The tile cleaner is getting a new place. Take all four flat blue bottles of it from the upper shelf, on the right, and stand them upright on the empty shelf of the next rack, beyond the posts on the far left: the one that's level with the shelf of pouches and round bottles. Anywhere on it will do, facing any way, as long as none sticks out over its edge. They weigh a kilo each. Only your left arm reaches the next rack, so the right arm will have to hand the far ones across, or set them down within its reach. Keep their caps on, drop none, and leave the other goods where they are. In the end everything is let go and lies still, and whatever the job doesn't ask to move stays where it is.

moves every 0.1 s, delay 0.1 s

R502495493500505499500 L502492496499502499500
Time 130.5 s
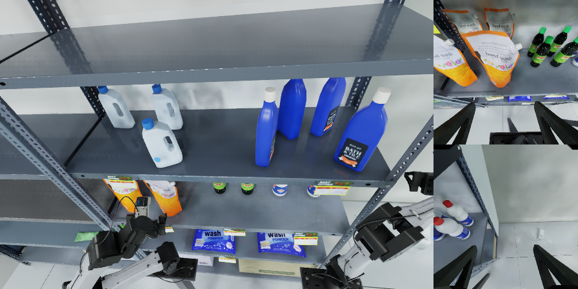C545 R657667363509555583599501489092 L418691350512552584599500486092

R503489486500511498500 L505484492498504497500
R504480479501518496500 L508473486499507496500
R503469473503523495500 L511466481500510496500
R502465472505526496500 L515464478502513497500
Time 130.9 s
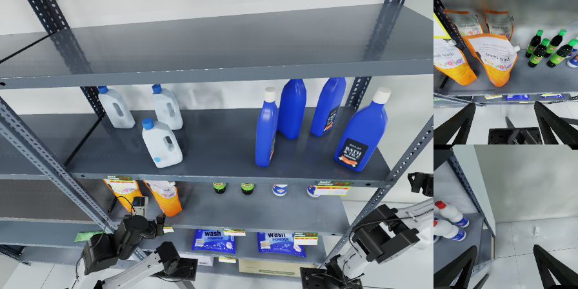C545 R659665360519554582598497479092 L418686347514553584599496485092

R502467472506528497500 L519463477503516498500
R503471472507528499500 L522463476504518499500
R503473472507529499500 L524461476506519499500
R502473471508528498500 L525461475508518499500
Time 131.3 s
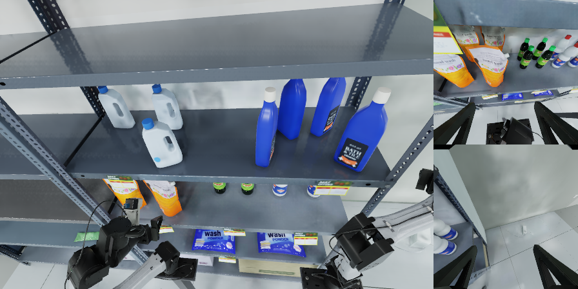C545 R659654352543547577589492456092 L421675340524548584597493477092

R500472471509528497500 L526461474510517499500
R497470471511528496500 L528461473511517499500
R495469471512528494500 L530460473511517499500
R492468470513527493500 L532460472512516498500
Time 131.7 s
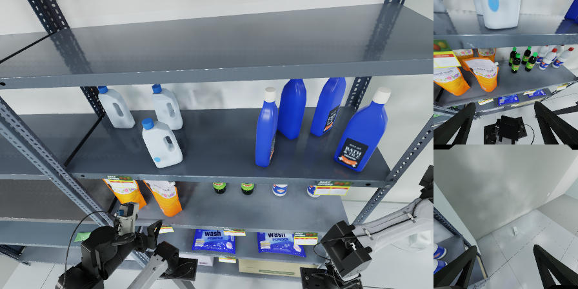C545 R658645345564537567574491434092 L426664332533539586594494467092

R490468470513526492500 L534461472512515498500
R488468470513525491500 L535463471512514498500
R487469468513524490500 L537463471512514497500
R484468467513524488500 L539465472511514497500
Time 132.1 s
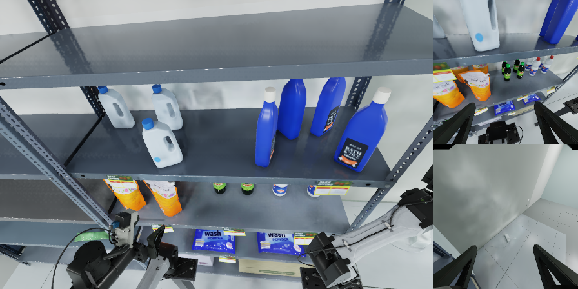C545 R653635337582521554556492417092 L433652323541525588591497459092

R481466467512523487500 L541466472510514496500
R476465469512520486500 L543468471510513496500
R473464470512518484500 L544468471510513495500
R473467475511515485500 L544471473509513495500
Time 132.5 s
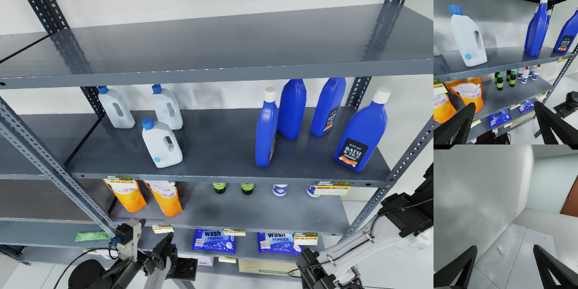C545 R645623329592500539539494408092 L444642315547511588588499453092

R473468478509513485500 L544473475508513495500
R481478482507511490500 L536479481505511496500
R482479483506509490500 L536480483504511496500
R480476484506508489500 L538479483504510495500
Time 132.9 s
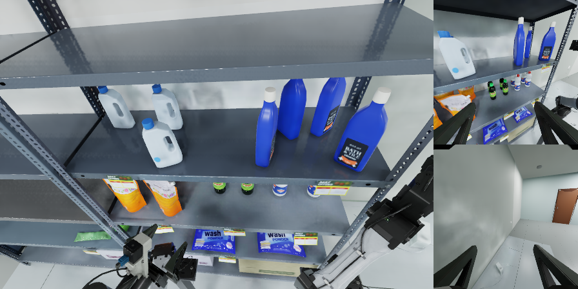C545 R636613326593481531532498405092 L456635307553500585585503447092

R480478486505506490500 L534481486503509496500
R479477486506506491500 L531483488502509496500
R479475486508505490500 L528484490502509497500
R478472486509503491500 L520488496500507497500
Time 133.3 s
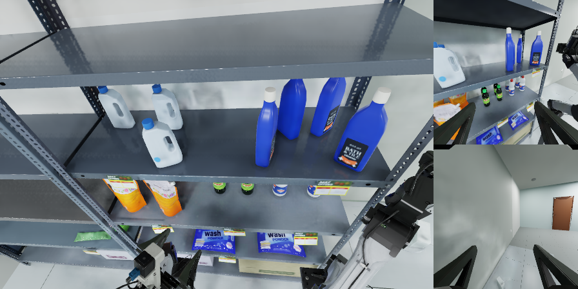C545 R630605324590467529531502405092 L466631301558493582582504443092

R479473485509502492500 L512491499499505498500
R480471488510500494500 L505493502498504499500
R480468488512498494500 L503493503499503499500
R482470492511496496500 L502494505498502499500
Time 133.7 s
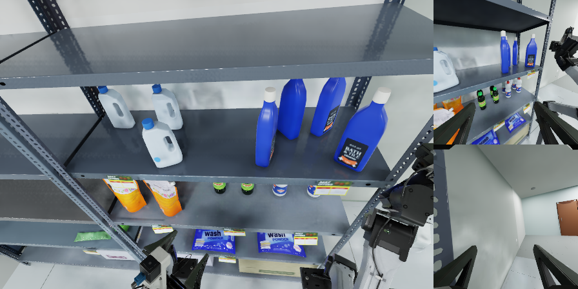C545 R622596324584454528537510408092 L469630300560491579580504440092

R485471498509494497500 L501494505
R486477508505491497500 L501494506
R486482515502489497500 L501494506
R483485518499487497500 L501495506
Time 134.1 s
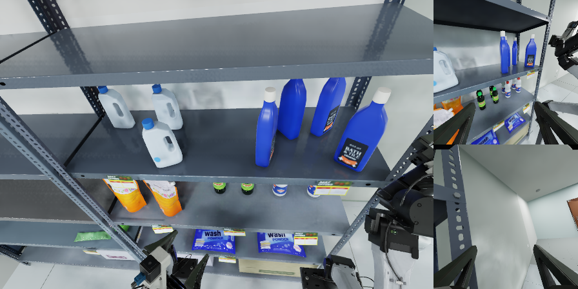C545 R616588325578446533549519415092 L469629299561491579579504439092

R480486519498485496500 L501495506
R479490519496486496500 L501495506
R478492519494486497500 L501495506
R478495520492487498500 L501495505
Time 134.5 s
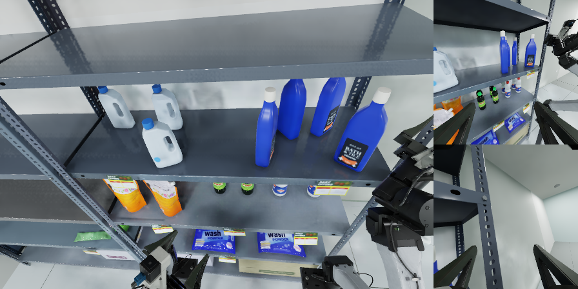C545 R609585333567445549566514426092 L470629300561492579579503439092

R479498519491488498500 L501495505
R480500516491488498500 L501496504
R479500513491487499500 L501496504
R479500511491486500500 L501496503
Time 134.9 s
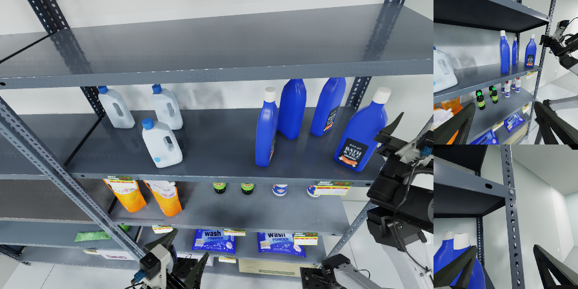C545 R601586341555449566579505439092 L470629300561492579579503439092

R479501510491486501500 L500496503
R481504510490488503500 L500496503
R484506510489491504500 L500496504
R490507508489494503500 L500496504
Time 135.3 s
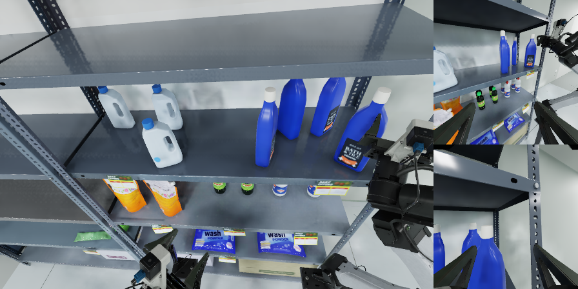C545 R592588346540457580589499455092 L470629300561492579579503439092

R494508506490496504500 L500496504
R497506502492497507500 L500496503
R499504499494497509500 L500496504
R500505500494498508500 L501497503
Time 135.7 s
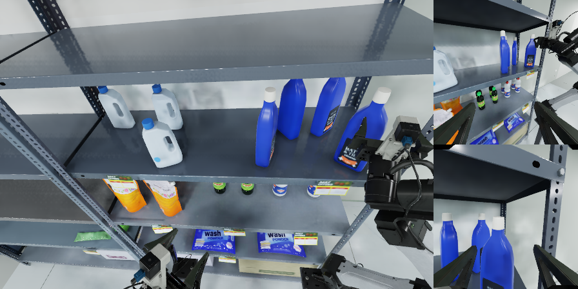C545 R588591348535467588592495461092 L470629300561492579579502439092

R501504500494499506500 L501497502
R500503499495498506500 L501498501
R499503499496497507500 L501498502
R500503498496498507500 L501497501
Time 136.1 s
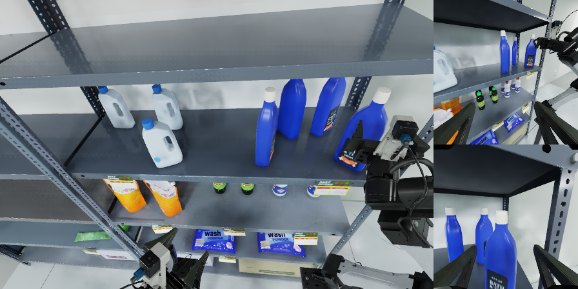C545 R587594349533475591593495464092 L470629301561492579579502439092

R502500498498499507500 L501498502
R503498498499500505500 L501498502
R503497498500500504500 L501498502
R502496498500499504500 L501497501
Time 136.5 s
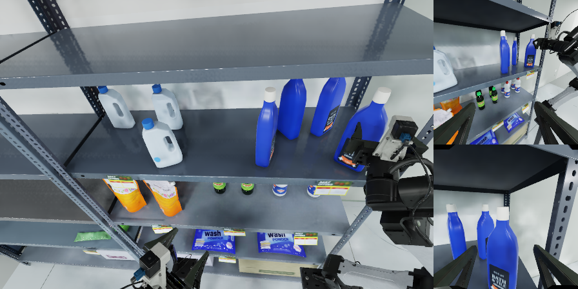C545 R586595349533479592594496465092 L470629300561492579579502439092

R502496499501499503500 L501498501
R502495498501499503500 L500498502
R501495498502499504500 L500498502
R502494498502499504500 L500498501
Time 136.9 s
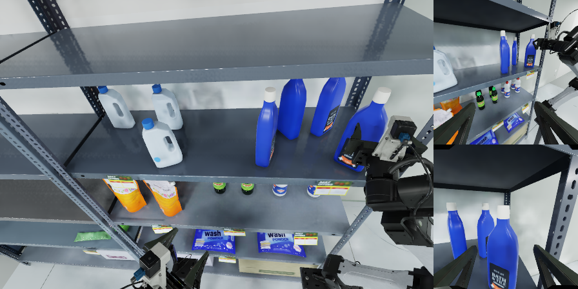C545 R586595349533480592594497466092 L470629300561492579579502439092

R501496499 L501498501
R501497499 L501498501
R502495499 L500498502
R502495499 L500498502
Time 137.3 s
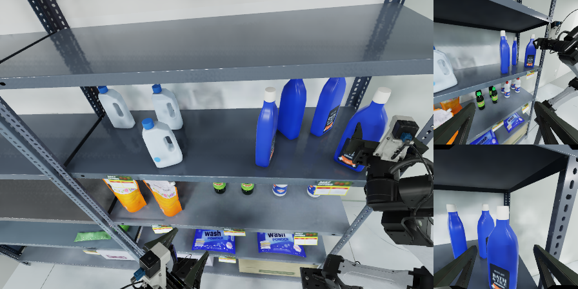C545 R586595349533480592594497466092 L470629300561492579579502439092

R502495498502500503500 L500498501
R502494498502499503500 L501498501
R501496499 L500498502
R501497499 L500498502
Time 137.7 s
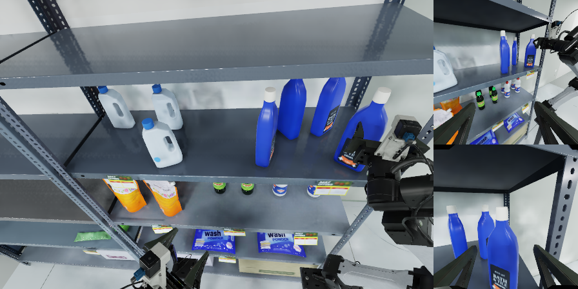C545 R586595349533480592594498466092 L470629300561492579579502439092

R502495498 L500498501
R503495498 L501497501
R503495498 L500498501
R503495498 L500498502
R502494498502500503500 L500498502
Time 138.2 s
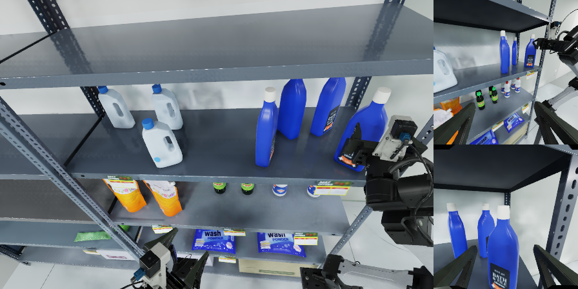C545 R586595349533480592594496466092 L470629300561492579579502439092

R502494498502499503500 L500498502
R502495498 L501498501
R502496499 L501498501
R503495498 L500498501
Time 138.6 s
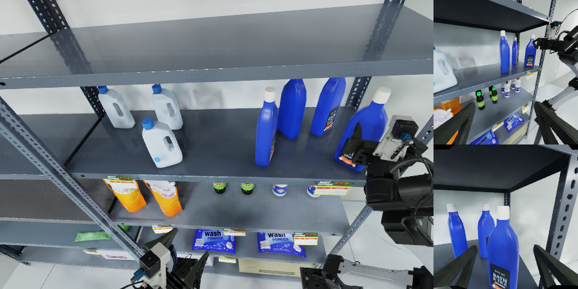C545 R586595349533480592594497466092 L470629300561492579579502439092

R502495498502500503500 L500498502
R503494497502500503500 L500498502
R502496498 L500498501
R500498500 L501498501
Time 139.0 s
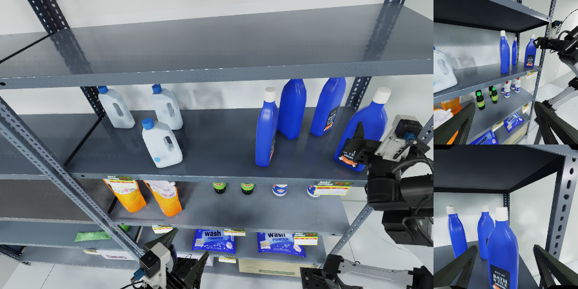C545 R587595349533480592594500466092 L470629300561492579579502439092

L500498501
L500498502
L500498502
R498497504501500500500 L500498502
R496495509501501499500 L500498501
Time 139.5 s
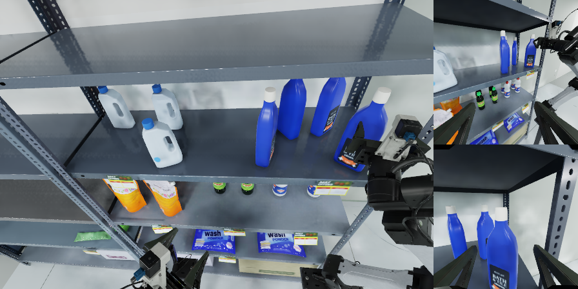C545 R587595349534480592594498465092 L470629300561492579579502439092

R497491517503506502500 L501498501
R498489524505509504500 L501498501
R501490530505512504500 L500498502
R503491532506514504500 L500498502
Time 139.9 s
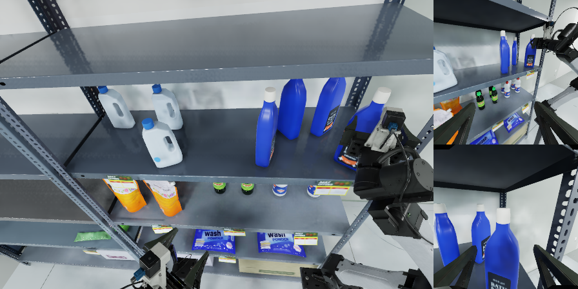C545 R586594355544481588589495454092 L470629300561492579579502439092

R509492528506514503500 L500498502
R515495523504514502500 L500498501
R518496515503512501500 L501498501
R519495510505509502500 L501498501
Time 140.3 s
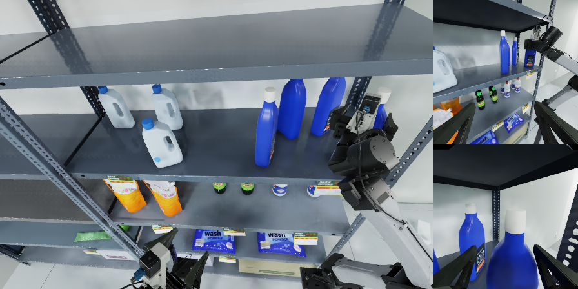C545 R588595367559481578579495439092 L470629300561492579579502439092

R515501501505505503500 L500498501
R510507495505503503500 L500498502
R507512493503501503500 L500498502
R508515490502502503500 L500498502
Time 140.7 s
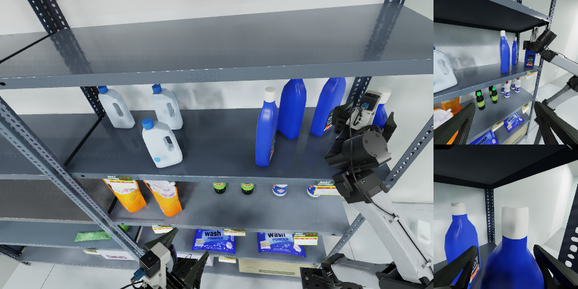C545 R591597370565480573574497433092 L470629300561492579579502439092

R507509491502502503460 L500498501
R506504493502502503460 L501498501
R503503497501501502460 L500498501
R503503497501501501460 L500498502
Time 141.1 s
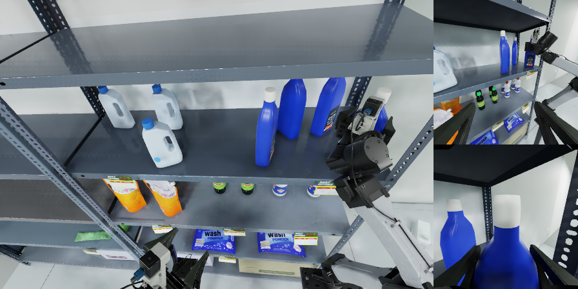C545 R593599368566480572573498432081 L470629300561492579579502439092

R503503497501501501460 L500498502
R502503498 L500498502
R502503498 L501498501
R502490497503499502490 L501498501
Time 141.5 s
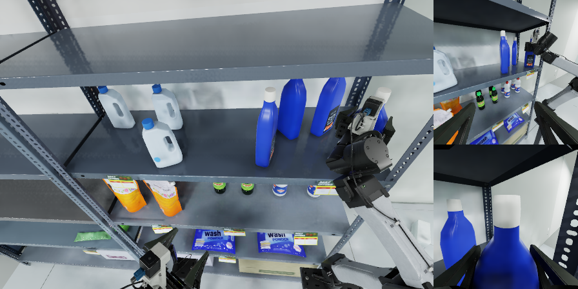C545 R592599368566480572573498432081 L470629300561492579579502439092

R501477496504498502490 L500498501
R502466492507497502490 L500498502
R502457488510496502490 L500498502
R502454484513494502490 L500498502
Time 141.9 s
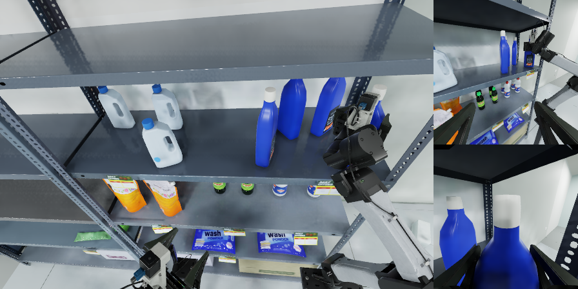C545 R591599371568484572572493431081 L470629300561492579579502439092

R506450477516493503490 L501498501
R508454473516493503490 L501498501
R508459473516493503490 L500498501
R506465477515493502490 L500498502
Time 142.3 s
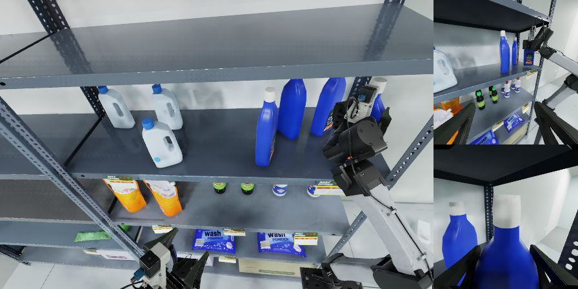C545 R591595372568484572572494431081 L470629300561492579579502439092

R505467478514493502490 L500498502
R505468479514493502490 L500498501
R505467478514493502490 L501498501
R505467479514493502490 L500498501
R505467478514493502490 L500498501
R505467478514493502490 L500498501
R505467478514493502490 L500498502
R505467479514493502490 L500498502
R505467478514493502490 L500498502
R504470481513493501490 L500498501
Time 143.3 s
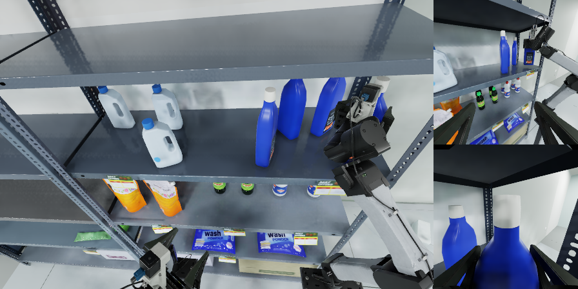C545 R592593371568484571572496431081 L470629300561492579579502439092

R503474483512493501490 L501498501
R503474484511493501490 L500498501
R503474483512493501490 L500498502
R503474483512493501490 L500498502
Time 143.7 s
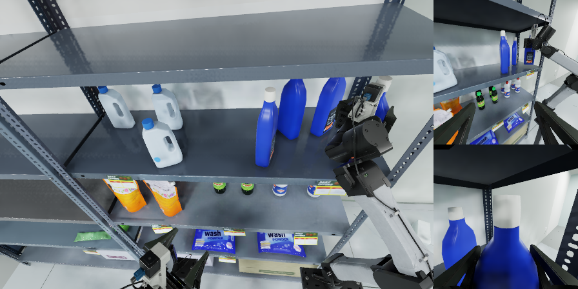C545 R592593370568483571572496431081 L470629300561492579579502439092

R503474484512493501490 L500498501
R503474484512494501490 L501498501
R503474484512493501490 L500498502
R503475484512493501490 L500498502
R502475484511493500490 L500498502
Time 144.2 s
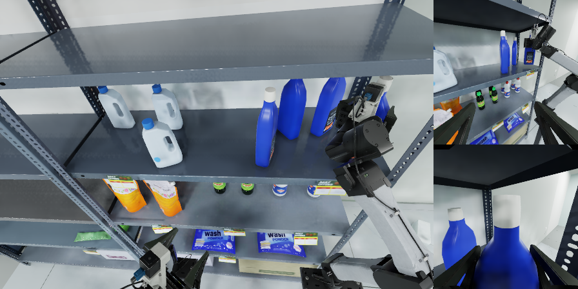C545 R592592370568483571572497431081 L470629300561492579579502439092

R502475484511493500490 L501498501
R502475484511493500490 L501498501
R502475484511494500490 L500498501
R494476488511490499490 L500498501
R485478492511486499490 L500498501
R475481496510482497490 L500498502
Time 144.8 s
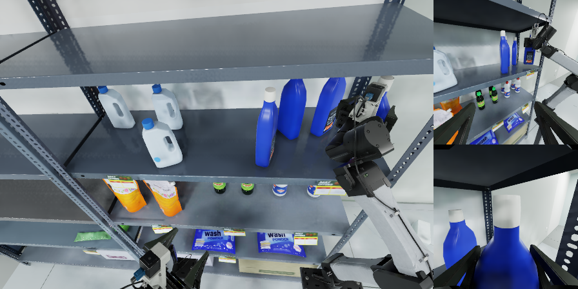C545 R591592370567483572573498431081 L470629300561492579579502439092

R469482499510480497490 L500498502
R466484498510479496490 L500498502
R466484496509480497490 L500498501
R462483493509478497490 L501498501
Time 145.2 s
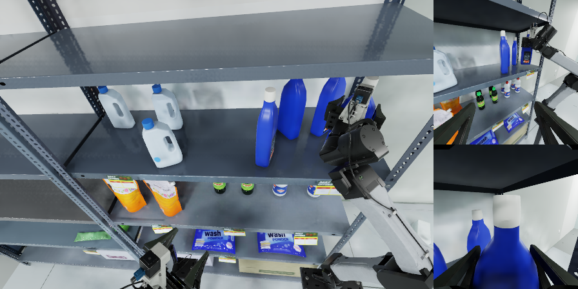C545 R582592372557480580582500442081 L470629300561492579579502439092

R459481489509476498490 L500498501
R471482489509481498490 L500498502
R471482485508481500490 L500498502
R468482481507479501490 L500498502
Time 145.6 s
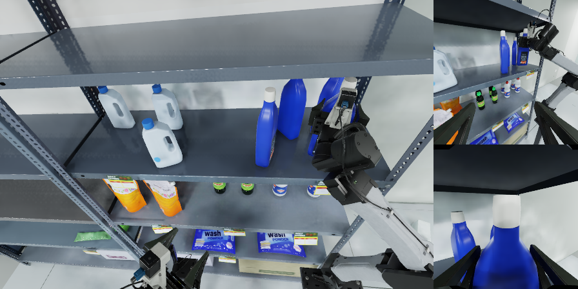C545 R570592371542479588590499457081 L470629300561492579579502439092

R475482482507482502490 L500498502
R478478478507482503490 L500498501
R478474474506480504490 L500498501
R484473476507482505490
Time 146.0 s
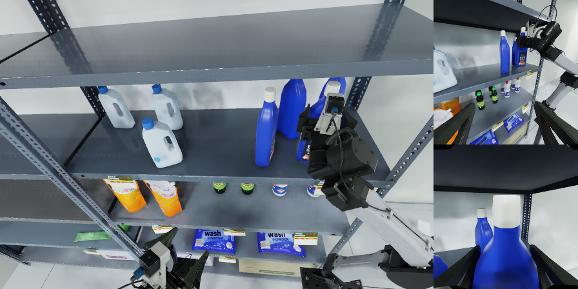C545 R558592368527481594596497472081 L470628301561493579579502439092

R485470475508481506490
R481470473507479506490
R483472476507480505490
R480473476507480506490
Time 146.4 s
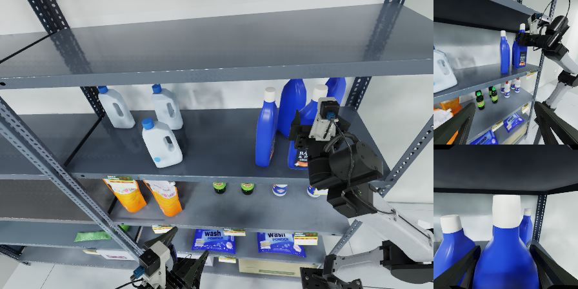C545 R549590362510482598599496489081 L470628301561493579579502439092

R476474475507478506490
R477474477507479506490
R476475478508479506490
R473474476508477507490
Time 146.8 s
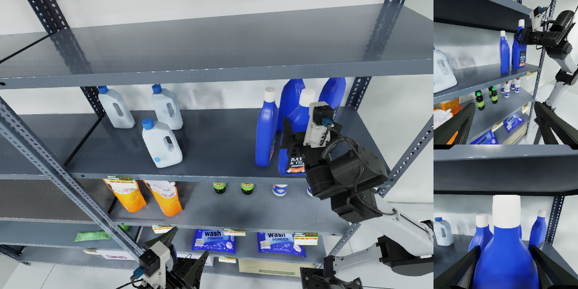C545 R540589357495482598600496505081 L470628301562492578579502438092

R474473476508477508490
R472472475507476509490
R470473474506476510490
R469473473506476511490
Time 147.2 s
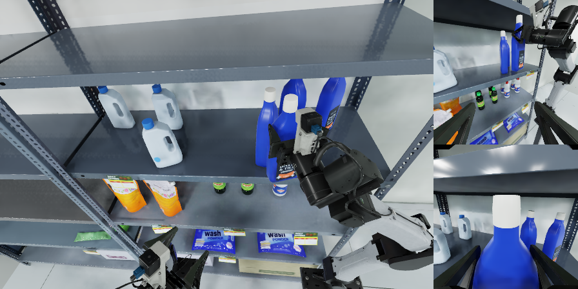C545 R529588351478482596598494521081 L470628301562492578579502438092

R468474472505476512490
R468476471505476511490
R470475471504476512490
R483474477503481512490
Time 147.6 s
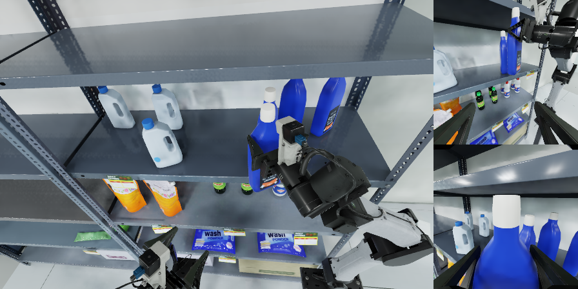C545 R514588344461482590592494539081 L470628301562492578579502438092

R486473477503481513490
R486472475502481514490
R482471472501479514490
R489472477501482513490
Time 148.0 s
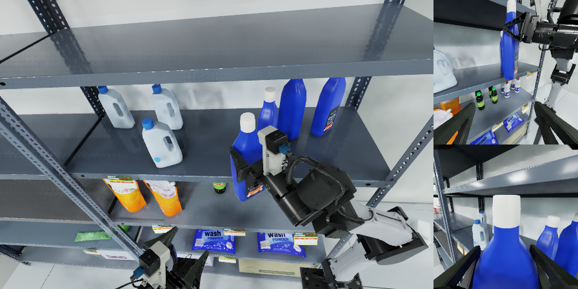C545 R503588338449482584586495551081 L470628301562492578579502438092

R487475476501482513490
R486475475500482513490
R483474471499480513490
R493472477499483513490
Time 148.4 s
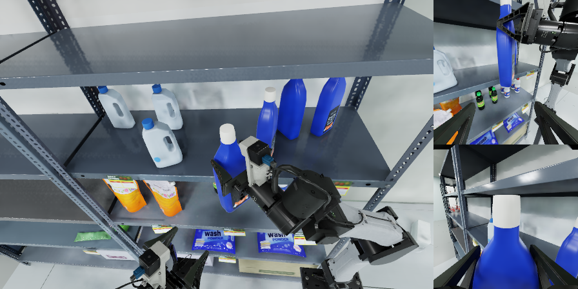C545 R492590331438483576578495562081 L470628301562492578579502438092

R494474478499484512490
R498474480499486511490
R501472481498487511490
R503472482498488511490
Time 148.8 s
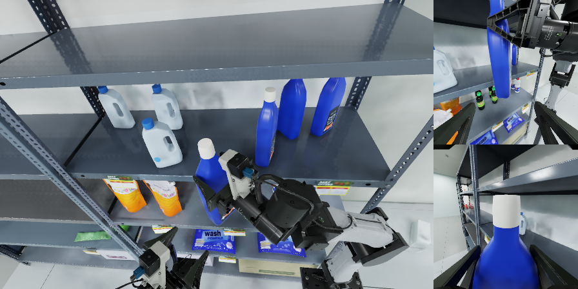C545 R482593325428485568569493572081 L470628301562492578579502438092

R507470485498490512490
R511469488498491512490
R515468491498493512490
R518467494498494512490
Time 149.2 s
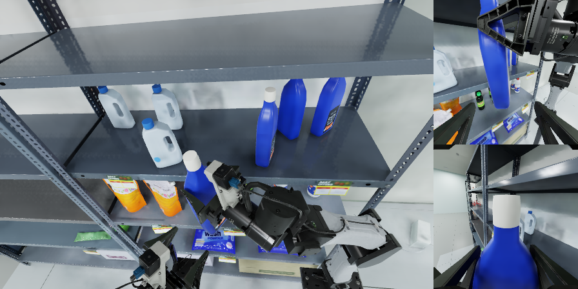C545 R476596320423488562563491577081 L470628301562492578579502438092

R520466494498494513490
R520466495498495513490
R519466494498495512490
R518467495498495511490
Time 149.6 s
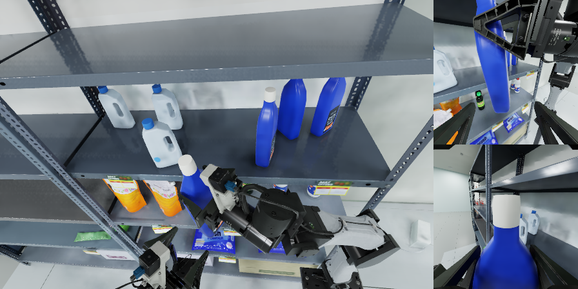C545 R474597319420489560561490579081 L470628301562492578579502438092

R520467496498496512490
R523465498498497513490
R525463499498498514490
R526463500498498514490
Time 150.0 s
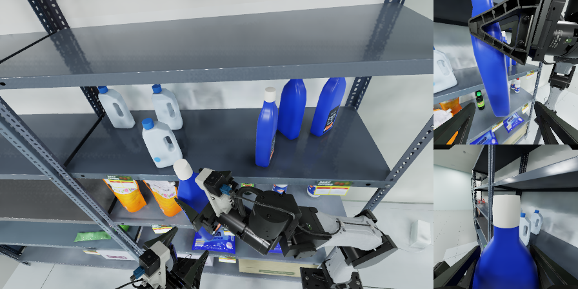C545 R472598318419491558559489580081 L470628301562492578579502438092

R526463500498498514490
R526463501498498513490
R526463501498498513490
R526463501498498514490
R526463501498498514490
R527463501498499514490
R527463501498499514490
R527464501498499513490
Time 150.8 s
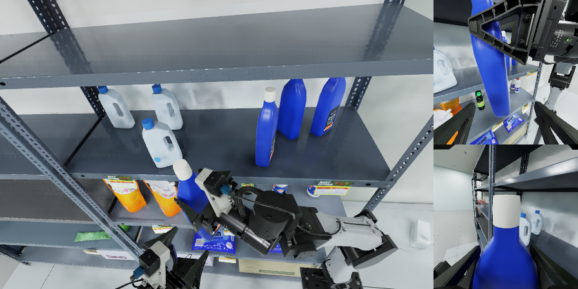C545 R472598317419490557558489581081 L470628301562492578579502438092

R527464502498499513490
R527464502498499513490
R526464502498499513490
R527464502498499513490
R527464502498499513490
R527464502498499513490
R527464502498499513490
R527464502498499513490
R526466502498499512490
R523472501498499510490
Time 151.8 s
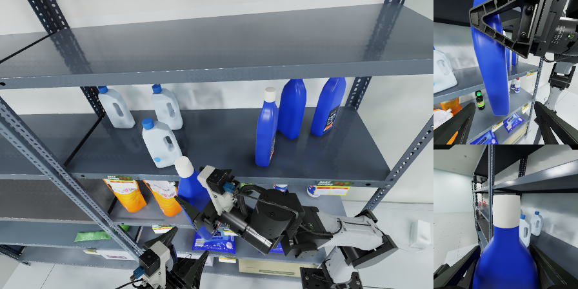C545 R473595317419487557558492581081 L470628301562492578579502438092

R518481501499499507490
R515486501499499505490
R514488501499499504490
R514488501499499504490
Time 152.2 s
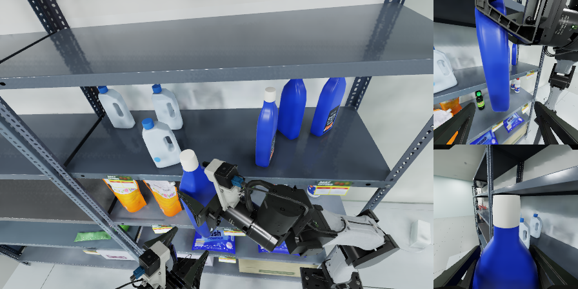C545 R475592318419484557559495581081 L470628301562492578579502438092

R514488501499499504490
R514488501499499504490
R513488501499499504490
R514488501499499504490
R513489501499499504490
R513489501499499504490
R512490500499499503490
R512490500499499503490
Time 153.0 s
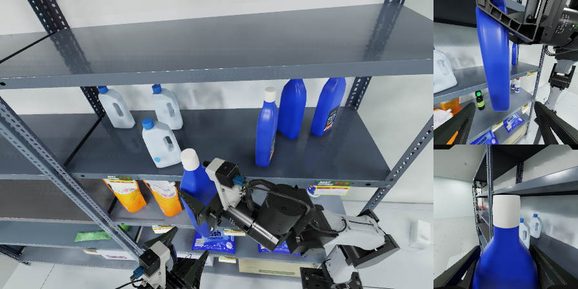C545 R475591318420484557558496581081 L470628301562492578579502438092

R511490500499499503490
R511491501499499503490
R510492501500499503490
R510492500
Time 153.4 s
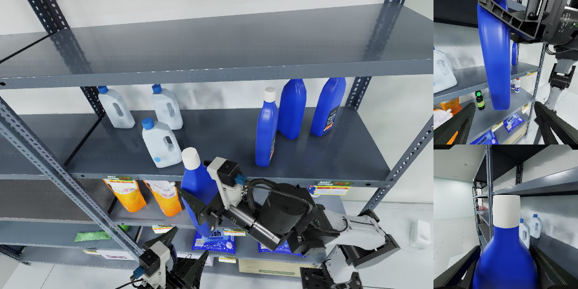C545 R476591318420484557558496581081 L470628301562492578579502438092

R510493500
R509493500
R508494500
R508494500
R507495500
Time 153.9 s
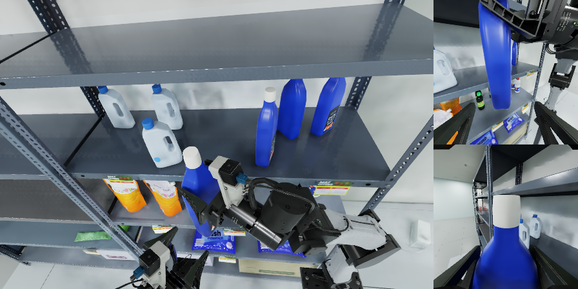C545 R476590318420483557558497581081 L470628301562492578579502438092

R507495500
R507495500
R508495500
R507495500
R506496500
R504498500
hold
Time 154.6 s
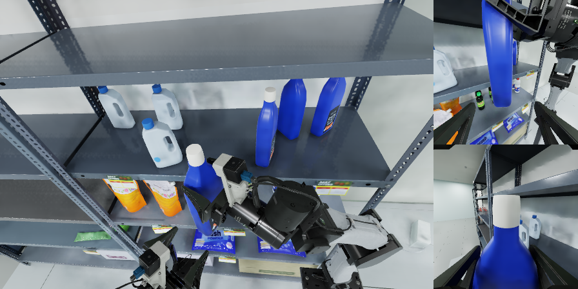C545 R478589318420482557558498581081 L470628301562492578579502438092

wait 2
L505503505
L509507510
L515510519
R499502500 L519513521498502500500
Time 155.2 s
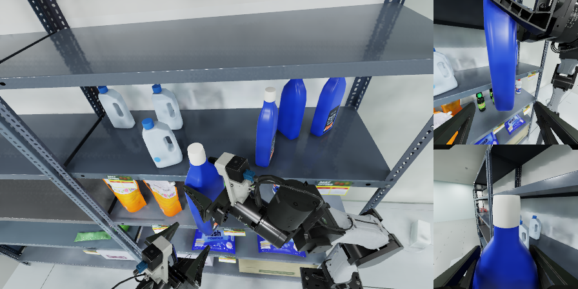C545 R479588318420481557558498582081 L471627305560492579580502440092

R497504500 L518512510
R495506499 L518510506500504500500
R495506499 L518508504501504500500
R495505499 L518508505
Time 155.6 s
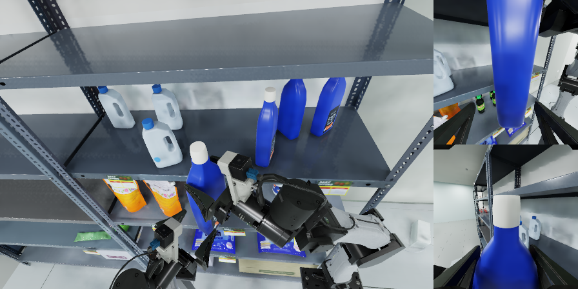C545 R479588318420481556558499582081 L474628313560493580580501440092

R496504500 L516508502
R496504500 L515508500
R496504500 L514508498
R496504500 L513508498
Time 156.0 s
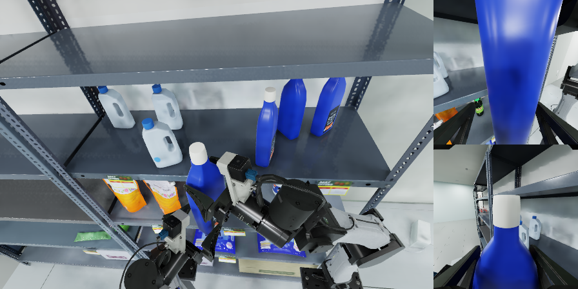C545 R479588318420481556558498582081 L478628317561493579579501439092

R496504500 L512508498
R497504500 L510507496501501501460
R497504500 L508507494501501501460
R497503500 L506507493501501501460
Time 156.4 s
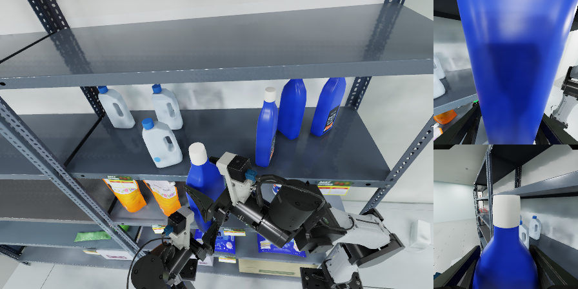C545 R479588318419481556558498582081 L480629318562494578579501438062

R498502500 L505507494501500501460
L503506495501499501460
L503507495501499501460
L503507496501499500460
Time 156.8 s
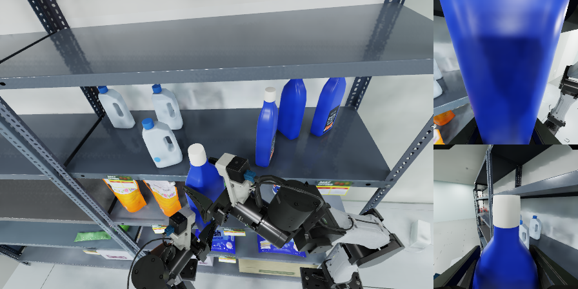C545 R479589318419482556557498582081 L480629318563494578578501437048

L501504497
L500501497500499500490
L501501497
L500501498
L500501498
L500501498
L500501498
L500501498
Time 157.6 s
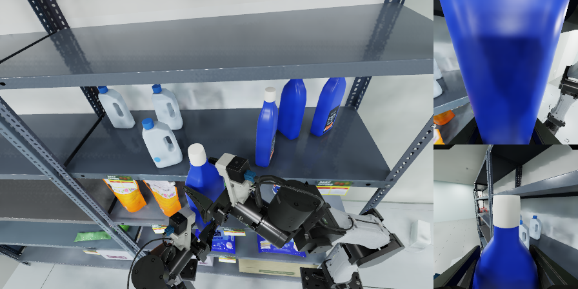C545 R479589318419482556557498582081 L481629318563494578578500437048

hold
hold
hold
R499501500500501499514 L496496503501498500490
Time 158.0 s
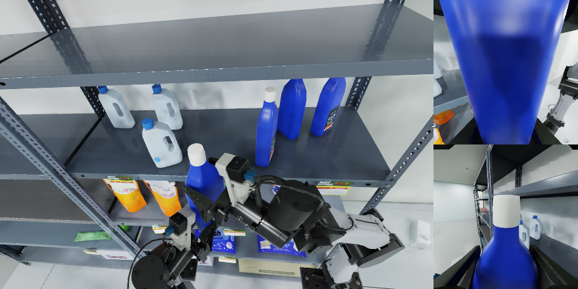C545 R479589318419482556557498582081 L481629317563494578578500437048

R499501501500501500512 L492491507500498499490
R499501501500501500510 L492492507
R491513500500501494500 L493490507
R477526498501501490500 L484490516502497500490
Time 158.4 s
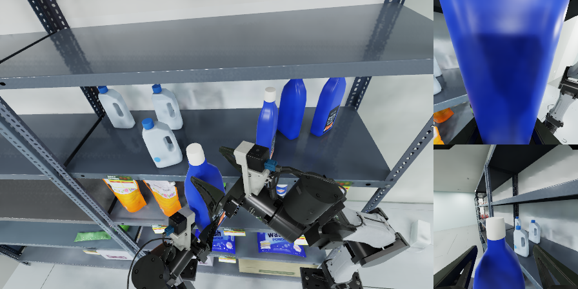C545 R486581318421474556557505582091 L481629317562495578578498438048

R468534496501501487500 L475491525502495500490
R465537496501502486500 L466493537501489500490
R465537496501502486500 L462495544500483501490
R465537496501502486500 L463493544502481503490
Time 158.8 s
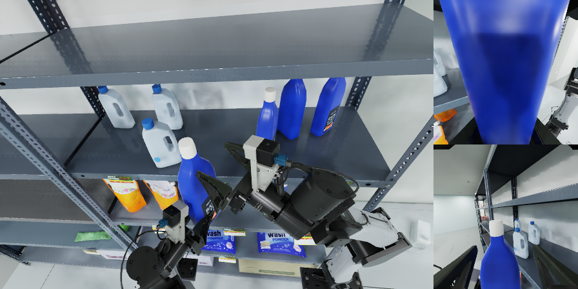C545 R487579319422472556556507582091 L476629323559495580580497441048

R465537497501502486500 L462492545503479504490
R465537497501502486500 L460492546502477504490
R465537496501502486500 L465491538502481503490
R465537496501502486500 L463491534503480504490
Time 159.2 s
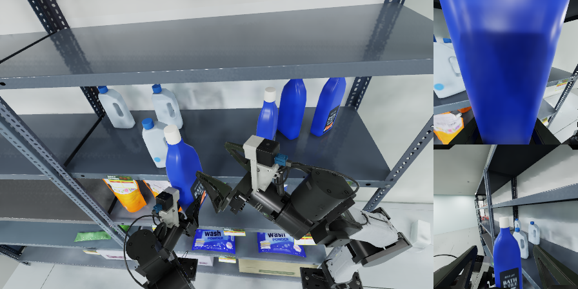C545 R487579319422472556556507582091 L466630334542497591591496458048

R465537496501502486500 L462491532503478505490
R465537496501502486500 L460490531504475506490
R465537496501502486500 L457489529504474506490
R468533497501502488500 L455488526504474505490
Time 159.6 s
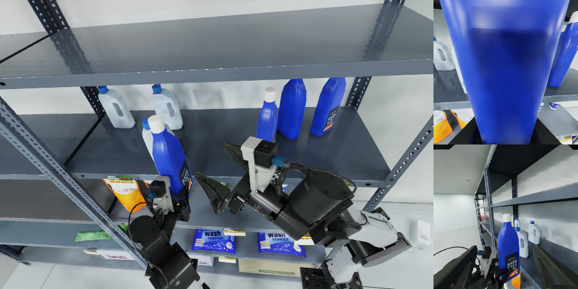C545 R486581318421474556557505582091 L455630343519498598598497481048

R476526498501501491500 L454488522504474505490
R487516499500501494500 L454488518504474506490
R495509500500501497500 L455487515504474506490
R496507501 L455487510504474507490
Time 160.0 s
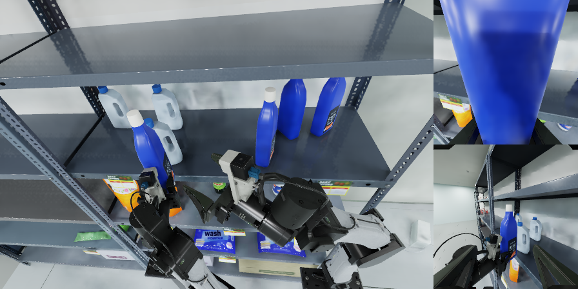C545 R480587317419480556557499582091 L441631351490499600599497510048

R496506500 L456487507504475508490
R496506500 L456488503504475508490
R496506500 L456488500504475508490
R496506500 L460488495505476510490
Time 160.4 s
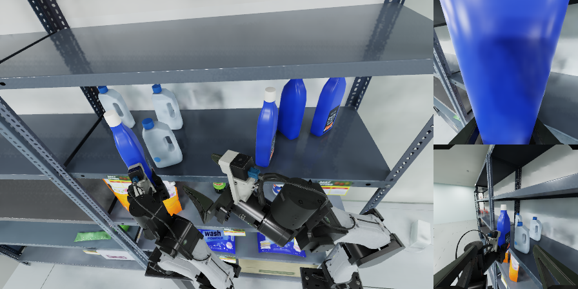C545 R480587317419480556557499582091 L426632353462499593593497538048

R496506500 L464488491505476512490
R497506500 L467492487505476513490
R497504500 L471495484505475514490
R498503500 L474497486504481513490
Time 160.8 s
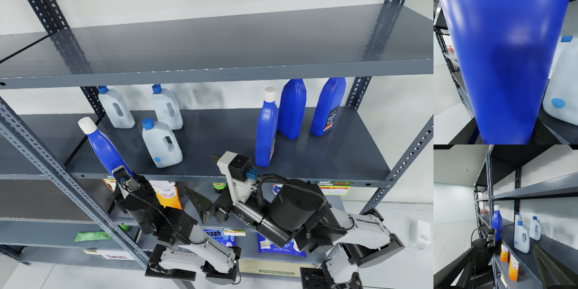C545 R479587318419480556557499582091 L410635352439498579579498561048

R499502500 L475496491503487512490
R498502500 L476496495502492510490
R498502500 L474489498501494511490
R499502500 L472481500501497512490
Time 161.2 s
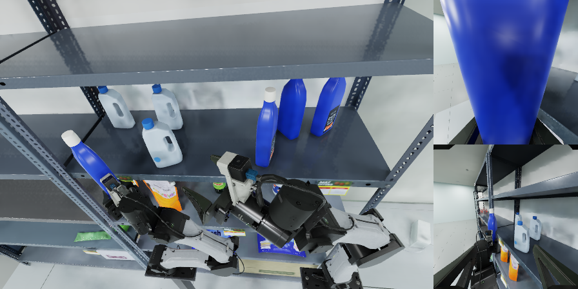C545 R479588318420481556557499582091 L397641350427498568568498573048

R499502500 L477475502501499512490
R504503508500499499500 L481469507501503511490
R510503515 L483462509500505513490
R514501516501498500500 L489456509501505515490
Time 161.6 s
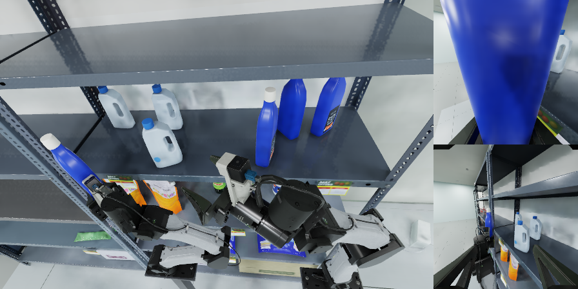C545 R479589318419482556557498582091 L383641350424499565565497576048

R525496524501496502500 L492455505501505516490
R532494528501494504500 L496450503501505518490
R528493522500494504500 L505448502501505520490
R527496518500493504500 L511447502501506520490
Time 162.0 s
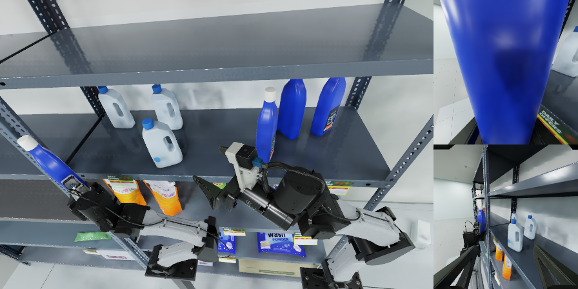C545 R485590327420481556558496581091 L369643351424504565565494576048

R525502519501492502500 L513444501500507521490
R518505515500493501500 L517443502500507521490
R522502512500492502500 L517446503500506520490
R527503513500492503500 L517446503500507521490
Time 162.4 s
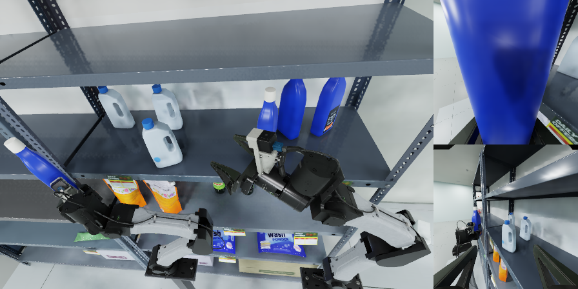C545 R493590335419479554556496583091 L363643349425504566566494575048

R522503510500493502500 L520445503500506521490
R525501507500492504500 L519447502499505520490
R527503508500492504500 L518448503499506520490
R532506511500493504500 L516447502499506520490
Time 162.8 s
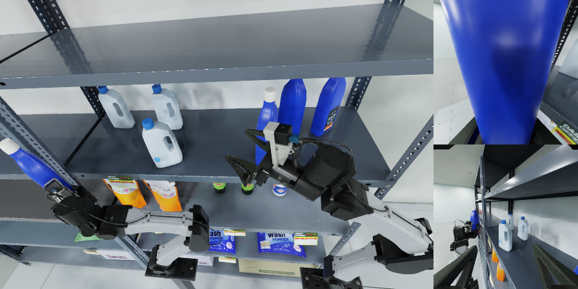C545 R502592341418477552554497584091 L360642348426503567567494574048

R534505507500492504500 L516447501499505520490
R533505504500492504500 L518448502499505520490
R530506502499491503500 L520447502498506520490
R526506501499491503500 L524446504498506520490
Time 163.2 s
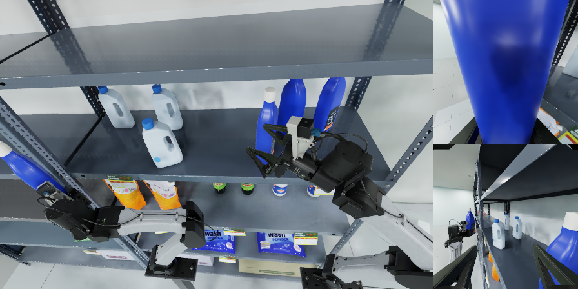C545 R514594347418474552554498584091 L355642347426503568567494574048

R524507501499491502500 L527447506498505520490
R520507502499491502500 L529447507498505521490
R518506503498491501500 L529446507498505521490
R515506508497491500500 L529447507498505521490
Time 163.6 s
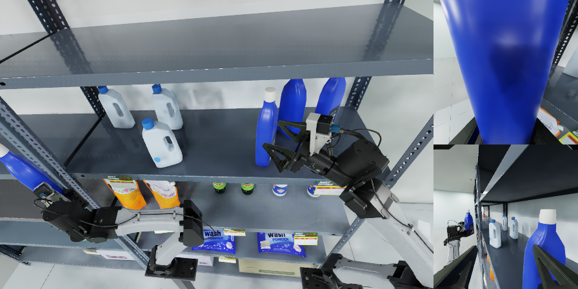C545 R524595351418471550553499585091 L354642346427503568568493573048

R513507512496491499500 L528448507498504520490
R512504515496490499500 L528448506499504520490
R511501517497490499500 L528448506499504520490
R511501520496489497500 L528448506499504520490
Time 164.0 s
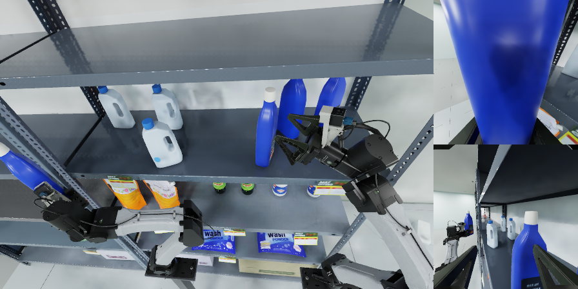C545 R531594356418469548550498586091 L355642346427502569569494573048

R512499518496489497500 L528450506498504519490
R509495505498491498500 L528450506498503519490
R507496500498491497500 L527450506498503519490
R509491497500492498500 L527450506499503519490
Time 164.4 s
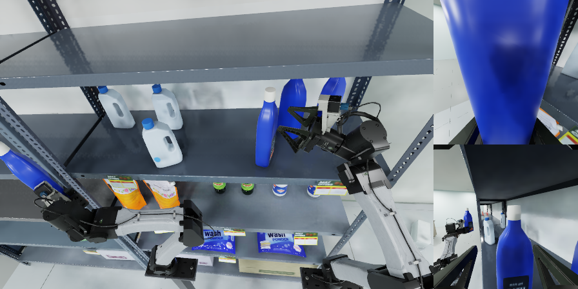C545 R535597367414474544545501589091 L355641347428502569569494572048

R510491501501493498500 L527450505499503519490
R507497504498494498500 L527450505499503519490
R505498502498495498500 L527450505498503519490
R505496499499496498500 L527450506498503519490
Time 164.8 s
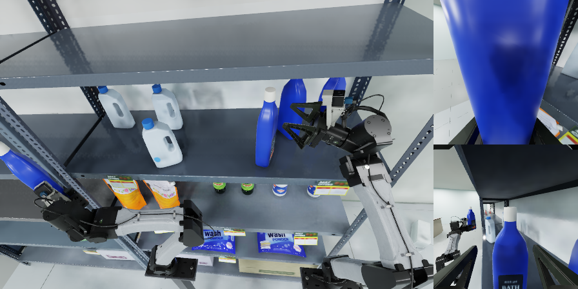C545 R537596369411476540541500591091 L355641347428502569569494572048

R506494499500497499500 L527450506498503519490
R506494500 L527450505498503519490
R506496503499498499500 L527450505499503519490
R506496503 L527450506499503519490
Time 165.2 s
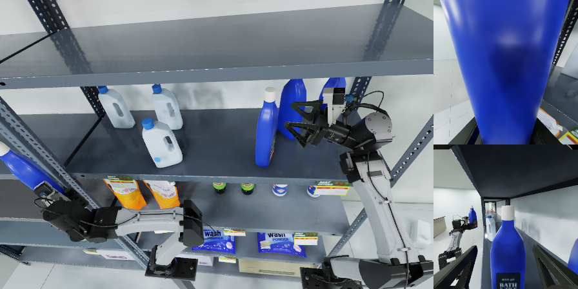C545 R538596371410478538539500592091 L355641347428502569569494572048

R505495500 L527450506498503519490
R504494497 L527450505498503519490
R504492496 L527450505498503519490
R504492496 L527450506498503519490
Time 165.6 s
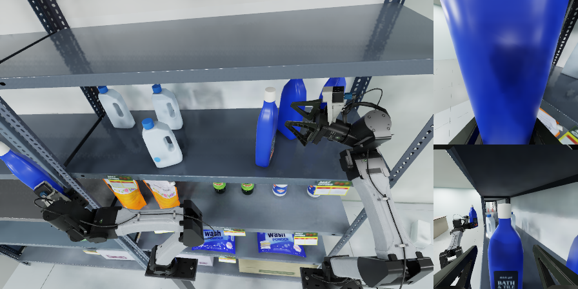C545 R539597372409479537537501593091 L355641347428502569569494572048

R503493497 L527450506498503519490
R503494498 L527450506499503519490
R503493497 L527450505499503519490
R503493497 L527450505499503519490
R503493498 L527450506498503519490
R503493498 L527450506498503519490
R503494498 L527450505498503519490
R503494497 L527450505499503519490
R503494498 L527450506498503519490
R503494498 L527450506498503519490
R503494497 L527450505499503519490
R503494497 L527450505499503519490
R503494498 L527450506498503519490
R503494498 L527450506498503519490
R503494498 L527450505498503519490
R503494498 L527450505499503519490
R503494498 L527450506499503519490
R503495498 L527450506498503519490
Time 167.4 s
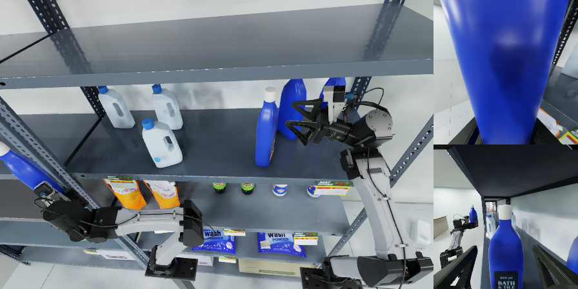C545 R539596372409479537537501593091 L355641347428502569569494572048

R502497498 L527450505498503519490
L527450505498503519490
L527450506498503519490
L527450506498503519490
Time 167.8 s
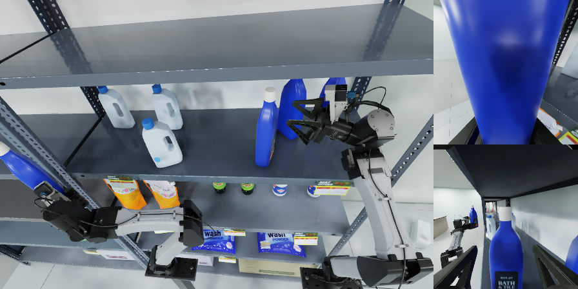C545 R540595371410478537537501593091 L355641347428502569569494572048

L527450505499503519490
L527450505499503519490
L527450506498503519490
L527450506498503519490
L527450505498503519490
L527450505499503519490
L527450506499503519490
L527450505498503519490
L527450505498503519490
L527450506498503519490
L527450506498503519490
L527450505499503519490
L527450505499503519490
L527450506498503519490
L527450506498503519490
L527450505498503519490
L527450505499503519490
L527450506499503519490
L527450506498503519490
L527450505498503519490
L527450505498503519490
L527450506498503519490
L527450505499503519490
L527450505498503519490
L527450505498503519490
L527450506498503519490
L527450506499503519490
L527450506499503519490
L527450505499503519490
L527450505498503519490
L527450506498503519490
L527450506498503519490
L527450505498503519490
L527450505499503519490
L527450506498503519490
L527450506498503519490
L527450505498503519490
L527450505499503519490
L527450506499503519490
L527450506498503519490
L527450505498503519490
L527450505498503519490
L527450506498503519490
L527450506498503519490
L527450505499503519490
L527450505499503519490
L527450506498503519490
L527450506498503519490
L527450505498503519490
L527450505499503519490
L527450506499503519490
L527450506498503519490
L527450505498503519490
L527450505498503519490
L527450506498503519490
L527450506498503519490
L527450506498503519490
L527450505499503519490
L527450505499503519490
L527453505499503518490
L526458505499503516490
L524460505499503515490
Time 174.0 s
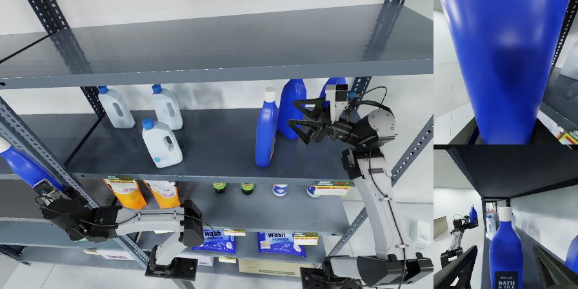C545 R540595371410478537537501593091 L355639347428500570570497572048

L524460504499502515490
L524460504499502515490
L524460504499502515490
L524460504499502515490
L524460504499502515490
L522464504499502514490
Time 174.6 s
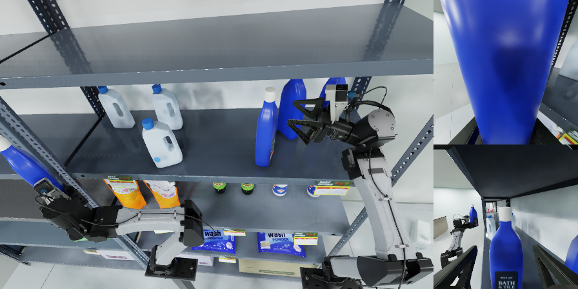C545 R540595371410478537537501593091 L356636347428498570570499572048

L517476503499502509490
L507492501500501503490
L495505498
L486511495501497495490
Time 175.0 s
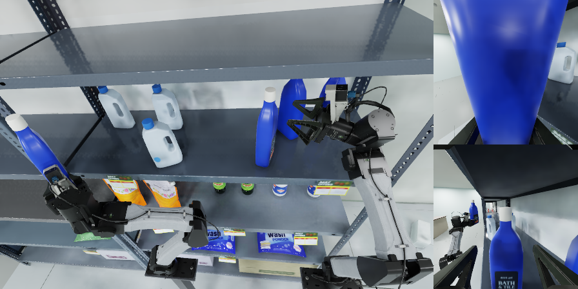C545 R540595371410478537537501593091 L365626350434489574573512567048

L484511494501496495490
L484511494502496495490
L484511494501496495490
R490498506 L471519495502498491490
R481496511500499501500 L458527496503500488490
R483497514 L460526496503499488490
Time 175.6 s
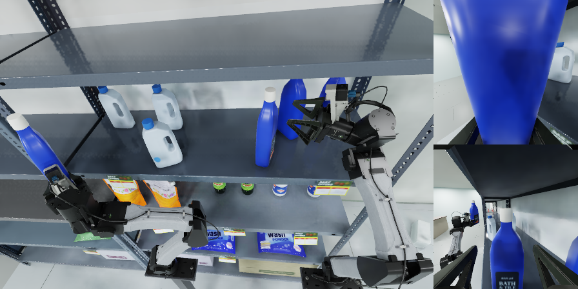C545 R539594370409478536537500593091 L363626350435489575574512566048

R480502522 L456532497504500486490
R476504525497501501500 L455533500504501486490
R479503521 L461531500503501488490
R480505521 L459534501503502487490
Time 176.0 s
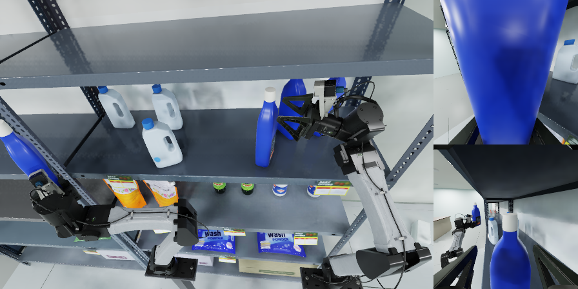C545 R532592373408477533534500594091 L353630349436492576576506564048

R478506520 L459532503502502490490
R476508520499502499500 L456531505502504493490
R476511521 L454532506502504493490
R484517517498502497500 L452533505502504493490
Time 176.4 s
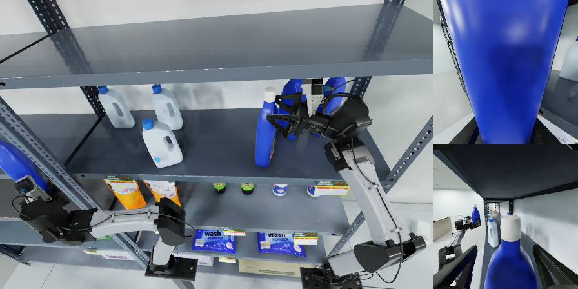C545 R525593376408477532533500594091 L342635350439492579579504562048

R490522512498502497500 L452533506501503494490
R495520508498502497500 L463526505501502495490
R495521504497501497500 L466524506501502496490
R496518500498500497500 L467520506501503499490
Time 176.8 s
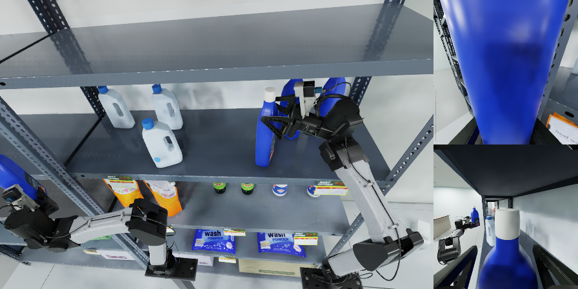C545 R523596378408479533534500594091 L328644350441494581581500559048

R497516497498500498500 L469518507501503499490
R496514498498499498460 L467526507501503497490
R495513502497499498460 L465531507501502496490
R494514501497498498460 L466529507501502496490
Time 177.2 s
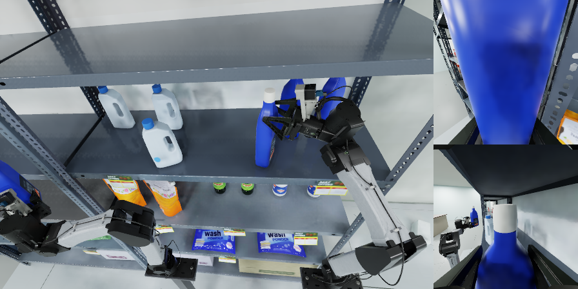C545 R524597377409479535536499593075 L318649351445493583583503556048

R494514501497498498460 L466532507501501496490
R494514501497498498460 L467532507
R493514501497498498490 L469530507501501498490
R493514501497497498490 L469532507
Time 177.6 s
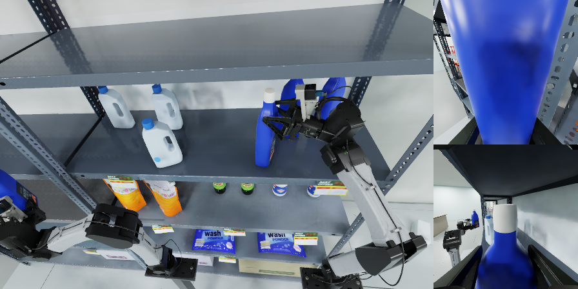C545 R524597377409479535536499593075 L308659352447493584584502554048

R493514501497497498490 L469534507
R493514501497497498490 L470535508501501497490
R495504500499498498490 L470537508501500497490
R496495498501499499490 L471538509501500497490
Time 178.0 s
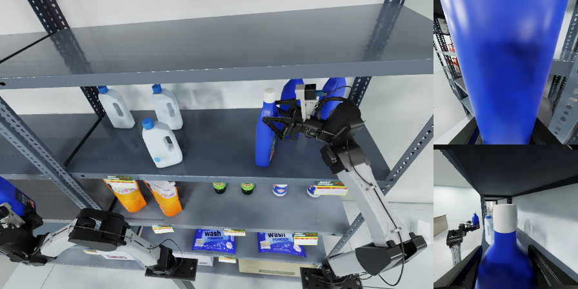C545 R524597377409479535536499593075 L298669353448493585585503552048

R498487496502499500490 L472537509501500497490
R499480493505499501490 L473537509501499497490
R500474489507499501490 L473538508501498498490
R503468486509500502490 L473538508501497498490
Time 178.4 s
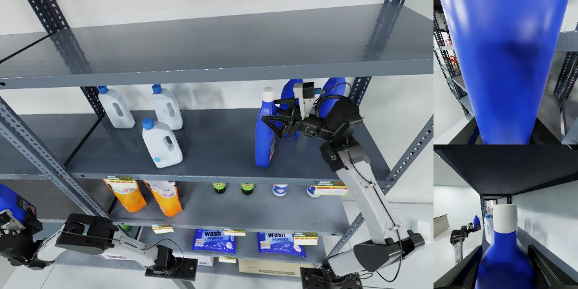C545 R524597378408482535536501593075 L289681354449493586586502551048

R505464484510501504490 L472539509501496498490
R507461481512502505490 L472540509501495498490
R509458478513503505490 L472540509501494498490
R509459477513503505490 L473540510501494498490
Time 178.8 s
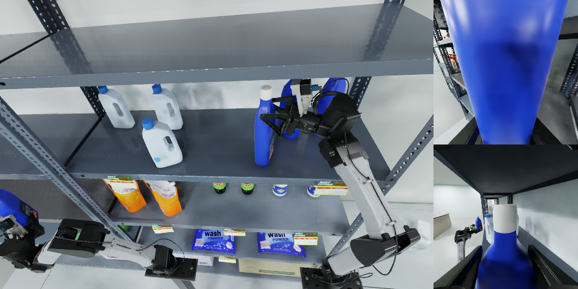C545 R523596380407483534534502594075 L282694356450493586586502551048

R508462477512503505490 L474540512501494499490
R508467479511503505490 L474539513501494499490
R508469481511503504490 L476539516500493499490
R508469482510503504490 L476538518500493500490
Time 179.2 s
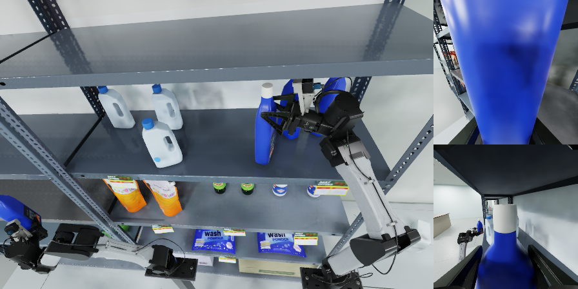C545 R523594378408482534534500594075 L275707359448493585585500552048

R507469481510503504490 L477537519500492501490
R507468481511503505490 L483524514500493501490
R508468481512503505490 L484522518500493500490
R508468481511503505490 L481520522500492501490
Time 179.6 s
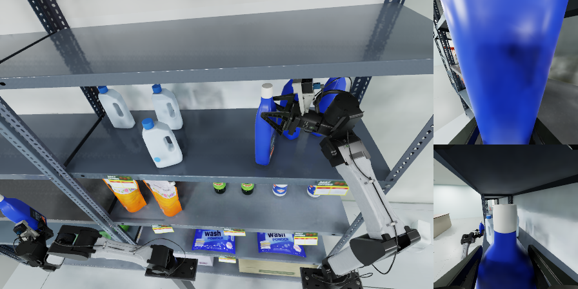C545 R523594379407482534534501594075 L269719364445494583583499555048

R508468481511503505490 L478522527500491502490
R508469481511503505490 L484520523499493500490
R508469481511503505490 L487519528499493499490
R507469481511503505490 L486514533499492500490
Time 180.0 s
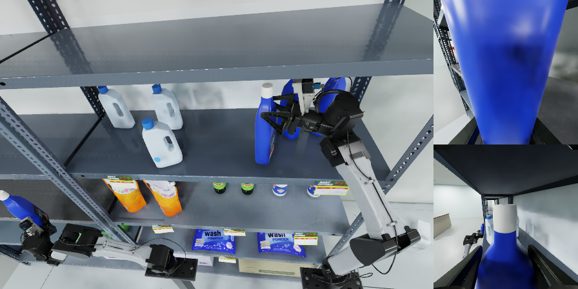C545 R523594378407482533534500594075 L265726371442494581581500558048

R507469481511503504490 L483508538499491501490
R508469482511503504490 L487503529499492502490
R508469482511503505490 L490498531500492502490
R508469481511503505490 L489494533500491503490
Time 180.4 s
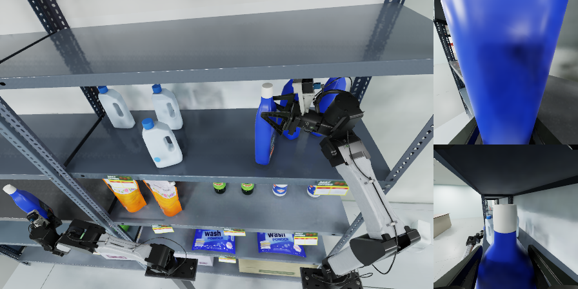C545 R523594378407482533534500594075 L261730382439495579579500561048

R507469481511503505490 L487492534500490503490
R507469481511503505490 L487492535500491503490
R508469482511503505490 L488493535500492502490
R508469482511503505490 L487497527500493502490
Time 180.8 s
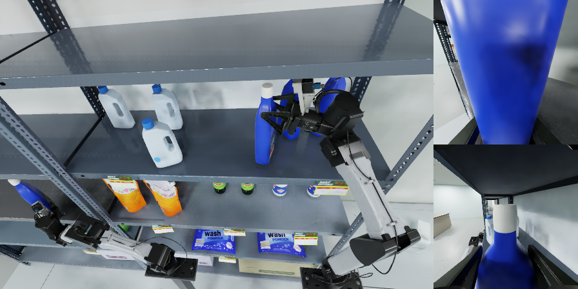C545 R523594378407482533534500594075 L258730393435495576576500565048

R508469482511503504490 L487500517500494503490
R507470481510503504490 L488506508500495503490
R507469481510503505490 L489511503500495503490
R508469481511503505490 L492517500500495501490
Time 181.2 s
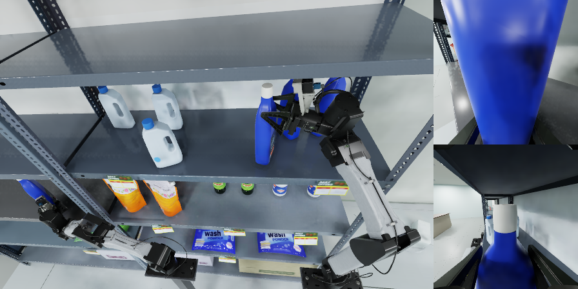C545 R523594378407482533534500594075 L255733400434494575575501566048

R508468482511503505490 L496519500499496500490
R508469482511503505490 L497511501
R508469481511503505490 L498514501499497499490
R507469481511503505490 L500520501498497497490
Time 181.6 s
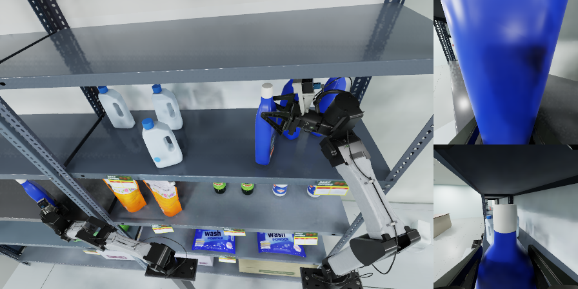C545 R523594378407482533534500594075 L254737400433494574574501568048

R507469481511503505490 L500524500498498496490
R508469481511503505490 L501528500498498495490
R508469482511503505490 L501530500497498494490
R508469482511503505490 L502534500497498493490
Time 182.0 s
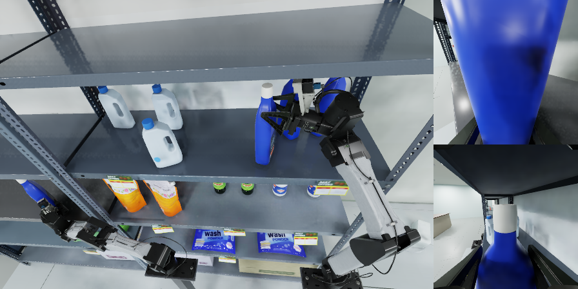C545 R523594378407482533534500594075 L254737400433493574574502568048

R508470482510503504490 L502536500497498493490
R507470482510503504490 L502539500497498492490
R507469481511503505490 L503542500496498492490
R507468481511503505490 L503541500496498492490
R508469482511503505490 L503542500496498492490
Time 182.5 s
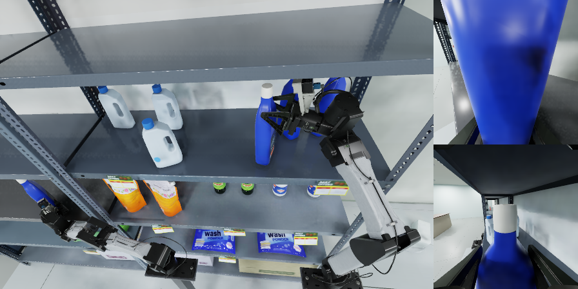C545 R523594378407482533534500594075 L254737400433493574574502568048

R508469482511503505490 L503541500496498492490
R508469482511503505490 L503541500496498492490
R507469481511503505490 L503541500496498492490
R507469481511503505490 L503541500496498492490
R508473483509503504490 L503542500496498492490
R508474484508503504490 L503541500496498492490
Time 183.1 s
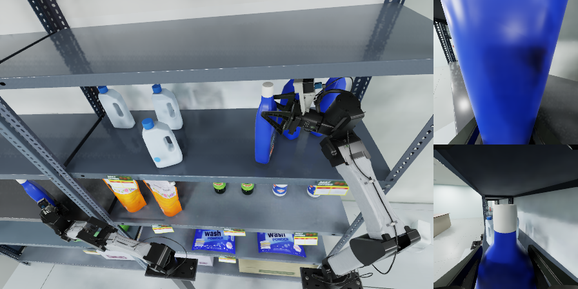C545 R523593378408481533534499594075 L254737400433493574574502568048

R508474484508503504490 L503539500497498492490
R507474484508503504490 L503540499497498492490
R507474483508503504490 L503540500497498492490
R507474484508503504490 L503540500497498492490
R508474484508503504490 L503540500497498492490
R508474484508503504490 L503539500497498492490
R507475484508503504490 L503539500497498492490
R507475484508503504490 L503539499497498492490
R507475484508503504490 L503539500497498492490
R507475485508503504490 L503539500497498492490
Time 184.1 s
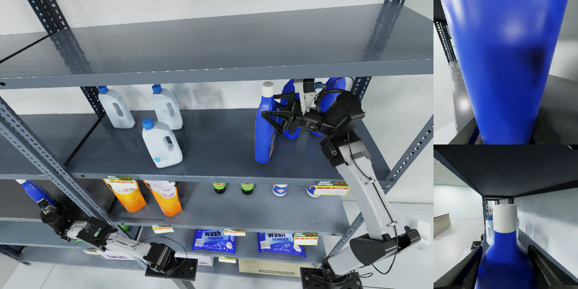C545 R523593378408481533534498594075 L254737400432493573573502568048

R507475485508503504490 L503539500497498492490
R507475485508503504490 L503539500497499492490
R508475485508503504490 L503539500497499492490
R508475485508503504490 L504539500497499492490
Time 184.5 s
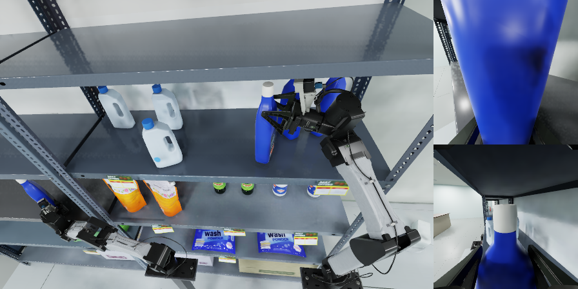C545 R523592378408480533534498594075 L254737400432493573573502568048

R507478486507503503490 L504539500496499492490
R506481488506503503490 L504539500496499492490
R506482489506503503490 L504539500496499492490
R506483489505503503490 L504539500496499492490
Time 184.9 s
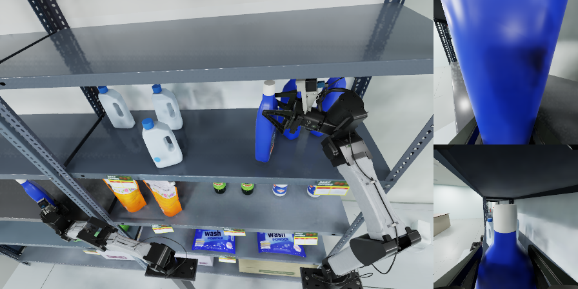C545 R523591377408479532534496594075 L254737400432493573573502568048

R506483489505503503490 L504539499496499492490
R500485490504504504490 L505544500496499491537
R494487491503504504490 L507549501496500489537
R486489490502505505490 L508539499497501491529
R480493491500506505490 L509523498499502493500
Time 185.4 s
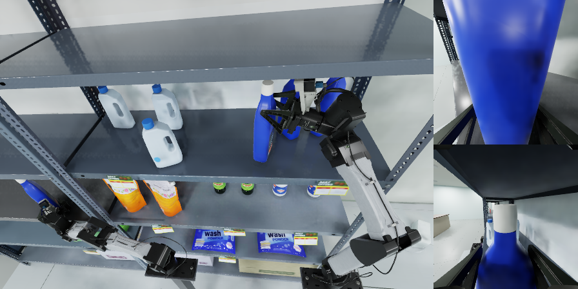C545 R521590376408478532534498594075 L254739399431494572572502570083

R479492490501507505490 L511517494499502493500
R481491489502509505490 L513515490498503493500
R483485484504510505490 L515512486498503493500
R485481478505511506490 L517508485498504494500
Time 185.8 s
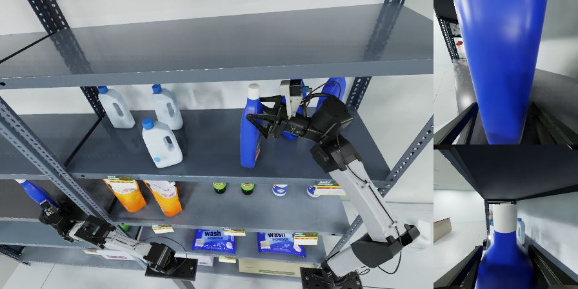C545 R511590372409476533534501594075 L256740398430494571571501570084

R487477470505510505490 L518503483499504494500
R490473463507509504490 L518498480499503495500
R501471468507508504490 L513498483499503495500
R506465464509507505490 L513487481500503496500
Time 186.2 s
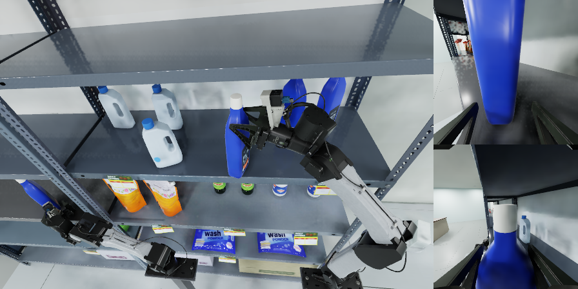C545 R500592365409480537537503593075 L262741395431497572572500569084

R507464459508507505490 L516476479501504498500
R509468464508505505490 L513475482501503499500
R510469465507503505490 L512462481502504500500
R513470468505505505490 L515453481503505500500
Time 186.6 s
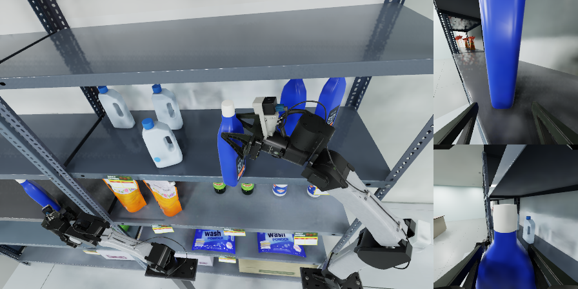C545 R496590356410481539540501592075 L265739390431500572572498569084

R514469468505505505490 L516450481503505500500
R513468466505503507490 L518447479503505500500
R513470469504503506490 L520449478503505499500
R512474472504504505490 L522453479503505498500
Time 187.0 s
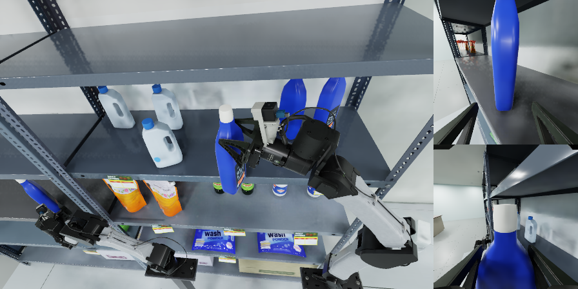C545 R495588347411482541542501591075 L269727385432499573573499568084

R510476473504504505490 L523454478503505498500
R506478475503504504490 L525456478503504497500
R504483478502504503490 L524461480503504496500
R501484479502504503490 L525461480502503496508
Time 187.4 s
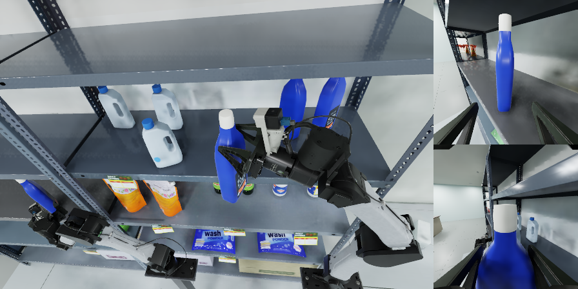C545 R494584338412482543544501590075 L274714379433498574574498567084

R500485479503504504490 L527462479502502496508
R500486480503503504490 L527463480502502497500
R497487479503503504490 L527462479502501497500
R492488478502504504490 L529463479502500496500
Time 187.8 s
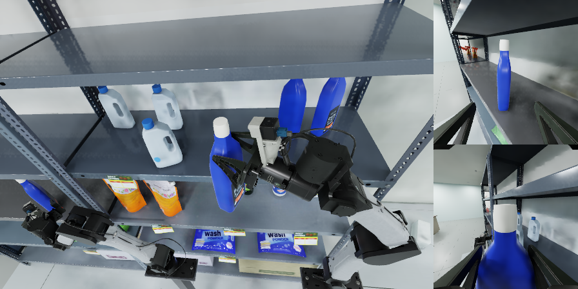C545 R492584331413483546547500588075 L281703373432498573573498568091

R491489480502503504490 L527467480502500496500
R485494479502503503490 L528466480502498497500
R481499478502504501490 L529468479501497497500
R483499479502504501490 L526473480501496497500
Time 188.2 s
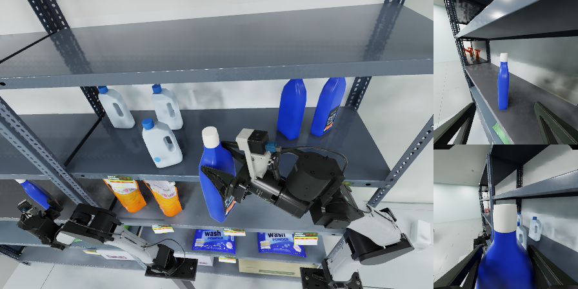C545 R486585325415482550551501586075 L288692368430499572572497570091

R484502481502503500490 L527470479501495498500
R488500485502503500490 L529471478501495497500
R494497488 L527475480501495497500
R500493491 L528473481501495498500
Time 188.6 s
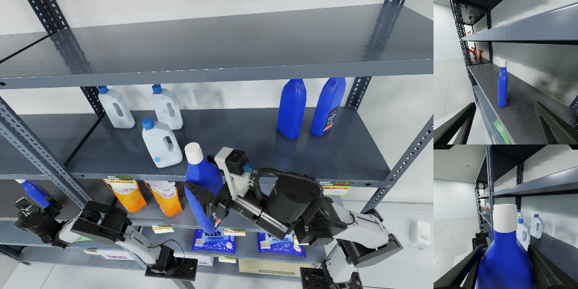C545 R478589320418485555556498583075 L295682364427500569569496573091

R504489493502498503490 L531475482501495497500
R506488493502497503490 L529480483501495497500
R505487492502496503490 L531477483501495499500
R504487491502495503490 L532478483500495498500
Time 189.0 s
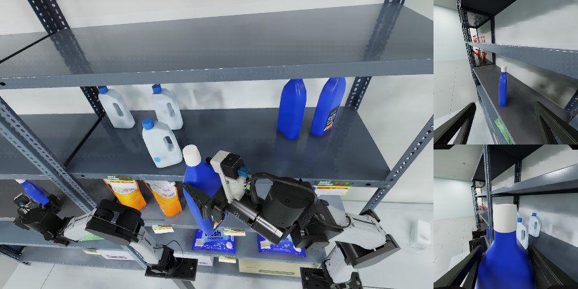C545 R477590320420486558559498581075 L304672360424499565565496576091

R504487491502495504490 L530483484500495498500
R503488491502495503490 L532480487500496499500
R502489490503494503490 L535483489501496498500
R502489490503494503490 L534486491501497498500
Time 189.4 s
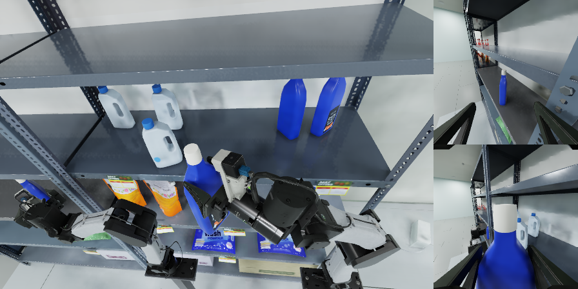C545 R478590320420485558559498581075 L313664357421500561561497579091

R502489490503494503490 L536485494
R502490490502494502490 L538487497
R501490490502494502490 L539489500501500498500
R502490490502494503490 L541488503
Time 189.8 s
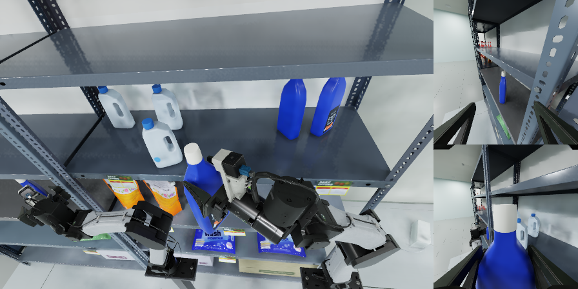C545 R478589320420485559559498580075 L323656355419499558558497581091

R502489490502494503490 L542490504
R502489490502494503490 L542491504501501498500
R502489490502494503490 L530497503
R502489490502494503490 L529498504501502499500
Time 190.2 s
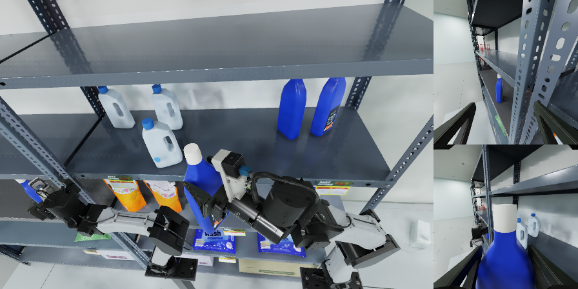C545 R478590320420485559559498580075 L336647356419496559559498581091

R502489490502494503490 L531501506500503497500
R502490491502494503490 L538496508500505497500
R502490492502495503490 L532495506501504499500
R503492495501496502490 L532490506501504501500
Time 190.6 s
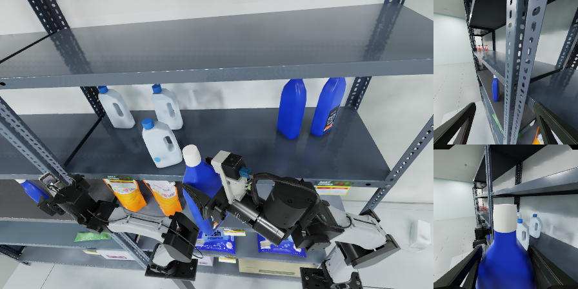C545 R477589319419484556557498582075 L346645358421497561561498579091

R504493497501498502490 L535488507501505500500
R505493498 L540483508502506501500
R504494498 L533480505502505503500
R504495498 L535481504502506503500
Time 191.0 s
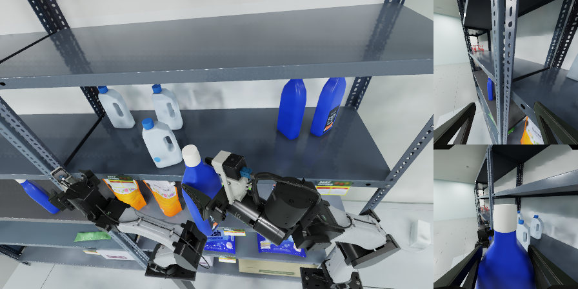C545 R477588318418483555556498583075 L356641361424496564564499576091

R504495498 L538488505501507500500
R504495498 L545488506501509500500
R504495499 L537486504502507502500
R504496499 L537486501502508502500
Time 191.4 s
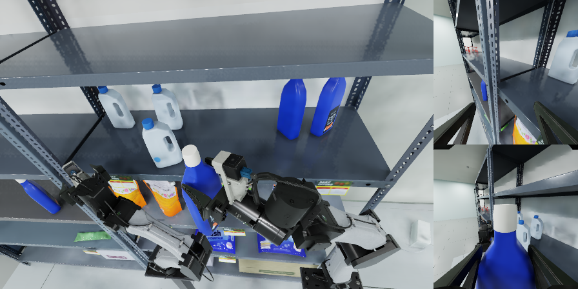C545 R477588318418483555556498583075 L368638363428495570570499572091

R504495499 L540490501501509500500
R504496499 L545491502501512500500
R504496499 L537491502502510501500
R504496499 L538490498502510501500
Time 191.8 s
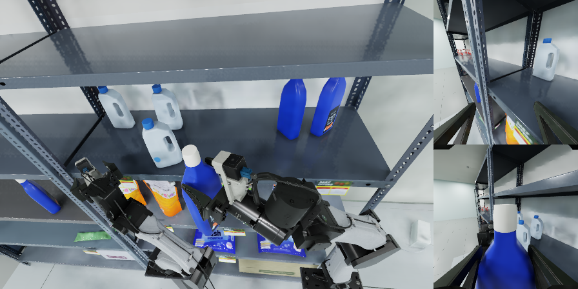C545 R477588318418483555556498583075 L380634363435493575576500565091

R504496499 L541493496501511499500
R504496499 L548491493501513500500
R503496499 L540490495502512501500
R504496499 L541492494502512500500
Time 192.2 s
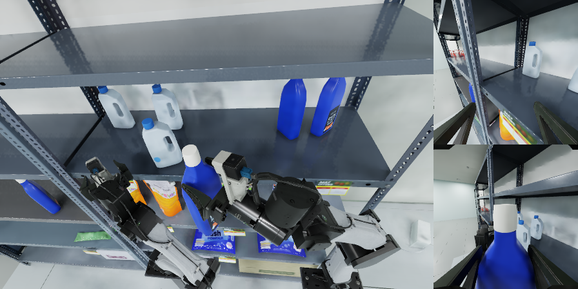C545 R477588318418483555556498583075 L391631361441493580580500560091

R504496499 L543496494501513499500
R504496499 L550494490502514499500
R503496499 L542492491503512500500
R503496499 L542495490503512500500
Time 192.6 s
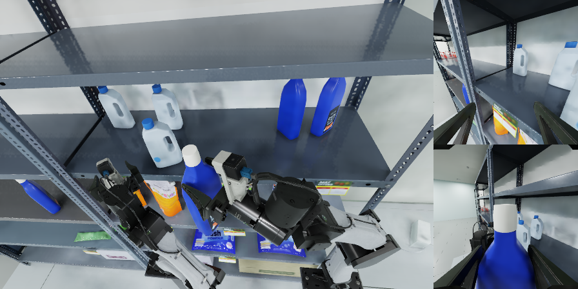C545 R477588318418483555556498583075 L402629358448492585585501552091

R504496499 L543499489501513498500
R504496499 L549499486501514498500
R503496499 L540496488503512499500
R504496499 L539498487502513499500
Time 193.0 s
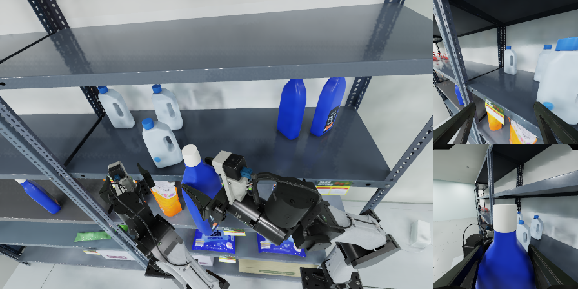C545 R477588318418483555556498583075 L414628354456491589590502544091

R503496499 L541503485501516497500
R503496499 L545502480501518497500
R504496499 L545501473502518498500
R503496499 L541502469501518498500
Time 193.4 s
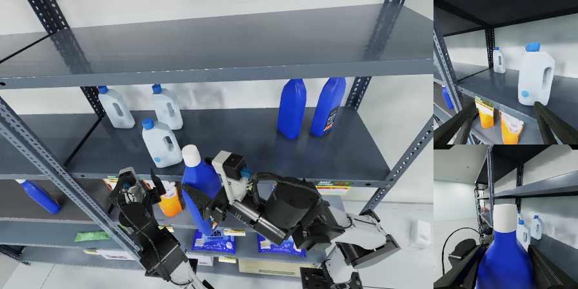C545 R477588318418483555556498583075 L425628349470491595595501530091

R503496499 L533503472501515498500
R504496499 L528504470501514498500
R504496499 L527507467500515498500
R504496499 L525508467500515498500
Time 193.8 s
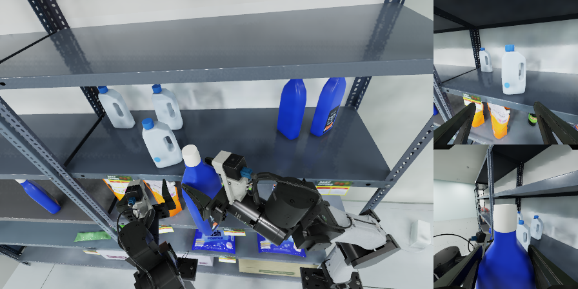C545 R477588318418483555556498583075 L436628340487491599599501513091

R504496499 L523507463501516498500
R503496499 L521509461501517498500
R504496499 L520509462501516498500
R504497500 L520510461501517498500
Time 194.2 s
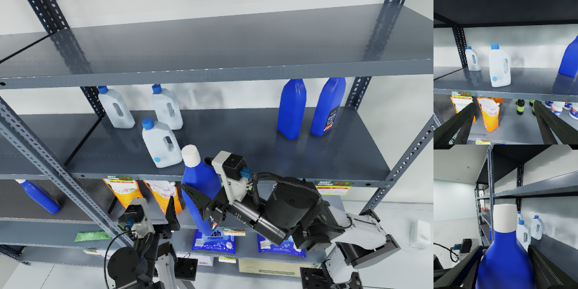C545 R477588318418483555556498583075 L443629328506491599600501494091

R504497500 L520510460500519498500
R504497500 L518510465500518498500
R504497500 L521508464501519499500
R504497500 L525508462500521499500
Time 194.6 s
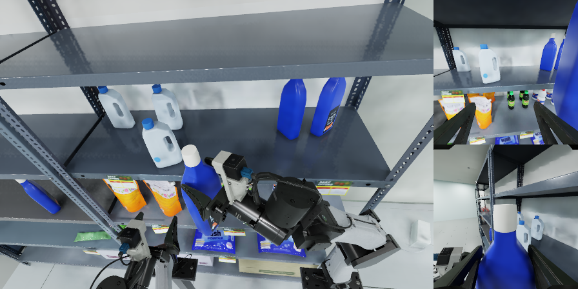C545 R477588318418483555556498583075 L447631317521489597598502479091

R504497500 L525507464500520499500
R504497500 L532503469499522499500
R504497500 L535501477497521499500
R504497500 L532500485496519498500
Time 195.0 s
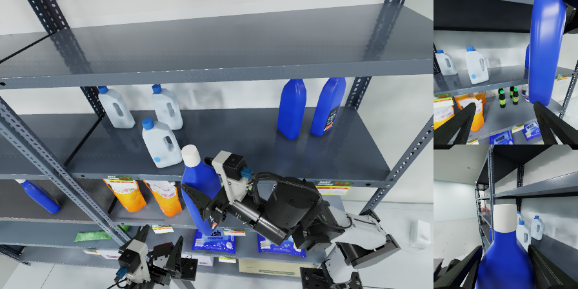C545 R477588318418483555556498583075 L453631306537487592593505463091

R504497500 L530500493494517498500
R504497500 L527501500492515498500
R504498500 L525500502491513498500
R504497500 L522501502492512498500
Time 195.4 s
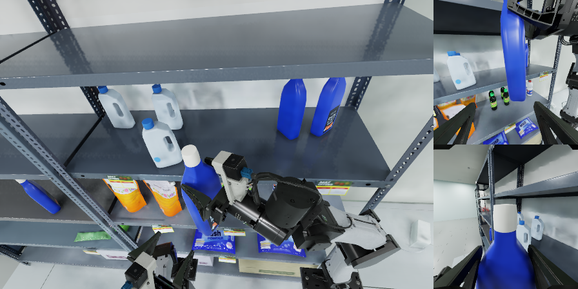C545 R477588317418483554556498583075 L461629301550486585587508451091

R504498501 L519501502492510498500
R504498501 L514502504493508497500
R504498501 L513502506493507497500
R504498501 L512501508492507497500
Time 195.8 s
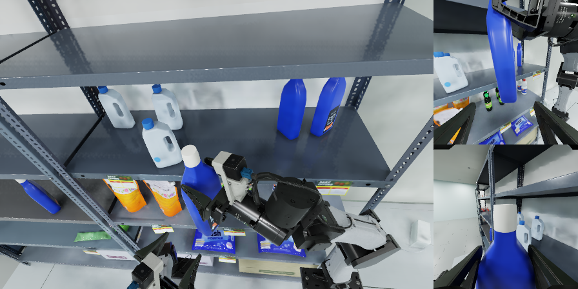C545 R477588317418483554555498583075 L465629299556488582583509445091

R504498501 L513500508492507497500
R503498501 L513499509492507497500
R502499501 L511500509492506497500
L508501508493505497500
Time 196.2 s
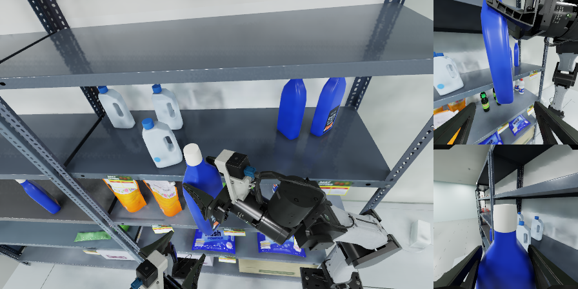C545 R478587318418482554555498583075 L468628299559489580581508442091

R498502500 L506502507493504497500
R498502500 L504503508493503497500
R498502500 L504503508493503496500
R498502500 L503503509493502496500
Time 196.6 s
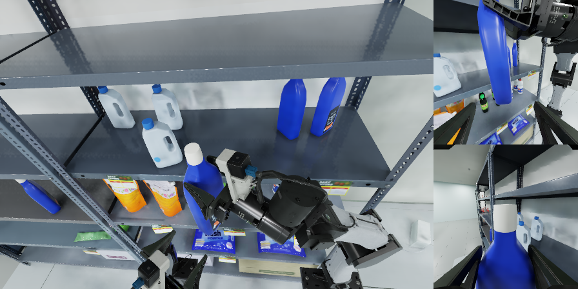C545 R479587318418482554555499583075 L469628299560489579580509440091

R498502500 L503502508493502497500
R498502500 L504502508493502497500
R498502500 L503503509493502497500
R498502500 L503503510493502497500
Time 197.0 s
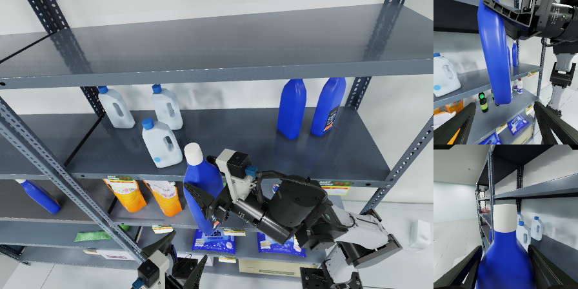C545 R479587318418482554555499583075 L469628299560489579580508440091

R498502500 L503503509493502497500
R498502500 L503503509493502497500
R498502500 L503503509493502497500
R498502500 L503503509493502497500
R498502500 L503503509493502497500
R498502500 L503503510493502497500
R498502500 L503503510493502497500
R498502500 L502502508494502497500
R498502500 L502502506495502497500
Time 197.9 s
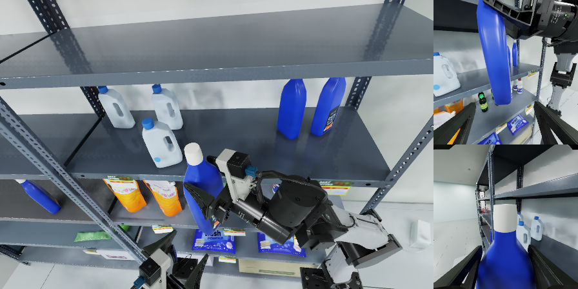C545 R479587318418482554555499583075 L469628299560489579580507440091

R498502500 L501502506495502497500
R498502500 L501502506495502497500
R498502500 L501502506495502498500
R498502500 L501502506495502498500
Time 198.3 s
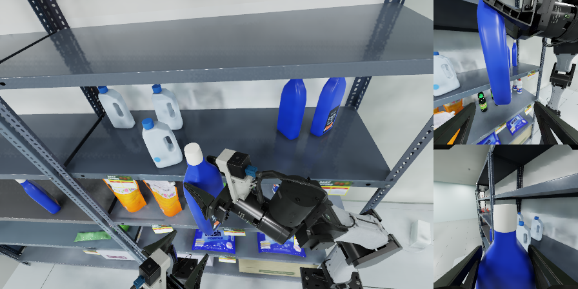C545 R479587318418482554555499583075 L469628299560490579580507440091

R498502500 L501502506495502498500
R498502500 L501502506495502498500
R498502500 L501502506495502498500
R498502500 L499503514491503496500
R498502500 L498504521487503495500
R498502500 L500504531485503494500
R499502500 L504503538486503494500
R498502500 L513504535491503495500
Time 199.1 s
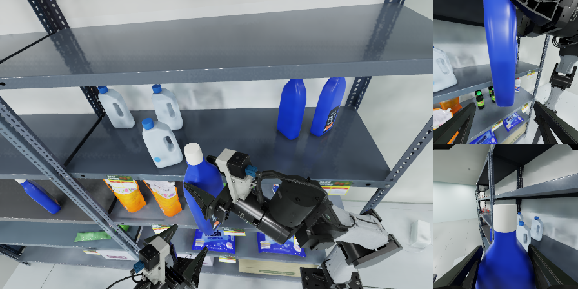C545 R479587318418482554555499583075 L469629304561495579579499438091

R499502500 L521503527497503497500
L519504512499504498500
L520506504500505499500
L522506500502505500500
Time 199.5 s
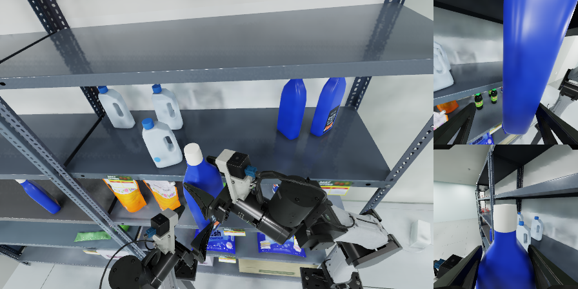C545 R479587318418482554555499583075 L473628316560497580580493440091

L522507501502504500500
L518507498501504500500
L516507497501504500500
L514506498501503500500
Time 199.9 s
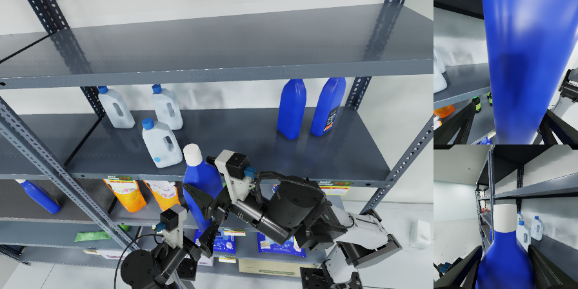C545 R478587317418482554555498583075 L477628318561497579579494439091

L513506500
L511506498
L509506496500503500460
L507506494501502500460
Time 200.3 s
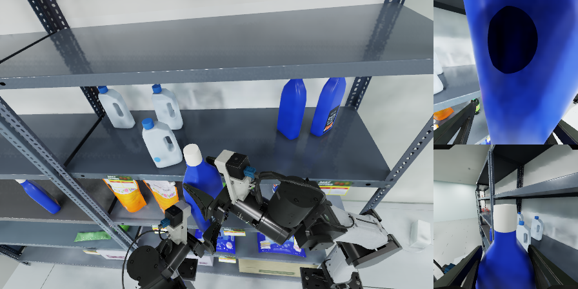C545 R478587317418482554555498583075 L479628320562496579578494438081

L507506494501502500460
L503506497500500499460
L502506498500499499460
L502506498500499499460
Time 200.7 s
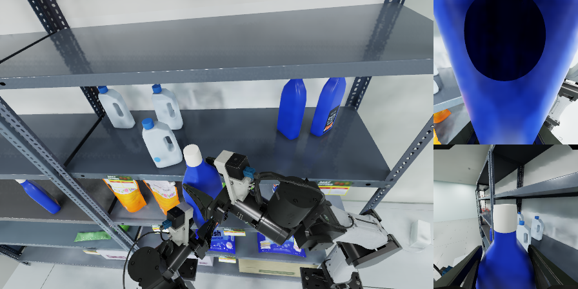C545 R478587317418482554555498583075 L480629319564496577576495436049

L502506498500499499460
L502502497501498500490
L502497495503498502490
L501498496502498501490
L501498497502498501490
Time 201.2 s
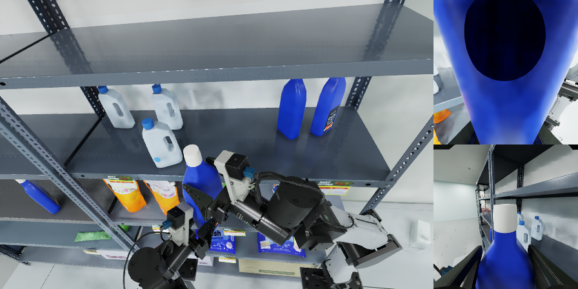C545 R478587317418482554555498584075 L480628319564496577577495436049

R500499502 L501499498
R500500503
R500499502 L500499498
R500500502 L500499498
hold
R500500502
R500500502
R500500502
R500500502
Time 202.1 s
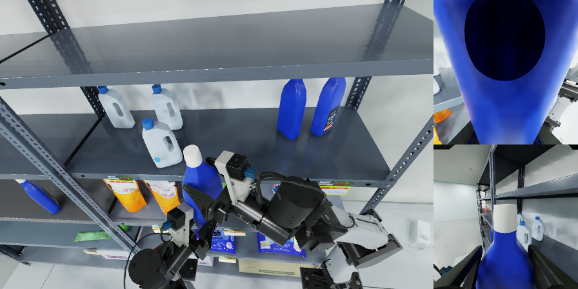C545 R478587317417482553554498584075 L480628318563496577577495437049

R500500503
R500500503
R500500503
R500500503499501500518 L498497502
R500500504500501500518 L496494505500499500490
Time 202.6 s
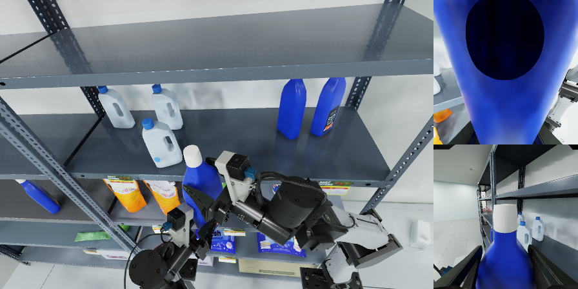C545 R478587317417481553554498584075 L480628318563496578578496437049

R500501503499502499516 L496494505
R489516501500501493500 L496494506
R471531499501501488500 L486495516500498499490
R459541497501502485500 L476496526499496499490
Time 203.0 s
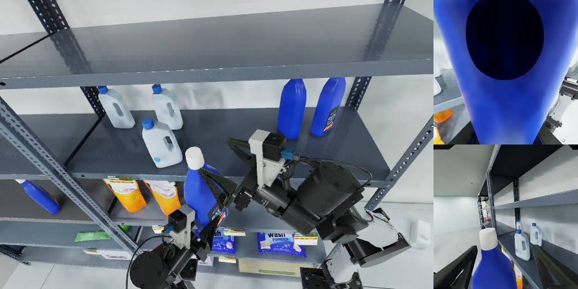C545 R489576318420471553553507584091 L481628318563495578578498437049

R457542496501501485500 L468498537500489500490
R457542496501501484500 L464499543500484501490
R457542497501502484500 L467497540502483503490
R457542497501502485500 L467496539501482504490
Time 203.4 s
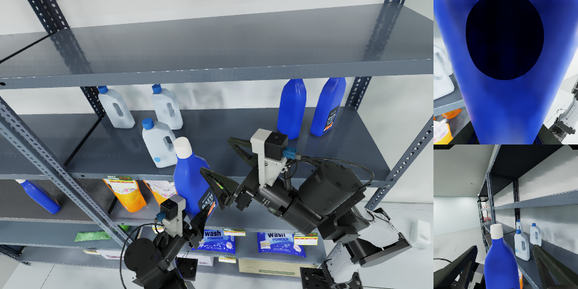C545 R489576318420471553553507584091 L473628326555496583583498445049

R457541497501502485500 L464496540500481504490
R457542498501502485500 L466495537500483502490
R457542498501502485500 L461496538499480501490
R457542497501502485500 L458496538499477500490
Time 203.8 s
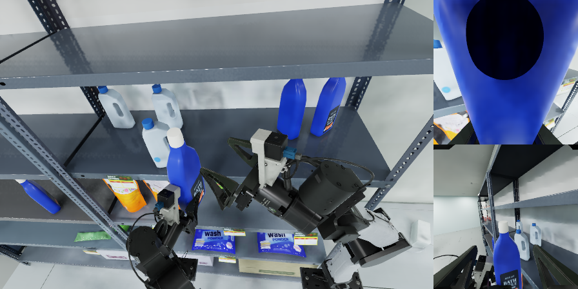C545 R490576318420471553553507584091 L465629335539497592592502461049

R457542497501502485500 L455495535500475501490
R457542497501502485500 L454494532501474501490
R457542498501502485500 L453493528501475501490
R457542498501502485500 L454492524501475501490
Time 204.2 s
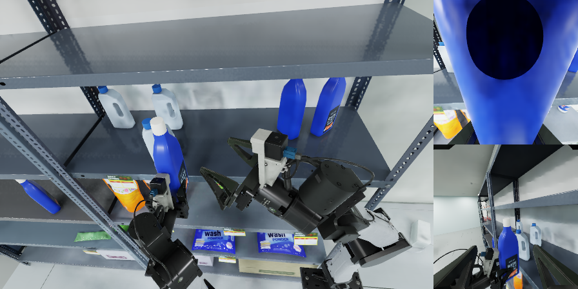C545 R490576318420471553553507584091 L453629344512498599599502488049

R457542497501502484500 L453492520502475501490
R457542497501502485500 L453492517503475501490
R457542497501502485500 L454493513503475502490
R457542498501502485500 L455493509503475502490
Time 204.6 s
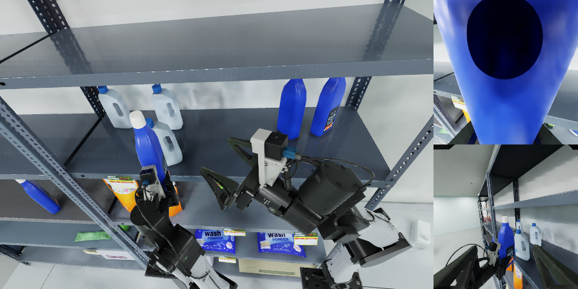C545 R490576318420471553553507584091 L439629350483499599598502517049

R457542498501502484500 L455493505503476502490
R457542497501502484500 L456493502504476503490
R457542497501502485500 L459493498504476505490
R457542497501502485500 L463494494505476506490
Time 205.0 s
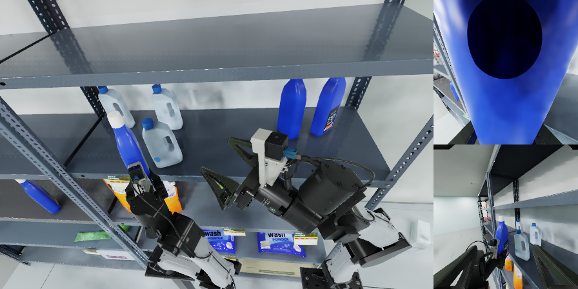C545 R490576318420471553553507584091 L424630352456498590590502544049

R456542498501502485500 L466499491505478508490
R456543498501502484500 L468503489505479509490
R456543497501502484500 L483500491504485508490
R456542497501502485500 L483500494504490507490
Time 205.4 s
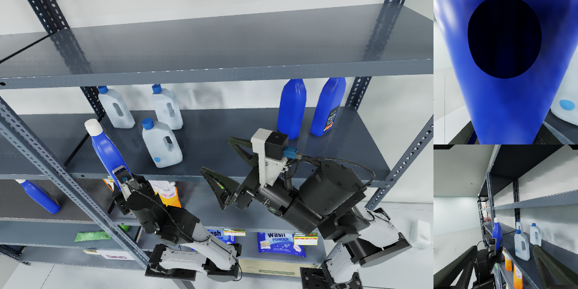C545 R490576318420471553553507584091 L409634350434497575575503566049

R456542497501502485500 L481499498503495507490
R456543497501502484500 L478502500503496506490
R456543497501502484500 L472497501502497505490
R456543498501502485500 L469489503502498506490
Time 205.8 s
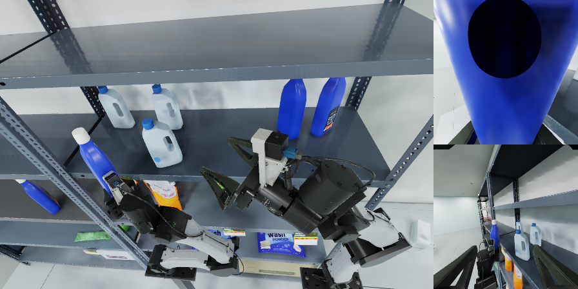C545 R490576318420471553553507584091 L399639349427497569568503573049

R456542498501502485500 L473482504502499507490
R459545506502506484500 L475475506502502508490
R461548514502510484500 L477468507502504509490
R461550516502511483500 L484464508502506510490
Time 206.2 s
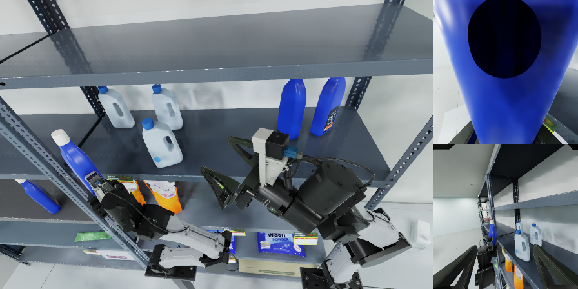C545 R489576319421470553554508584091 L385639350424498565565503576049

R470549527502517483500 L490466508502507509490
R479546536502521484500 L495462505502507511490
R481544534501520483500 L504456503502506515490
R484544536501521483500 L509455502502506516490
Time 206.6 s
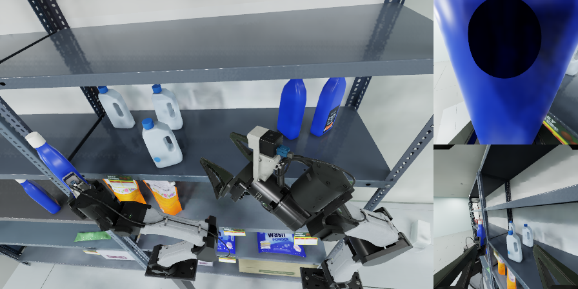C545 R491578326429470563564507576091 L370641350424504565565498576049

R485544538500522484500 L513452504502508517490
R481546534500520483500 L516452504502508517490
R482547535499521482500 L515455504501507515490
R484548538499522482500 L515456504501507515490
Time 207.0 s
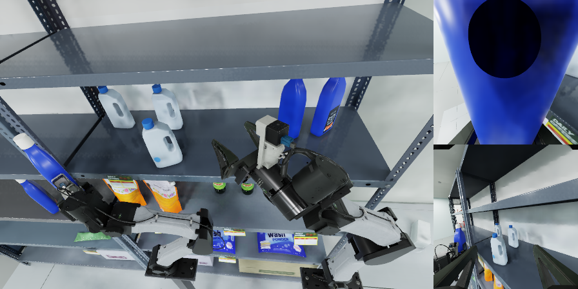C545 R497578336442468575577508563091 L365640349425503566566499575049

R483547536498520482500 L517454504501507516490
R485547537497521481500 L517454503501506516490
R488546539497522482500 L518455503500507516490
R485545536496520482500 L519455504500507516490
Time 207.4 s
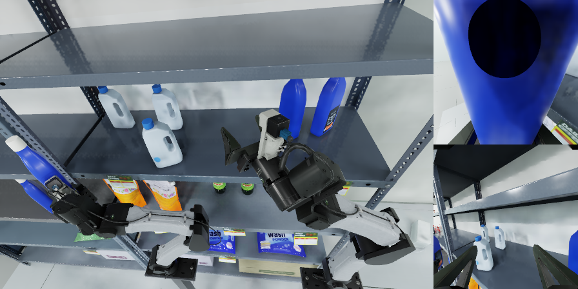C545 R503580345458468585588509547091 L361640348425503566566498575049

R486547537495521481500 L519455504500506515490
R488547540495522482500 L519456504500507515490
R483548537494519481500 L520455504500506516490
R480551540493520479500 L520456504500506516490
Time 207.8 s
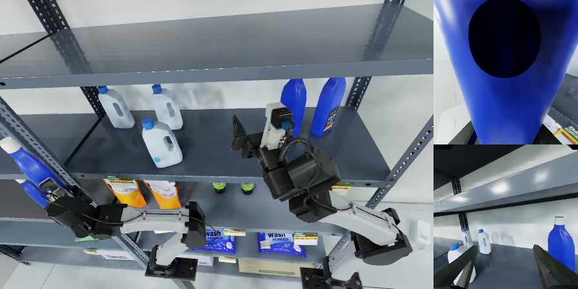C545 R511582355475469592595510529091 L358640347426503567567498574049

R479553544493521480500 L521456505500506515490
R472552538492517480500 L522456506500506515490
R460553529491511478500 L524457507500506515490
R457551525492507479500 L525457507500506515490
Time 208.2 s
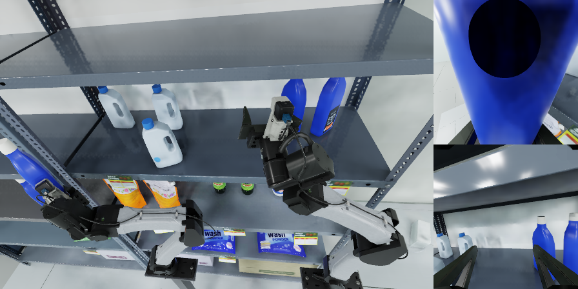C545 R517583362491471595599510512091 L356640346426503568567498574049

R469549534492513481500 L526456507499505516490
R479549545491518482500 L525457507500505515490
R477551544490518481500 L525457506500505515490
R481547543490518482500 L525457506500505515490
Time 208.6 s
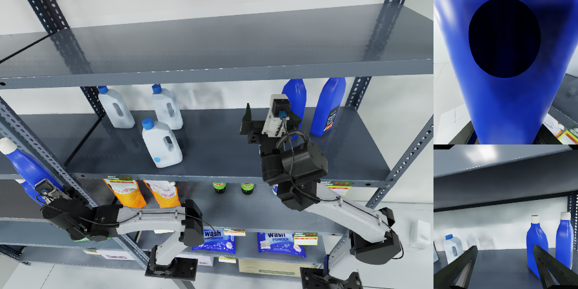C545 R521585367502472596600509501091 L356639346427502568568499573049

R489541542490518484500 L525458507500505515490
R492539541490518485500 L525458507500505514490
R496536541489519487500 L525459507500505514490
R499534542489519487500 L525459507500505514490
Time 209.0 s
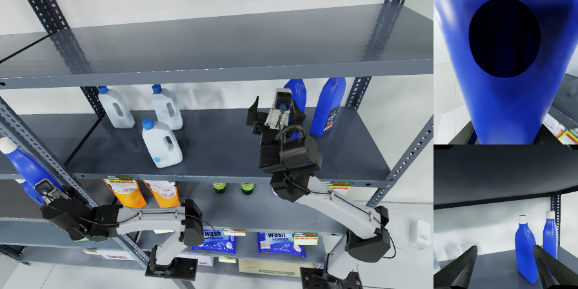C545 R528586374519473594598510483091 L356639346427502568568499573049

R498533541489518487500 L525459507500505514490
R497534541488517488500 L525459507500505514490
R492534540487515487500 L525459507500505514490
R489536540487514487500 L524462506499504513490
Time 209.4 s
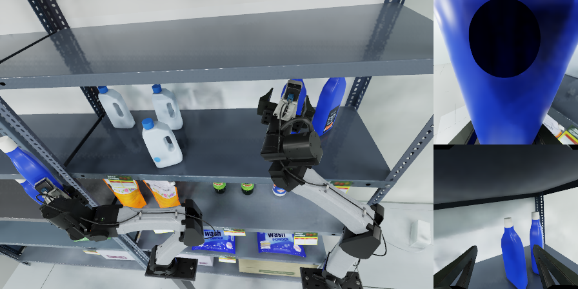C545 R539586380536474590593513466091 L356637346428500569569501572049

R485535539487512488500 L520473505499503509490
R482535537487510487500 L513486502500501505490
R480535536487508487500 L504495500
R478534535487507488500 L498500498
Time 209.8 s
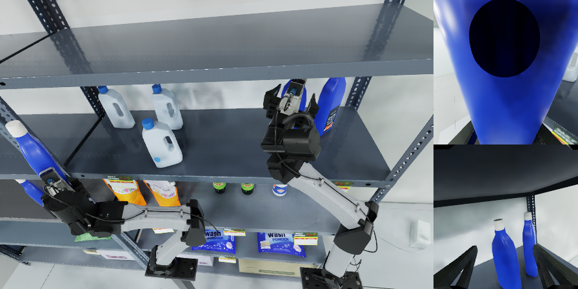C545 R544586383546476586589513456091 L362628349432494573573509568049

R478534535488506489500 L497501496501497499490
R477534535488506489500 L497501496501497499490
R477535535488506489500 L497501497501497499490
R477535535488506488500 L497501497501497499490
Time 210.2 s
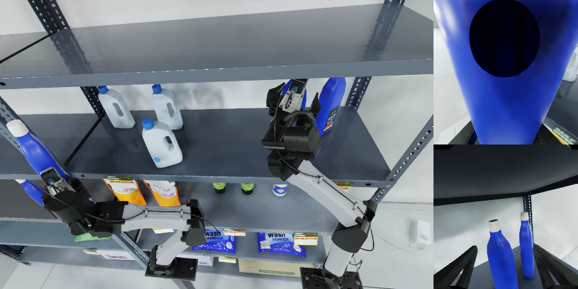C545 R547587385550477583586513451091 L362628349432494573573509568049

R474534534487504488500 L497500497501497499490
R472533533487503488500 L497501497501497499490
R471533532488502489500 L497501497501497499490
R471533532488502489500 L497501497501497499490
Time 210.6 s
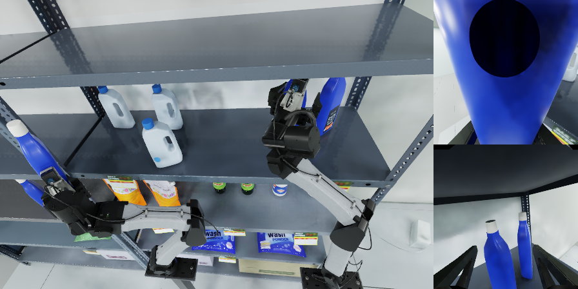C545 R548587386552477582585513449091 L362628349432494573573509568049

R470533532488502489500 L497501497501497499490
R470533532488502489500 L497501497501497499490
R470533532488502489500 L497501497501497499490
R470533532488502489500 L497501497
R470533532488502489500 L498501498
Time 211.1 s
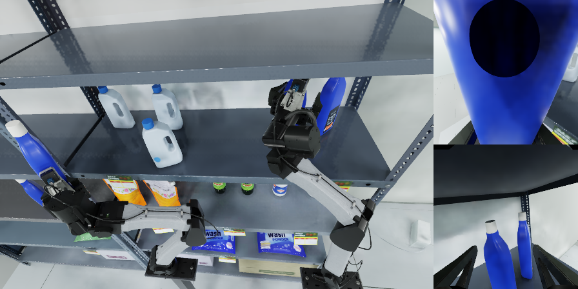C545 R548587386553478582585512449091 L362628348431493572572509569049

R472530528490501490500
R477526523491501491500
R479524522492501492500
R479524522492501492500
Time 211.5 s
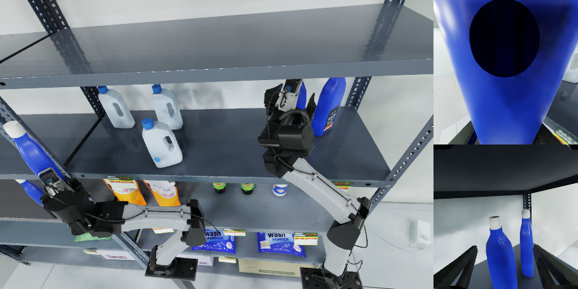C545 R546589388552478582585509448091 L362628348430493571571508570049

R479524522492501492500
R479524522492501492500
R479524522492501491500
R481522520492501492500
R485518514494501494500
R490513509496500496500
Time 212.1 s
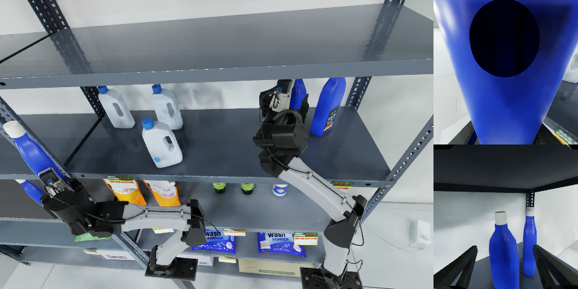C545 R543592391552479583585503447091 L362628348430493571571508570049

R492511508496500497500
R492511508497500497500
R493510507497500498500
R493510507497500497500
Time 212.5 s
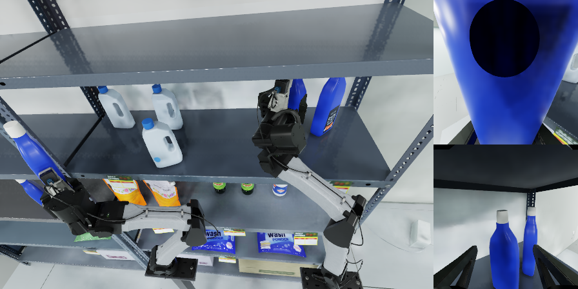C545 R542593392552480583585501447091 L362628348430493571571508570049

R493510507498500498500
R493510507
R493510507497500498500
R493510507497500498500
R493510507498500498500
R494509506
R493510507498500498500
R493510507498500498500
R493510507498500497500
R493510507498500497500
R493509507498500497500
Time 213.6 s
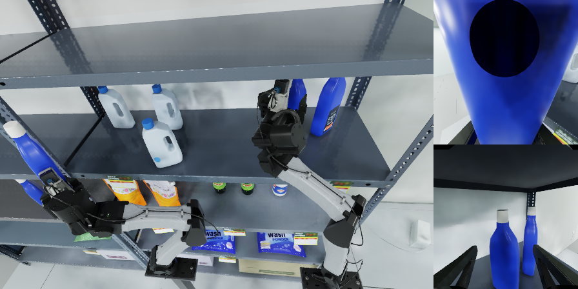C545 R542593392552480583585501447091 L362628348430493571571508570049

R494508506498500498500
R494508506498500498500
R494508506498500498500
R494508506498500498500
R494508506498500498500
R494508506498500498500
R495507505
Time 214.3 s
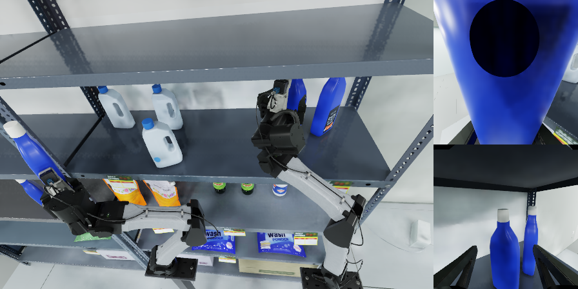C545 R542594392552480583585500447091 L362628348430493571571508570049

R496505504
R497503503
R498502502
R498502502
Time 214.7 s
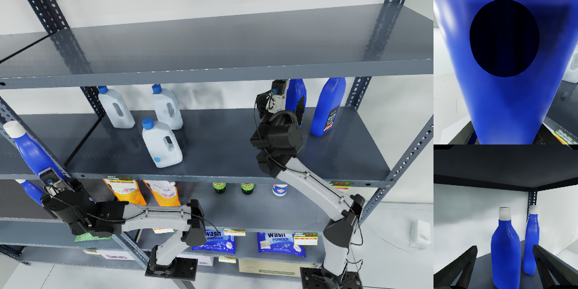C545 R541595393552480583585499447091 L362628348430493571571508570049

R501500509500501499500 L487503502501503499490
R505498517500502498500 L475506504502506497490
R509495523501503499500 L462511506502509496490
R513489522504503501500 L456517507502510494490
R514485517506502503500 L461515508502510495490
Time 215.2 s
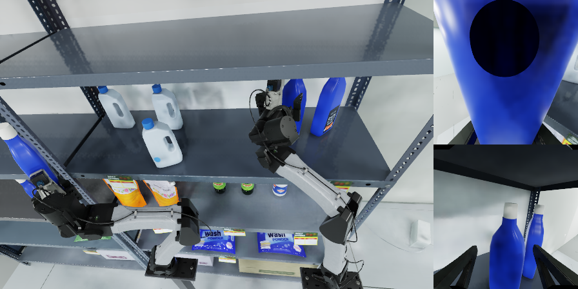C545 R543597400555482582582491443091 L353629348433493574574507567049

R515485514506502503500 L466514510501511497490
R515488514506502503500 L468511511500511500490
R512490513506501503500 L474508512500511501490
R511493513505501502500 L474509512500511502490
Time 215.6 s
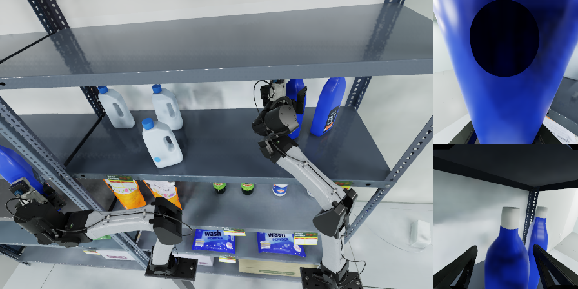C545 R548596406559482578579492439091 L339636349438494578578502562049

R510494512504500502500 L473508511500511503490
R510494510504500502500 L476506510499510503490
R508495506505500502500 L475509510499510502490
R505497503504499502500 L474506510499510504490
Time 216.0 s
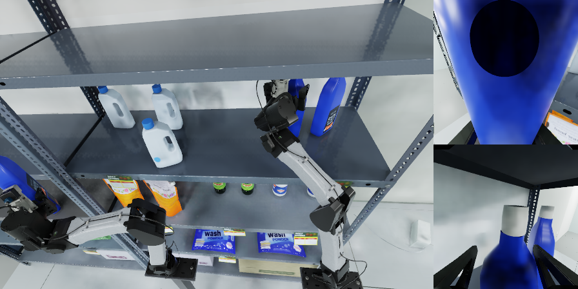C545 R551597411562482577577492436091 L328645350444495583583500556049

R502499502503499501500 L479499511499509507490
R503500498503499501500 L480499511499510507490
R504500494503499501500 L480499511499510508490
R506497490504499502500 L481498511499510508490
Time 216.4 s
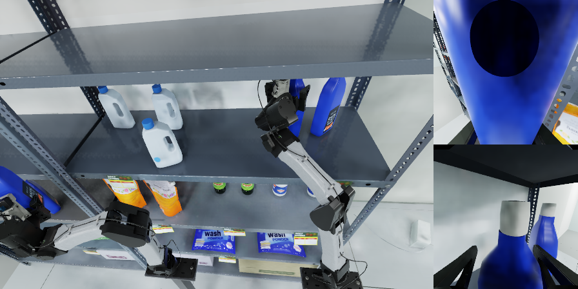C545 R552598413563482576576494436091 L317654351449496586586499551049

R506496489504499502500 L481504511499510507490
R507495489504499503500 L479507511499509506490
R507494488504499503500 L481506511499509506490
R506492489504499503460 L481508511500508505490
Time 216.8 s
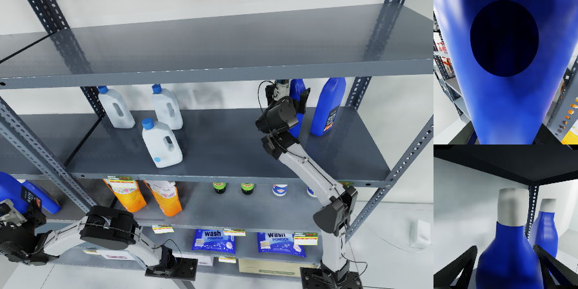C545 R553601412563481576576495436091 L308663352455495589589500545049

R506491489504499502460 L481509511500508506490
R504491491503499502460 L482508511499508506490
R504491491503499502460 L481511511499508505490
R504491491503499502460 L481514511499507506490
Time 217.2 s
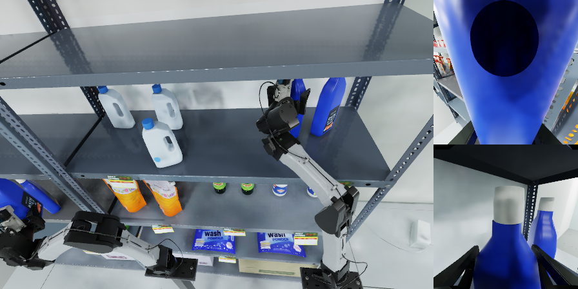C545 R553601412563481576576496436086 L301673354461495592592499539049

R504491491503499502490 L483512511500507507490
R504491491503499502490 L483514512500507506490
R504491491503499502490 L483516513500507505490
R504491491503499502490 L483515513500506504490
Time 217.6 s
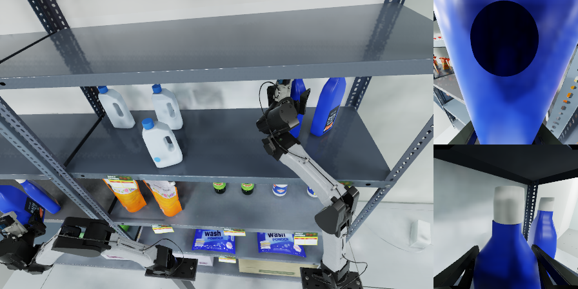C545 R553601412563481576576496436086 L295684355466494594594501534049

R504483489504498502490 L484517513500506504490
R504474488506497502490 L484518514500506504490
R505468487507497502490 L485516514500505505490
R506462485509497503490 L486518517500505505490
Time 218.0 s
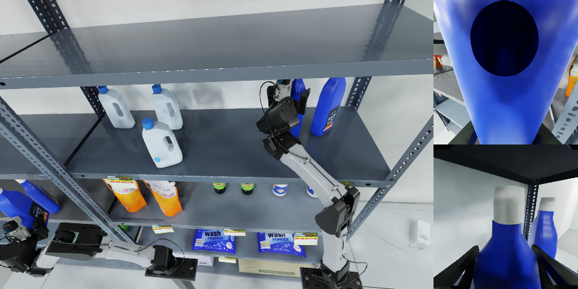C545 R554601412563482576577495436086 L289696358471494596596500529049

R506457484511496502490 L486519519500505505490
R505452484513494501490 L486518519500505505490
R505450482515493501490 L487518522500505505490
R505450481515492501490 L489518525500505505490
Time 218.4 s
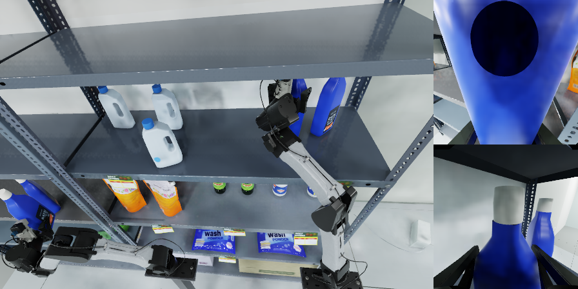C545 R554599411565485574575496434086 L286709362476494597597500524049

R505452481515492500490 L489517528500505505490
R503456483514492499490 L491513534500506505490
R502460486513492499490 L493508539501506505490
R500462487512492498490 L494505543501506505490
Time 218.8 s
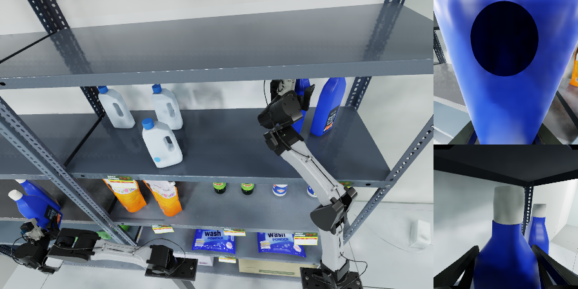C545 R555596410566484574575499433086 L283720370482494598598499518049

R500463487512492498490 L494497533501504505490
R501463487513492498490 L495491534501503505490
R501463486513492498490 L494485536501502505490
R501463487513492498490 L493483542502502506490
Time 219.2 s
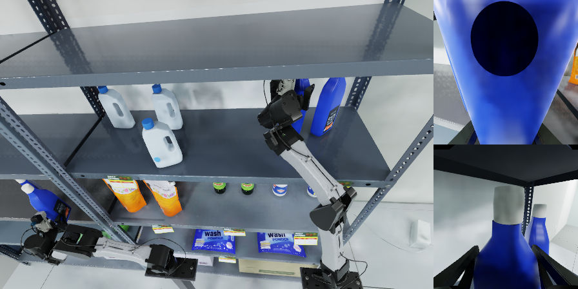C545 R555596410566484574575499433086 L284726382490495599599498510049

R501463487513492498490 L494482535502501508490
R501463487512492498490 L498482538502502507490
R501463487512492498490 L499481540502502506490
R501463487513492498490 L499479544502502507490
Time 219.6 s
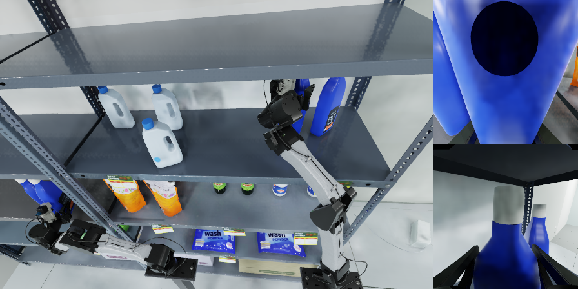C545 R555596410566484574575499433086 L284726394495494600600498505049

R501463486513492498490 L498478535502501507490
R501463486513492498490 L501475537502501508490
R501463487513492498490 L503473538502502509490
R501464487512492498490 L502473536502501509490
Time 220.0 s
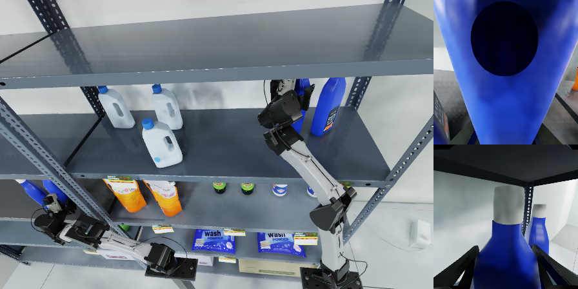C545 R555596410566484574575499433086 L286726405500495600600496500049

R501463487512492498490 L502477536503500509490
R501463487512492498490 L501483536503500509490
R501463486513492498490 L498492528503499508490
R501463486513492499490 L496500519503498508490
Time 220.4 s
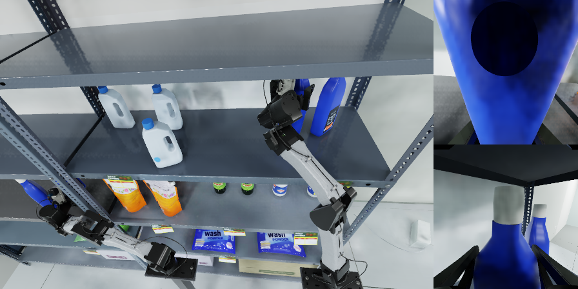C545 R555596410566484574575498433086 L288725416503494600600498497049

R501463486513492498490 L495507510502498506490
R501463487513492498490 L494507505501497505490
R501463487512492498490 L494497503501497505490
R501464487512492498490 L496491503501498506490
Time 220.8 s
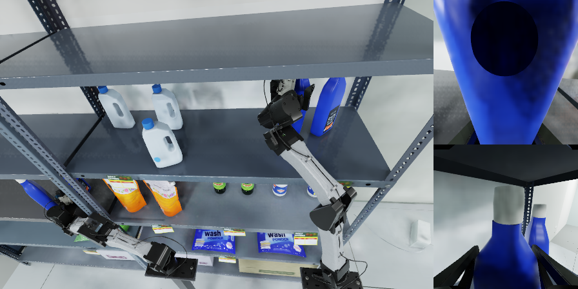C545 R555596410566484574575499433086 L288735419503495600600496497049

R501463487513492498490 L497493503501499504490
R501463486513492498490 L498498503501499503490
R501463486513492498490 L498501502500499502490
R501463487512492498490 L499504502
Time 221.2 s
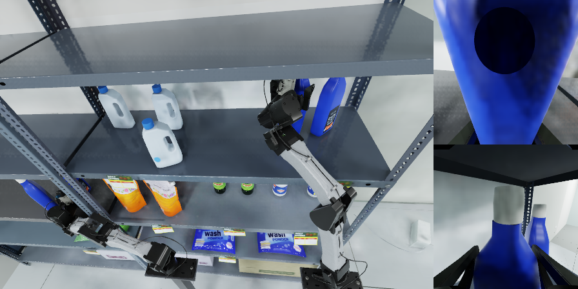C545 R555596410566484574575499433086 L288735419502495600600497497048

R501464487512492498490 L499507502500499500490
R501463487512492498490 L499510502
R501463487513492498490 L500512502499499499490
R501463486513492498490 L500515502
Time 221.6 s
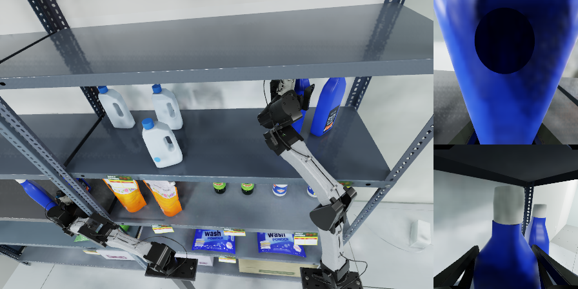C545 R555596410566484574575499433086 L288735419502495600600498497048

R501463486513492498490 L500515502
R501463487513492498490 L500515502
R501464487512492498490 L500515502
R501464487512492498490 L500514502
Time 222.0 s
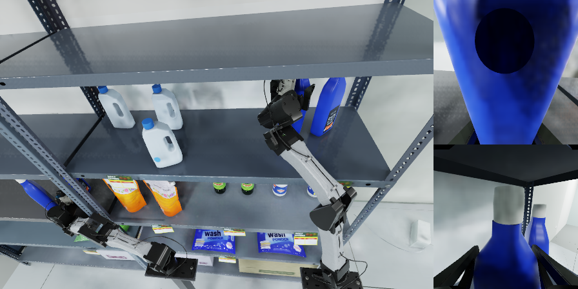C545 R555596410566484574575499433086 L288735419502495600600498497048

R501464487512492498490 L500515502
R501464487512492498490 L500515502
R501464487512492498490 L500515502
R501463487512492498490 L500515502
R501464487512492498490 L500515502
R500465488512492498490 L500514502
R499468490511492497490 L500514501
R499468490511492497490 L500513501499500497490
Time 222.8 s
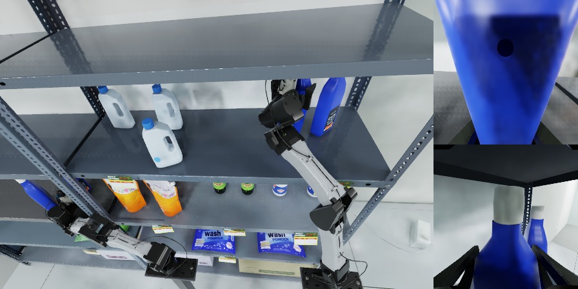C545 R556594409566484574575500434086 L288735419502494600600499498048

R499468490511492497490 L500513500499500497490
R499469490511493497490 L500513500498500497490
R499469489511493497490 L501513500498500496490
R499471491510493497490 L501513499498500497490
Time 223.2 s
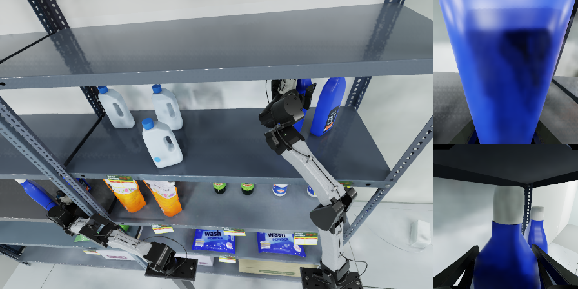C545 R556593409565483574575502434086 L288736419502494600600500498048

R498475492508493497490 L501513499498500496490
R498475492508493497490 L501513500498500496490
R498475492508494498490 L501513500498500496490
R499474491509494498490 L501513499498500497490
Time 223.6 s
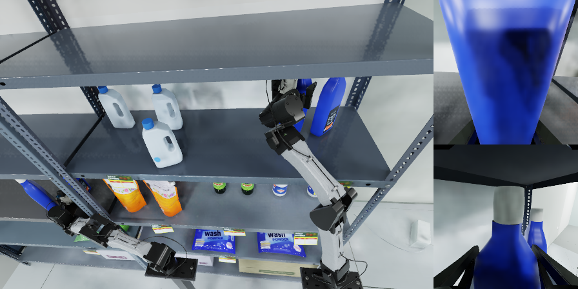C545 R556593409565482574575501434086 L288736419502494600600500498048

R498475492509493498490 L501513500498500497490
R497479494508493497490 L501513500498500496490
R497479494508493497490 L501513499498500496490
R496479495508493497490 L501513499498500496490
R497479494508494497490 L501513499498500496490
R488480493507491496490 L503514499498501496537
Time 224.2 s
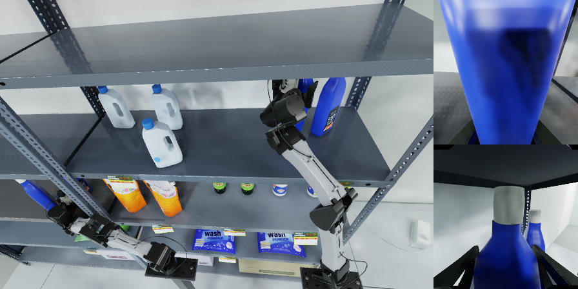C545 R556592408565482574575502434086 L288736419502494600600500498048

R479482491506489495490 L505515498498502496537
R469483488505487493490 L504505491498502497530
R464484487505486492490 L503496483499503499500
R466482484505486492490 L504486473499504499500
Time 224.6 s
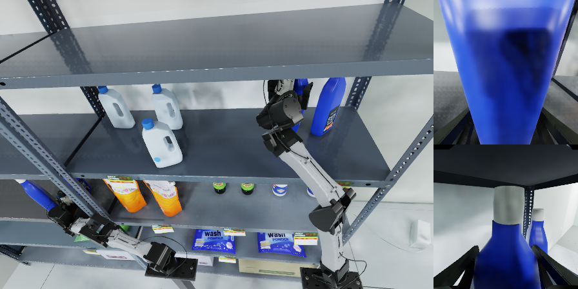C545 R551593407561481577578502438086 L288737419502495600600499498084

R470479481506486493490 L503472463499504500500
R472476476507486494490 L502466457499503498500
R472474472508485495490 L502463457499502498500
R479472471509486496490 L505470466499503497500
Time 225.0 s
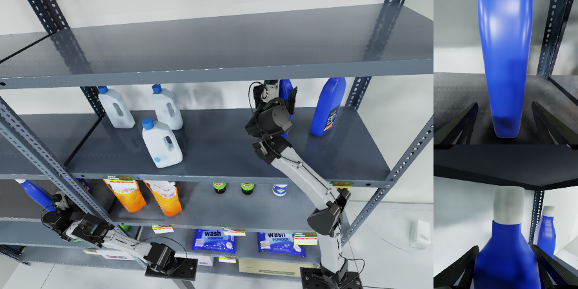C545 R539595405553481583584497446086 L287731409500494600600503500084

R480469466510485497490 L507472472499502496500
R479467461510485498490 L507473474499500495500
R476467457510483499490 L506470473499498495500
R485468465509486499490 L505474479499499496500
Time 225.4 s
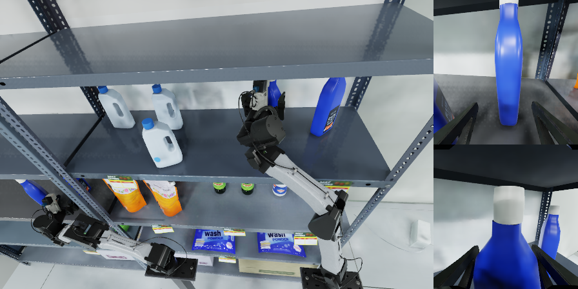C545 R528596399543480588589496455086 L286722401497493600600502503084

R487471466508487499490 L504471478500498497500
R485473464508486499490 L504471478500496497500
R481474460507484500490 L504469475501494496500
R486474465507486500490 L503473478501495497500
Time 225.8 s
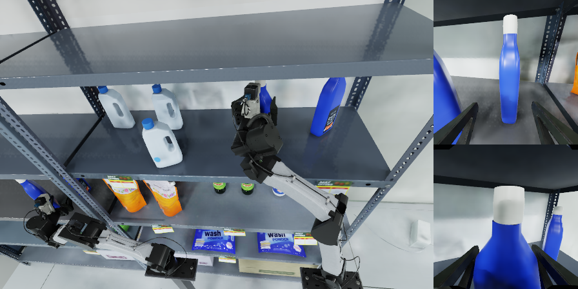C545 R519595391533480592594496465086 L286714395493493599600502507084

R491469463508486502490 L503471478501494496500
R494467460508486502490 L505472477500493495500
R494464455508484503490 L506469476500491494500
R494460449508482503490 L507465473500490496500
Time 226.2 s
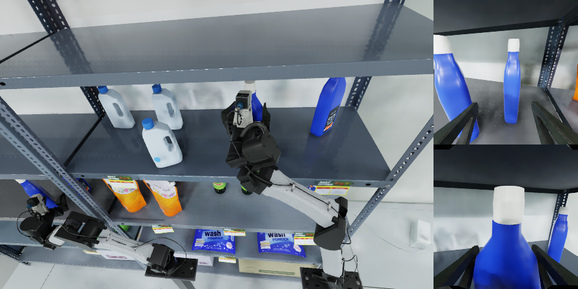C545 R510594382523481595597496476086 L286705390485492598599501515084

R497457449507481504490 L508464472501489497500
R502456453507482505490 L508470474500489497500
R503456454508481508490 L510474475500489496500
R503457454509480510490 L512475475500488497500
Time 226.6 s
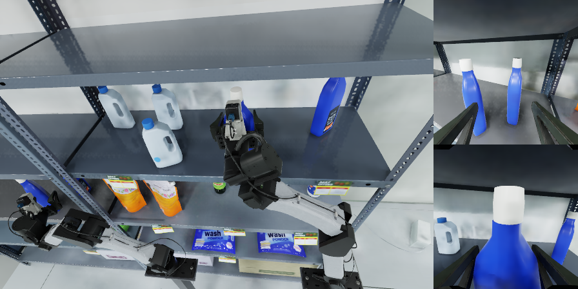C545 R501591369506482598599491492086 L287693383473491596596500527084

R503459457509480510490 L512476476500489497500
R500461457509478510490 L514476475499489497507
R497463457509477510490 L516478474499488497507
R498463460508478511490 L517482476499489498500
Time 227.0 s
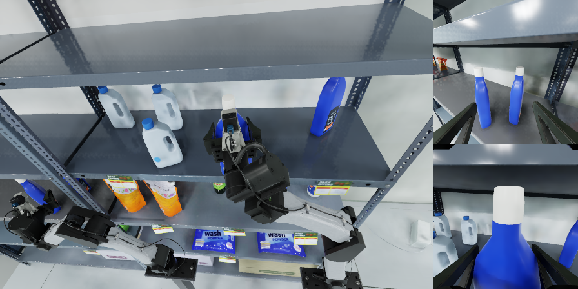C545 R495589356490483598599492508086 L290683376461491592592499539089

R497464458507476512490 L518482476499489498500
R498466458506475512490 L520484476498488497500
R500468462506477513490 L519488478498490496500
R501468461505476515490 L522486477498489498500
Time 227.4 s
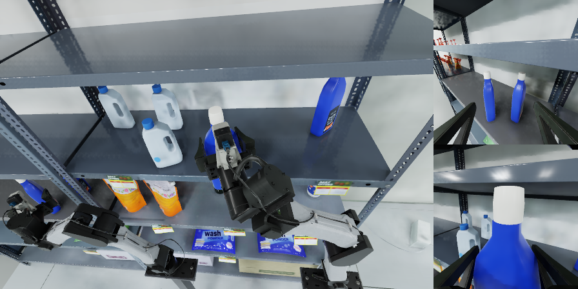C545 R488589344472482594596491527086 L295675370449492586586499551091

R502469460504475514490 L525488477498488497500
R506471466503478512490 L523494480499490496500
R504473465502477513490 L525492480499490497500
R502475463500476513490 L528495480498490496500
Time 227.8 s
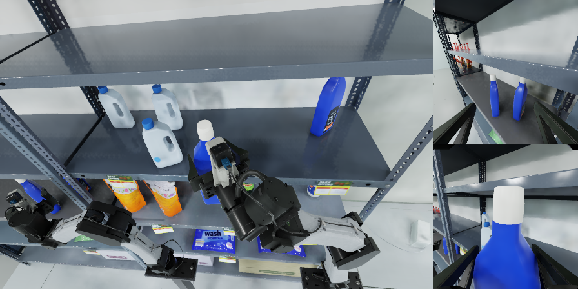C545 R482588333455481587589493545086 L301667364440493579580500561091

R505475468500479512490 L524500482498491495500
R503477467499478512490 L526497485498492497500
R502479467498478511490 L528500486499492496500
R503480469498480510490 L528504487499493496500
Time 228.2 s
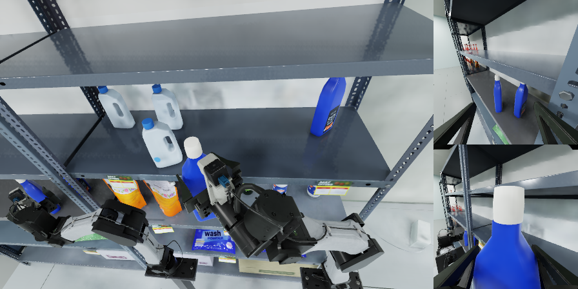C545 R475591323439482577579492561086 L309662360432495573573501568091

R503480467497479510490 L532502490499493496500
R503482466496479509490 L535503493499494496500
R506482471496482509490 L531505495499495496500
R510478476495484510490 L534504497499495497500
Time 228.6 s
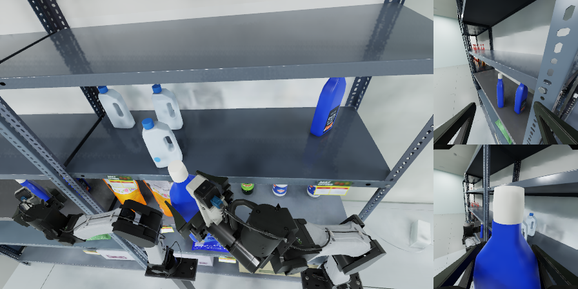C545 R469595312424486564565489575086 L318657356425495566566501575091

R512477481496486509490 L538506500499496495500
R516476489496491509490 L531510501499497495500
R520471496496495511490 L533505500500497498500
R523470500496497511490 L536509501500497496500
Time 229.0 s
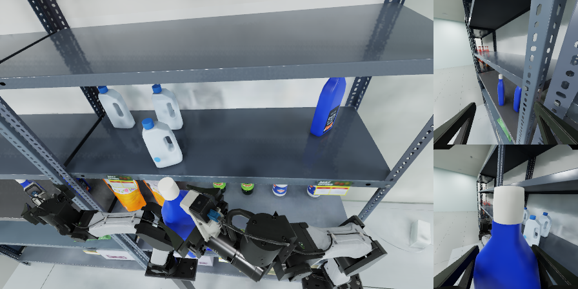C545 R466597305416488553554490583086 L329652354421494561561502579091

R524470503497499511490 L531514502500498495500
R524470504497500511490 L533508502500498497500
R525470505497500510490 L534511503500498496500
R525471505497501510490 L531513504500499496500
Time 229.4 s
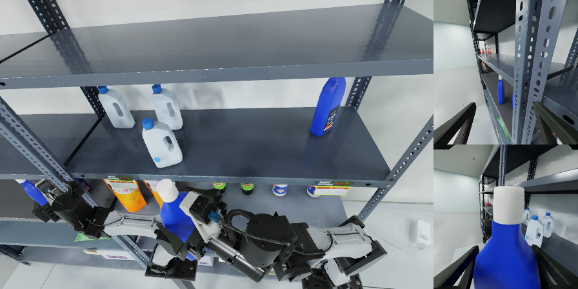C545 R465597304415488552553491584086 L340649354419493558558502582091

R525471505497501510490 L533508504501500498500
R525471506497501510490 L534509505501501497500
R525471505497501510490 L536509506501501497500
R525471505497501510490 L535503506501502498500
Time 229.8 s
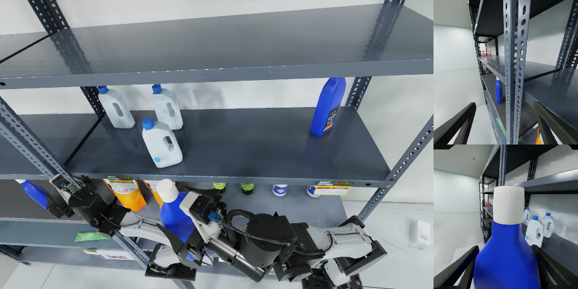C545 R465597304415488551553490585086 L353645355418490557557503582091

R525471506497501510490 L533501507501503497500
R525471506497501510490 L531498508500504497500
R525471505497501510490 L521496506501503499500
R525471505497501510490 L525489505501504500500
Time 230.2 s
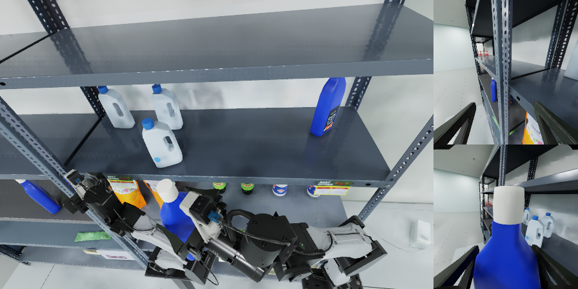C545 R465597304415488551553490585086 L364642358420489559559502581091

R525471506497501510490 L531490506501506499500
R525471505497501510490 L532489507500508499500
R525471505497501510490 L534489506500509499500
R525471506497501510490 L537491506499511499500
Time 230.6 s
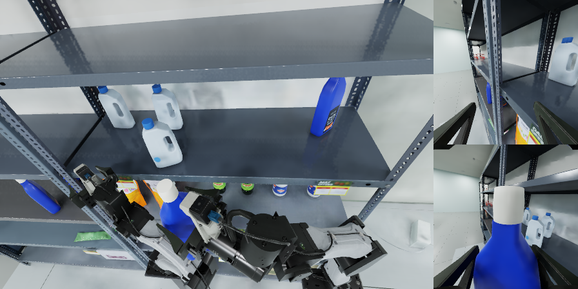C545 R465597304415488551553490585086 L375636359424487563564501577091

R525471506497501510490 L532494506500510499500
R525471506497501510490 L534492503500511499500
R525471506497501510490 L536495503498513498500
R525471505497501510490 L533495502499513499500
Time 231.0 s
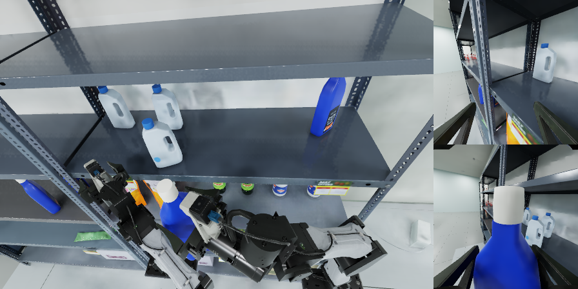C545 R465597304415488551553491585086 L386633360431488572572501569091

R524472505497501510490 L535493496499514500500
R524474506497501508490 L537496492498515499500
R523477507498501507490 L539495493498516500500
R521478507498501507490 L544494493499519501500
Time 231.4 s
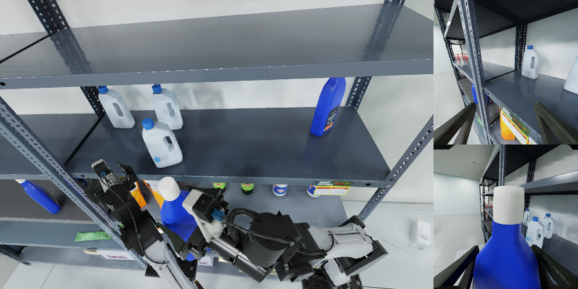C545 R466595304415486551552493585086 L396629357439489579579501561091

R519481506498501506490 L546498494498521500500
R517482506498501506490 L549499493498522500500
R517483505498501505490 L536500497499517500500
R517483505498501505490 L538502499498521499500
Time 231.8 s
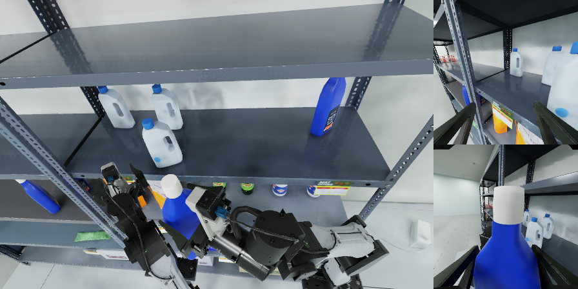C545 R467594304415485551552493585086 L409626352451489587587503549091

R517483506498501506490 L543507501495525497500
R516483505498501506490 L548506494495527498500
R516484505498501505490 L549504487497527499500
R516484505498501505490 L542505488497524499500
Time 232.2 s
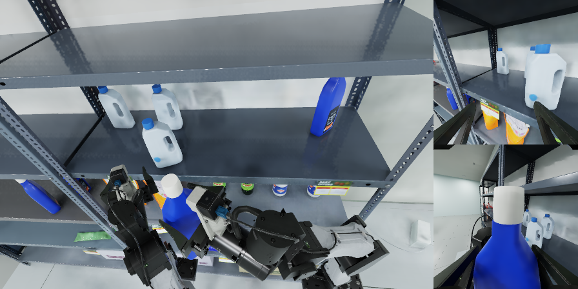C545 R467594304415485551552494585086 L420626350469492595595503531091

R516484505498501505490 L538506482498523499500
R516484505498501505490 L537508477498523499500
R516484505498501505490 L534509477498522499500
R516484505498501505490 L531507472500521499500
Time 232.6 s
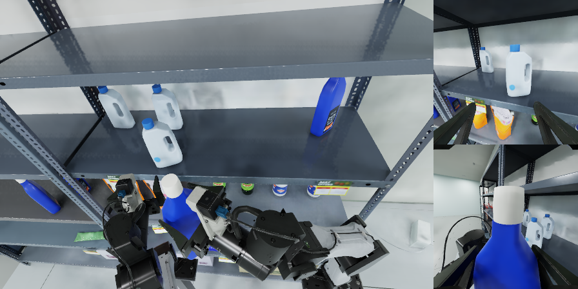C545 R467594304415485551552494585086 L430626343490493599599503511091

R516484505498501505490 L529509469499522499500
R515485505498501505490 L526510470499521498500
R513488505498501504490 L522509466500521498500
R509492503499501503490 L520511464499522498500
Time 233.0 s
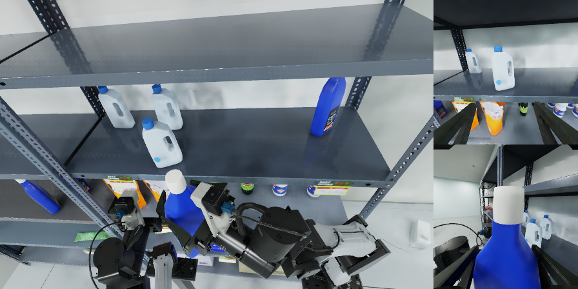C545 R470591305416483552553496585086 L437627332508491599600504492091

R504497501 L517511466499521498500
L515511464500521498500
R497503499 L513513462499523497500
R495504498 L511512467499521497500
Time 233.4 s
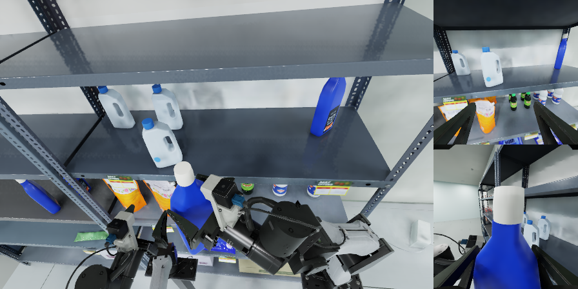C545 R473589306417482553554498584086 L440628320527489596596505473091

R495504498 L510512464499522497500
R495504498 L510514462498524498500
R495504498 L510512469498521498500
R495504498 L515509469498523498500
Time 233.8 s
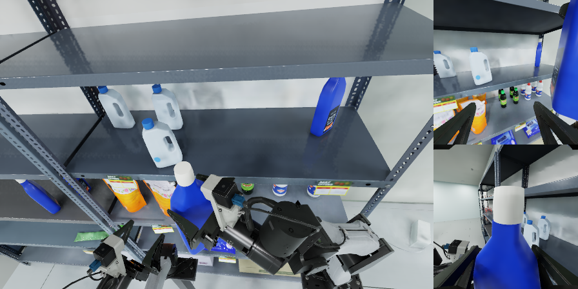C545 R473589306417482553554498584086 L441630308545486588589505455091

R495504498 L520510469497526499500
R495504498 L528506472495529499500
R495505498 L531504477494528500500
R495505498 L529504485493523501500
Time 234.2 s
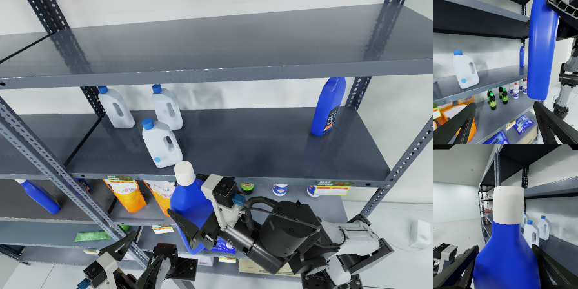C545 R473588306417481553554499584086 L445630300561484577579507439091

R495505498 L528503492491521501500
R495505498 L526503497490519502500
R495505498 L525502502489517502500
R495505498 L522502504490515502500
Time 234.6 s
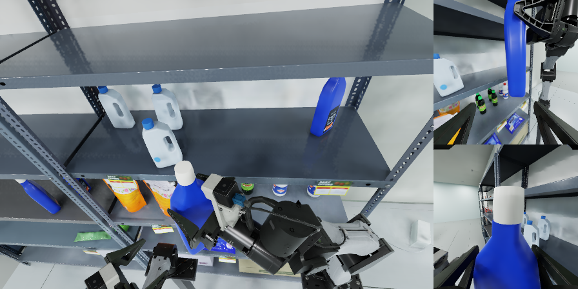C545 R473588306417481553554499584086 L450629294574484566567509427091

R495505498 L520503505490513501500
R495505498 L519502505490512501500
R495505498 L518501507490511501500
R495505498 L518500508490511501500
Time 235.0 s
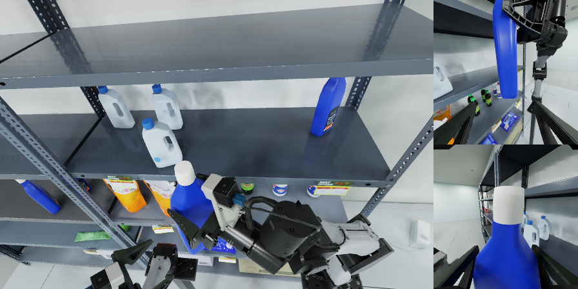C545 R473588306417481553554499584086 L454629292579487559560508421091

R495505498 L516500509491510501500
R495505498 L513501508492508501500
R495505498 L510502508492506500500
R495505499 L508502509492505500500
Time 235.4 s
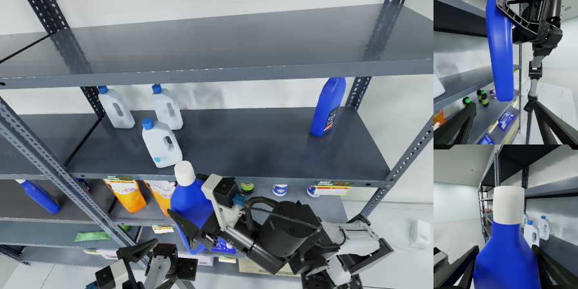C545 R473588306417481552554499584086 L457628292583488555556508418091

R495505499 L508502510492505500500
R495505499 L507502510492504500500
R496505499 L507502511492504500500
R495505499 L507502511492504500500
R496504499 L507502511492504500500
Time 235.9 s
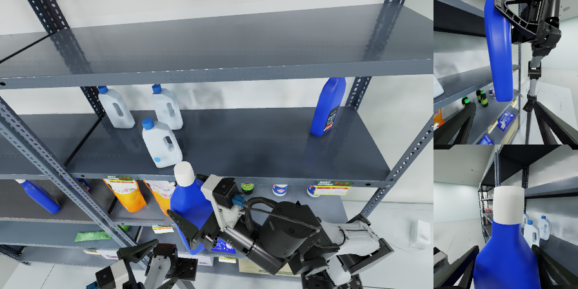C545 R473589306417481552554499584086 L457628292583488555556508417091

R497502499 L507502511492504500500
R497502499 L507502511492504500500
R497502499 L506502510493503500500
R497502500 L505502507495502500500
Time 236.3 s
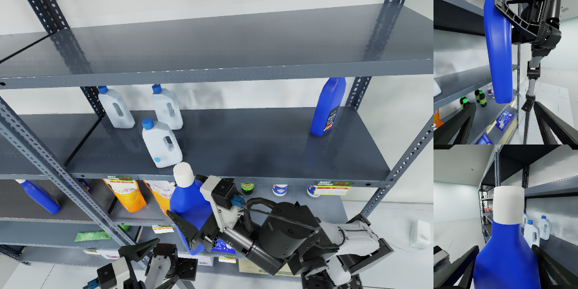C545 R472589306417481552554498584086 L458628292584490553554505416091

R497502499 L503502505497501500500
R497502499 L501501502
R497502499
R497502499
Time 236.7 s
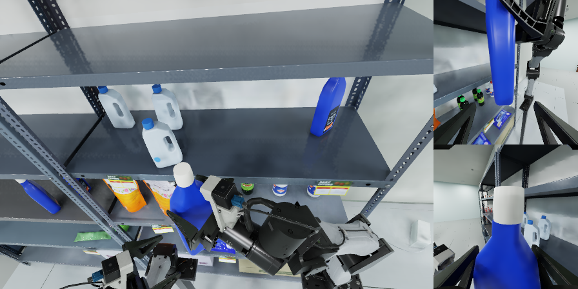C545 R472589306417481552554498584086 L459628293585491553553503415091

R497502499 L508498507498500502500
R497502499 L517495514496501504500
R497502499 L524494521494501505500
R497502499 L526494520496502505500
R497502499 L519496508500503504500
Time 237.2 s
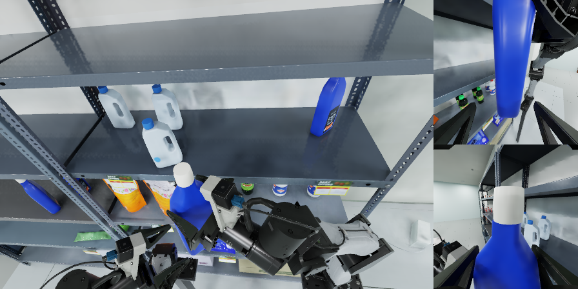C545 R472589306417481552554498584086 L464627301584498555555497416091

R497502500 L518499499502504503500
R497502500 L517502496503504502500
R498502499 L517503498503503502500
R498502499 L514503499502504501500
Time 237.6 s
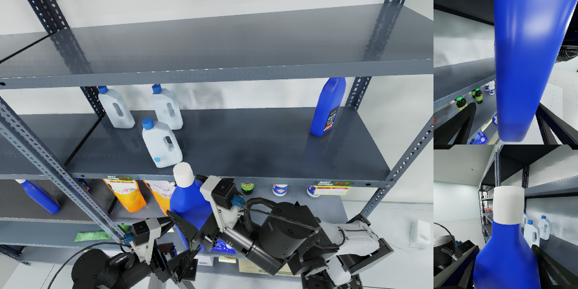C545 R472589306417481552554498584086 L469626305584501555555496417091

R497502499 L511503499503504501500
R497502500 L510503499503503501500
R497502500 L510503497503502501500
R498502500 L508503495504502502500
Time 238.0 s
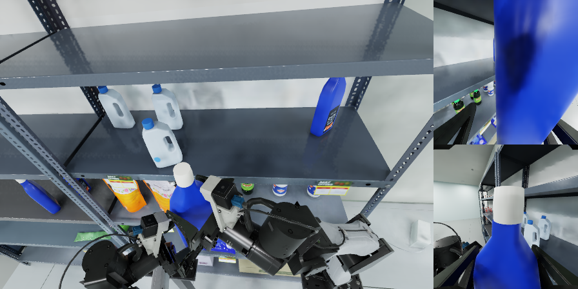C545 R472589306417481552554498584086 L472626308584501554554495416091

R498502500 L506503492504502502460
R497502499 L504503492504502502460
R497502500 L502503493504500501460
R497502499 L500503498503497501460
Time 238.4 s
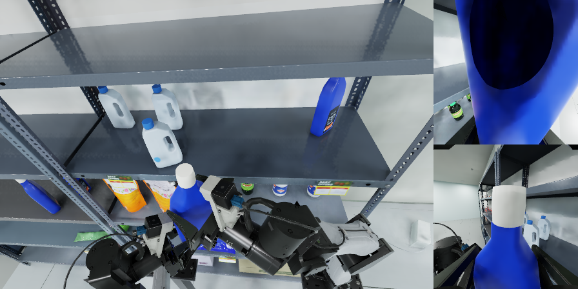C545 R472589306417481553554498584086 L474626307587501550550496414052

R497502498 L500503496503498501460
R497502498 L500503496502498501460
R497502498 L500503496502498501460
R497502498 L500503493503498501490
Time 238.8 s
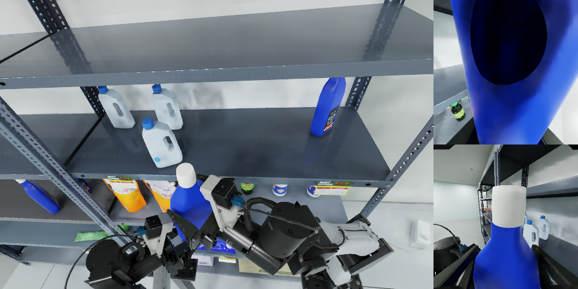C545 R473589306417481553554498584086 L474626307586500551551498414051

R497502498 L501502491503498501490
R497502498 L501502491503498501490
R497502498 L500502491503498501490
R497502498 L501502491503498501490
R497502498 L501502491503498501490
R497502498 L501502492503499501490
R497502498 L501503492
R497502498 L501503492
R497502498 L501503492
R497502499 L501503492
R497502499 L500503492
R498502498 L500503492
R498502498 L501503492
R497502499 L501503492
R497502499 L501503492
R497502499 L501503492
R498502499 L501503492
R497502499 L501503492
R498502499 L501503492
R498502499 L501502492
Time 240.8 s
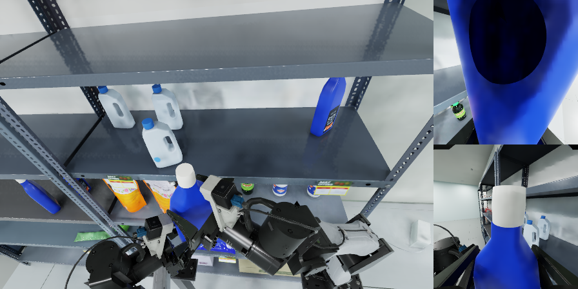C545 R472589306417481553554498584086 L474626307585500552552499415050

R498501499 L501502494
R499501500 L501501494
L501501494
L501501494
L501501494
L501501494
L501501494
L501501495
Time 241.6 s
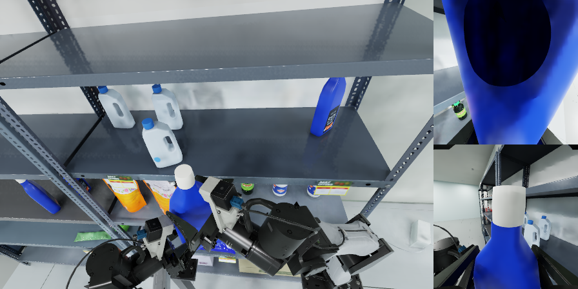C545 R472589306417482552553498585086 L474626306585500553553499415050

L501501496
R499501502 L501501497
R500501502 L501501497
R500501502 L501501497
R500501502499501500514 L500497500
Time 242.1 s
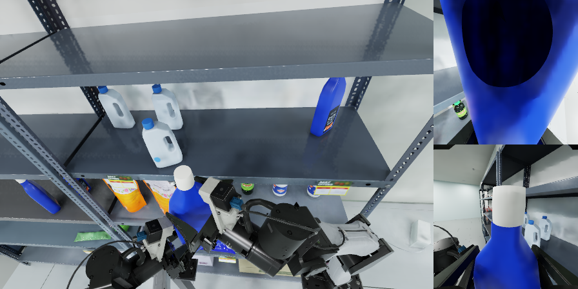C545 R472589305416482551553497585086 L474626306585500553553499415050

R500501503499501500507 L499493502
R500500503499501500506 L499493502
R498509504500503496500 L499490504504501501490
R496513505500505494500 L491491512504501501490
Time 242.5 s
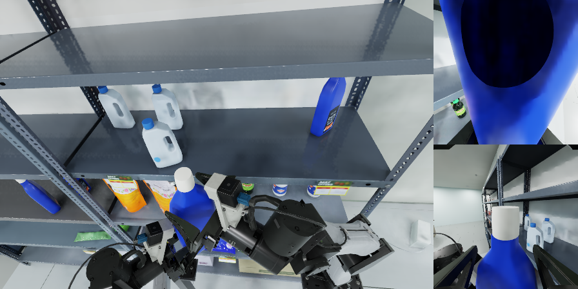C545 R473586304416477549550501587091 L474627305584500554554498416049

R496515506501506494500 L484492520504500500490
R496515506500506494500 L478493534506493500490
R494518506501506492500 L475495547506484500490
R494520506501506491500 L480495542503483499490
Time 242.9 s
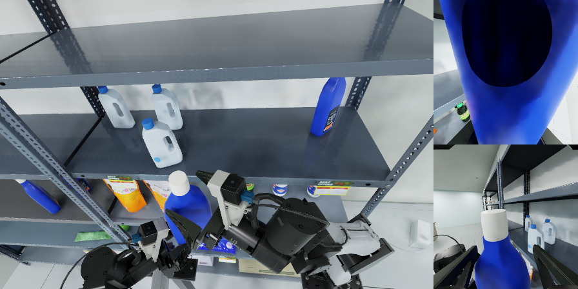C545 R474584304416476548549503587091 L471626308585498553553505415049

R494520506501506491500 L481495544502480499490
R494520506501506491500 L482493546503477499490
R494520506501506491500 L481493548504475499490
R494520506501506491500 L479494550503473499490
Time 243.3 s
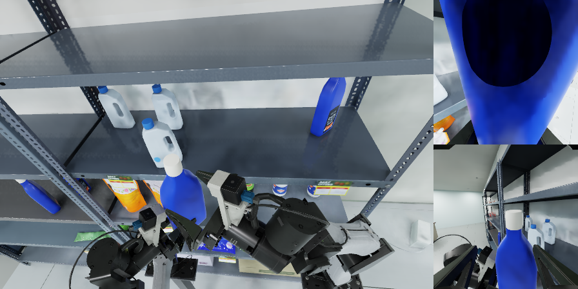C545 R473584304416476548549503587091 L466628319573497568568505427049

R494517506501506493500 L476494548503472499490
R495514505500505494500 L475493545504472500490
R495511504501504495500 L473492540504473500490
R496508503501503497500 L472491536504474501490
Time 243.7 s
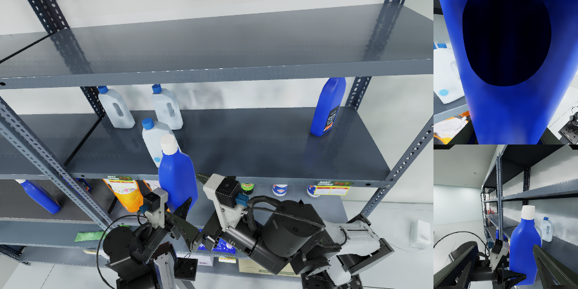C545 R473587305416480550551500586091 L460629333551497586586504449049

R496506502500502498500 L471490533505474501490
R496506502500502498500 L469489531505473502490
R496506502500502498500 L466489528505474502490
R496506502501502498500 L465488526505474502490
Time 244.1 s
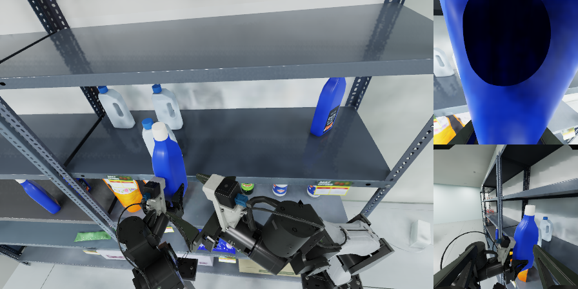C545 R473587305416480550552500586091 L453630343525497597597504475049

R496506502501502498500 L461487524504474503490
R496507502501502498500 L459487523504474502490
R497506502500502498500 L454486521503475502490
R497506502500502498500 L450487521502475501490
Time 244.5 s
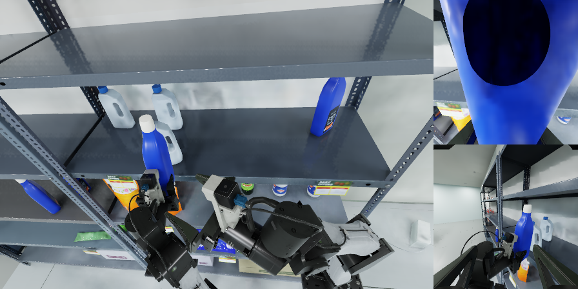C545 R472588305416480550552500586091 L443630349498497600600504502049

R498504503 L458487517502482501490
R498504503501502498500 L454486515502482501490
R498504502 L450486514502481501490
R498504502501502498500 L456485511502483502490
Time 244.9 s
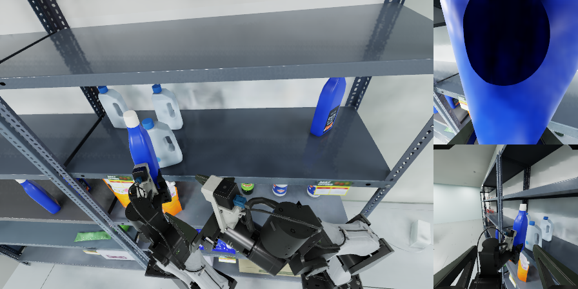C545 R472588305416480550552500586091 L432630353478497598598503522049

R498504502 L453484509503483502490
R498504502 L451483508503484503490
R498504502 L450481506503483504490
R498504502 L447482506503484504490
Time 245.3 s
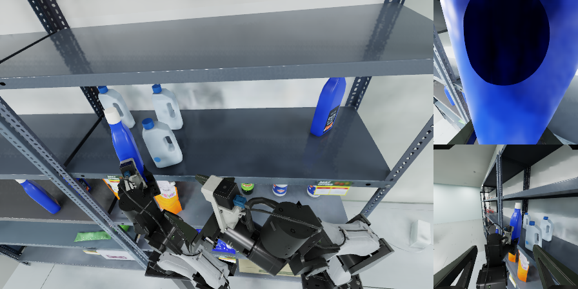C545 R472588305416480550552499586091 L420628356462498593593503538049

R498504502 L446482506503485504490
R498504501 L445482505504486505490
R498504501 L460484503503489505490
R500504509 L463485500503489505490
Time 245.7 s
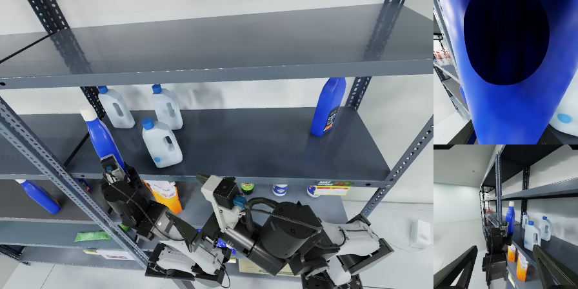C545 R473588305417480551553499585091 L404627358450498586586502550049

R503504518501500498500 L461484498504487506490
R508502525 L456480497505486508490
R510497518 L468481497504489507490
R515494520501497503500 L472487493503490506490
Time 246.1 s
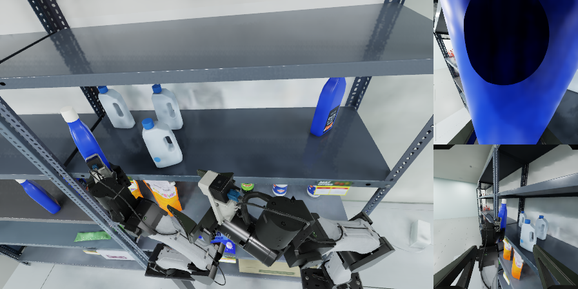C545 R473590311418483554555496583091 L392628359441498581581502559049

R517497526501498502500 L473488489503489508490
R518498534 L473487486504489510490
R514496523500498503500 L483484491504493510490
R515497521500497503500 L485490493502496509490
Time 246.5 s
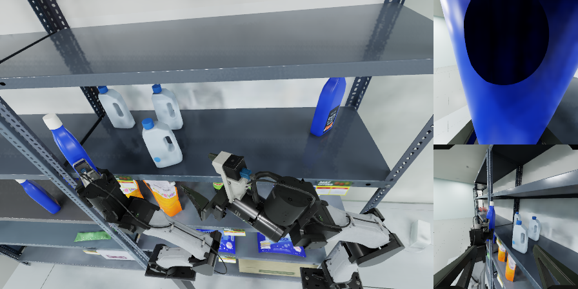C545 R479589322419481556558495581091 L381631355431499572572501569049

R516501523500498502500 L484494493502498509490
R519501530500499502500 L480498491501498509490
R515498520500498503500 L488495495501500508490
R518498518500498504500 L491483497501503509490
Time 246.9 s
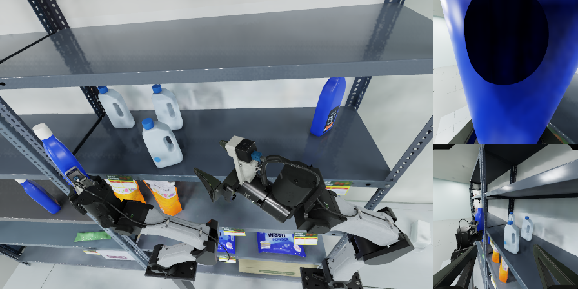C545 R485590332421480559561494579091 L373637352426499568568501574049

R520501521500498503500 L490471496500504511490
R523502527500500503500 L490461494500504515490
R526501527500500504500 L493461496500505514490
R527501525500500504500 L497459497499505514490
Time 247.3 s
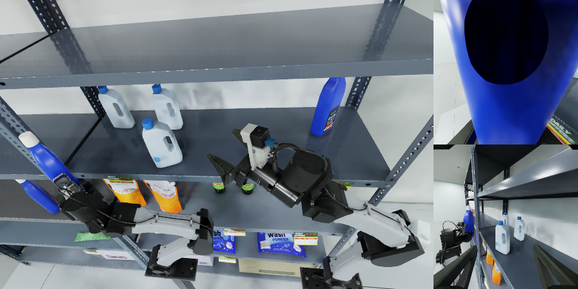C545 R493590342424478562564495577091 L364639350426501568568500574049

R525502522500499503500 L502457498499505514490
R526503521500500503500 L506454499499505515490
R526505521500500503500 L509452500499505516490
R524506519500500502500 L512452501499504517490
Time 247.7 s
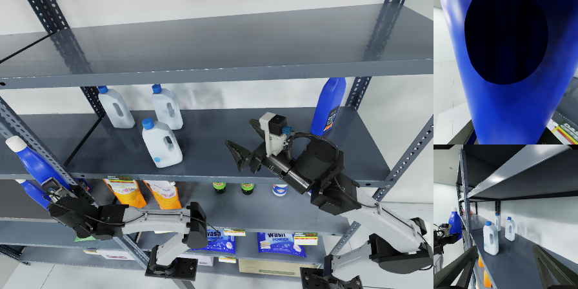C545 R503591352429476566569496572091 L359640348428502569569497572049

R525506518500500502500 L514454502499504516490
R526506518500501502500 L514457502499503516490
R523506516500501502500 L514458502499502515490
R525506515500501502500 L513459502499502515490
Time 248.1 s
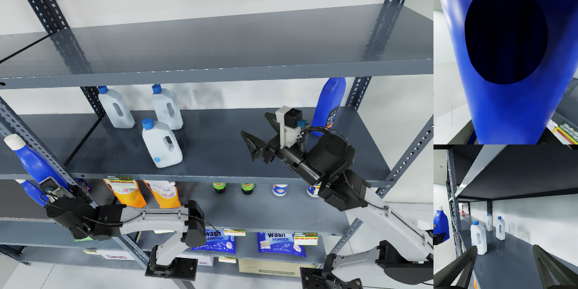C545 R514593360434475571574496567091 L359638348429501571571499571049

R527508516499502502500 L513459501499501514490
R523507514499502501500 L513460501499501514490
R524505513499502502500 L513459501499501515490
R527506515499503501500 L513460501499501514490
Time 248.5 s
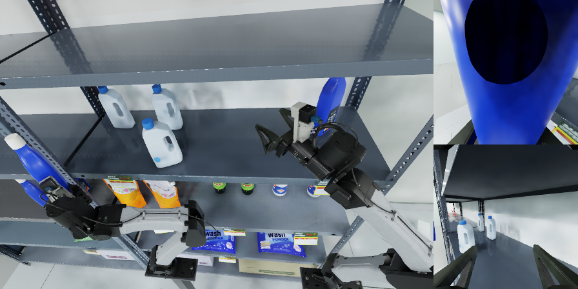C545 R525595366440474576579497561091 L359638348430501571571499570049

R523507513499502501500 L513460501499501514490
R524506512499502502500 L513460501499501514490
R527507514499503502500 L513460501499501514490
R522506512499503501500 L512461501499501514490
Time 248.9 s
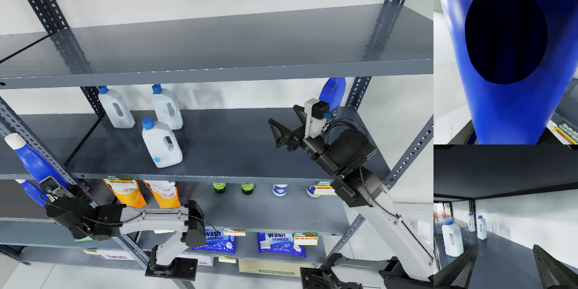C545 R535596372447474581584497554091 L359638348430501571571499570049

R523505512498503501500 L512461501499501514490
R527505514498504501500 L512461501499501514490
R523505512498503501500 L512461501499501514490
R523506512498503501500 L512461501499501514490
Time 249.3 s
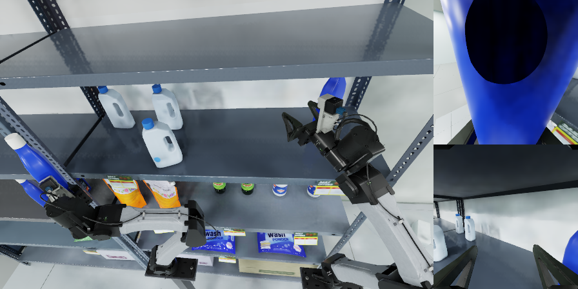C545 R546597377455474586589498546091 L359637348430501571571499570049

R526507515497503501500 L512464501499500513490
R523506514497503501500 L511474501500500509490
R523504515497503501500 L506487500500500504490
R526502518497503501500 L502496499
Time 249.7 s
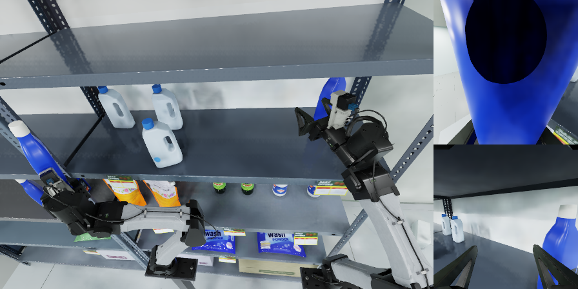C545 R556597381463474589593498538091 L361629349432494573572508569049

R525500517497503501500 L500496498
R527495511499503501500 L500496497
R530493509499503501500 L500496497
R526490503500502502500 L500496497
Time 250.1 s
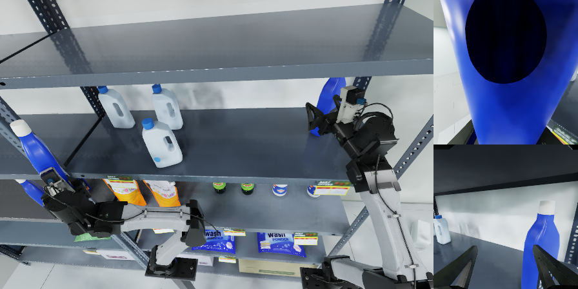C545 R567599387471477593596499529091 L362629349432494573573509568049

R523490503501501501500 L500496498
R520493505500500501500 L500496498
R520494507499501501500 L500496498
R516494506 L499496498
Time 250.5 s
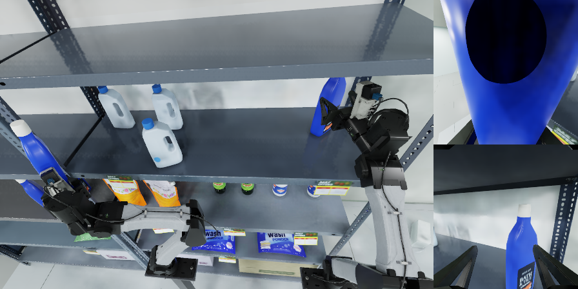C545 R577597389477477595597499523091 L362629349432494573573509568049

R511494503500499501500 L500496497
R508495503 L500496498
R506495503500499501500 L499497498
R506495503 L499497498
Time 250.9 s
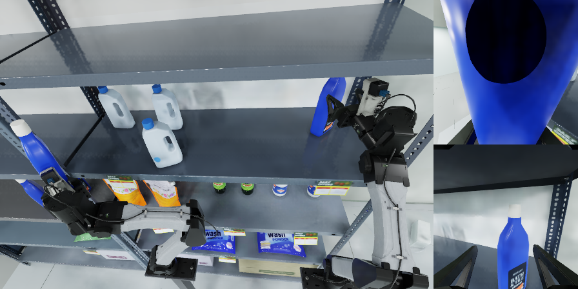C545 R582597390479478595598499521091 L362629349432494573573509568049

R507495503 L499497498
R507495503 L499497497
R507495503500499501500 L499497498
R504494502 L499497498
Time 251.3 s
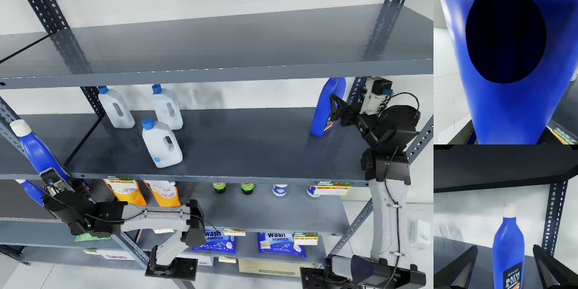C545 R585597391481479596598499520091 L362629349432494573573509568049

R502493500 L499497498
R500494500 L499497498
R500495500 L499497498
R500496501 L499498498
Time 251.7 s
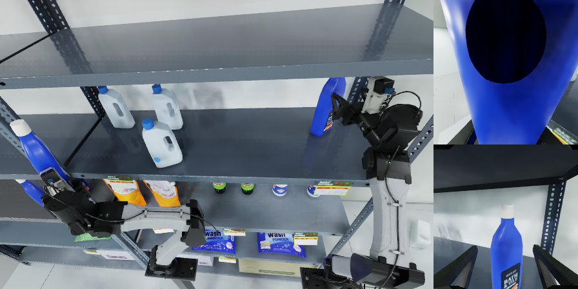C545 R586596392481478596598499519091 L362628349432494573573509568049

R500496501 L499498498
R500496501
R500496501
R500496501
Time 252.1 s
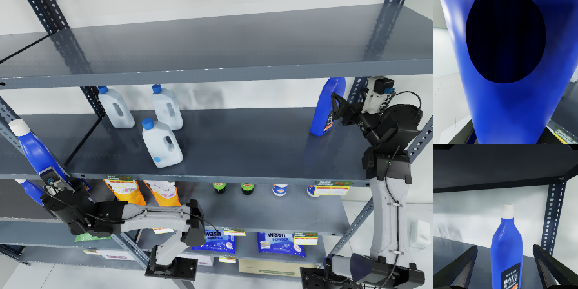C545 R586596392481478596598499520091 L362628348431493572572509569049

R500497500
R499498500
hold
hold
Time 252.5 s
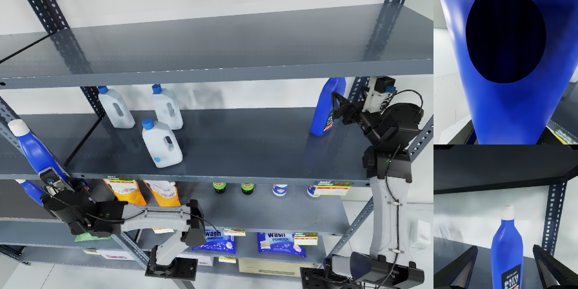C545 R586595392480478595598499521091 L362628348431493572572509569049

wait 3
R502496510501497500500 L488508502501503498490
R503493521502494500500 L476516505502505495490
R503495520501495500500 L475518505502505494490
R501500520500493501500 L468527506502506491490
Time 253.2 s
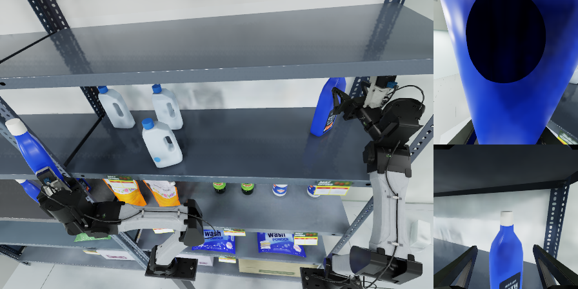C545 R586593396477476594597499523091 L359627348432492573572509569049

R498496517501492500500 L464530508502508492490
R497493517502491500500 L462532510502509493490
R494497519501491500500 L460538510502509492490
R493501520500491500500 L459542510501509492490
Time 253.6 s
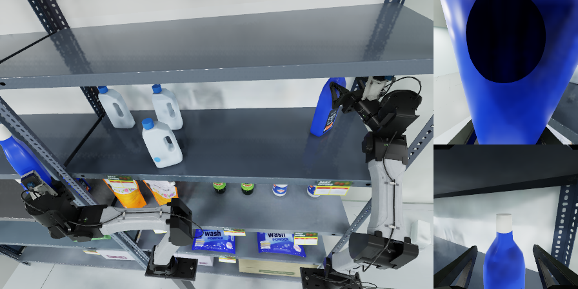C545 R586593403470475592595499531091 L348630349435492575575507566049

R492502517499492500500 L464541510501508492490
R490502515499492500500 L465543511500508493490
R488502513500493499500 L466543511500508494490
R487503512500493499500 L469541511500508496490
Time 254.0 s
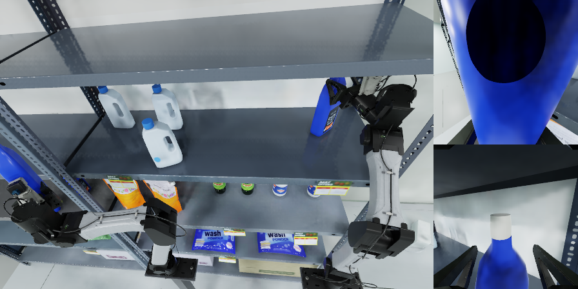C545 R586593409463477590593500538091 L334637350439492579579504562049

R487508508499494499500 L469543511500507495490
R490512504497496499500 L469543511500507496490
R491514501496497499500 L472541512499506496490
R493516499496498499500 L472541512499506497490
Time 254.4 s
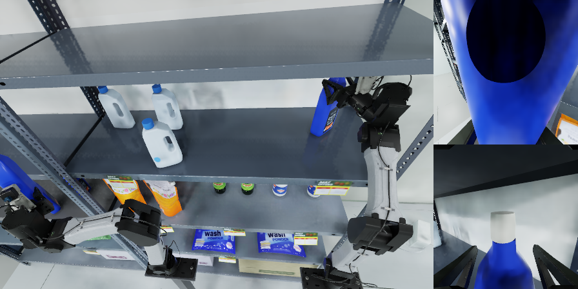C545 R584595411459478588591500542091 L322646352443492582581505558049

R494518497496498499500 L472537511499506499490
R494515494496499498500 L476530511499506501490
R494508492498499498460 L479530511499505501490
R494503492500499498460 L480526512500505503490
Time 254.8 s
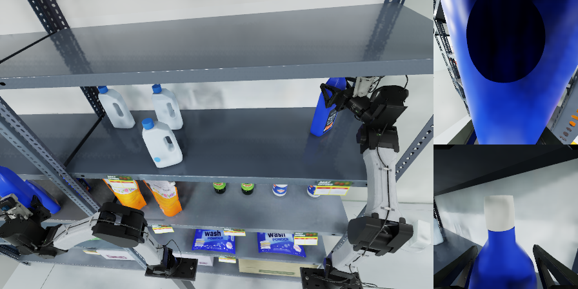C545 R583599412458482589590502543086 L311659353445494583583502556049

R496503494501500498460 L480525513500505504490
R496503494500500498460 L489515511499505502490
R497503494500500498460 L489519510499504501490
R496503494 L487520510499503503490
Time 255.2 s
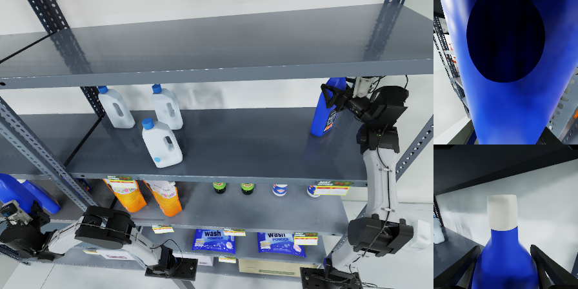C545 R583599411458482589590502543082 L303669355446494584584502554049

R497503494 L483525512499503504490
R497503494 L488521511499503502490
R497503494 L488525510
R497503494 L486524510500501503490
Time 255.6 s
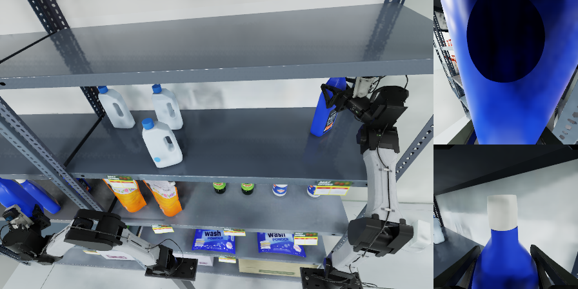C545 R583599411458482589590502543082 L297679356447494585585501553049

R497503494 L483525511500500504490
R496503495 L488520510
R496494494502500498490 L488524511
R497486493504500498490 L487524511500500503490
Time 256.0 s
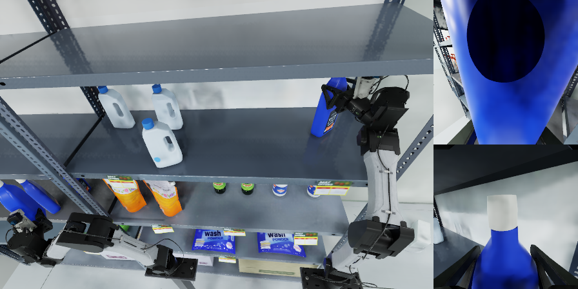C545 R583599410459482589591501542082 L292689358447494585585501553049

R497478491506500497490 L485527513500500504490
R497477490506500497490 L490521512
R497471488508501497490 L491524514
R498464486510501497490 L491524516499500503490
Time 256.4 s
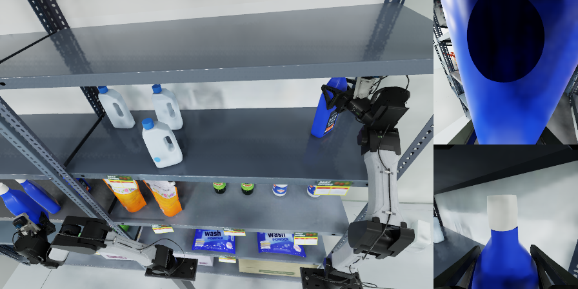C545 R583599410459483589591502542082 L287699361447494584585501553049

R498458483512501497490 L489526519500500505490
R497458482512502497490 L493520516499500504490
R497455479514502497490 L494521521
R497451477515503497490 L493520525499500503490
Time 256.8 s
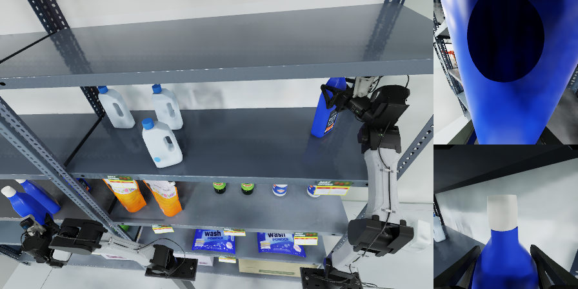C545 R583599411457485589590502543082 L283710365447493584585501553049

R498448475516503497490 L491520530500500505490
R498447474516503496490 L495515525500500505490
R497448473517503496490 L498510531499501503490
R495448472517503496490 L498503536499502504490
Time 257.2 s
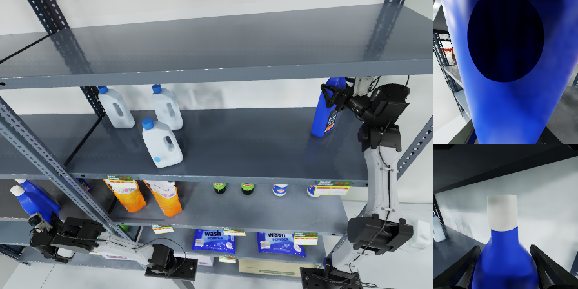C545 R583599411457486589590503544082 L280719372447494585585500553049

R495449472517503497490 L496496543499502505490
R496448472517503497490 L499494536499502505490
R497449472517503497490 L502493537499503505490
R497449472517503497490 L503493538500503504490
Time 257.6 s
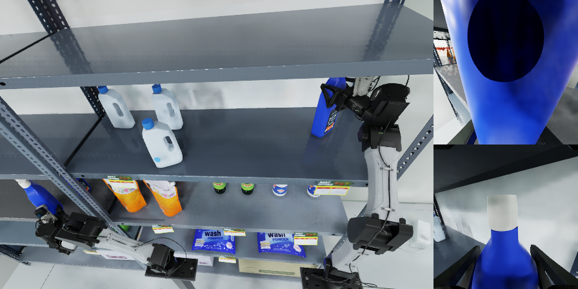C545 R583599411457486589590502544082 L279721384449493586586500551049

R496449472517503497490 L501491535500502504490
R496449472517503496490 L498494534500501504490
R496449472517503496490 L494497531500501505490
R496449472517503497490 L494504522500500505490
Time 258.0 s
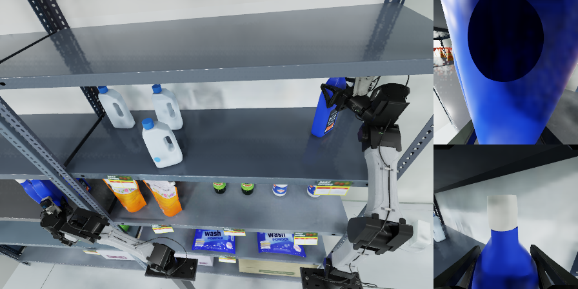C545 R583599411457486589590502544082 L278721395451493587587500549049

R496449472517503497490 L496511513500499505490
R496448472517503497490 L499518506499499503490
R497448472517503497490 L501520503
R497449472517503497490 L502509503499500504490
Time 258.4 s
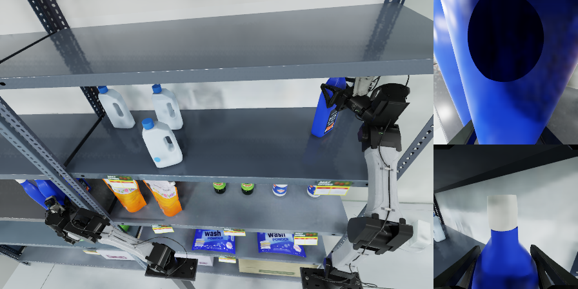C545 R583599411457486589590502544082 L276729399450494587587499550049

R496448472517503496490 L503503504499501504490
R496449472517503496490 L504497505499502504490
R496448472517503497490 L504497505499502504490
R496449472517503497490 L505501505499502503490
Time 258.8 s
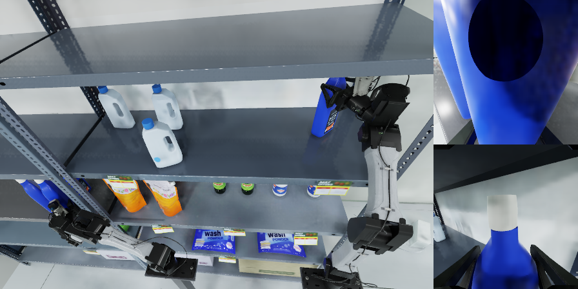C545 R583599411457486589590502544082 L276735398449496586586497550049

R496449472517503497490 L506503504499502502490
R496449472517503497490 L506506504
R496449472517503497490 L507509504498502501490
R496449472517503497490 L507512504498502500490
R496449472517503497490 L507515504498502499490
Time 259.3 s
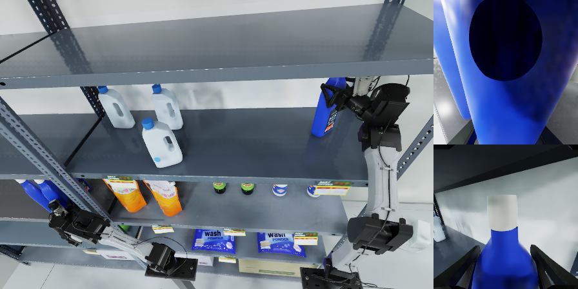C545 R583599411457486589590502544082 L276735398449496586586498550049

R497449472517503497490 L508514504498502499490
R497453473515503497490 L508515504498502499490
R498462477512503498490 L508514504498502499490
R499471482509503499490 L508514504498502499490
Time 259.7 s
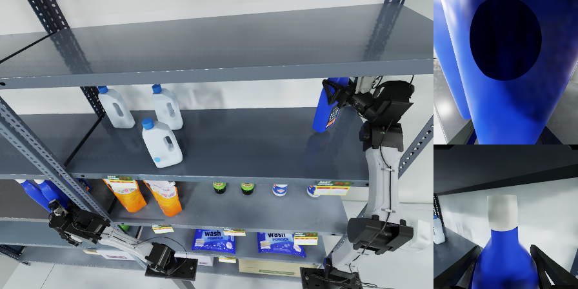C545 R582593409457480588590497544082 L276735398449496586586498550049

R499473483508503499490 L508514504498502499490
R499473483508503499490 L508514504498502499490
R499473483508503499490 L508514503498502499490
R499473483508503499490 L508514503498502499490
R499473483508503499490 L507514504498502499490
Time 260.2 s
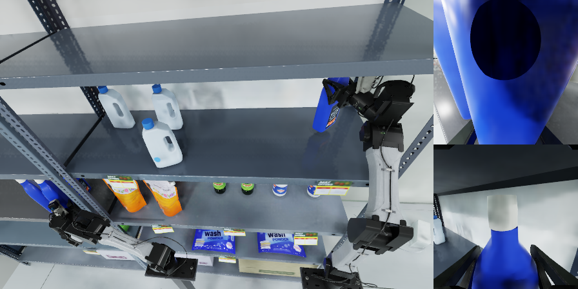C545 R582592409457479588590497543082 L276735398449496586586498550049

R499477485507503499490 L507514503498502499490
R500485490505502500490 L507514503498502499490
R501492494503502500490 L507514503497502499490
R501494494 L507514503497502498490
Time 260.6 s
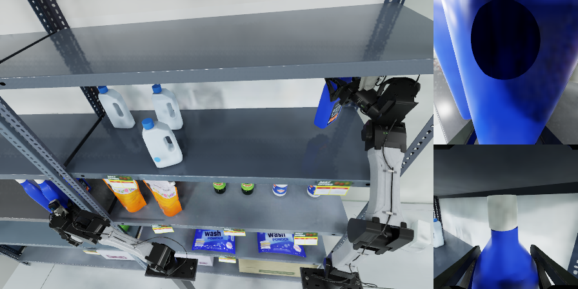C545 R582588406458476587591494542082 L276735398449495586586498550049

R500494494 L507514504498502498490
R500494494 L507514503498502498490
R500494494 L507514503498502498490
R494499498501501501490 L510529503496502494526
R488504502499500502490 L513544503495503491526
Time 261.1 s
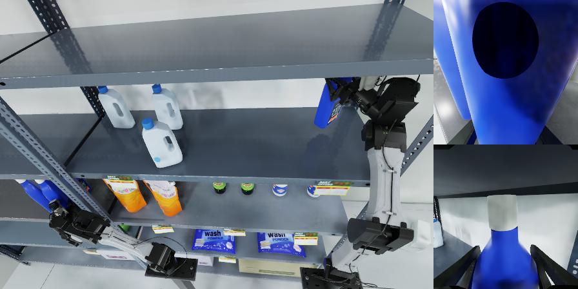C545 R582588406459476588591494541082 L276735398450495586586499550051

R488505502498500503490 L514548502495503490522
R482511505496500503490 L518541494495503489500
R479516507495501503490 L521531486496503490500
R475515506495501503490 L527525475496503490500
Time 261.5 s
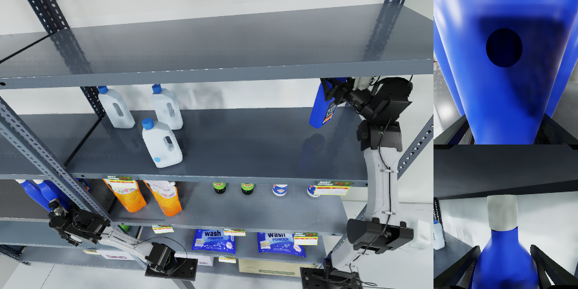C545 R577588408459476588591497542082 L277734398450494586586500550074

R475513504496501502490 L531512469496503490500
R484509500497502501490 L524506471497502492500
R484505497499503500490 L521500471497502492500
R481503495500503500490 L524502471496502489500
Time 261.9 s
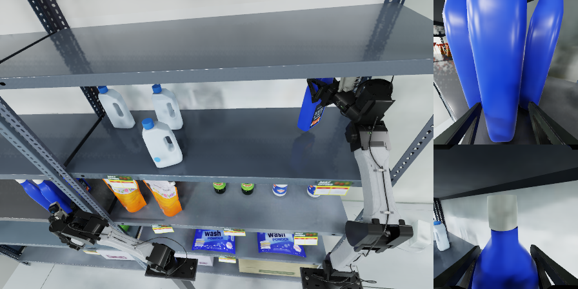C545 R569591410458478588590501543082 L281731392450494586586501550074

R479501494 L526507474496502487500
R474501492500502500490 L524501473496501488500
R471501491 L524499473496500488500
R472499490501503500490 L523502476496500488500
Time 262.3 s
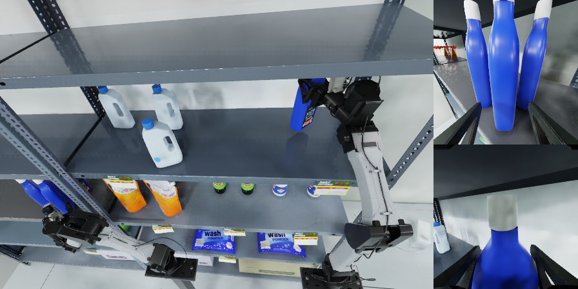C545 R562591410460479589591502541082 L285721385449495586586500551074

R472497488502503500490 L523500476496498488500
R473496486502504499490 L523499475495497488500
R476497486502504499490 L521503477495497488500
R475497483502504499490 L520499476496495489500
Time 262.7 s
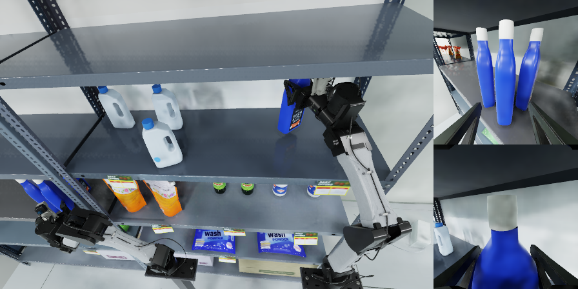C545 R550592409461479590592502540082 L288710379446497584584499554074

R475496481502504500490 L521501475496494489500
R478496482502504500490 L520507477496494488500
R477497480502503500490 L520505476496493489500
R477498479502503499490 L522504476496492488500
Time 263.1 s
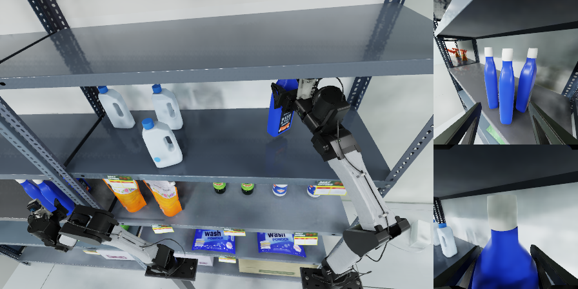C545 R540591405464479591593502537082 L292698373442498581581500558074

R479498480502503499490 L521509478496493488500
R477498478502502499490 L522506478497493489500
R476498476502502500490 L523507478497492488500
R479498477 L522514479497493487500
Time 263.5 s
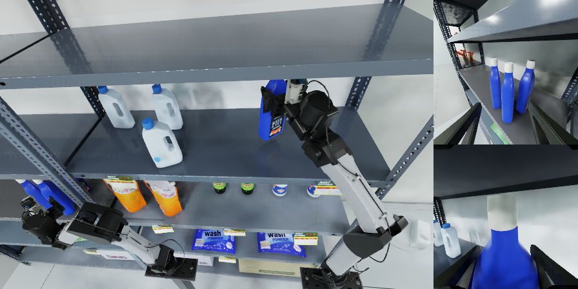C545 R532591400467478592594502534082 L297686368436499577577500564074

R478500475502501499490 L523510480497492489518
R476501473 L525511479497492488518
R478502475501501499490 L523516481497492488508
R476503472 L524514482497492489500
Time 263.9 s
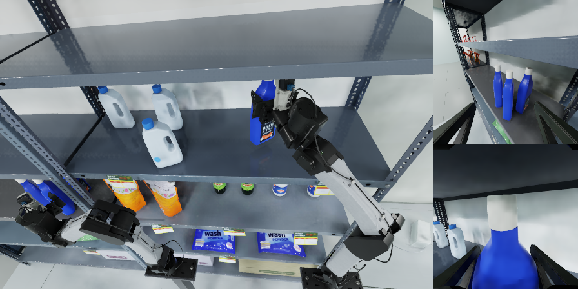C545 R523590393470477593595502531082 L303675364431499572572500569091

R475504470500500498490 L525516482497492488500
R477506473500499497490 L523520484497493488500
R476506470500498497490 L525517486497493489500
R477505468499498496490 L527519487497493488500
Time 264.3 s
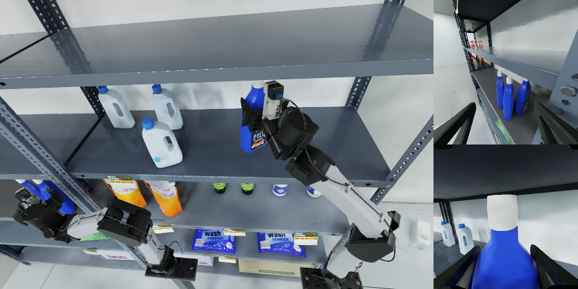C545 R515590385472477593595503530082 L310664360426498567567501574091

R477505468499497496490 L526523489497494487500
R476502466500495496490 L528521493497495489500
R476499465501494497490 L529524496497496488500
R476496464501493497490 L529526499497497488500
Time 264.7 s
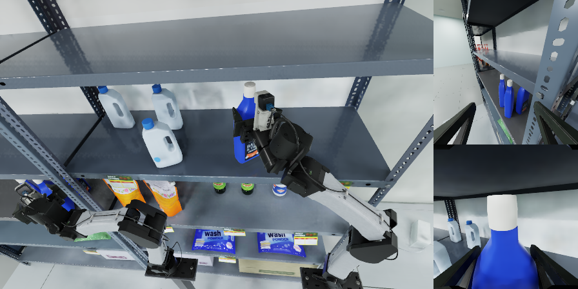C545 R509591374471479594596502530082 L320654356422497562562502579091

R471497463501492497490 L531526502497498488500
R468498464501490496490 L531528503497499488500
R462500464501490495490 L531529504497499488500
R464504476502491495490 L519536504497500488500
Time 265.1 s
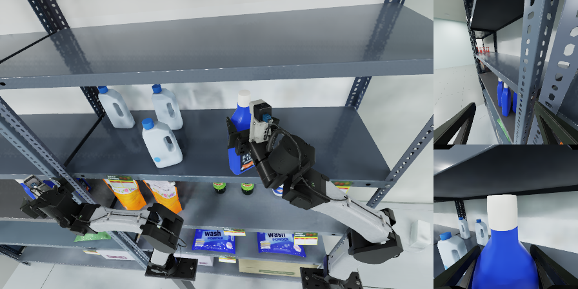C545 R505589362468480593594503533082 L332645356420495560560502580091

R460507475502489493490 L517536506497501488500
R457508470502487492490 L518537509497502486500
R453506461503485492490 L525532512497503487500
R458505467503485493490 L518529509497502489500
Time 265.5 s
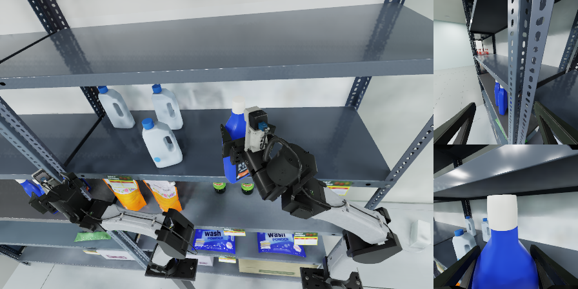C545 R500588354465481592593503536082 L342641358421495561561502579091

R459505467504485493490 L519525508497503491500
R459504464504485493490 L520525509497504490500
R457504456504484493490 L527519511497505491500
R459504463505485494490 L520518509497504492500
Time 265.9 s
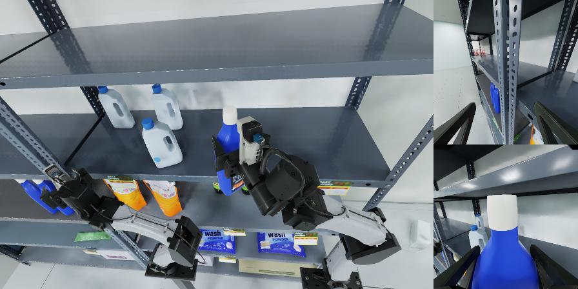C545 R495587344458482589590502543082 L352638360423494564564502577091

R459506463505485494490 L521518509497504492500
R459507461505485494490 L523524510497506491500
R458505453504483495490 L528524511496507490500
R461505460505484495490 L520524509496506491500
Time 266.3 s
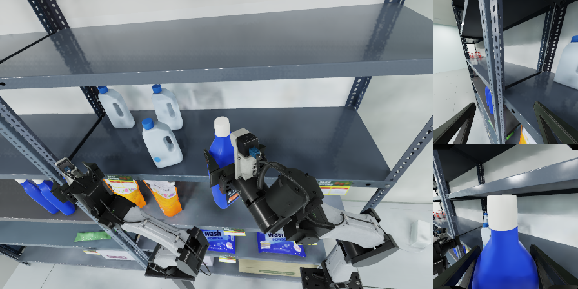C545 R490587334451483586587502550082 L364633362427492568568503573091

R464505466505485495490 L520523508496506491500
R466506470505487496490 L523525508496508490500
R467505467505486496490 L528525510495510490500
R467506470505487496490 L518526509495508491500
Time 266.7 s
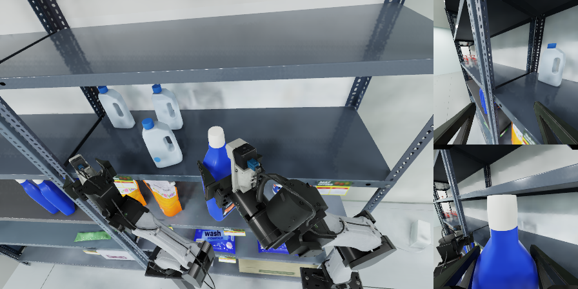C545 R488586327447483583584504554082 L376629362432489573573504568091

R468506476506488496490 L519525507496508491500
R470507482506489495490 L522527505495509490500
R471506484507489495490 L530524503495511490500
R471506483507489495490 L521522505495509491500
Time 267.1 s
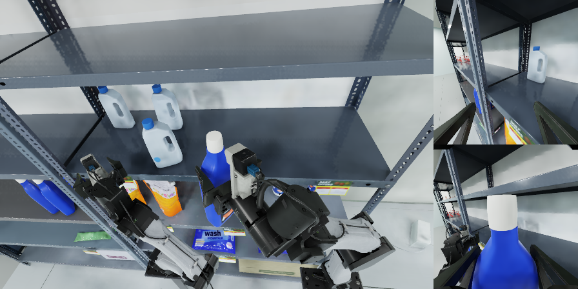C545 R487586324446484582583505556082 L387628361438488577577504563091

R471506483507489495490 L522523505495510492500
R471506483507489495490 L523527504495511490500
R470506483507489495490 L529526501495512491500
R470506483507489496490 L522523504495511491500
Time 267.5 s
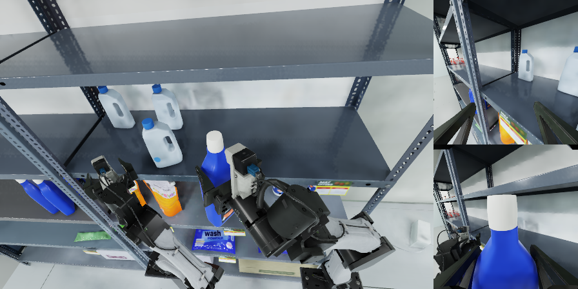C545 R487586324446484583583504555082 L398626357443486581582504557091

R470506483507489496490 L522524503495511491500
R470507483507488495490 L523527503494511490500
R469508483507488494490 L529526500494512491500
R469508483507488494490 L522522502495510492500
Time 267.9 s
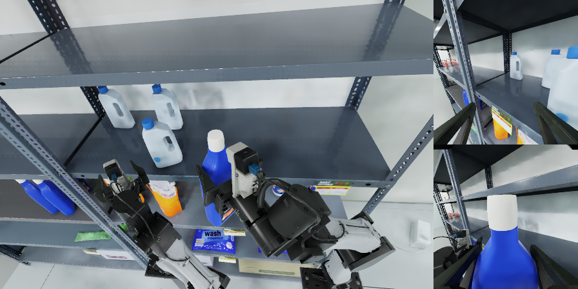C545 R487586324446483583583505555082 L410624354451485586586505551091

R469507483507488495490 L521524502494512491500
R469507483507488495490 L522528502493514489500
R469507483507488495490 L527527499493516490500
R469507483507488495490 L519524502494512491500
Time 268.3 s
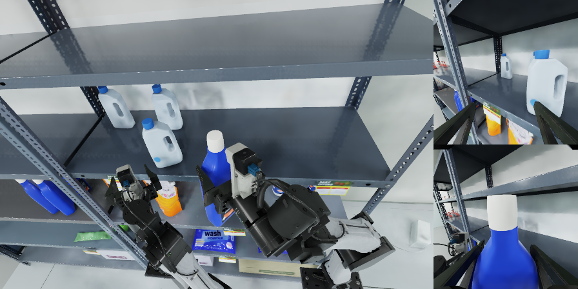C545 R487586324446484583583505555082 L421624349460484590591505541091

R470506483507488495490 L518524499493514492500
R470507483507488495490 L518527496492516490500
R470506483507488496490 L522527492492517491500
R471506483507488496490 L521525486492515492500
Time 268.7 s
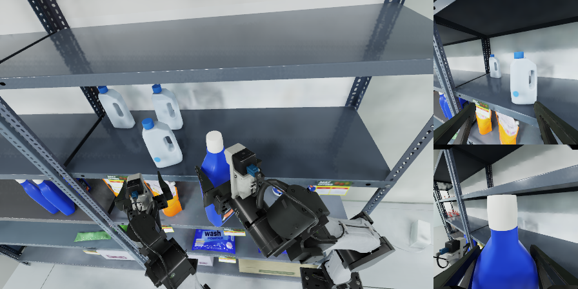C545 R487587324446484583583504555082 L432624343475483595596505526091

R471506483507488496490 L519526484491516493500
R471506483507489496490 L516525486491516493500
R471506483507489496490 L513525485491515494500
R471506483507489495490 L512526484490516494500
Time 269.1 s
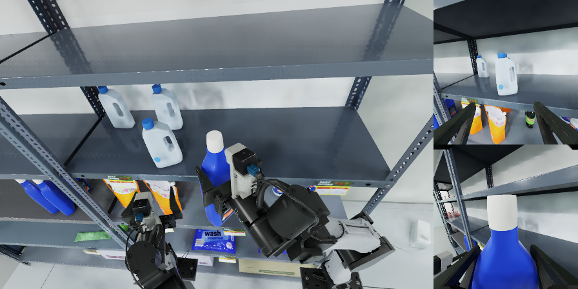C545 R487586324446484583583505555082 L443625332492482598599505509091

R470507483507488495490 L511526485490516494500
R470507483507488495490 L511525484490517495500
R471507483507489495490 L512525484489518495500
R471507483507489495490 L511524488489518496500
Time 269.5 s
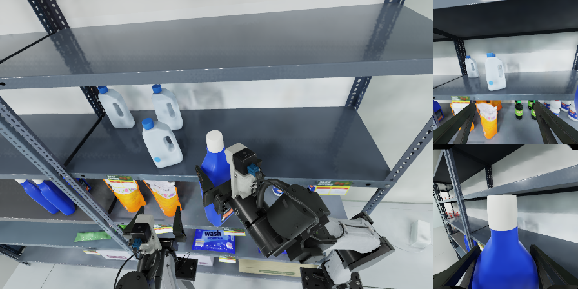C545 R487586324446483583583505555082 L448627320509481598600506492091

R471507483507488495490 L513521487490519496500
R471507483507488495490 L516519485489521497500
R471507483507489495490 L515518489488519497500
R471507483507489495490 L521515492488519497500
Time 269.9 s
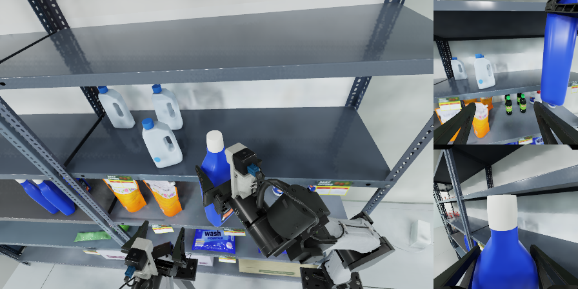C545 R487586324446483583583505555082 L453628308526479594597508475091

R470507483507488495490 L524513499486519498500
R471507483507488495490 L524512504485518498500
R471507483507488495490 L523510513483517498500
R471507483507489495490 L519508522481515497500
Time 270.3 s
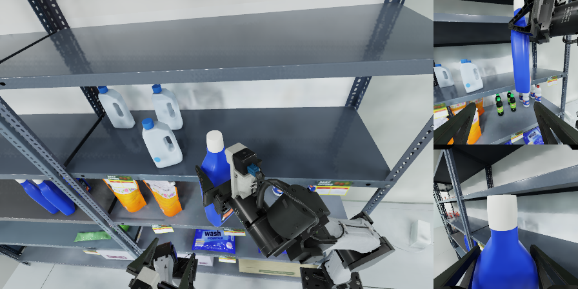C545 R487586324446483583583505555082 L461628297541476588591513461091

R471507483507489495490 L516507528480513496500
R471507483507489495490 L513507530480511496500
R471507483507489495490 L510508529481509496500
R471507483507488495490 L505508529482507496500
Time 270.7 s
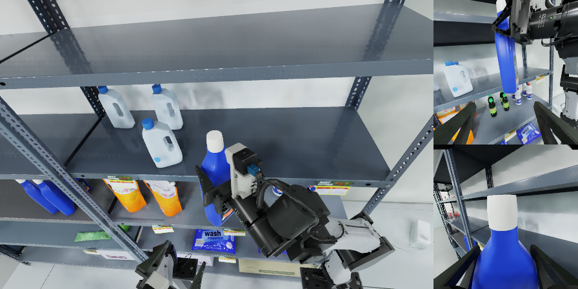C545 R487586324446483582583505555082 L468627294551479584586515452091

R472507484506489495490 L503508532481506495500
R474506485506490496490 L503507534480506495500
R475506486506490496490 L503505536480506495500
R477504487505490497490 L503504536480506495500
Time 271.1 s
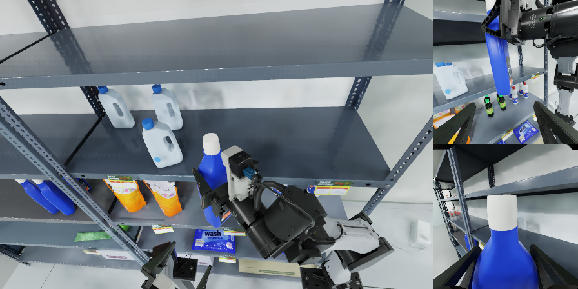C545 R485587323445484582582503557082 L471627293555480581584516448091

R478504487505490497490 L501505535481504495500
R479504487505491497490 L498507534482503494500
R479503487505491498490 L495507533482503494500
R480503488505491498490 L494507532482503494500
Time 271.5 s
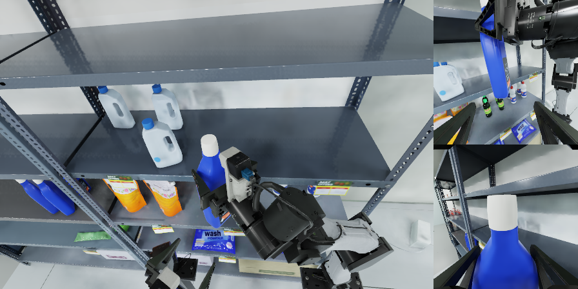C545 R485587323444484581582502557082 L473627294557482581582516446091

R480503488505491498490 L493507532483502494500
R479503487505491497490 L493507533483502494500
R479503488505491497490 L493507533483502494500
R480503488505491498490 L493507533483502494500
R481502488505491498490 L493507533483502494500
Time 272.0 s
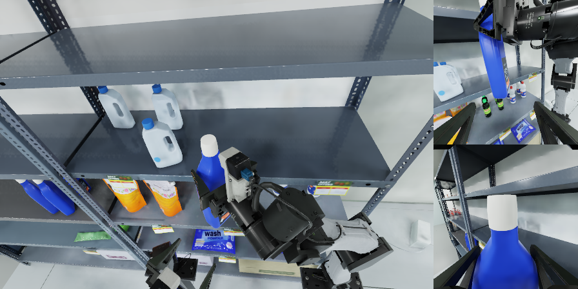C545 R484587323444484581582502557082 L473627294557482580582515445091

R481502488505491498490 L493507533483502494500
R481502488505491498490 L493506531484501495500
R481502488505491498490 L494504524488500496500
R481502488505491498490 L496502514493500498500
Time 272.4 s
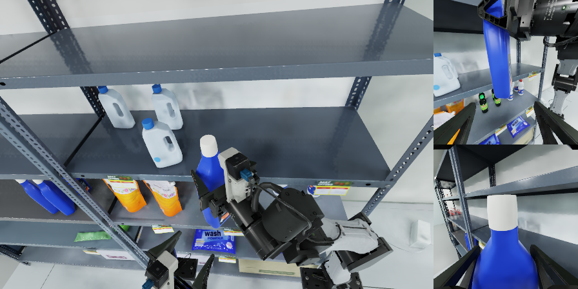C545 R484587323444484581582502557082 L472628300557489581582506443091

R481502488505491498490 L499504505497500499500
R482502488505491498490 L499504503
R484503490504493498490 L499504503
R488502493503495498490 L499504503
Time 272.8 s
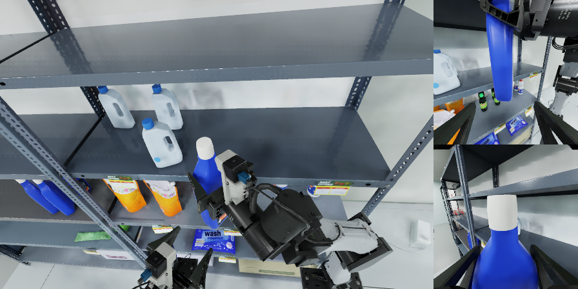C545 R482588322441482578580500560082 L472627301557490581582504443091

R493501495502496499490 L499504503
R495500497501497499490 L499504503
R496500497501497499490 L500503501
R497499497 L500503500
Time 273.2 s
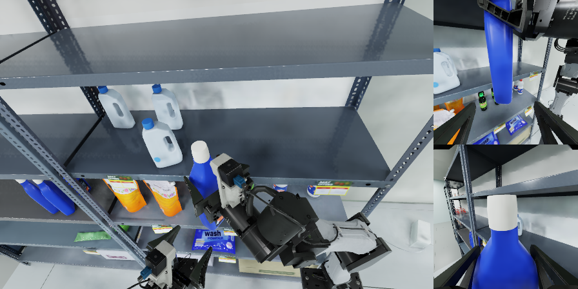C545 R480588321439482577579498562082 L471628302557491581582503443091

R499497498 L500503500
R499497498 L500503500
R499497498 L500503500
R499497498 L500503500
R499497498 L500503500
R500497498 L500502500
R500497499 L501502499
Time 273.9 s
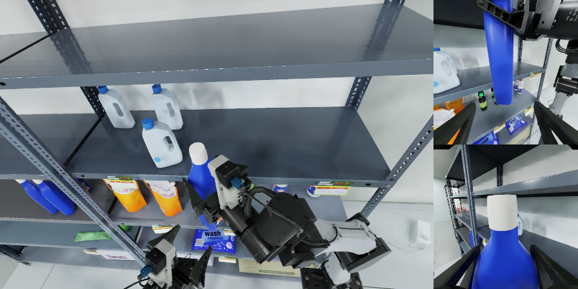C545 R480589320438483577578497562082 L471628302557492582582503443091

R501497499 L501501498
R501497499 L501501498
R501497499 L505504502
R501497499 L510506506502501500500
R501497499 L515507515
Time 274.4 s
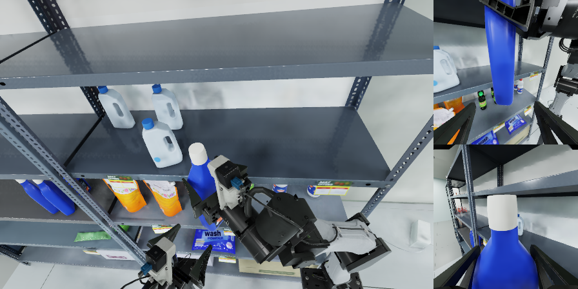C545 R480589320438483576578497563082 L471629304557493582582501443091

R501497499 L520508517502502500500
R501497499 L518507509
R501497500 L518504508501504500500
R502497500 L518502506502504501500
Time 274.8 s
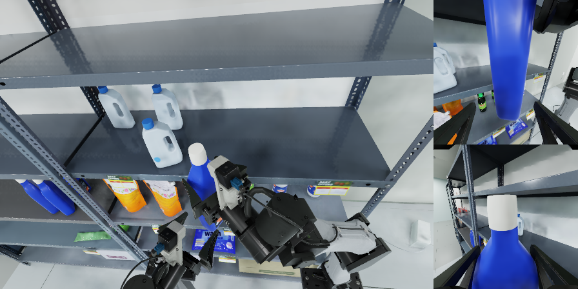C545 R479589320437483576577497563082 L475630313556492583583500444091

R502497500 L519503507502503501500
R503497501 L516503503502503501500
R503497501 L515502500502503501500
R503497501 L514502499502503502500
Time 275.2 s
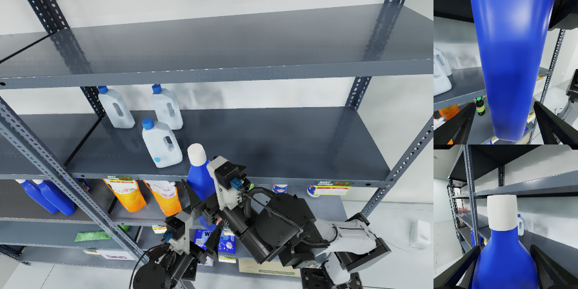C545 R479589320437482575577497564082 L478630317556492582582500443091

R503497501 L513501499502502502500
R503497501 L512501499502502502500
R503497501 L510501496502501502460
R503497501 L508502494502501502460
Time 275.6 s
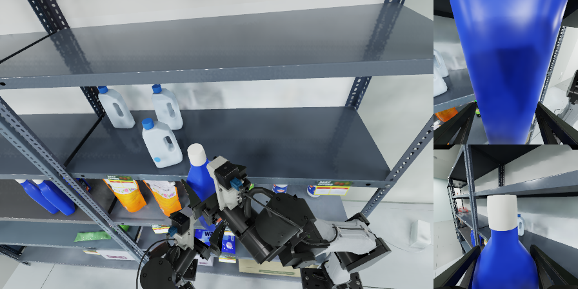C545 R479589320437482575577497564082 L481630320557493582582499443081

R503497501 L507502493503501502460
R503497501 L505502494503500502460
R503497501 L505502494503500502460
R503497501 L505501494503500502460
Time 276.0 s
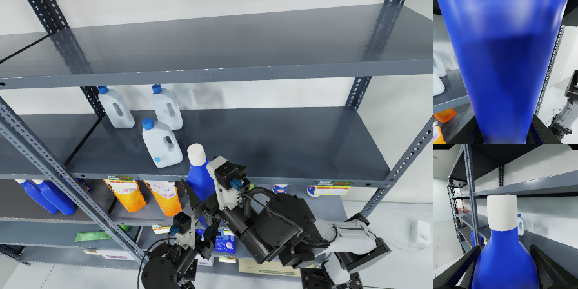C545 R479589320437482575577496564082 L481630319558493581581499442050

R503497501 L505501494503500502460
R503497501 L502499496502500501490
R503497501 L499497499500500500490
R503497501 L500497499
R503497501 L500497499
R503497501 L499498500
R503497501 L499498500
R503497501 L499498499
R503497501 L499498500
R503497501 L499497500
R503497501 L499498500
R503497501 L499498499
R502498501 L499498500
R503497501 L499498500
R502498501 L499498500
R502498501 L499498500
R502498501500501501514 L497491501502499501490
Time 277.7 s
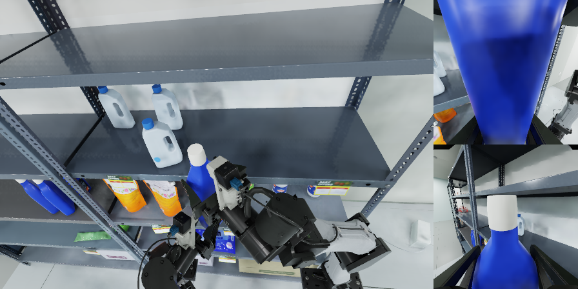C545 R479589320437483575577496564082 L481630319558493581581499442050

R502498501500501501511 L495485503504498502490
R502499501500501501510 L495487503503498502490
R489520500501503491500 L494486504504497502490
R472542489501504484500 L485486512504496502490
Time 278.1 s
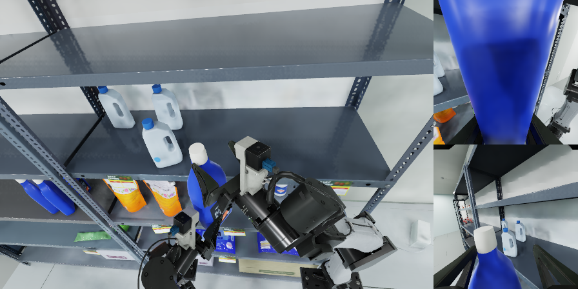C545 R488578321438474573574509566091 L482630319559493580580499440049

R467552481501505480500 L475487522504495501490
R470555476502506478500 L467488534503490501490
R475554477502508478500 L463490541502485501490
R480552478502509478500 L461489545503480502490
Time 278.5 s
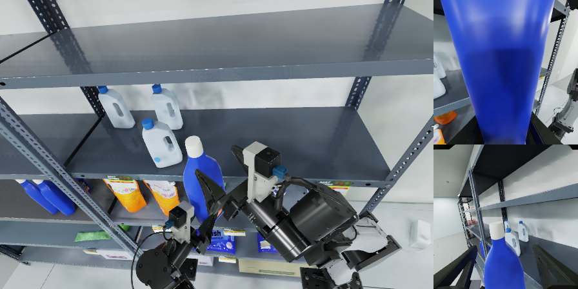C545 R489578316436472571572511569091 L478630323559493580580499441049

R478550485503509478500 L469488534504483504490
R481547486503508478500 L467487534505480505490
R484543483503507480500 L464487534506478507490
R483541482502507481500 L467489530506479508490
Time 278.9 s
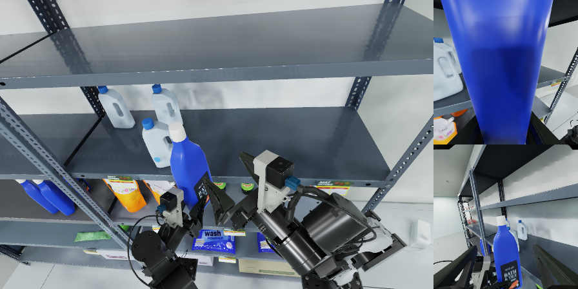C545 R493578312436473572572511569091 L470630333547495588588496453049

R484538482503507482500 L463488531505477508490
R484536481504506482500 L459487531505475508490
R477540482505506479500 L467487523505480508490
R477538482505506480500 L465486520505478508490
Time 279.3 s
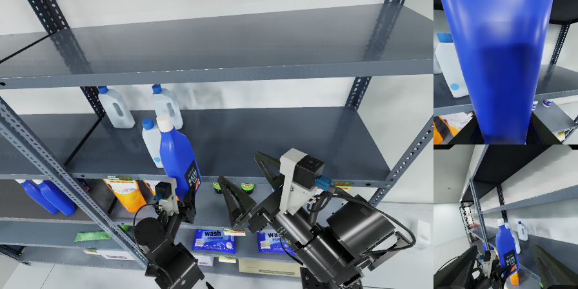C545 R500575309437470572570517569091 L461631343528496596596497472049

R479535480504505482500 L463485519505476508490
R480534478505504481500 L458484519505473509490
R480534478505504480500 L455484518505472509490
R476536479505505480500 L452483515505472509490
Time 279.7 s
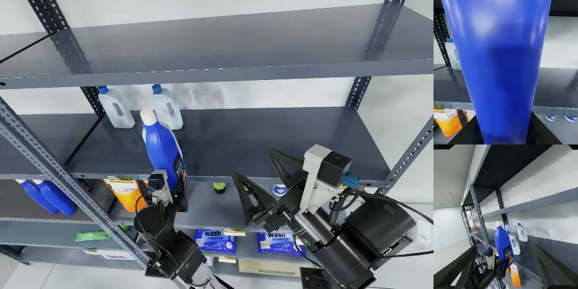C545 R507571308439467572569522569091 L450631349505497600600497495049

R471538479506505478500 L452483511505471510490
R463541478507505476500 L453483506505471510490
R458542477507504476500 L455482502504472511490
R457542478506504477500 L457482498504472512490
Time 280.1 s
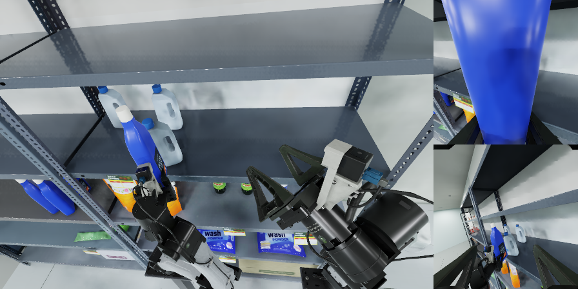C545 R511570309440467573570523568091 L435631354476498597597497524049

R457542478505503479500 L458481495504472513490
R457542478504503479500 L459483491504472514490
R458541478504503479500 L461484488504473514490
R458541478504503480500 L466487484504473516490
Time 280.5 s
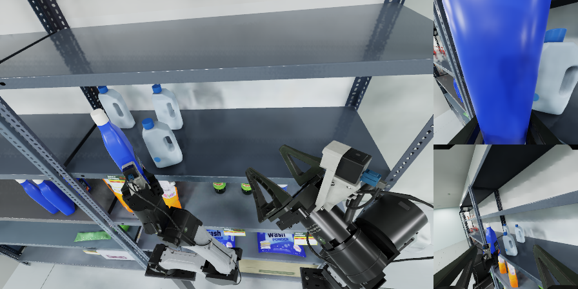C545 R511570308440467573571521568091 L418632355450497587587498550049

R458541478504503480500 L472489480504473518490
R458541478504503480500 L476491483502479517490
R457541477504502479500 L479490487501486515490
R457541477504502480500 L479490491501491513490
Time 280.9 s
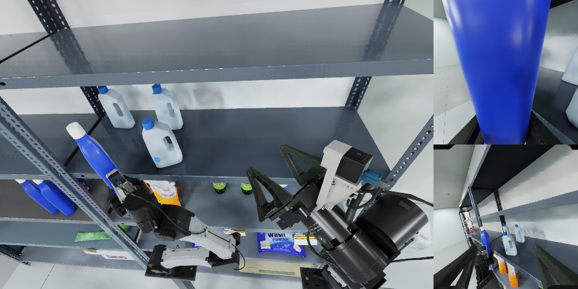C545 R511570309440467573571521567091 L403638351431496572572499569049

R457541478504502480500 L476482495500493514490
R458540478504503480500 L473473497500495515490
R458540478504503481500 L481467499500498515490
R458540478504503480500 L484461502499501515490
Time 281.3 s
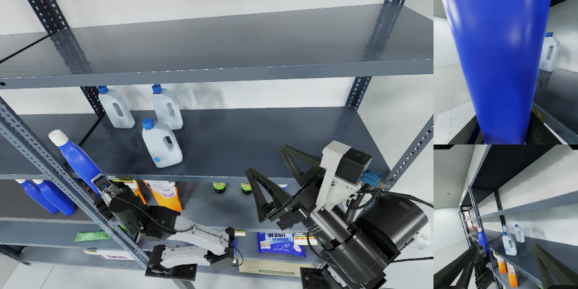C545 R511570308440467573571521568091 L389641350426497567567499574049

R456541477504502480500 L487453505499504517490
R456541477504502480500 L495450506499505519490
R456541477504502480500 L498450502498504519490
R457541477504502480500 L500447498498503520490
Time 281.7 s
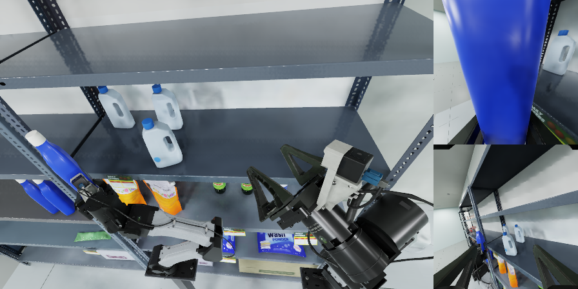C545 R511570309440467573571521567091 L376642351427501569569496573049

R457541478504502480500 L510443499498503522490
R457541478504502480500 L516441500498504523490
R457541478504502480500 L520438501497506525490
R457540478504502481500 L524436502497505526490
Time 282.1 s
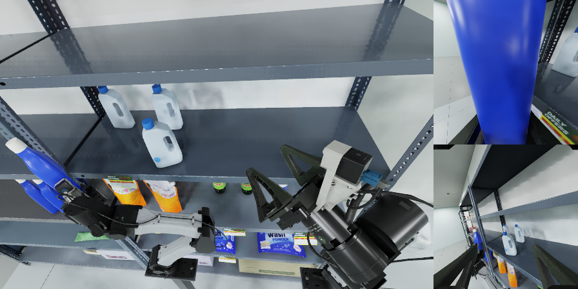C545 R511570308440467573571520568091 L366643349427503568568493573048

R458540478503502481500 L523440503497505524490
R458540478503503481500 L523443503497505523490
R458540478503503481500 L522443502497504523490
R457540478504502480500 L522444501497503522490
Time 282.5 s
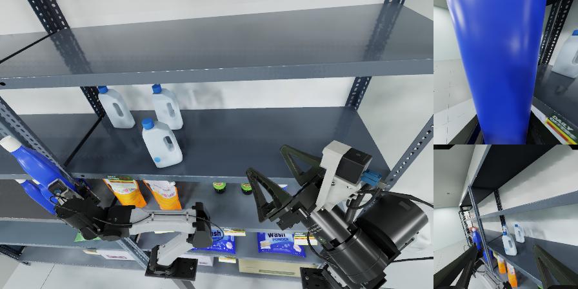C545 R511570309440467573571521567091 L363641348429501570570495571048

R456541477504502480500 L523444502497503522490
R457540478504502481500 L523443502496502523490
R458540478503502481500 L525444504496502522490
R458540478504502481500 L524444503496502522490
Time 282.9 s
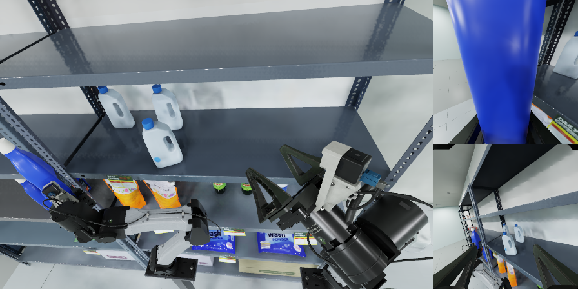C545 R511570308440467573571520568091 L361641347430501571571494570048

R458540478503502481500 L523444502496502523490
R458540478503502481500 L523444502496502523490
R458540479503502481500 L526445504496502522490
R458540478503503481500 L528446506496502521490
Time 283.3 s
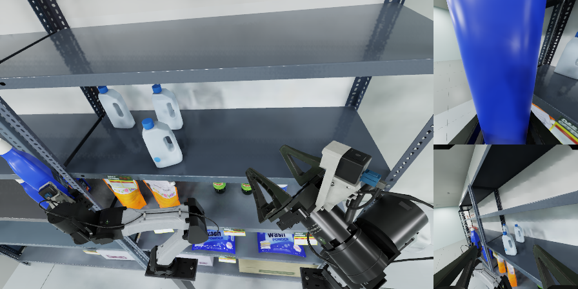C545 R511570308440467573571520568091 L359641346430500571571494570048

R459540479503503482500 L528446506496502522490
R458540479504503481500 L528445505496501522490
R457540477504502480500 L528446505496501522490
R457540477504502480500 L527446505496501522490
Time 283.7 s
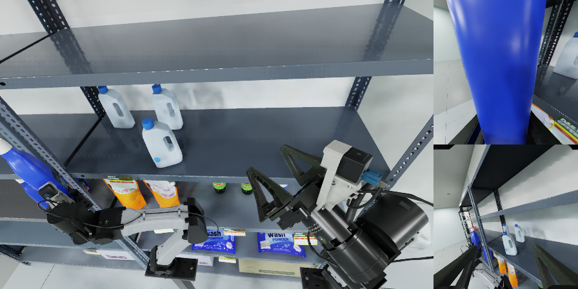C545 R511570309440467573571521567091 L360640346431500572572494569048

R457540478504502480500 L527447505496501521490
R457540478504503480500 L527447505496500521490
R458540478504503481500 L527447505496500522490
R458540478504503481500 L527447504496500522490
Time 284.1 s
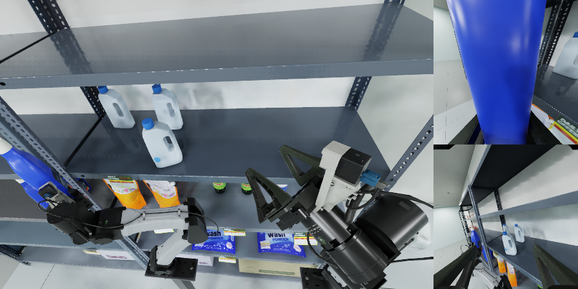C545 R511570308440467573571520568091 L360640346431500572572494569048

R457540477504502480500 L527447504496500521490
R456541477505502480500 L527447505496500521490
R456540477504502480500 L527447504496500521490
R456540477504502480500 L527447504496500521490
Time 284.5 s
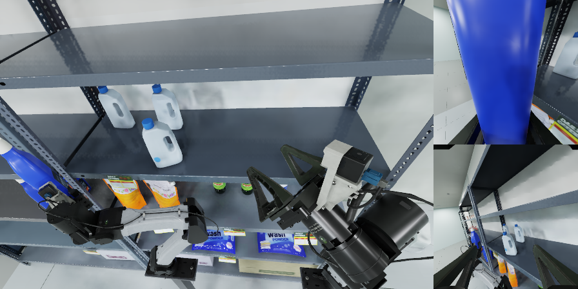C545 R511570309440467573571521567091 L360640346431500572572494569048

R457540478504502480500 L527447505496500521490
R458540478504502481500 L527447505496500521490
R458539478503502482500 L527447504496500521490
R458539478503502482500 L527447504496500521490
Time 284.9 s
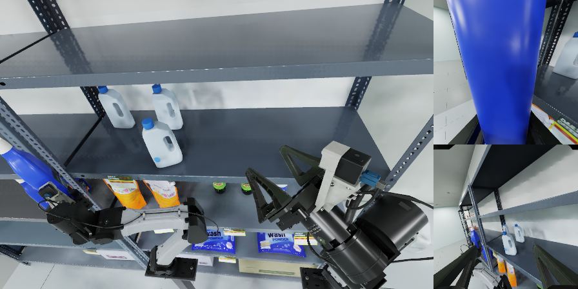C545 R511570308440468573571520568091 L360640346431500572572494569048

R458539478504502481500 L527447505496500521490
R458540478504502481500 L527446505496500521490
R459539479503502482500 L527447504496500521490
R458539479503502482500 L527447504496500521490
R458539479503502482500 L527448504496500521490
R459539478504503481500 L527448504496500521490
R459539479504503481500 L527448504496500521490
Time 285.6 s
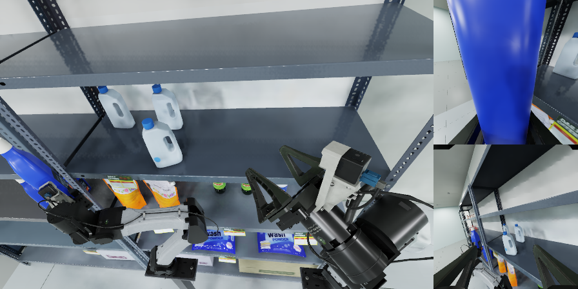C545 R511570308440468573571520568091 L360640346431500572572495569048

R458540478504503481500 L527448504496500521490
R457540478504502480500 L527448504496500521490
R456540477504502480500 L526451505496501520490
R457540478504502480500 L524461505497501516490
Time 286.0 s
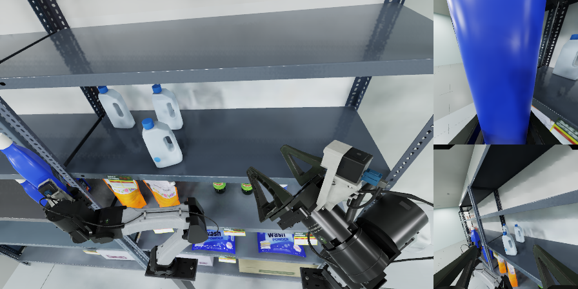C545 R511570309440467573571521567091 L361635346431496572572500569048

R458540478504502481500 L517475504498501510490
R458539478504502481500 L507487501499500505490
R458539479504502481500 L499492498500498502490
R458539479504502482500 L496493497500496502490
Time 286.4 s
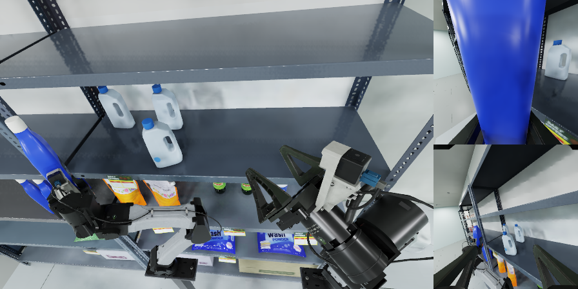C545 R511570308440468573571520568091 L367628348435491575575510566048

R459539479503503482500 L496493496500496502490
R459539479503503482500 L496493496500496502490
R458539478504503481500 L496493496500496502490
R457540478504502480500 L496493496500496502490
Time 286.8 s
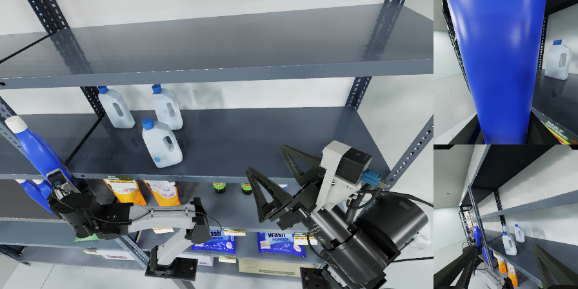C545 R511570308440467573571521568091 L367628348435491575575510566048

R457540478504502480500 L496493496500496501490
R458540478504502481500 L484498498501498500490
R459539479504503482500 L471501499502500499490
R458539479504503481500 L458507499503502497490
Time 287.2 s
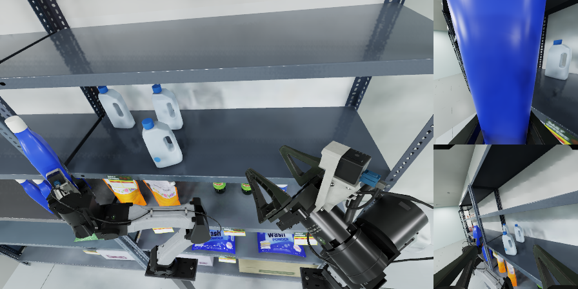C545 R511570308440468573571520568091 L365628348435491575575511566048

R457540478504502481500 L453514501504503495490
R457540477504502480500 L458516501504503493490
R457540478504502480500 L459519503504502494490
R457540478504503480500 L459520504503503495490
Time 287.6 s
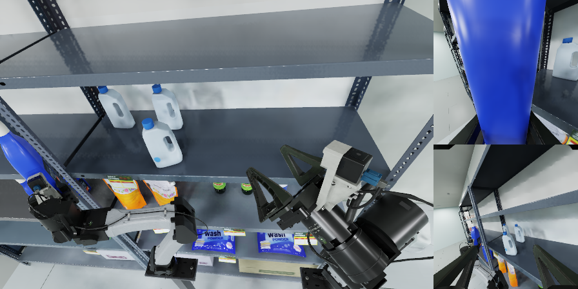C545 R511570308440467573571521568091 L352630347438490578577510563048

R458540478504503481500 L463520504503502496490
R458540478504503481500 L461524503503502494490
R457540478504502480500 L459525504503502495490
R456540477504502480500 L463524504502501496490
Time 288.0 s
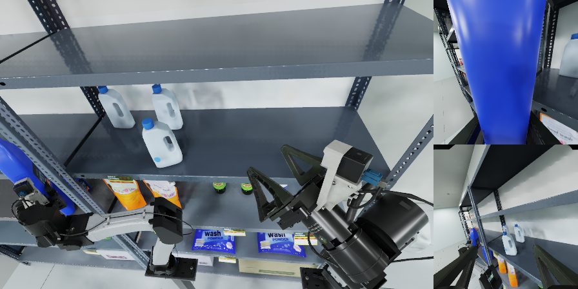C545 R511570309440467573571521567091 L341634348442489581580511559048

R457540478504502481500 L462526505502501496490
R458540478504502481500 L462525505502501498490
R458540478504502481500 L467521505502502499490
R458540478504502481500 L466523506502502498490
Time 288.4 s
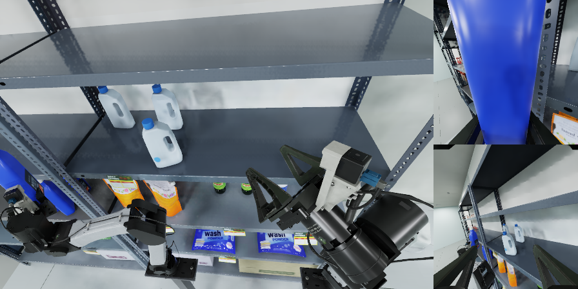C545 R511570308440467573571520567091 L329642349445489583582511556048

R458540478504502481500 L465522506502502498490
R458540478504502481500 L469517506502501499490
R458540478504502481500 L471517506502501500490
R458540478504502481500 L472514506502501502490
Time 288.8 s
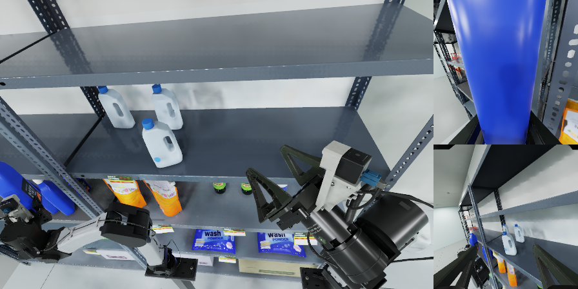C545 R511571308440468573571519568091 L318654349448490585585508553048

R462536480503502484500 L474512507501502503490
R469529484502502487500 L474516508501502502490
R478521488502501491500 L474520508501502502490
R485515492501501494500 L475520508
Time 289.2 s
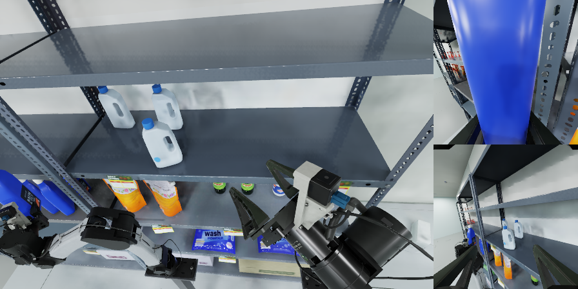C545 R504577305437473573574511567091 L310663350452490587587509549048

R488513493502501495500 L476522509502502501490
R487512493502501495500 L476523509
R487512492502500494500 L478522509502502501490
R487512492502500494500 L479524509502502500490
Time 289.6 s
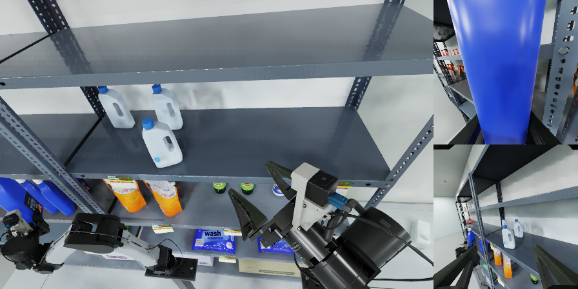C545 R504577305438474574574511567091 L303676351456490589589510545048

R487512493502501495500 L480525510
R488511494502501496500 L481525510502501500490
R488511493502501495500 L482527512502502500490
R487512493502501494500 L483528513502502500490
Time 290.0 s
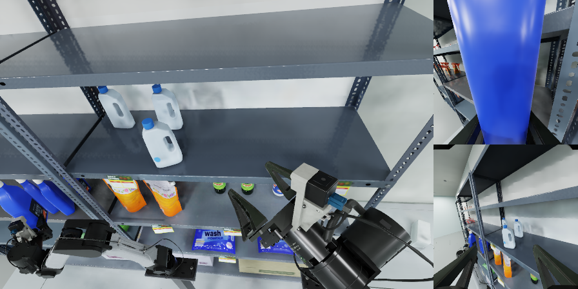C545 R504577305437474573574511567091 L298688353460490591591510541048

R487512493502501494500 L485527513503502499490
R487512493502500495500 L487528516503502499490
R487511493503500495500 L488529518503502499490
R488511493502500495500 L488528518502502498490
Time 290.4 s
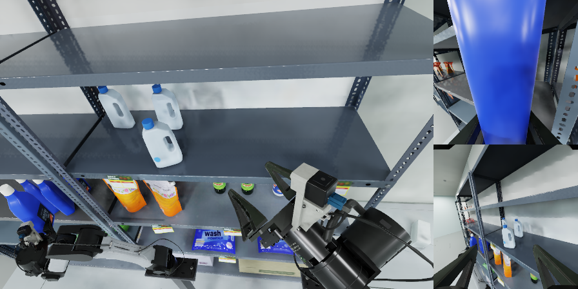C545 R504578305437474574574511567091 L295701356466489593593511535048

R488511493502501495500 L490528522502504498490
R488511493502501495500 L491527525502504498490
R488511493503501495500 L493527528502505498490
R488511493503500495500 L494517523502503498490
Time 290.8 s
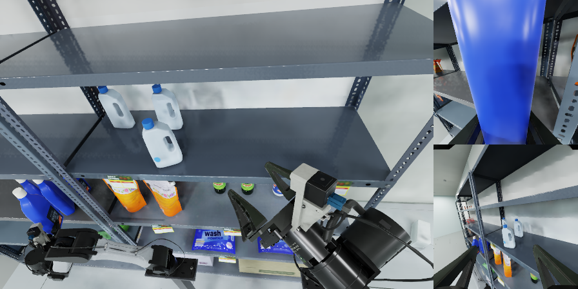C545 R504578305437474574574511567091 L294714361474490596596511527048

R487511492503500494500 L496511528502504498490
R487511493503500494500 L497506534502505498490
R488510493502501495500 L498506541502507499490
R489510494502501496500 L498504535502505498490
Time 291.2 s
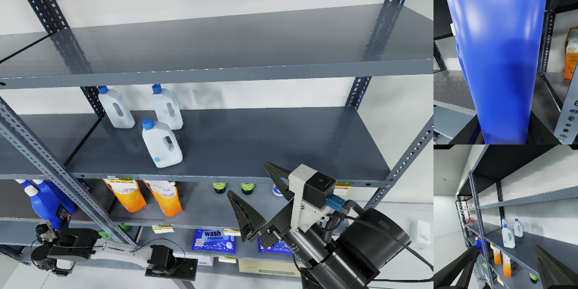C545 R503578304437474573574509567091 L295721369484492598598510517048

R489510494502501496500 L501501537501506497490
R489510493502500495500 L502495539501507498490
R488510493503500495500 L500490541501506499490
R489510494503501495500 L501493545502505497490
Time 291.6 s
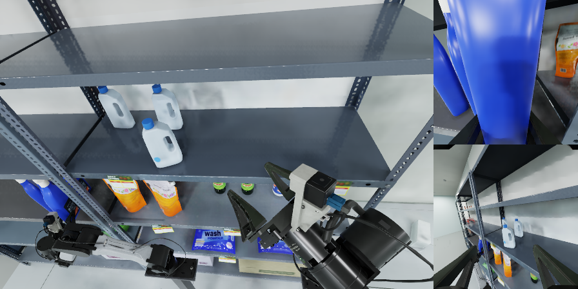C545 R503578305437474574574510567091 L298723380497494600599510503048

R489510494502501495500 L501498547502503496490
R489510494503501495500 L496508538502499496490
R489510494502500495500 L491514529503495496490
R488510493503500495500 L488518517503492499490
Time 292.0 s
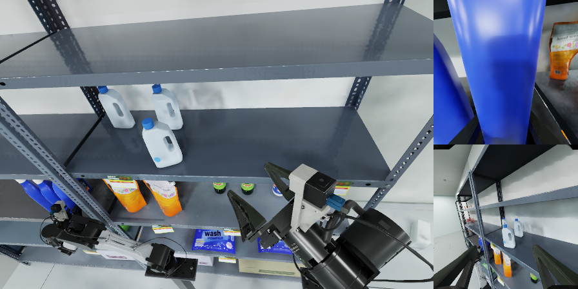C545 R503578305437474574574510567091 L302725393508494599599509492048

R489510494502501496500 L485518509503491499490
R490509494502501496500 L485509506503491500490
R489510494503501495500 L487504506503492499490
R488510493503501495500 L489501506503492499490
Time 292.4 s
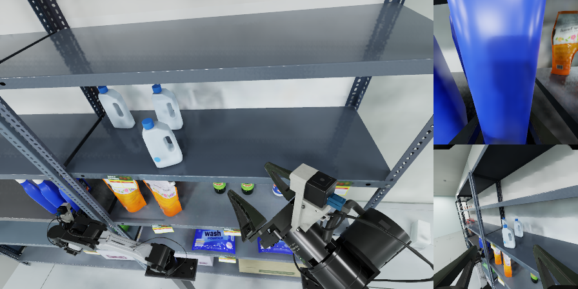C545 R503578305437474574574511567091 L302734395508495600600506492048

R488510493503500495500 L489501506502493498490
R488510493503500495500 L490503506502493497490
R488510493503500495500 L490504506502493496490
R488510493502500495500 L491504506502493496490
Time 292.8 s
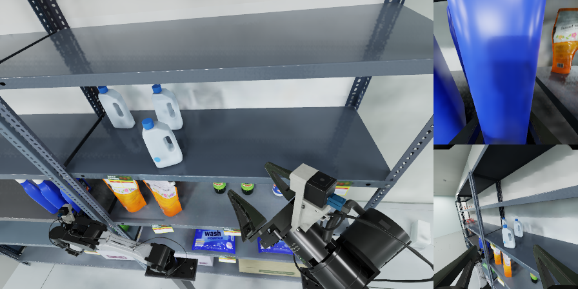C545 R503578305437474574574511566091 L303736395508495600600506492048

R489510493502500495500 L491504506501493496490
R489510494502501496500 L491504506501494496490
R490510494502501496500 L491504506501494496490
R489510494502501495500 L491504506501494496490
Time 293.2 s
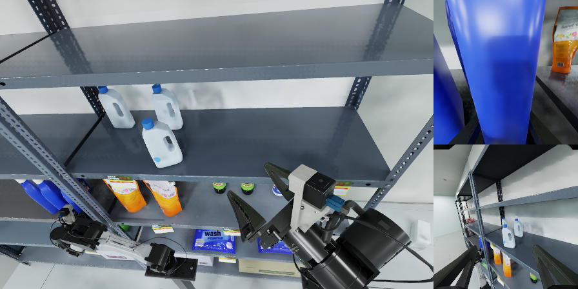C545 R503578305437474574574510567091 L303737395508495600600505492048

R488511493503500495500 L491504506501494496490
R488510493503500495500 L492504506501494496490
R488510493503500495500 L492504506501494496490
R489510494503501495500 L492504505501494497490
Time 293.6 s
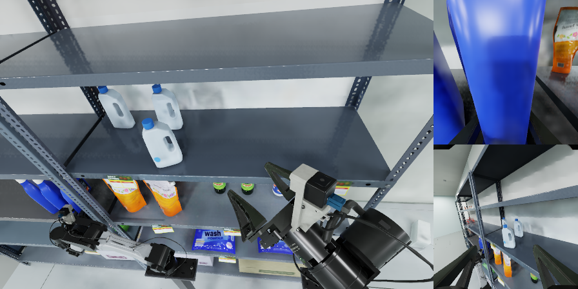C545 R503578305437474574574511567091 L302737395507495600600504493048

R489510494502501495500 L493504505501494497490
R488510493503500495500 L494504505501495497490
R488510493503500495500 L494504505501495497490
R489510494502500495500 L494504505501495497490
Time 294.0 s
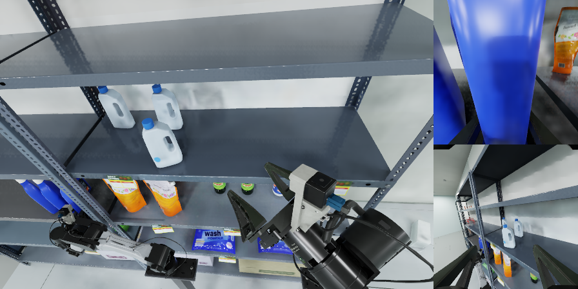C545 R503578305437474574574510567091 L302737395507495600600504493048

R489510494502500495500 L494504505501495497490
R490509494502501496500 L494504505501495497490
R491509495502501497500 L494504505501495497490
R490509494502501496500 L494504505501495497490
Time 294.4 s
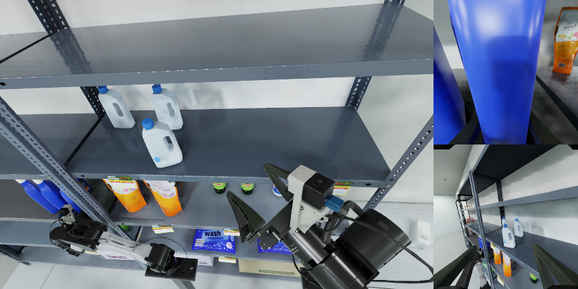C545 R503578304437474573574510567091 L302737395507495600600504494048

R488510493503500494500 L495504505501496497490
R488510493503500495500 L497504504501497498490
R489510494502501495500 L499504502
R490509494502501496500 L500504501
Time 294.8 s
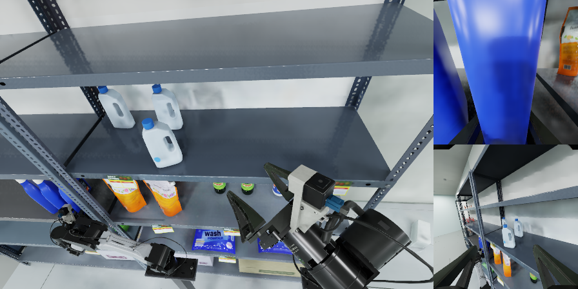C545 R503578304437474573574510567091 L300737396503494600600503498048

R489509494502501496500 L501504501
R489510494502500495500 L501504500
R489510493503500495500 L501504500
R489510494502501496500 L502504500
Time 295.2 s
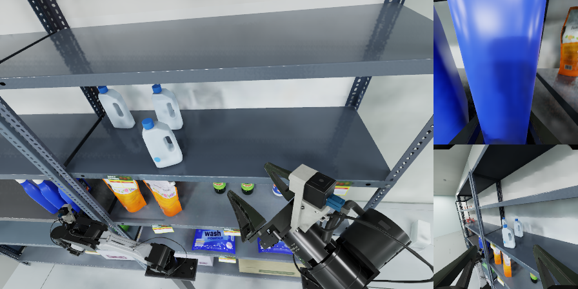C545 R503578304437474574574510567091 L300737396502493600600503498048

R490509494502501496500 L502504501
R489510494503501495500 L502504500
R488510493503500495500 L502504500
R488510493503500495500 L502504500
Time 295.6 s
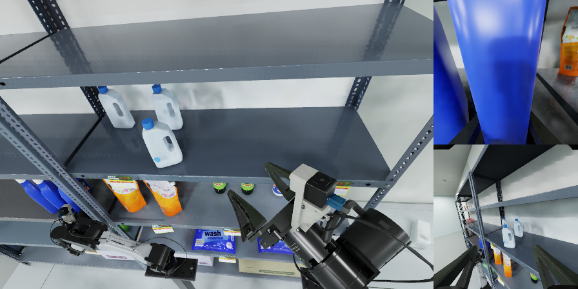C545 R503578305438474574574511566091 L300737396502493600600503498048

R488510493503500495500 L508518500498502495518
R489510494503500495500 L514531500497504491518
R489510494502500495500 L516534500496505490516
R489510494502500496500 L517526491496506492500
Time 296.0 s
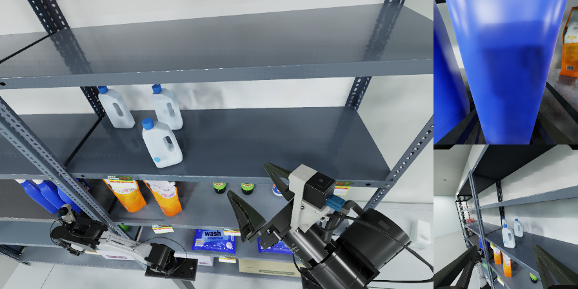C545 R503578304437474573574510567091 L300737396501493600600503499065

R490509494502501496500 L515517482497506493500
R490509495502501496500 L513504467496506494500
R490509494502501496500 L511494455495506493500
R489510494502501495500 L504485445496499492500
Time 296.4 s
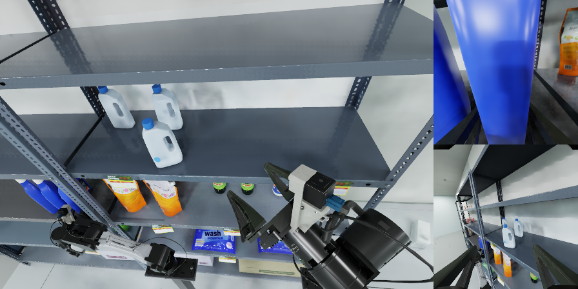C545 R503578304437474574574510567091 L300736393501493600600505499065

R489510494503501495500 L499476444497494494500
R489510493503500495500 L501484458498493494500
R488510493503500495500 L504496471499494494500
R488510493503500495500 L506509481499495493500
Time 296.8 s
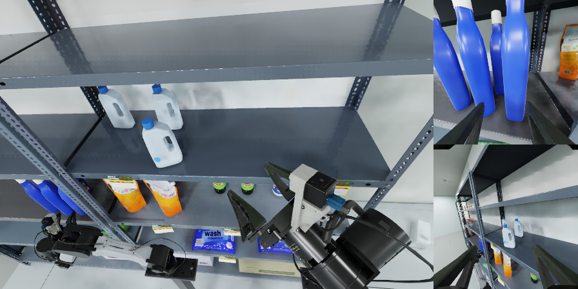C545 R503578305437474574574511567091 L295725377491492599599506510065

R489510494503501495500 L508514485499496492500
R489510494503501495500 L508511486499497494500
R488510493503501495500 L507507486499498495500
R488510493503500495500 L507508485499497495527
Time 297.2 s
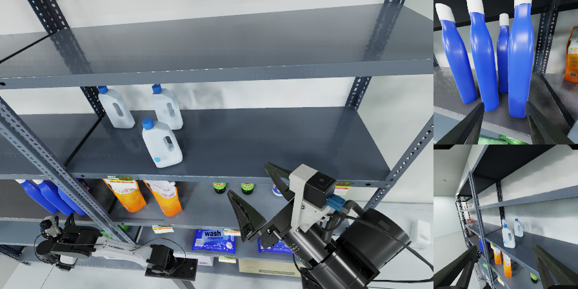C545 R503578305437474574574511567091 L294725375484492598599504516065

R488510493503500495500 L508509486499497495527
R488510493503500495500 L508510485499496495513
R489510494502500495500 L509510487498498495500
R489510494502500495500 L510510490498500495500
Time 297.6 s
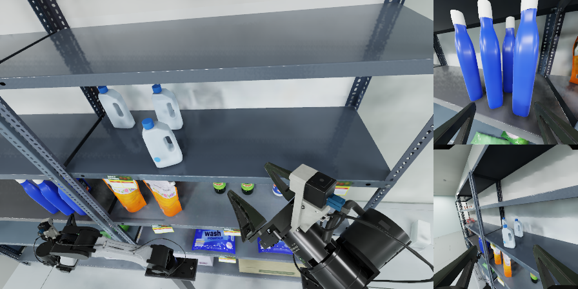C545 R503578304437474574574510567091 L293725372478491597597503523091

R490509494502501496500 L511510492498502495500
R491509495502501497500 L512512493498503494500
R490509494502501496500 L513513493498503494500
R488510493503501494500 L513513494498503494500
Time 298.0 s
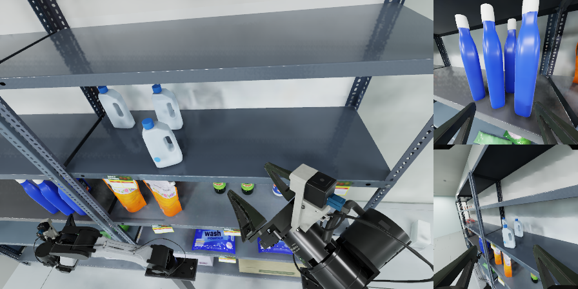C545 R503578305437474574574511567091 L293724371476490597597504525091

R488510493503500495500 L513513494498503494500
R488510493503500495500 L513513494498503494500
R489510494503500495500 L513513494498504494500
R489510494503500495500 L513513494498504494500
R489510494502500496500 L512511495498504494500
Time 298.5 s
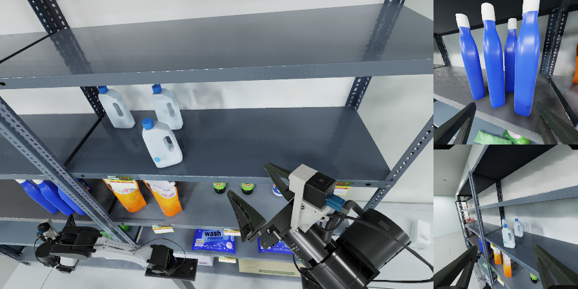C545 R503578304437474574574510567091 L293724371475490596597504525091

R490509494502501496500 L512511496498504494500
R490509494502501496500 L512511497498504495500
R489510494503501495500 L512510497498504495500
R488510493503500495500 L512510497498504495500
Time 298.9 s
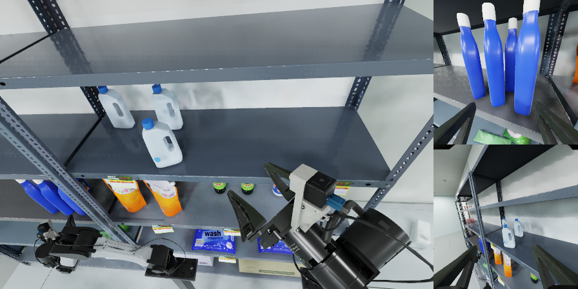C545 R503578305437474574574511567091 L293725371475491596597503525091

R488510493503500495500 L512510496498504495500
R489510494503500495500 L512510496498504495500
R489510494502500495500 L512510497498504495500
R489510494502500495500 L512510497498504495500
R490509494502501496500 L511510497498504495500
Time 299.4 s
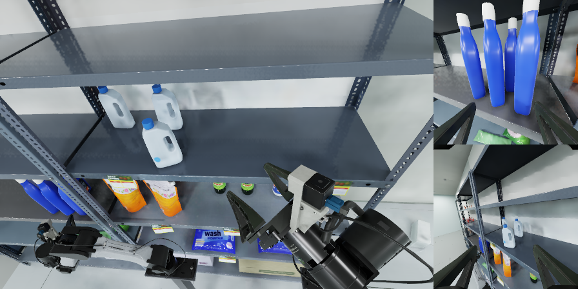C545 R503578304437474573574509567091 L293725371475491596597504525091

R491509495502501497500 L511510497498504495500
R490509495502501496500 L511510497498504495500
R489510494503501495500 L511510497499504495500
R488510493503501495500 L512510497499504495500
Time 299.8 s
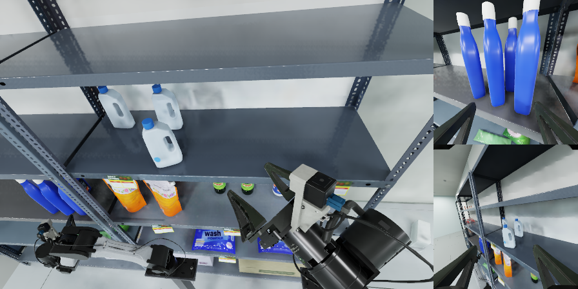C545 R503578305437474574574511567091 L293725371475491596597503525091

R488510493503500495500 L512510497499504495500
R488510493503500494500 L511511497498504494500
R489510494503500495500 L511511497498504494500
R490509494502501496500 L511511497498504494500
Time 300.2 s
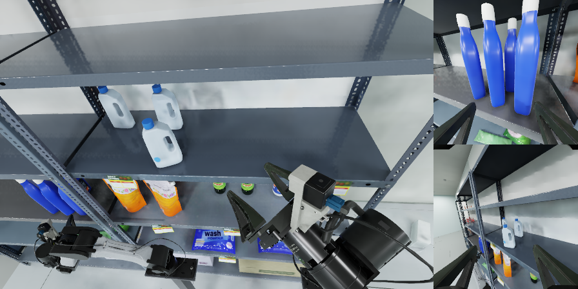C545 R503578304437474574574510567091 L293725371475491596597504525091

R490509494502501496500 L512510497499504495500
R489510494502501495500 L512509497499504495500
R488510493503500495500 L511510497499504495500
R488510493503500495500 L511511497498504494500
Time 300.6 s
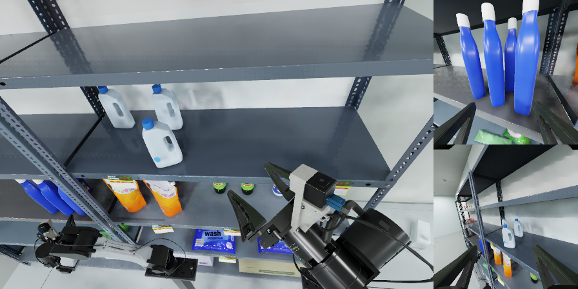C545 R503578305437474574574511566091 L293724371475491596597504525091

R489510494502500495500 L511510497498504495500
R489510494502500495500 L511510497498504495500
R490509494502500496500 L511510496499504495500
R491509495502501496500 L512510497499504495500
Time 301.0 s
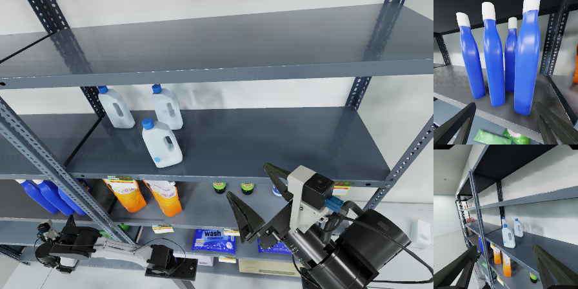C545 R503578304437474573574509567091 L293725371475491596597503525091

R491509495502501496500 L512510497499504495500
R490509494502501496500 L511511497498504494500
R490509494502501496500 L511511497498504494500
R489510494503500495500 L511511497498504494500
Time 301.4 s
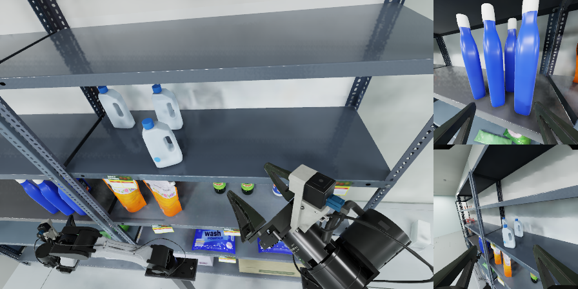C545 R503578304437474574574511567091 L293724371475491596597504525091

R488510493503500495500 L512510497499504495500
R489510494503500495500 L512510497499504495500
R490509494502501496500 L511510496499504495500
R490509494502500496500 L511511497498504494500
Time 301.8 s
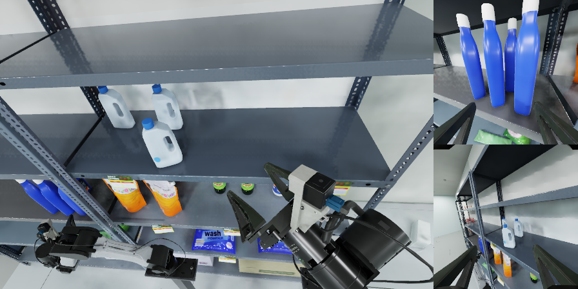C545 R503578304437474574574510567091 L293724371475491596597504525091

R489510494503500495500 L511511497498504494500
R489510494503500495500 L511511497498504495500
R490509494502501496500 L512510497499504495500
R490509494502501496500 L512510497499504495500
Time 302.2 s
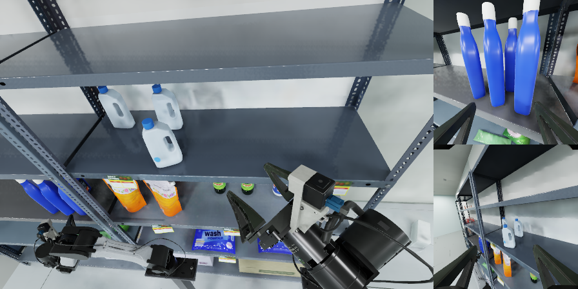C545 R503578304437474573574510567091 L293725371475491596597503525091

R489509494503501495500 L511510497498504495500
R489510494503500495500 L511511497498504494500
R489510494503500495500 L511511497498504495500
R489509494502500495500 L512510497499504495500
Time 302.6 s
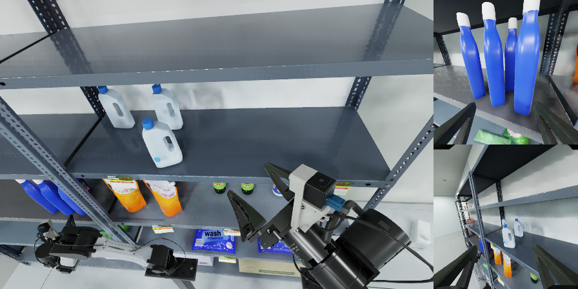C545 R503578304437474574574510567091 L293725371475491596597503525091

R490509494502501496500 L512510497499504495500
R491509495502501496500 L512510497499504495500
R490509495502501496500 L511511497498504494500
R489510494503500495500 L511512497498504494500
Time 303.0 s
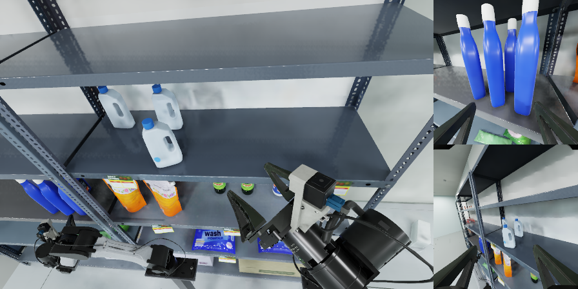C545 R503578304437474574574511567091 L293724371475491596597504525091

R489510494503500495500 L511511497498504494500
R489509494503501495500 L512510497499504495500
R490509494502501496500 L512510497499504495500
R490509494503501495500 L512510497498504495500
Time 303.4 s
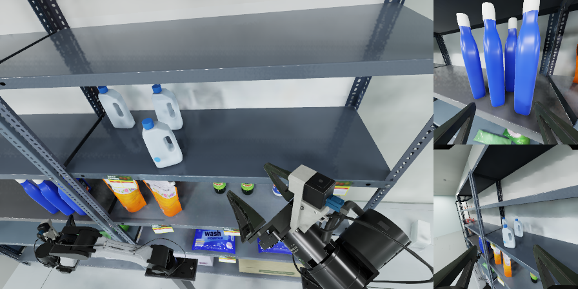C545 R503578304437474574574510567091 L293724371475491596597504525091

R489510494503500495500 L511512497498504494500
R489510494503500495500 L511511497498504494500
R489509494502500495500 L511511497499504495500
R490509494502500496500 L511510497499504495500
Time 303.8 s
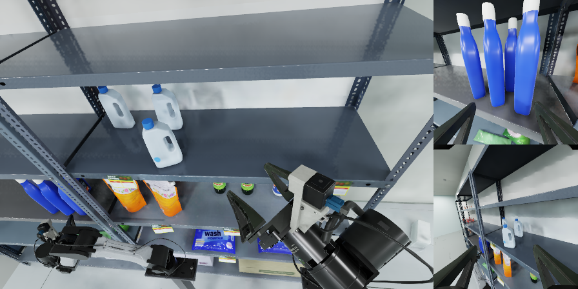C545 R503578304437474574574510567091 L293725371475491596597503525091

R491509495502501496500 L511510497499504495500
R491509495502501497500 L511511497498504494500
R491509495502501496500 L511511497498504494500
R489510494503500495500 L511511497498504495500
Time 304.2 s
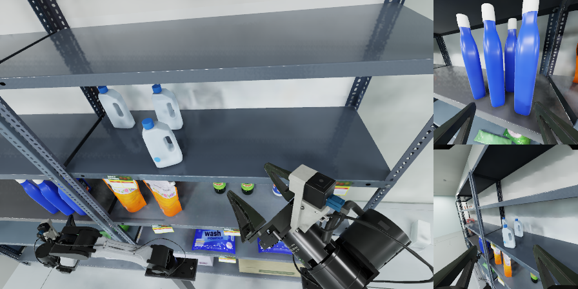C545 R503578304437474574574511567091 L293724371475491596597504525091

R488510493503500495500 L511510497499504495500
R489510494503500495500 L511510497499504495500
R490509494502501495500 L511511497499504495500
R490509494502501495500 L511511497498504495500
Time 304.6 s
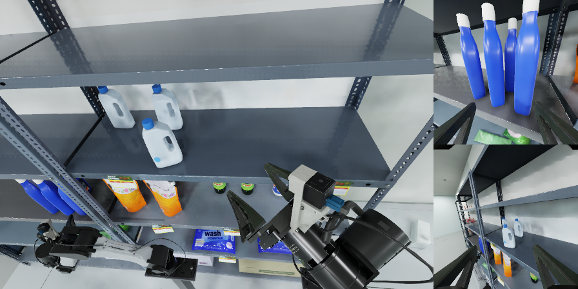C545 R503578304437474574574510567091 L293724371475491596597504525091

R490509494503501495500 L511511497498504494500
R490509494502500495500 L511511497498504495500
R489509494502500495500 L511511497499504495500
R490509494502500496500 L511510497499504495500
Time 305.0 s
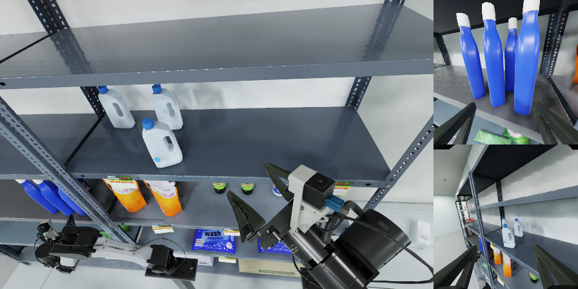C545 R503578304437474573574509567091 L293725371475491596597503525091

R491508495501500497500 L511511497498504495500
R491508495502501497500 L511511497498504494500
R491508495502501497500 L511511497498504495500
R490509495502501496500 L511510497499504495500
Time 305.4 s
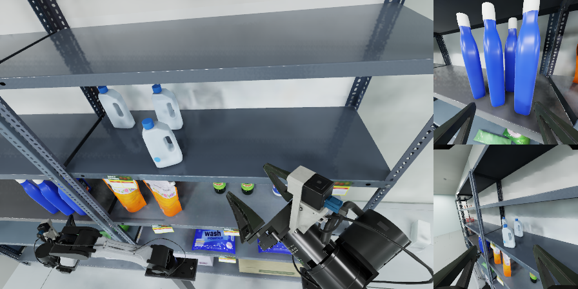C545 R503578304437474574574510567091 L293725371475491596597503525091

R489509494503500495500 L511510496499504495500
R489509494503500495500 L511511497499504495500
R490509494502500495500 L511511497498504495500
R491509495502501496500 L511511497498504494500
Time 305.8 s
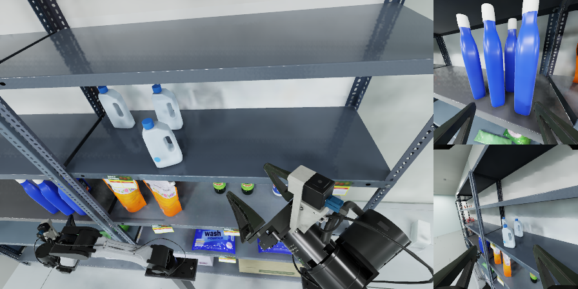C545 R503578304437474573574509567091 L293724371475491596597504525091

R491508495502501497500 L511511497498504494500
R490509495502501496500 L511510497499504495500
R489509494503500495500 L512510497499504495500
R489509494503500495500 L511510497499504495500
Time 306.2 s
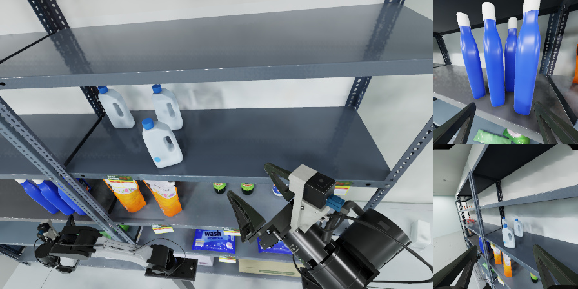C545 R503578304437474574574510567091 L293724371475491596597504525091

R490509494502501495500 L511511497498504494500
R491509495502501496500 L511511497498504495500
R490509494502500496500 L511511497498504495500
R490509494502500496500 L511510497499504495500
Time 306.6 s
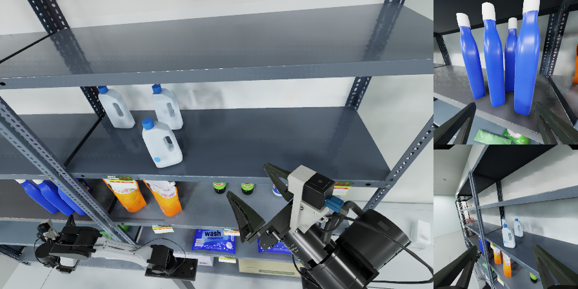C545 R503578304437474574574510567091 L293724371475491596597503525091

R490509494502500496500 L511511497499504495500
R490508497504500495500 L509506490499499494500
R490507499506499495500 L506502484500494493500
R490507501507498495500 L502495476500487494500
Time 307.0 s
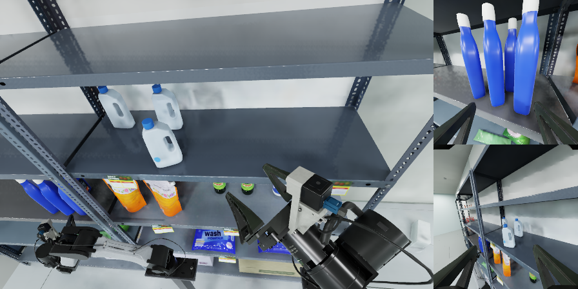C545 R502579304436475573574507567091 L293724370474491596596503527091

R491505502507496497500 L496490472500482495500
R492504504506495499500 L495488471500479497500
R491505503505493500500 L494489471499477498500
R489507502504492500500 L496493470499476497500
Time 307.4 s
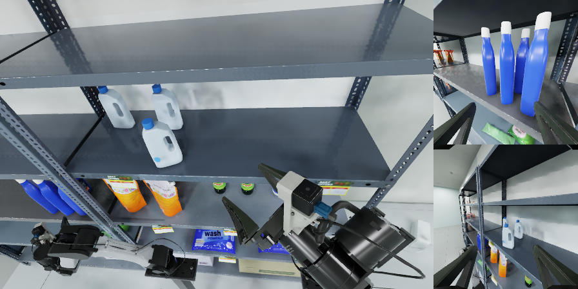C545 R500580304432474569572497570091 L291718362456490589589501545091

R489507502503491500500 L497495470498477497500
R491507501501493501500 L499501476498483497500
R492507501500493501500 L502504479498487496500
R492509502500492500500 L505509481499489495500
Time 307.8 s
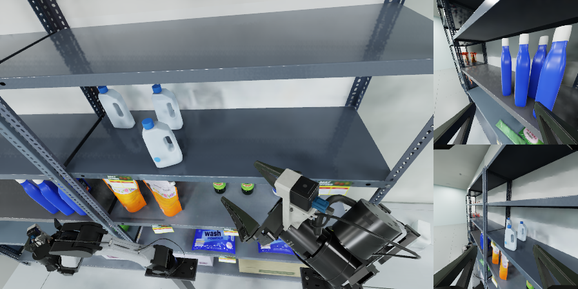C545 R500580305427473563566494575091 L289712355437490577577503564091

R493510503500491499500 L507511486499493495500
R495508504498489500500 L507512492499497495500
R498507504496488501500 L507513496499500495500
R500505504494488502500 L508514497499501495500
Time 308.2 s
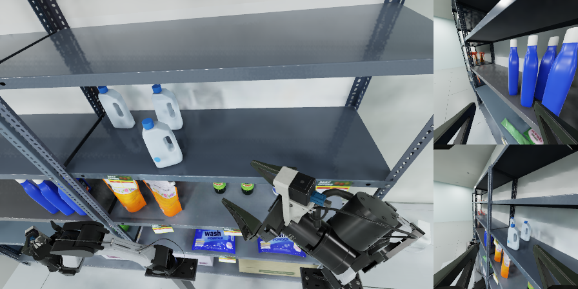C545 R499583307421475556560491580091 L288711351430490571571503570091

R501501503494491503500 L509514498499502495500
R502500504494492503500 L509514499499502495500
R502503504495492501500 L510514499499502494500
R502504504495493501500 L510514499499502494500
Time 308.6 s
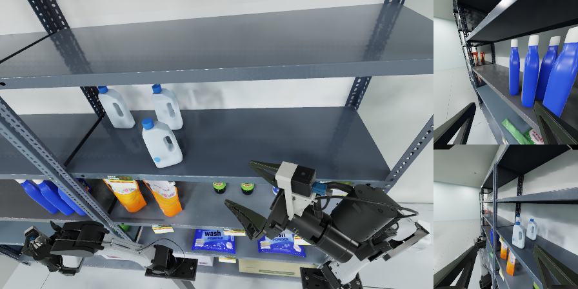C545 R499584308416479549552494585091 L288711351429490570570503571091

R502503504495494501500 L510514499499503495500
R502504504496495500500 L510514499499503495500
R501503503497496500500 L510515499500503495500
R501502503498498501500 L510515499500503495500
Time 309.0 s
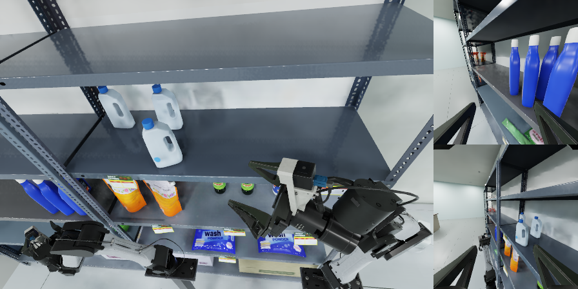C545 R500585308412481545546497589091 L288711351429490570570503571091

R500501503 L510515499500503494500
R500502503 L510515499500503494500
R499503503 L510515499500503495500
R498503503 L510515499500503495500
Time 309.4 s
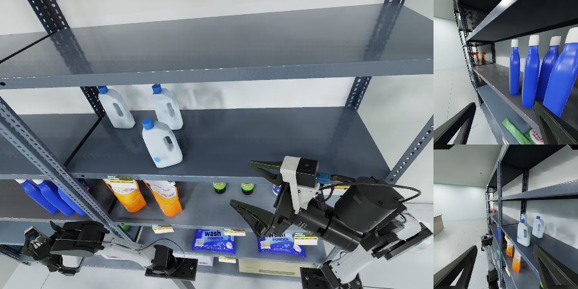C545 R501585308412481543544498590091 L288711351429490570570503571091

R498503503 L510515499500503494500
R498503503 L510515499500503494500
R498503503 L510515500500503495500
R498503503 L510515499500503495500
R498503503 L510515499500503494500
R498503502 L510515499500503494500
R498503501 L510515499500503495500
R498503500 L510515499500503495500
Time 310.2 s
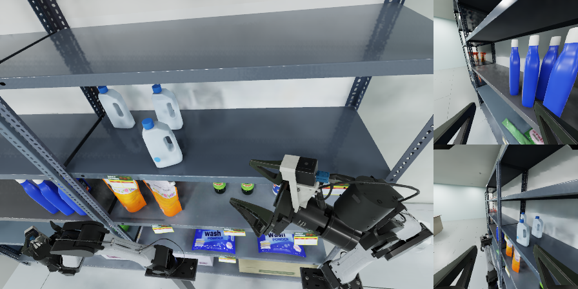C545 R501585309412481544545499589091 L288711351429490570570503571091

R498503500 L510515499500503494500
R498503500 L510515500500503494500
R498503500 L510515499500503494500
R498503500 L510515499500503494500
R498503500 L510515499500503494500
R498503500 L510515499500503494500
R498503500 L510515499500503494500
R498503500 L508512500500503496500
R499502500 L506507502500503497500
L504504503500502498500
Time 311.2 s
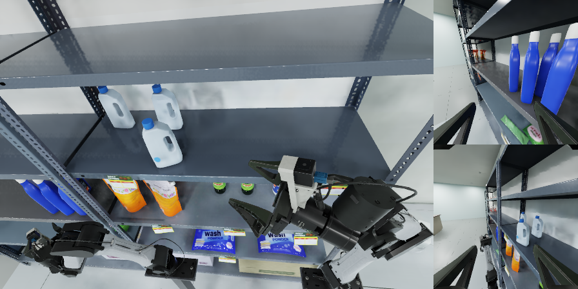C545 R500586309412481544545498589091 L290713350429493570570501571091

L503504502
L503503502
L503503502
L503503502
L503503502
L503503502
L503503502
L502502502
L502501502
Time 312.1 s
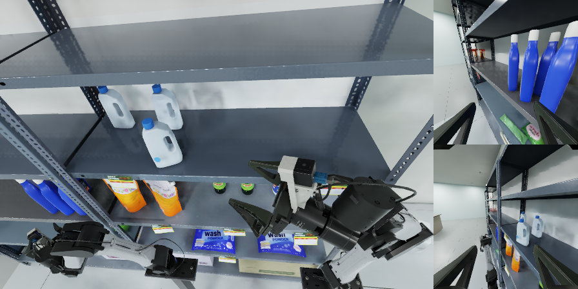C545 R500586309412481544545498589091 L290714350429493571571500571091

hold
hold
hold
hold
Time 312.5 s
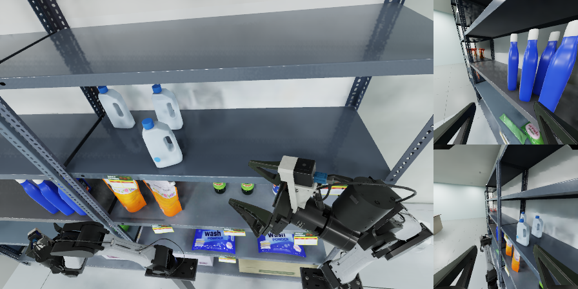C545 R500586309412481544545498589091 L291715350430494571571500570091

hold
hold
hold
hold
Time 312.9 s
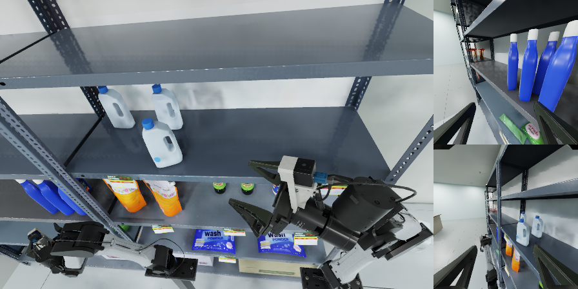C545 R500586309412481544545498589091 L291714350430494571571500570091

hold
hold
hold
hold
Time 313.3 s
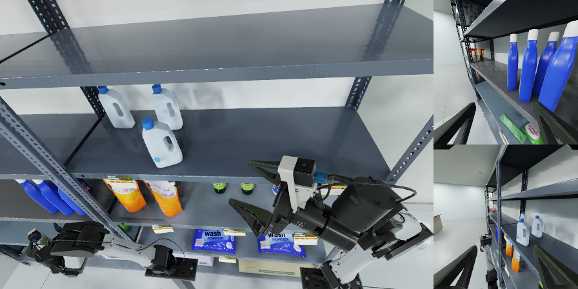C545 R500586309412481544545498589091 L291714350430494571571500570091

hold
hold
hold
hold
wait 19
done
